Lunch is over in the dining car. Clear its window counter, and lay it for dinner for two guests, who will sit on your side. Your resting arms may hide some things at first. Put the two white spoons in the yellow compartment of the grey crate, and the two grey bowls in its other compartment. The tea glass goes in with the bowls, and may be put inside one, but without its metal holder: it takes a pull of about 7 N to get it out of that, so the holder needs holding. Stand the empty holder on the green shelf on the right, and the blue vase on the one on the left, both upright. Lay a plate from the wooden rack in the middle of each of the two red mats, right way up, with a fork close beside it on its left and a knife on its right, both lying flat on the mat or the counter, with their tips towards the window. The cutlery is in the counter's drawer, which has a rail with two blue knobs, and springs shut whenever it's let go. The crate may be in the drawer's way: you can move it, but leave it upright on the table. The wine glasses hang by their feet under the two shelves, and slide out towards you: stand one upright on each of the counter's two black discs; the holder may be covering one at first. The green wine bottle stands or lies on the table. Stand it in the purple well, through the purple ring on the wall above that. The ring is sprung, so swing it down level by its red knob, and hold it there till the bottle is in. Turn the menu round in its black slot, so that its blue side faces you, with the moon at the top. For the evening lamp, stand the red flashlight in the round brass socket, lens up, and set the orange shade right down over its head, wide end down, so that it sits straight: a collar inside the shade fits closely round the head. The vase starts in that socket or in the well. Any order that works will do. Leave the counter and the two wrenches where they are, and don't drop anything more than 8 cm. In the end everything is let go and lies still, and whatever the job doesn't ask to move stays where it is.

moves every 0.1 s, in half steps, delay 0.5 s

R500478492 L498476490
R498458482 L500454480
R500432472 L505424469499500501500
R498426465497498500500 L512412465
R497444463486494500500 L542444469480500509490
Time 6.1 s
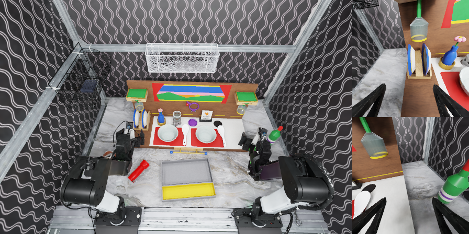C551 R604693374524527593596507473093 L442690380496528596599512500093

R493458465476490499500 L563480475466498514490
R494482475473492499500 L552514481462496516495
R491492472469488497500 L542536483459492519491
R490496470465484499500 L541544487458488520491
R490486470470484499500 L549536492462490519495
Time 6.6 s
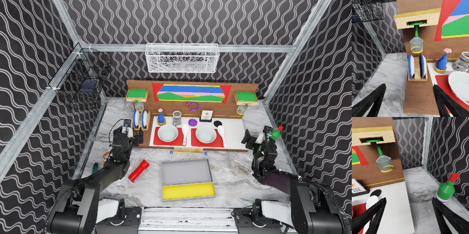C551 R603677369523521595596509475093 L445674375498524597599513498089

R486470469472480497500 L557526494465490519490
R480472463469476497500 L552526492466488520490
R481476465466478497500 L549524492469488520494
R477472461466474497500 L551526491468488522490
R476474456462472499500 L551526491468488522490
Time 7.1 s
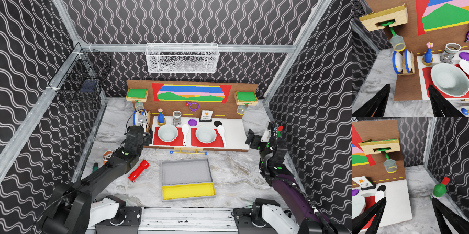C551 R603670364518533593598505479093 L462677374499546589597521490076

R477478458465474499500 L545522491469490520495
R474476455462470499500 L547524490469490520492
R471476449458468498500 L548526485466490523492
R476482456463472498500 L538520487473492521500
R473478451465472499500 L538522484472492523492
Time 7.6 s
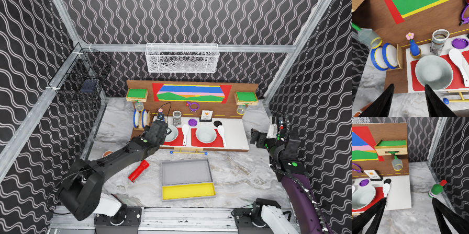C551 R601661359507547588600502491093 L477682374493563577594529484057

R474484449463472500500 L532522481472492523493
R478486456469476500500 L527516487478494520500
R481494468480484500500 L522516483479494519494
R483508475487488502500 L514516483479494519494
R487508482492492503500 L521512487480496517500
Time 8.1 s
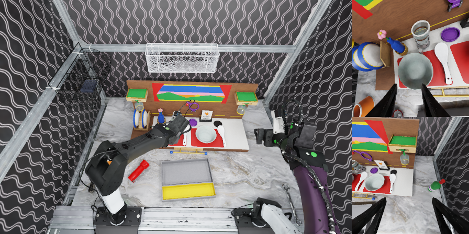C551 R598653354496563578600499506093 L491686374487576564591534479046

R491500489497494503500 L517512486483496514500
R493498493 L510512482483498514494
R494496494 L506510483485498513494
R496494496 L506510486486498511500
R497494497 L507510487487498510500
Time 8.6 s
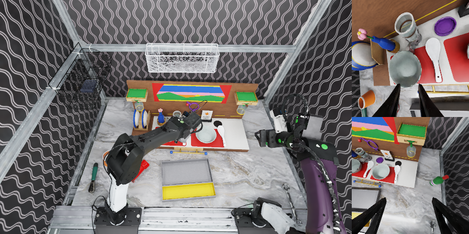C551 R596651349490572569599500514093 L500689375480581555589539476037

R499492499 L508510486487498510500
R500492500 L510510487487498510500
R501494501 L506508486489498509500
L497508486492498509500
L491506486493498507500
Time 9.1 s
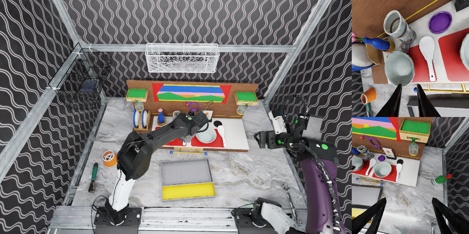C551 R595652348488573568599501516093 L504690374476584549587541473031

L493504487496498507500
L496504490496498507500
L494504492497498506500
L496504493
L494502497
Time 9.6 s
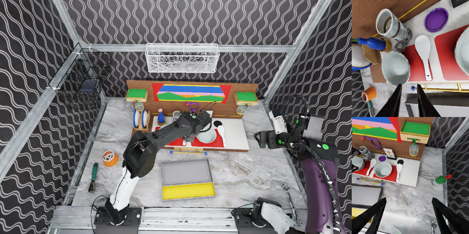C551 R595651348488572568599501516093 L506691373475585546587541472031

L496502499
hold
hold
hold
hold
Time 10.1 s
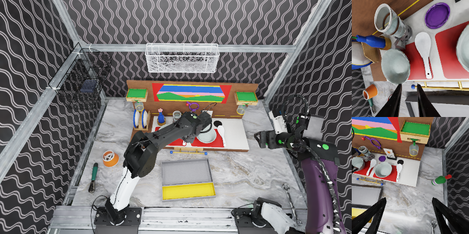C551 R595651348488572568599501516093 L506691372473586544586542472031

L494514511
L489532520
L482546527
L480554528
L479548533
L485536530
L490528524
L492524520
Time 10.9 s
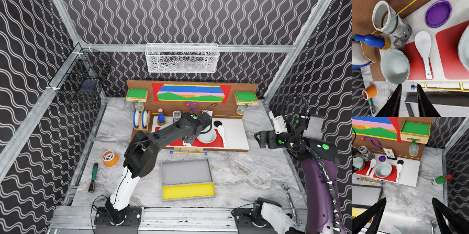C551 R595651348488572568599501516093 L505694373472585544586542472031

L490524518
L487524518
L486524517
L486526514
L489522511
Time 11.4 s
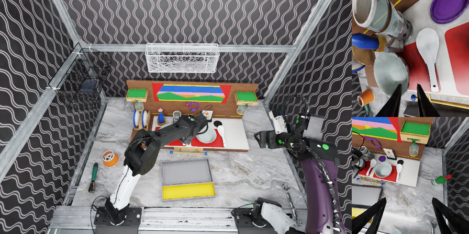C551 R595651348488572568599501516093 L503700376472585544586543472031

L490516510
L492512509
L490508507
L490508507
L489510506
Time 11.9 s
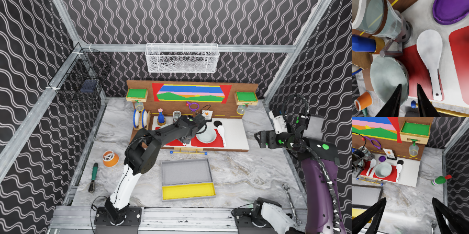C551 R595651349488572569599501516093 L502704378472585545586543472031

L490508504
L496506501
hold
L504498499
hold
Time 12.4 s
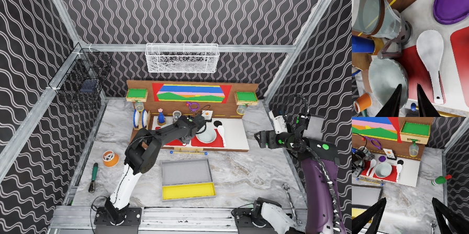C551 R595651349488572569599501516093 L501704379472585545586543472031

hold
L501500499499500499469
L503500497499502499469
L501500499499502499490
L501500499499500499495
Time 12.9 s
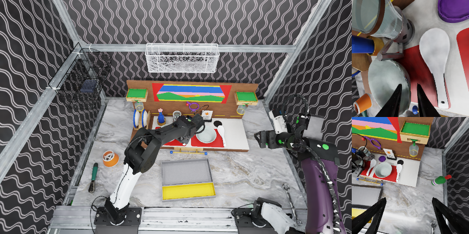C551 R595651349488572569599501516093 L501705380472585545586543472031

L501500499499500499495
L501500499499500499495
L501476499
L501452499
L504428487
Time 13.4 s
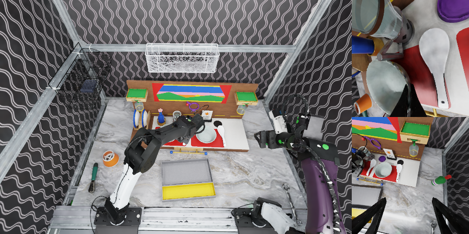C551 R595651349488572569599501516093 L501705380472585545585543471006

L506406483
L508424455506496500495
L511440429507492499495
L515456411507492499495
L510472407507490501495
L505478412507488501495
L502478415508486500495
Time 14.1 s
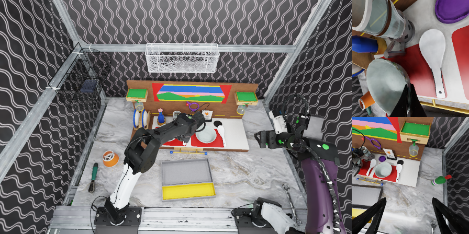C551 R595651349488572569599501516093 L501700377472586542585542470006

L503476417511486500495
L503474417511486500495
L505474415511486500495
L501476417511486500495
L499478415511484500495
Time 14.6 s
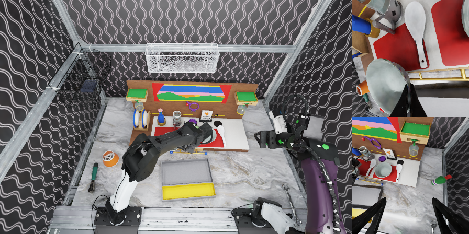C551 R595651349488572569599501516093 L506700359471587540586542471006

L499478415510486501495
L498490425508486500495
L494502435507486501495
L488502458506488500495
L487508476504490501495
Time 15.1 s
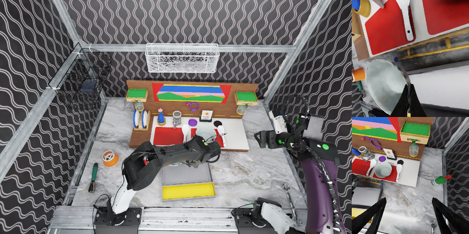C551 R595651349488572569599501516093 L510701340469586540587542475006

L489516489506494503495
L491520494506496503495
L496518496
L497518497
L496518499
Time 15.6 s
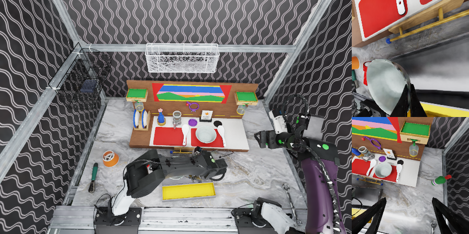C551 R595651349488572569599501516093 L511704329468586540589542481006

L493518499
L493518499
L493516499
L493516499
L493512499
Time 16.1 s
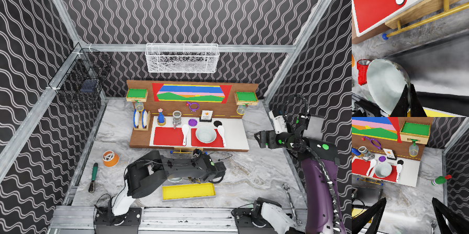C551 R595651349488572569599501516093 L511708328468586540589541483006

L493506499503500506495
L493502499503500506495
L491498497503500506495
L491498497503500506495
L490498499503500506495
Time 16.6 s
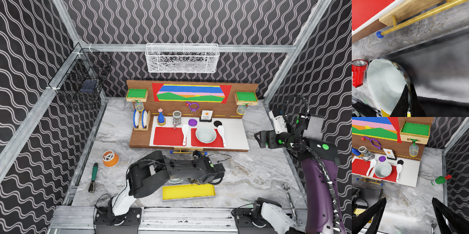C551 R595651349488572569599501516093 L511712328468586540590541483006

L490498499501500507495
L490498499501502507495
L492498500503502506495
L493496501
L494496503
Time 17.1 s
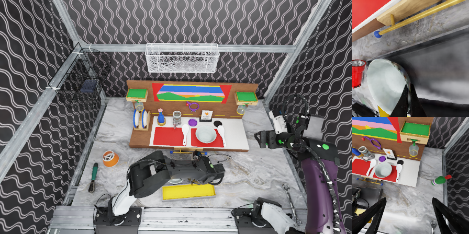C551 R595651349488572569599501516093 L511713328469586540590540483006

L496496504
L499496504
L500496503
hold
hold
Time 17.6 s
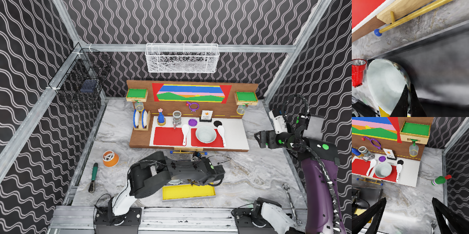C551 R595651349488572569599501516093 L510713327467585540589543483006

hold
L500498500500500500514
L500498500500500500512
L503498500499500499509
hold
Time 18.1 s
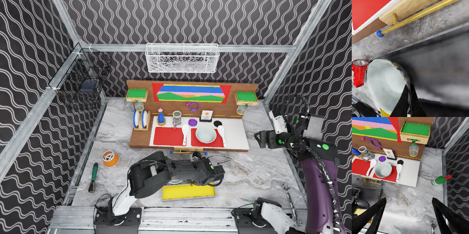C551 R595651349488572569599501516093 L510713328466585541588543483006

L504500499
L504500499
L513480490
L520462480
L532434476497500494500
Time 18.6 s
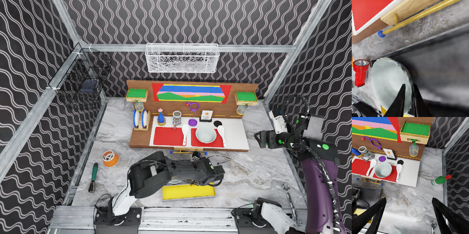C551 R595651349488572569599501516093 L510712328466584542588544483017

L538418473497498492500
L530430507493500482500
L516446541488500472500
L507466547490502473500
L512476565488504466506
L523488568488508463506
L529494559488510463500
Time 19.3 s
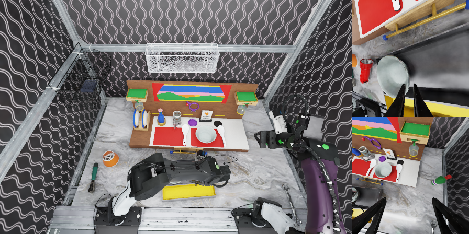C551 R595651349488572569599501516093 L516703326470585543590541482017

L535488570490510459500
L539484575490512456500
L539484566493512459500
L540480570494514455506
L546474576494516452506
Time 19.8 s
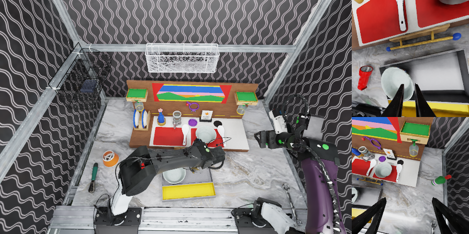C551 R595651349488572569599501516093 L515698338483591537595525482023

L546474567495514453500
L545470577497512452500
L553464583497514449500
L556464577497514452500
L553472580498514453506
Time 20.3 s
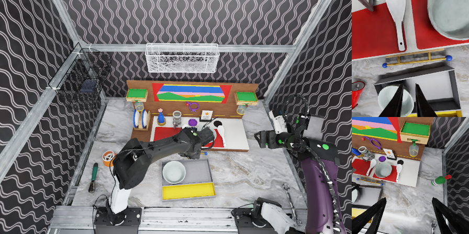C551 R595651349488572569599501516093 L516698352501595531597506478028

L549486567495514459506
L544492560497514463500
L543488556498512465500
L541484543501512470500
L540482539503510472500
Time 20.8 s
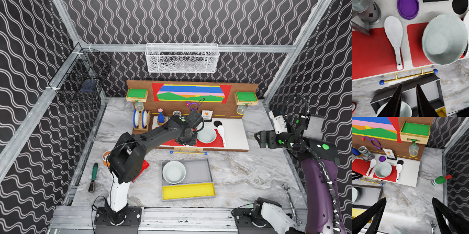C551 R595651349488572569599501516093 L518693366522594527596484477031

L539484538503510475500
L534486539504508476500
L530488541504508479500
L529488539504508479500
L529486539504508479500
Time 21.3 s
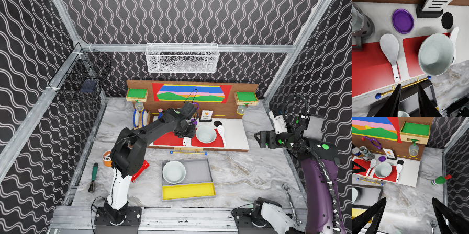C551 R595651349488572569599501516093 L520693373534591522593471476034

L527486538504506479500
L526488531505506480500
L527490524506506483500
L527490521506506486500
L524490521506506486500
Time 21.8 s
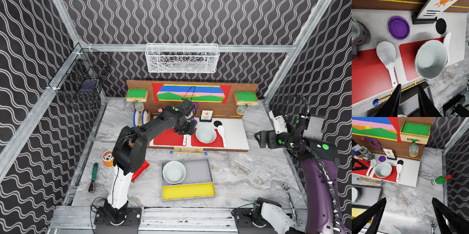C551 R596651349488572569599501516093 L521692377540589520590465475034

L524492521507506487500
L524492521507506487500
L520492520506504489500
L516492515506504491500
L507492510503502494500
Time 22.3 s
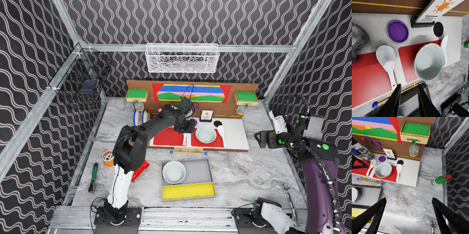C551 R596651349488572569599501516093 L521692378542589519589463475034

L504494504
hold
hold
L497504497
L497504497
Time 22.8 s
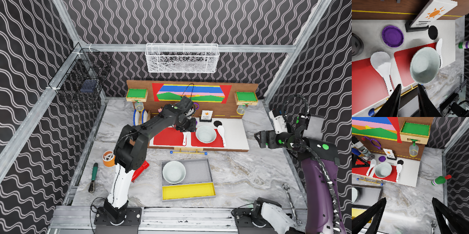C551 R596651349488572569599501516093 L524691381548586520587458472034

L497504497
L497504497
L497504497
L497504497
L499504499
L499504499
L507520501
L516536507
L526548511
L527548512
L528536514
L530518512506498497500
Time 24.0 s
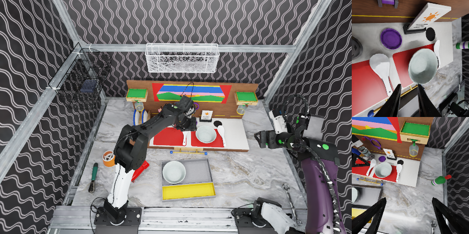C551 R596651349488572569599501516093 L525691381548585520586458472034

L530508512507498496500
L527504512507498496500
L524504513506498497500
L523504511
L523506508
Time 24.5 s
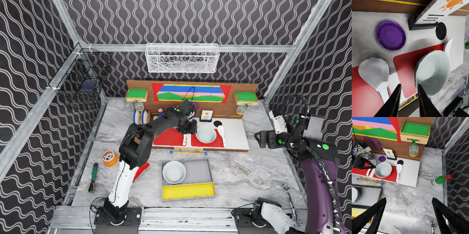C551 R596651349488572569599501516093 L527702383547587518587459473034

L523506508
L520502505
L517496506
L514492506
L514490506
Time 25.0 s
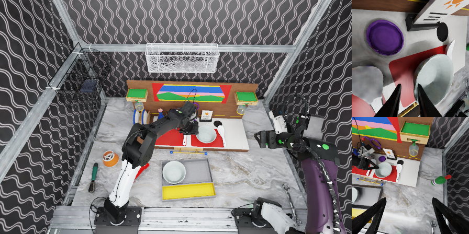C551 R596651349488572569599501516093 L529704384548586518587458473034

L513490504
L513490504
L511494503
L506496503
hold
hold
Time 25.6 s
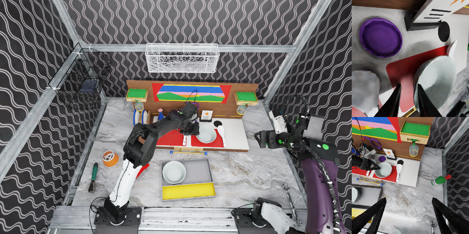C551 R596651349488572569599501516093 L530706384548586519586458473034

hold
hold
L500500500500500500467
L499500501500500500467
L499500501500500500487
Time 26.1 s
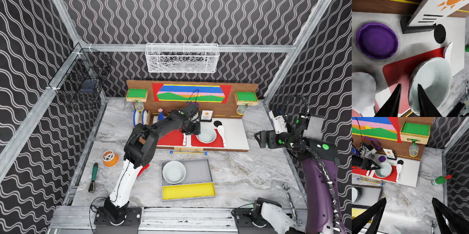C551 R596651349488572569599501516093 L532705385548585520586458472034

hold
hold
hold
L499480499
L499458499
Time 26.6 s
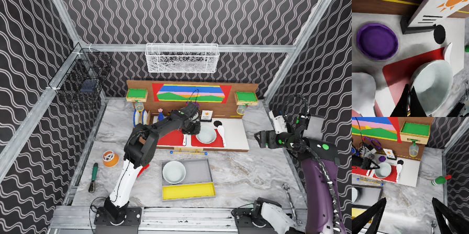C551 R596651349488572569599501516093 L532704385548585520586458473006

L498432490500502500496
L497416483501506499496
L487436451499512499496
L481450422500520497496
L484454422501520496496
L491460418504524493496
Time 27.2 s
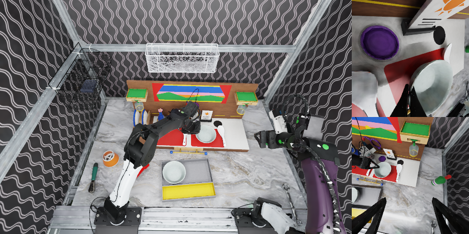C551 R596651349488572569599501516093 L532701385547586521587459473006

L498464419506526489496
L495470417504526490496
L496468415506528489496
L499466415508530486496
L496468410506530486496
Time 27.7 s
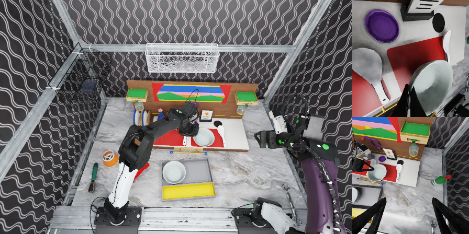C551 R596651349488572569599501516093 L527699376545588516587461468006

L495472408506530486496
L496474410506530486496
L496478412506528486496
L499490424506526486496
L501500436506522486496
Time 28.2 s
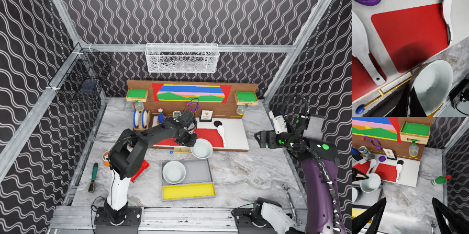C551 R596651349488572569599501516093 L523701359546589508582462457006

L505498458504516487496
L510502473504512487496
L514502486504510484496
L513508487503508486496
L510506484500508489496
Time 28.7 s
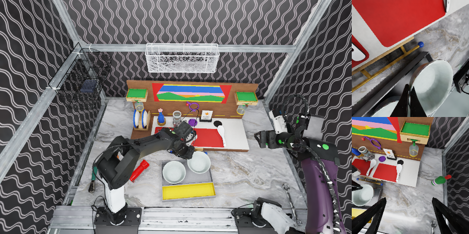C551 R596651349488572569599501516093 L519704344547588502574461446006

L510506487500506492496
L510510487500506492496
L507516484499506493496
L504520482497506494496
L506518483497506494496
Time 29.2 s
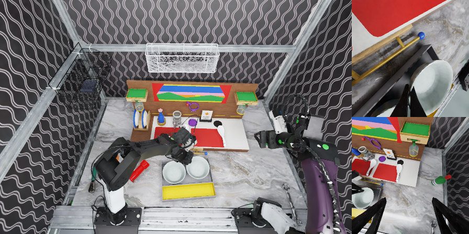C551 R596651349488572569599501516093 L519708342549587502572461443006

L507516484497506494496
L507508484497506494496
L506504483497506494496
L506500483497506494496
L504502482496506496496
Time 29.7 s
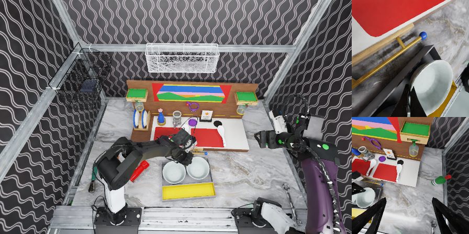C551 R596651349488572569599501516093 L519711342550587503572461442006

L503502480496506496496
L501500482496506496496
L503500483496506496496
L500500486
L498500490
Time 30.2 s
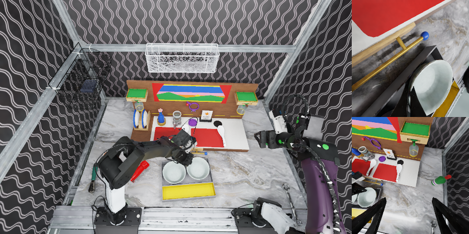C551 R596651349488572569599501516093 L520712342551586503571461442006

L497498494
L497498497
L497498497
L497498497
L496498499
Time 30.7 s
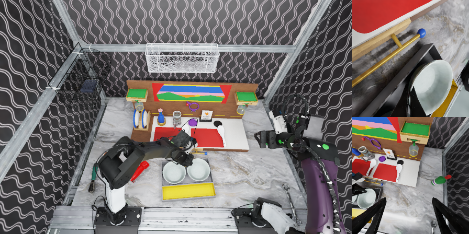C551 R596651349488572569599501516093 L521712340553585501569458441006

L496498499
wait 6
L501498504
L501498504
L501498504501498499514
L501498504501498499513
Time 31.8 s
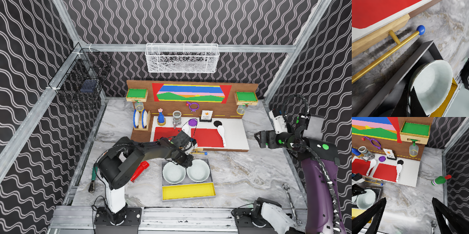C551 R596651349488572569599501516093 L520712339552585499569458441006

L501498504501498499510
L501498504
L501498504
L501498504
L490478504
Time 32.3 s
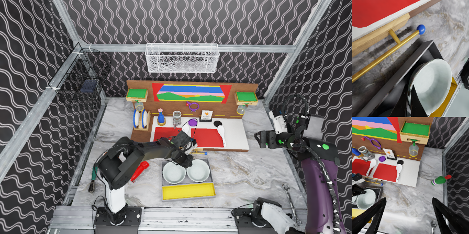C551 R596651349488572569599501516093 L520712339552585499569458441017

L477458503
L463434509500496503500
L451424513499494507500
L456438536499484518500
L471454555497476528500
L481474568496468535507
L479496572492462540507
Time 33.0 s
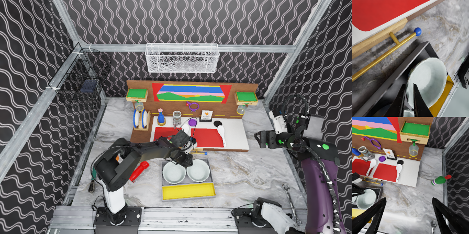C551 R596651349488572569599501516093 L519707340554584502568457441017

L472514571489458545508
L468518570488456547500
L468512570490456544505
L468510561492458540500
L465516541492466534500
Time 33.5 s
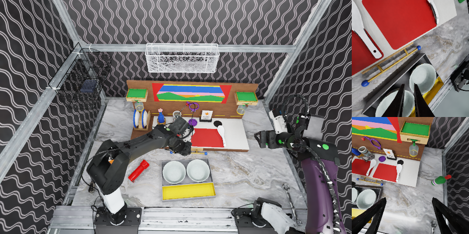C551 R596651349488572569599501516093 L517692351546588511579466449024

L465520533490472533500
L468520527490476530500
L473520530490478527500
L472520523493480524500
L470522519492482523505
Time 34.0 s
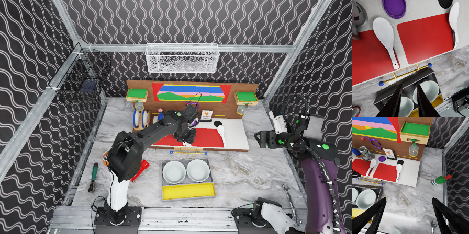C551 R596651349488572569599501516093 L518690365525595518593481470030

L473522516493484521505
L476520519492486520500
L476520519493486518500
L476522516493486518500
L476524510493490518500
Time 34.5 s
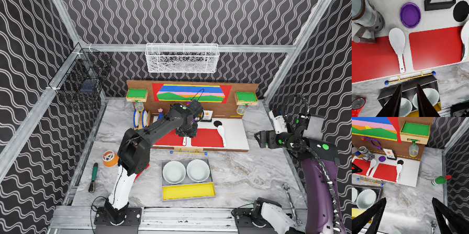C551 R596651349488572569599501516093 L516689370514597519598490480032

L477526506493492516500
L477526503493494513500
L479526502494496511500
L480524503494496511500
L480524503494496511500
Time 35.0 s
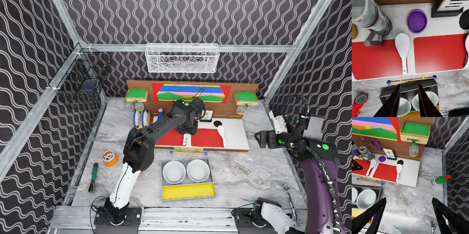C551 R596651349488572569599501516093 L516689373508598519599494486035

L483522503496496510500
L490516502497498506500
L496504501
hold
hold
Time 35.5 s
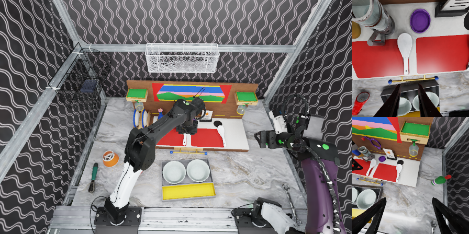C551 R596651349488572569599501516093 L515690373505598518599497488035

L501518504
L503540508
L503558511
L504564513
L507558515
L509544514503500497500
L509536511
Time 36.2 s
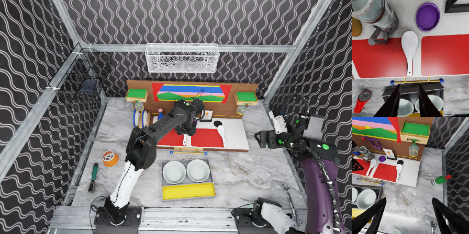C551 R596651349488572569599501516093 L513693374502599517599500489035

L507530510
L506530508
L504532507
L503532506
L503532506
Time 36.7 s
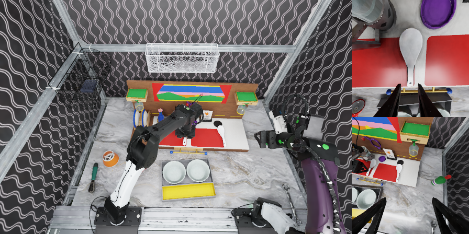C551 R596651349488572569599501516093 L513702375501599516599500490035

L501526504
L503520503
L501516501
L500514500
L500514500
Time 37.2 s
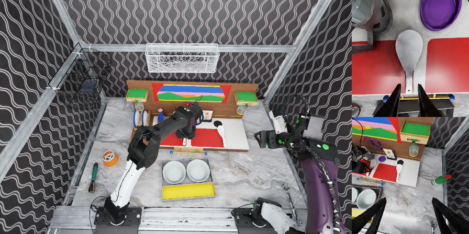C551 R596651349488572569599501516093 L514706377502599517600500490035

L500514497
L501510499
L503506500
hold
hold
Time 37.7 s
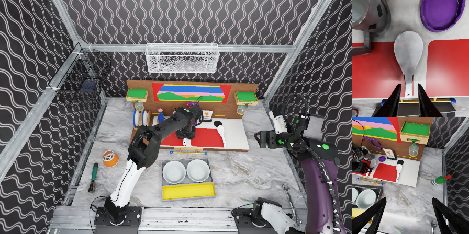C551 R596651349488572569599501516093 L514707377502598517600500490035

hold
hold
L501500499500500500466
L500500497500500500466
L500500497500500500486
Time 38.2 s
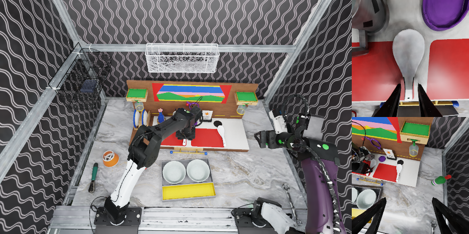C551 R596651349488572569599501516093 L514709377502598517600500490035

L500500497500500500486
L499500499500500500486
L500476497
L500452497
L501428487500506500490
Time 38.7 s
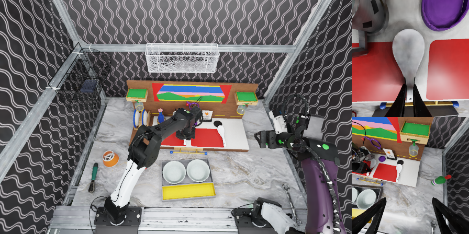C551 R596651349488572569599501516093 L514709377502598517599500490015

L504406482501512499490
L507424453501526499490
L509438431503540497490
L518448411503550494490
L527456412506556491490
L533462421507556487490
L532468425507556487490
L533468426507556487490
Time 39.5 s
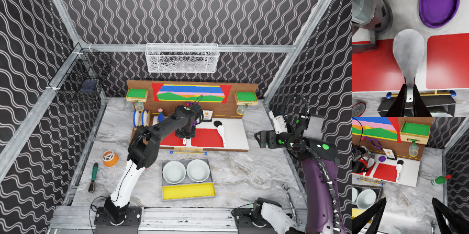C551 R596651349488572569599501516093 L512703372500599514598503482015

L535466425507556484490
L536466423507556484490
L535468422506556486490
L535468422506556486490
L533470421504556484490
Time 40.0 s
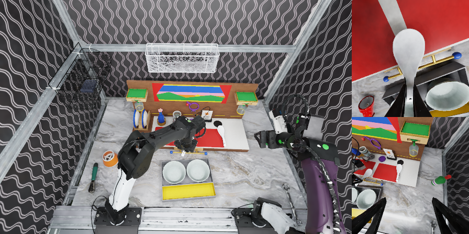C551 R596651349488572569599501516093 L513703353503599511586503450015

L530472418503556486490
L532472419503556486490
L532474419503556486490
L530474415503556486490
L529476413500556486490
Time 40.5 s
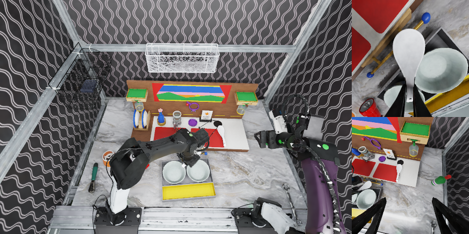C551 R596651349488572569599501516093 L516703336508599509564502423015

L529478413500556486490
L529494425500548486490
L526506436500540486490
L522502460500528486490
L524504479500516486490
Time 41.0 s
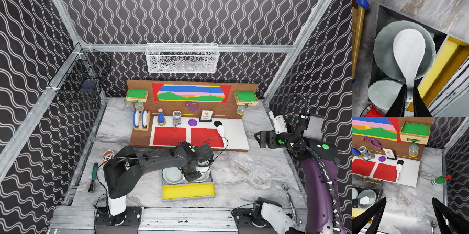C551 R596651349488572569599501516093 L518704319511599505533501406015

L525506491500510486490
L525512491498506487490
L521510490497506489490
L521512490498504490490
L518512490497504492490
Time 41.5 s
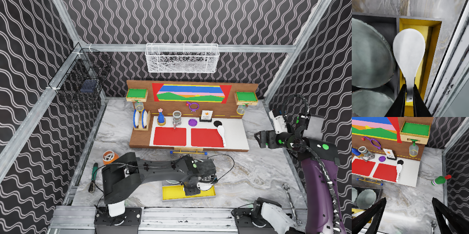C551 R596651349488572569599501516093 L519709309512599502511501401015

L518512490497504492490
L517512491497504492490
L517510491496504493490
L517510491497504494490
L518506493496502493490
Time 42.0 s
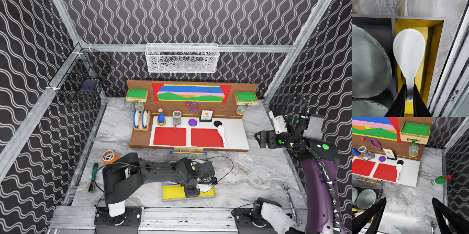C551 R596651349488572569599501516093 L519712309515599503509501400015

L517500491496502493490
L517496491496502493490
L514494491497502494490
L514494491497502494490
L513494490497502494490
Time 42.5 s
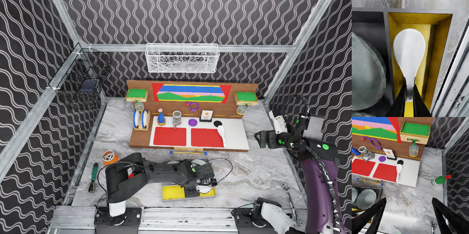C551 R596651349488572569599501516093 L520716309515599503509501400015

L513494490497502494490
L511494491497502494490
L508494494
L506494497
L504494499
L503496500
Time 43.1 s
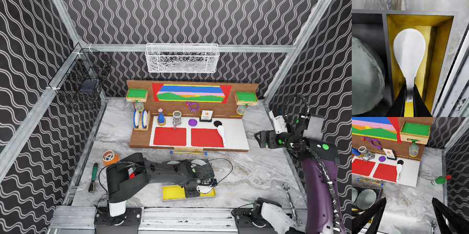C551 R596651349488572569599501516093 L521716308516599503508501400015

L501496501
L501496501
L501496501
L501496501
L501496501
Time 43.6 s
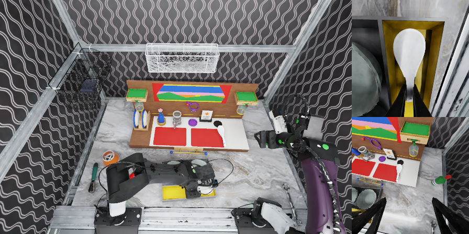C551 R596651349488572569599501516093 L521716307518598501508500400015

L501496501
L501496501
L501496501
R489516486492502503493 L501496501500500500514
R479532470484502504493 L500496500500500500510
R464558471475502506484 L500476500500500500508
R454578472465504507488 L500454500
R462576482465506507494 L500448500
R467578499462510505487 L499436501
R469578514462510502487 L490436499
R468578522463510500493 L484436499499498504500
R469578529466510497487 L466438509501490501500
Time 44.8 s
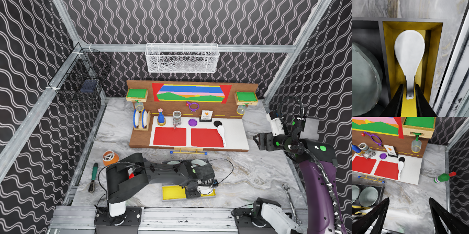C551 R591656346486577563598504517075 L522714307518598501508500400025

R471572536470512493488 L448442519503482500500
R468566541474510492494 L439446525504478499500
R469560551477510492489 L424458535507470499500
R471548561482508490489 L415470538508468500500
R471540564484508490495 L414478539508466500500
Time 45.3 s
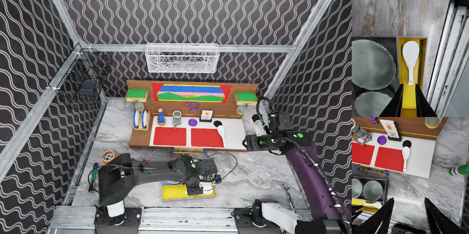C551 R582670348485589542598510515057 L523701308522597502508501400025

R471538567486506489493 L418474543510464498500
R474536567489506489493 L418474546510464496500
R477532567489504489500 L421474543508466497500
R482528555490504490500 L418474543508464497500
R483524545490504490500 L420474542508464497500
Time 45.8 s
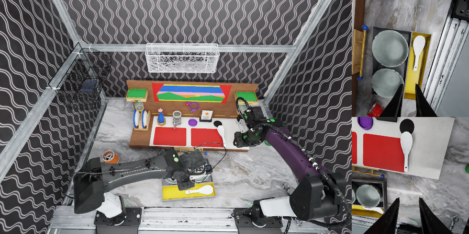C551 R575684357490596525599507511040 L511689313529595510523503403025

R488522533490502490500 L420478539508466497500
R493516516490502493500 L420478539508466497500
R499512499491502494500 L421476540508466497500
R503508489491502494500 L423478539508466497500
R503506489493502496500 L423476539508466497500
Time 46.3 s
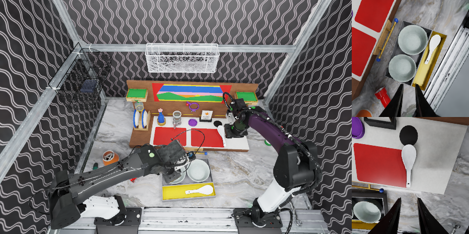C551 R570690371495598519600503509034 L498680321534591523543506410025

R501504490494500494500 L421476537507468496500
R500504492494500494500 L424478537506468497500
R501504493496500496500 L427474537506470494500
R501504496 L431470536506472494500
R501506496 L437464536508476491500
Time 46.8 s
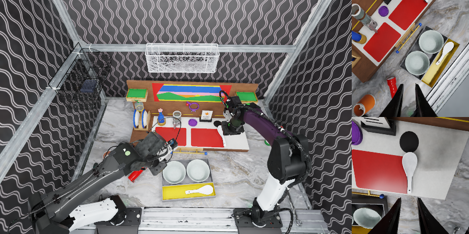C551 R569692374496598518600502508034 L484671328535586537562508422025

R501504499 L438456537510476490500
L440454539510476487500
L442454539510478487500
L444456537510478487500
L449458534510482490500
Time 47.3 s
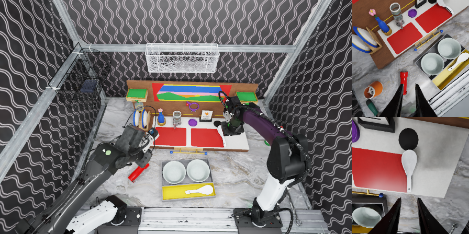C551 R570692373498599516600500508034 L468665336528582550580508441025

L458462531510484490500
L466468529508488491500
L480478523506494494500
L482480524506494494500
L483480523504494496500
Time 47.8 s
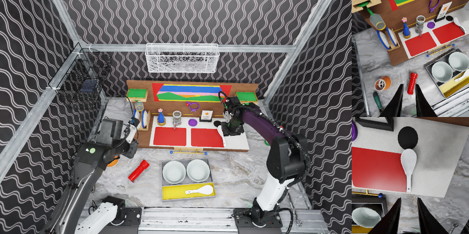C551 R570692373499599515600500508034 L454657343523576561591505459025

L482480524504494496500
L483480523506494497500
L485484521506496497500
L485484521506496497500
L483482523506496497500
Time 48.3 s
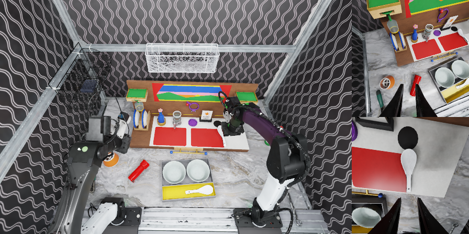C551 R570692373499599515600500508034 L448654346521573565594502467025

L486482523506496497500
L492484520506498497500
L496488518
L497488517
L497488517
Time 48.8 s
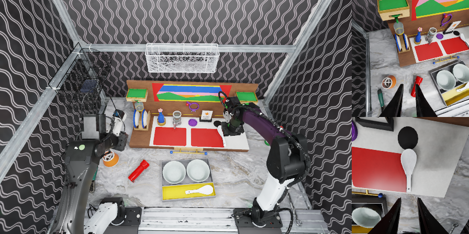C551 R570692373499599515600500508034 L445652347520572566596501471025

L494490517
L496490516
L499492510
L500494506
hold
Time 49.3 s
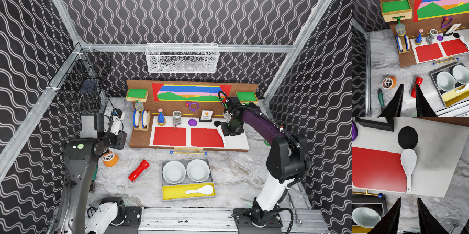C551 R570692373499599515600500508034 L445651348520572567596499472025

hold
hold
hold
R499522501
R497542506
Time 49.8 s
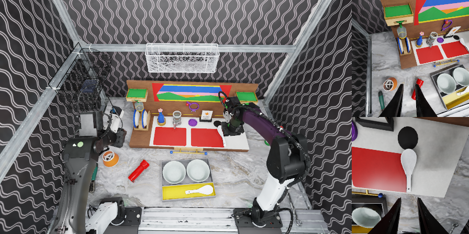C551 R570692373499599515600500508034 L444650350520570568596500472025

R497560506
R497562509
R497552511
R496538513
R497530511
R499528507
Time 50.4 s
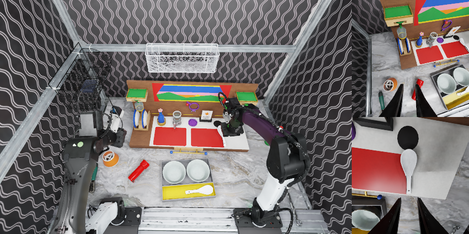C551 R570697373499599515600500508034 L444650350520570568596500472025

R499526504
R500526503
R499526501
R500526500
R500524500
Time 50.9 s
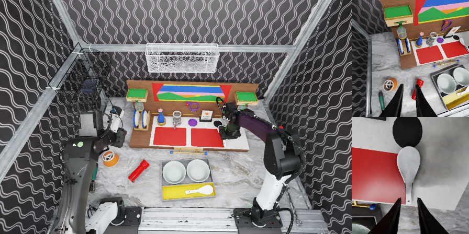C551 R569704375499599516600500508034 L444650350520570568596500472025

R500516500
R500512497
R500508497
R501508496
R501508496
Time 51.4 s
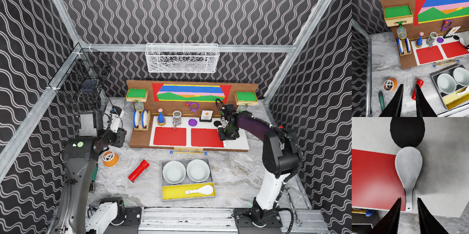C551 R569708376499599516600500508034 L444650350520570568596500472025

R500508494
R500508494
R501506496
hold
hold
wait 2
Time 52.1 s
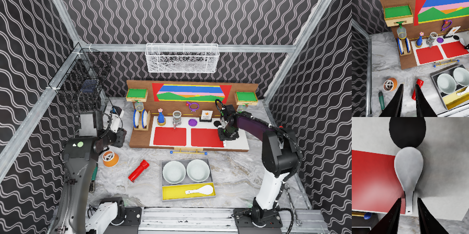C551 R569709376499599516600500508034 L444650350520570568596500472025

R500500500500500500466
R500500500500500500466
R500500500500500500486
R500500500500500500486
R500500500500500500486
R500474500
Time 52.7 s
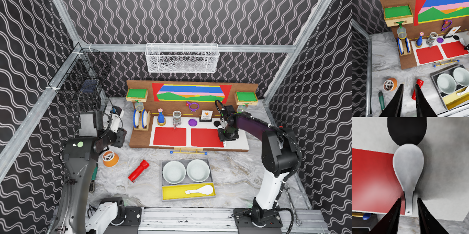C551 R569709376499599516600500508015 L444650350520570568596500472025

R500450500
R493426490500494500490
R484406485503488500490
R464422462504474501490
R449440441504460501490
R456460448504464501490
R456478440501462501490
R456484440501460501490
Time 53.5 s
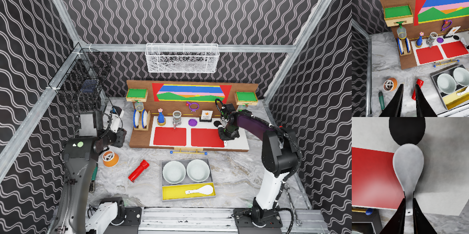C551 R569705375499599514600500509015 L444650350520570569596500472025

R461482451503466503490
R451476452507462504490
R447476451509458506490
R456480457507464504490
R450480454506462506490
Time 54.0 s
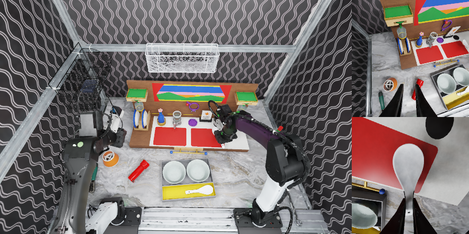C551 R560701364497599512595499531015 L444650350520570568596500472025

R447480451507460507490
R456480457507466507490
R450480451507462507490
R447480451507460507490
R456482457506466506490
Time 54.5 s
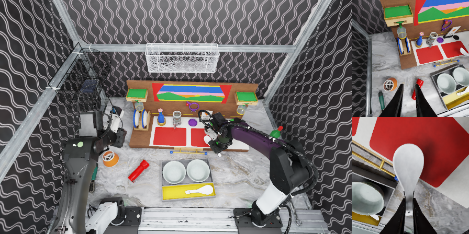C551 R551701354494599510585500552015 L444650350520570568596500472025

R450482451504462507490
R450482448504460507490
R457482455504466507490
R451482450504462507490
R449482447504460507490
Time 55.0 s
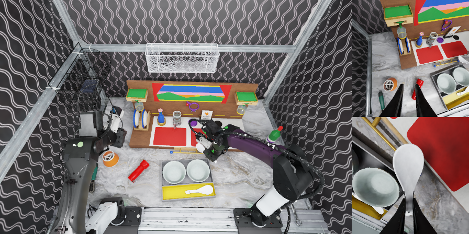C551 R542701343492599508570500572015 L444650350520570568596500472025

R456482454504466507490
R453482448504464507490
R450484445503462508490
R457484455503468508490
R451484447503464508490
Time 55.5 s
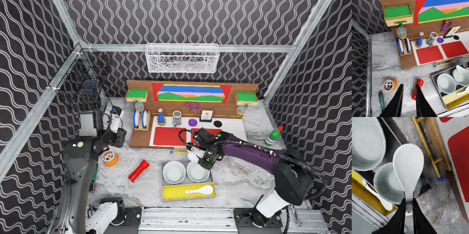C551 R533701334490599506551500586015 L444650350520570568596500472025

R449486444501460507490
R456486454501466507490
R449490450501462507490
R443492450500462506490
R449492458500468506490
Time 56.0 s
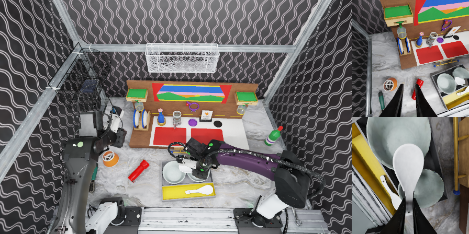C551 R525701323488599504530500595015 L444650350520570568596500472025

R447502459501468507490
R454514466500472508490
R462512476501478507490
R472522483499484507490
R482526490499492507490
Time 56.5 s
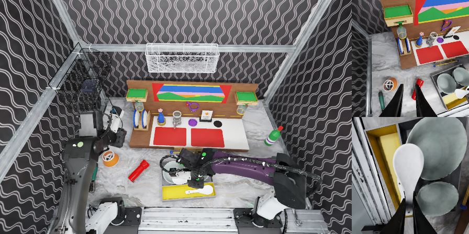C551 R516702312488599500506500600015 L444650350520570568596500472025

R487532493500494506490
R490526493499496504490
R487518496500496506490
R486514497500496506490
R490514496500496506490
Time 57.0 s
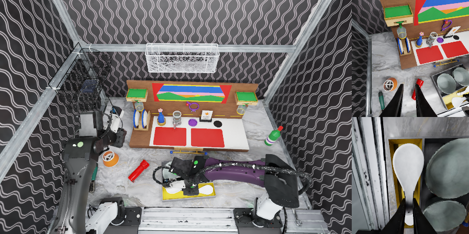C551 R511707308486599500494500600015 L444650350520570568596500472025

R493516496
R494516494
R491516494
R491512494
R493506496
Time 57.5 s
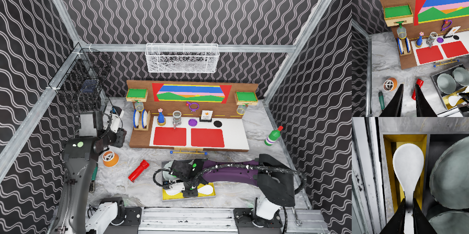C551 R511712308486599500494500600015 L444650350520570568596500472025

R494506494
R494504494
R494504494
R494504494
R497504494
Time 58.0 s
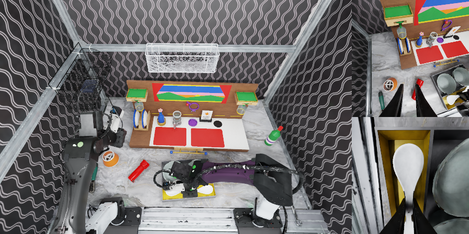C551 R511714308485599500494499600015 L444650350520570568596500472025

R497504494
R499504496
R499504496
R499504496
R499504496
R499504496
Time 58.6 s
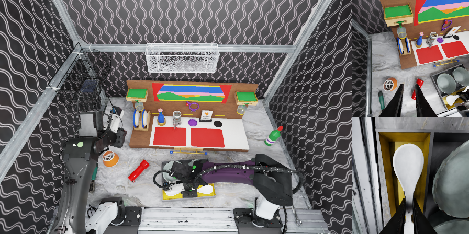C551 R510714308484599500493499600015 L444650350520570568596500472025

R499504496
R499502496
R500502497
R500502497
R501502496
R501500496
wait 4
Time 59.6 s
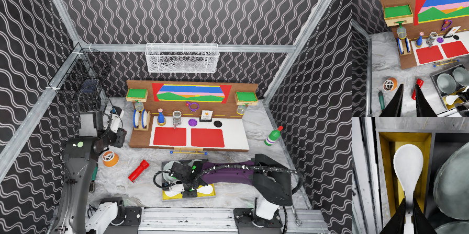C551 R510715308484599500492499600015 L444650350520570568596500472025

hold
R504500501
R504500501
R504500501500500497514
R504500501500500497510
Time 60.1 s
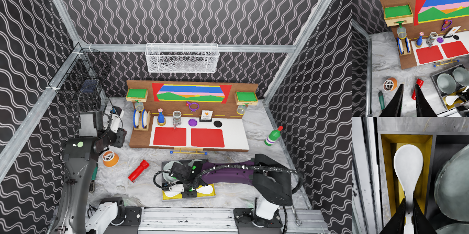C551 R509715307483599499492500600015 L444650350520570568596500472025

R504500501500500497508
R500490508
R496488510
R496488510
R494488511506502503500
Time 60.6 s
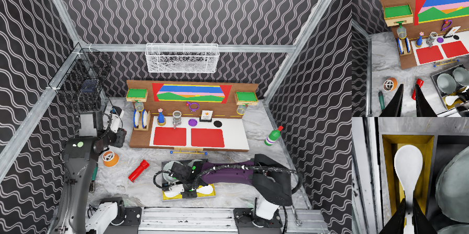C551 R510716306484599497492501600026 L444650350520570568596500472025

R494462511506502503500
R493436510504502504500
R492404511506504506500
R494386511506504506500
R497410528510518507500
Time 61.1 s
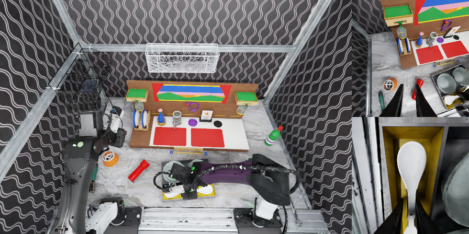C551 R510717306485599497492502600025 L444650350520570568596500472025

R502440544514530508500
R505474558518542510500
R498488571523548514500
R491492578526550520500
R484492579527550524500
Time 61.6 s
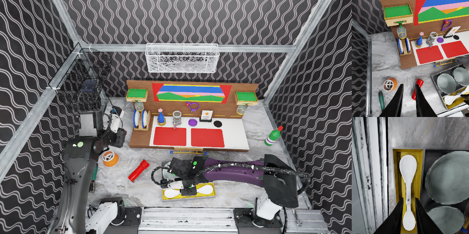C551 R507701308480598500493498600025 L444650350520570568596500472025

R478490582529552525505
R475486585530552527505
R475484588531554528505
R478490588531554528500
R480494589530554527500
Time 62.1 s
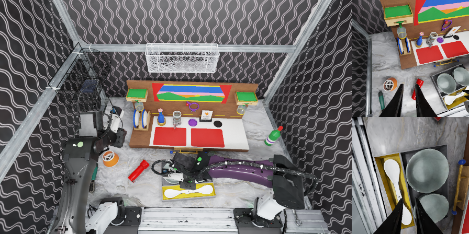C551 R508700317478596515517488598025 L444650350520570568596500472025

R480498589530554527500
R480500589530554524500
R482498589530554524500
R484496588531556525505
R481488591533556527505
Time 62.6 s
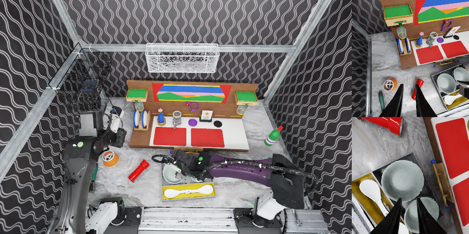C551 R505698330473589537546478586031 L444650350520570568596500472025

R478482594534556531500
R475476596536556532500
R480474595536556532500
R481476594537556531500
R484478591536556529500
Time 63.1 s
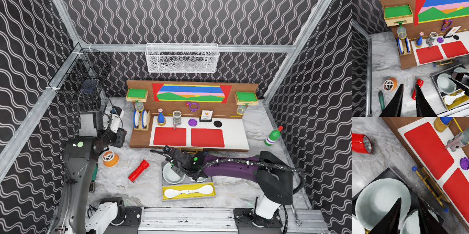C551 R503701342479580556570472566035 L444650350520570568596500472025

R487478591536558529500
R491478589536558529506
R494480586536558529506
R497482583536556527500
R499484581534556525500
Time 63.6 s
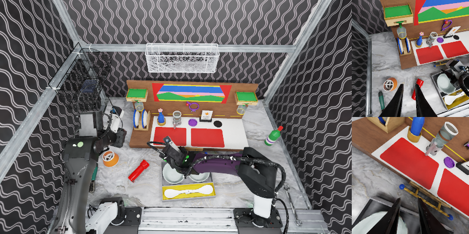C551 R499701356489568573589474538035 L444650350520570568596500472025

R508486558527542518500
R513490549524540515500
R516492544523536511500
R509494545523536511500
R513500538518530507500
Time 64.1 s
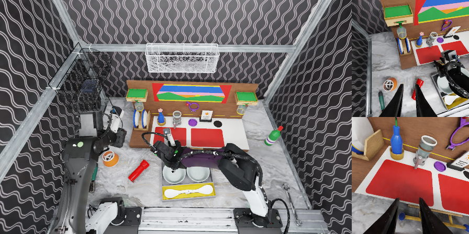C551 R494699371503554584598484506041 L444650350520570568596500472025

R516500532517528506500
R516500527516526504500
R514498528516524504500
R516500527514522503500
R516502527514522503500
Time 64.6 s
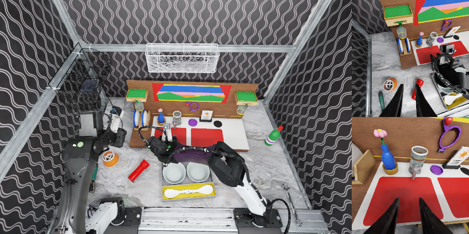C551 R493698378514547587599493488041 L444650350520570568596500472025

R516502524513520501500
R514504517511516500500
R517504511508512497500
R516502510508510497500
R513502510508510497500
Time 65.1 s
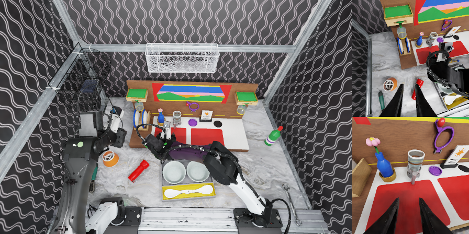C551 R493698382521543588597498478041 L444650350520570568596500472025

R513502510508510497500
R511502508507508499500
R509502506504504499500
R504498501
R500500500
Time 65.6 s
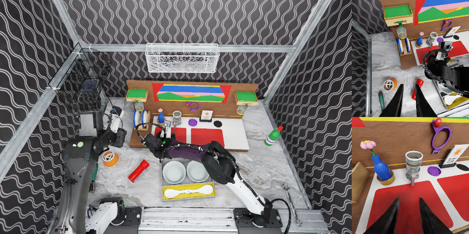C551 R493698383524542588597499474041 L444650350520570568596500472025

hold
hold
hold
R499504499
R500504497
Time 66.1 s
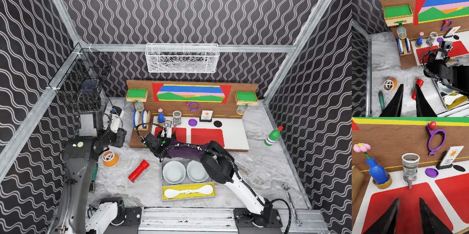C551 R495698384528539588596499471041 L444650350520570568596500472025

hold
hold
hold
hold
hold
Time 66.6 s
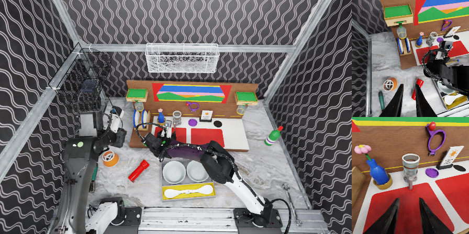C551 R495698384527538588596500470041 L444650350520570568596500472025

R504504518
R512512537
R516520552
R517526556
R510530549
R500530534
R496524527497494500500
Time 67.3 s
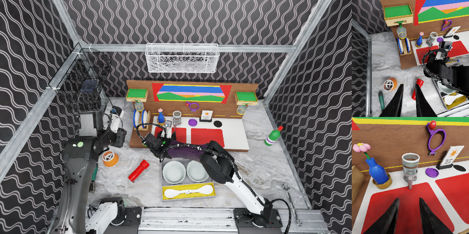C551 R495698386527538588596499471041 L444650350520570568596500472025

R495518523
R493516521499496504500
R493518518
R496518521
R499516524
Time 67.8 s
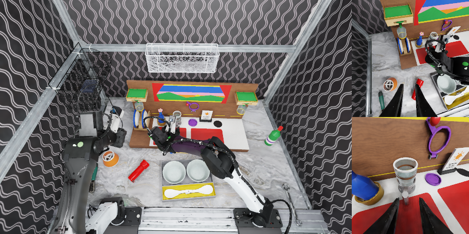C551 R500701395530538588595499468041 L444650350520570568596500472025

R495510523
R492504517
R486502511499496504500
R486500509500496506500
R486500509500496506500
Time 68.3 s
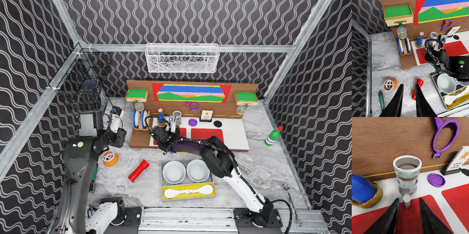C551 R501704397529538588595498469041 L444650350520570568596500472025

R487502507500496506500
R490502507
R493500504
hold
hold
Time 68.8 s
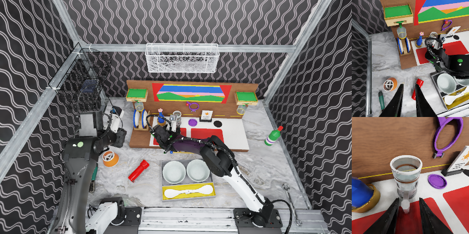C551 R501704399529538588595498470041 L444650350520570568596500472025

hold
hold
hold
R501500499499500499460
R501500499499500499460
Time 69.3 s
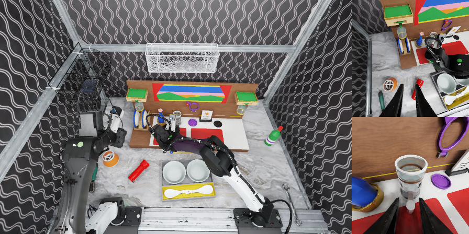C551 R499704400527539588596500471041 L444650350520570568596500472025

R501500499500500500481
R501500499500500500491
R501500499499500499490
R501500499499500499490
R501478499 L524504504500512500500
R503456497 L545506508501526499500
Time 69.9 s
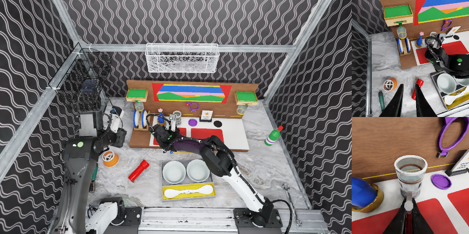C551 R499704400527539588596500471011 L444650350520570568596500472025

R511446486501494499490 L571510514503540497508
R520436474503488500490 L586512518506550494508
R529434462504480501490 L595510520507556493510
R527430462506476506490 L596506519508558491506
R521426462510472510490 L599504519510558490508
R517422463511470514490 L601502517510560490505
R519416460514468517490 L602502516510560490508
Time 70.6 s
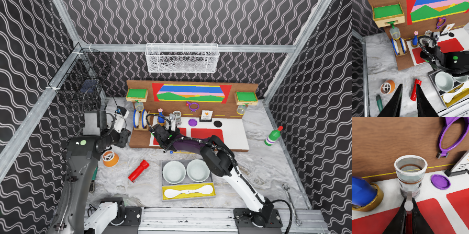C551 R501704398526540588596497473011 L451652351530571564591499459032

R521412459516466518490 L602500516511560491505
R525406455517462520490 L602492516514560489508
R525404452517460520490 L602484516515560487505
R508412472519470521490 L574476513515544487500
R505414469519468521490 L571478511514542489505
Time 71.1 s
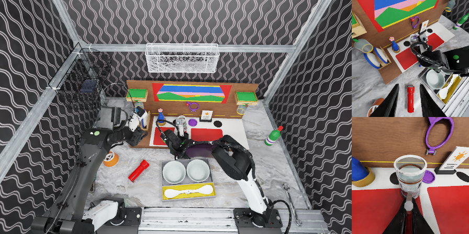C551 R510703386512545588599491491011 L468656354552569550573496431045

R511418460517464520490 L572480506514544489505
R518428456514468517490 L569482506511542489500
R521420456516466518490 L572488506508544489506
R517416455516462521490 L574488505508544489506
R517426455516464518490 L571486502508542489500
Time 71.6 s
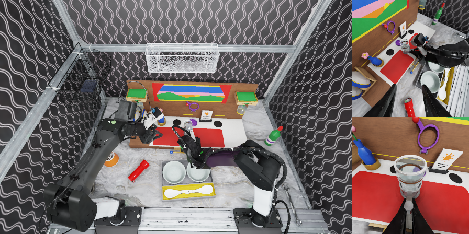C551 R518697377493545589599494511010 L482659357566566535550495414054

R518426450514462517490 L572492498507544490505
R516428446514458517490 L574492497506546489505
R515434450513462515490 L566492495504542490500
R511440455513466513490 L565498491501542490505
R504452459511468511490 L559498488500540492505
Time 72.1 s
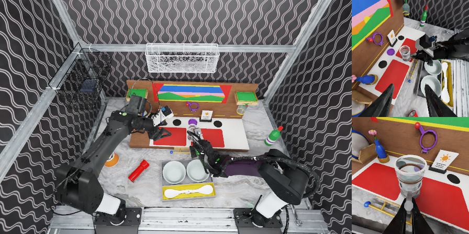C551 R527693365475547585595496531010 L494659360575563520528497404062

R505462460509472508490 L559496488500538492500
R504466467509478508490 L548498485497532492500
R496466482509484508490 L539498483497528492505
R491468489510488510490 L534496483496526493505
R491470494510492510490 L532496484496524493500
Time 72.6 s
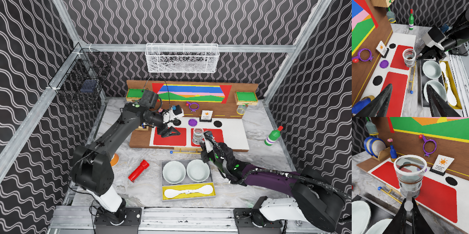C551 R533686357457543579588499548010 L505660363579561506507501400070

R493468496510494510490 L531496483496522493500
R493466499511496511490 L530498481494520494500
R494464500513496510490 L530498481494520494500
R494466500513498510490 L530498484493520493500
R494470503511498508490 L522498483493516493500
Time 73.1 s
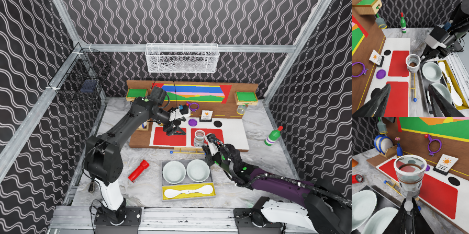C551 R534686353451545575584499555010 L512661364580559496493503400075

R496478504507500507490 L517498480491512494500
R497488503 L513496479491510494500
R499496501 L513494482493508496500
L514494483494508494500
L513494484494508494500
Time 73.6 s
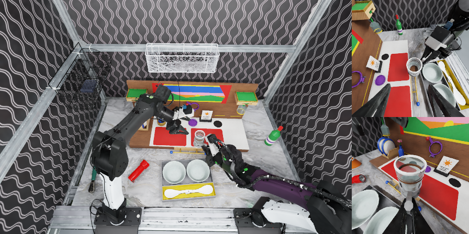C551 R534683353449541576583500556010 L515661364580559490485504401075

L511496486493506496500
L506500491494504497500
L503500494
hold
hold
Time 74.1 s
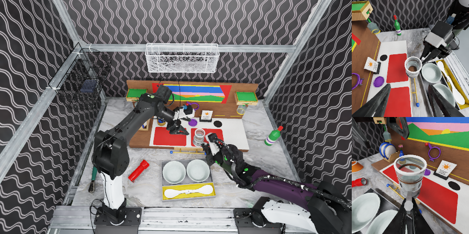C551 R533682353448539576583500556010 L516661363581558487483503402075

hold
hold
hold
L517512500
L534526497503500500500
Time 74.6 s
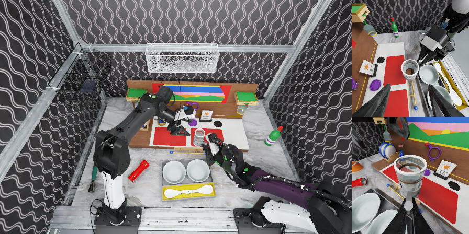C551 R533682353448539576583500556010 L517661362581556484481500402075

L547536495
L545546497
L537542505503494503500
L527536512506492503500
L521532515506492503500
L517528517504492504500
L514528514504492504500
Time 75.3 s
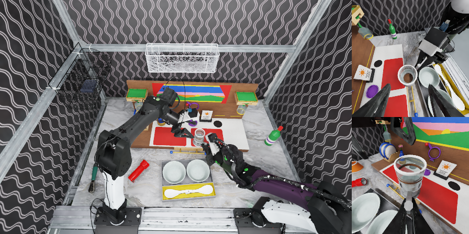C551 R533682353448539576583500556010 L523663358581555482477501403075

L513530513503492506500
L511530511503492506500
L511528511503492506500
L509528511503492506500
L504526510503494506500
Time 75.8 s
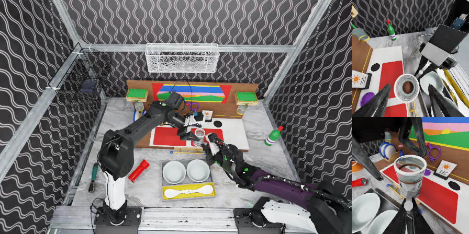C551 R533682353448539576583500556010 L529666358582555483478502403075

L500524511503494506500
L497522511501494504500
L497520511501494504500
L496520510501494504500
L496520510501494504500
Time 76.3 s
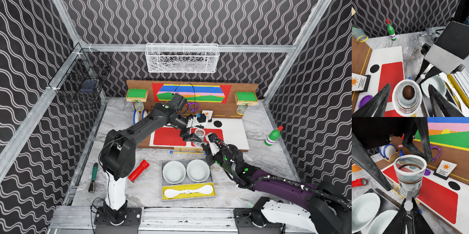C551 R533682353448539576583500556010 L531668358582555483478503402075

L496516510501494504500
L497508509501496504500
L499502507
L499500504
hold
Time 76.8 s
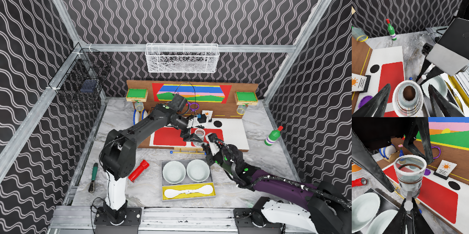C551 R533682353448539576583500556010 L531670358582555484479503402075

L499496501
L500494500
L500494500
L500494500
L500496500
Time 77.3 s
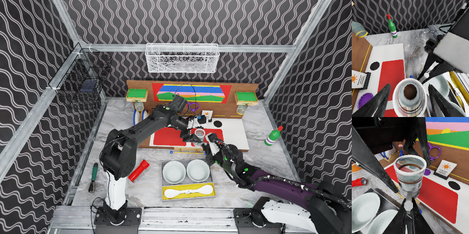C551 R533682353448539576583500556010 L531672359581557486480503402075

hold
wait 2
L500500500500500500460
L500500500500500500460
L500498500501500499460
L500500500501500499460
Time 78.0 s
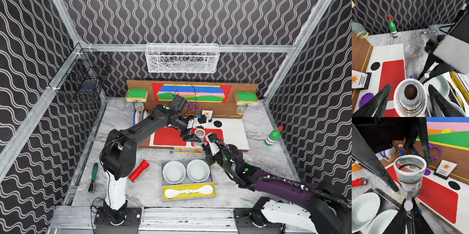C551 R533682353448539576583500556010 L531671359581557486480503402075

L500500500501500499460
L501500499501500499460
R500506500 L500490500
R500514500 L500480500
R500520500 L500474500
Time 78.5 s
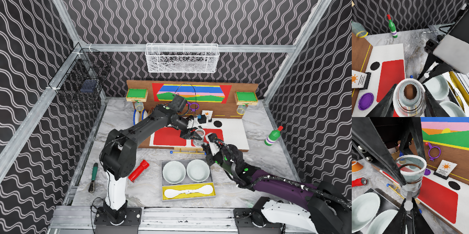C551 R533682353448539576583500556010 L531671359581557486480503402048

R500526500 L500468500
R503530497 L501466496
R503536494 L503462494
R506544491494500494490 L504460493497502494490
R507552490493500493490 L506456491497504494490
R510554490490500490490 L506460489497504492490
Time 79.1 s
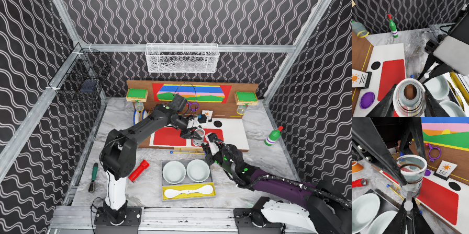C551 R533682354447537577583501556010 L531670360580558487481504402048

R511558489489500489490 L507464487497506492490
R511558486486500489490 L507466484498506490490
R513558484486500486490 L510466484498506490490
R513558484486500486490 L510466484497506489490
R514558486486500486490 L510466484497506489490
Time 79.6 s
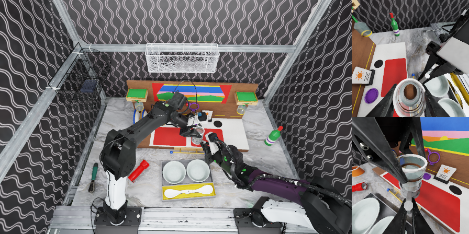C551 R531680355446531578583501556010 L530668361579560489483504401048

R514558486486500486490 L508466486498506490490
R513556487484500485490 L508466486498506490490
R513552487484500485490 L510468487500506489490
R506518497494502494490 L503486494
R496468510510502507490 L496504501
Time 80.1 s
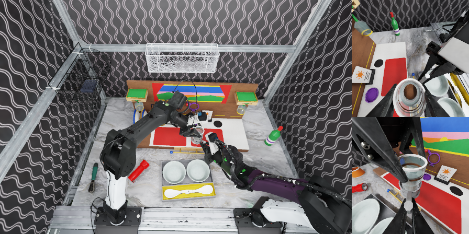C551 R531680355445530578582502557010 L530668361579561489483503401048

R490454516514502511491 L493510507503496506490
R490456516514500511490 L493510507503496506490
R490458513511500511491 L493510507503496506490
R490462510510500510490 L493510507503496506490
R492470509507500507490 L493510507503496506490
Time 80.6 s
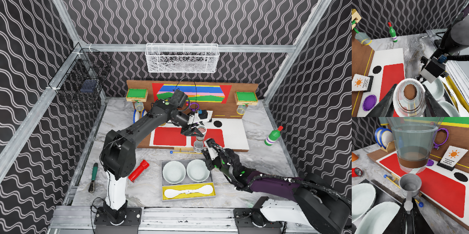C551 R534693351450546573582500557010 L532663359582555484479502402048

R494484506504500504491 L494510506
L497508503
R501504499 L499504501
R500506497
R500506497
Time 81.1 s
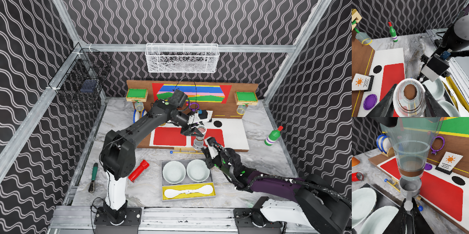C551 R533688353448539576583500556010 L531663359582556485480503402048

R501506499
R503506500
R501506499
R500506497
R501506499
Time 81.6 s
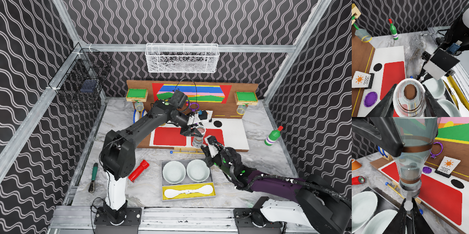C551 R533687353448538576583500556010 L531664359581557486481503402048

R503506500
R515506479 L480492503
R528504460 L459486507
R548486451497508500490 L453496493499496499490
R558474453493514499490 L455508478496492499490
R558464467487524496490 L478526456494490497490
R561458484486530494490 L500536460496488499490
R554466494483530492490 L515536473499486499490
R557468505482536493490 L525534471501484499490
R560470514482540493490 L527534470503480497490
R552474515484536493490 L521530476503480497490
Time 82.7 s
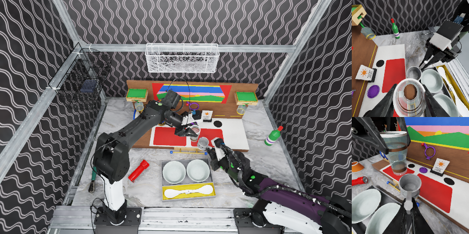C551 R541679347451534580586502552010 L523664356581557489485503401048

R554468525487538496490 L525532474503476497490
R558470532489542494490 L529538473504472496490
R553474532490538496490 L527536473501476496490
R553470535491538497490 L528538474503474494490
R553468538493540499490 L530538479504470493490
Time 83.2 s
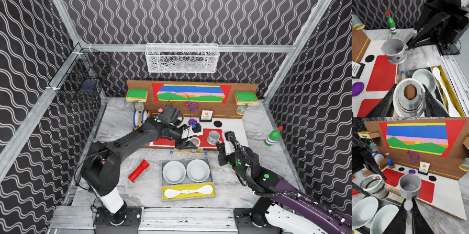C551 R549666348468539586594504534010 L525673345581558493492500400048

R550468538493538499490 L527538479506470494490
R551464542496540499490 L527534487506476494490
R556462546496542499490 L523530505507478493490
R548470539496538496490 L519522515507480493490
R550468543497540497490 L514532514506486494490
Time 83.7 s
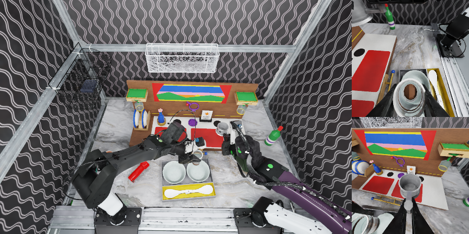C551 R557657355488543590599503512010 L528683335581558502503499400048

R553468546497542497490 L514542514504490496490
R550472543497538497490 L513546513503492497490
R550470546499538496490 L511554511501494499490
R553472549499540496490 L511550511
R550476546499538496490 L511544511
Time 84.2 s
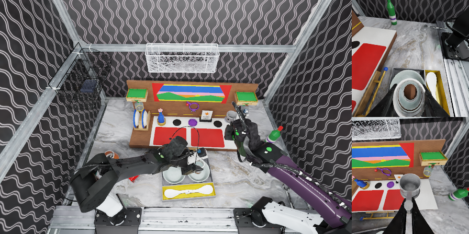C551 R565649365508544590599503489010 L530690330581557510512499401048

R550480552500538494490 L510532510
R550484555500540494490 L510518510
R549486559500538494490 L509510508
R547494566500538494490 L507512507
R547502566500534494490 L504516507
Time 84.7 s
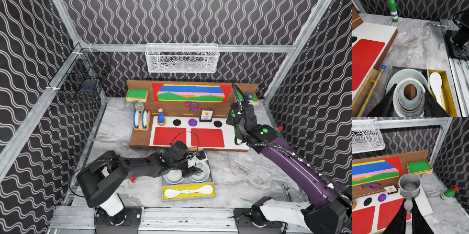C551 R573640376529543586594503466010 L530698330581557511514499401048

R543506565500532494490 L504516507
R534508545499526493490 L503516506
R526518531499520493490 L501510501
R521526524499518493490 L501504501
R523530522500516494490
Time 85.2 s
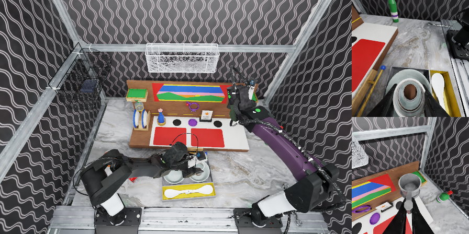C551 R580636390547541578585503448010 L531698331582555512515500401048

R519524521501514496490
R514522514501510499490
R510520507501508499490
R510522504501508499490
R510530504500508497490
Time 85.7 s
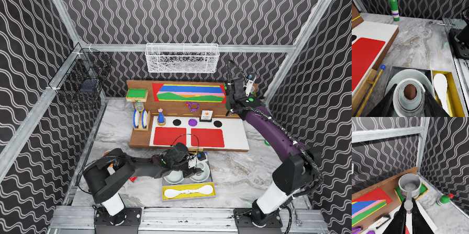C551 R583639398556540573579500439010 L532700332582556513516500401048

R510538501499506496490
R510542501496506496490
R510534501496506496490
R510522501499506496490
R510520501499506496490
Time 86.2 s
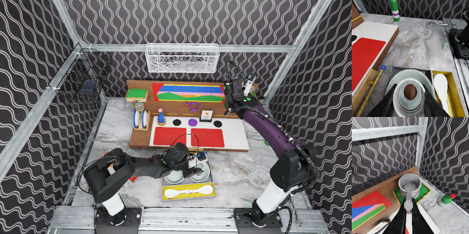C551 R584641400557539572578502437010 L532700332582556513516500401048

R510522498497506497490
R510520498496506496490
R511520497496506496490
R510520498496504496490
R507518499
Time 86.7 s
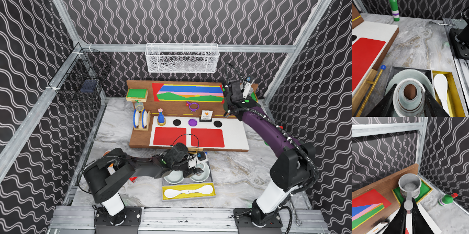C551 R584643400557539572578503437010 L532700332582556513516500401048

R503510500
hold
hold
hold
hold
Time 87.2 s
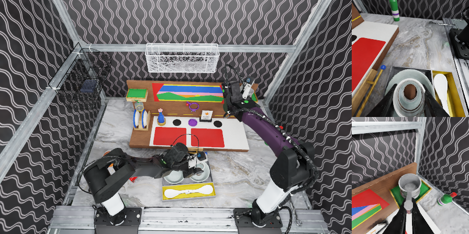C551 R585646400559539570576500435010 L532700332582556513516500401048

hold
R499498499500500500532 L499500499500500500519
R497498500500500500532 L499500499500500500519
R500498500500500500524 L499500499500500500518
hold
hold
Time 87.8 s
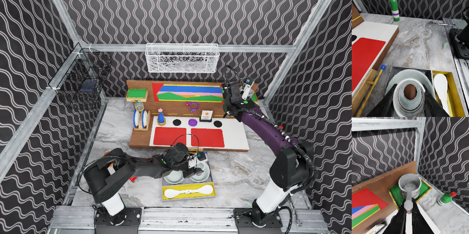C551 R586646400560539570576500435010 L532700332582556513516500401048

hold
hold
R483492483 L487478499
R469482466 L476456496
R463474444499498501500 L459434496500498500500
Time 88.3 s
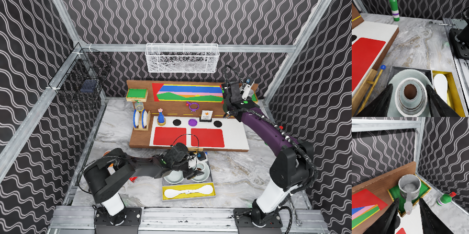C551 R586646400560538570576500435042 L531701331582556513516500401066

R455462425499494501500 L446424500500496500500
R473458431 L452450500
R501466425496486504500 L449480517496486507500
R521486422489476503500 L445502539494474509500
R519502435486476503500 L452506537496474507500
R518506442483468503500 L450504551499466504500
R516516446480460503500 L450504563499460501500
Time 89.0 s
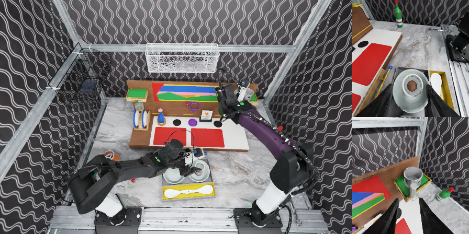C551 R578644393557540572578499438042 L526688333583552518519502402066

R512524456480464503500 L457502556500464500500
R508514452482460504500 L457496564504460499500
R505512449483454506500 L455490571506458497500
R504520456482462504500 L464488563506464497500
R505520449482458504500 L458488568506460497500
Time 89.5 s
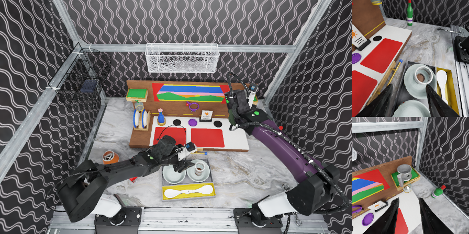C551 R583642380548545576585497448042 L517689340578556528534501406066

R502522446479452504500 L454494573506456497500
R500528452480458503500 L460496561506462497500
R499526443480456503500 L455502568504458499500
R497528441479450504500 L451504573504456499500
R491530449479456504500 L457502564503462500500
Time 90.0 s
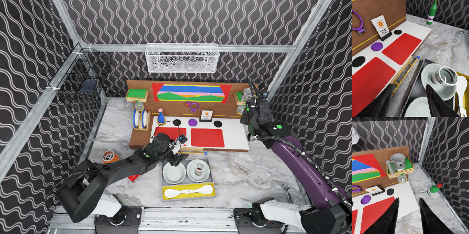C551 R588643371532552579593497464042 L510689350570555545553501415066

R495528442479452504500 L453496571504458499500
R490530439477446506500 L453490577506456497500
R488526446480454506500 L462486570507462496500
R484522445483452506500 L458482577508458497500
R477520444482448507500 L455480582510454496500
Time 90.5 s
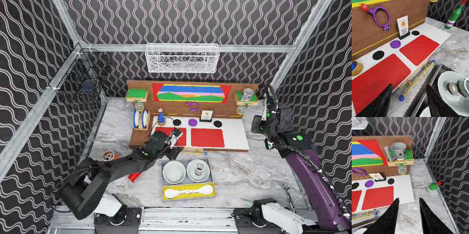C551 R595645361517560578598496481042 L502691361558555560571501430066

R480512452487456507500 L461480574510462496500
R473502468494466506500 L454482575508458497500
R463494483500472506500 L450482580508454497500
R467492490501480507500 L458480571508460497500
R474490492503486506500 L457484567508460497500
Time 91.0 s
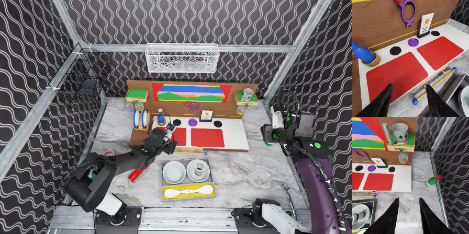C551 R599650352501570572600497501042 L495693371544555571585501447066

R479488493503488506500 L458486560508464497500
R483488494504492504500 L460486561507464499500
R487492496503494503500 L464484554507468499500
R493496499 L468482547507472499500
L471486538506476500500
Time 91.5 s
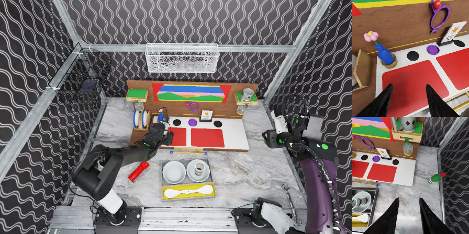C551 R598651349494573568599498511042 L488693382527553580594501467066

L472490534504478501500
L473492533504480501500
L475492531503480500500
L475494529503482500500
L475494529503482500500
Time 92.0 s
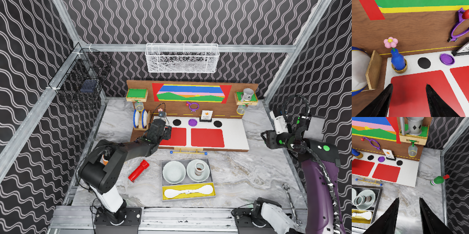C551 R596650348489571569599500515042 L483692390516551584598501481066

L479494521501484501500
L485494519503488503500
L487494516503490503500
L487496513500492503500
L489494511501492501500
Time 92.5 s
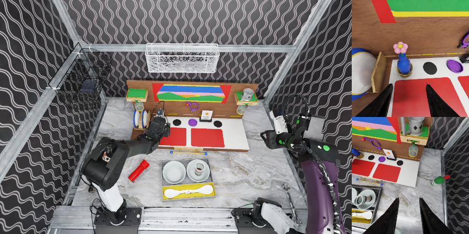C551 R596650348489571569599500516042 L481692393510550586599500489066

L490492513501492501500
L490496510500494503500
L492502506
L494504500
L496504499
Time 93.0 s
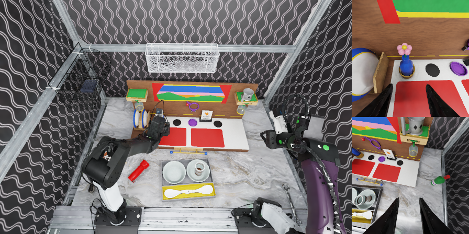C551 R596650348489571569599500516042 L480692395507550586600500491066

hold
hold
hold
hold
L503508520
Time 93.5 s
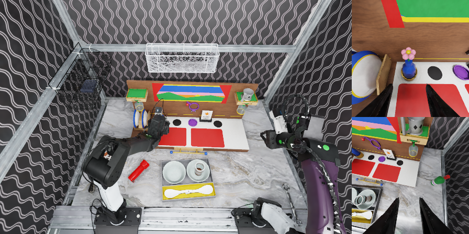C551 R596650348489571569599500516042 L478692396504550586600501494066

L503520537
L505528549
L507528547
L512516542506504497500
L514504537507506496500
L514500531507506496500
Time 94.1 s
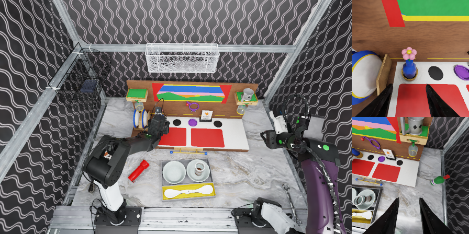C551 R596650348489572569599500515042 L478693398503551586600501496066

L513498527506506497500
L513500524506506497500
L513502521504506499500
L511504520504506499500
L510504518504506499500
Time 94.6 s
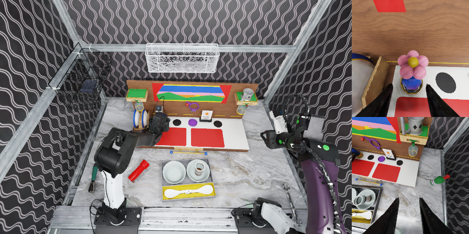C551 R596650348489572569599500515042 L478699406501552586600502497066

L509502517504506499500
L510498513503506497500
L511496508503506497500
L511494506503506497500
L511498503503506497500
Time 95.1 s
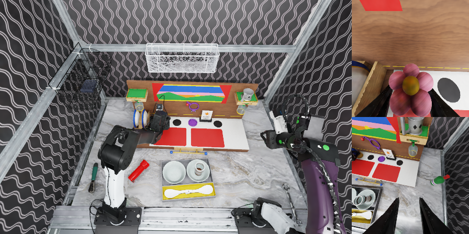C551 R596650348489572569599500515042 L478700409501551586600502497066

L510498501503506497500
L510498501503506497500
L507500501
L504502501
hold
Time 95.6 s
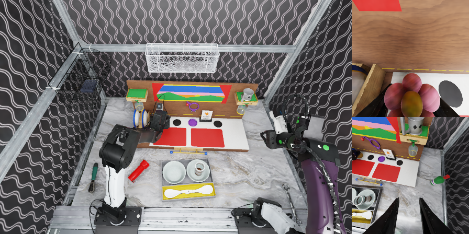C551 R596650348489572569599500515042 L478701411502551586600502497066

L500504497
L499504496
L499504496
L499504496
L499504496
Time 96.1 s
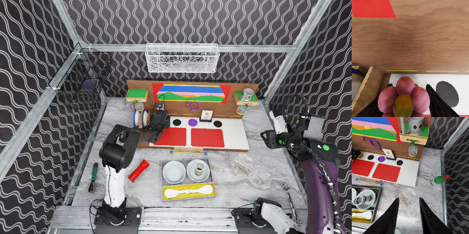C551 R596650348489572569599500515042 L479700411505549587600500495066

L499504496
hold
hold
hold
hold
L500498500501500501460
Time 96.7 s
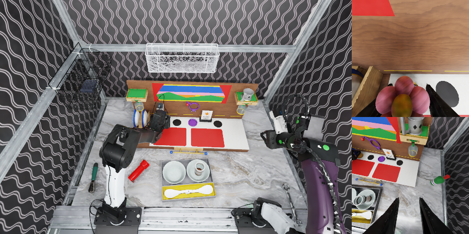C551 R596650348489572569599500515042 L479700411505550587600500494066

L500498500500500500460
L500498500500500500460
L500498500500500500465
L500498500500500500466
L500498500500500500465
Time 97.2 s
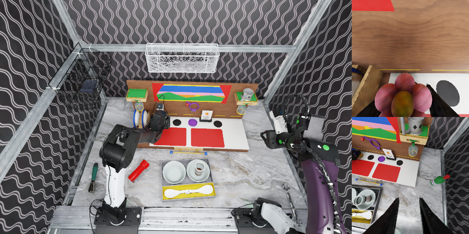C551 R596650348489572569599500515042 L479701411505550587600500494047

L500476500
L500452500
L500432500
L501410501
L504416504
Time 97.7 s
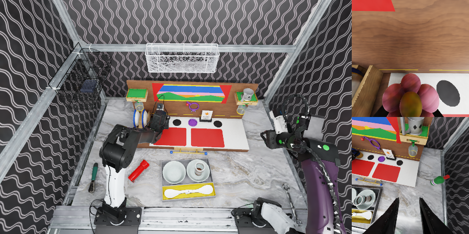C551 R596650348489571569599500515042 L479701411505550587600500494036

L504434504
L504454504
L506466506
L506462508507500499490
L507458510508500497490
L506460511508500497490
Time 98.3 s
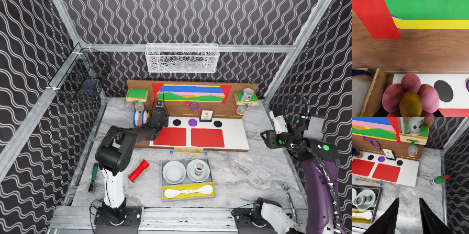C551 R596650348489571569599500515042 L479694410504552586600501495036

L503464508508500497490
L501476504
L501490501
hold
hold
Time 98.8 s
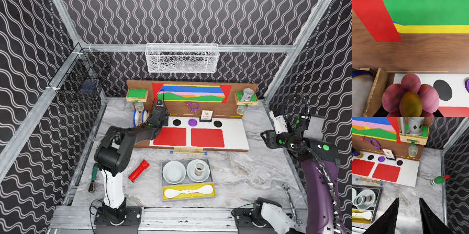C551 R596650348489571569599500515042 L479692410504552585600502495036

hold
hold
hold
hold
hold
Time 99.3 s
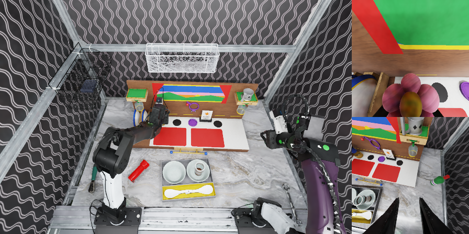C551 R596650348489571569599500515042 L479689411504550587600501494036

L491486483
L483470463499502501490
L470444431497504500490
L462426407496506501490
L455420400493510501490
L450428403489512503490
L446436418483516506490
L443442430477520506490
L447440451476524507490
L453424468477528506490
L459416490482532504490
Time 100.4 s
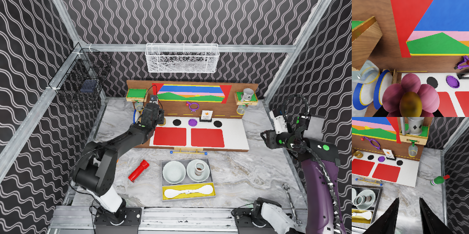C551 R596650348489571569599500515042 L472667397508543590600499492036

L462420502483534503490
L472446531484534502490
L482480558482534502490
L498524574477532500490
L505544575479526499490
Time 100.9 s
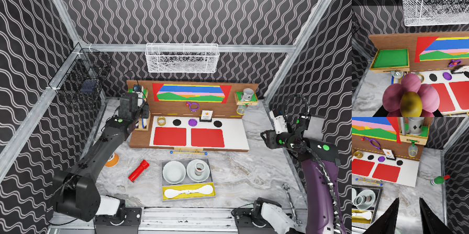C551 R596650348489571569599500515042 L458644392513545588599502484036

L509544565483522497490
L510532544487518496490
L506534534490514496490
L504538527491510497490
L503546528491510497490
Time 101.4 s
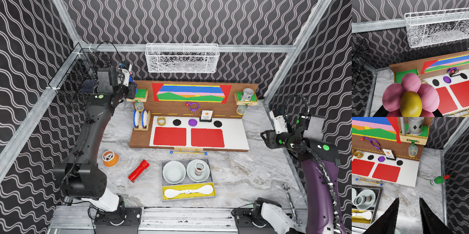C551 R596650348489571569599500515042 L450630405523546586596504472036

L503544525493508496490
L502540518496506496490
L504532513499506496490
L506536508497506497490
L504542504496506496490
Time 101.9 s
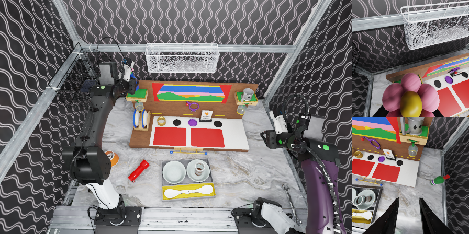C551 R596650348489571569599500515042 L451634413528548583594503467036

L504542504496506496490
L506540503496506496490
L504530501496504496490
L503522500497504497490
L503518500497504497490
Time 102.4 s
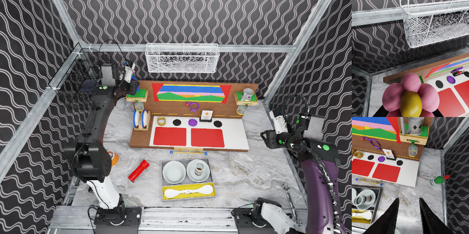C551 R596650348489571569599500515042 L450637415528549583594503466036

L504520499496504496490
L504520499496504496490
L504520499496504496490
L503516497496504496490
L501510499
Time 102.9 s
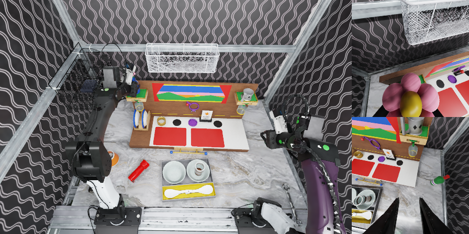C551 R596650348489571569599500515042 L451640415529549582594503466036

L500506500
L501504501
L501504501
L501504501
hold
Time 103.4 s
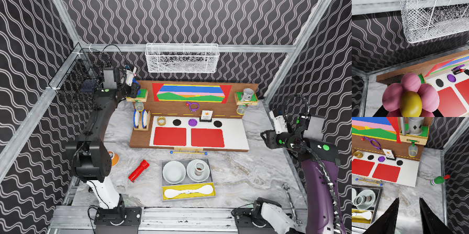C551 R596650348489571569599500515042 L451642415530550581593501464036

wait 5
L499504501500500500525
L501504501500500500525
L500504500500500500523
L500508497
L500510497
L500508497
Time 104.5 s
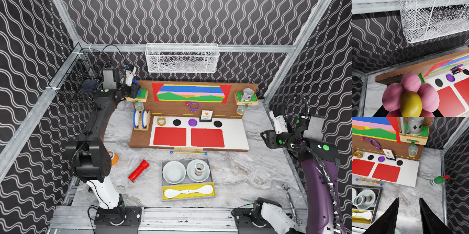C551 R596650348489571569599500515042 L451642415531549581593501463037

L500506497
L491494477
L484482456
L482470429
L486448408501498501500
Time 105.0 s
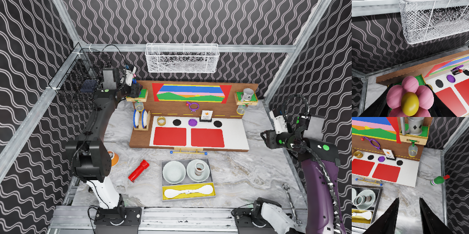C551 R596650348489571569599500515042 L451642415531548582593501463060

L495442419506500503500
L519468432506500506500
L539508443503498506500
L553538446500494508500
L565532457506492508505
L561514470513488507505
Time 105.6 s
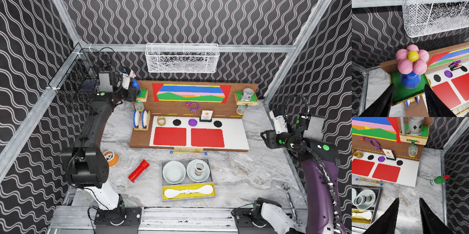C551 R596650348489571569599500515042 L449639405530550581594500465060

L555502478520484505500
L530488490518484504500
L530490495518482501500
L537492500521482501500
L552506495518482501500
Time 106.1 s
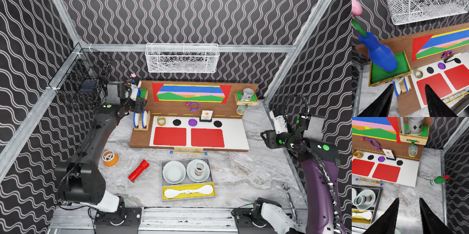C551 R596650348489571569599500515042 L461649394530555578593502462065

L540496497517486500500
L535494504518484498505
L538502510520482500505
L554520508517480500500
L544516507513484501500
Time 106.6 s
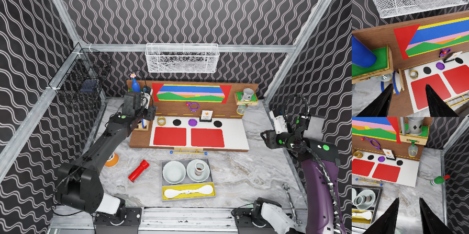C551 R596650348489571569599500515042 L473657390526553581594506466065

L537516511514482500500
L541514512516482498500
L552522512517482497500
L543518508513486498500
L538516510514484497505
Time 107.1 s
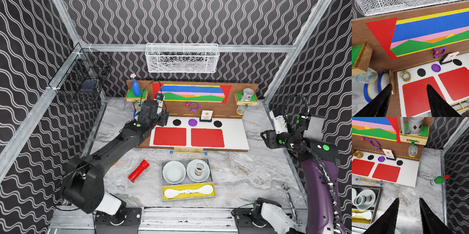C551 R596650348489571569599500515042 L485663389523549584595509469069

L544512512517482494505
L557522514520482494500
L547516507516486496500
L543510511517484494500
L547502515518482490500
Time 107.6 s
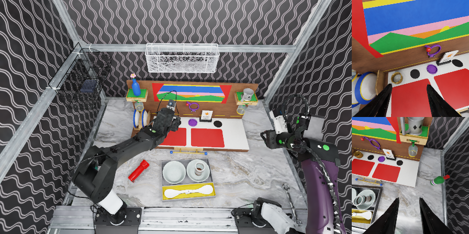C551 R596650348489571569599500515042 L495670389519545587596511474071

L561512518520482491500
L551502514517486491500
L551496517518486490505
L553492521521484487505
L568500525521484487500
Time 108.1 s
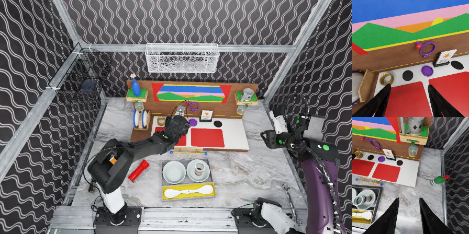C551 R596650348489571569599500515042 L506679390514540590597511479074

L552502515515486490500
L551502517515486490500
L554498525517486489500
L567506532518484487500
L551506519514488491500
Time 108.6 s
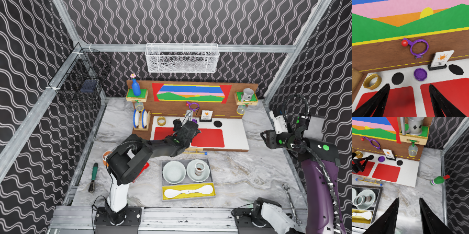C551 R596650348489571569599500515042 L519686392512534593598510484078

L547508518513488493505
L543500522511488491505
L548498528513488490500
L544504521510490493500
L530504512507490496500
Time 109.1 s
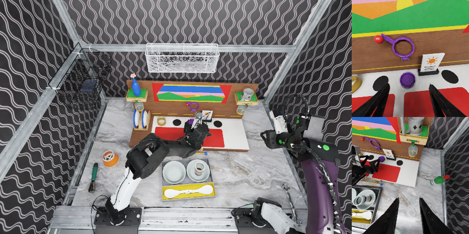C551 R596650348489571569599500515042 L532693395510528595599507487078

L524502510506492497500
L520498508506492497500
L520500508506492497500
L517504506504492499500
L517506503503492500500
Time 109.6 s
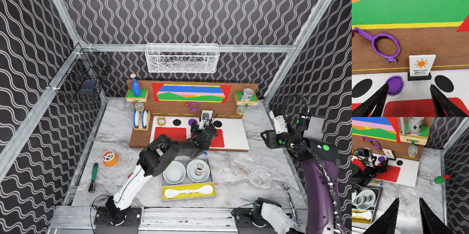C551 R596650348489571569599500515042 L540696400509524597599503490083

L516504504503494500500
L516504504503494500500
L511504503501494501500
L508504500501494501500
L506502497500494503500
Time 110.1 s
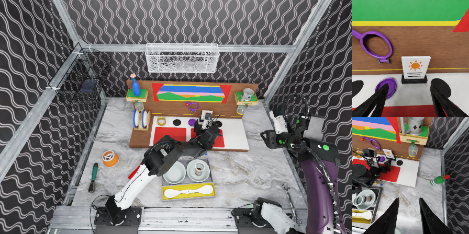C551 R596650348489571569599500515042 L544697402508521597600501492083

L503502497500494503500
L501502496500494503500
L500504497500494503500
L500504497500494503500
L501504496
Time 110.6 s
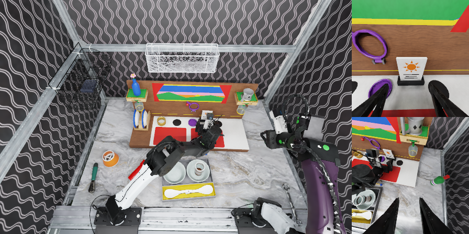C551 R596650348489571569599500515042 L546697403508520598600500492083

L500502497
hold
hold
hold
hold
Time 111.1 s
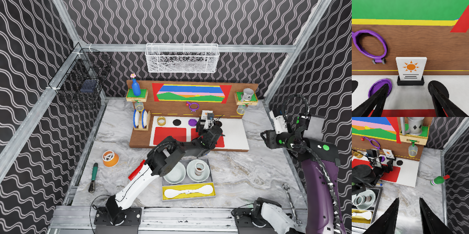C551 R596650348489571569599500515042 L546697402506520598600501494083

hold
L502504521
L503506537
L505510544
L497512534
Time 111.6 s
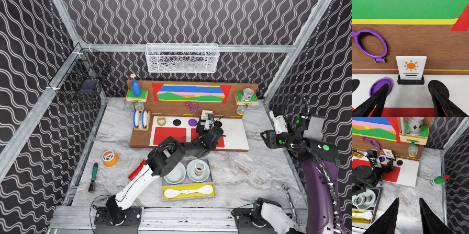C551 R596650348489571569599500515042 L546697402504520598600501495083

L495512531500502503500
L499508527
L503506528
L502504527
L500504525
L500506525
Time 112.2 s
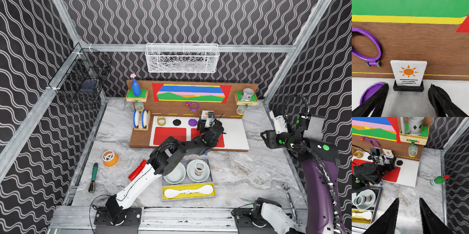C551 R596650348489571569599500515042 L547699407503519598600500497083

L502506524
L500506520499504504500
L497506514499504504500
L499504510
L499504507
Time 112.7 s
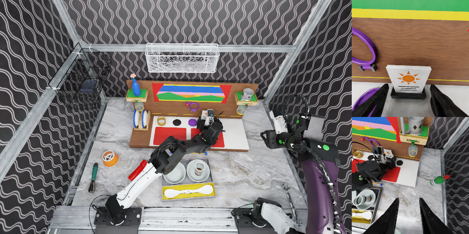C551 R596650348489571569599500515042 L548699411503518598600499497083

L499504507
L499504507
L499502507
L499502504
hold
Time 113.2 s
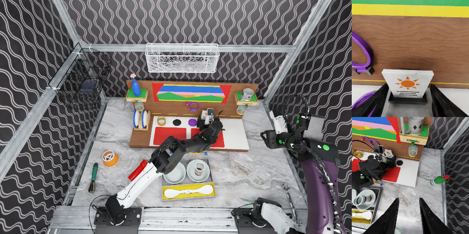C551 R596650348489571569599500515042 L548700413503518598600500497083

hold
hold
hold
hold
L501500499500500500460
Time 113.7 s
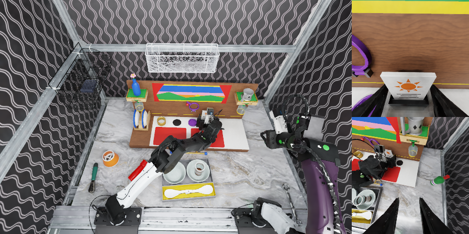C551 R596650348489571569599500515042 L548700414504519598600501495083

L500500500500500500460
L500500500500500500460
L501500499500500500460
L501500499500500500460
L501500499500500500460
L500488500
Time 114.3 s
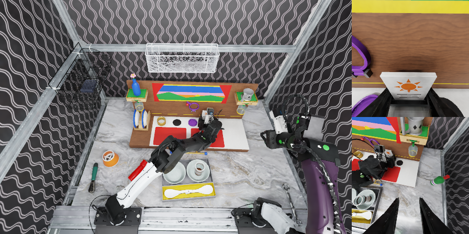C551 R596650348489571569599500515042 L548700414505519598600501495060

L501478499
L501466499
L500454500
L500444500
L499432499
L500434497
L501434499
L501434499504500496490
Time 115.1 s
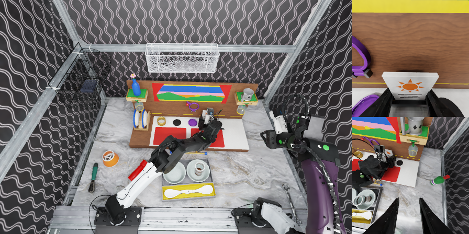C551 R596650348489571569599500515042 L548700414504519598600502495060

L500434500506500494490
L500434500506500494490
L500434500506500494490
L503438500506500494490
L501450501504500493490
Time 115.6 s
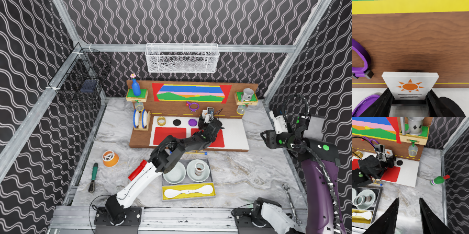C551 R596650348489571569599500515042 L547700414504521598600504495060

L501476501
hold
L500514500
L500512500
L501512501
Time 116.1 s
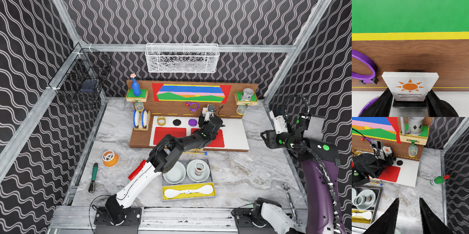C551 R596650348489571569599500515042 L547691414504519598600502495060

L503510500
L503510500
L501510501
L500510500
L500512500
L500512500
L500512500
L497506489501510501490
L494500477500520503490
L487488462500534503490
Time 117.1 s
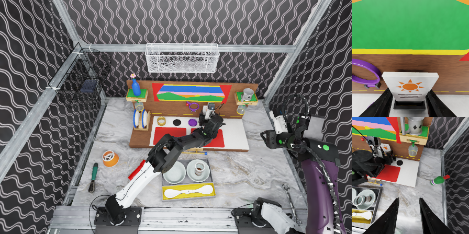C551 R596650348489571569599500515042 L547690414505519598600501495060

L490444456506544497490
R477500500506490506500 L490424453507550496490
R456498502511478508500 L493410456510552490490
R429498503516466513508 L494404455511556489490
R415498504519458515508 L495408451511558489490
R407496506521454518509 L497412446513558490490
R407494506524452518506 L498418445513558490490
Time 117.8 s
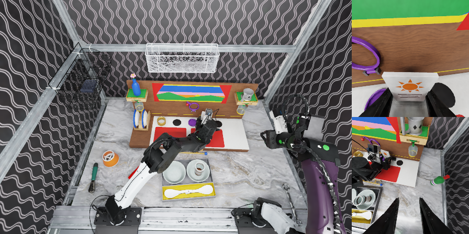C551 R596650348489571569599500516042 L544697406522526594597505476060

R405490508524452518508 L497422441511560491490
R407486506526452520505 L495424439511560491490
R407484506526452520507 L494424435513562493490
R408486505526452520505 L494424432513562493490
R407484504528452520507 L494428429513562493490
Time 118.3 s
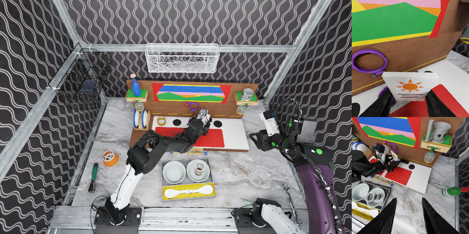C551 R581651349467563570592506538054 L540688397550526582585501447060

R407484506528452520505 L491432427511562494490
R407486506527452521508 L488440424510562496490
R410484506526454520505 L485448421507562499490
R411484505527454521507 L484454417506562500490
R411482502527454521505 L482458415504562499490
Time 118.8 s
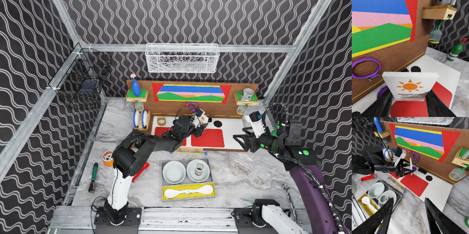C551 R563650350440549563576509565066 L538681388576523561563499422060

R417484502524456521507 L481460414503564500490
R422482499523458520500 L478460414503564500490
R449484498519472515500 L477454415504564499490
R473486496513484510500 L478444417507562496490
R491490494507492507500 L477442418507560496490
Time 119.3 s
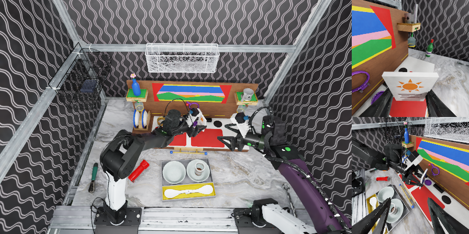C551 R545650351419534548553505585077 L535672378592521533533500406060

R496496496501494504500 L477448424507556496490
R497502494 L477456432504546496490
R499506496 L477466441503538497490
R499506499 L477474446500532497490
R500508500 L478472454500528497490
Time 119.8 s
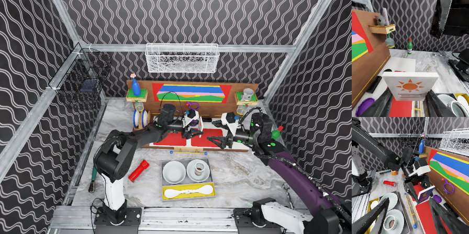C551 R536647352410523537538499593081 L532668367598522499500499400060

R500508500 L480476461500524497490
R501506499 L481482462500522497490
R500502500 L481488465497522497490
L481492465496522499490
L483496472493518499490
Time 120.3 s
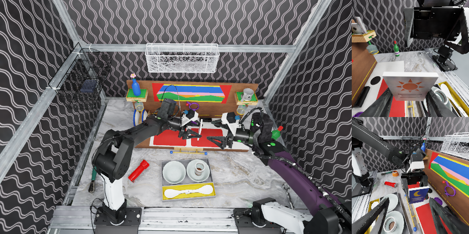C551 R535647351409521535535500593081 L530663359595522479478501402060

L484502476493514499490
L487504479491508497490
L489500483491506497490
L491498486493506496490
L490498487493506496490
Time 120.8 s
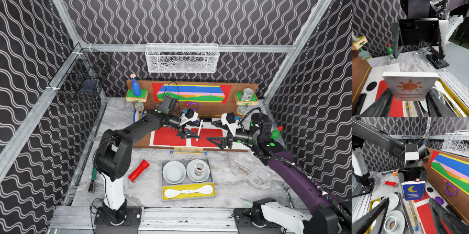C551 R535648351409522534535501594081 L529660356593523470468504405060

L493498490494504497490
L496500493
L499500496
hold
hold
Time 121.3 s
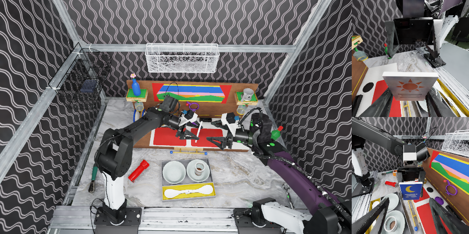C551 R535648351409522534535501594081 L527660354592522467465502406060

hold
hold
hold
hold
hold
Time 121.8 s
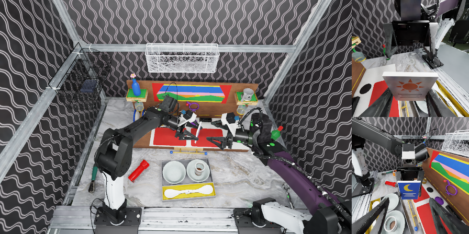C551 R535648351409522534535501594081 L527660354592520465464501407060

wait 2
R486502506
R470504513
R458508517501502501500
R458506520
R465500522506504503500
R472498520504504501500
R478498517504504501500
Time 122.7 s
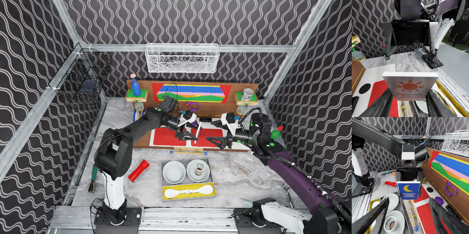C551 R533649352409522534535501594081 L527660353591520465464501407060

R480494514
R482490513506504503500
R480490511506502503500
R479490513
R483490511
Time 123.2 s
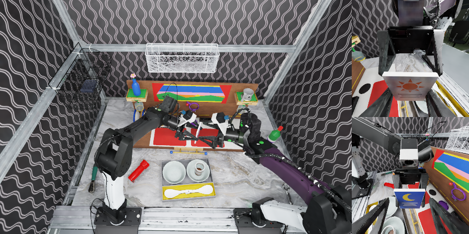C551 R526652354408523533535502594081 L527660353591520465464501407060

R489488509
R493484507
R494484506
R496484504
R496486504
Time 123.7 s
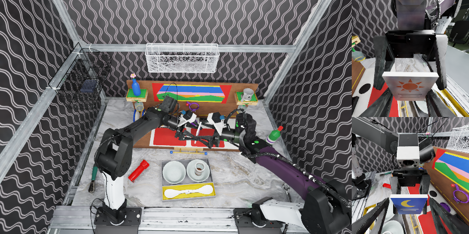C551 R523653355409522534535501594081 L527660353591520465464501407060

R496488504
R497494503
hold
hold
hold
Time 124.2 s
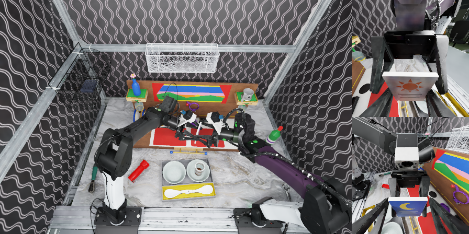C551 R522651356409521535536500593081 L527660353592520465464501407060

R500500500500500500460
R500500500500500500460
R500500500500502500460
R501500501500502500460
R501500501500502500460
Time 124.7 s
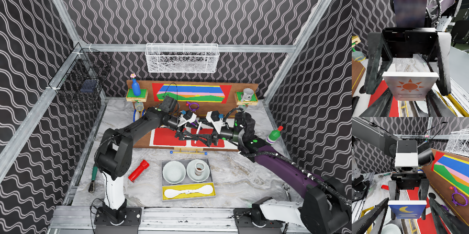C551 R522651357409521535536500593081 L527660353592521465465501407060

R501500501500502500460
hold
hold
hold
hold
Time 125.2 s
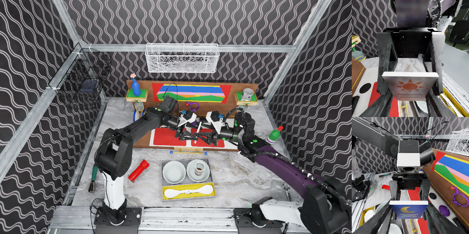C551 R522651356408521534535500594059 L527660354592521466465501406060

L499500499500500500520
L499500499500500500520
L499500499500500500517
R499500496
R499500493
R497500492
R506510514500508500490 L482494507
R514520534499520501490 L462490513
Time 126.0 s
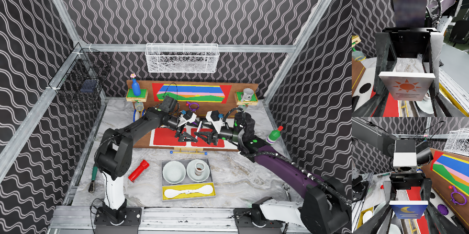C551 R522651357410521537538500593059 L527660354592521466465500406078

R525534561499536501490 L445484522
R535548582497548500490 L437482525
R529544570496542499490 L455496512493502499500
R533538572497544500490 L448506502486494503500
R536532577500548500490 L435506498483486506500
R532526565500538500490 L445500502484486504500
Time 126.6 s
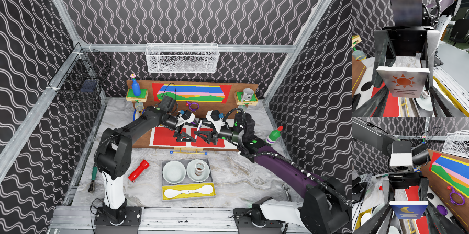C551 R522651359411519541541499591059 L523658355592522467466504406078

R535536570500542500490 L442486499490476507500
R540538576500548500490 L448484491492470509500
R533532561500540500490 L460488492493474510500
R536534566499542501490 L459486507496468510500
R537530570501546501490 L455494517494462514500
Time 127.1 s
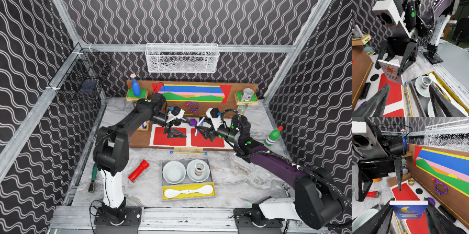C551 R527659372424521562563500577059 L511658359593523473472499404078

R529524559501538501490 L461506514490466513500
R532524565501542501490 L456496516492462514500
R536512575506546503490 L452496517492460514500
R529502565507538504490 L459502516492466511500
R533510569506542503490 L455498515493462513500
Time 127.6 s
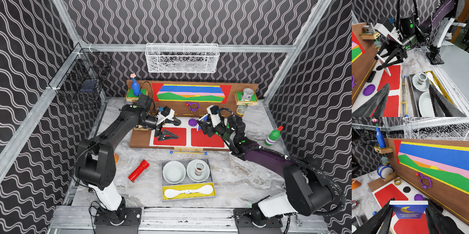C551 R533665383441522578580501560059 L502656355595527487488495401078

R536512572506546503490 L449500515490458516500
R529506562506538503490 L456504513492466514500
R533514563506542503490 L451498513492462514500
R539518569506548503490 L445504510490458516500
R530512558506538503490 L452508509490464513500
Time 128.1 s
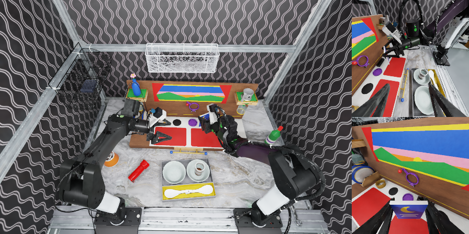C551 R538673394460525588591500541059 L494654354594534506509492401078

R536520560504542501490 L448502508489462514500
R542522563504546501490 L442506508486458514500
R533534558504540501490 L429510503483450517500
R526550539501530501490 L424508501485446519500
R520540517500520500490 L424506501485444519500
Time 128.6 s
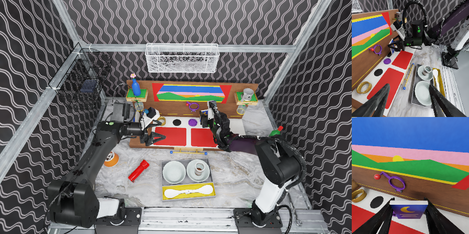C551 R542677406483524596598500518059 L484652353587541526532491406078

R513518510501512501490 L419508502482444519500
R507496507504508501490 L419512502480442520500
R504490507506506503490 L417510502482442519500
R504492507504506501490 L417502502485442519500
R503494506504504501490 L414494502487442518500
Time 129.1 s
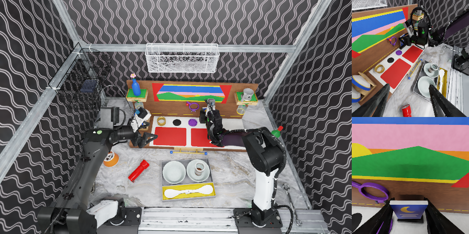C551 R547686414501524597600499499059 L473650352574549545556492417078

R503496506 L435492506492456514500
R501504504 L441490506493460513500
R501508501 L445492505493464513500
R501508501 L445488505494464511500
R500504500 L453484507499468510500
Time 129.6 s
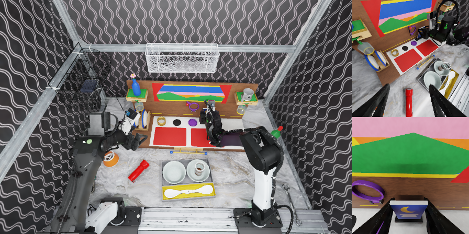C551 R547685415503523597600500497059 L460652350551561560580493440078

L459484507500472508500
L463486509499476507500
L465484507499476507500
L465482507501478507500
L466484509501478507500
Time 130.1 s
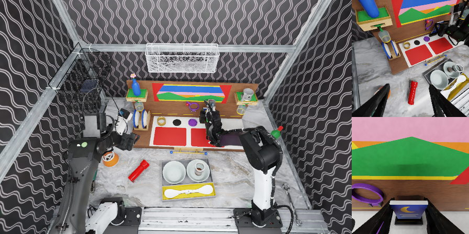C551 R547685415504522597600500496059 L452652349535568565590496456078

L466484509501478507500
L473482510501482504500
L479482510503486503500
L483484511503490503500
L486484511504490501500
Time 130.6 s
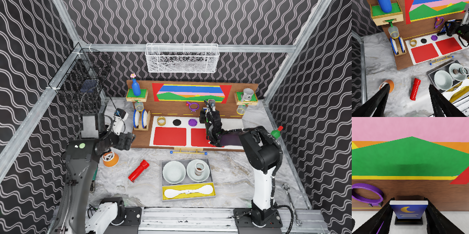C551 R547685415504522597600500496059 L447652348526570566594499465078

L486484511504492501500
L487484513504492501500
L489486511504494501500
L494492509
L496498507
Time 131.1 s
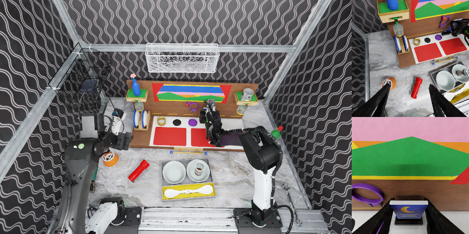C551 R547685415504522597600500496059 L446652348522571567595500469078

L497498506
L500496506
L501496504
L501496504
L501496501
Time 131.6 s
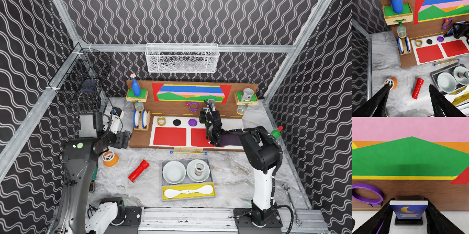C551 R547685415504522597600500496059 L444650349519571568596501472078

hold
hold
hold
hold
R499506499
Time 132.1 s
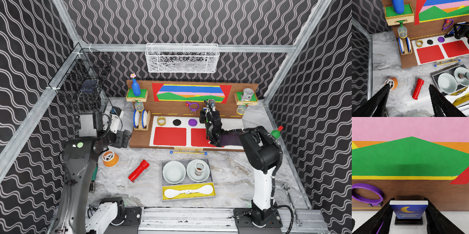C551 R547685415504522597600500496060 L444650349519570569596501472078

R499512499
R499518499
R499520499
R499516499
R499514499
R499512499
R500514497
R500510497
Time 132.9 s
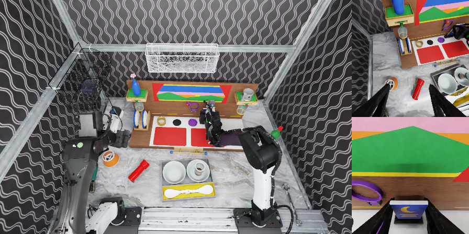C551 R547688415504524597600499496059 L444650350519570569596501472078

R501504499
hold
hold
hold
hold
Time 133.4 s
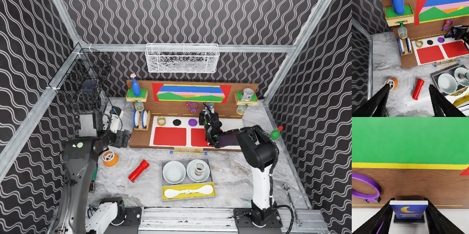C551 R547690415504524597600499496060 L444650350519570569596501472078

hold
hold
hold
hold
hold
hold
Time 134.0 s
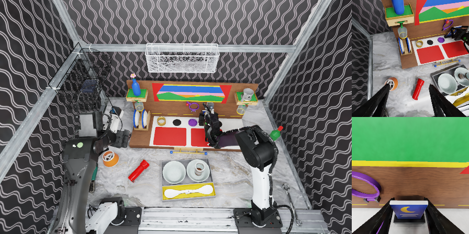C551 R547691415504523597600500496060 L444650350519570569596501472078

R499500499500500500517
R499500499500500500517
R500500500500500500515
R501506499
R501508499
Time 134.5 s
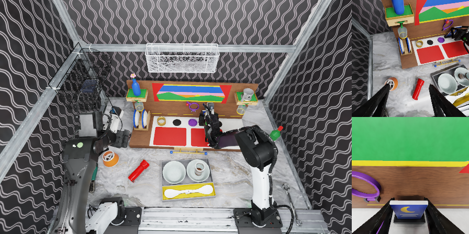C551 R547691415504522597600500496060 L444650350519570569596501472078

R500510497
R500504475
R500500452
R505490426
R505454418506502503500
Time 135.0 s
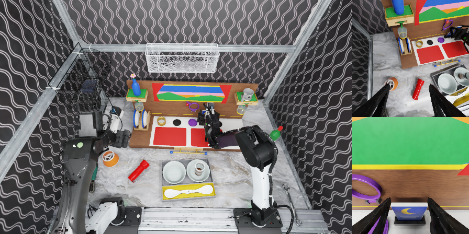C551 R547689415504520598600501496075 L444650350519570569596501472078

R505434441513506507500
R531432457514510508500
R558446464510512507500
R575458461506514506500
R583456467506514506493
R586456472504514507493
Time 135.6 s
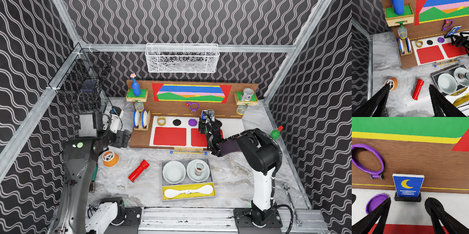C551 R547694402503527596600497498075 L444650349519570569596501472078

R585462471503512506495
R582466468501510504495
R580474467500508503500
R579478465497506503500
R579480465497506503500
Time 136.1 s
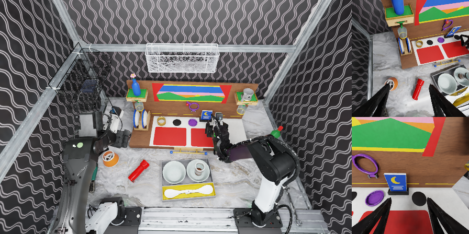C551 R560689395509526596600498492069 L444650349519570569596501472078

R577480467496506501500
R575482467496504501500
R575486464494504500492
R575488464494504500492
R572490464493504499500
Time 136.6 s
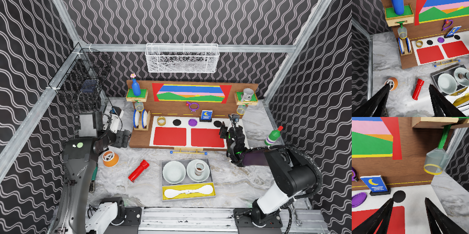C551 R578685388516526595599501483064 L444650349519570569596501472078

R572490464493502499500
R570492463493502499500
R570494463493502499500
R569494464493500499492
R569494464493500499492
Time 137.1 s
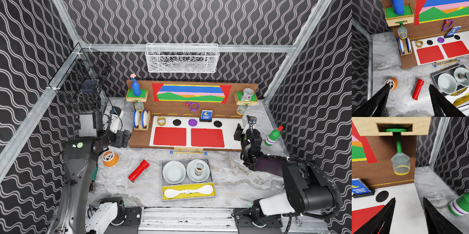C551 R596682382523528593597502475057 L444650349519570569596501472078

R566494464493500499495
R560494464493500499495
R553494468493498499500
R544492473494498500500
R534490480496496499500
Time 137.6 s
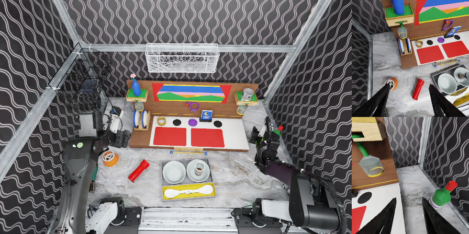C551 R614680375530530591595502468049 L444650349519570569596501472078

R523484488
R518478493500496497500
R517474497
R517470497
R517470497
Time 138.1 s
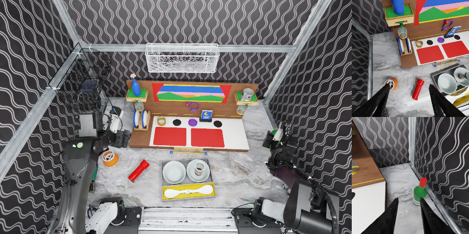C551 R627681368533535588593501464045 L444650349519570569596501472078

R516470498504498496500
R514468500
R516468498
R511470500
R507472501
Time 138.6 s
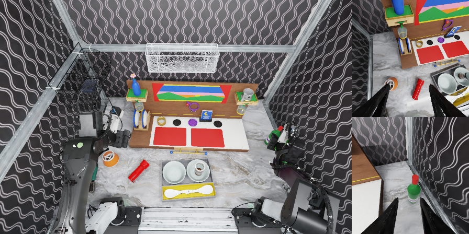C551 R631682366533537587593501464045 L444650349519570569596501472078

R501472504
R501472504
R501472504
R503472503
R503474503
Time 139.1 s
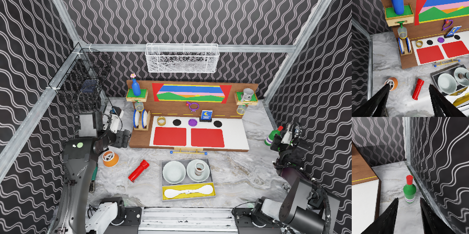C551 R633681365533537587593501464045 L444650349519570569596501472078

R501484501
R500496500
hold
hold
hold
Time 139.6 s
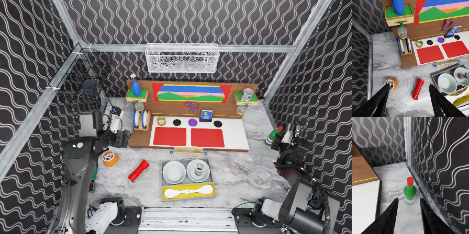C551 R634678366533535588594500465045 L444650349519570569596501472078

hold
R507508518
R514514537
R520520554
R522514555
R519504549506502497500
R513496541507504496500
R512494534507504496500
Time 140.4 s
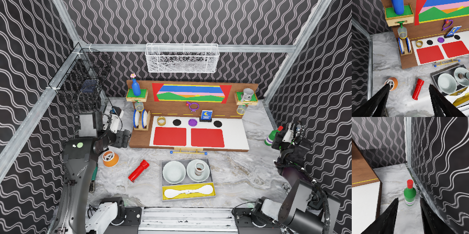C551 R635679367532536587594500465045 L444650349519570569596501472078

R510498530506504497500
R512500525
R510502524
R509504523
R507504524
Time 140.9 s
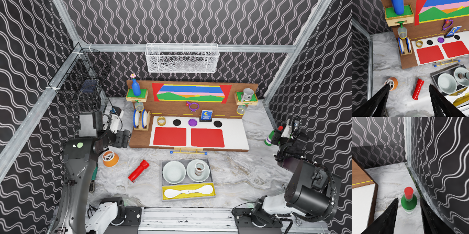C551 R638683375532537587594500466045 L444650349519570569596501472078

R507504521
R504502516
R503500511
R500500508
R500502508
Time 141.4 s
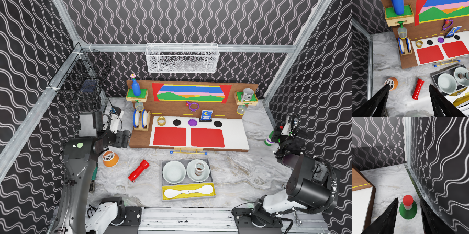C551 R640683379532536587594500465045 L444650349519570569596501472078

R500502508
R501502507
R500502506
hold
hold
hold
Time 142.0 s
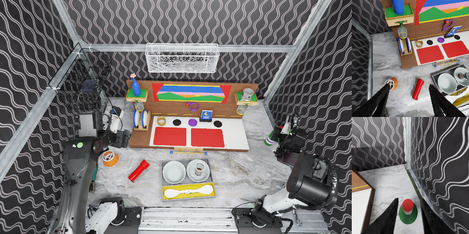C551 R640683380533536588594500465045 L444650349519570569596501472078

hold
hold
hold
R500502500499500501460
R500502500499500501460
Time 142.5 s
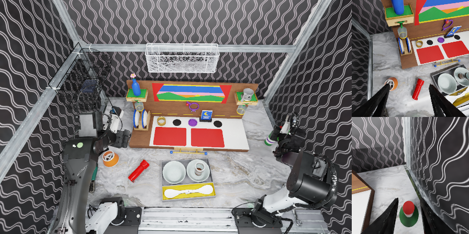C551 R640683381534535587593500464045 L444650349519570569596501472078

R500502500499500501478
R499502499499498501483
R500502500500498500483
R499502499500500500483
R500478497 L523508517506498500500
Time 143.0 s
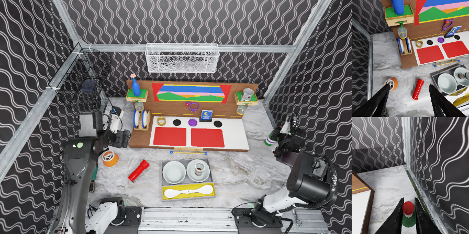C551 R640683381534535587593500464018 L444650349519570569596501472078

R500456497 L544514532510498498500
R499438499 L560522548514496497493
R499420496 L556526560518490496493
R500404500507498496490 L554522570521484496500
R501408501511498494490 L536514560518484496500
R496408501513498493490 L536508563521482496494
R490412499513496493490 L540508565524482496494
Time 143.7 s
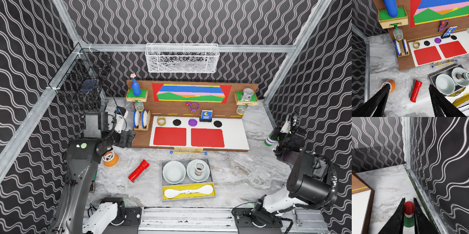C551 R640683381533539586593501464018 L452651351524568569595500467075

R486406497511494494490 L556516569524486496500
R487408502514494491490 L540516556520486497500
R465414502514484491490 L539512558521484496495
R441426498514474491490 L544508560523484494495
R421434495513466493490 L559514566525486494500
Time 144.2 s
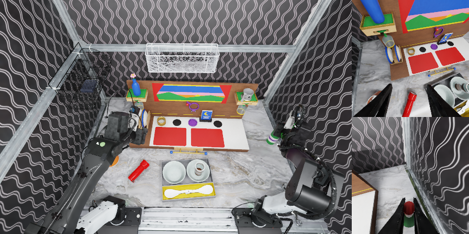C551 R640676380532542585593501464018 L463655360524561575595501470066

R433436496514472491490 L543514553521488496500
R431442494511470491490 L541512552521488496495
R428452491510468493490 L546506556524486493495
R416454488510464493490 L560512562524488493500
R431454491510470493490 L544510549520488494500
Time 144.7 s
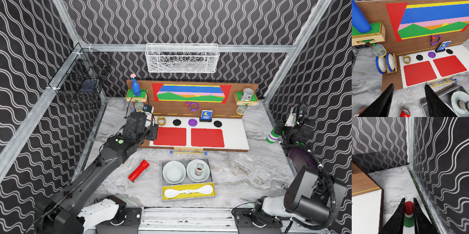C551 R634668379526542587596502471018 L476659369523554581596501472062

R429456489511470494490 L543504551523488494494
R425458488511468494490 L550496555527488493494
R415456487511464494490 L563502562528488491500
R429458489511470494490 L549496550523490491500
R429458492511468494490 L549486550525488488495
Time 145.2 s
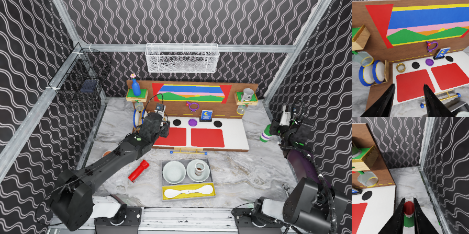C551 R621664378511542590599502487018 L487665377522548585596502473057

R428458494511468494490 L553480555528488488495
R417452494514464494490 L568490562530490490500
R431446496517470494490 L550500546523490491500
R426436498518468496490 L541500546521490493500
R419432502518464496490 L540492551521490493500
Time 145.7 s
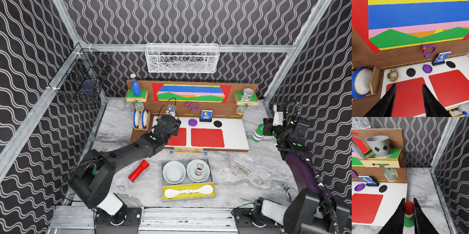C551 R609662377496543590600502503018 L497670385521539589597503476050

R414430505520462497490 L546492553523490494500
R407430509520460497490 L537502551517492497500
R407438512518458498490 L523508548513494498500
R411444514516460498490 L513504547510494498500
R410446515514460500490 L509506548508494500500
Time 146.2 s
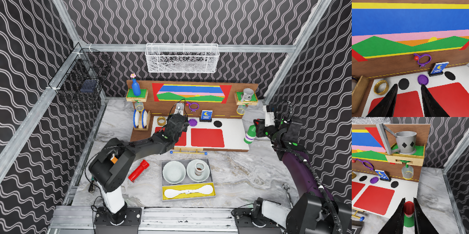C551 R595662376480545587598503520018 L509671395520528594598501478047

R407446518514460500490 L505510552506494500500
R408446519516460501490 L499514555504494501500
R410444521517460503490 L498520554
R410446521517460503490 L502522549
R411444522517460503490 L505526547
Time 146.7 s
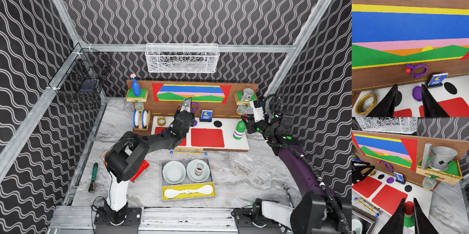C551 R578657379461543582591503542018 L517672403521522595598500479047

R410444521517460503490 L502524533
R418444518517462503490 L497526517
R427448512516466504490 L494526509497500506500
R436452508516470504490 L494524506
R453456502514476503490 L494524506
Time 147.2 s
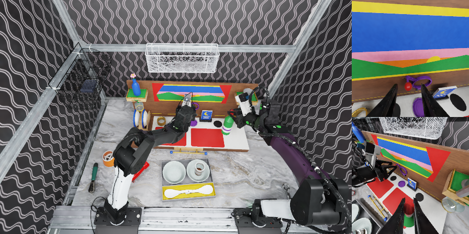C551 R561653385443542571579504561018 L518671413518519596598499482047

R460458500513478504490 L493524507
R465458499513480504490 L493524507
R466458500513480504490 L496518504
R467460499513482504490 L499508501
R469462497513482504490
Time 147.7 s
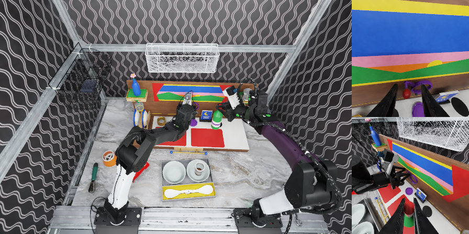C551 R549650389432540562568504573018 L518672414519519596598499481047

R470462496513482504490 L501496499
R470462496514482506490 L500496500
R474460495514484506490
R479462493514486506490
R484460493514488506490
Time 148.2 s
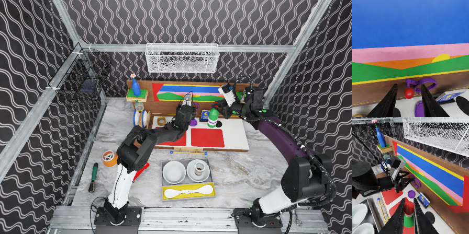C551 R544649391429540557564504577018 L517675415518521596598501481047

R487460493513490504490
R487460493514490503490
R487462493514490503490
R489468494513492504490
R493476496509494503490
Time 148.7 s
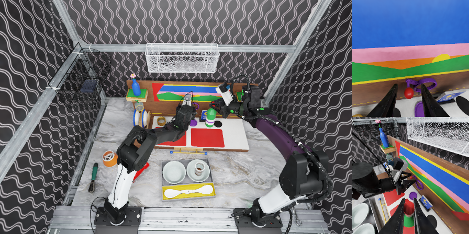C551 R542649391426540555561504579018 L517675415518521596598501481047

R497480497509496503490
R499484499507498501490
R500488500
R503490500
R503492500
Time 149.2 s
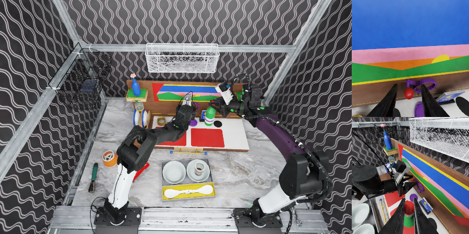C551 R540647391424537553558503581018 L517675415518520596598501481047

R503494500
R501494499
R501494499
R501494499
R501496499
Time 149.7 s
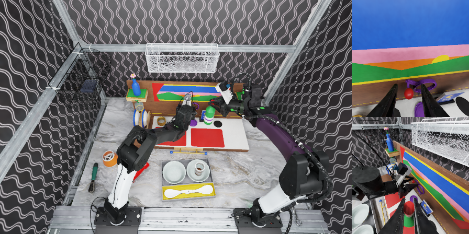C551 R540645391423536553557501582018 L517675415518520596598501481047

R501496499
hold
hold
hold
hold
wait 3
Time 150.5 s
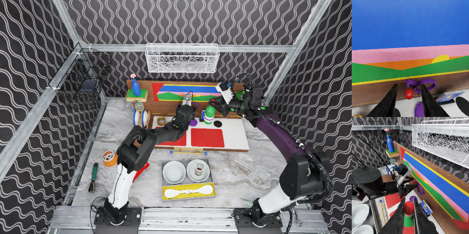C551 R540644391423535553557500582018 L517675415518520596598501481047

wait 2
L501500499500500500460
L501500499500500500460
L500500500500500500474
L503500497500502500486
L503500497500502500486
L503500497500502500486
L503506483
L501512467
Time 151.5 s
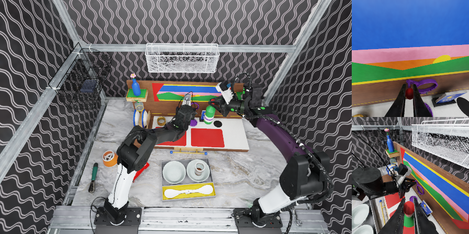C551 R540644391423535553557500582018 L517675415517520596598501482015

L498522456
L495528453
L495534459
L495538462
L497544466
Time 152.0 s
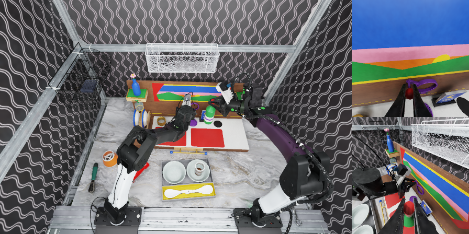C551 R540644391423535553557500582018 L517675414518519597598501482015

L497548469
L497550475
L497550483
R485502519 L498550490
R468504538 L499554493
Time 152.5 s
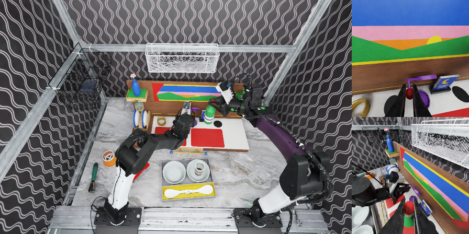C551 R540644391423535553557500582018 L517681405518519597598501481015

R450504560 L499556499
R440514575 L500558503
R458522560494502500490 L500542506
R461522557494504500490 L500526506
R464518554494504500490 L500512503
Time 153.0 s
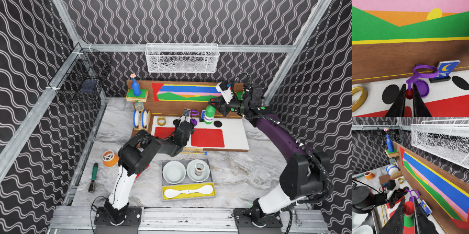C551 R539643392423535554557499582018 L516691401519521596598501480015

R459512556 L500510503
R464528546 L500510503
R475542534492502500490 L499510504
R482548530492502500490 L500508503
R486538526494502500490 L500506503
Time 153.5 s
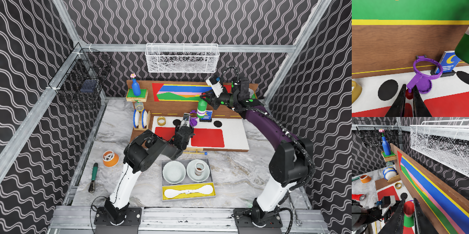C551 R529643403423534554556498583018 L516697401519520596598501480015

R489530520
R490524516
R492524514
R492534511
R493544510
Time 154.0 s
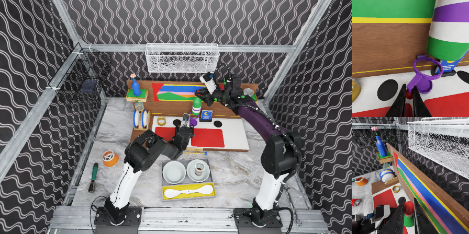C551 R525648408423536553557500582018 L516698401519520596598501480015

R494550509493502499490
R493548507492502500490
R493542507493502499490
R493538507493500499490
R494536506493500499490 L500496500
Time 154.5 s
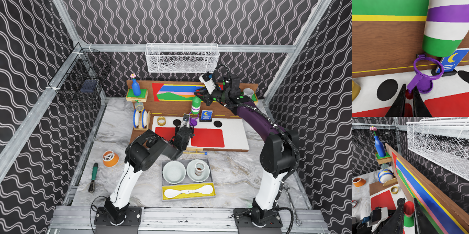C551 R524647410423533554557498582018 L516699401519520596598501481015

R496536507493500499490 L500494500
R494534506493500499490 L500496500
R497528503 L500496500
R497516500 L500494500
L500496500
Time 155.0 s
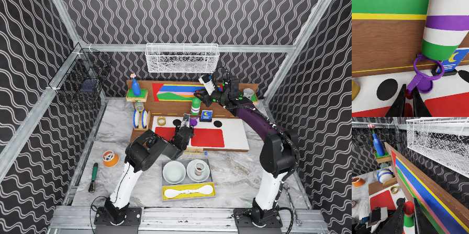C551 R524649410423533555557498582018 L516699402518521596598501481015

R500494500 L500496500
R500494500 L500496500
R500494500
R500494500 L500496500
R500494500
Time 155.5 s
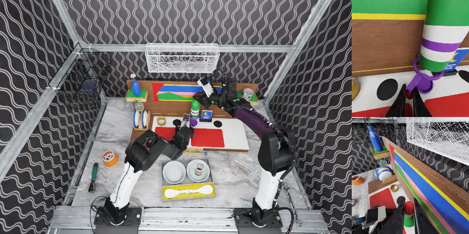C551 R524654410423536553557501582018 L516699402518521596598501481015

R500494500
R500494500
R500494500
R500494500
R497496500501500501490
R496498499504500501490
R496498499
hold
hold
R501506499
R501504499
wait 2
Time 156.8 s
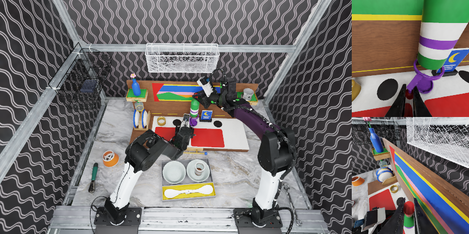C551 R523653410423534554557500582018 L516699401518520596598501482015

hold
R501512499
R503524497
R501536499
R500536500
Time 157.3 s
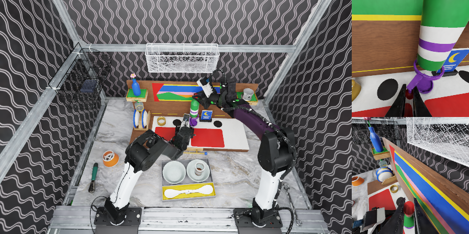C551 R523654410423535554557500582018 L516699401518520596598502482015

R499532501
R500536503
R499542504
R499546504
R497538506
R499540507
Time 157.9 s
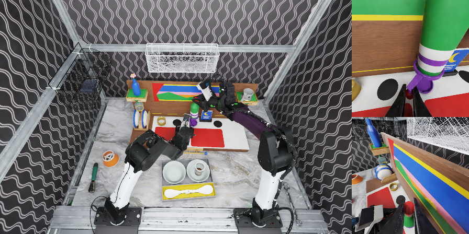C551 R523660410423535554557500582018 L516699401518520596598502482015

R499540507
R499542504
R499536504
R499534504
R499532507
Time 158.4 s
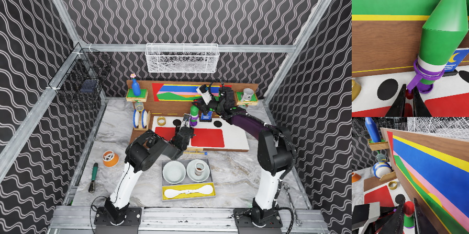C551 R523665409423534554557499582018 L516699401518520596598502482015

R497534506
R499540504
R499536504
R499530504
R499522504
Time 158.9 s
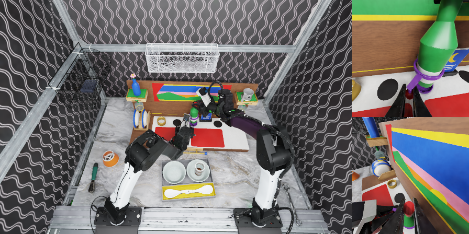C551 R523668409423533555558498582018 L516699401518520596598502482015

R499518504
R500520503
R500520503
R499520501
R500514500
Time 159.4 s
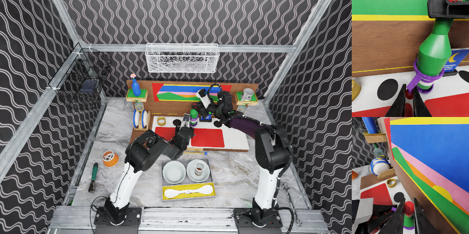C551 R523671410423534555558499582018 L516699401518520596598502482015

R500506500
hold
hold
hold
R500498500499500501521 L499492499
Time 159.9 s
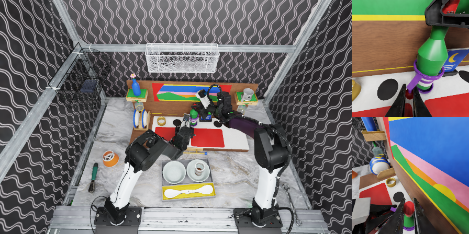C551 R523674410423534554558499582018 L516699401518520596598502482015

R500498500499500501521 L499484499
R520492486499498501518 L500478497
R541492470 L500476497
R560488453494502497500 L500484497
R577478444 L500494500
R563476453 L500502500
R562490451499508499505 L500506500496500499518
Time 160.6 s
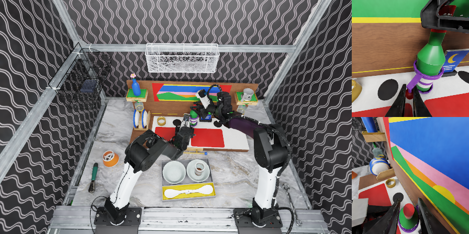C551 R522672410423532555557498582037 L516697401518520596598502482015

R563510447499516499505 L500506500496500499518
R565522446496518499500 L501506499496500499515
R573512454501526501506 L497504483
R579502463507532501506 L494502469
R580504461507534501500 L490500459
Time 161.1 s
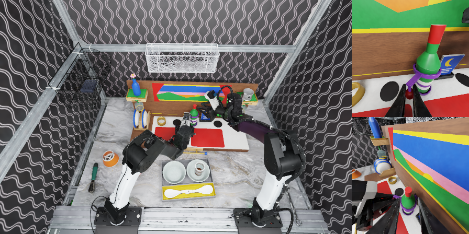C551 R534667404424530557559497581040 L516694401518519597598502482017

R586504467509538503507 L490500445
R590504471509540506506 L484500439
R586506475509538506500 L478500442497496503500
R589506481510540507506 L463486447494494503500
R592504486511542508506 L447476448492494503500
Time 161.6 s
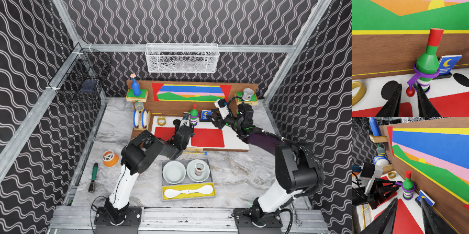C551 R547670392431528567569497573048 L516692398519519596598500480032

R582506491510538507500 L444478457490494504500
R582504499510538507506 L439482462486496506500
R581502504511538508506 L432496464479498510500
R581504504510538507500 L429508464476500513500
R584512509509538508506 L425504465475500514500
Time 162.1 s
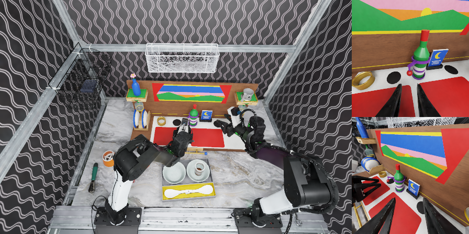C551 R562672386445520581582495556059 L512688387521521595598500479032

R586518515509538511506 L426508461472502514500
R584524515506538511500 L430516460470502516500
R576524513506536511505 L429516458469504514500
R568516511507532510505 L427518457468504516500
R567516509507532510500 L425520454466504517500
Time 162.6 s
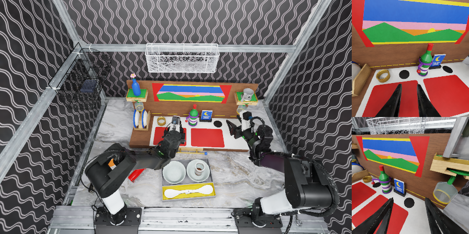C551 R575670386462509592592495539067 L501677380520524595598498479032

R552518504501524507500 L425518451466504517500
R534518500499518504500 L425522451463506517500
R523518497494512503500 L426520453463506517500
R517524497492510503500 L430510454465508519500
R517532497489510503500 L435498453468508516500
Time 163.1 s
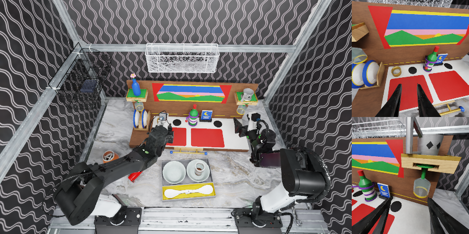C551 R588672390478500598598498522075 L487667373521533592598497479032

R516532498489508503500 L435494453469510514500
R513530498490508502500 L433496451466510514500
R510524498492506500500 L434498450466510514500
R506516500493502501500 L439498448466512514500
R503510500 L442498448466512512500
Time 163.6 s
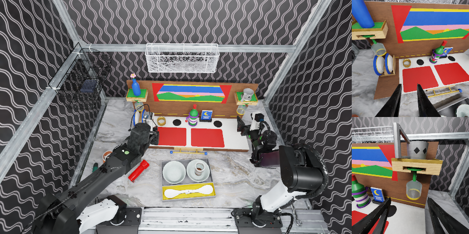C551 R590670390483496598599499517075 L472662366520545587598499478032

R500506500 L447500451468512510500
L460504455469512509500
L470508459473514507500
R497498500 L481512468477512506500
R497498500 L484512473479510504500
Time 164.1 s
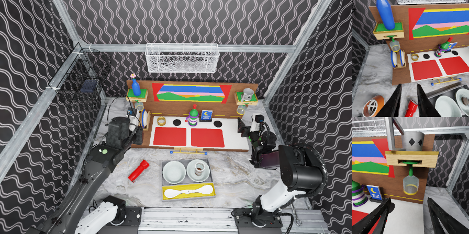C551 R592673390486500599599500514075 L456654359517555581598501479032

R497496500 L488510477482510504500
R499496501 L487506482484508504500
L489508486486506503500
L489510489484506502500
L489510492484506502500
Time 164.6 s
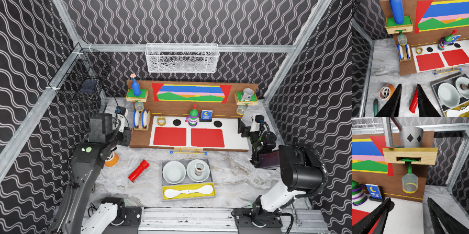C551 R593674390487501599599501513075 L448650353518563575597502476032

L489508492487506502500
L494510492487506502500
L499510493489504500500
L501510496492504500500
L501512499492504500500
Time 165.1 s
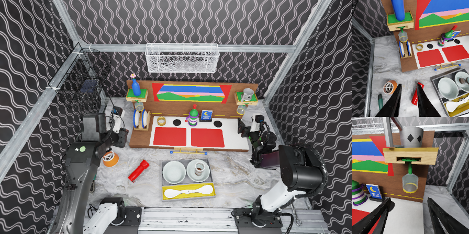C551 R592674390486501599599501514075 L445649351518566573597502475032

L500512500492502500500
L500512500492502500500
L499510501493502499500
L500506500
hold
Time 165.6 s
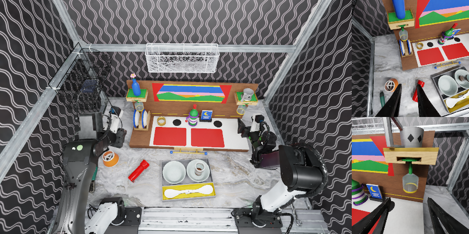C551 R592674390486501599599501514075 L444648349518568571596502473032

hold
hold
hold
hold
hold
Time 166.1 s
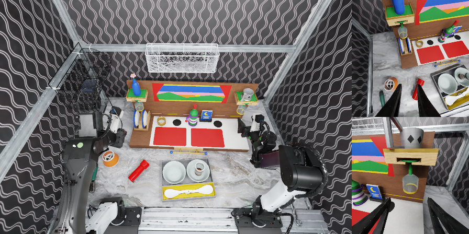C551 R592674390486501599599501514075 L444650349519570569596501472032

R497500520
R493500541
R492502557
R492510554
R489514545
R490516535
R493516530
R493516524
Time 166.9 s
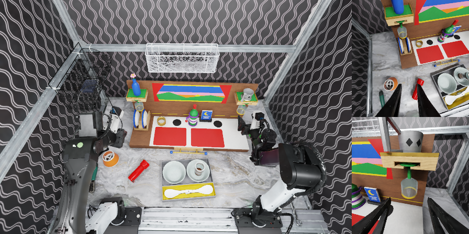C551 R593672395486499599599500514075 L444650349519570568596501472032

R495514520
R495512520
R495514520
R495514520
R494514517
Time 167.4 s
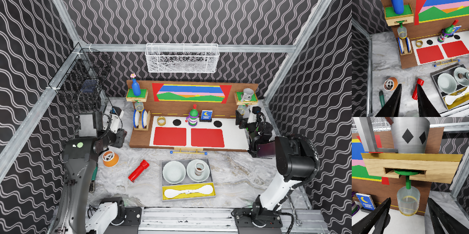C551 R592672403485499599599500515075 L444650349519570568596501472032

R494514511
R496514507
R494514503
R496514501
R496512501
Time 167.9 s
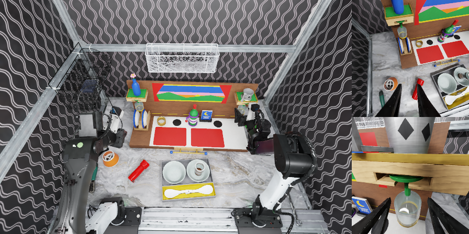C551 R591672406485499599599500515075 L444650349519570568596501472032

R496512501
R496512501
R499510501
R501506501
hold
hold
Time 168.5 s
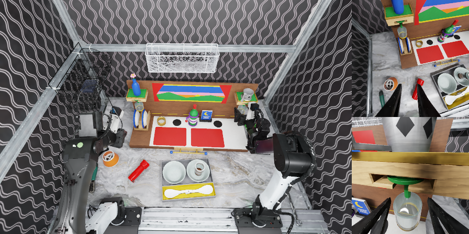C551 R591673407486500599599500514075 L444650349519570568596501472032

hold
R499498499501500499460
R499498499501500499460
R499498499501500499460
R499498499500500500460
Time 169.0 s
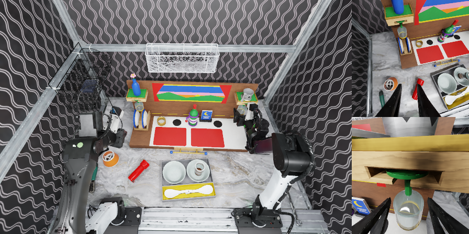C551 R591674407486501599599501514075 L444650349519570568596501472032

R499498499500500500460
R499498499500500500460
R498498484
R498498470
R498498456
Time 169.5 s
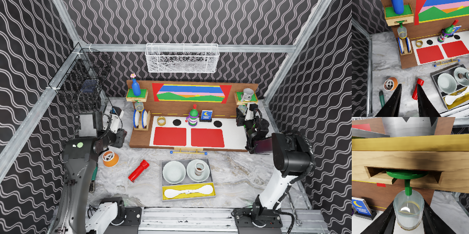C551 R591674407487501599599501513045 L444650349519570568596501472032

R497498449
R498498462
R500496466
R500496469
R500496466
R500496472
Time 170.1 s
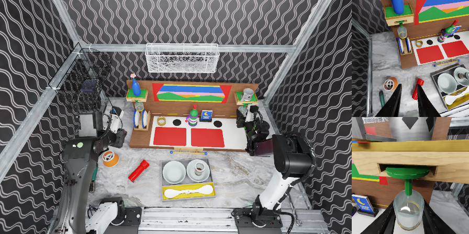C551 R591674403487501599599501513045 L444650349519570568596501472032

R500496475
R501496476
R501496473
R501496473
R500492475
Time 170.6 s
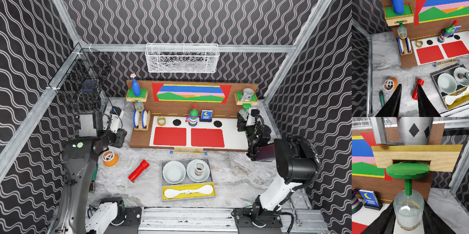C551 R590674398487501599599501513045 L444650349519570569596501472032

R500482483
R503478489507500499490
R503480491507500499490
R503482491
R501482493
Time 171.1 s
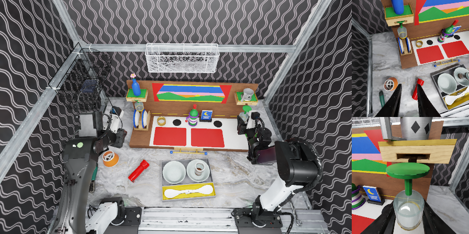C551 R590676394487504599599502513045 L444650349519570569596501472032

R501480493507500499490
R501480493507500499490
R501480496507500499490
R501486499
R500494500
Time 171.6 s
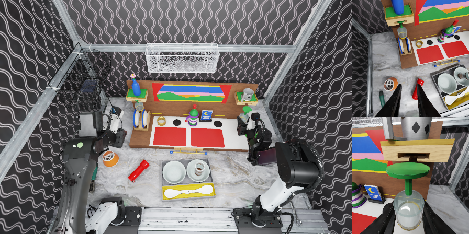C551 R590676393487504599599501513045 L444650349519570569596501472032

hold
hold
hold
R483498492496490510490 L513502504510508504500
R467496485492482520490 L528504508518518507500
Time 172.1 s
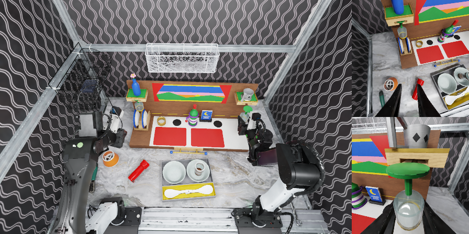C551 R590674393487500599599500513045 L444650349519570569596501472032

R450494476488472530490 L543510511527526510500
R442500474482466538490 L550508512533532512500
R433508471475462543490 L552504518538534515505
R429514470471460544490 L553500521541536515505
R428516468468460544490 L553498524544536515505
R428516468466460543490 L553496524544536515500
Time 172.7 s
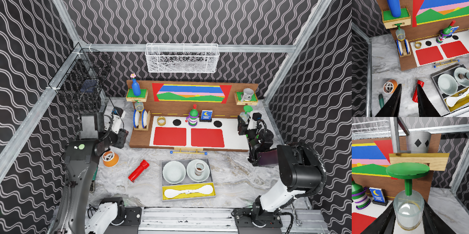C551 R587670391482499598598505518045 L447651350523566571594504466032

R426518467462460541490 L557492522545538514500
R426516467461460540490 L560490522545538514500
R428514465459462541490 L560490519547540512500
R429510467458462540490 L561490518547540512500
R430506468458462537490 L562488516547540512505
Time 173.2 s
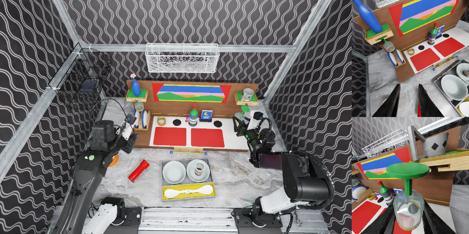C551 R576667386461500592588530537045 L457655352534553577584520449038

R432502469458462537490 L565488516547542512505
R432496472459464536490 L564490515547542512505
R432494469458464534490 L564492512547542512500
R432492469456464533490 L564492509547542512500
R433488468455464532490 L565490508550542512500
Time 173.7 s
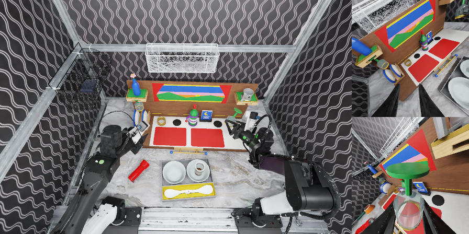C551 R564668379441506581569556546045 L467657356549538578568540438040

R435488469454464530490 L564492506550542512500
R435488467452464529490 L565492505550542512500
R435490467451466524490 L565490502548542511505
R435492467449466523490 L564490501548542511505
R437492467448466522490 L562494499547542512505
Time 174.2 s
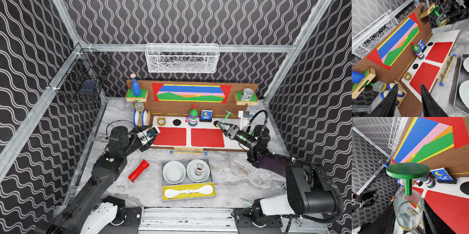C551 R551667374424508565545578544045 L478658359564525572549559436045

R439494468446466520490 L562496497547542512500
R439496468445466519490 L564492498547542512500
R437500469444466517490 L562484499550544509500
R439504468442466513490 L564480501551544511500
R440504469442466510490 L561484498550542509500
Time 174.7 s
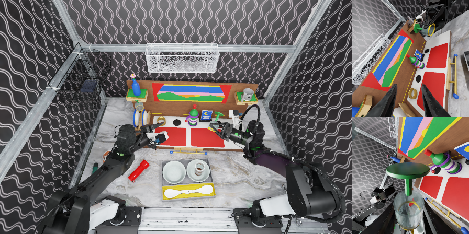C551 R539663367411509546525592530045 L490660363579515560528577443051

R457506478455476506490 L545486494537532508500
R462506482458478506490 L537492491531528505505
R466510483460480503490 L531494491526524505505
R463506483460480503490 L531500494523522505500
R469504486467482502490 L525502494517518506500
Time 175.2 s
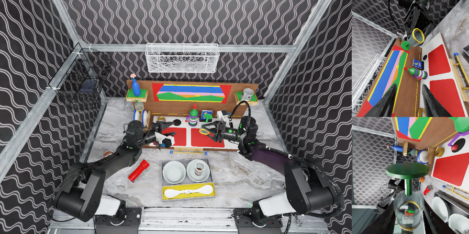C551 R528660361403508525510599507045 L501662365590510542509591459052

R474506489472484500490 L517500494510512504500
R477508492475486500490 L511500494506510503500
R477508492475486500490 L508502494501506501500
R476508490475486500490 L507506493
R477506492475486500490 L506508494
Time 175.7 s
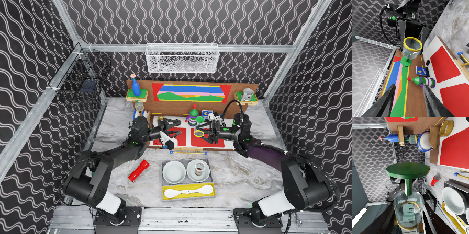C551 R521659357401508512507599490045 L506662365595507531501596473056

R480506495479488499490 L506508494
R486508497482492499490 L504508496
R489508500486494497490 L503508497
R492510500489496497490 L501504499
R492510500489496497490 L501504499
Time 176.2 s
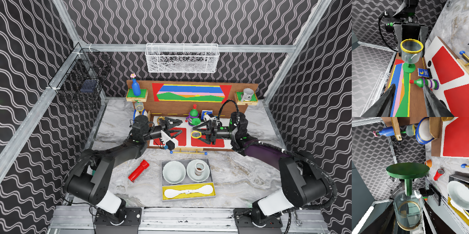C551 R518659355400507505506598481045 L507661365595507529500597477056

R492510500490496499490
R493510501490496499490
R493508501493496499490
R496504501
hold
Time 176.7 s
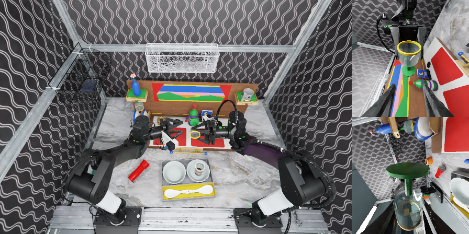C551 R517659355400507503506597477045 L508661364596507528500597476056

hold
hold
hold
hold
L517500506
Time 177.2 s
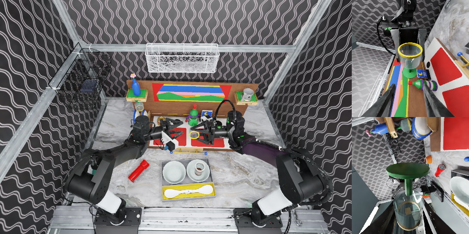C551 R516660355400508501507596474045 L508662364596508528500597475056

L534502511
L547502518
L544500524501498499500
L536498524
L527494521503494497500
L521492518503494497500
L517490517503494497500
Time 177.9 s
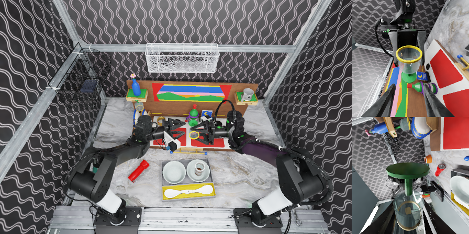C551 R516660355400508501508596473045 L513663364597508525498597475056

L516490518503494497500
L516492515503494497500
L516494515503496497500
L514494514503496497500
L509492514503494497500
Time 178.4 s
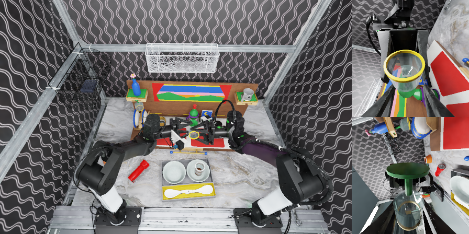C551 R516660355400508501508596473045 L519664366597509524497597475056

L504490510503494497500
L500490508503496497500
L499488510503496497500
L499490510503496497500
L499490510503496497500
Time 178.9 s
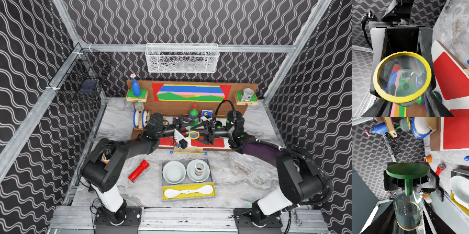C551 R516660355400508501508596473045 L522664368597509524497597475056

L499492507
L497494506
L499496504
hold
hold
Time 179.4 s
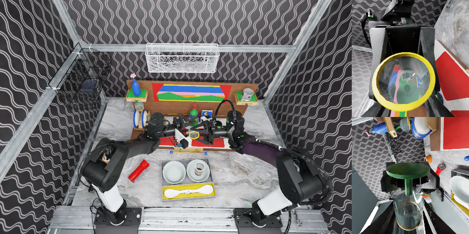C551 R516660355400508501508596473045 L523663368596509525498597475056

hold
hold
L500502500500500500460
L500502500500500500460
L500502500500500500464
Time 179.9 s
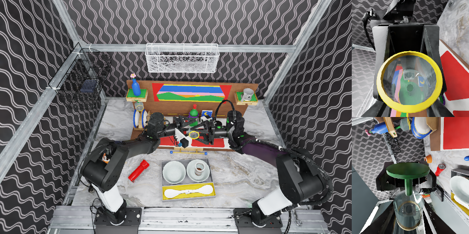C551 R516660355400508501508596473045 L523663369596507526499597476056

L500500500500500500483
L500500500500500500492
L500500500500500500492
L500500500500500500492
hold
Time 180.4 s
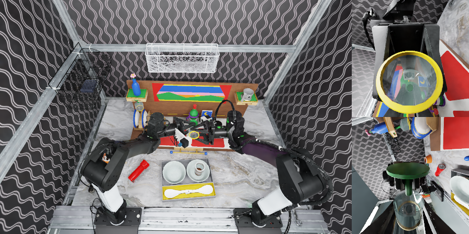C551 R516660355400508501508596474045 L523663369596507526499597476010

hold
hold
hold
R500500500500500500523
R500500500500500500523
R500500500500500500521
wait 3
R525500500
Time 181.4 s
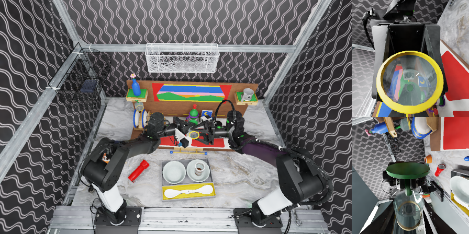C551 R516660355400508501508596474067 L523663369596507526499597476009

R551500500
R572498495499500496500
R586496492
R573492482503498491500 L494496509489494497492
R556492477504496490500 L490490521479486496492
R544496476506496486500 L485488533465480493492
R541502473506496483500 L481484540457474492492
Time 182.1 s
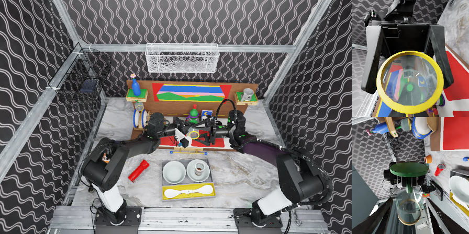C551 R521660356400508502508596474067 L523663369596507526499597476009

R541506473507498479500 L475490545453470488492
R545506471508500474500 L472496546452468486492
R552510470512504467500 L471502547450468485492
R561512470514508460500 L471506547452468483492
R568510468517508455500 L471514550452468483492
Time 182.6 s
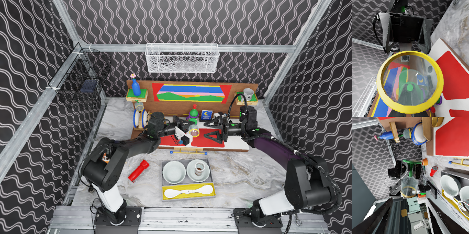C551 R533657357401515504514597480067 L522662372595509531503594465009

R570506465519508452500 L472524551452466483492
R572506464521508450500 L472532551450466482492
R572508464521508450500 L472536551452466481492
R573508465519508449500 L472536551453464479492
R575506470521508450500 L471534553455464478492
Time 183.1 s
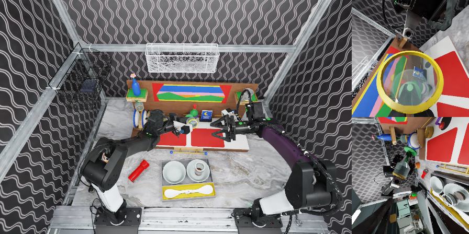C551 R542656357406531510530595492067 L518663380588513545518580443009

R575504470521508450500 L471532553459462476492
R575504470521510450500 L471532553460462475492
R573502471521510450500 L471536553460462475492
R573502474521510450500 L471536553462462473492
R576500477521510450500 L469536554463460472492
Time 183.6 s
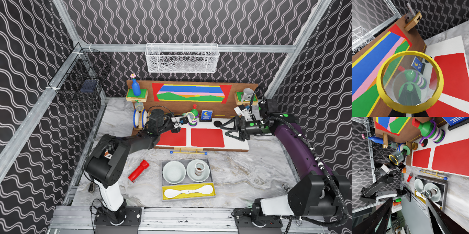C551 R555655355419553524556582507067 L514671388579519558538559429009

R578500478521510450500 L468540553466460472492
R578500478521512450500 L468550553467458471492
R576500477522512452500 L468556553467458471492
R575500478522512452500 L469562551473460471492
R571504480519510455500 L471554550480462472492
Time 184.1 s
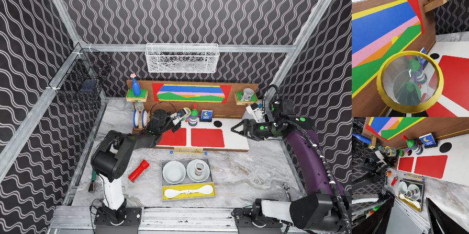C551 R568653353438568539578561517067 L510679397568526569560535428009

R556512485512508465500 L476536541488470475492
R554514488510508467500 L482524533494478480492
R551514488511508469500 L488514527501484484492
R549510487511508472500 L492510523504488487492
R539508488508508477500 L493506518507490490492
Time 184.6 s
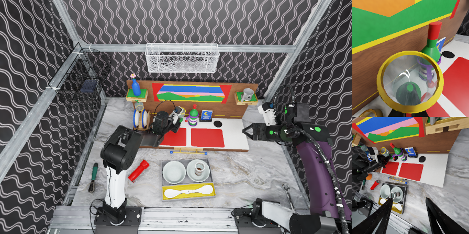C551 R581649351462573556592533520067 L506695404555535576578510439009

R534508491507506482500 L493504516507494493492
R528512491504506484500 L496500513507496493492
R527512490504506484500 L497500511507496496492
R524510490504506487500 L496504510507496496492
R524508490504506487500 L496504510507498496492
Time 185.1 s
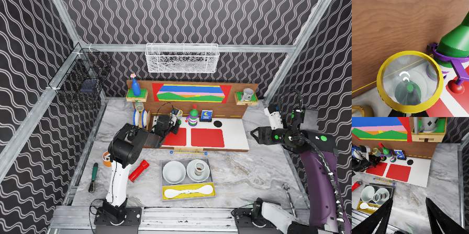C551 R589649350477573564597514519067 L504703407549536579584502446009

R525510491504508487500 L497506509507498496492
R523512491503506489500 L497502509504498496492
R517512491501506493500 L496500507
R513512493499506496500 L496500504
R510514493497506497500 L496500504
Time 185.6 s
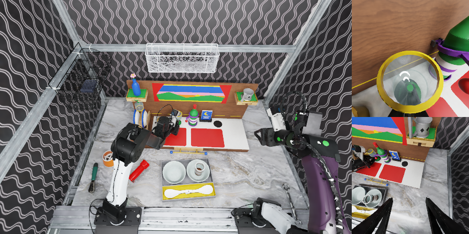C551 R592648349483571568598505519067 L504706408549535580585501447009

R508514491497504500500 L496500504
R507514490 L496500504
R506512491 L496500504
R500506494 L497500503
R500504497
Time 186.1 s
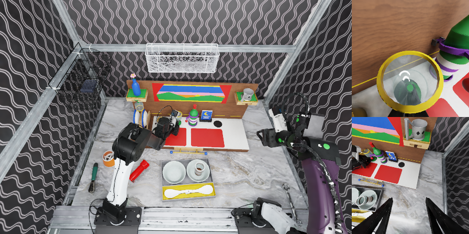C551 R594648349487570570598500518067 L504706408549534580585501448009

hold
hold
hold
hold
hold
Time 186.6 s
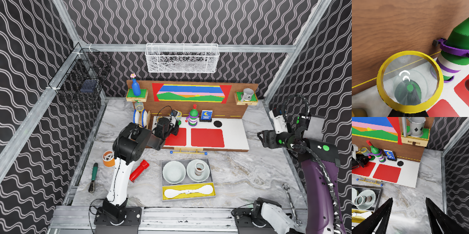C551 R595649349489571570599500517067 L504706409549533581585501448009

L499500501501500501526
L500500500500500500526
L499500499500500500519
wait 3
L487494479
L476486459
L461474440
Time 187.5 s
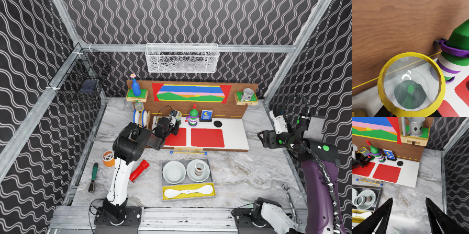C551 R595650348489571570599500516067 L504706409549532581586501448034

L456452431504500499500
L468450449506500497500
L457430455513496493506
L442416454514494491506
L417402447518490490510
L412388453523486488507
L409388458524486487511
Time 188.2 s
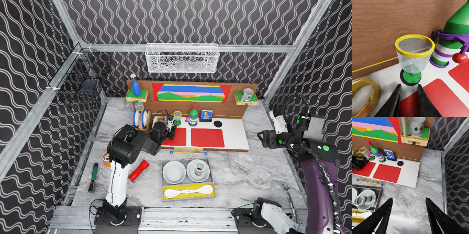C551 R595650348488571570599500516067 L496706399547535581586500450034

L408400460523486488508
L412420473520486489513
L422438485518490490509
L432452492517492491500
L436464502515494493509
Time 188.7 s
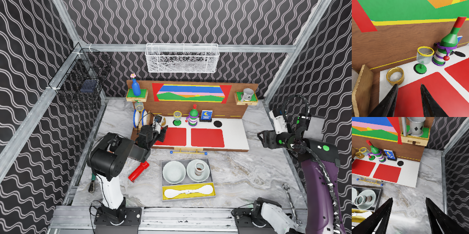C551 R595650348488571570599500517067 L480690391540525588591501459049

L445466508517494494509
L456470510518496496505
L468480510516498496500
L480486509511502497500
L486484509508502497506
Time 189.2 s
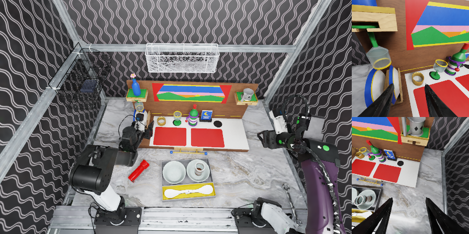C551 R595650348488571570599500517067 L460680390528513595596501472065

L489480509510502498506
L490482510510502498500
L492486509507502499500
L493486507507504499500
L493484507507504499500
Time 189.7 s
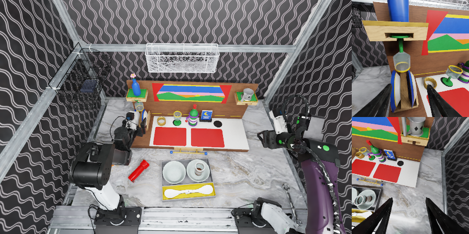C551 R595650348488571570599500517067 L451677393522506597597501478073

L493486507507502499500
L499490504504504499500
L504492501
L507492501
L508492500
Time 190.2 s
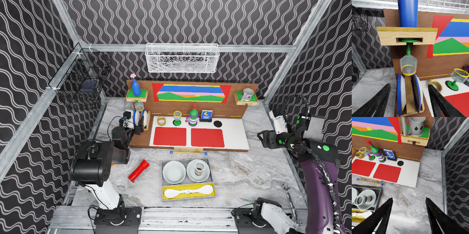C551 R595650348488571570599500517067 L447676395520502598598501480075

L508494500
L508494500
L506494500
L506496500
hold
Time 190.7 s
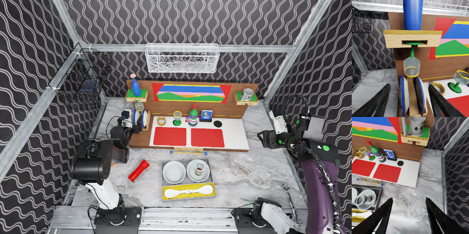C551 R595650348488571570599500517067 L446675396519500598598501481075

hold
hold
L504498521
L509498540
L513502555
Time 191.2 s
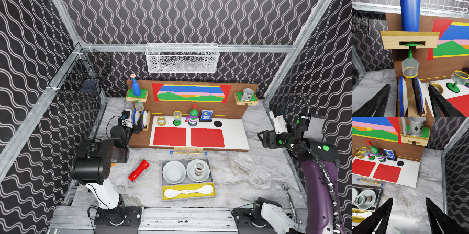C551 R595650348488571570599500517067 L447675396522500598598501478075

L512514554
L515522545492498500500
L512524534492498500500
L509526528492496500500
L506526523492496500500
L506524523492496500500
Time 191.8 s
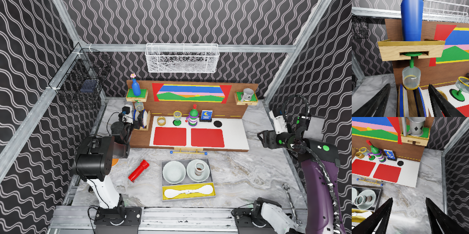C551 R595650348488571570599500517067 L447671403522496597597502478075

L506522520492496500500
L506522520492496500500
L506524520492496500500
L504526516490496499500
L503526511490496499500
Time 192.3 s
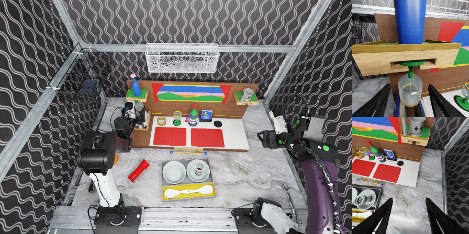C551 R595650348488571570599500517067 L449672409523496597597502477075

L503524506492498500500
L503524503492498500500
L503524503492498500500
L503522503492498500500
L501520501493498501500
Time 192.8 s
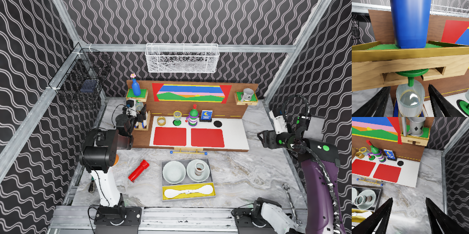C551 R595650348488571570599500517067 L450671412523496597597501477075

L501514501
L499506501
hold
hold
hold
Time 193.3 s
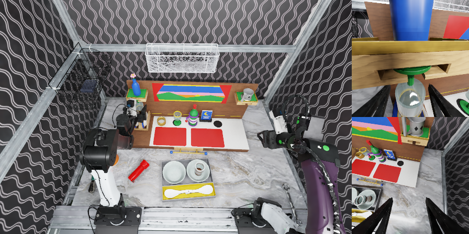C551 R595650348488571570599500517067 L450674413522498597597501478075

hold
L500498500500500500460
L500498500500500500460
L500498500500500500460
L500498500500500500460
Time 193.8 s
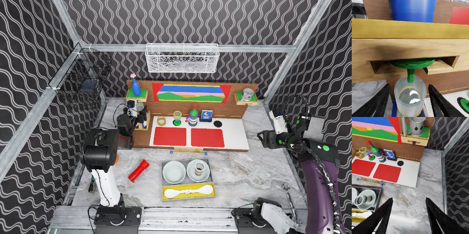C551 R595650348488571570599500517067 L450675413522500598598500478075

L501498499500500500460
L500498500500500500460
L500498486
L500498472
L498498456
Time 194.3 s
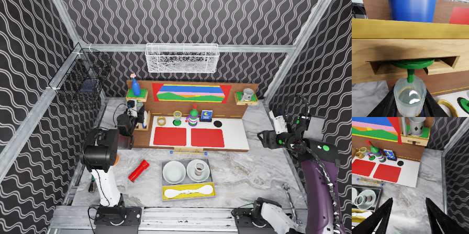C551 R595650348488571570599500517067 L450675413522500598598500478046

L498496445
L500496458
L500496463
L500496466
L498496462
L500496469
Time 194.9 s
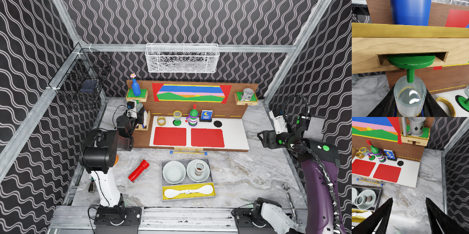C551 R595650348488571570599500517067 L450675409521500598598500479046

L500494472
L500494472
L500494469
L500494469
L500494472
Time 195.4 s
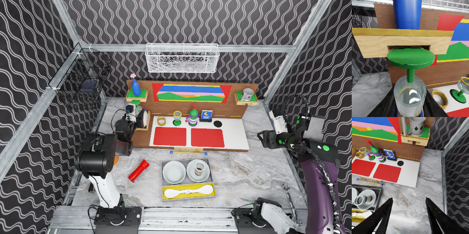C551 R595650348488571570599500517067 L450675404521501598598500479046

L500488480
L500480486508500500490
L500478489508500500490
L500478489508500500490
L500478489508500500490
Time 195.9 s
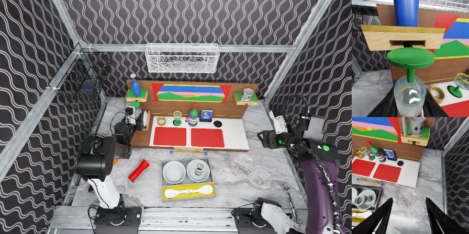C551 R595650348488571570599500517067 L449677400521503598598500479046

L500478492508500500490
L500480494507500501490
L500488497
L501496499
hold
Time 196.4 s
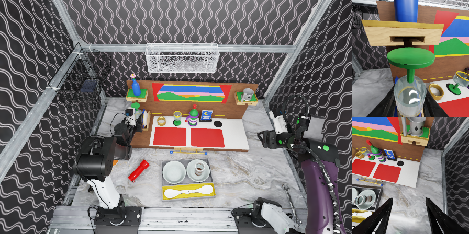C551 R595650348488571570599500517067 L449677399521503598598500479046

hold
L500504500
L500504500
hold
hold
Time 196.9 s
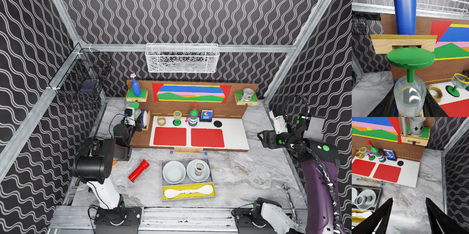C551 R595650348488571570599500517067 L449674398521499598598501479046

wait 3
R483502509508492497500 L514500489491508492490
R465506516520484494500 L527498479483516486490
R451506524531478491500 L542494466476526479490
R442496533541472490500 L553494460469532475490
R444486543548472488500 L560508456460536472490
R444482549552470487500 L563520453453536471490
R440480550552470487500 L563526453449536469490
R440474550555470487500 L563522453447534468490
R438470549556470488500 L563512456450532468490
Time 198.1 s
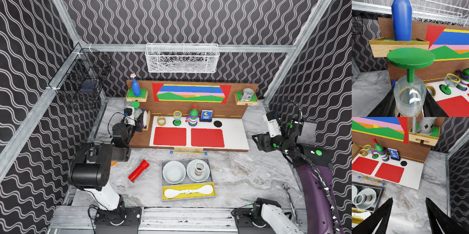C551 R588655349482566573596497526067 L453669394528502596596494472046

R440468547558470487500 L563502458450530468490
R437466544559468488495 L563498461450530468490
R434464544559466488495 L562496463449528469490
R433466543558466490500 L562498463449528469490
R430466540559466491500 L562496463449528469490
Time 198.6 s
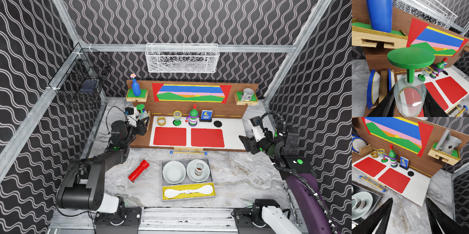C551 R576659356470549582588483543067 L463670385547518586586471459046

R428462536559466491500 L562494465449526469490
R427460535562466491500 L563490467447526471490
R428458533562466491500 L562490471447524471490
R428460530562464491500 L562494474446524472490
R430460526564464492500 L562502477442524474490
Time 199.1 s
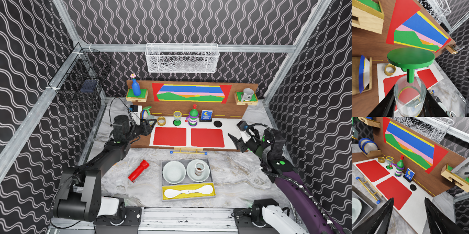C551 R565662363455531584576464554063 L474668379563530571573446458046

R428460522564464492500 L562502480440524475490
R427462518562464494500 L563498481440522475490
R425462516562464494500 L562494482440522475490
R427458518562464494495 L562494482440522475490
R427452520565464494495 L561494484440522478490
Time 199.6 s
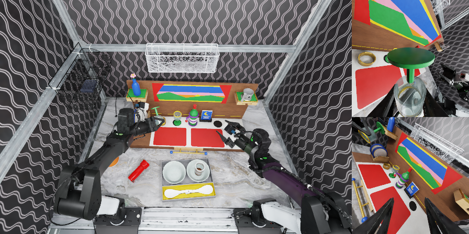C551 R552664371439514578561445557063 L485665375577536553558426466046

R428454519565464494500 L561494484439520479490
R429464515561464492500 L559492485439520482490
R449470506547474495500 L542494485452516486490
R453476502541476495500 L537496486453514488490
R456482502535478495500 L532498484456512490490
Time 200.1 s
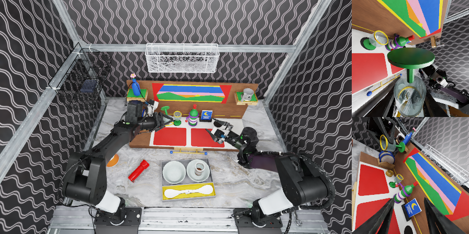C551 R539666376423499564545428553059 L496663374586538533545412485046

R456490507532480495500 L534498488457512489490
R463494506524484496500 L528498488465512490490
R469496503520486497500 L523500488466510492490
R472496503517488497500 L520498489470510493490
R472500506516490498500 L521498490473510493490
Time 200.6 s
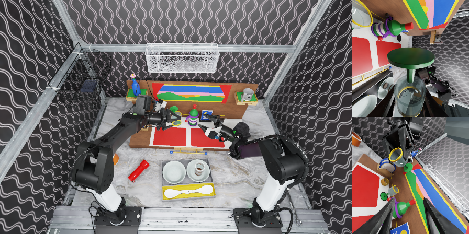C551 R529663379413487547533414539058 L505661374591538517538408504046

R473504504513490498500 L520498491473510493490
R475504506513490498500 L520500491473510493490
R475502506513490498500 L518500493473510493490
R480500506510494498500 L514500491477508495490
R484500502506496500500 L510500490480506495490
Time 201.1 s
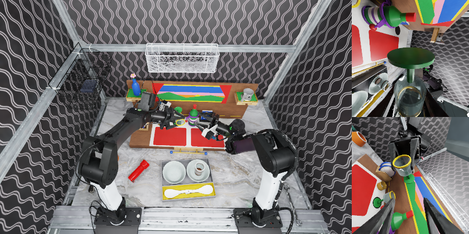C551 R524663381408485537528409530058 L509660373592537509536408514046

R487502502 L506500491484506496490
R489502503 L506502491486506494490
R489502503 L504500493487506496490
R490502504 L506500494487506496490
R492502503 L504502496490504496490
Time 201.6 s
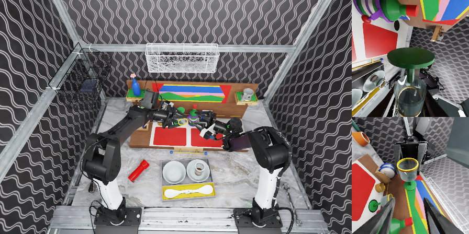C551 R521663381407484532525407526058 L511660373593537504535409520046

R497500503 L501502496493504499490
L501502496
hold
hold
hold
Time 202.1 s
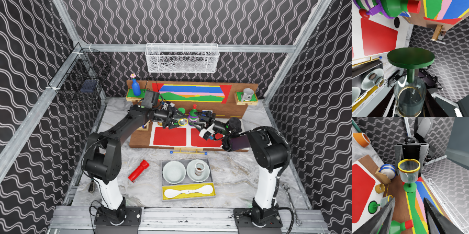C551 R520664381406484531525407526058 L512659373593536501534409524046

hold
hold
R483498509
R465496513
R452494517
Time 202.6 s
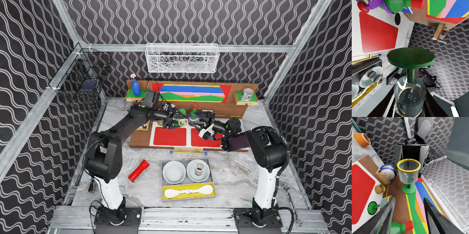C551 R520663381406483530525407526058 L512660372594535499534410526046

R453500516
R463504517
R472508517494502497500
R478510517
R482508513
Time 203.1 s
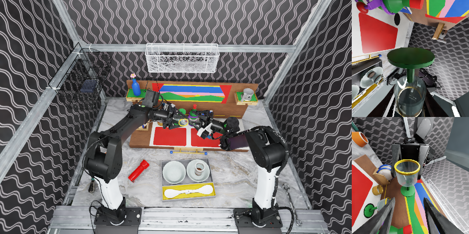C551 R515661382406482530526406524058 L512660372594535499534409525046

R482508510
R482508507
R480506509
R483508509
R490508507
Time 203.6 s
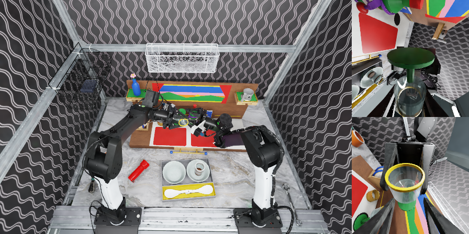C551 R509661385406482530526407524058 L512660372594535499534409525046

R494508506
R499508504
R497508503
R499508501
R499508501
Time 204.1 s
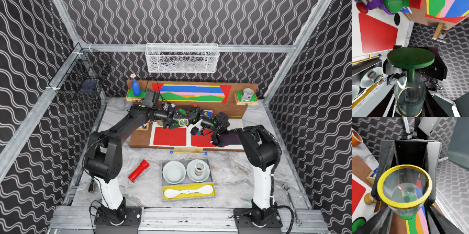C551 R506660386406482530526407525058 L512660372594535499534409525046

R499506501
R499504501
hold
hold
hold
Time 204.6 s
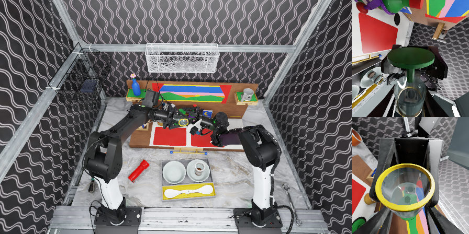C551 R506661386406483530525407525058 L512660372594535499534409525046

hold
R500500497501500501460
R500500497501500501460
R500500497501500501461
R501498499501500501481
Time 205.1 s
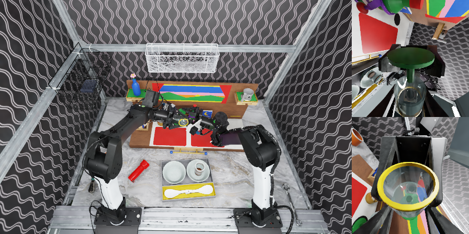C551 R506661387406484531525407526058 L512660372594535499534409525046

R501498499500500500492
R501498499500500500492
R501498499500500500492
hold
hold
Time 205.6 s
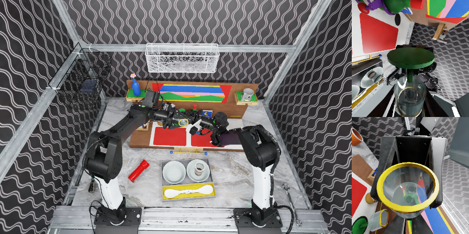C551 R505662387406483531525407526009 L512660372593536499535410525046

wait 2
L500498500501500499523
L500498500501500499523
L500498500501500499521
hold
L499502496
L499502496
R518508498490504502492 L476494496
R538518498477510503492 L453486496
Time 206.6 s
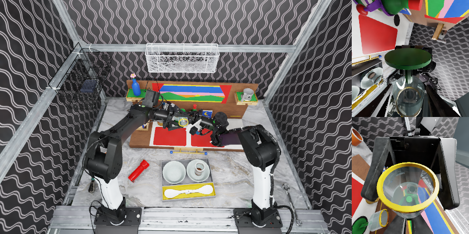C551 R505662387406483531525407526009 L512659373594535500534409524067

R555522498466514506492 L429478492499500501500
R566510501463518509492 L411464494504500504500
R557492508472516509492 L426462489506502503500
R559494508470518510492 L433468471513504513500
R561502507466520512492 L433478457520506522500
R571516505458524512492 L429480453527504532500
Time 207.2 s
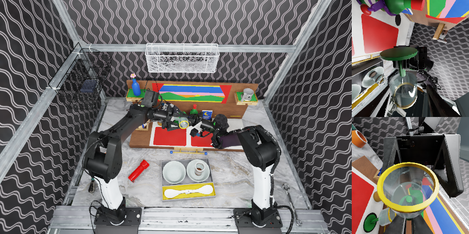C551 R508668384407488534524410536009 L508660373593536500535410526068

R576520511456526513492 L422480457534500539500
R575518515456526516492 L423486458536500544500
R574518519456526516492 L425494460536500544500
R571520522455528517492 L423500461534498545500
R571522525455528517492 L422504463533498546500
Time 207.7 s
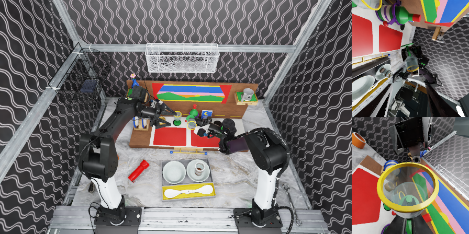C551 R520672384412494547533421552009 L495656372590543503542411517068

R570522529456528519492 L420510461532496548500
R570526532456528519492 L420512464532496548500
R568528536456528519492 L420514464530496549500
R565528539458528520492 L419512465530496549500
R564526543458530520492 L418510467532496548500
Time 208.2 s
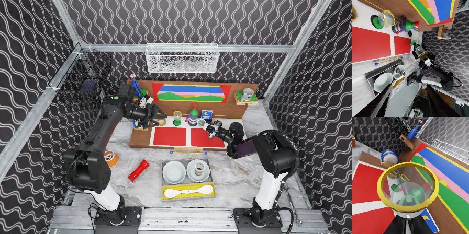C551 R534679387422504562548441564009 L483651366578560518561421496068

R563522550459530522492 L418510467532496548500
R561522557461532523492 L418510470532496548500
R563524562461532523492 L419508471532496548500
R563538559461534523492 L419506474532496548500
R558548555461532520492 L422504479533496546500
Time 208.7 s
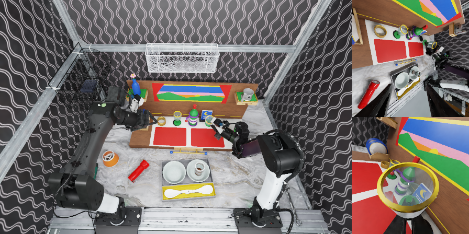C551 R547687393434516573565465567009 L471650360561571534579441482068

R544544538469524517492 L439504488526496537500
R533542529477518512492 L442504491523496534500
R523538522486512509492 L446502492522496532500
R517536522490510507492 L448502491521496530500
R514526520494506506492 L457500492517496525500
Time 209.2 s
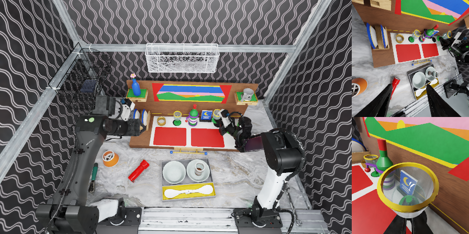C551 R559692403447527580581489557009 L458650354542575551591467474068

R511516520500504506492 L462500496516496521500
R510508518504502504492 L466502497511496520500
R506504517506502503492 L466504497510496518500
R503502517509502503492 L469502497511496517500
R503500517510500501492 L470502496511496517500
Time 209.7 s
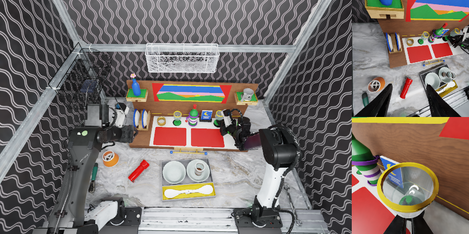C551 R563702405453536581586500551009 L451650351530573561595485472068

R503502517510500501492 L470502496510496515500
R503500514509500503492 L475500497509496514500
R503496514507500501492 L477502500506496511500
R502494513507500501492 L483504500503496508500
R503496511 L484504502503496506500
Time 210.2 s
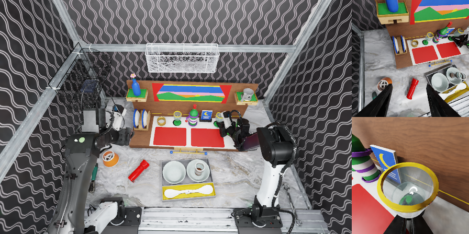C551 R564706406454537581587501549009 L447650350524572566596494471068

R503496511 L484504502503496506500
R503496511 L486504500503496506500
R502494510 L489502500501498504500
R503496508 L492500500
R501496504 L494500500
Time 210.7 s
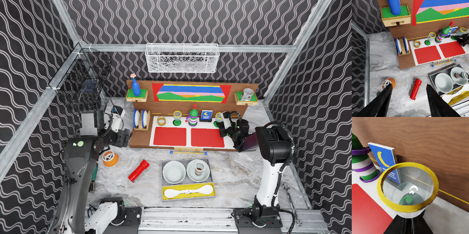C551 R564707406454535581587501549009 L446649350522570568596498471068

R500496503
R500496500
R499496501
R499496501
hold
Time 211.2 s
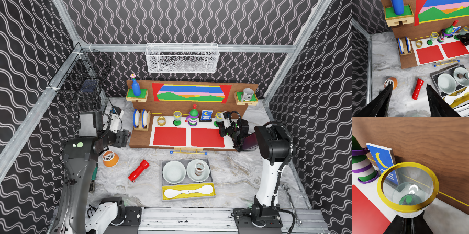C551 R564707407454534582587500549009 L444650350519570569596501472068

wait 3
R499500499500498500526 L506524494490504504500
R499500499500500500526 L510544487482508510500
R511492480500500500519 L514570480470514516500
R522488460 L518588473461518520500
R535478436 L517596469456518522500
R539460423499500499500 L514596466455518523500
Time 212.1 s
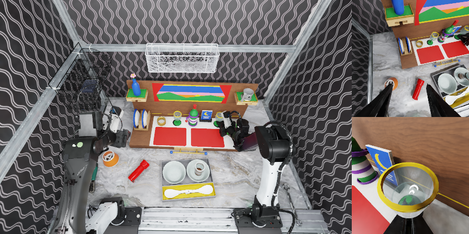C551 R564706408454533582587500549014 L444650350519570569596501472068

R526454442 L507570470466512517500
R521450445499500496500 L505566469468512519500
R519458438489502494500 L508566469468514519500
R519472438483504494500 L510562470469512517500
R522468438482508493500 L508570469465512519500
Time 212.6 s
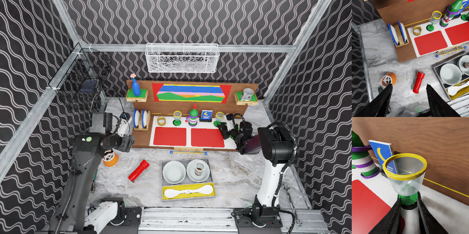C551 R569705400455534582588502548033 L447664347517584551592504462068

R523474433476510493500 L507570467465514519500
R522490435473510493500 L505562469469512517500
R526486433472512492500 L505564466466512517500
R530492429469514492500 L505564466465514519500
R529496430469514492500 L507560467468514519500
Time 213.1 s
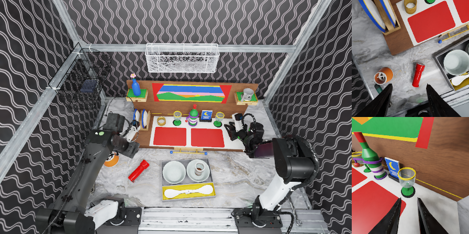C551 R574691393457532584589499546033 L449676344513593535589505454068

R530486429469514492500 L505564463465514519500
R532484430469514492500 L505564463466514520500
R531482435472514492500 L504558467468512519500
R531474432472514492500 L504556467469512517500
R530474429470514490500 L503548472473512516500
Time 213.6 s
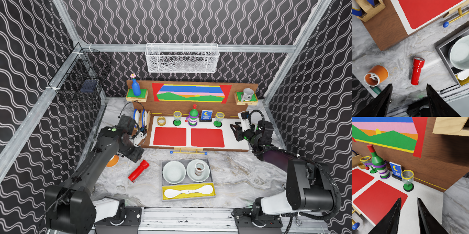C551 R578680383463539584591501540033 L452688341506598517584504446068

R530478429470514490500 L504544473475510514500
R532474425470514490500 L500530477480508511500
R532476419469514492500 L497514480486504509500
R532474419469514492500 L496504482490504507500
R530472418469514492500 L494502480490502507500
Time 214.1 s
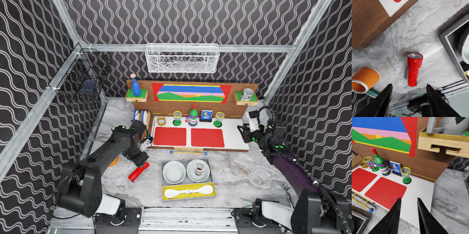C551 R583670373470549582594502533033 L453699337498600500579501439068

R525478421469512492500 L494502480490502507500
R522486426470510493500 L494502480490502507500
R518496433473508493500 L494502480490502504500
R514504443476506493500 L496502484492502503500
R511504449480506495500 L497500489494500503500
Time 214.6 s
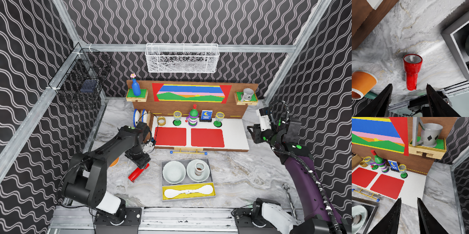C551 R589658363479557580597501525033 L454702337496600496578501437068

R509500453483504494500 L499500493
R508498457486504494500
R508496460489504494500
R507498465489504494500
R507498465489504494500
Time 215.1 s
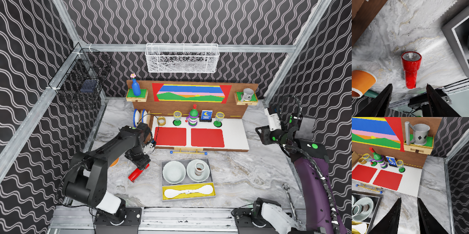C551 R593652356484565574598501520033 L454702335493600493577500436068

R507496465489504494500
R505500469490502496500
R504504473490502496500
R503510477493500496500
R501510479493500496500
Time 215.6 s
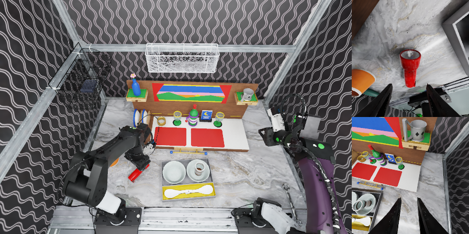C551 R594650352486568572598501517033 L453702334493599492577500436068

R501508482493500496500
R500508480493500496500
R500506483494500497500
R500502489
R500500494
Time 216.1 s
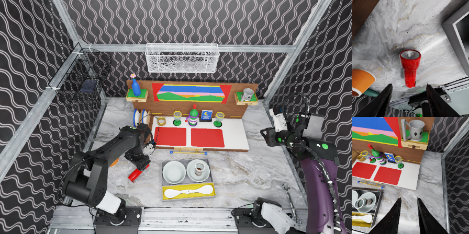C551 R595649351488569571599501516033 L453702334493599492577500436068

hold
hold
hold
hold
hold
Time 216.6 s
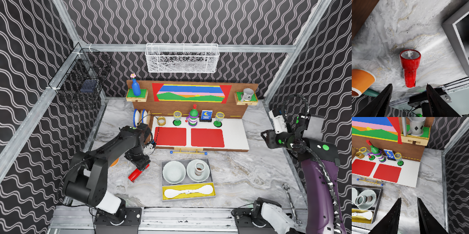C551 R595650348488571569599500516033 L454702334493599492577500436068

hold
L499518499
L497536497
L493552493
L493554493
L494546497
L496536501
L496530501
L497528500
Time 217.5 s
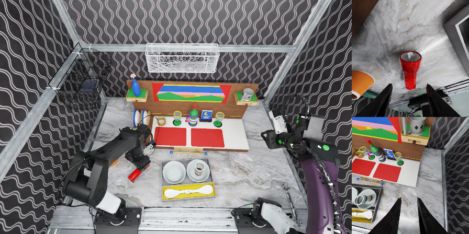C551 R595650348488571569599500516033 L453706333493599492577500436068

L496526499
L496524496
L494524494
L494522494
L494518494
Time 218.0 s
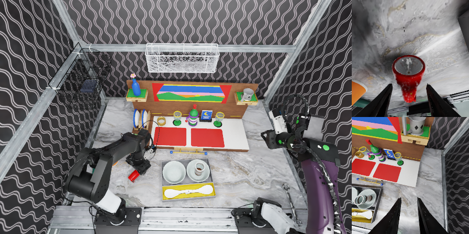C551 R595650348489571569599500516033 L453713333493599492577500436068

L496512496
L494508494
L494506494
L493506493
L493506493
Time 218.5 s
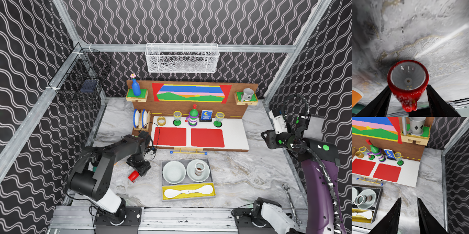C551 R595650348489571569599500516033 L453716333493599493577501436068

L493506493
L496504496
hold
hold
hold
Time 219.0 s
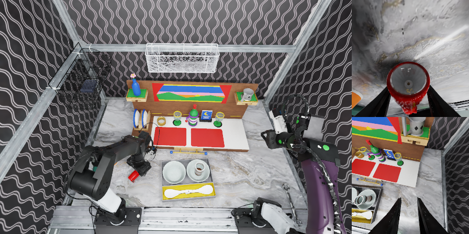C551 R595650348489571569599500516033 L453717333493600493577501436068

hold
L500498500500500500460
L500500500500500500460
L500500500500500500460
L500500500500500500466
L500498500500500500466
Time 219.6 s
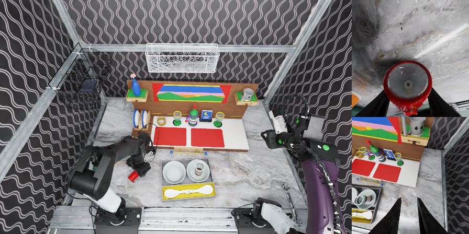C551 R595650348489571569599500516033 L452717332493599492577500436068

L500498500500500500466
L500476500
L500452500
L500422500
L501398504
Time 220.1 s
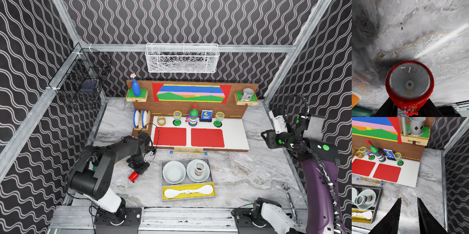C551 R595650348489571569599500516033 L452718332493599492576500436036

L507398518511498494490
L510410527517496491490
L516434547525492486490
L523450565534488483490
L530458583544486478490
L539458597551486474490
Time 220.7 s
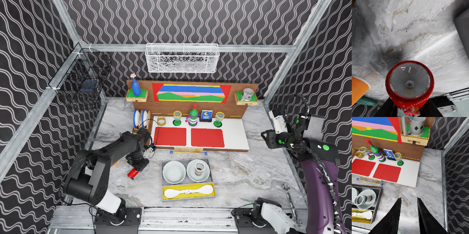C551 R595650348489571569599500516033 L453706334494600495577502436036

L545452608556484471490
L545450614559484468490
L546448616559484468490
L546448616561484467490
L546448616561484467490
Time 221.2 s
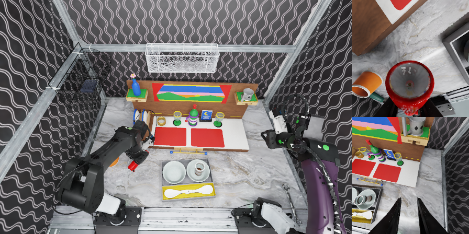C551 R595650348489571569599500516033 L455699343499599511580507440036

L548444617562484465490
L548438620563486467490
L549436624565486465490
L551438623565486465490
L549438621565486468490
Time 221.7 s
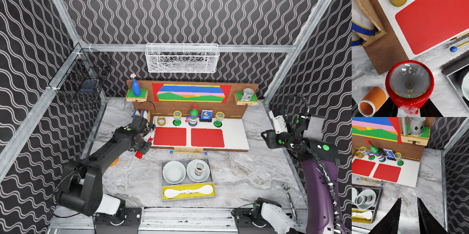C551 R595650348489571569599500516033 L460695360510592539586512450036

L548430623566486467490
L551420623569486467490
L548414623572486467490
L546410618572486467490
L545408614572486467490
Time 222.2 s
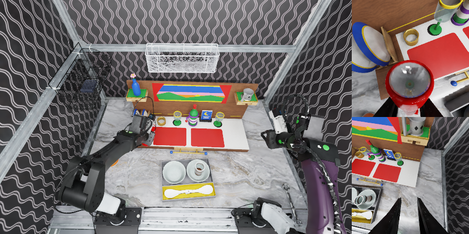C551 R595650348489571569599500516033 L466692377517575564592511462036

L542404606570486468490
L538400587562488471490
L535402579561490473490
L532406570556492474490
L529420562552494475490
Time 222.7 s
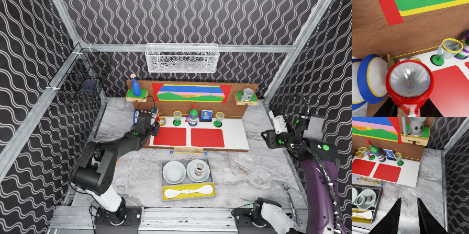C551 R595650348489571569599500516033 L472691396519552583596508472036

L526428548542496480490
L526436539538498481490
L526442531532502484490
L526448525528502486490
L526454522525504486490
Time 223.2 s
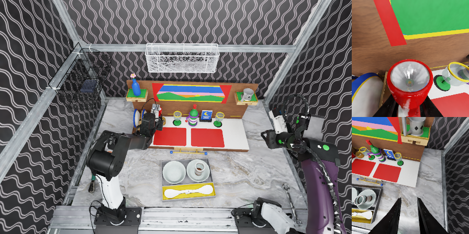C551 R595650348488571569599500516033 L475690407517534593598506480036

L526458520522504486490
L526464517521504487490
L524466515521504487490
L526466514518504487490
L524466513517506489490
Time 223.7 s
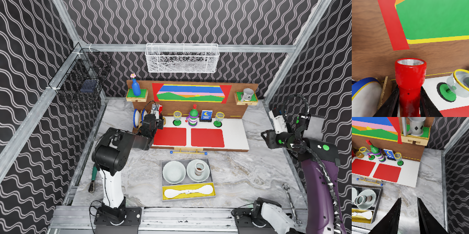C551 R595650348488571569599500516033 L475690409515527595598505483036

L526466511515506490490
L526466511515506490490
L526466511515506490490
L526466511515506490490
L526466511515506490490
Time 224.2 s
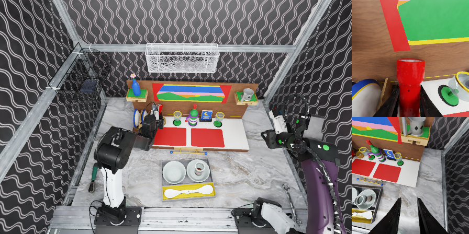C551 R595650348488571569599500516033 L475690410514524596599505484035

L526466511515506490490
L526466511515506490490
L526466511515506490490
L526466511515506490490
L526466511515506490490
L526466511515506490490
L500500500500500500490
hold
hold
L507500499
L507500499
L507500499
L507500499
L507500499
L506500500
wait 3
R477500506500496503500 L499490493
R456498513500492506500 L497482486
R432496520499488510509 L496474479
R421494526499488510509 L497454477
R428490528499490510505 L500426483513500496490
R430486529500492511506 L503404483517500494490
R430484532502494513506 L507400476517502494490
R428484530502492510500 L507404470514502494490
R425484533503492511506 L517410466514506491490
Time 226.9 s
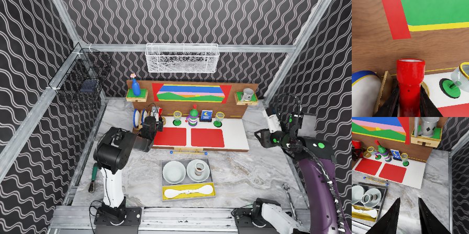C551 R585650350479572566597505525042 L473695407513532594598506484035

R425482533503492511506 L528418463513508487490
R425484533503492511500 L535426461513512484490
R423484533502492513507 L551430460513518479490
R421482535502490513506 L562432457512522473490
R423482533503490511500 L569432458514526472490
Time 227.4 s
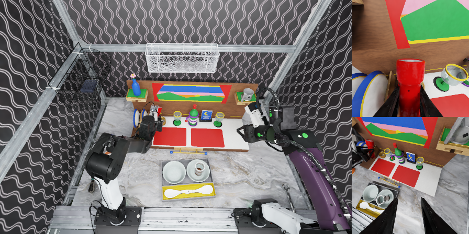C551 R569650355466571561592513536050 L474684402515529594598506482035

R418480532503490514506 L576430457514528469490
R414482530503488514506 L576424457517530466490
R415480529502486516500 L575420458518528464490
R413480529502486516506 L576412457519530463490
R410480529502484516506 L577406455521530462490
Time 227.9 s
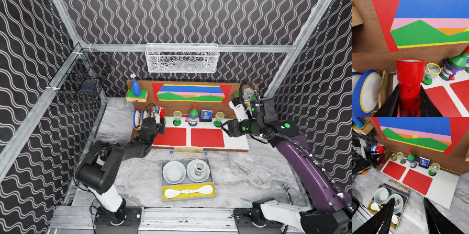C551 R552649361456570556587520545059 L483680393527528592596497472035

R411480525502484516500 L575404455522528463490
R424484520503486514500 L575404455522528463490
R439486516503490511500 L569406458522526463490
R452484512502492510500 L559408463521524464490
R459484510503492508500 L551414468521520467490
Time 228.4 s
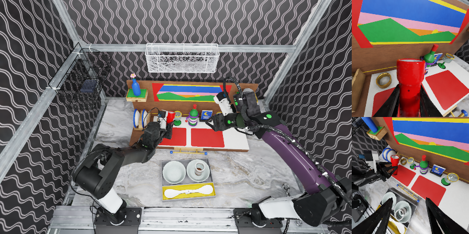C551 R536648366446567550581526552070 L496678385546525585589484457035

R470486507501496507500 L534424477518514473490
R480492503501496504500 L528430480518512476490
R484492502 L525436483517512477490
R487492502 L525438483515512479490
R489494500 L525442483517510480490
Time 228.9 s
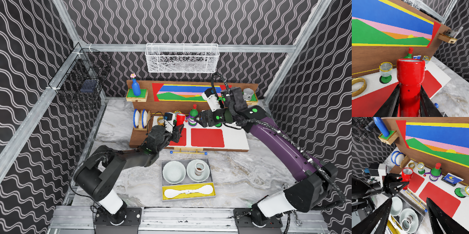C551 R525647370438564546575531558070 L508672377561516577578473444035

R489496500 L524444484515510481490
R492496500 L524446484515510481490
R494496503 L522448486514508483490
R499496501 L518450487514508483490
L515450490514506486490
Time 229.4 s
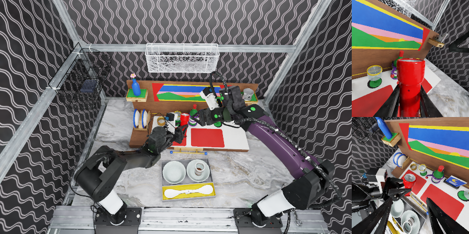C551 R524646370437563545574532559070 L512669374567511574573468439035

L508452494514504486490
L507452496514504486490
L507452496514504486490
L507454496514502489490
L506458497513502490490
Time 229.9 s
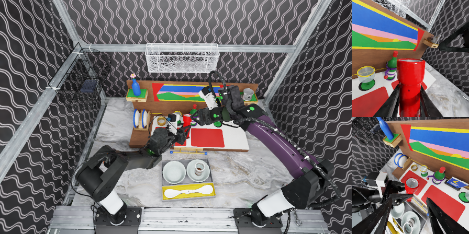C551 R523646370436563545574532559070 L515668372570508571569466436035

L504466499511502491490
L501472499508500494490
L500480500504500496490
L500490500
L500492500
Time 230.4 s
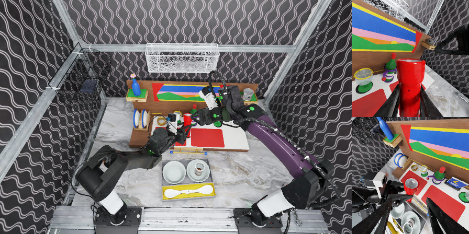C551 R523646370436563545574532559070 L516665372571504570567466434035

L500492500
L500492500
L500492500
L500492500
L500494500
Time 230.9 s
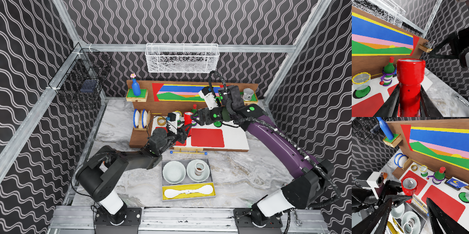C551 R523646370436563545574532559070 L516663372571500570566466433035

hold
hold
L499504501
L499504501
L499504501
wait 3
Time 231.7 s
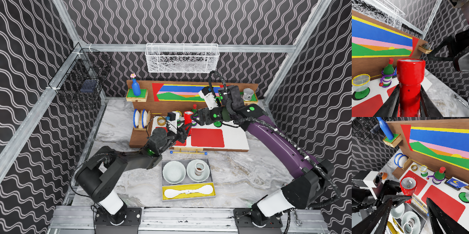C551 R523646370436563545574532559070 L517662372571499570566466433035

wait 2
R487512507499508499500
R475522517497516500500
R468532527497516500500
R472542537497516497500
R479548541496514496500
R485544535496512496500
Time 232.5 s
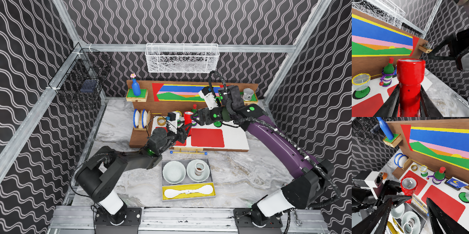C551 R523646370436563545574532559070 L517662372571500570566466433035

R488532530500508497500
R489524526501506499500
R490524524501506499500
R489528523500506497500
R489532523499504496500
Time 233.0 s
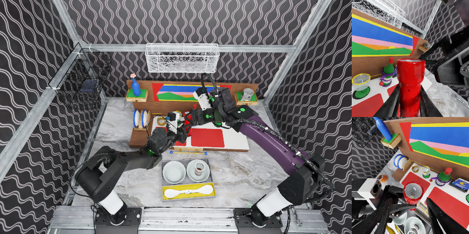C551 R516650373438563547576534555070 L517662372571500570566466433035

R490532521499504496500
R495526520499504496500
R497518517
R500514514
R499512513
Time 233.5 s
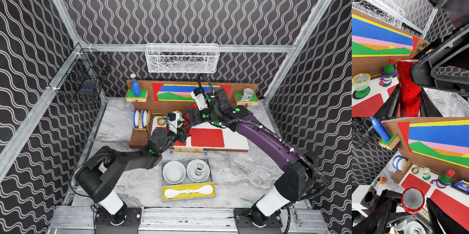C551 R514652375438562548577534555070 L517662372571500570566466433035

R500512514
R500510511
R500506508
R501500504
R500496503
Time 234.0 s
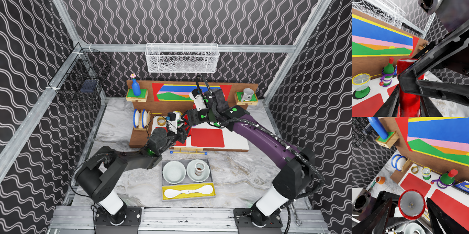C551 R513654376439563548577534554070 L517662372571500570566466433035

R500496500
hold
hold
hold
R500498500500500500460
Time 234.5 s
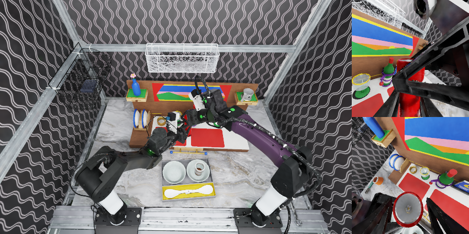C551 R513656377440564548578533553070 L517662372571500570566466433035

R500498500500500500460
R500498500500500500460
R500500500500500500460
R500500500500500500460
R500500500500500500460
hold
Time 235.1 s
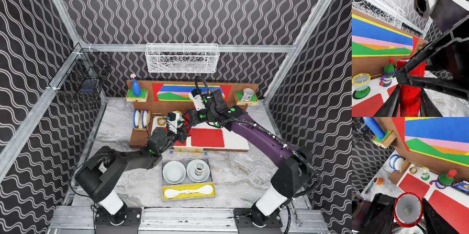C551 R513655377440564549578533553044 L517662372571500570566466433035

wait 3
L500500500501500499522
L500500500501500499522
L500500500500500500520
L500506500
L500508500
L500510500
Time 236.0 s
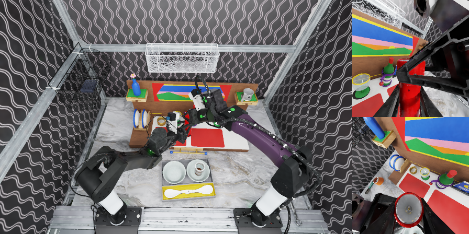C551 R513655378440564549578533553044 L517662372571500570566466433036

L483510483
L466510466
L444512448
L434518441494498506500
L447524457493498507500
R482504519507506499490 L445526468487496516500
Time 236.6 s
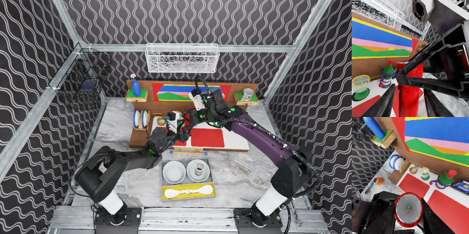C551 R513655378440564549578533553044 L516660371571498570566466432056

R461506537514510497490 L435532475479494524500
R443508556524516496490 L428536479475492529500
R436508568527518496490 L438544481472492531500
R440500575531522497490 L449562486469494534500
R461488563528520500490 L469568492471498530500
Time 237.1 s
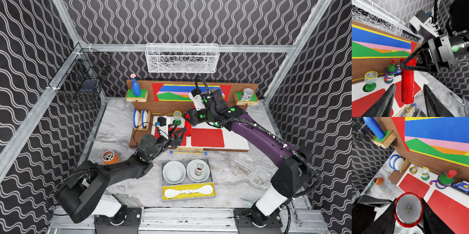C551 R513655378441564549579533553044 L506656362570495571566467433056

R462484564528520500490 L463552492473496527500
R457484567531522500490 L459538490476496527500
R444488577535522498490 L449526489476494527500
R458494557527518498490 L462522490480496523500
R461498557525518497490 L460530486478496523500
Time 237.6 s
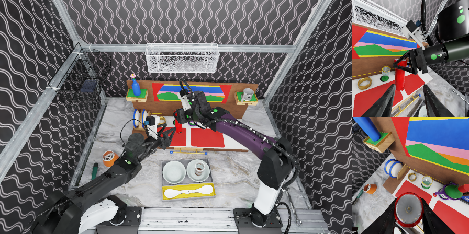C551 R500661387448561560583522551044 L493654359565508576574469440056

R461492563530520495490 L452536483473496527500
R448486573534522497490 L439530482473494530500
R448498567532522495490 L428518479472492531500
R452508560530520493490 L421520475468492536500
R469506548524518493490 L432530475468494533500
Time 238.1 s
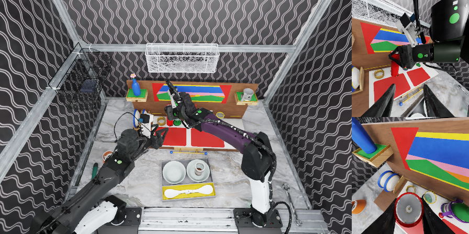C551 R490663397455553572588514545044 L485653358559520578580473446056

R485508538520514494490 L430536471465494533500
R495510528517512497490 L428540465462494533500
R499508521513510498490 L432532469465494530500
R499512516511508500490 L436528471466496529500
R497516511508504500490 L443534472466498529500
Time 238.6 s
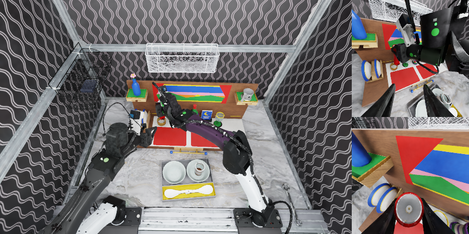C551 R478665409464541583592505538044 L470648357547536581588481458056

R500516508508504500490 L446534472466496526500
R500524506506502500490 L456530474470498521500
R501530504 L472530478476500516500
R503530503 L473530482479500513500
R503528503 L476528485480500511500
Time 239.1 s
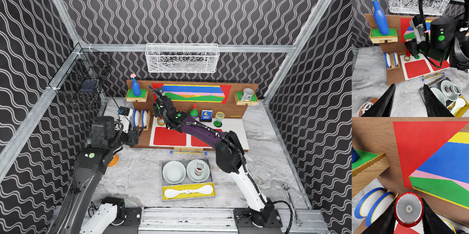C551 R477668412468537587594502534044 L456647354532553579594491467056

R503532503 L473522488483498511500
R503530503 L477518489485498510500
R503528503 L479518490485498510500
R503530503 L477518492485498510500
R503532503 L477518492485498510500
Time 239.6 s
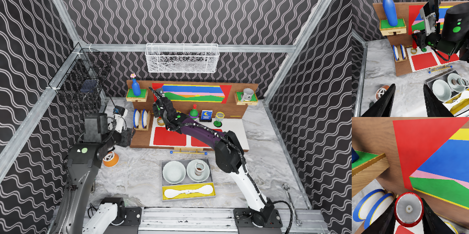C551 R477669412467535588594502534044 L449648351525562574595497471056

R503530503 L482520490486498509500
R503528503 L489520492487500504500
R503526503 L493522493489500503500
R503526503 L493520496489500503500
R503526503500502494490 L496518496490500502500
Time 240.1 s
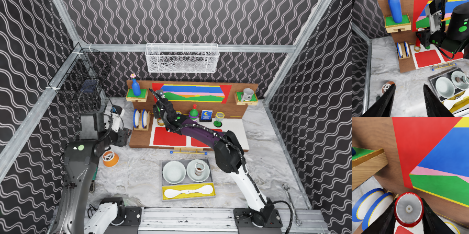C551 R477671412467535588594502534044 L446647351521566572596500472056

R504524501500502494490 L496518496490500502500
R504522501 L496516496493500501500
R504514501 L497510497
L499506499
R501496501 L500504500
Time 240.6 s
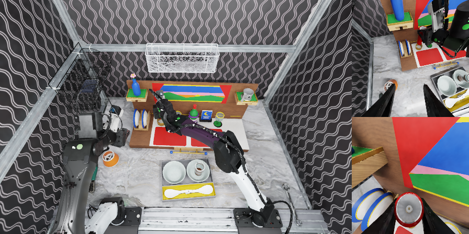C551 R476671412467534588594502534044 L444648350520568571596501472056

R500496500
hold
hold
hold
R499504499
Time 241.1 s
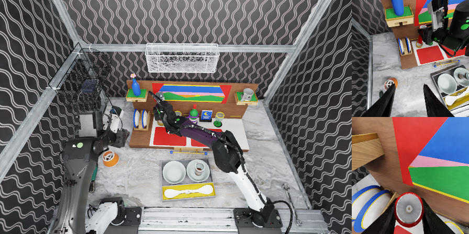C551 R477675413469535588594500534044 L444649350519570569596501472056

R499510499499500501490
R497516500
R497514500497502503490
R497510500
R497506500
R497502497
hold
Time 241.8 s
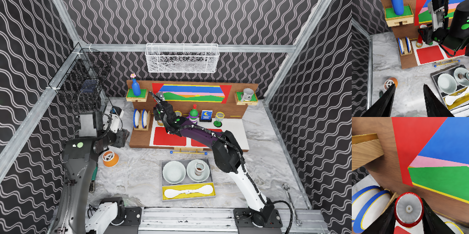C551 R477675413469535588594500533044 L444649350519570569596501472056

hold
hold
hold
hold
hold
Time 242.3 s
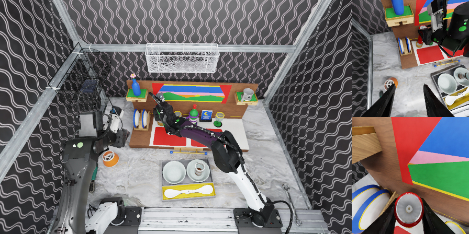C551 R477676413469536588594500533044 L444649350519570569596501472056

R500508503501500499490
R500516503
R500522503
R501526501
R501520501
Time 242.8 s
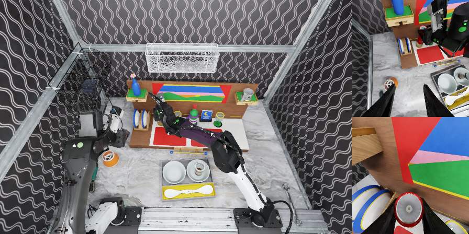C551 R477676412469536588595502532044 L444649350519570569596501472056

R501518501
R500516503
R501514501
R503518503
R503520503
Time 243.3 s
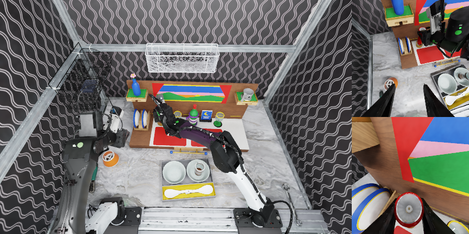C551 R477680412469536588595501532044 L444650350519570569596501472056

R503520503
R503514503
R503508503
R503502503
hold
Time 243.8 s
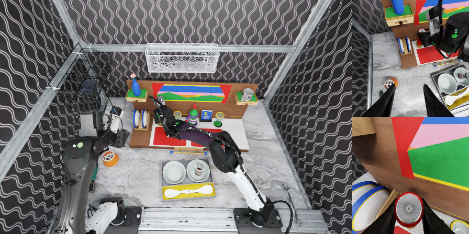C551 R477683412469536588595502532044 L444650350519570569596501472056

hold
R504502501
R504502501
R501502501
R501496501
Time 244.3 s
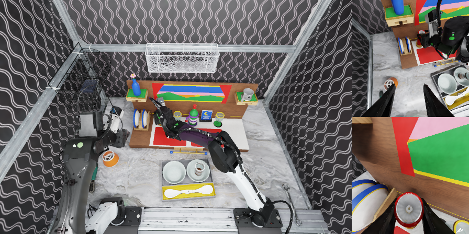C551 R477684412469536588595502532044 L444650350519570569596501472056

R501496501
hold
R501498501503500500521 L487520496503496500500
R500498500503500500521 L476538490504494499500
R507492484500500500519 L463556486507492499509
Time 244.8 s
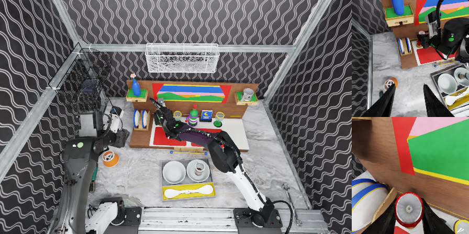C551 R477685412469535588595501532044 L444650350519570569596501472056

R512490467 L460556486513494498509
R518484459 L467548490516498498505
R518448448 L470546493517498500507
R518416442507500510500 L470544496518500498507
R519408440509500511500 L467546496518500498500
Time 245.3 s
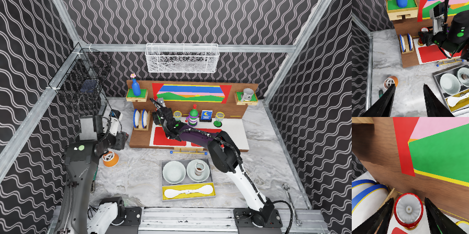C551 R477685412469534589594501533064 L440657348516571569597501477060

R536414446506502511500 L466548495518500498507
R553428451500504508500 L469548497520502500507
R566442456497506506500 L472544497520502503500
R573446460496506504500 L470544499520502503507
R579450463493506504500 L467542499520502503506
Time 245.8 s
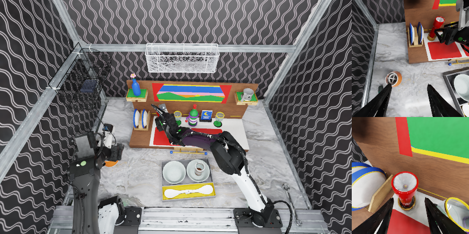C551 R482687403470539587594497533064 L430672344510568573599500487071

R583454461492506503500 L466544497520502503500
R589458464490506502500 L466544497521504504507
R587464462489504500500 L467544499521504504507
R584470460487502502500 L467544499521504504500
R583476455486500500500 L472532503520506505500
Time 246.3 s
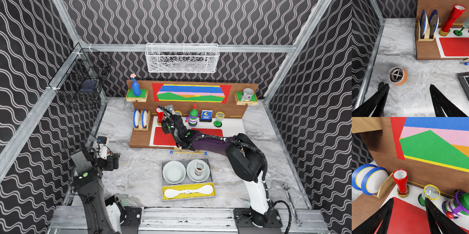C551 R493679393471539587595499532064 L422686341504563578600500494084

R583478455484500499500 L476520504520506505500
R582478454484500499500 L479510507520506508500
R583480453484500499500 L487498510517508508500
R583486450483500497500 L496488510513508507500
R583488450483500497500 L500482511511508506500
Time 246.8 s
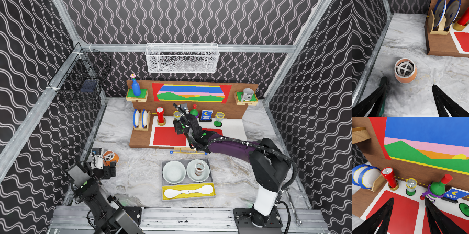C551 R510672387475542587596500528064 L413700337500559581600498501090

R583490450482500496500 L504486507509506503500
R583492450482500496500 L506488506507506501500
R582494448482500496500 L507490504506506500500
R582496446480498495500 L506494503504506499500
R582498446480498495500 L504496501
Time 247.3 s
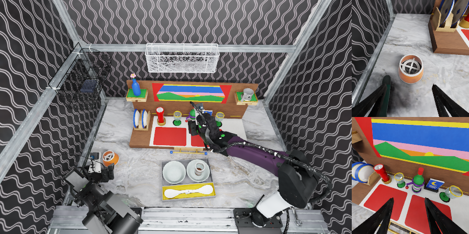C551 R527666380477547586597501525064 L410704337499555583600501501090

R582500443479496493500
R582502443479496493500
R579504440479496493500
R576504440479496493500
R576506440479494493500
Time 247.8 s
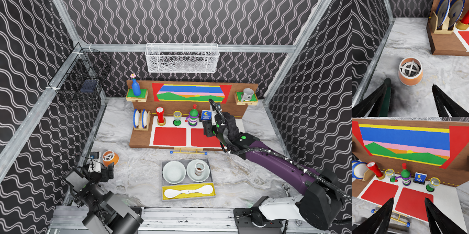C551 R544660374481551584598502521064 L411702338501553585600501498090

R576506440476494493500
R574502439477494495500
R569496439479494496500
R566484439483492497500
R565478440483492497500
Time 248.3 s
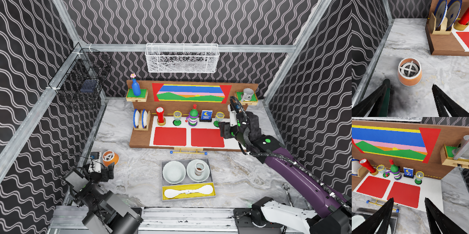C551 R561656367484556581598501518064 L411702338502552585600501497090

R557480441484490499500
R546486444483488500500
R532492447484486502500
R521492453487486502500
R504492462489486503500
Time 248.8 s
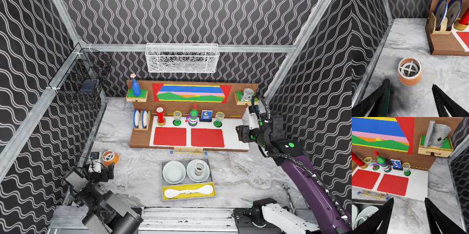C551 R580654359491563577599499513064 L411702338502552585600501497090

R500490466492488503500
R498490467493490504500
R503492472493492504500
R501492473493492504500
R500490475496492504500
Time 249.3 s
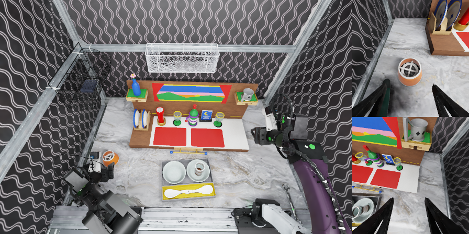C551 R592652354493568573599498512064 L411702338502552585600501497090

R498492476494492506500
R498494476494494506500
R494492477494494506500
R489494480494492506500
R486494483494492506500
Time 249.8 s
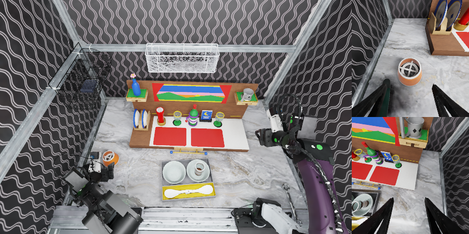C551 R595651351492569572599497513064 L411702338502552585600501497090

R484496485496494507500
R486496486497494506500
R486496486497496506500
R487494487497496506500
R490494490
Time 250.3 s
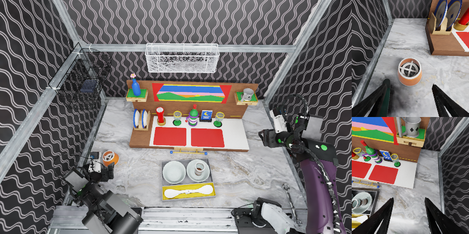C551 R597650350492570571599497514064 L411702338502552585600501497090

R494496494
R499500496
hold
hold
hold
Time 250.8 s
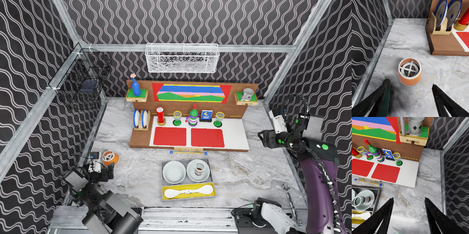C551 R595650349489571569599499516064 L411702338502552585600501497090

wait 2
L500510517
L500522537
L499528550
L496528550
L490518544506494506500
L489504537509494508500
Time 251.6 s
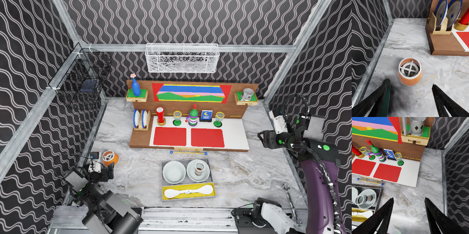C551 R595650348488571569599500516064 L410702338501553585600501498090

L490502530510494507500
L493502524509494506500
L499506521507496504500
L503508517506498503500
L504508516
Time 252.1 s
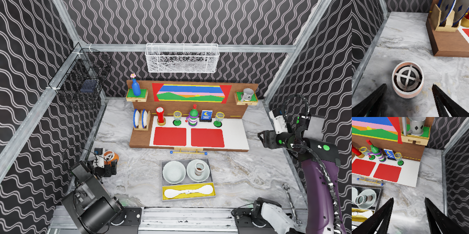C551 R595650348488571569599500516064 L411709346504556583600498496090

L504508516
L506506514
L504502510
L503498506
L503496503
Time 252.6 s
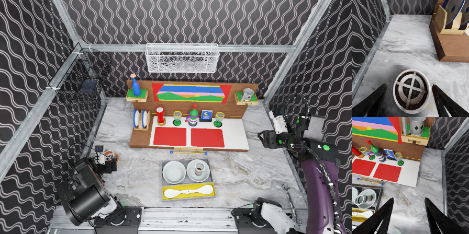C551 R595650348488571569599500517064 L410710351501554584600500499090

L504498501
L506500500
L506500500
L507502499
L508504497
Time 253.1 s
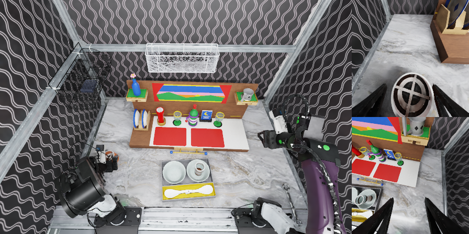C551 R595650348488571569599500517064 L410711352501553585600500499090

L507506496
L503502497
hold
hold
hold
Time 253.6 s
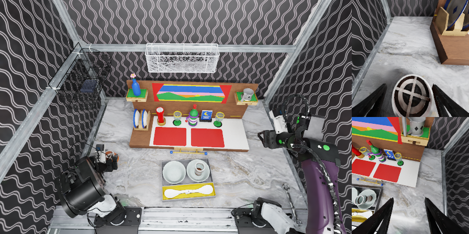C551 R595650348488571569599500517064 L410711353501552585600501499090

L500500500500500500460
L500500500500500500460
L500500500500500500460
L500500500500500500460
L500500500500500500460
L500476500
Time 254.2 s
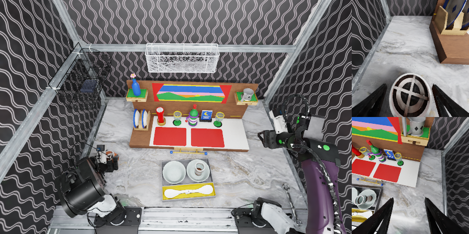C551 R595650348488571569599500517064 L411711352501552585600501499073

L500454500
L501426501
L501412501
L535424495486500492490
L571444491474498486490
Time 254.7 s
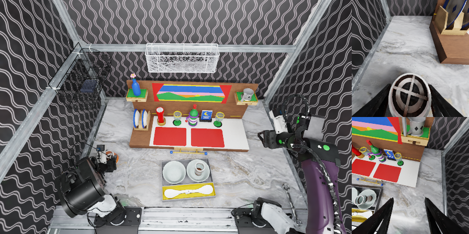C551 R595650348488571569599500517064 L411711352501552585600501499073

L590466485469496483490
L583482478467488485490
L551494477472484489490
L545488483479480493490
L545474491484478496490
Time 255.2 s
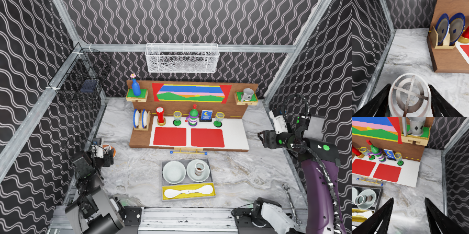C551 R595650348488571569599500517064 L415692354501549587600505496073

L534470497493482499490
L530458507497480500490
L530456512499476501490
L530458515500482500490
L530452524503478500490
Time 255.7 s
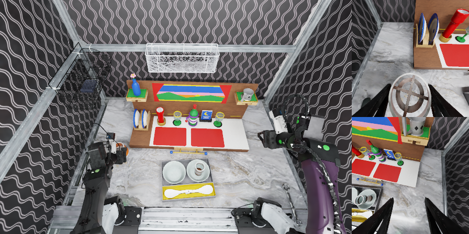C551 R595650348488571569599500517064 L433689352505561579600498495073

L529454528501474501490
L541450532501478501490
L541444541504476501490
L536444544504472501490
L541444549506474503490
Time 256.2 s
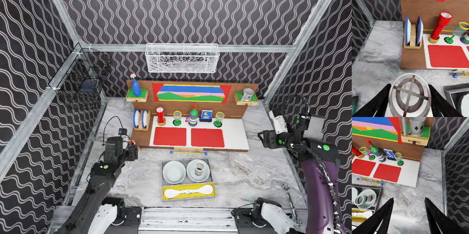C551 R595650348488571569599500516064 L443684353503563577600497499072

L523456537507478501490
L522456538506478503490
L526456542503478503490
L544448558504478504490
L527458541506482503490
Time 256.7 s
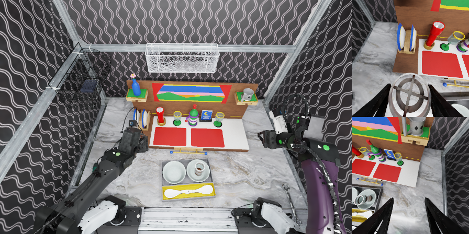C551 R595650348488571569599500516064 L457677361498565576600498505072

L522462541504482504490
L522464544506482506490
L539456560506482506490
L526466542506486506490
L519466544506484506490
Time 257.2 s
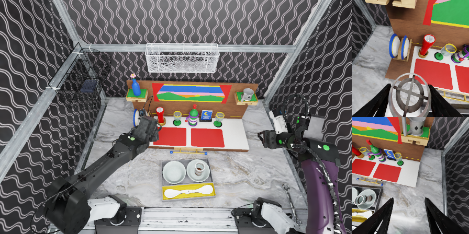C551 R595650348488571569599500516064 L467671370492565576599498513072

L516468549506484508490
L527464566509484508490
L523470576510484510490
L512476579511484508490
L504478585511484508490
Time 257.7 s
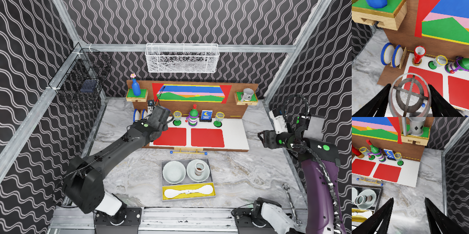C551 R595650348488571569599500516064 L474667379486564576598499519072

L495482559510488507490
L479486564513488507490
L468490570513488507490
L470490582516488507490
L477498575514490506490
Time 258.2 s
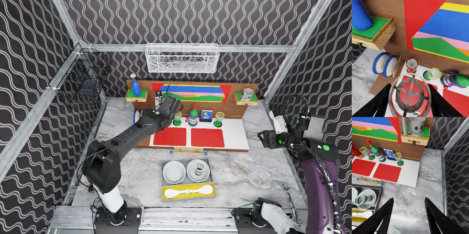C551 R595650348488571569599500516064 L482664394481560577597500525072

L482504558514492506490
L488496538511494506490
L489498528511494506490
L487504521510494504490
L487510518507494504490
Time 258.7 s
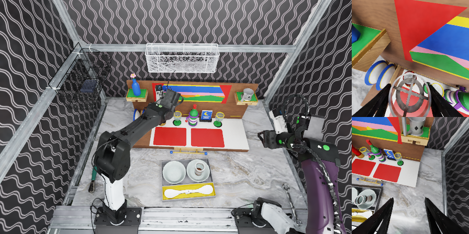C551 R595650348488571569599500516064 L479666406476557578595500530072

L485516513504494507490
L483518511503494506490
L483518509503494506490
L483520509503494506490
L485520510503496506490
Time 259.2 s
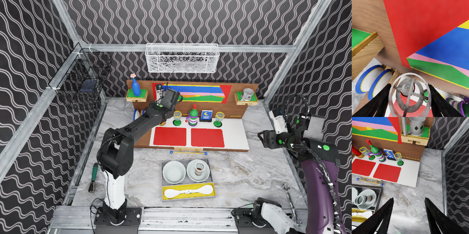C551 R595650348488571569599500516064 L480668410476554580595498530073

L485520510501494507490
L485514510501494507490
L485508510503494506490
L485504507503496506490
L485502507503494506490
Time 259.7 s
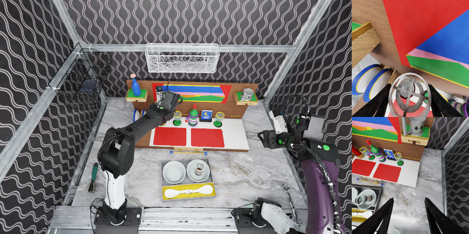C551 R595650348488571569599500516064 L479672410476554581595498530073

L485500507501494507490
L485498507503494506490
L487498507503496506490
L490498507
L496498504
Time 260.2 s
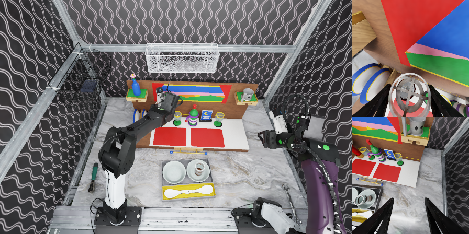C551 R595650348488571569599500516064 L479674410475554580595498530073

hold
hold
hold
hold
hold
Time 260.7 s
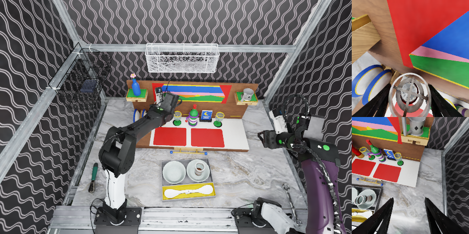C551 R595650348488571569599500516064 L477673411472552581595500532073

L500502500503500500490
L499506499504500501490
L499514499
L497518497
L500512497
L501514499
L501518499
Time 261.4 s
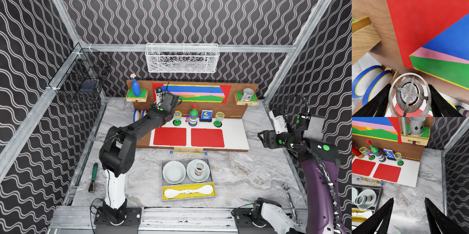C551 R595650348488571569599500516064 L477673412472551581595500533072

L500520497
L500518497
L500512497
L500506497
L500506497
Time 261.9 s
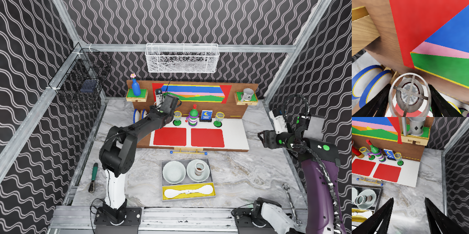C551 R595650348488571569599500516064 L477676412472550582594500533072

L500506497
L500506497
L500504497
hold
hold
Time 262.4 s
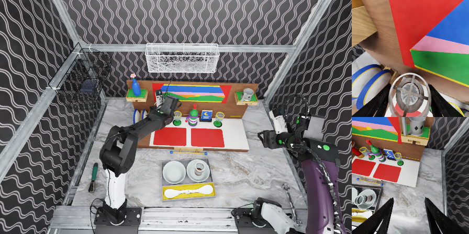C551 R595650348488571569599500516064 L477677412472550582595500533072

hold
hold
R479508485496490499500 L503498500501500499517
R457518469489478497500 L503498500501500499517
R439528451483468497493 L507488482501500499515
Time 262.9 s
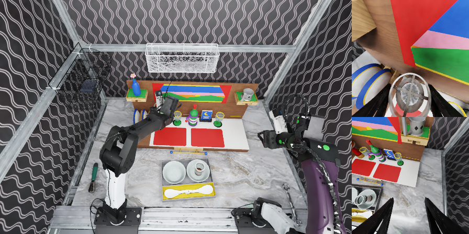C551 R595650348488571569599500516064 L477678411471550582595501533072

R427534440477462495493 L512480465
R439534445479468496495 L511474460
R440536444479466493495 L511452443500504494500
R440538441477466492495 L504438431500506492500
R447534445480470492500 L497446435497504492500
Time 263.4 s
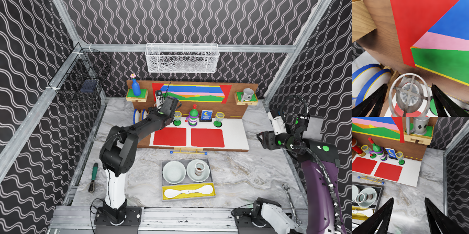C551 R591651346485573567597499523061 L477678411471550582594500533088

R447534445480470489495 L480462446493514485492
R446538444480470486500 L463486455487522479492
R453534451482474487500 L463500461484524479495
R454538452483474486500 L457494472490530476493
R452540455481474485500 L466490475496540473493
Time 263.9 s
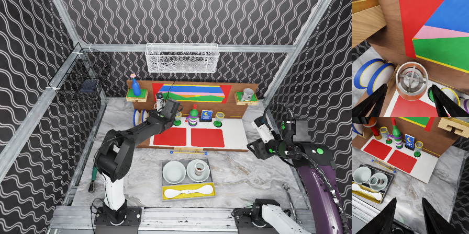C551 R578656337472580553589500546052 L478673402473550582595500531088

R457538461484478487500 L476494476498538476500
R454540464484478485491 L479488482507542476493
R452544466484476482491 L481486485513548476493
R456540471486478483500 L490486485513544479500
R453544476489478483500 L484482487520544480493
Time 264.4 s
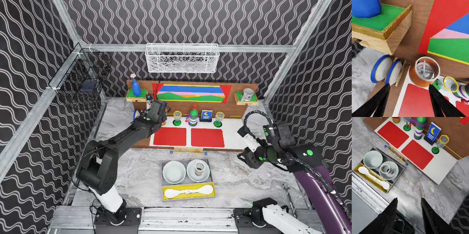C551 R566661329468586540575497566048 L467673395487559580597492521074

R449548478490476482500 L489482489525548480493
R453538482494478486500 L494484486524546481500
R448542485493476485492 L486484489527546484494
R445546488493474485492 L491480489534550486494
R446542489494476486500 L493480487532546487500
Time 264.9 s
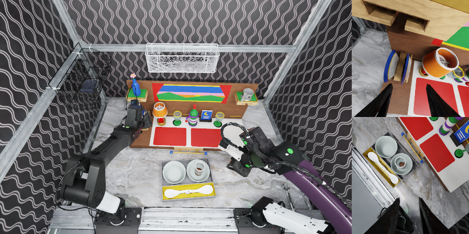C551 R555669322470592525560497580040 L456677391506559581598482506064

R443546489494472486495 L489484486535546490493
R442548491496470484495 L491488489538548490494
R446546492496470484500 L491496489535544493500
R441546495496468484500 L493504485537544494494
R436542496498466487500 L493498485542546497494
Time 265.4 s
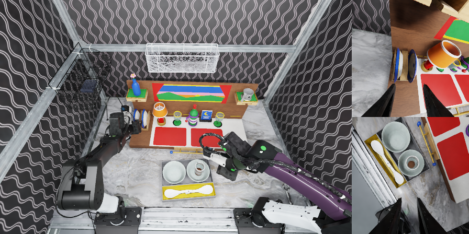C551 R543677318476596515543497590032 L446683387526551582595474486056

R438534498500468489500 L491494486541542498500
R435538498500466489492 L490496485542540502495
R433540496500464486492 L493494485547542504495
R439536496498466487500 L493496485542538505500
R442538493498466484500 L511498503538534504500
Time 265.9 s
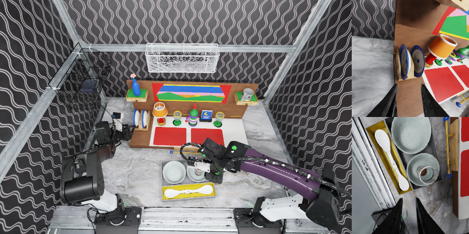C551 R533688317484599506525498597027 L438688385542536583590473466044

R448536493497466486500 L528490517535532507500
R459526493498472487500 L531484520530526504500
R480514492500482492500 L536476529524520504500
R496502493500490494500 L538472529517516503500
R503496494499494496500 L540478531511514500500
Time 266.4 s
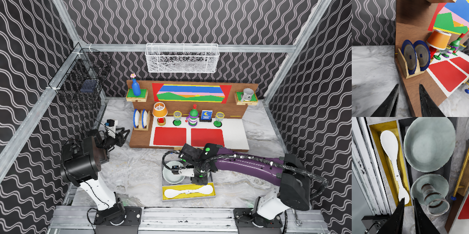C551 R520698316492600501504499600020 L432695383554522581584481450040

R503496494499496496500 L529486525507508499500
R503496494 L520494522503506497500
R501496496 L517496520
R503498494 L517494520
R504500493 L519494518
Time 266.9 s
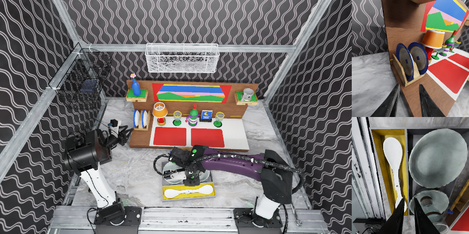C551 R515701316495600501494499600020 L437694388561515578580490440040

R507504493 L519494518
R507506496 L519494518
R503504500 L516494515
L511494511
L509494506
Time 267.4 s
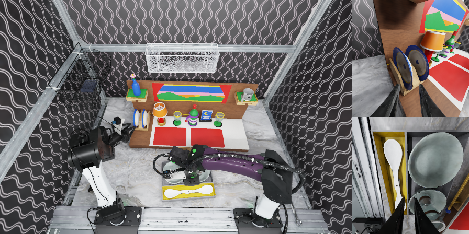C551 R514700316495600501493498600020 L440695392561514578579490440040

L507494504
L509494503
L509492503
L509494503
L508494500
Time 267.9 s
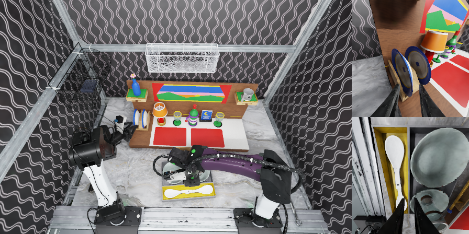C551 R515701316497600500492500600020 L441695394561515578579490440040

L507498499
L506500497
L504500499
hold
hold
hold
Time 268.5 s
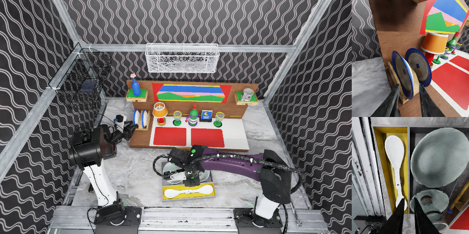C551 R515701316497600500492500600020 L442694394562514577579490439040

hold
R499516499
R496534499
R497552497
R501560496
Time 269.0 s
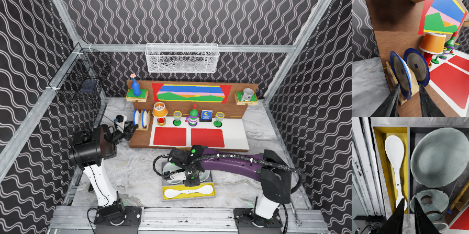C551 R515701316497600500492500600020 L442694394563513577578490438040

R501554496
R497542497
R497534497
R499530496
R503530494
R504528493
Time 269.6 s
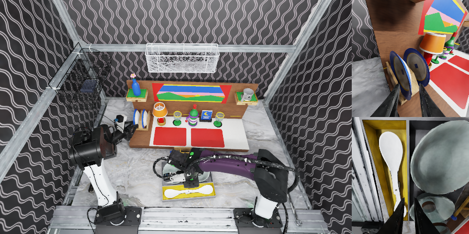C551 R515708316497600500492500600020 L442694394563513577578490438040

R504530493
R504528493
R504522493
R506516491
R506512491
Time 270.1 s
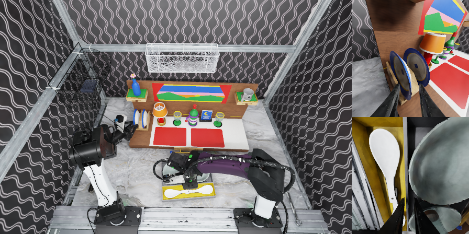C551 R514712316496600501492499600020 L442694394563513577578490438040

R507512490
R510512490
R508510491
R504506496
hold
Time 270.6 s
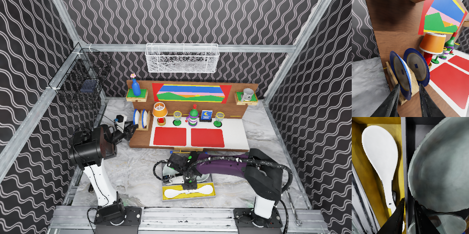C551 R513714316495600501492499600020 L442694394563513577578490438040

hold
hold
hold
R501500499500500500480 L499500499500498500461
R501500499500500500480 L499500499500498500461
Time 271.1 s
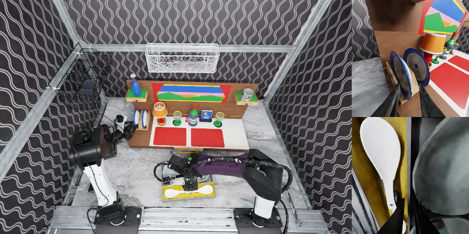C551 R514716315496600501492499600020 L442694394563513577578490438040

R500500500500500500495 L500500500500498500485
hold
hold
hold
R510500501 L498486490
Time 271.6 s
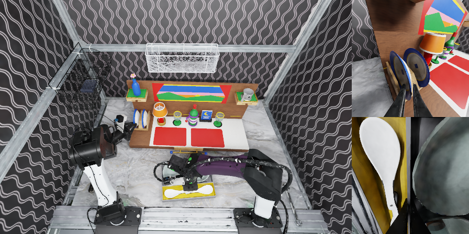C551 R514716315496600500492499600004 L442694394563513577578490438003

R518500501 L498472482
R535500501 L498462470
R550500501 L498452462
R561500501 L500454455
R569500506 L500460449
R574500508 L498468445
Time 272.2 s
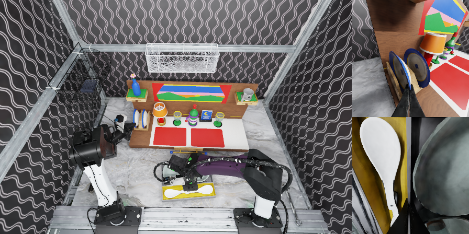C551 R514716315496600500492499600004 L443694394562514577578489439003

R576500508 L498472445
R579500508501500493497 L498474442
R581498506501500493497 L498476442
R581498506501498493497 L499482441500506500498
R582498505501498493497 L499486441501506501498
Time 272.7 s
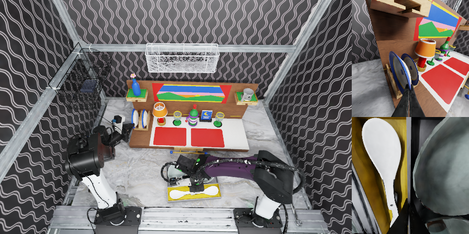C551 R523716314493600500493500600004 L443686386561513578579490440003

R582498505503498491497 L501490439500506500498
R582498505501498490497 L501490439500506500498
R582498505501496490497 L502492458501506501498
R582498505501496490497 L504496473500506500498
R585498502501496490497 L504500484499506501498
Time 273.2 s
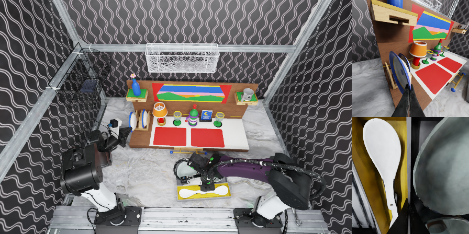C551 R535716315492600500494500600004 L442682376561513578579489440003

R586498501501496490497 L503502489
R586498501501494490497 L501498490
R586498501503494489497 L501496490
R583498501503494489497 L501494493
R583498501503492489497 L501496496
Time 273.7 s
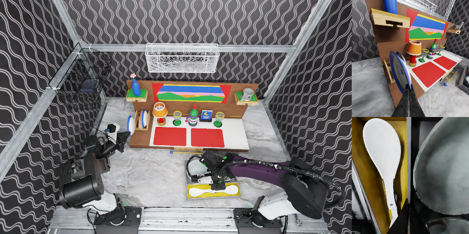C551 R546716316492600500496500600004 L442681370561513578579490439003

R583498501503492489497
R583498501503492489497
R582498499503490489497
R582496499503490489497
R582496499503490489497
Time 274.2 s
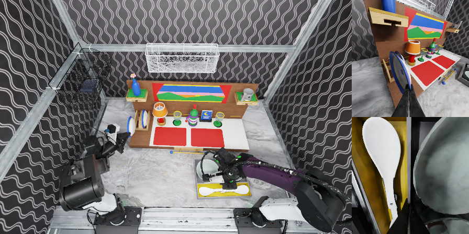C551 R559716317492600500498500600004 L442681369563513577578490438003

R581496501503490489497
R559496499503488489497
R554496500503488489497
R551496500503488489497
R554496500503490489497
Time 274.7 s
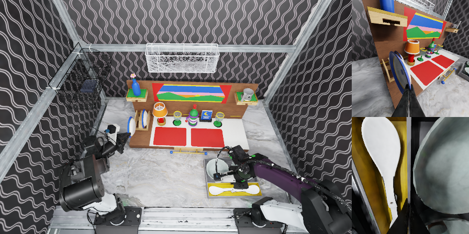C551 R572716317492600500500500600004 L442681369563514576578490438003

R545496500503492489497
R540496500503492489497
R537496500503492489497
R540496500503494489497
R538496501501494490497
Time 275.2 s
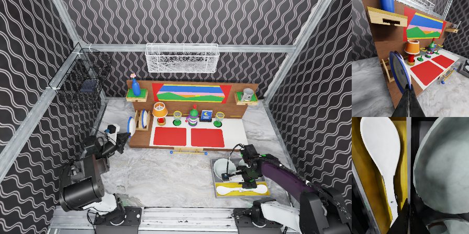C551 R580716318492600500498500600004 L442681369563514576578490438003

R538496501501494490497
R538496501501496490497
R530496501501496490497
R524496501503496491497
R520496503503496491497
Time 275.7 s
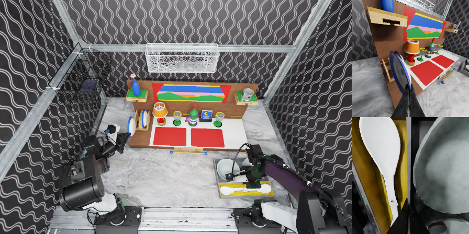C551 R584716318493600500497500600004 L442681369563514576578490438003

R520496503503496491497
R518496501503496491497
R518496501503496491497
R517496503503496491497
R514496503503498491497
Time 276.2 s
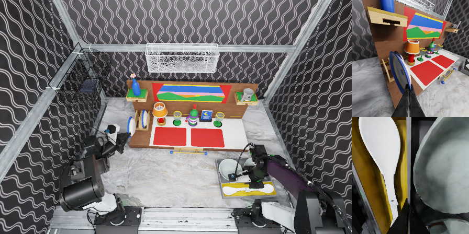C551 R587716317493600500497500600004 L442681369563514576578490438003

R511496503503498491497
R511496503503498491497
R510498504501500493497
R506498506
R506500506
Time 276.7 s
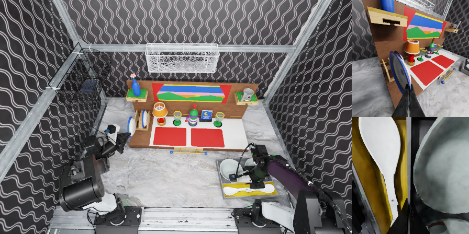C551 R588716317493600500495500600004 L442681369563514576578490438003

R506500506
R506500506
R506500506
R504500507
R503500506
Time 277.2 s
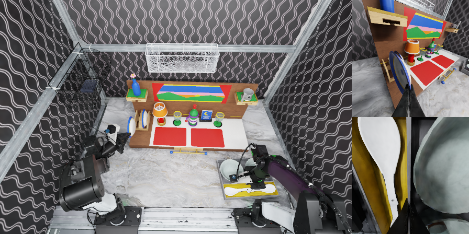C551 R588716317495600500495500600004 L442681369563514576578490438003

R503498503
R503498503
hold
hold
hold
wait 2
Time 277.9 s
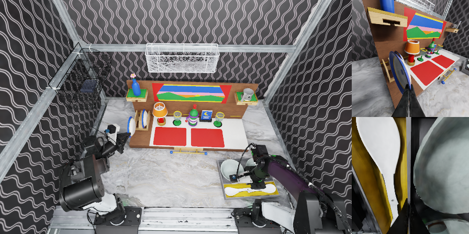C551 R589716317497600500495500600004 L442681369563514577578490438003

R496500501
R494500503
R494500500
R494500500501500504515 L518494487496498501498
R494500500501500504515 L538488476490498504498
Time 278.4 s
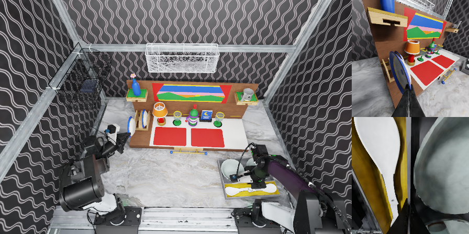C551 R590716317498600500495500600004 L442681369563514577578490438003

R490476499501500507511 L559484460482496507498
R480454489497498514500 L576496448472496509498
R479456487494498514500 L555522458469494506498
R477444483494496514500 L552544464460492509498
R479436476490496516500 L558554470455490515498
R477442466487496516500 L556544471459492516498
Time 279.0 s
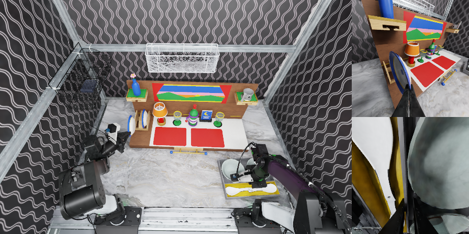C551 R592715319504600503496497600017 L446674367562514578579494438003

R477438452489502517500 L552526478468492522498
R477438435487506518500 L547528487469488526498
R477438432487508518500 L547530487471490524498
R475448420492516523500 L554530488469490529498
R474464401495526526500 L555530492469490534498
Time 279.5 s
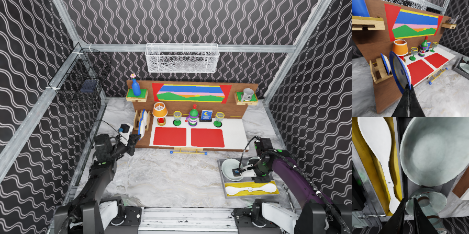C551 R593702323505600509496491600017 L462673360562528574578491438003

R472482405495524526500 L547526495473490530498
R467484420496524530500 L544532495475490534498
R465486432497526531500 L545536497476488538498
R464488448497522531500 L542530497479492536498
R463478464505524532500 L548528497483494540498
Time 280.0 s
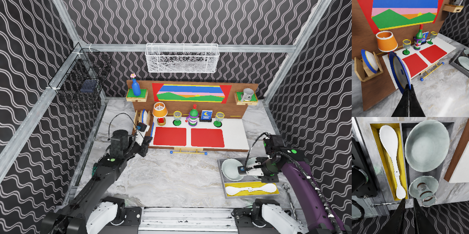C551 R595689316505599513506486599017 L475675358556547568579495439003

R462472476507526535500 L547528498485494544498
R463478483507520532500 L535526498489494537498
R460474492512522534500 L538526495493498541498
R459472499514524537500 L540528497498500548498
R462464507519532538500 L558528501502504555498
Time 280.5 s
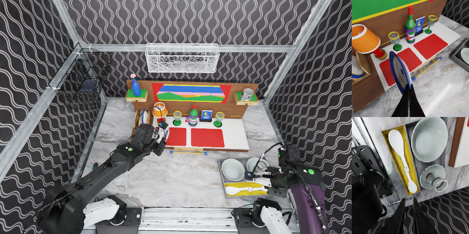C551 R596684306504598519526481595017 L489677357545565561579503438003

R462458516523534539500 L564530501506508557498
R459458524524532541500 L554532502509508559498
R459456530526534542500 L551530505512508562498
R461454537527534544500 L552530509515510562498
R464454543527534544500 L552530509518512562498
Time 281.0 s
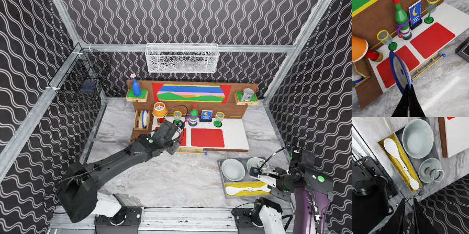C551 R597677305502596527549476584017 L504680358531575558573520435003

R467452551527534546500 L548534511519514561498
R469452560529534545500 L548534514520514562498
R469462551524524538500 L524526510516510549498
R472462557526522537500 L524526513516510547498
R472460562526522537500 L527528515517510548498
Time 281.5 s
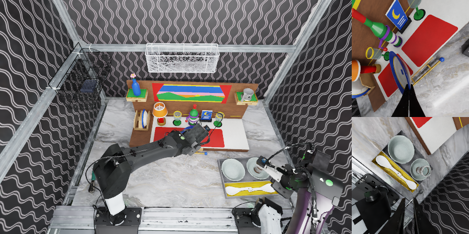C551 R597669308499592540571473564017 L522685360514577562558545432003

R477460561524520535500 L534526517516510544498
R479458575524520535500 L538538512515512545498
R482456586524522535500 L534540514513512547498
R480458589524520532500 L531534517516510544498
R487458593523520531500 L523536511513508541498
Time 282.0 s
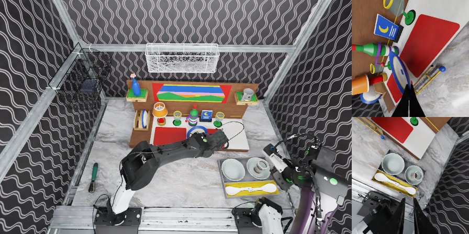C551 R597662316498586551587477544017 L533689364501572570540564434003

R491460595523520528500 L511536506510508538498
R492460596521516527500 L509534503509506534498
R489466579520510522500 L503530500507504530498
R486468568520506522500 L496534496506502525498
R484470557520504520500 L491536492503502523498
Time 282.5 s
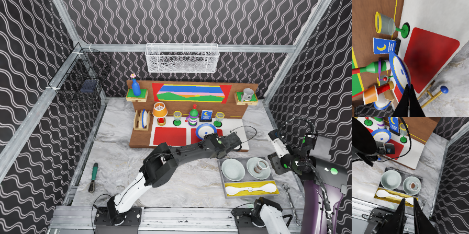C551 R596656329495581559595485528017 L545695369495565576524574438003

R481470551519500518500 L489538492503502520498
R481470548517498517500 L491538492503502517498
R481476537514496514500 L491534492503502517498
R479482527513492513500 L490540490502500516498
R478484517510490510500 L487546490502500516498
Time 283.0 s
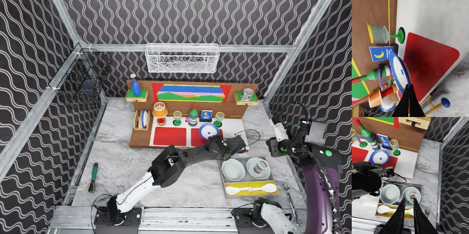C551 R598653342495577564599493515017 L548699371492562578516578440003

R477486512510488510500 L487548490502500516498
R477488512509488508500 L486548489502500516498
R476488510509488508500 L487546490502500516498
R477490509509488508500 L486542489502500516498
R479494507506490508500 L486538489502500516498
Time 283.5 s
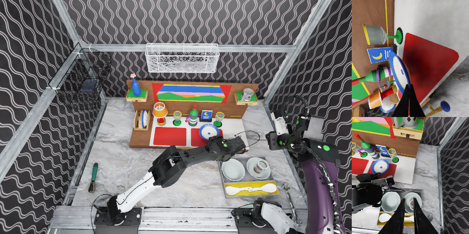C551 R599651347496574567599496511017 L549701371492561579515579440003

R483496503503492506500 L486532489502500516498
R489500500501494504500 L486530489502500516498
R493502499 L486530489502500516498
R499504499 L486530489502500516498
R501504499 L486528489500500514498
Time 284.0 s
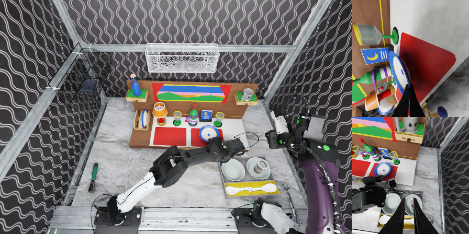C551 R597650348492572569599498513017 L549704371492561579515579440003

R503504497 L490518493500500511498
R503504497 L493504496500500506498
R503504497 L494504497
R503504497 L496502499
R503504497 L496502499
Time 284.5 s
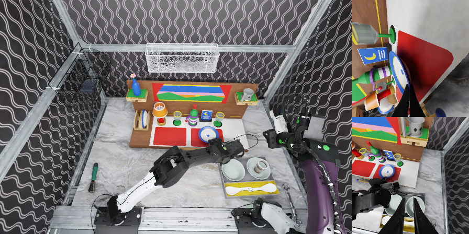C551 R595649349489570570599500516017 L548707370490560579511580441003

R501504499 L496502499
hold
hold
hold
hold
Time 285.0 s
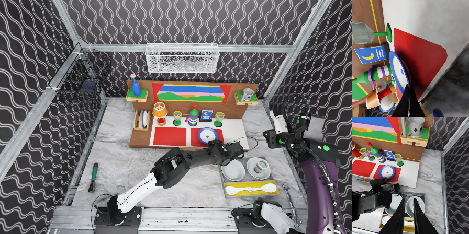C551 R595649349489570570599500516017 L548708370488559580509580441003

L499502499497500500514
L501502499497500500509
L501502499497500500505
L504500501
L507498501
L509496503
L509496503
L506490503501500496507
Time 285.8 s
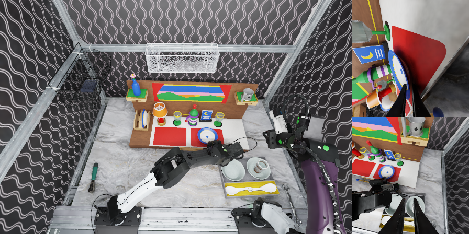C551 R595650349489571570599500516017 L546708370487560579508580441012

L504482501501500496507
L503478497500500497511
L503476491500500497507
L504468482
L505460472
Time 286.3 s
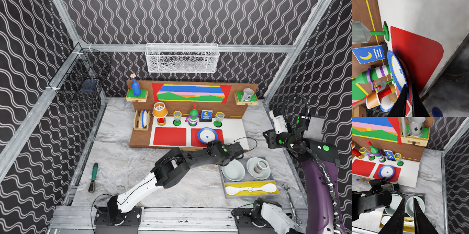C551 R595650349489571570599500516017 L547708370487560579508580440014

L508440455
L511418443
L494412452501500487500
L474410466503500480500
L453422488504498473500
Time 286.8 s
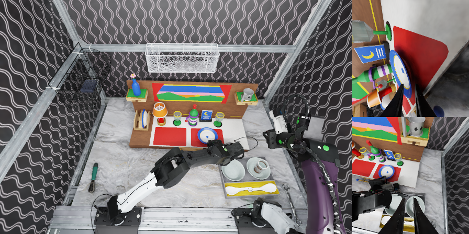C551 R595650348489571570599500516017 L547707369486560579508580440024

L453438505505498466500
L453456519505498460500
L454464524505498458500
L452462529507500453500
L454456527508502449500
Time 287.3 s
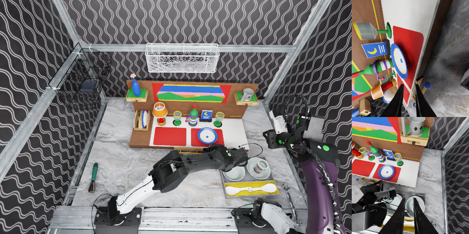C551 R595650348489571570599500516017 L544700359488562577507578438024

L449452529509504445505
L448450530509504442505
L475452526509506453500
L476452527511506452500
L469456526511506452500
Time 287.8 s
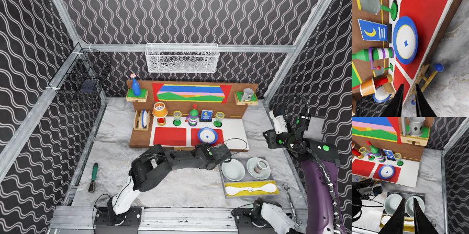C551 R595650348489571570599500516017 L528700360496565576522575437024

L461462517510506456500
L452454526509506453500
L454450527512508448500
L454454524512508450500
L451452524512508450505
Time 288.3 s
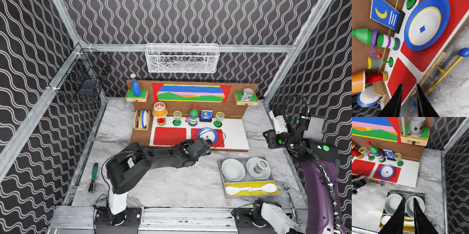C551 R595650348489571570599500516017 L515700364511564576540567437028

L455450523514510449505
L456450522515510453500
L454450522517510452500
L454450522517512452500
L455450517517512455500
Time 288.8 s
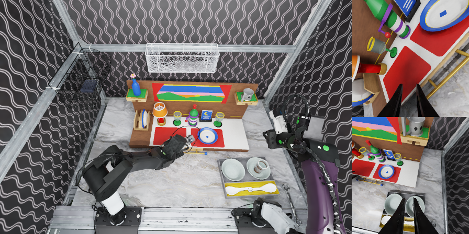C551 R595650348489571570599500516017 L499700367523562575556555438031

L453448519518512453500
L455444517518512450500
L455446515518512453500
L452446515519514455506
L452448512521514453506
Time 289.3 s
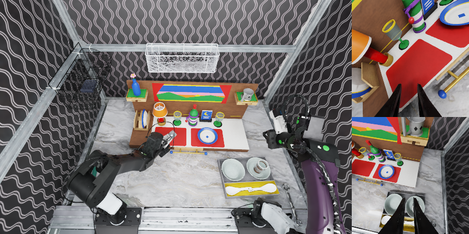C551 R595650348489571570599500516017 L483700371534556576569540440033

L453454510519514457500
L453462507517516457500
L451460508517516457500
L452460506517516460500
L449458509518514462500
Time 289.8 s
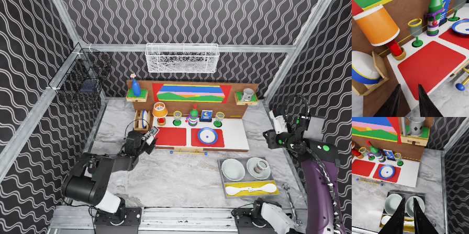C551 R595650348489571570599500516017 L468697376545544578579522442038

L448454513519516460500
L456450516521514467500
L485452530522514474500
L513456541521514481500
L532464545520512489500
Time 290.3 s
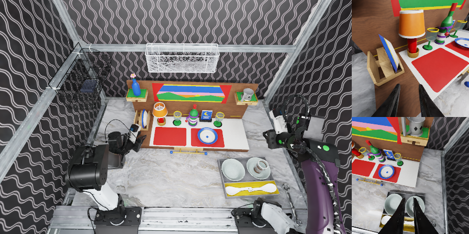C551 R595650348489571570599500516017 L453698378553532578582501443038

L536468541517510494500
L536470532517506500500
L523472525516502501500
L516478521514500503500
L511480520511500503500
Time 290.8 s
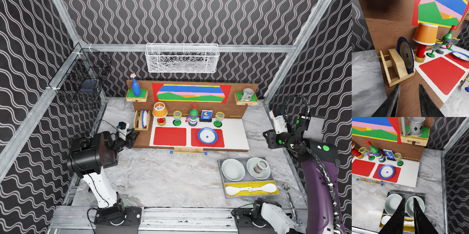C551 R595650348489571570599500516017 L446697386560519578580487442038

L513480521513500504500
L514480520513500504500
L514484517510498504500
L513484518510498504500
L510482515511498503500
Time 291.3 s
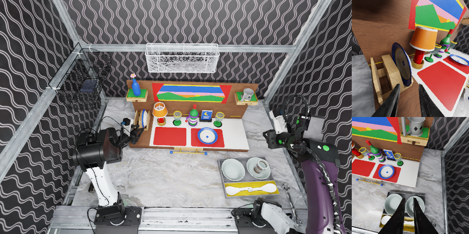C551 R595650348489571570599500516017 L452696390563517576578486439038

L506484511510498501500
L503484506509500503500
L501480504511500503500
L501478504511500503500
L503480503511500503500
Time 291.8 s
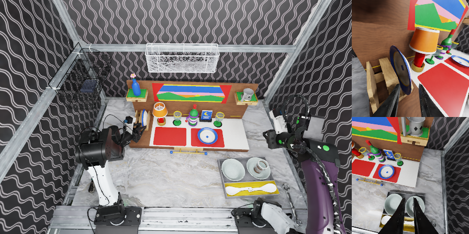C551 R595650348489571570599500516017 L454696393563516576578488439038

L503480503510500504500
L501484501509500503500
L501486501507500501500
L500488500506500503500
L500492500
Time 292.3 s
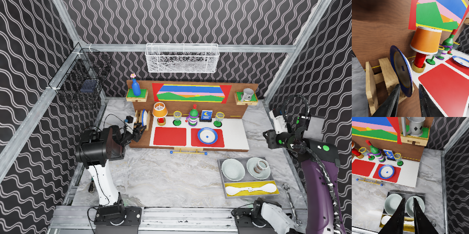C551 R595650348489571570599500516017 L454696394562516577578487439038

L501494499
L501496499
L501496499
hold
hold
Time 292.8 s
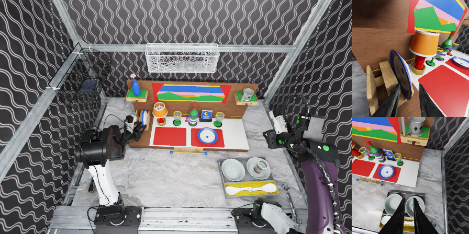C551 R595650348489571570599500516017 L455695394562514577578490439038

hold
L499504499
L499504499
L499504499
L499504499
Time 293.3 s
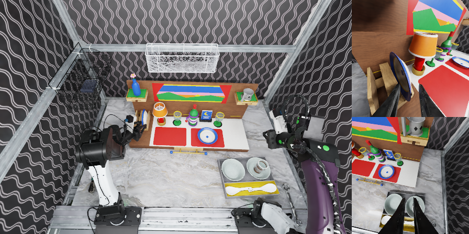C551 R595650348489571570599500516017 L455694394562513577578491438038

hold
hold
hold
L500502500499500499462
L500502500500500500462
L499502499500500500485
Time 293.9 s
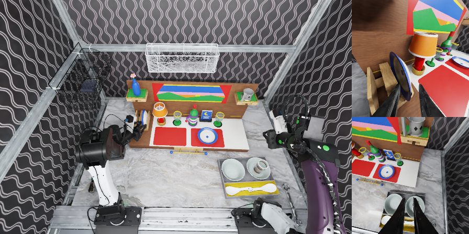C551 R595650348489571570599500516017 L455694394562514577578491438038

hold
hold
hold
L500486492
L500472483
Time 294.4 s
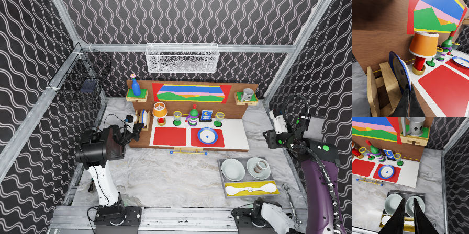C551 R595650348489571570599500516017 L455694394562514577578491439003

L500462472
L500454469
L498460462
L498470456
L498476453
L497478452
L497478452
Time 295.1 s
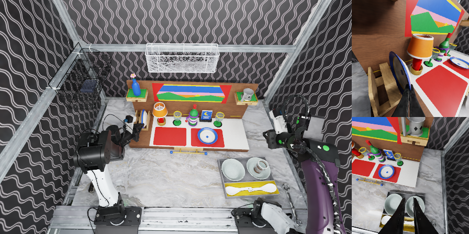C551 R595650348489571570599500516017 L455690390562514578579491439003

L498478451
L500486466
L500492469
L498498470
L498498467
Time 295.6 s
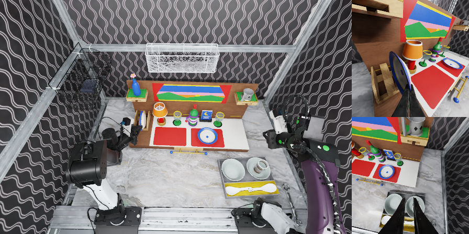C551 R595650348489571570599500516017 L454684381561514578579491439003

L500494477
L500494483
L500498483
L500498480
L498496479
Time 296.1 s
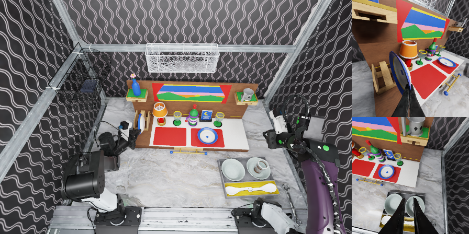C551 R595650348489571570599500516017 L454682374561514578579491439003

L498494482
L498494484
L501496490
L500498494
hold
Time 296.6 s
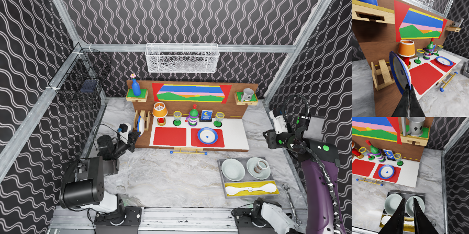C551 R595650348489571570599500516017 L454681370561514578579491439003

hold
hold
hold
hold
hold
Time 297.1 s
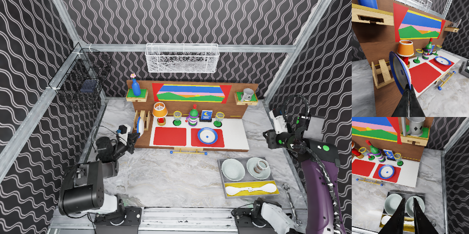C551 R595650348489571570599500516017 L454681368562514578579491439003

L520506503496496510498
L537514505493490521498
L551522508489486534498
L547532512485482544498
L534538519482478550498
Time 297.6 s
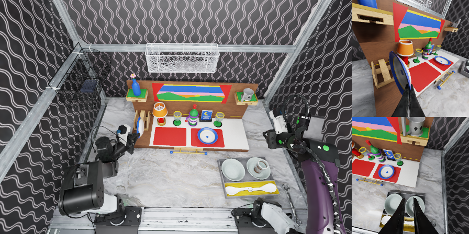C551 R595650348489571570599500516017 L454681368562514577578491438003

L527538524484476554498
L523538520486478557498
L520536517488480558498
L517530517492482559498
L516526518495486559498
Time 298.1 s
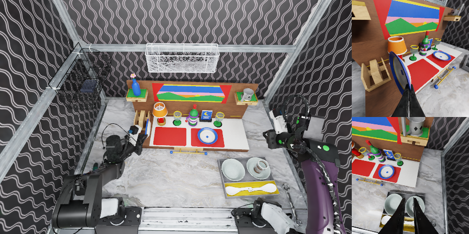C551 R595650348489571570599500516017 L466683367558528576579502439003

L516528518495488559498
L514530517495490559498
L516524515496492561498
L516520515501494559498
L514518514502496561498
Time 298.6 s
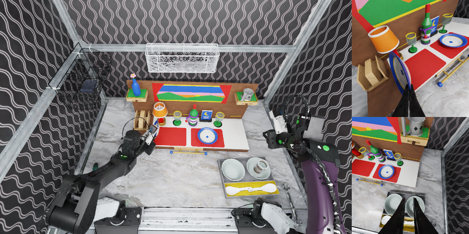C551 R595650348489571570599500516017 L476688368544548576576524440003

L513518513503496559498
L516516513506498559498
L516512513508498558498
L516510513509500559498
L516508513510500558498
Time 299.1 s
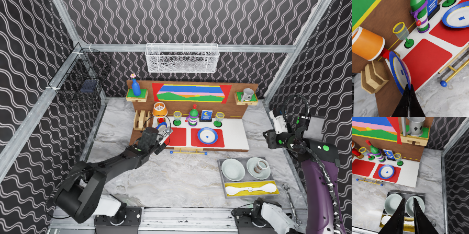C551 R595650348489571570599500516017 L483693369526562574563547438003

L517506514512502559498
L517506514513502558498
L516514513515504556498
L511520511515502554498
L504526510513500541498
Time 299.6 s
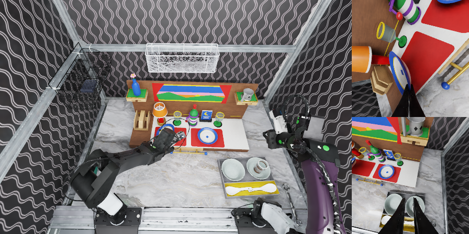C551 R595650348489571570599500516017 L489696370509567574540566436003

L500524511513498527498
L499516513513496515498
L502506513511494508498
L501510507510494507498
L501514504509494506498
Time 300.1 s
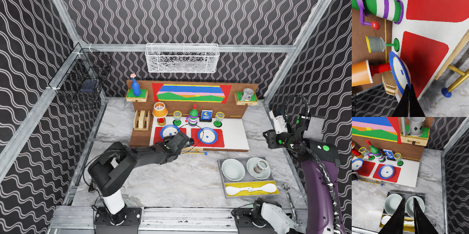C551 R595650348489571570599500516017 L494702370494564576513576437003

L501516504509496506498
L500520503507496504498
L496522501507494504498
L496518501507494504498
L496514501507494504498
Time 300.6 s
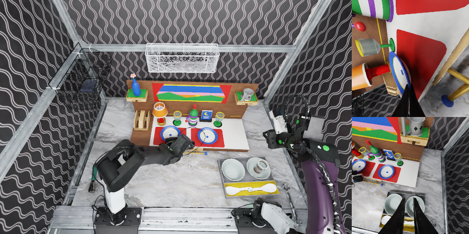C551 R595650348489571570599500516017 L494705372491562578509578438003

L496508501507494504498
L497506500507494504498
L496506501506494506498
L496508499506494506498
L496506499504496504498
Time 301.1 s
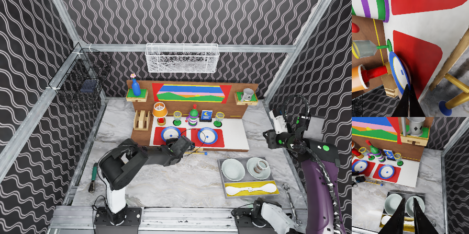C551 R595650348489571570599500516017 L494707372491562578509579439003

L497502500
L496502499
hold
hold
hold
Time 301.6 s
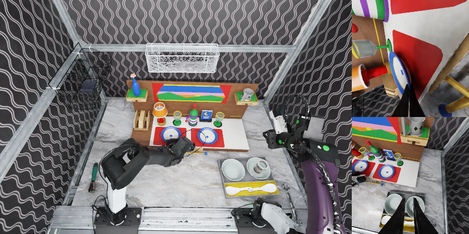C551 R595650348489571570599500516017 L494708372489560580508580441003

hold
hold
L500500500499500501514
L500500500500500500509
L500500500497500500506
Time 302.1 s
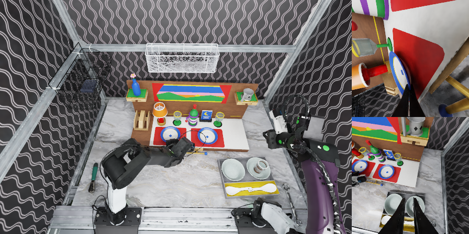C551 R595650348489571570599500516017 L494708372488559580508581442003

L501502499
hold
hold
hold
L504492501500502500507
L504484501500502500507
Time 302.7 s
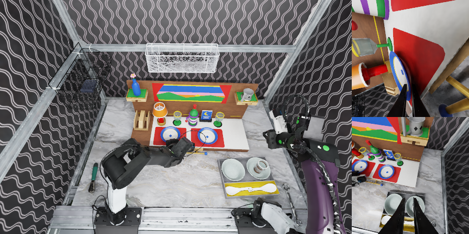C551 R595650348489571570599500516017 L494708372488559580509581442012

L506480497501502499510
L506476491499502499506
L505468480
L508460472
L511438457
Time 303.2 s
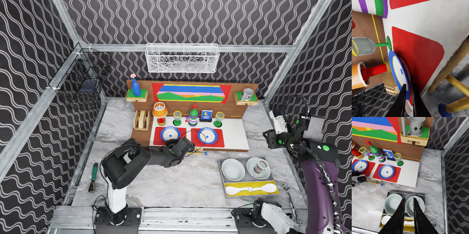C551 R595650348489571570599500516017 L493708372487559580508581442018

L511422449501500493500
L504432453491502483500
L493452465481504473500
L486484478470506465500
L483508483464510462500
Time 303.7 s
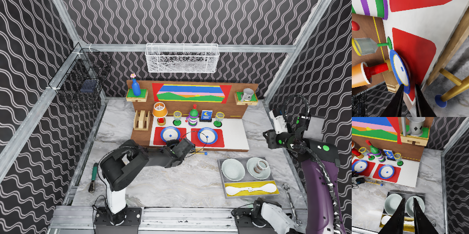C551 R595650348489571570599500516017 L494705368487561579506580440024

L484526482460514461500
L491530477459518459500
L500524477460520455505
L504518479461522454505
L507516479461522454500
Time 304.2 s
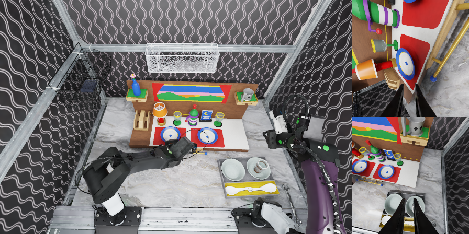C551 R595650348489571570599500516017 L494696363499568573517572433024

L511512480464524454500
L511512477464526451500
L511514474466526452500
L514510474474522463500
L517510474476522468500
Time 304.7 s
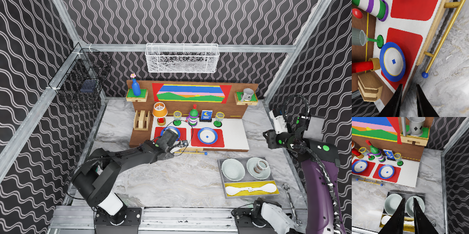C551 R595650348489571570599500516017 L490703361519582554528548417028

L515510476476522468500
L507512479476520468500
L504508482476518468500
L508504483476520465500
L511496486481518468500
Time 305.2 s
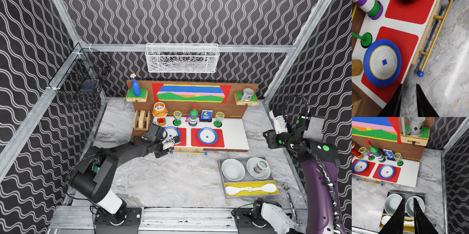C551 R595650348489571570599500516017 L489705360542583536530525408028

L513490490490514476500
L515482490497512483500
L515480493500510486500
L511484494500510489500
L510484496501508490500
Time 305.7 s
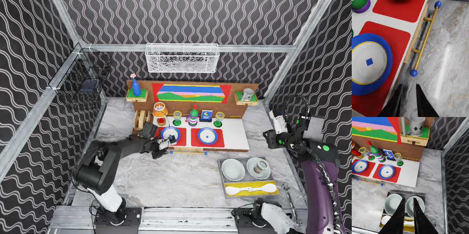C551 R595650348489571570599500516017 L487711358556581520528504404028

L507486499501506493500
L503490500501504496500
L501492501
L500496503
L500498500
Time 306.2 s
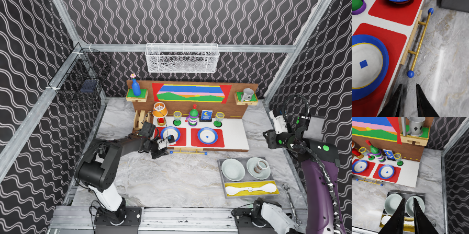C551 R595650348489571570599500516017 L489709357561578516525501403028

hold
hold
L509510503
L517520506
L523526508
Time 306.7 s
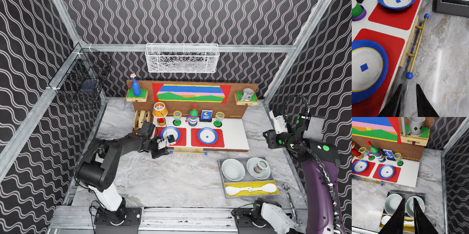C551 R595650348489571570599500516017 L489709357563576515523500403028

L518526507
L518526507
L516522510
L517524508
L517526508
L516526510
L516526510
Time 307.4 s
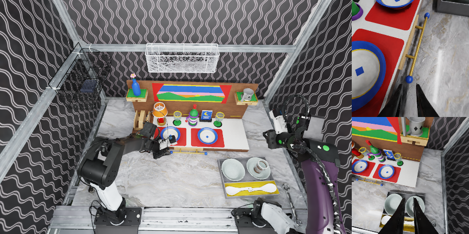C551 R595650348489571570599500516017 L491711358563576515522500402028

L510522510
L507516510
L503514508
L504512507
L503514506
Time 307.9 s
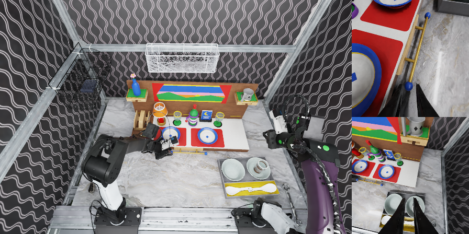C551 R595650348489571570599500516017 L494713358564576514522500402028

L503514506
L501512504
L500506503
hold
hold
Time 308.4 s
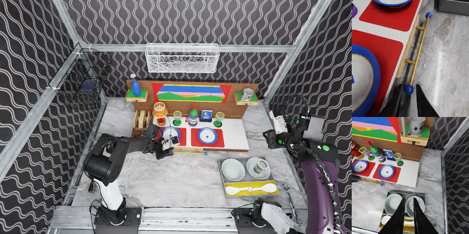C551 R595650348489571570599500516017 L495714358564575515522500402028

hold
hold
hold
L500500500500500500472
L501500499500500500472
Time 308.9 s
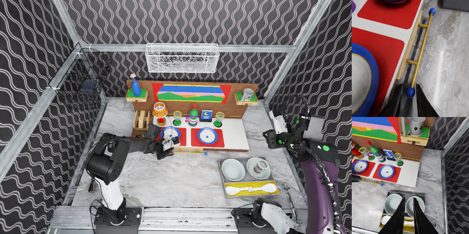C551 R595650348489571570599500516017 L495715359562577516523501403028

L500500500501500499485
L499500501501500499484
L499500501501500499484
L500500483501502496490
L498500465501504493490
L498500445501506490490
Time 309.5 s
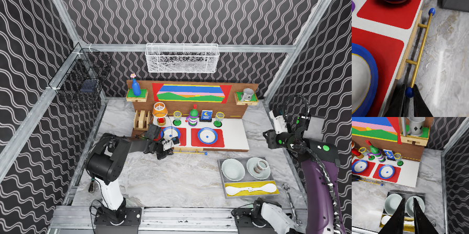C551 R595650348489571570599500516017 L495715359563577515523501403017

L498500428500508489490
L498500422500512489490
L498500419500514489490
L498500419498516487490
L498500414498516487490
L498500411498518487490
L498500411498518487490
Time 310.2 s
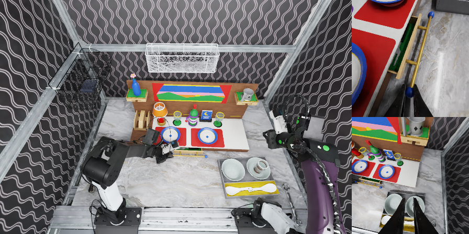C551 R595650348489571570599500516017 L495715352566573517523502403017

L498500431497518489490
L498500434497518489490
L499500435498518490490
L498500431496518490490
L498500439496518493490
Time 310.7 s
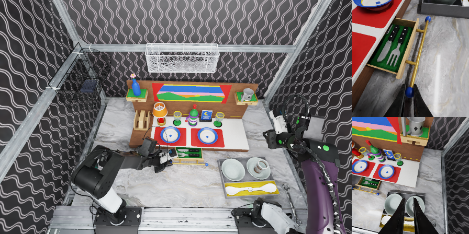C551 R595650348489571570599500516017 L494715340571568517521503402017

L500500446496516493490
L500500446496516493490
L499500443496516493490
L498500445496516493490
L500500446496516493490
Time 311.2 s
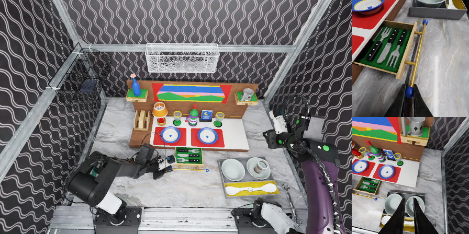C551 R595650348489571570599500516017 L494715334575565516518503402017

L500500446496516493490
L500500452496516493490
L501498459496516493490
L500500463494516494490
L501498465494516494490
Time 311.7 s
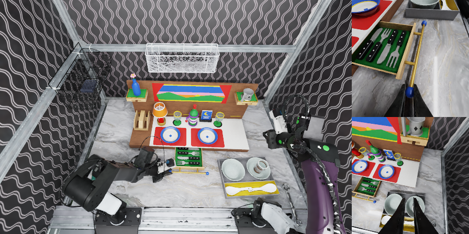C551 R595650348489571570599500516017 L494715330576563515517503402017

L501500465494516494490
L501500465494516494490
L501498465494514494490
L501498467496514496490
L500500475496510496490
L501500484496506499490
L501498490496504499490
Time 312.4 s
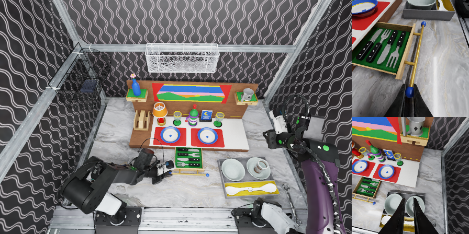C551 R595650348489571570599500516017 L494715329577563515516503401017

L501498493
L501500496
hold
hold
hold
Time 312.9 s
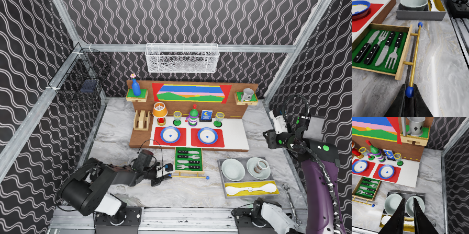C551 R595650348489571570599500516017 L494715325578562510511503401017

R480518497499488499500
R459534493496476496500
R439552491494464494500
R429552489499456493500
R442536493503464494500
R442534496503462494500
R436536496504460496500
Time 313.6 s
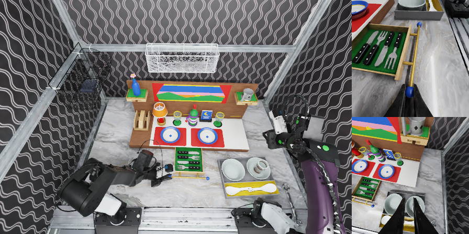C551 R594652348487572568598500519017 L494715325578562509510503401017

R442534496503464497500
R439538493501462496500
R436538496504460496500
R442536496503462497500
R441544495500462497500
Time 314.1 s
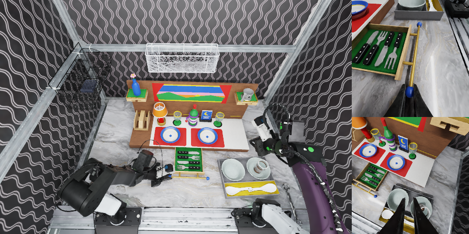C551 R582663346474576560590498543017 L494715325578562509510503401017

R436544496500460497500
R441538495501464499500
R439542493500462497505
R435542495500460497505
R441538495501462499500
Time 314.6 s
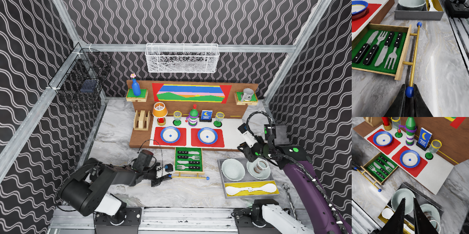C551 R571672344464578550578496562017 L494715325578562509510503401017

R438544492499462499500
R436544491500460500500
R439538491500462500500
R438544489499460499500
R435544489499458499500
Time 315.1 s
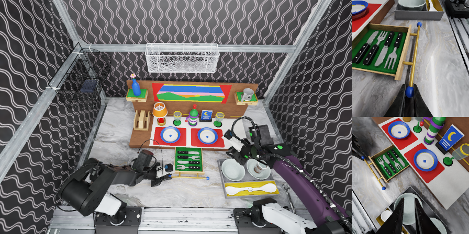C551 R559682342456581538560496580022 L494715325578562509510503401017

R441540489500462500500
R443540489499464501500
R446534489500466503500
R446534489499468501500
R455526489499472501500
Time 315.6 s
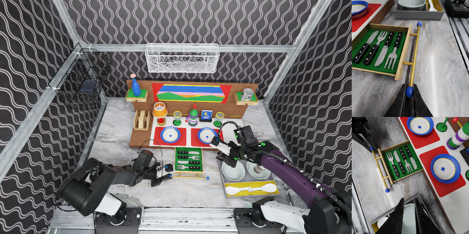C551 R548691341451584524540497592022 L494715325578562509510503401017

R460516492500476503500
R465508496501480504500
R467504499501482504500
R470502499501484504500
R472500497499484504500
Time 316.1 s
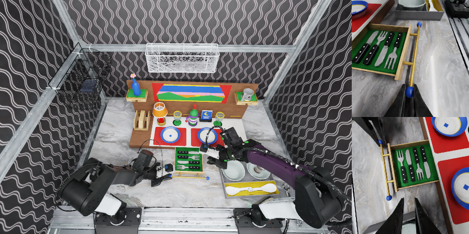C551 R539700339450586512521499598022 L494715325578562509510502401017

R473502496499486504500
R473502496499486504500
R477502495499488504500
R482498496499490504500
R483494497499492504500
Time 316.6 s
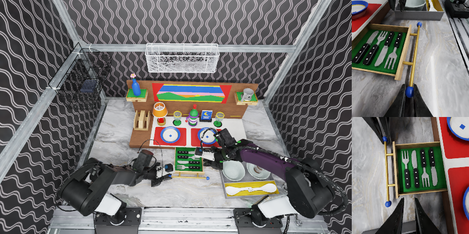C551 R535703338450586508513498599022 L494715325578562509510502401017

R486492497499494504500
R487492496499494504500
R489494494499494504500
R489494494497494503500
R490494496
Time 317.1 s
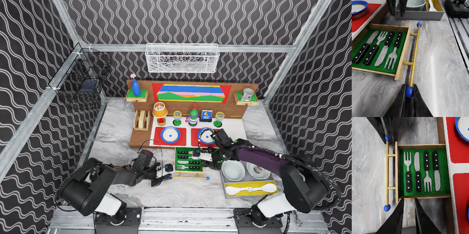C551 R533705338450586505508498600022 L494715325578562509510502401017

R494496497
R500500494
R504504493
R503504494
R503502497
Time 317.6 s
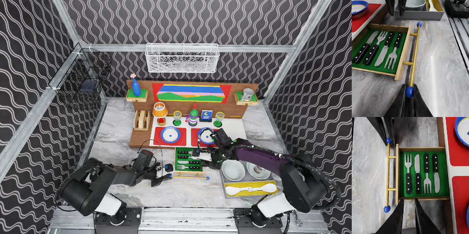C551 R531704338448585505506498600022 L494715325578562509510502401017

hold
hold
hold
hold
R490516502
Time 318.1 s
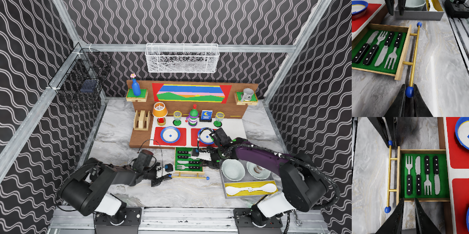C551 R531704338448585503505499600022 L494715325578562509510502401017

R480530503
R473542504
R475544506
R480538509503506503500
R485532510504506501500
R487526510504506501500
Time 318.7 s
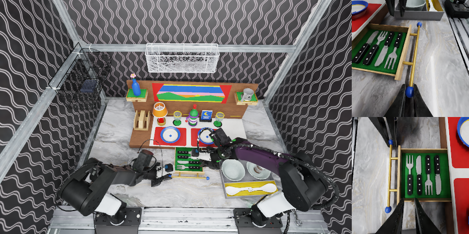C551 R530705337449586502504500600022 L494715325578562509510502401017

R489522509504506501500
R492522506503506500500
R494522506504506499500
R494524506
R497524506503504497500
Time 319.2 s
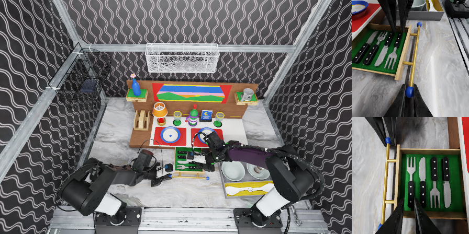C551 R525712337448585501503501600022 L494715325578562509510502401017

R500518506503504497500
R503512506503506497500
R503508506503506497500
R504508504503504497500
R507508504503504497500
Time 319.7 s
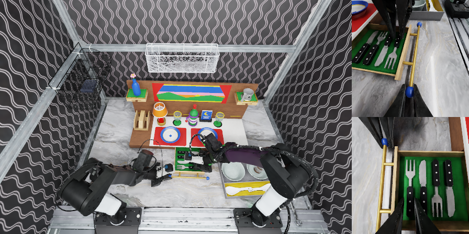C551 R523715338447585501503501600022 L494715325578562509510502401017

R507508504503504497500
R506508503
R504506501
R503502503
hold
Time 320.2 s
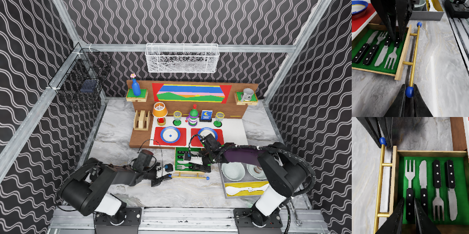C551 R522715338447585502504500600022 L494715325578562509510502401017

hold
hold
R501502499500500500478
R501500499500500500478
R501500499500500500488
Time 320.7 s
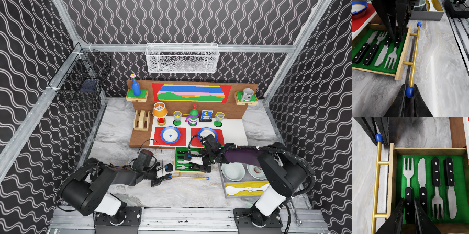C551 R523716339448585503505499600022 L494715325578562509510502401017

R501500499499500499488
R501500499499500499488
R501476499
R501450499
R501424504500508500490
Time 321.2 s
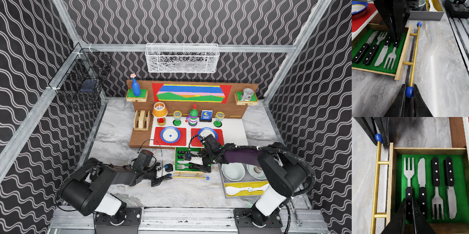C551 R523716339448585504505499600013 L494715325578562509510502401017

R497402514503514503490
R495418531504530504490
R498444540501542504490
R500470542499552501490
R499474550500556503490
R495470557504558504490
R492466562507560507490
R491462567510560507490
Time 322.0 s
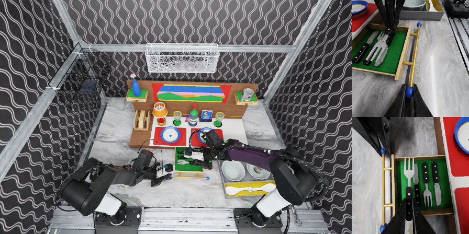C551 R524706341449585509516500599013 L494715325578562509510502401017

R489460571510560507490
R489460574511560508490
R489464574510562507490
R492470568509562506490
R492470568509562506490
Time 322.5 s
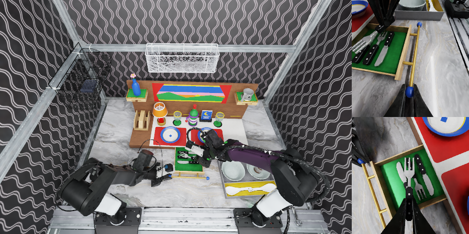C551 R526706347457588522548502587013 L494715325578562509510502401017

R495470568509562506490
R498470565509562506490
R502472561507562504490
R503474559506562503490
R505474558506562503490
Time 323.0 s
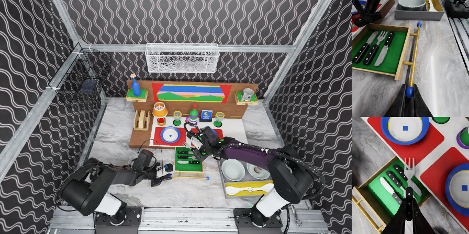C551 R525704356467587537576501565013 L494715325578562509510502401017

R506476557507564501490
R509480554506564500490
R510482552506562500490
R512500542506550500490
R513512530506538500490
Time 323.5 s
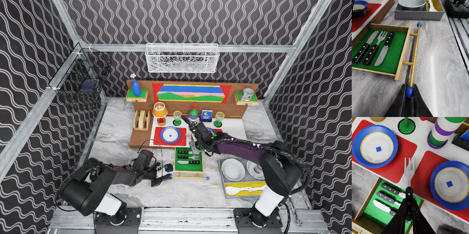C551 R525702366482587547594501535013 L494715325578562509510502401017

R511518520506526497490
R507508518507518499490
R502502518507512499490
R499498518508508500490
R497500517508504500490
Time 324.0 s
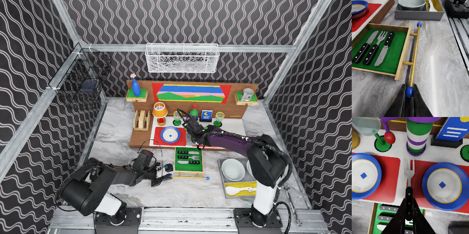C551 R526703373497587550600501503013 L494715325578562509510502401017

R497502517510504498490
R497506517510504498490
R500512514507504499490
R500508511507502499490
R500500511507502499490
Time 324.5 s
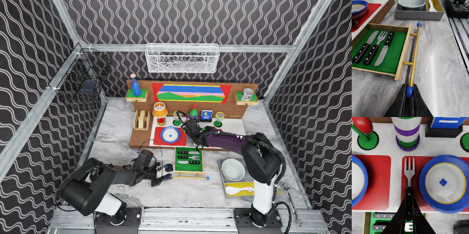C551 R527707373501587549600500497013 L494715325578562509510502401017

R500498511507502499490
R502498510506502497490
R502498510506502497490
R502498510506502497490
R502498510506502497490
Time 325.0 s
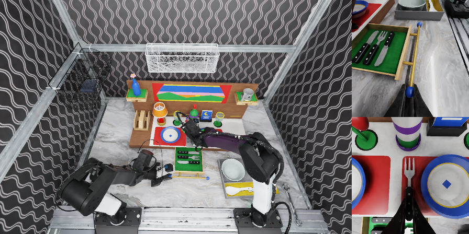C551 R526709374501587550600501496013 L494715325578562509510502401017

R500498506
R500498503
hold
hold
hold
R499498501499500501514
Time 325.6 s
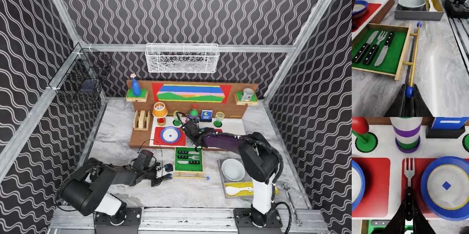C551 R527709375502585552600500496013 L494715325578562509510502401017

R499498501499500501508
R500498500499500501506
hold
hold
hold
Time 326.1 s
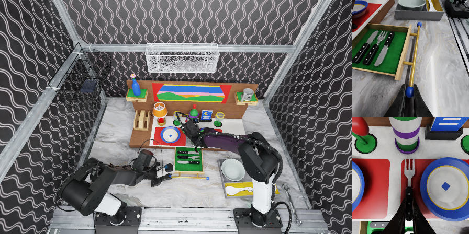C551 R527709376503585552600499495014 L494715325578561509510502401017

hold
R499474496
R498448490
R498422482500492500500
R497402472500484500500
R498418465499468499500
R497444460497456497500
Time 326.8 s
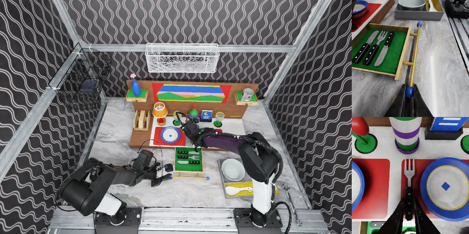C551 R527709375503585552600499495021 L494715325578561509510502401017

R498478459493446493500
R502502455490442490500
R500504460491440492500
R495496462493440496500
R495490468496440499500
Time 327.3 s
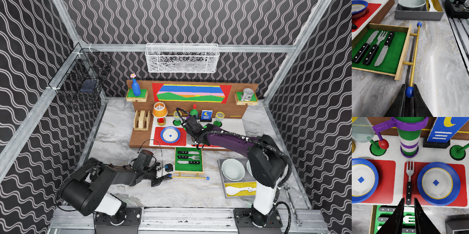C551 R526696373498585552600499505021 L494715325578561509510502401017

R494488469496440499500
R494492466496440499500
R493494465494438497500
R495496462494438497500
R498496459494438497500
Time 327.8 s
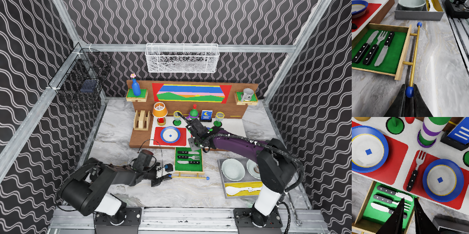C551 R527699364489590542592494538021 L494715325578561509510502401017

R501498456493438496500
R502498455493438496500
R502498455491438494500
R504498450491438494500
R504498450490438496500
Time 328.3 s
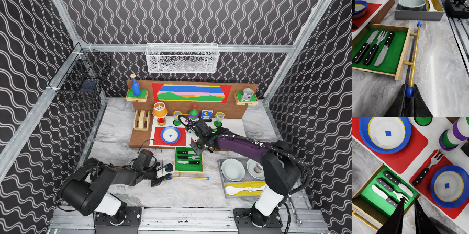C551 R527700360479592533574493566021 L494715325578561509510502401017

R502498452490440496500
R502494463493454499500
R500494466494458500500
R500492469493462501500
R500494469493462501500
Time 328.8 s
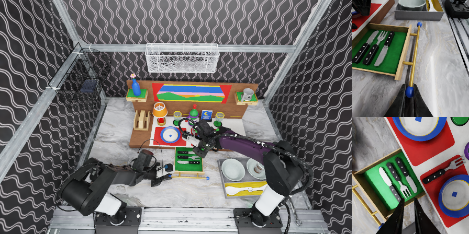C551 R527702354475595520547493588021 L494715325578561509510502401017

R498492476493470501500
R498492476493470501500
R498494476493468501500
R498500473492468500500
R498502476490476502500
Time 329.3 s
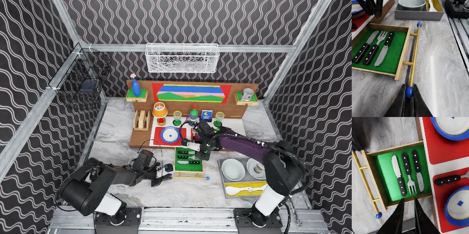C551 R528703349475596511524495597021 L494715325578561509510502401017

R498500482490484502500
R498498484492490503500
R498496487493494504500
R498498487493494504500
R497498489493496504500
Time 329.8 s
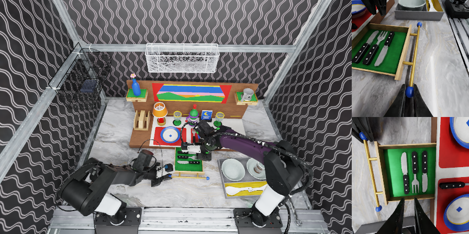C551 R528703346475597506508496600021 L494715325578561509510502401017

R498498490494496503500
R499498493
R499498496
hold
hold
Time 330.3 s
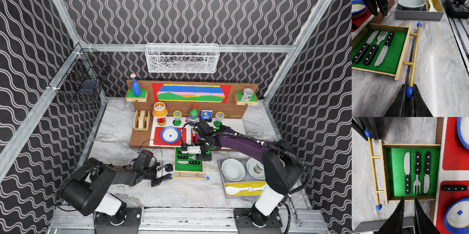C551 R528703346474597504505497600021 L494715325578561509510502401017

hold
hold
R494516503
R490534502
R487548502
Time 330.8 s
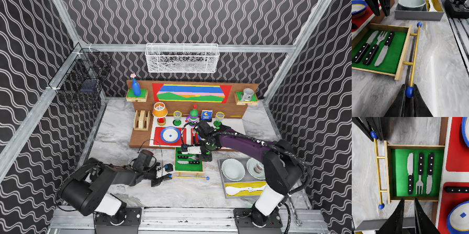C551 R527702345473596501504500600021 L494715325578561509510502401017

R486556500
R490554499
R489544497
R489536497
R489532497
R491530494
R494532492
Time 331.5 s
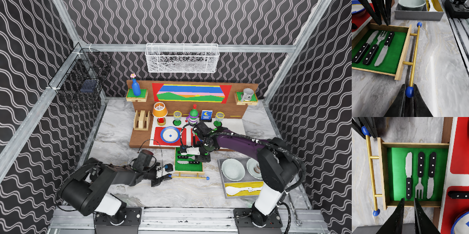C551 R526709346474596501504500600021 L494715325578561509510502401017

R494532492
R494530492
R497526492
R498520490
R501516490
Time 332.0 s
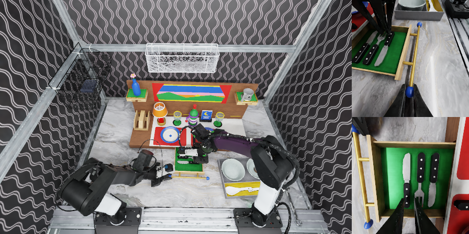C551 R524713346473596502504499600021 L494715325578561509510502401017

R501516490
R503516489
R503516489
R504514490
R503512491
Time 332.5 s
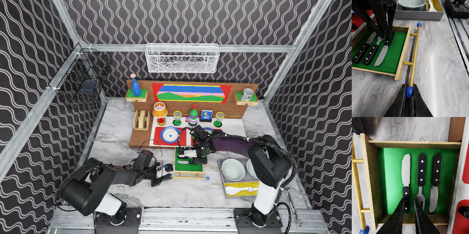C551 R524715347472596502504499600021 L494715325578561509510502401017

R503512491
R503512491
R504512493
R506512491
R506512491
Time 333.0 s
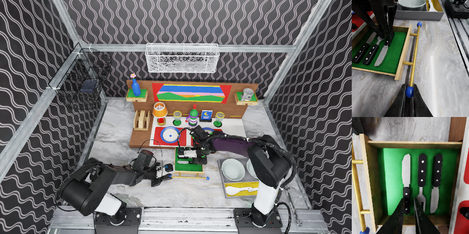C551 R523715347472596502505499600021 L494715325578561509510502401017

R506512491
R506512491
R506512491
R506512491500500497479
R506512491500500497479
R507512496501500496494
R508512497
R508512497
R510512496
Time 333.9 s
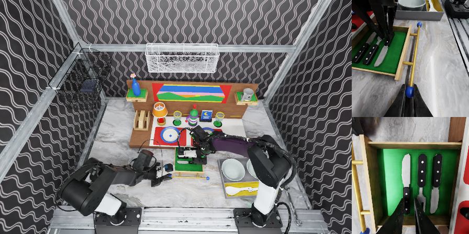C551 R523715346471596501504500600006 L494715325578561509510502401017

R510488496
R510466496
R514438500500506494500
R517410506500510494500
R524402521503526497500
R536410532504538499500
R547430535501548499500
R557442536500554497500
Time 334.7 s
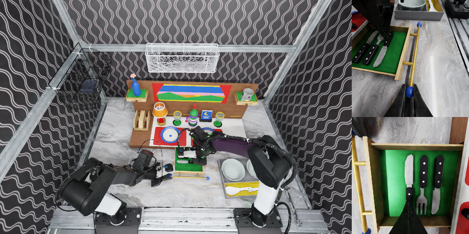C551 R524715345473596501505501600000 L494715325578561509510502401017

R554442539503556497500
R548436542506556500500
R546434545507556501500
R548438545507558501500
R551444545507558501500
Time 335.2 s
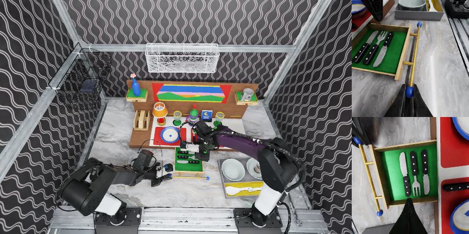C551 R529705348477597504524502597000 L494715325578561509510502401017

R550448543507558501500
R550450546510558501500
R548452545510556501500
R550454546511556503500
R550456546511558503500
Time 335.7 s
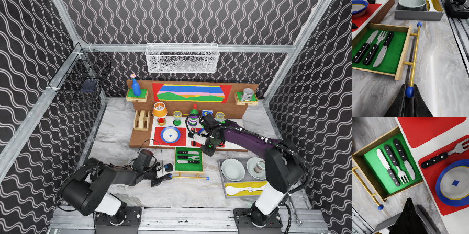C551 R538700354482598510555502583000 L494715325578561509510502401017

R551460548514558503500
R550464549514558503500
R549468550516558501500
R549472553517558503500
R549476556517558503500
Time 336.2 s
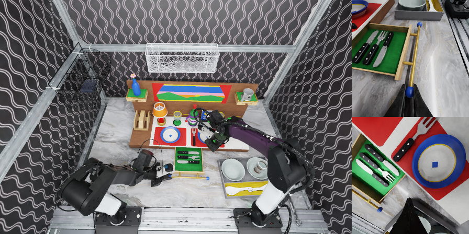C551 R547699360488598514580502560000 L494715325578561509510502401017

R551482556517558503500
R550492555517556503500
R549502553516554501500
R536502541513540501500
R527512529508528500500
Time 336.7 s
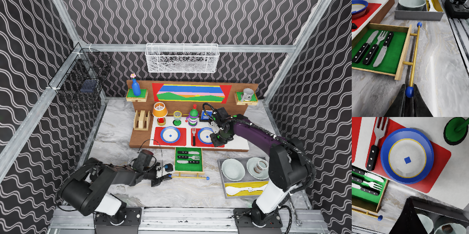C551 R556698365494598519595500530000 L494715325578561509510502401017

R520516522508518500500
R517520520507514499500
R517514520508512497500
R516508521508508497500
R513504521508506497500
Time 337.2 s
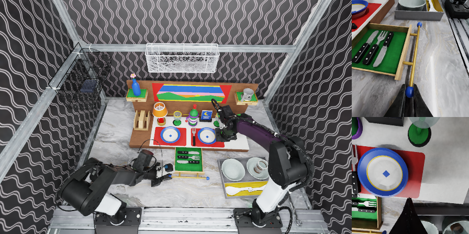C551 R563700371499597525600501503000 L494715325578561509510502401017

R513506518508506497500
R513508515508504497500
R513510515506504497500
R511506517506504497500
R513500518508504497500
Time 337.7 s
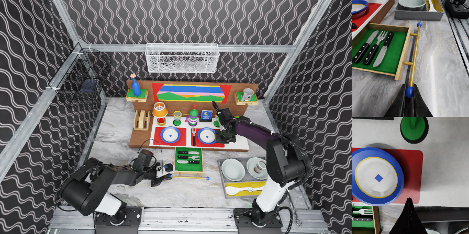C551 R563705372499597525600501499000 L494715325578561509510502401017

R513494515508504497500
R513490515508504497500
R511486517508504497500
R511486517507504499500
R513486515506504497500
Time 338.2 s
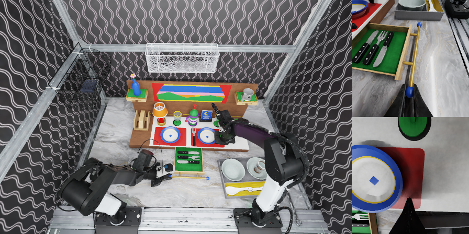C551 R563709372499597525600501498000 L494715325578561509510501401017

R511486514506504497500
R507488513506502497500
R502488510
R499488510
R497488509
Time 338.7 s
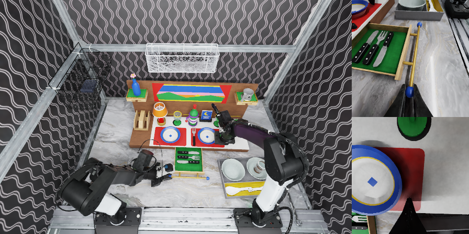C551 R564709372500597526600501497000 L494715325578561509510501401017

R497490506
R499494501
hold
hold
hold
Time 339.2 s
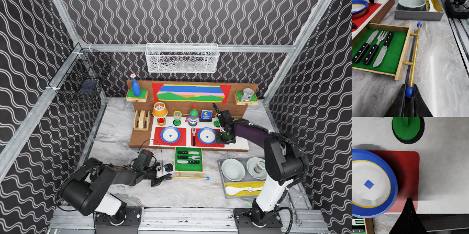C551 R565709373502596527600499496000 L494715325578561509510501401017

hold
R500472494
R500446489
R493424479503492503514
R484416470503482503506
R476452459503468503500
R464488454503454503500
R453520451503446503506
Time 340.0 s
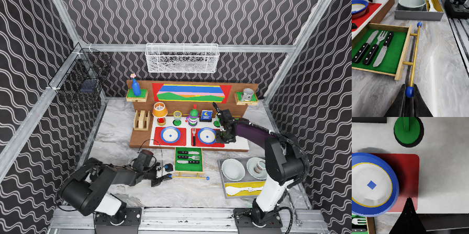C551 R565706374502596528600499496000 L494715325578561509510501401017

R449534452504442504506
R446528464509440506505
R443520469514438508500
R440514472516438510505
R439514471516436510500
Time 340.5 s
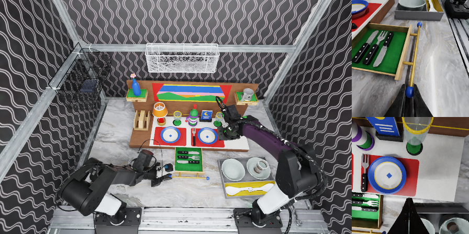C551 R563694369496593535599501511004 L494715325578561509510501401017

R439516471516436510505
R439518468516436510500
R440518467516436510500
R437516467516436510500
R437514467517436511505
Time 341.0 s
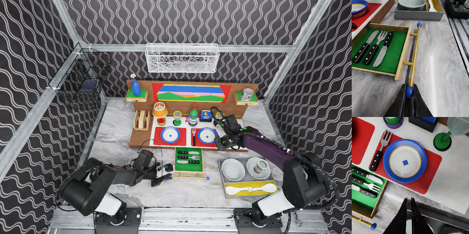C551 R555698362481591537590501543012 L494715325578561509510501401017

R437514464516436513505
R440516461516436513506
R439514460516436513500
R439514457516434513500
R439514457514436511500
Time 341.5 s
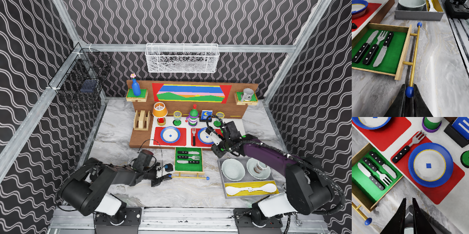C551 R547701357466587536570498571016 L494715325578561509510501401017

R453514465510450510500
R459518465507454507505
R463524464504458507505
R463528461501458507500
R469528464500466506500
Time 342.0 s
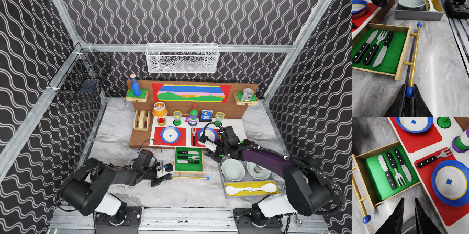C551 R539703352451582530543492590022 L494715325578561509510501401017

R473526465497468506500
R473524465497470506500
R474526463497470506500
R473526462497470506500
R476524465497474506500
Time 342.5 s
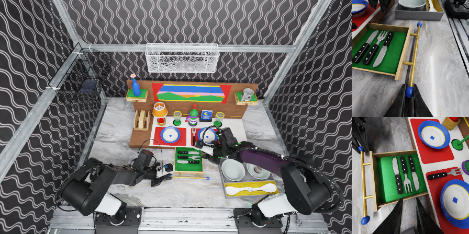C551 R533703350443579525523486596027 L494715325578561509510501401017

R481524468494478503500
R486522472493484504500
R488522475492488503500
R488522475490490504500
R491522475489490503500
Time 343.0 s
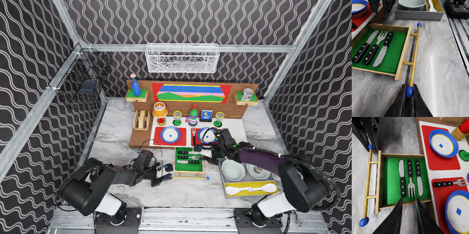C551 R530703347440577521511482598027 L494715325578561509510501401017

R493520476492492503500
R496510484496494501500
R497504492
hold
hold
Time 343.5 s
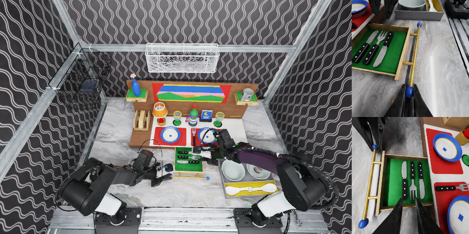C551 R529705346438577517507483598027 L494715325578561509510501401017

hold
hold
R493508504
R485518507
R476526510
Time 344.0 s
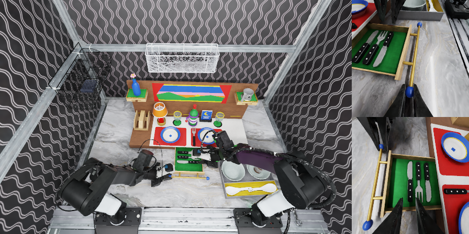C551 R528706344437576514504485599027 L494715325578561509510501401017

R473526513
R482514516
R483508520503506500500
R486508523503506500500
R485510521503506500500
R487504521506506500500
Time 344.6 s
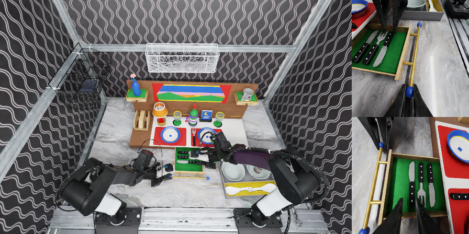C551 R525711343437577511502487599027 L494715325578561509510501401017

R486498523506506500500
R486500523506506500500
R486504523504506499500
R486506523504506499500
R490506518504506499500
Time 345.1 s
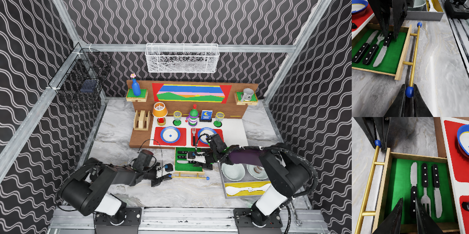C551 R523715343437577510501488599027 L494715325578561509510501401017

R496504516503506497500
R499500516503506497500
R500496514503506497500
R500496514503506497500
R500496514503506497500
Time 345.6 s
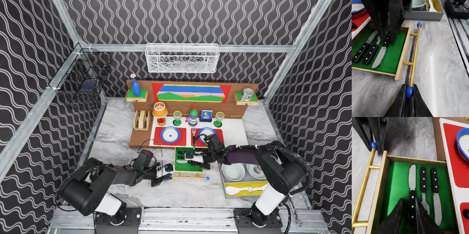C551 R520716345436576511501487599027 L494715325578561509510501401017

R500496514503506497500
R499496510
R500500506
hold
hold
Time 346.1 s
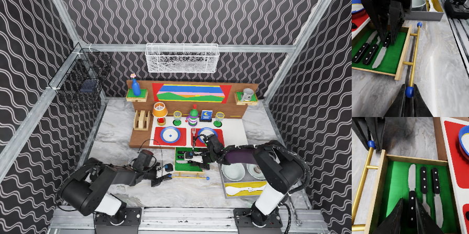C551 R520716345436576512502487599027 L494715325578561509510501401017

hold
R501500499500498500473
R501500499500498500473
R500500500500498500488
R500500500500498500488
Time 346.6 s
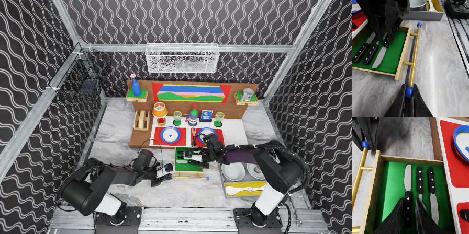C551 R520716347437577514504485599027 L494715325578561509510501401017

R501500499500498500488
R500476497
R501452496
R507424501499504501490
R511402506501510501490
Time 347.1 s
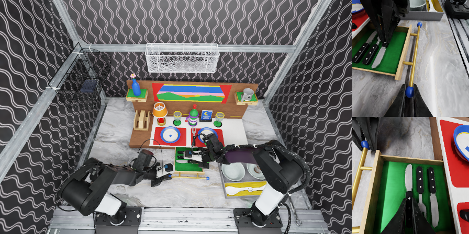C551 R520716347437577514504486599013 L494715325578561509510501401017

R526414517499526499490
R541440521491538494490
R555464526487550493490
R563470533486556492490
R561464538491558494490
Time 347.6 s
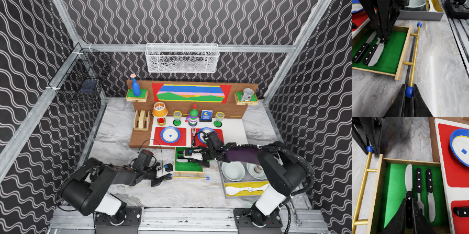C551 R520708347438577514504486599013 L494715325578561509510501401017

R558458540494558497490
R557458542496560499490
R557460542497560500490
R557464542499560501490
R558466543500562503490
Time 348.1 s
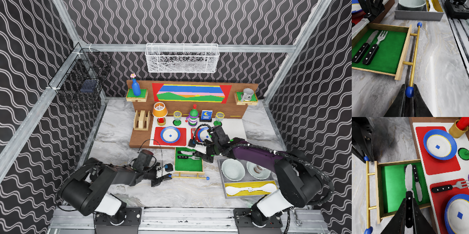C551 R528700351446581524528491595013 L494715325578561509510501401017

R558468546501562504490
R558468546504562504490
R557470548506562506490
R558472546507562504490
R557476548509562506490
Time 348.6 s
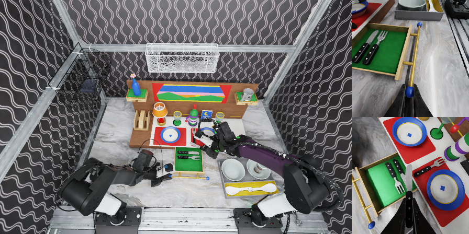C551 R538697358458583536558494581013 L494715325578561509510501401017

R558478549510562507490
R558484552513562507490
R557488553514562508490
R557494553516562510490
R558500552516562510490
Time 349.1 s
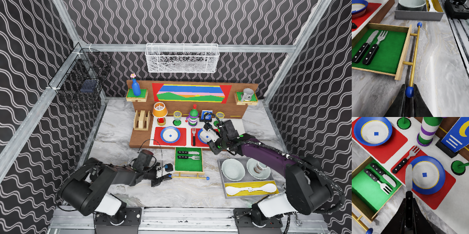C551 R547696364473584546582496557013 L494715325578561509510501401017

R560506550517562508490
R558514546517560508490
R546510534514544506490
R536518524513532504490
R526520520513524504490
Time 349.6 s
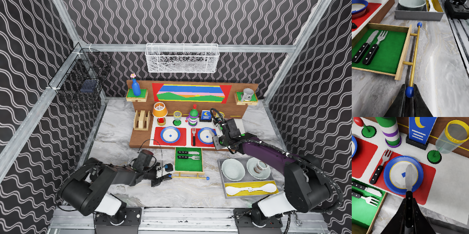C551 R557697371487582556597497526013 L494715325578561509510501401017

R521524515511520503490
R518518513510516501490
R517510514511512500490
R514508514511510500490
R514512511510508498490
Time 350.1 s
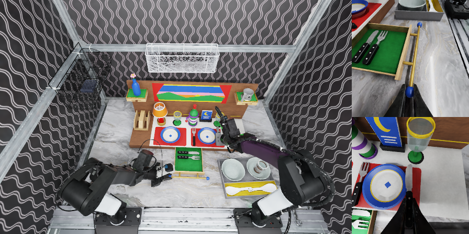C551 R563701375498580560600500503013 L494715325578561509510501401017

R514516508507508499490
R514514508507508499490
R514512508507508499490
R514506508508508500490
R516500507508508500490
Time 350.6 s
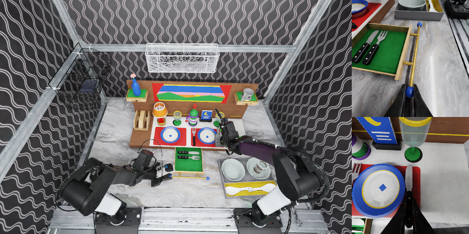C551 R563705376499579561600501500013 L494715325578561509510501401017

R516498507507508499490
R514496508507508499490
R513496507507508499490
R513496507507508499490
R513498504506506497490
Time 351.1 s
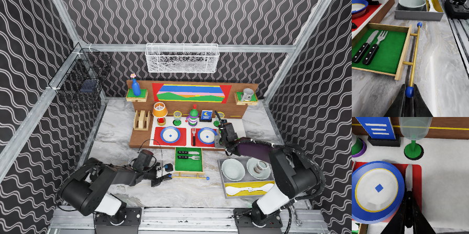C551 R563708376499579561600501500013 L494715325578561509510501401017

R510500501
R506498503
hold
hold
hold
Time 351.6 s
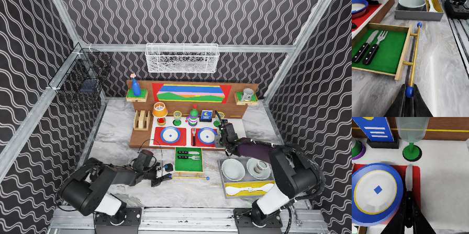C551 R564708377501578563600500498013 L494715325578561509510501401017

hold
R499500499499500501514
R500500500499500501508
R499500499500500500505
hold
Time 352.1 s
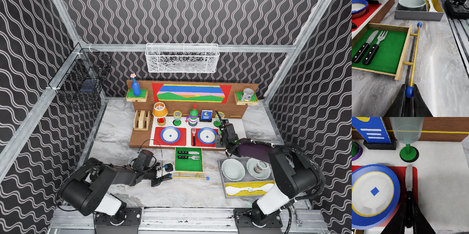C551 R565708377503577564600499496013 L494715325578561509510501401017

hold
hold
hold
R499474496
R498450490
R497424477500492500500
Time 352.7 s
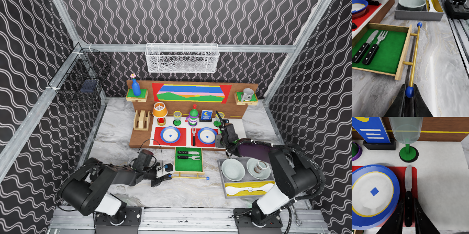C551 R565708377503577564600500496020 L494715325578561509510501401017

R493402470501486501500
R484432456499470499500
R475472442494456497500
R468510432490444493500
R467528425487440493500
R464526428490438493500
R464516434493436496500
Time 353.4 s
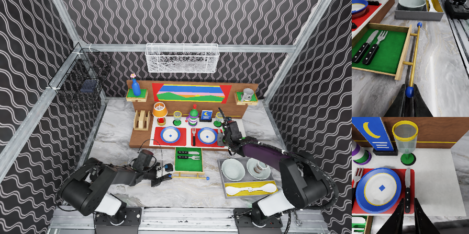C551 R566695374500575566600501499020 L494715325578561509510501401017

R463512435496436496505
R461514434496434496505
R464516431494436497500
R464518428494436497500
R464516428494436497500
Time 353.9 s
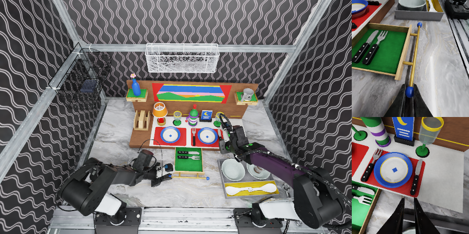C551 R562698363484578560596497529020 L494715325578561509510501401017

R465516427494436497500
R464518425493434499500
R467518423493434499500
R467518420493434499500
R465518418493434499500
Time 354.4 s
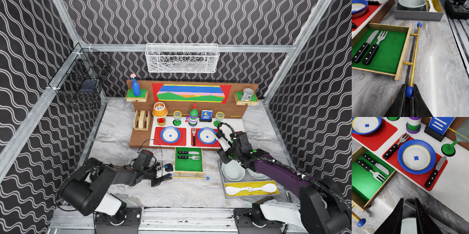C551 R556700352467580550580495560024 L494715325578561509510501401017

R465516418493436499505
R467518417492436500505
R474514432492450500500
R477514435490454502500
R480512438490458502500
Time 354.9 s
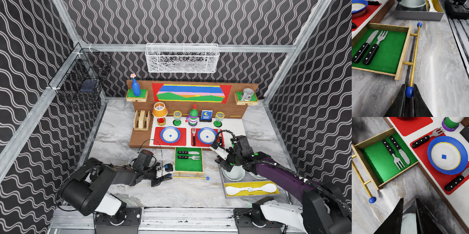C551 R552703342456582535555495583024 L494715325578561509510501401017

R478514439489460503500
R481512445489466503500
R483510449489470503500
R485510452489472503500
R485508452489474503500
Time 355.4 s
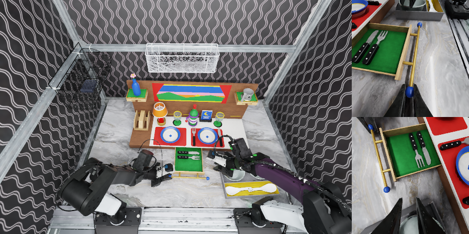C551 R548705334450584522531494595029 L494715325578561509510501401017

R487508453489474503500
R484508453489474503500
R488506458489478503500
R488504463490482504500
R491502469490488504500
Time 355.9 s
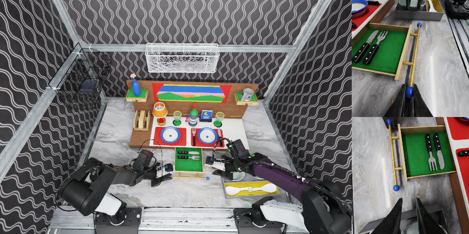C551 R546707329449585513517494598029 L494715325578561509510501401017

R491500472490490504500
R493502473489490506500
R493502473489490506500
R494502477490492504500
R497500483494496503500
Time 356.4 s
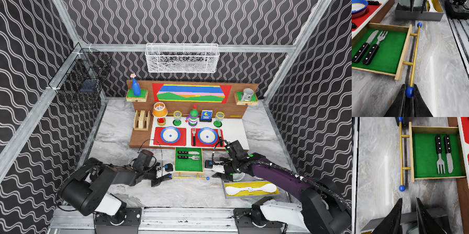C551 R545708327449585509509495599029 L494715325578561509510501401017

R498500490
R500500494
hold
hold
hold
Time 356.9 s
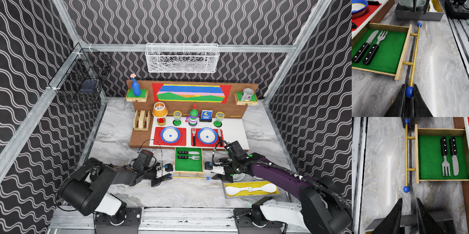C551 R544708324447585504505499600029 L494715325578561509510501401017

hold
hold
hold
hold
hold
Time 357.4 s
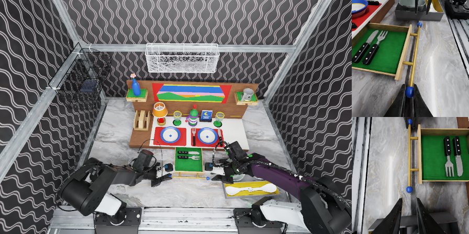C551 R544708323447584503505500600029 L494715325578561509510501401017

R492514503
R483524503
R480530506
R487524510
R487518516
R489516517503506500500
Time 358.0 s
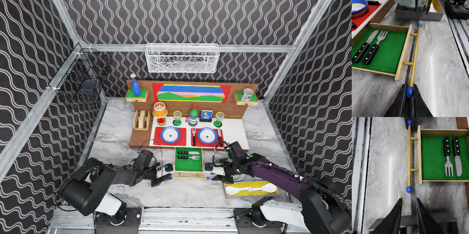C551 R544708323446584503504499600029 L494715325578561509510501401017

R489520514
R490522513
R490522513
R490520513
R493516513503504497500
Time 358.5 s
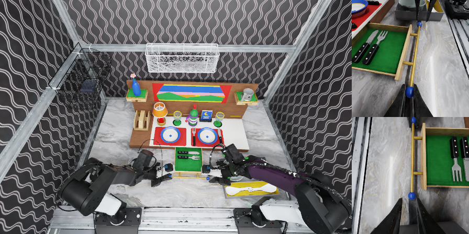C551 R541712322445584501502500600029 L494715325578561509510501401017

R496512513503504497500
R500508514503504497500
R502508513503504497500
R503506511
R503506511
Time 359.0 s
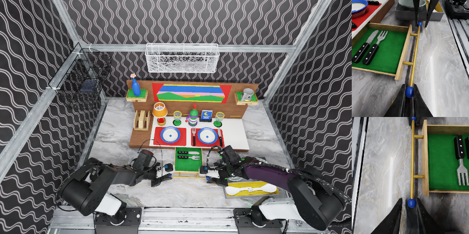C551 R539715322445584501503501600029 L494715325578561509510501401017

R503506508
R501504507
R500500506
hold
hold
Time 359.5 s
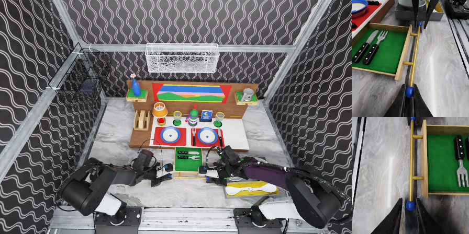C551 R538716322446584502503500600029 L494715324578561509510501401017

hold
R500498500500500500471
R500498500500500500471
R499498501500500500484
R499498501500500500484
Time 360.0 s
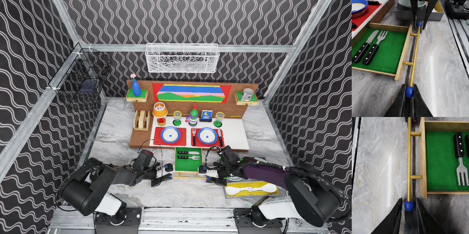C551 R539716323447585503504499600029 L494715324578561509510501401017

R499498501500500500484
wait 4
L500500500503500500514
L501498501503500500513
L501498501503502500511
L497502511511500503500
L497502511511500503500
L497502511511500503500
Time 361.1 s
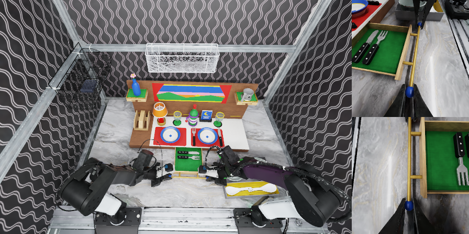C551 R539716323447585503504500600017 L494715324579561508511500401018

L479486510510500504500
L459472507510500504500
L459458524506500511500
L465456544500502520500
L491468564497504531500
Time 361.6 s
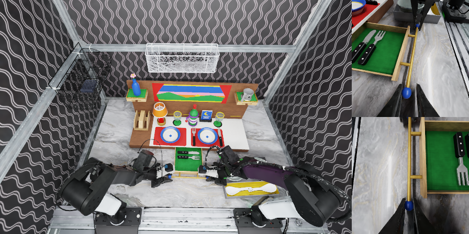C551 R539716323447585503504500600017 L494715323580560506510497401029

L503484571496504538500
L498508551495502537500
L502516552496502544500
L503514559499502547500
L503508557503500540500
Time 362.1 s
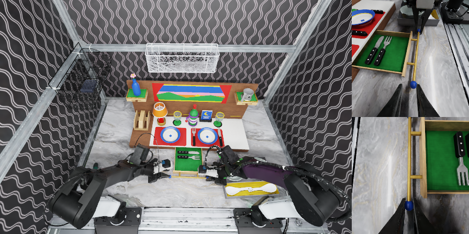C551 R539716323447585503504500600017 L492705330578562506506502400029

L499508555506500540500
L493514544503500540500
L498516548505500538500
L492512543506500534500
L488512535506498531500
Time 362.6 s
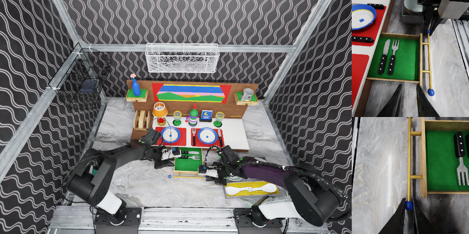C551 R539716323447585503504500600017 L499703341567574499499499400029

L486512531506498528500
L488512530507498527500
L488510530506500525500
L488508530507500524500
L489508531507500524500
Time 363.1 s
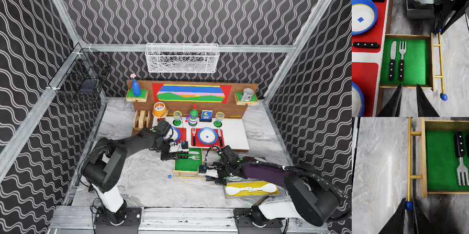C551 R539716323447585503504500600017 L503703347556583496496499400029

L486508528509498523500
L482508524507498521500
L479508521506496517500
L478508520507496515500
L479508519507496513500
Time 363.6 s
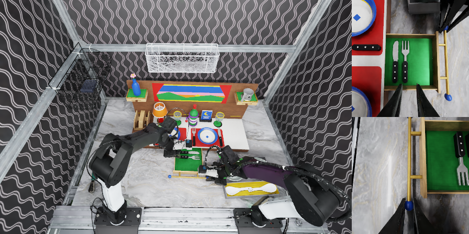C551 R539716323447585503504500600017 L505704350549587495493498400029

L480506520507496513500
L480506520509496511500
L483504520507496510500
L486504514506496508500
L493502510504498504500
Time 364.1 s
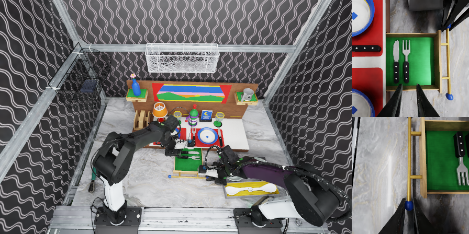C551 R539716323447585503504500600017 L505704351546589494492498400029

L496502504
hold
hold
hold
L506514500
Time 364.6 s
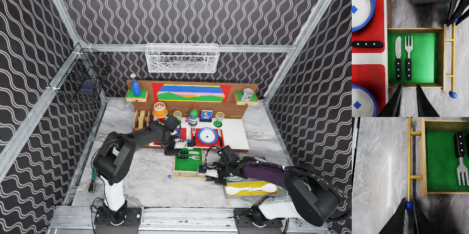C551 R539716323447585503504500600017 L504705352541591498493501400029

L513528501500498500500
L517540500
L517544497
L515540493499496499500
L515528493
L513522496
L513522496
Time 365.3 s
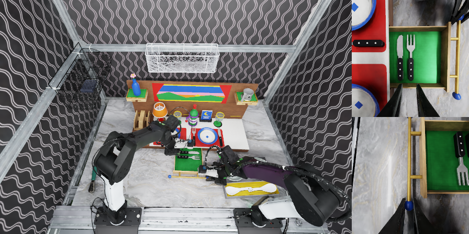C551 R539716323447585503504500600017 L504707354541591499494502400029

L513524493
L511528491
L510526490
L508522491
L506516491
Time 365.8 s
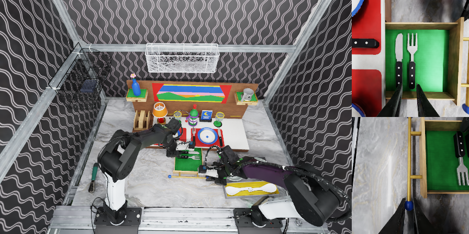C551 R539716323447585503504500600017 L506712354541591500495502400029

L506512491
L503512489
L503512489
L501512487
L500512489
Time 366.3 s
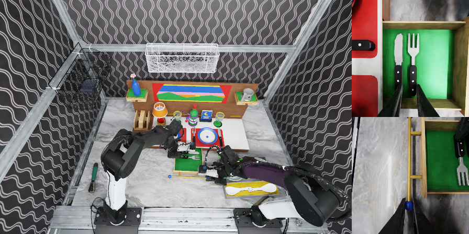C551 R539716323447585503504500600017 L507715354542591500495502400029

L498512487
L498512487
L497512486
L496512487
L496512487
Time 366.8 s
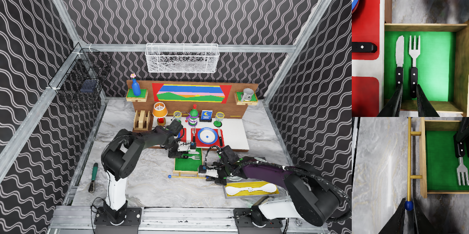C551 R539716323447585503504500600017 L508715355542591501496503400029

L496512487
L496512487
L496504484
L496498484
L494490483
L496484482
L496484482
L494484483
L494484486
L494484489
L494490489
L494494492
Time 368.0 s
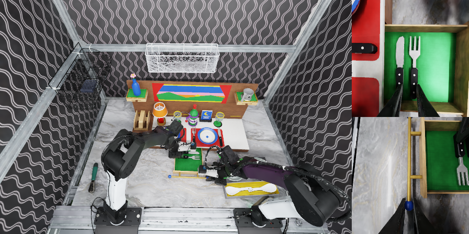C551 R539716323447585503504500600017 L509715354542591501496503400029

L496498496
L500498500
L500502503
L503504506
L504502507
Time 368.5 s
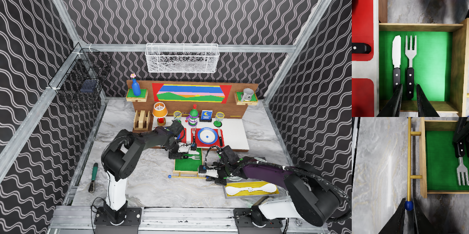C551 R539716323447585503504500600017 L508715352541591498495500400029

L506498508
L504498507
L504498507
L504498507
L504498507
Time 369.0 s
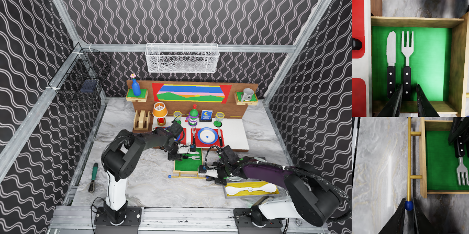C551 R539716323447585503505500600017 L507716351540592498495500400029

L503498506
L503498506
hold
hold
hold
L501500501500498500471
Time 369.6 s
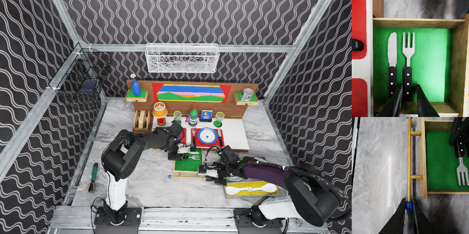C551 R539716323447585503505500600017 L508716352541591499495501400029

L501500501500498500471
L500500500500498500488
L500500500500500500488
L500500500500500500488
L500476500
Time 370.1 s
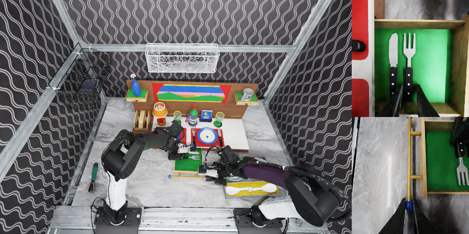C551 R539716323447585503505500600017 L508716352541591499495501400013

L500452500
L497422503500496500490
L493396507501492501490
L480388511503476503490
L466394514500464506490
L452420515497452509490
L445438519496446510490
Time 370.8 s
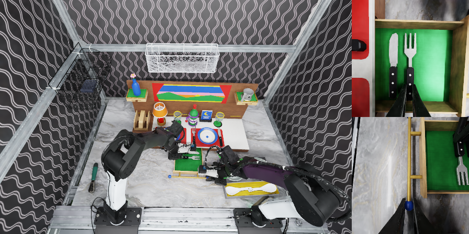C551 R539716323447585503505500600017 L508714352540592498496499400013

L444450523496444510490
L446452526499442507490
L449454529501442504490
L451454530504442504490
L451458530504442504490
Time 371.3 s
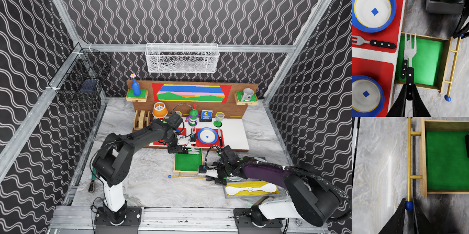C551 R539716323447585503505500600017 L504699355538592505516500401013

L449464529504442504490
L448466530506440503490
L448466530507440501490
L448470530508440500490
L447474529508442500490
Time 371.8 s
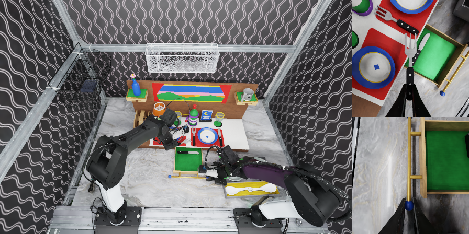C551 R539716323447585503505500600017 L496695360530594515548499412013

L448480527508442500490
L448482530510440498490
L449484532513440498490
L448486533514440497490
L449492534517440497490
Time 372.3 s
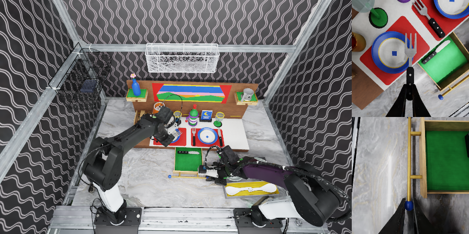C551 R539716323447585503505500600017 L488693364522595523575499433013

L448498536517440497490
L451512536517444497490
L454520536518448496490
L465514530517462497490
L475518526514472500490
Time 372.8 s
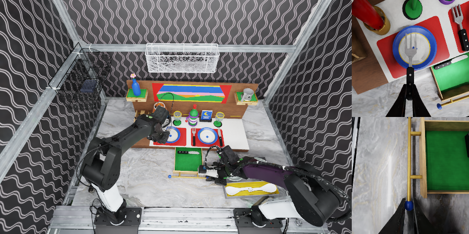C551 R539716323447585503505500600017 L481695369512595530593500463013

L485516524513482501490
L486524520510486501490
L485522513509490503490
L486516511507492504490
L487512513509494503490
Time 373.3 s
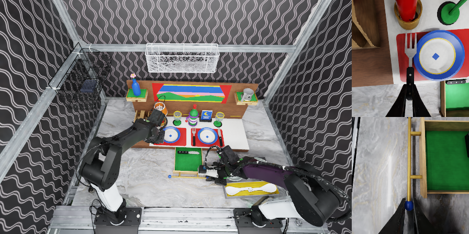C551 R539716323447585503505500600017 L474700372505593537599499488013

L489512514507494504490
L487516510506496503490
L486518509504496504490
L487516507504496504490
L489510509504496504490
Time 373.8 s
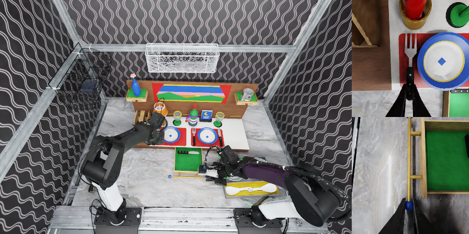C551 R539716323447585503505500600017 L474705373505592539600498493014

L489502509506496503490
L487498507506496503490
L487498507504496504490
L486498506504496504490
L486498506504496504490
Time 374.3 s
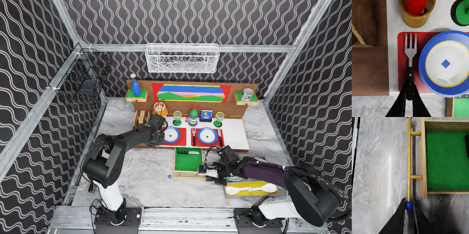C551 R539716323447585503505500600017 L474708373504592539600498493014

L487498504504496504490
L490496504
L493496501
L496496501
hold
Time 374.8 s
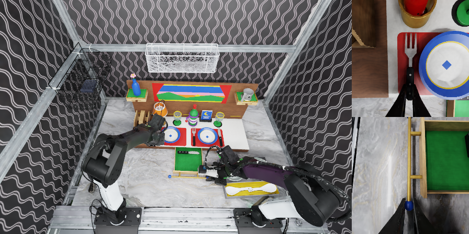C551 R539716323447585503505500600017 L474709374504592540600498494014

hold
hold
hold
hold
hold
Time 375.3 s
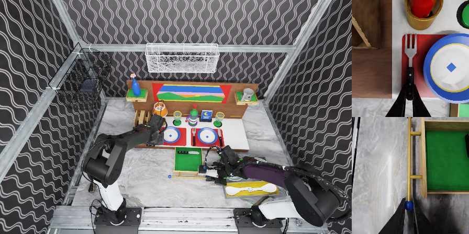C551 R539716323447585503505500600017 L472709374502591541600500495014

hold
hold
hold
L501496499500502500514
L501498499500502500508
L501498499500502500506
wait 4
L500476494
L500452489
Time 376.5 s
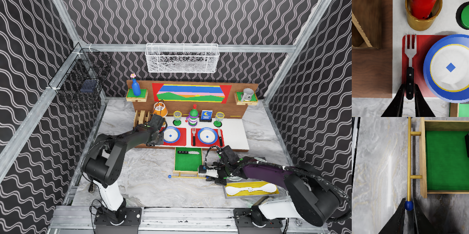C551 R539716323447585503505500600017 L472708374502591541600500495021

L507426484500508500500
L515410484503516500500
L527440481503530503500
L537476477503544506500
L545508474500552508500
L545520477500556508500
L547518481503558506500
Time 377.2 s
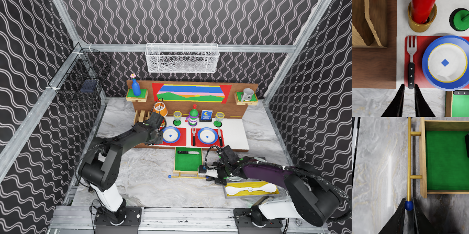C551 R539716323447585503505500600017 L472699373502590543600500494021

L551512488507558504500
L554508488509560503500
L555508490510560501500
L555508490510560501500
L556508488510560501500
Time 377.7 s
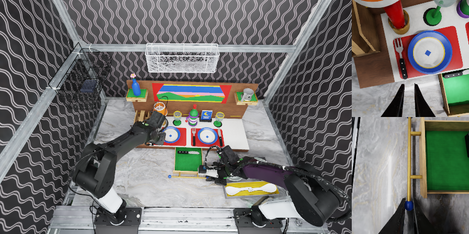C551 R539716323447585503505500600017 L477697368510591541594505467021

L558508490510560501505
L558510487510562501505
L555516487509562503500
L555520484507562504500
L556524483506562503500
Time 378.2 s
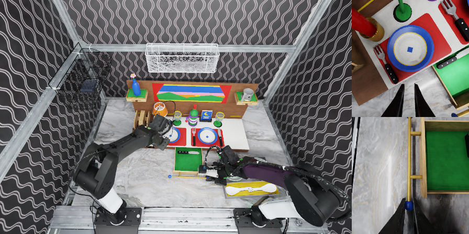C551 R539716323447585503505500600017 L484699366519590540578510438021

L555528481504560504500
L556526483504560504500
L556524483506560503500
L548516491504546499500
L547510495504542499500
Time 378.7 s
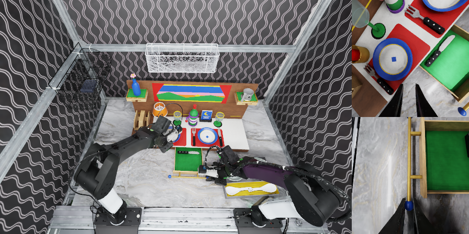C551 R539716323447585503505500600017 L492699363530588536552517416026

L545506500506538497500
L545508497503538497500
L540510494500532497500
L537512494500530497500
L535512490500530497500
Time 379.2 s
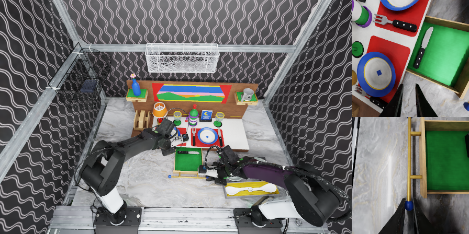C551 R539716323447585503505500600017 L497702360535589528524520405026

L537514488499530499500
L535514490499528499500
L531512491497520497500
L523510491497514497500
L518510493494510497500
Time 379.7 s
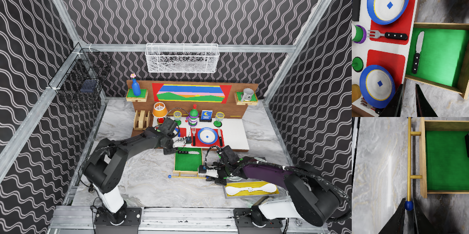C551 R539716323447585503505500600017 L501703359539589525508524403026

L518510493494508497500
L518510493494506497500
L517510494494506497500
L516510496494506497500
L511506497
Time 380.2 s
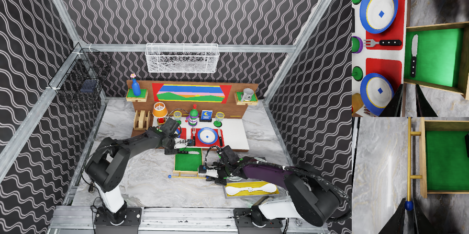C551 R539716323447585503505500600017 L503703359540589523499526403026

L506502497
hold
hold
hold
hold
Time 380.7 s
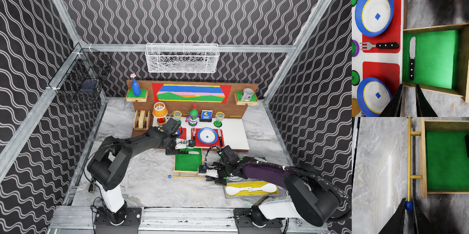C551 R539716323447585503505500600017 L505704358541589520496523403026

L504512501500498500505
L511526503501498501505
L516538504
L516542507
L510534510
L504526510503494500500
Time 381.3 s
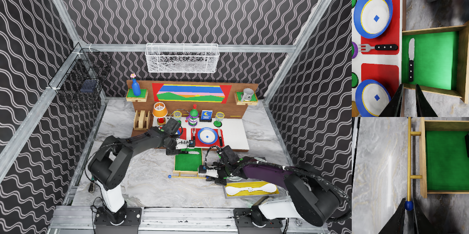C551 R539716323447585503505500600017 L506704358542589519496523403028

L503524508503494500500
L500524508503494500500
L500526508
L499526507
L499526507
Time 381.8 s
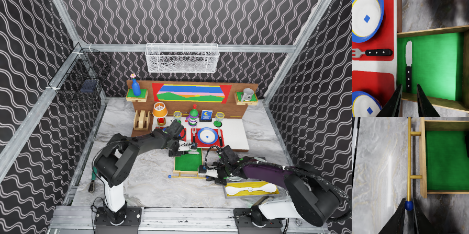C551 R539716323447585503505500600017 L509710358543589518494522403030

L499526507
L499524507
L497520506
L497514506
L496510504
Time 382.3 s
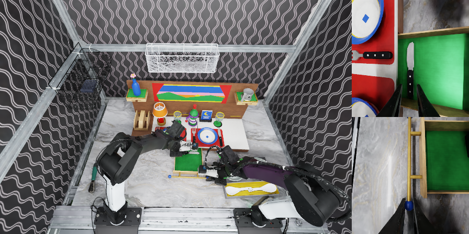C551 R539716323447585503505500600017 L511712359543588518494523403030

L494510503
L493510504
L493510504
L492512503
L493510501
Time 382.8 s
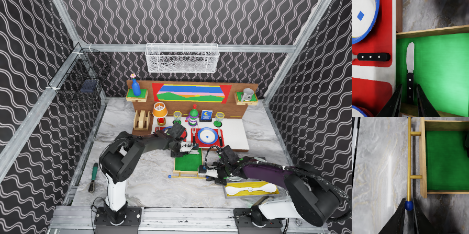C551 R539716323447585503505500600017 L511714360543588518494523403030

L494506500
hold
hold
hold
hold
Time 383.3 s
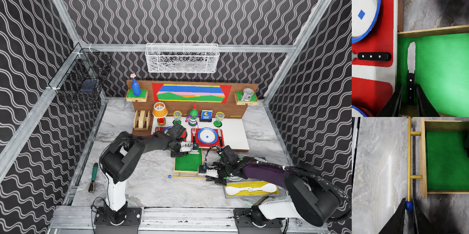C551 R539716323447585503505500600017 L511715360543588519496523403030

L500498500500500500470
L500498500500500500470
L500500500500500500488
L500500500500500500488
L500500500500500500488
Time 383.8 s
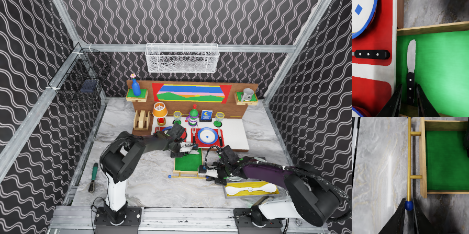C551 R539716323447585503505500600017 L511716360542589520496524403030

L500476497
L500452492
L498422487499498501490
L501392487500496500490
L503392494497480500490
L497412494493466504490
L487444490487454507490
L480458486485448510490
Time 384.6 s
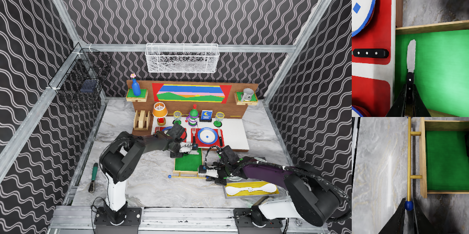C551 R539716323447585503505500600017 L510714358540590518496521402014

L479456490487446510490
L483446497493444507490
L486444503497442506490
L484448502499440504490
L486450506501440504490
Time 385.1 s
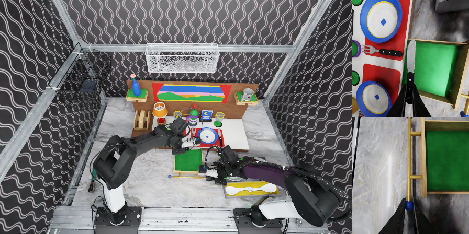C551 R539716323447585503505500600017 L510702357534592520513517402014

L487454510501440504490
L489458517504440504490
L490468521504440504490
L490484524504440507490
L492494526503440508490
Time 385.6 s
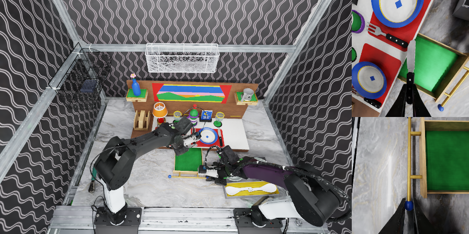C551 R539716323447585503505500600017 L508698356521595524544513411014

L495498531504440507490
L495498537507440507490
L496500541511440506490
L498504545513440507490
L499504547514440506490
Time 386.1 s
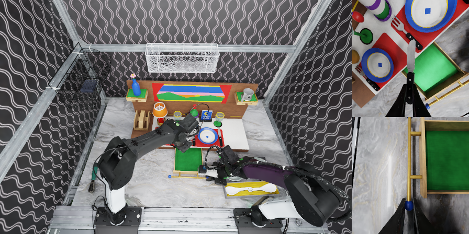C551 R539716323447585503505500600017 L509693359510594531571515431014

L499504550517442506490
L496508547517442506490
L495512545520444505490
L493522533516458507490
L489526520513470507490
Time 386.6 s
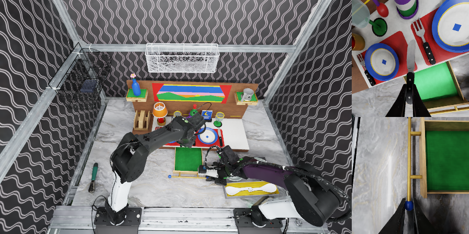C551 R539716323447585503505500600017 L511696367497593536590518461014

L487522513509482506490
L492510511509488506490
L493512510507492504490
L490516507506496506490
L490520504504498507490
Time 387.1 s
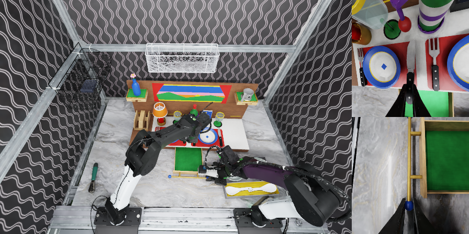C551 R539716323447585503505500600017 L513702374485591540597520489014

L490522504503498508490
L492520506504498507490
L492520506504498507490
L490514504504498507490
L492508506504498507490
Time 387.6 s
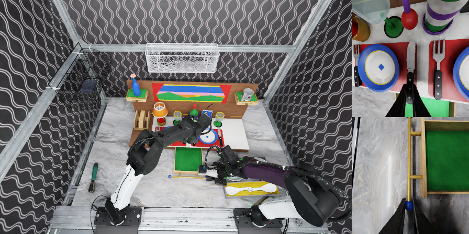C551 R539716323447585503505500600017 L513704375485590541598520494014

L492504506504498507490
L490504504503500508490
L489504503503500508490
L489504503503500508490
L490502502503500508490
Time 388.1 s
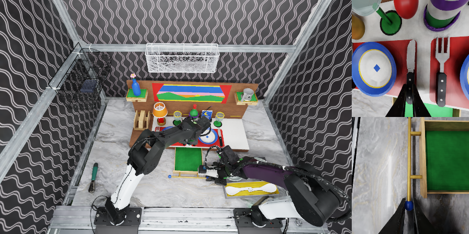C551 R539716323447585503505500600017 L513707375485590541598519494014

L493502501501500507490
L496502499
hold
L499496499
hold
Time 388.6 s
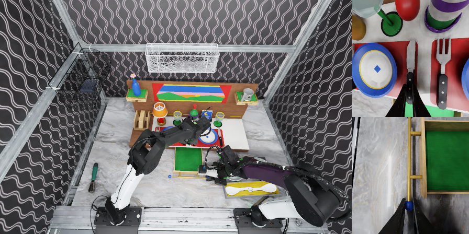C551 R539716323447585503505500600017 L512707376483589542598521495014

hold
hold
L501496501
hold
L503498503
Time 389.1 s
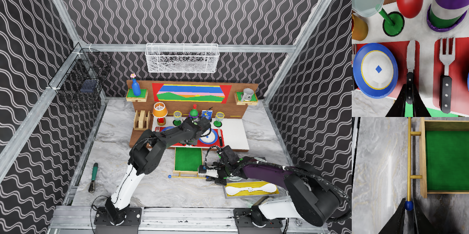C551 R539716323447585503505500600017 L512708376481588542597523495014

L503498503
L503498503
hold
R502500518500502500490 L503500503500500497514
R503500540500506500490 L501500501500500497508
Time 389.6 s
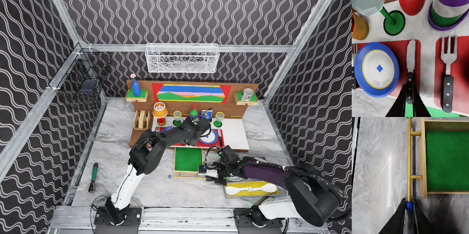C551 R539716323447585503505500600017 L511708375480589542597524495014

R501500559500506500490 L501476496500500497506
R502500572501508501490 L501452490
R502500572501510501490 L493424485
R501500571501512501490 L486402478501502496500
R501500557500514503490 L483408475
R501500559500516503490 L466408472507504493505
R499500561500516503490 L449420469508506491505
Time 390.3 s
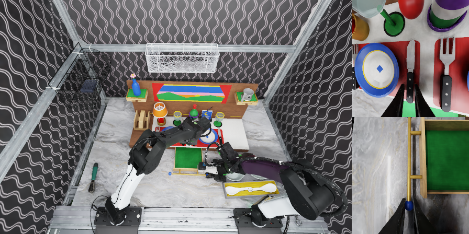C551 R539716330448585503505500600017 L511707375480589542597524495021

R499500561500516503490 L439436468507508493500
R501500559500516503490 L438440475510510490506
R499500558499516504490 L436442482513510487506
R501500559499516504490 L432444481513510487500
R501500559499516504490 L433438479513510484506
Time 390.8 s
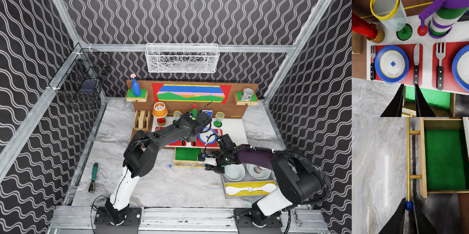C551 R539716339448585504507499600017 L507694372482588544597522494026

R499500555499516504490 L435438481514512483505
R499500552499516504490 L433442479514512483500
R499500541499516504490 L457458486510512487500
R497502528499514504490 L460460486510512487506
R497502517499512504490 L456462482510514487506
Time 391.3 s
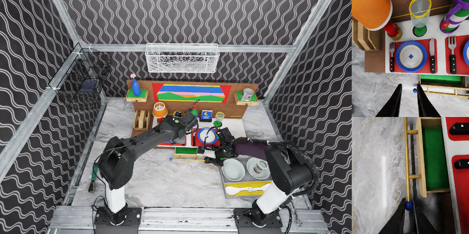C551 R540716349449586506510499599017 L493684366487586549598519491034

R499502516499512504490 L436458474511512489500
R499502516499512504490 L455458481510510490500
R497502517499512504490 L460456483511512489506
R497502514499512504490 L456464479508514489506
R499502513499510504490 L438460472510514487500
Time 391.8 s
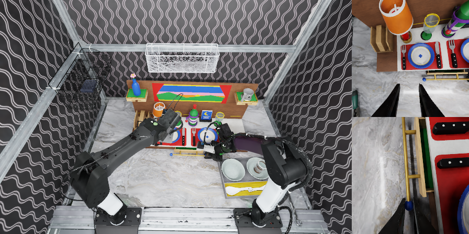C551 R540716354449586508512499599017 L481675363495584555598514488041

R499502507497508503490 L457464478510514490500
L462464476510516490506
L459472474506518491506
R497502494 L440468469507516490500
R497502494 L460472472506516491500
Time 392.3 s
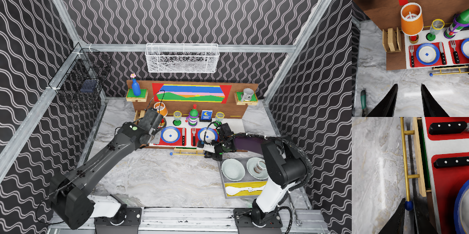C551 R540716356448585509515498599017 L468667359501580560599509486047

R499502493 L470472471507518493505
R500502494 L474480472504520493505
R501502493 L469476475506518491500
R500502494 L473474476508516491500
R501502493 L493478482507518493500
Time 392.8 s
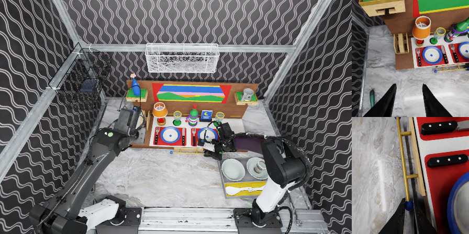C551 R540716357448584511519499598017 L455658356506575566599506485052

R501502493 L500478486507518493500
R501502493 L501478487507516493500
R501502493 L497472489510512493500
R501502493 L498470490510512493500
R500502494 L500470492511512494500
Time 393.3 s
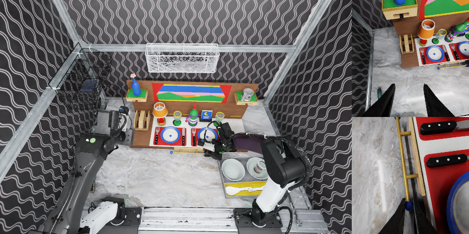C551 R540716357448584511519499598017 L447655352510574567598504480057

R501502493 L500470492511510494500
R501502496 L500472492510510493500
R501502496 L503472491510510493500
R501500496 L508476494511510494500
L513480496510510496500
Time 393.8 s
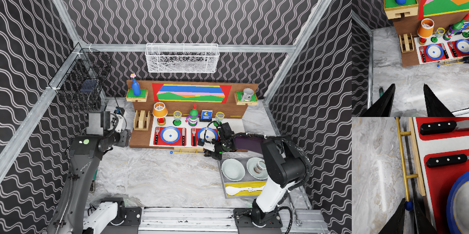C551 R540716357448584511519499598017 L444653351514574566597503477057

L513482496510508496500
L511484497508506494500
L511484497508506494500
L507486499507504496500
L504490501506504497500
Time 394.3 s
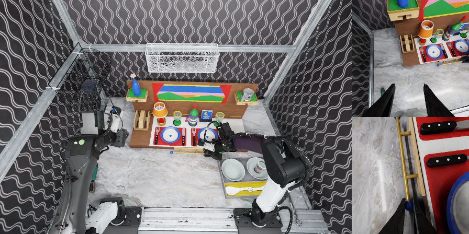C551 R540716357448584511519499598017 L442652350516573566597502475057

L501496504
L501496504
L501498504
L499498504
hold
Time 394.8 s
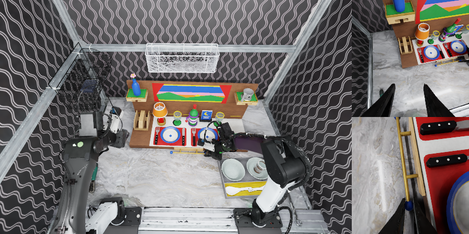C551 R540716357448584511519499598017 L444650349519571568596501473057

hold
hold
hold
R500500497500498500514
R500500497500498500513
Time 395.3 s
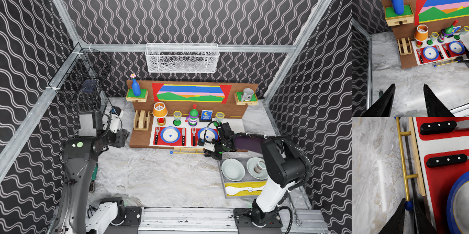C551 R540716357448584511519499598017 L444649350520570569596500472057

R500500500501500499511
R507508507506502494500
R509508508506504494500
R509508508506504494500
R521490504506504494500
R534470500504504493500
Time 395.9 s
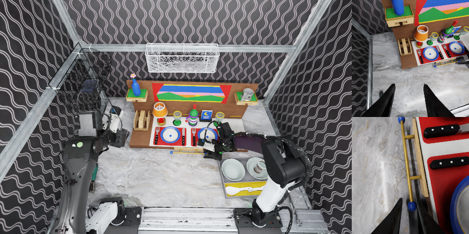C551 R539715356445583508517502598029 L444649350520570569596501472057

R554444494504512496500
R568430491503520497500
R575430487501532499506
R575438481499540499506
R573446477494546500506
R575448481494550500500
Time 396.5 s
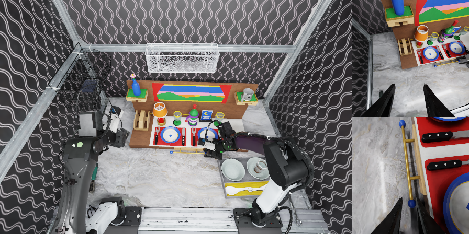C551 R541710356445583511518499598029 L444649350520570569596501472057

R576448485496554501505
R578448487496556501500
R579448488493558501506
R581450489493558501500
R581446492494558503506
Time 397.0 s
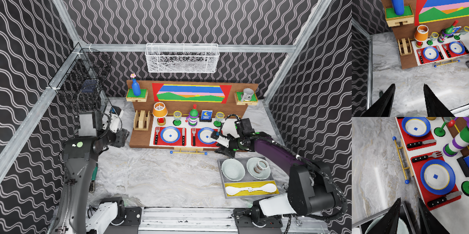C551 R554692354446579528539494592037 L444649350520570569596501472057

R579436496497558503500
R579428499500558503505
R581428498501558501500
R582432496500558503505
R582432496500558503500
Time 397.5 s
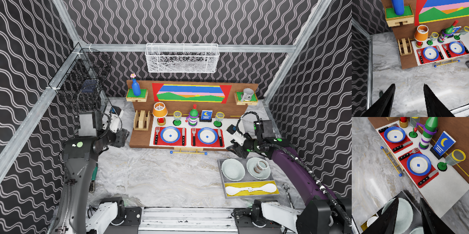C551 R568679351454576545567496575046 L444649350520570569596501472057

R582430496500558503506
R582430496500558503500
R578436495500556503505
R572444495500552503500
R552466498499538501500
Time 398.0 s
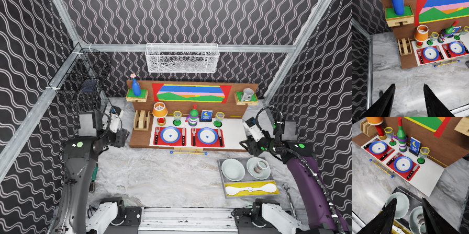C551 R581663350468573561587498549053 L444649350520570569596501472057

R538484501499526499500
R527496504497516497500
R524498507499514496500
R523496508501512496500
R523494511503512494500
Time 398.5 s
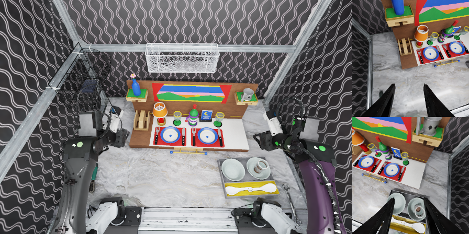C551 R592650348483570569597501523060 L444649350520570569596501472057

R520492511503510494500
R514492511504506496500
R509492511
R504496507
R501498504
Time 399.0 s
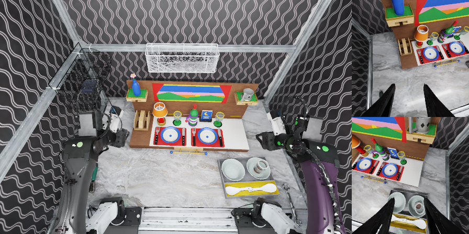C551 R593651347485572568598502519060 L444649350520570569596501472057

hold
hold
hold
hold
hold
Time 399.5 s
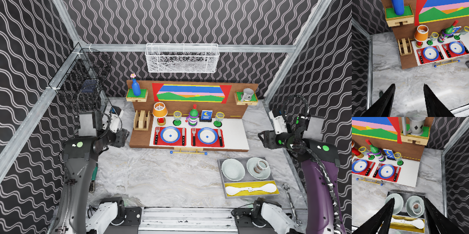C551 R595650348489571570599500516060 L444649350520570569596501472057

hold
hold
hold
hold
hold
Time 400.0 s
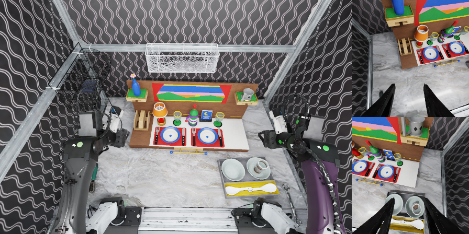C551 R595650349489571570599499516060 L444649350520570569596501472057

hold
hold
hold
hold
hold
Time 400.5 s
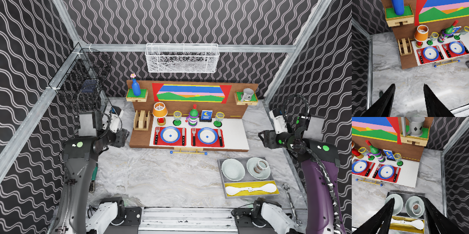C551 R595650349489571570599499516060 L444649350520570569596501472057

done
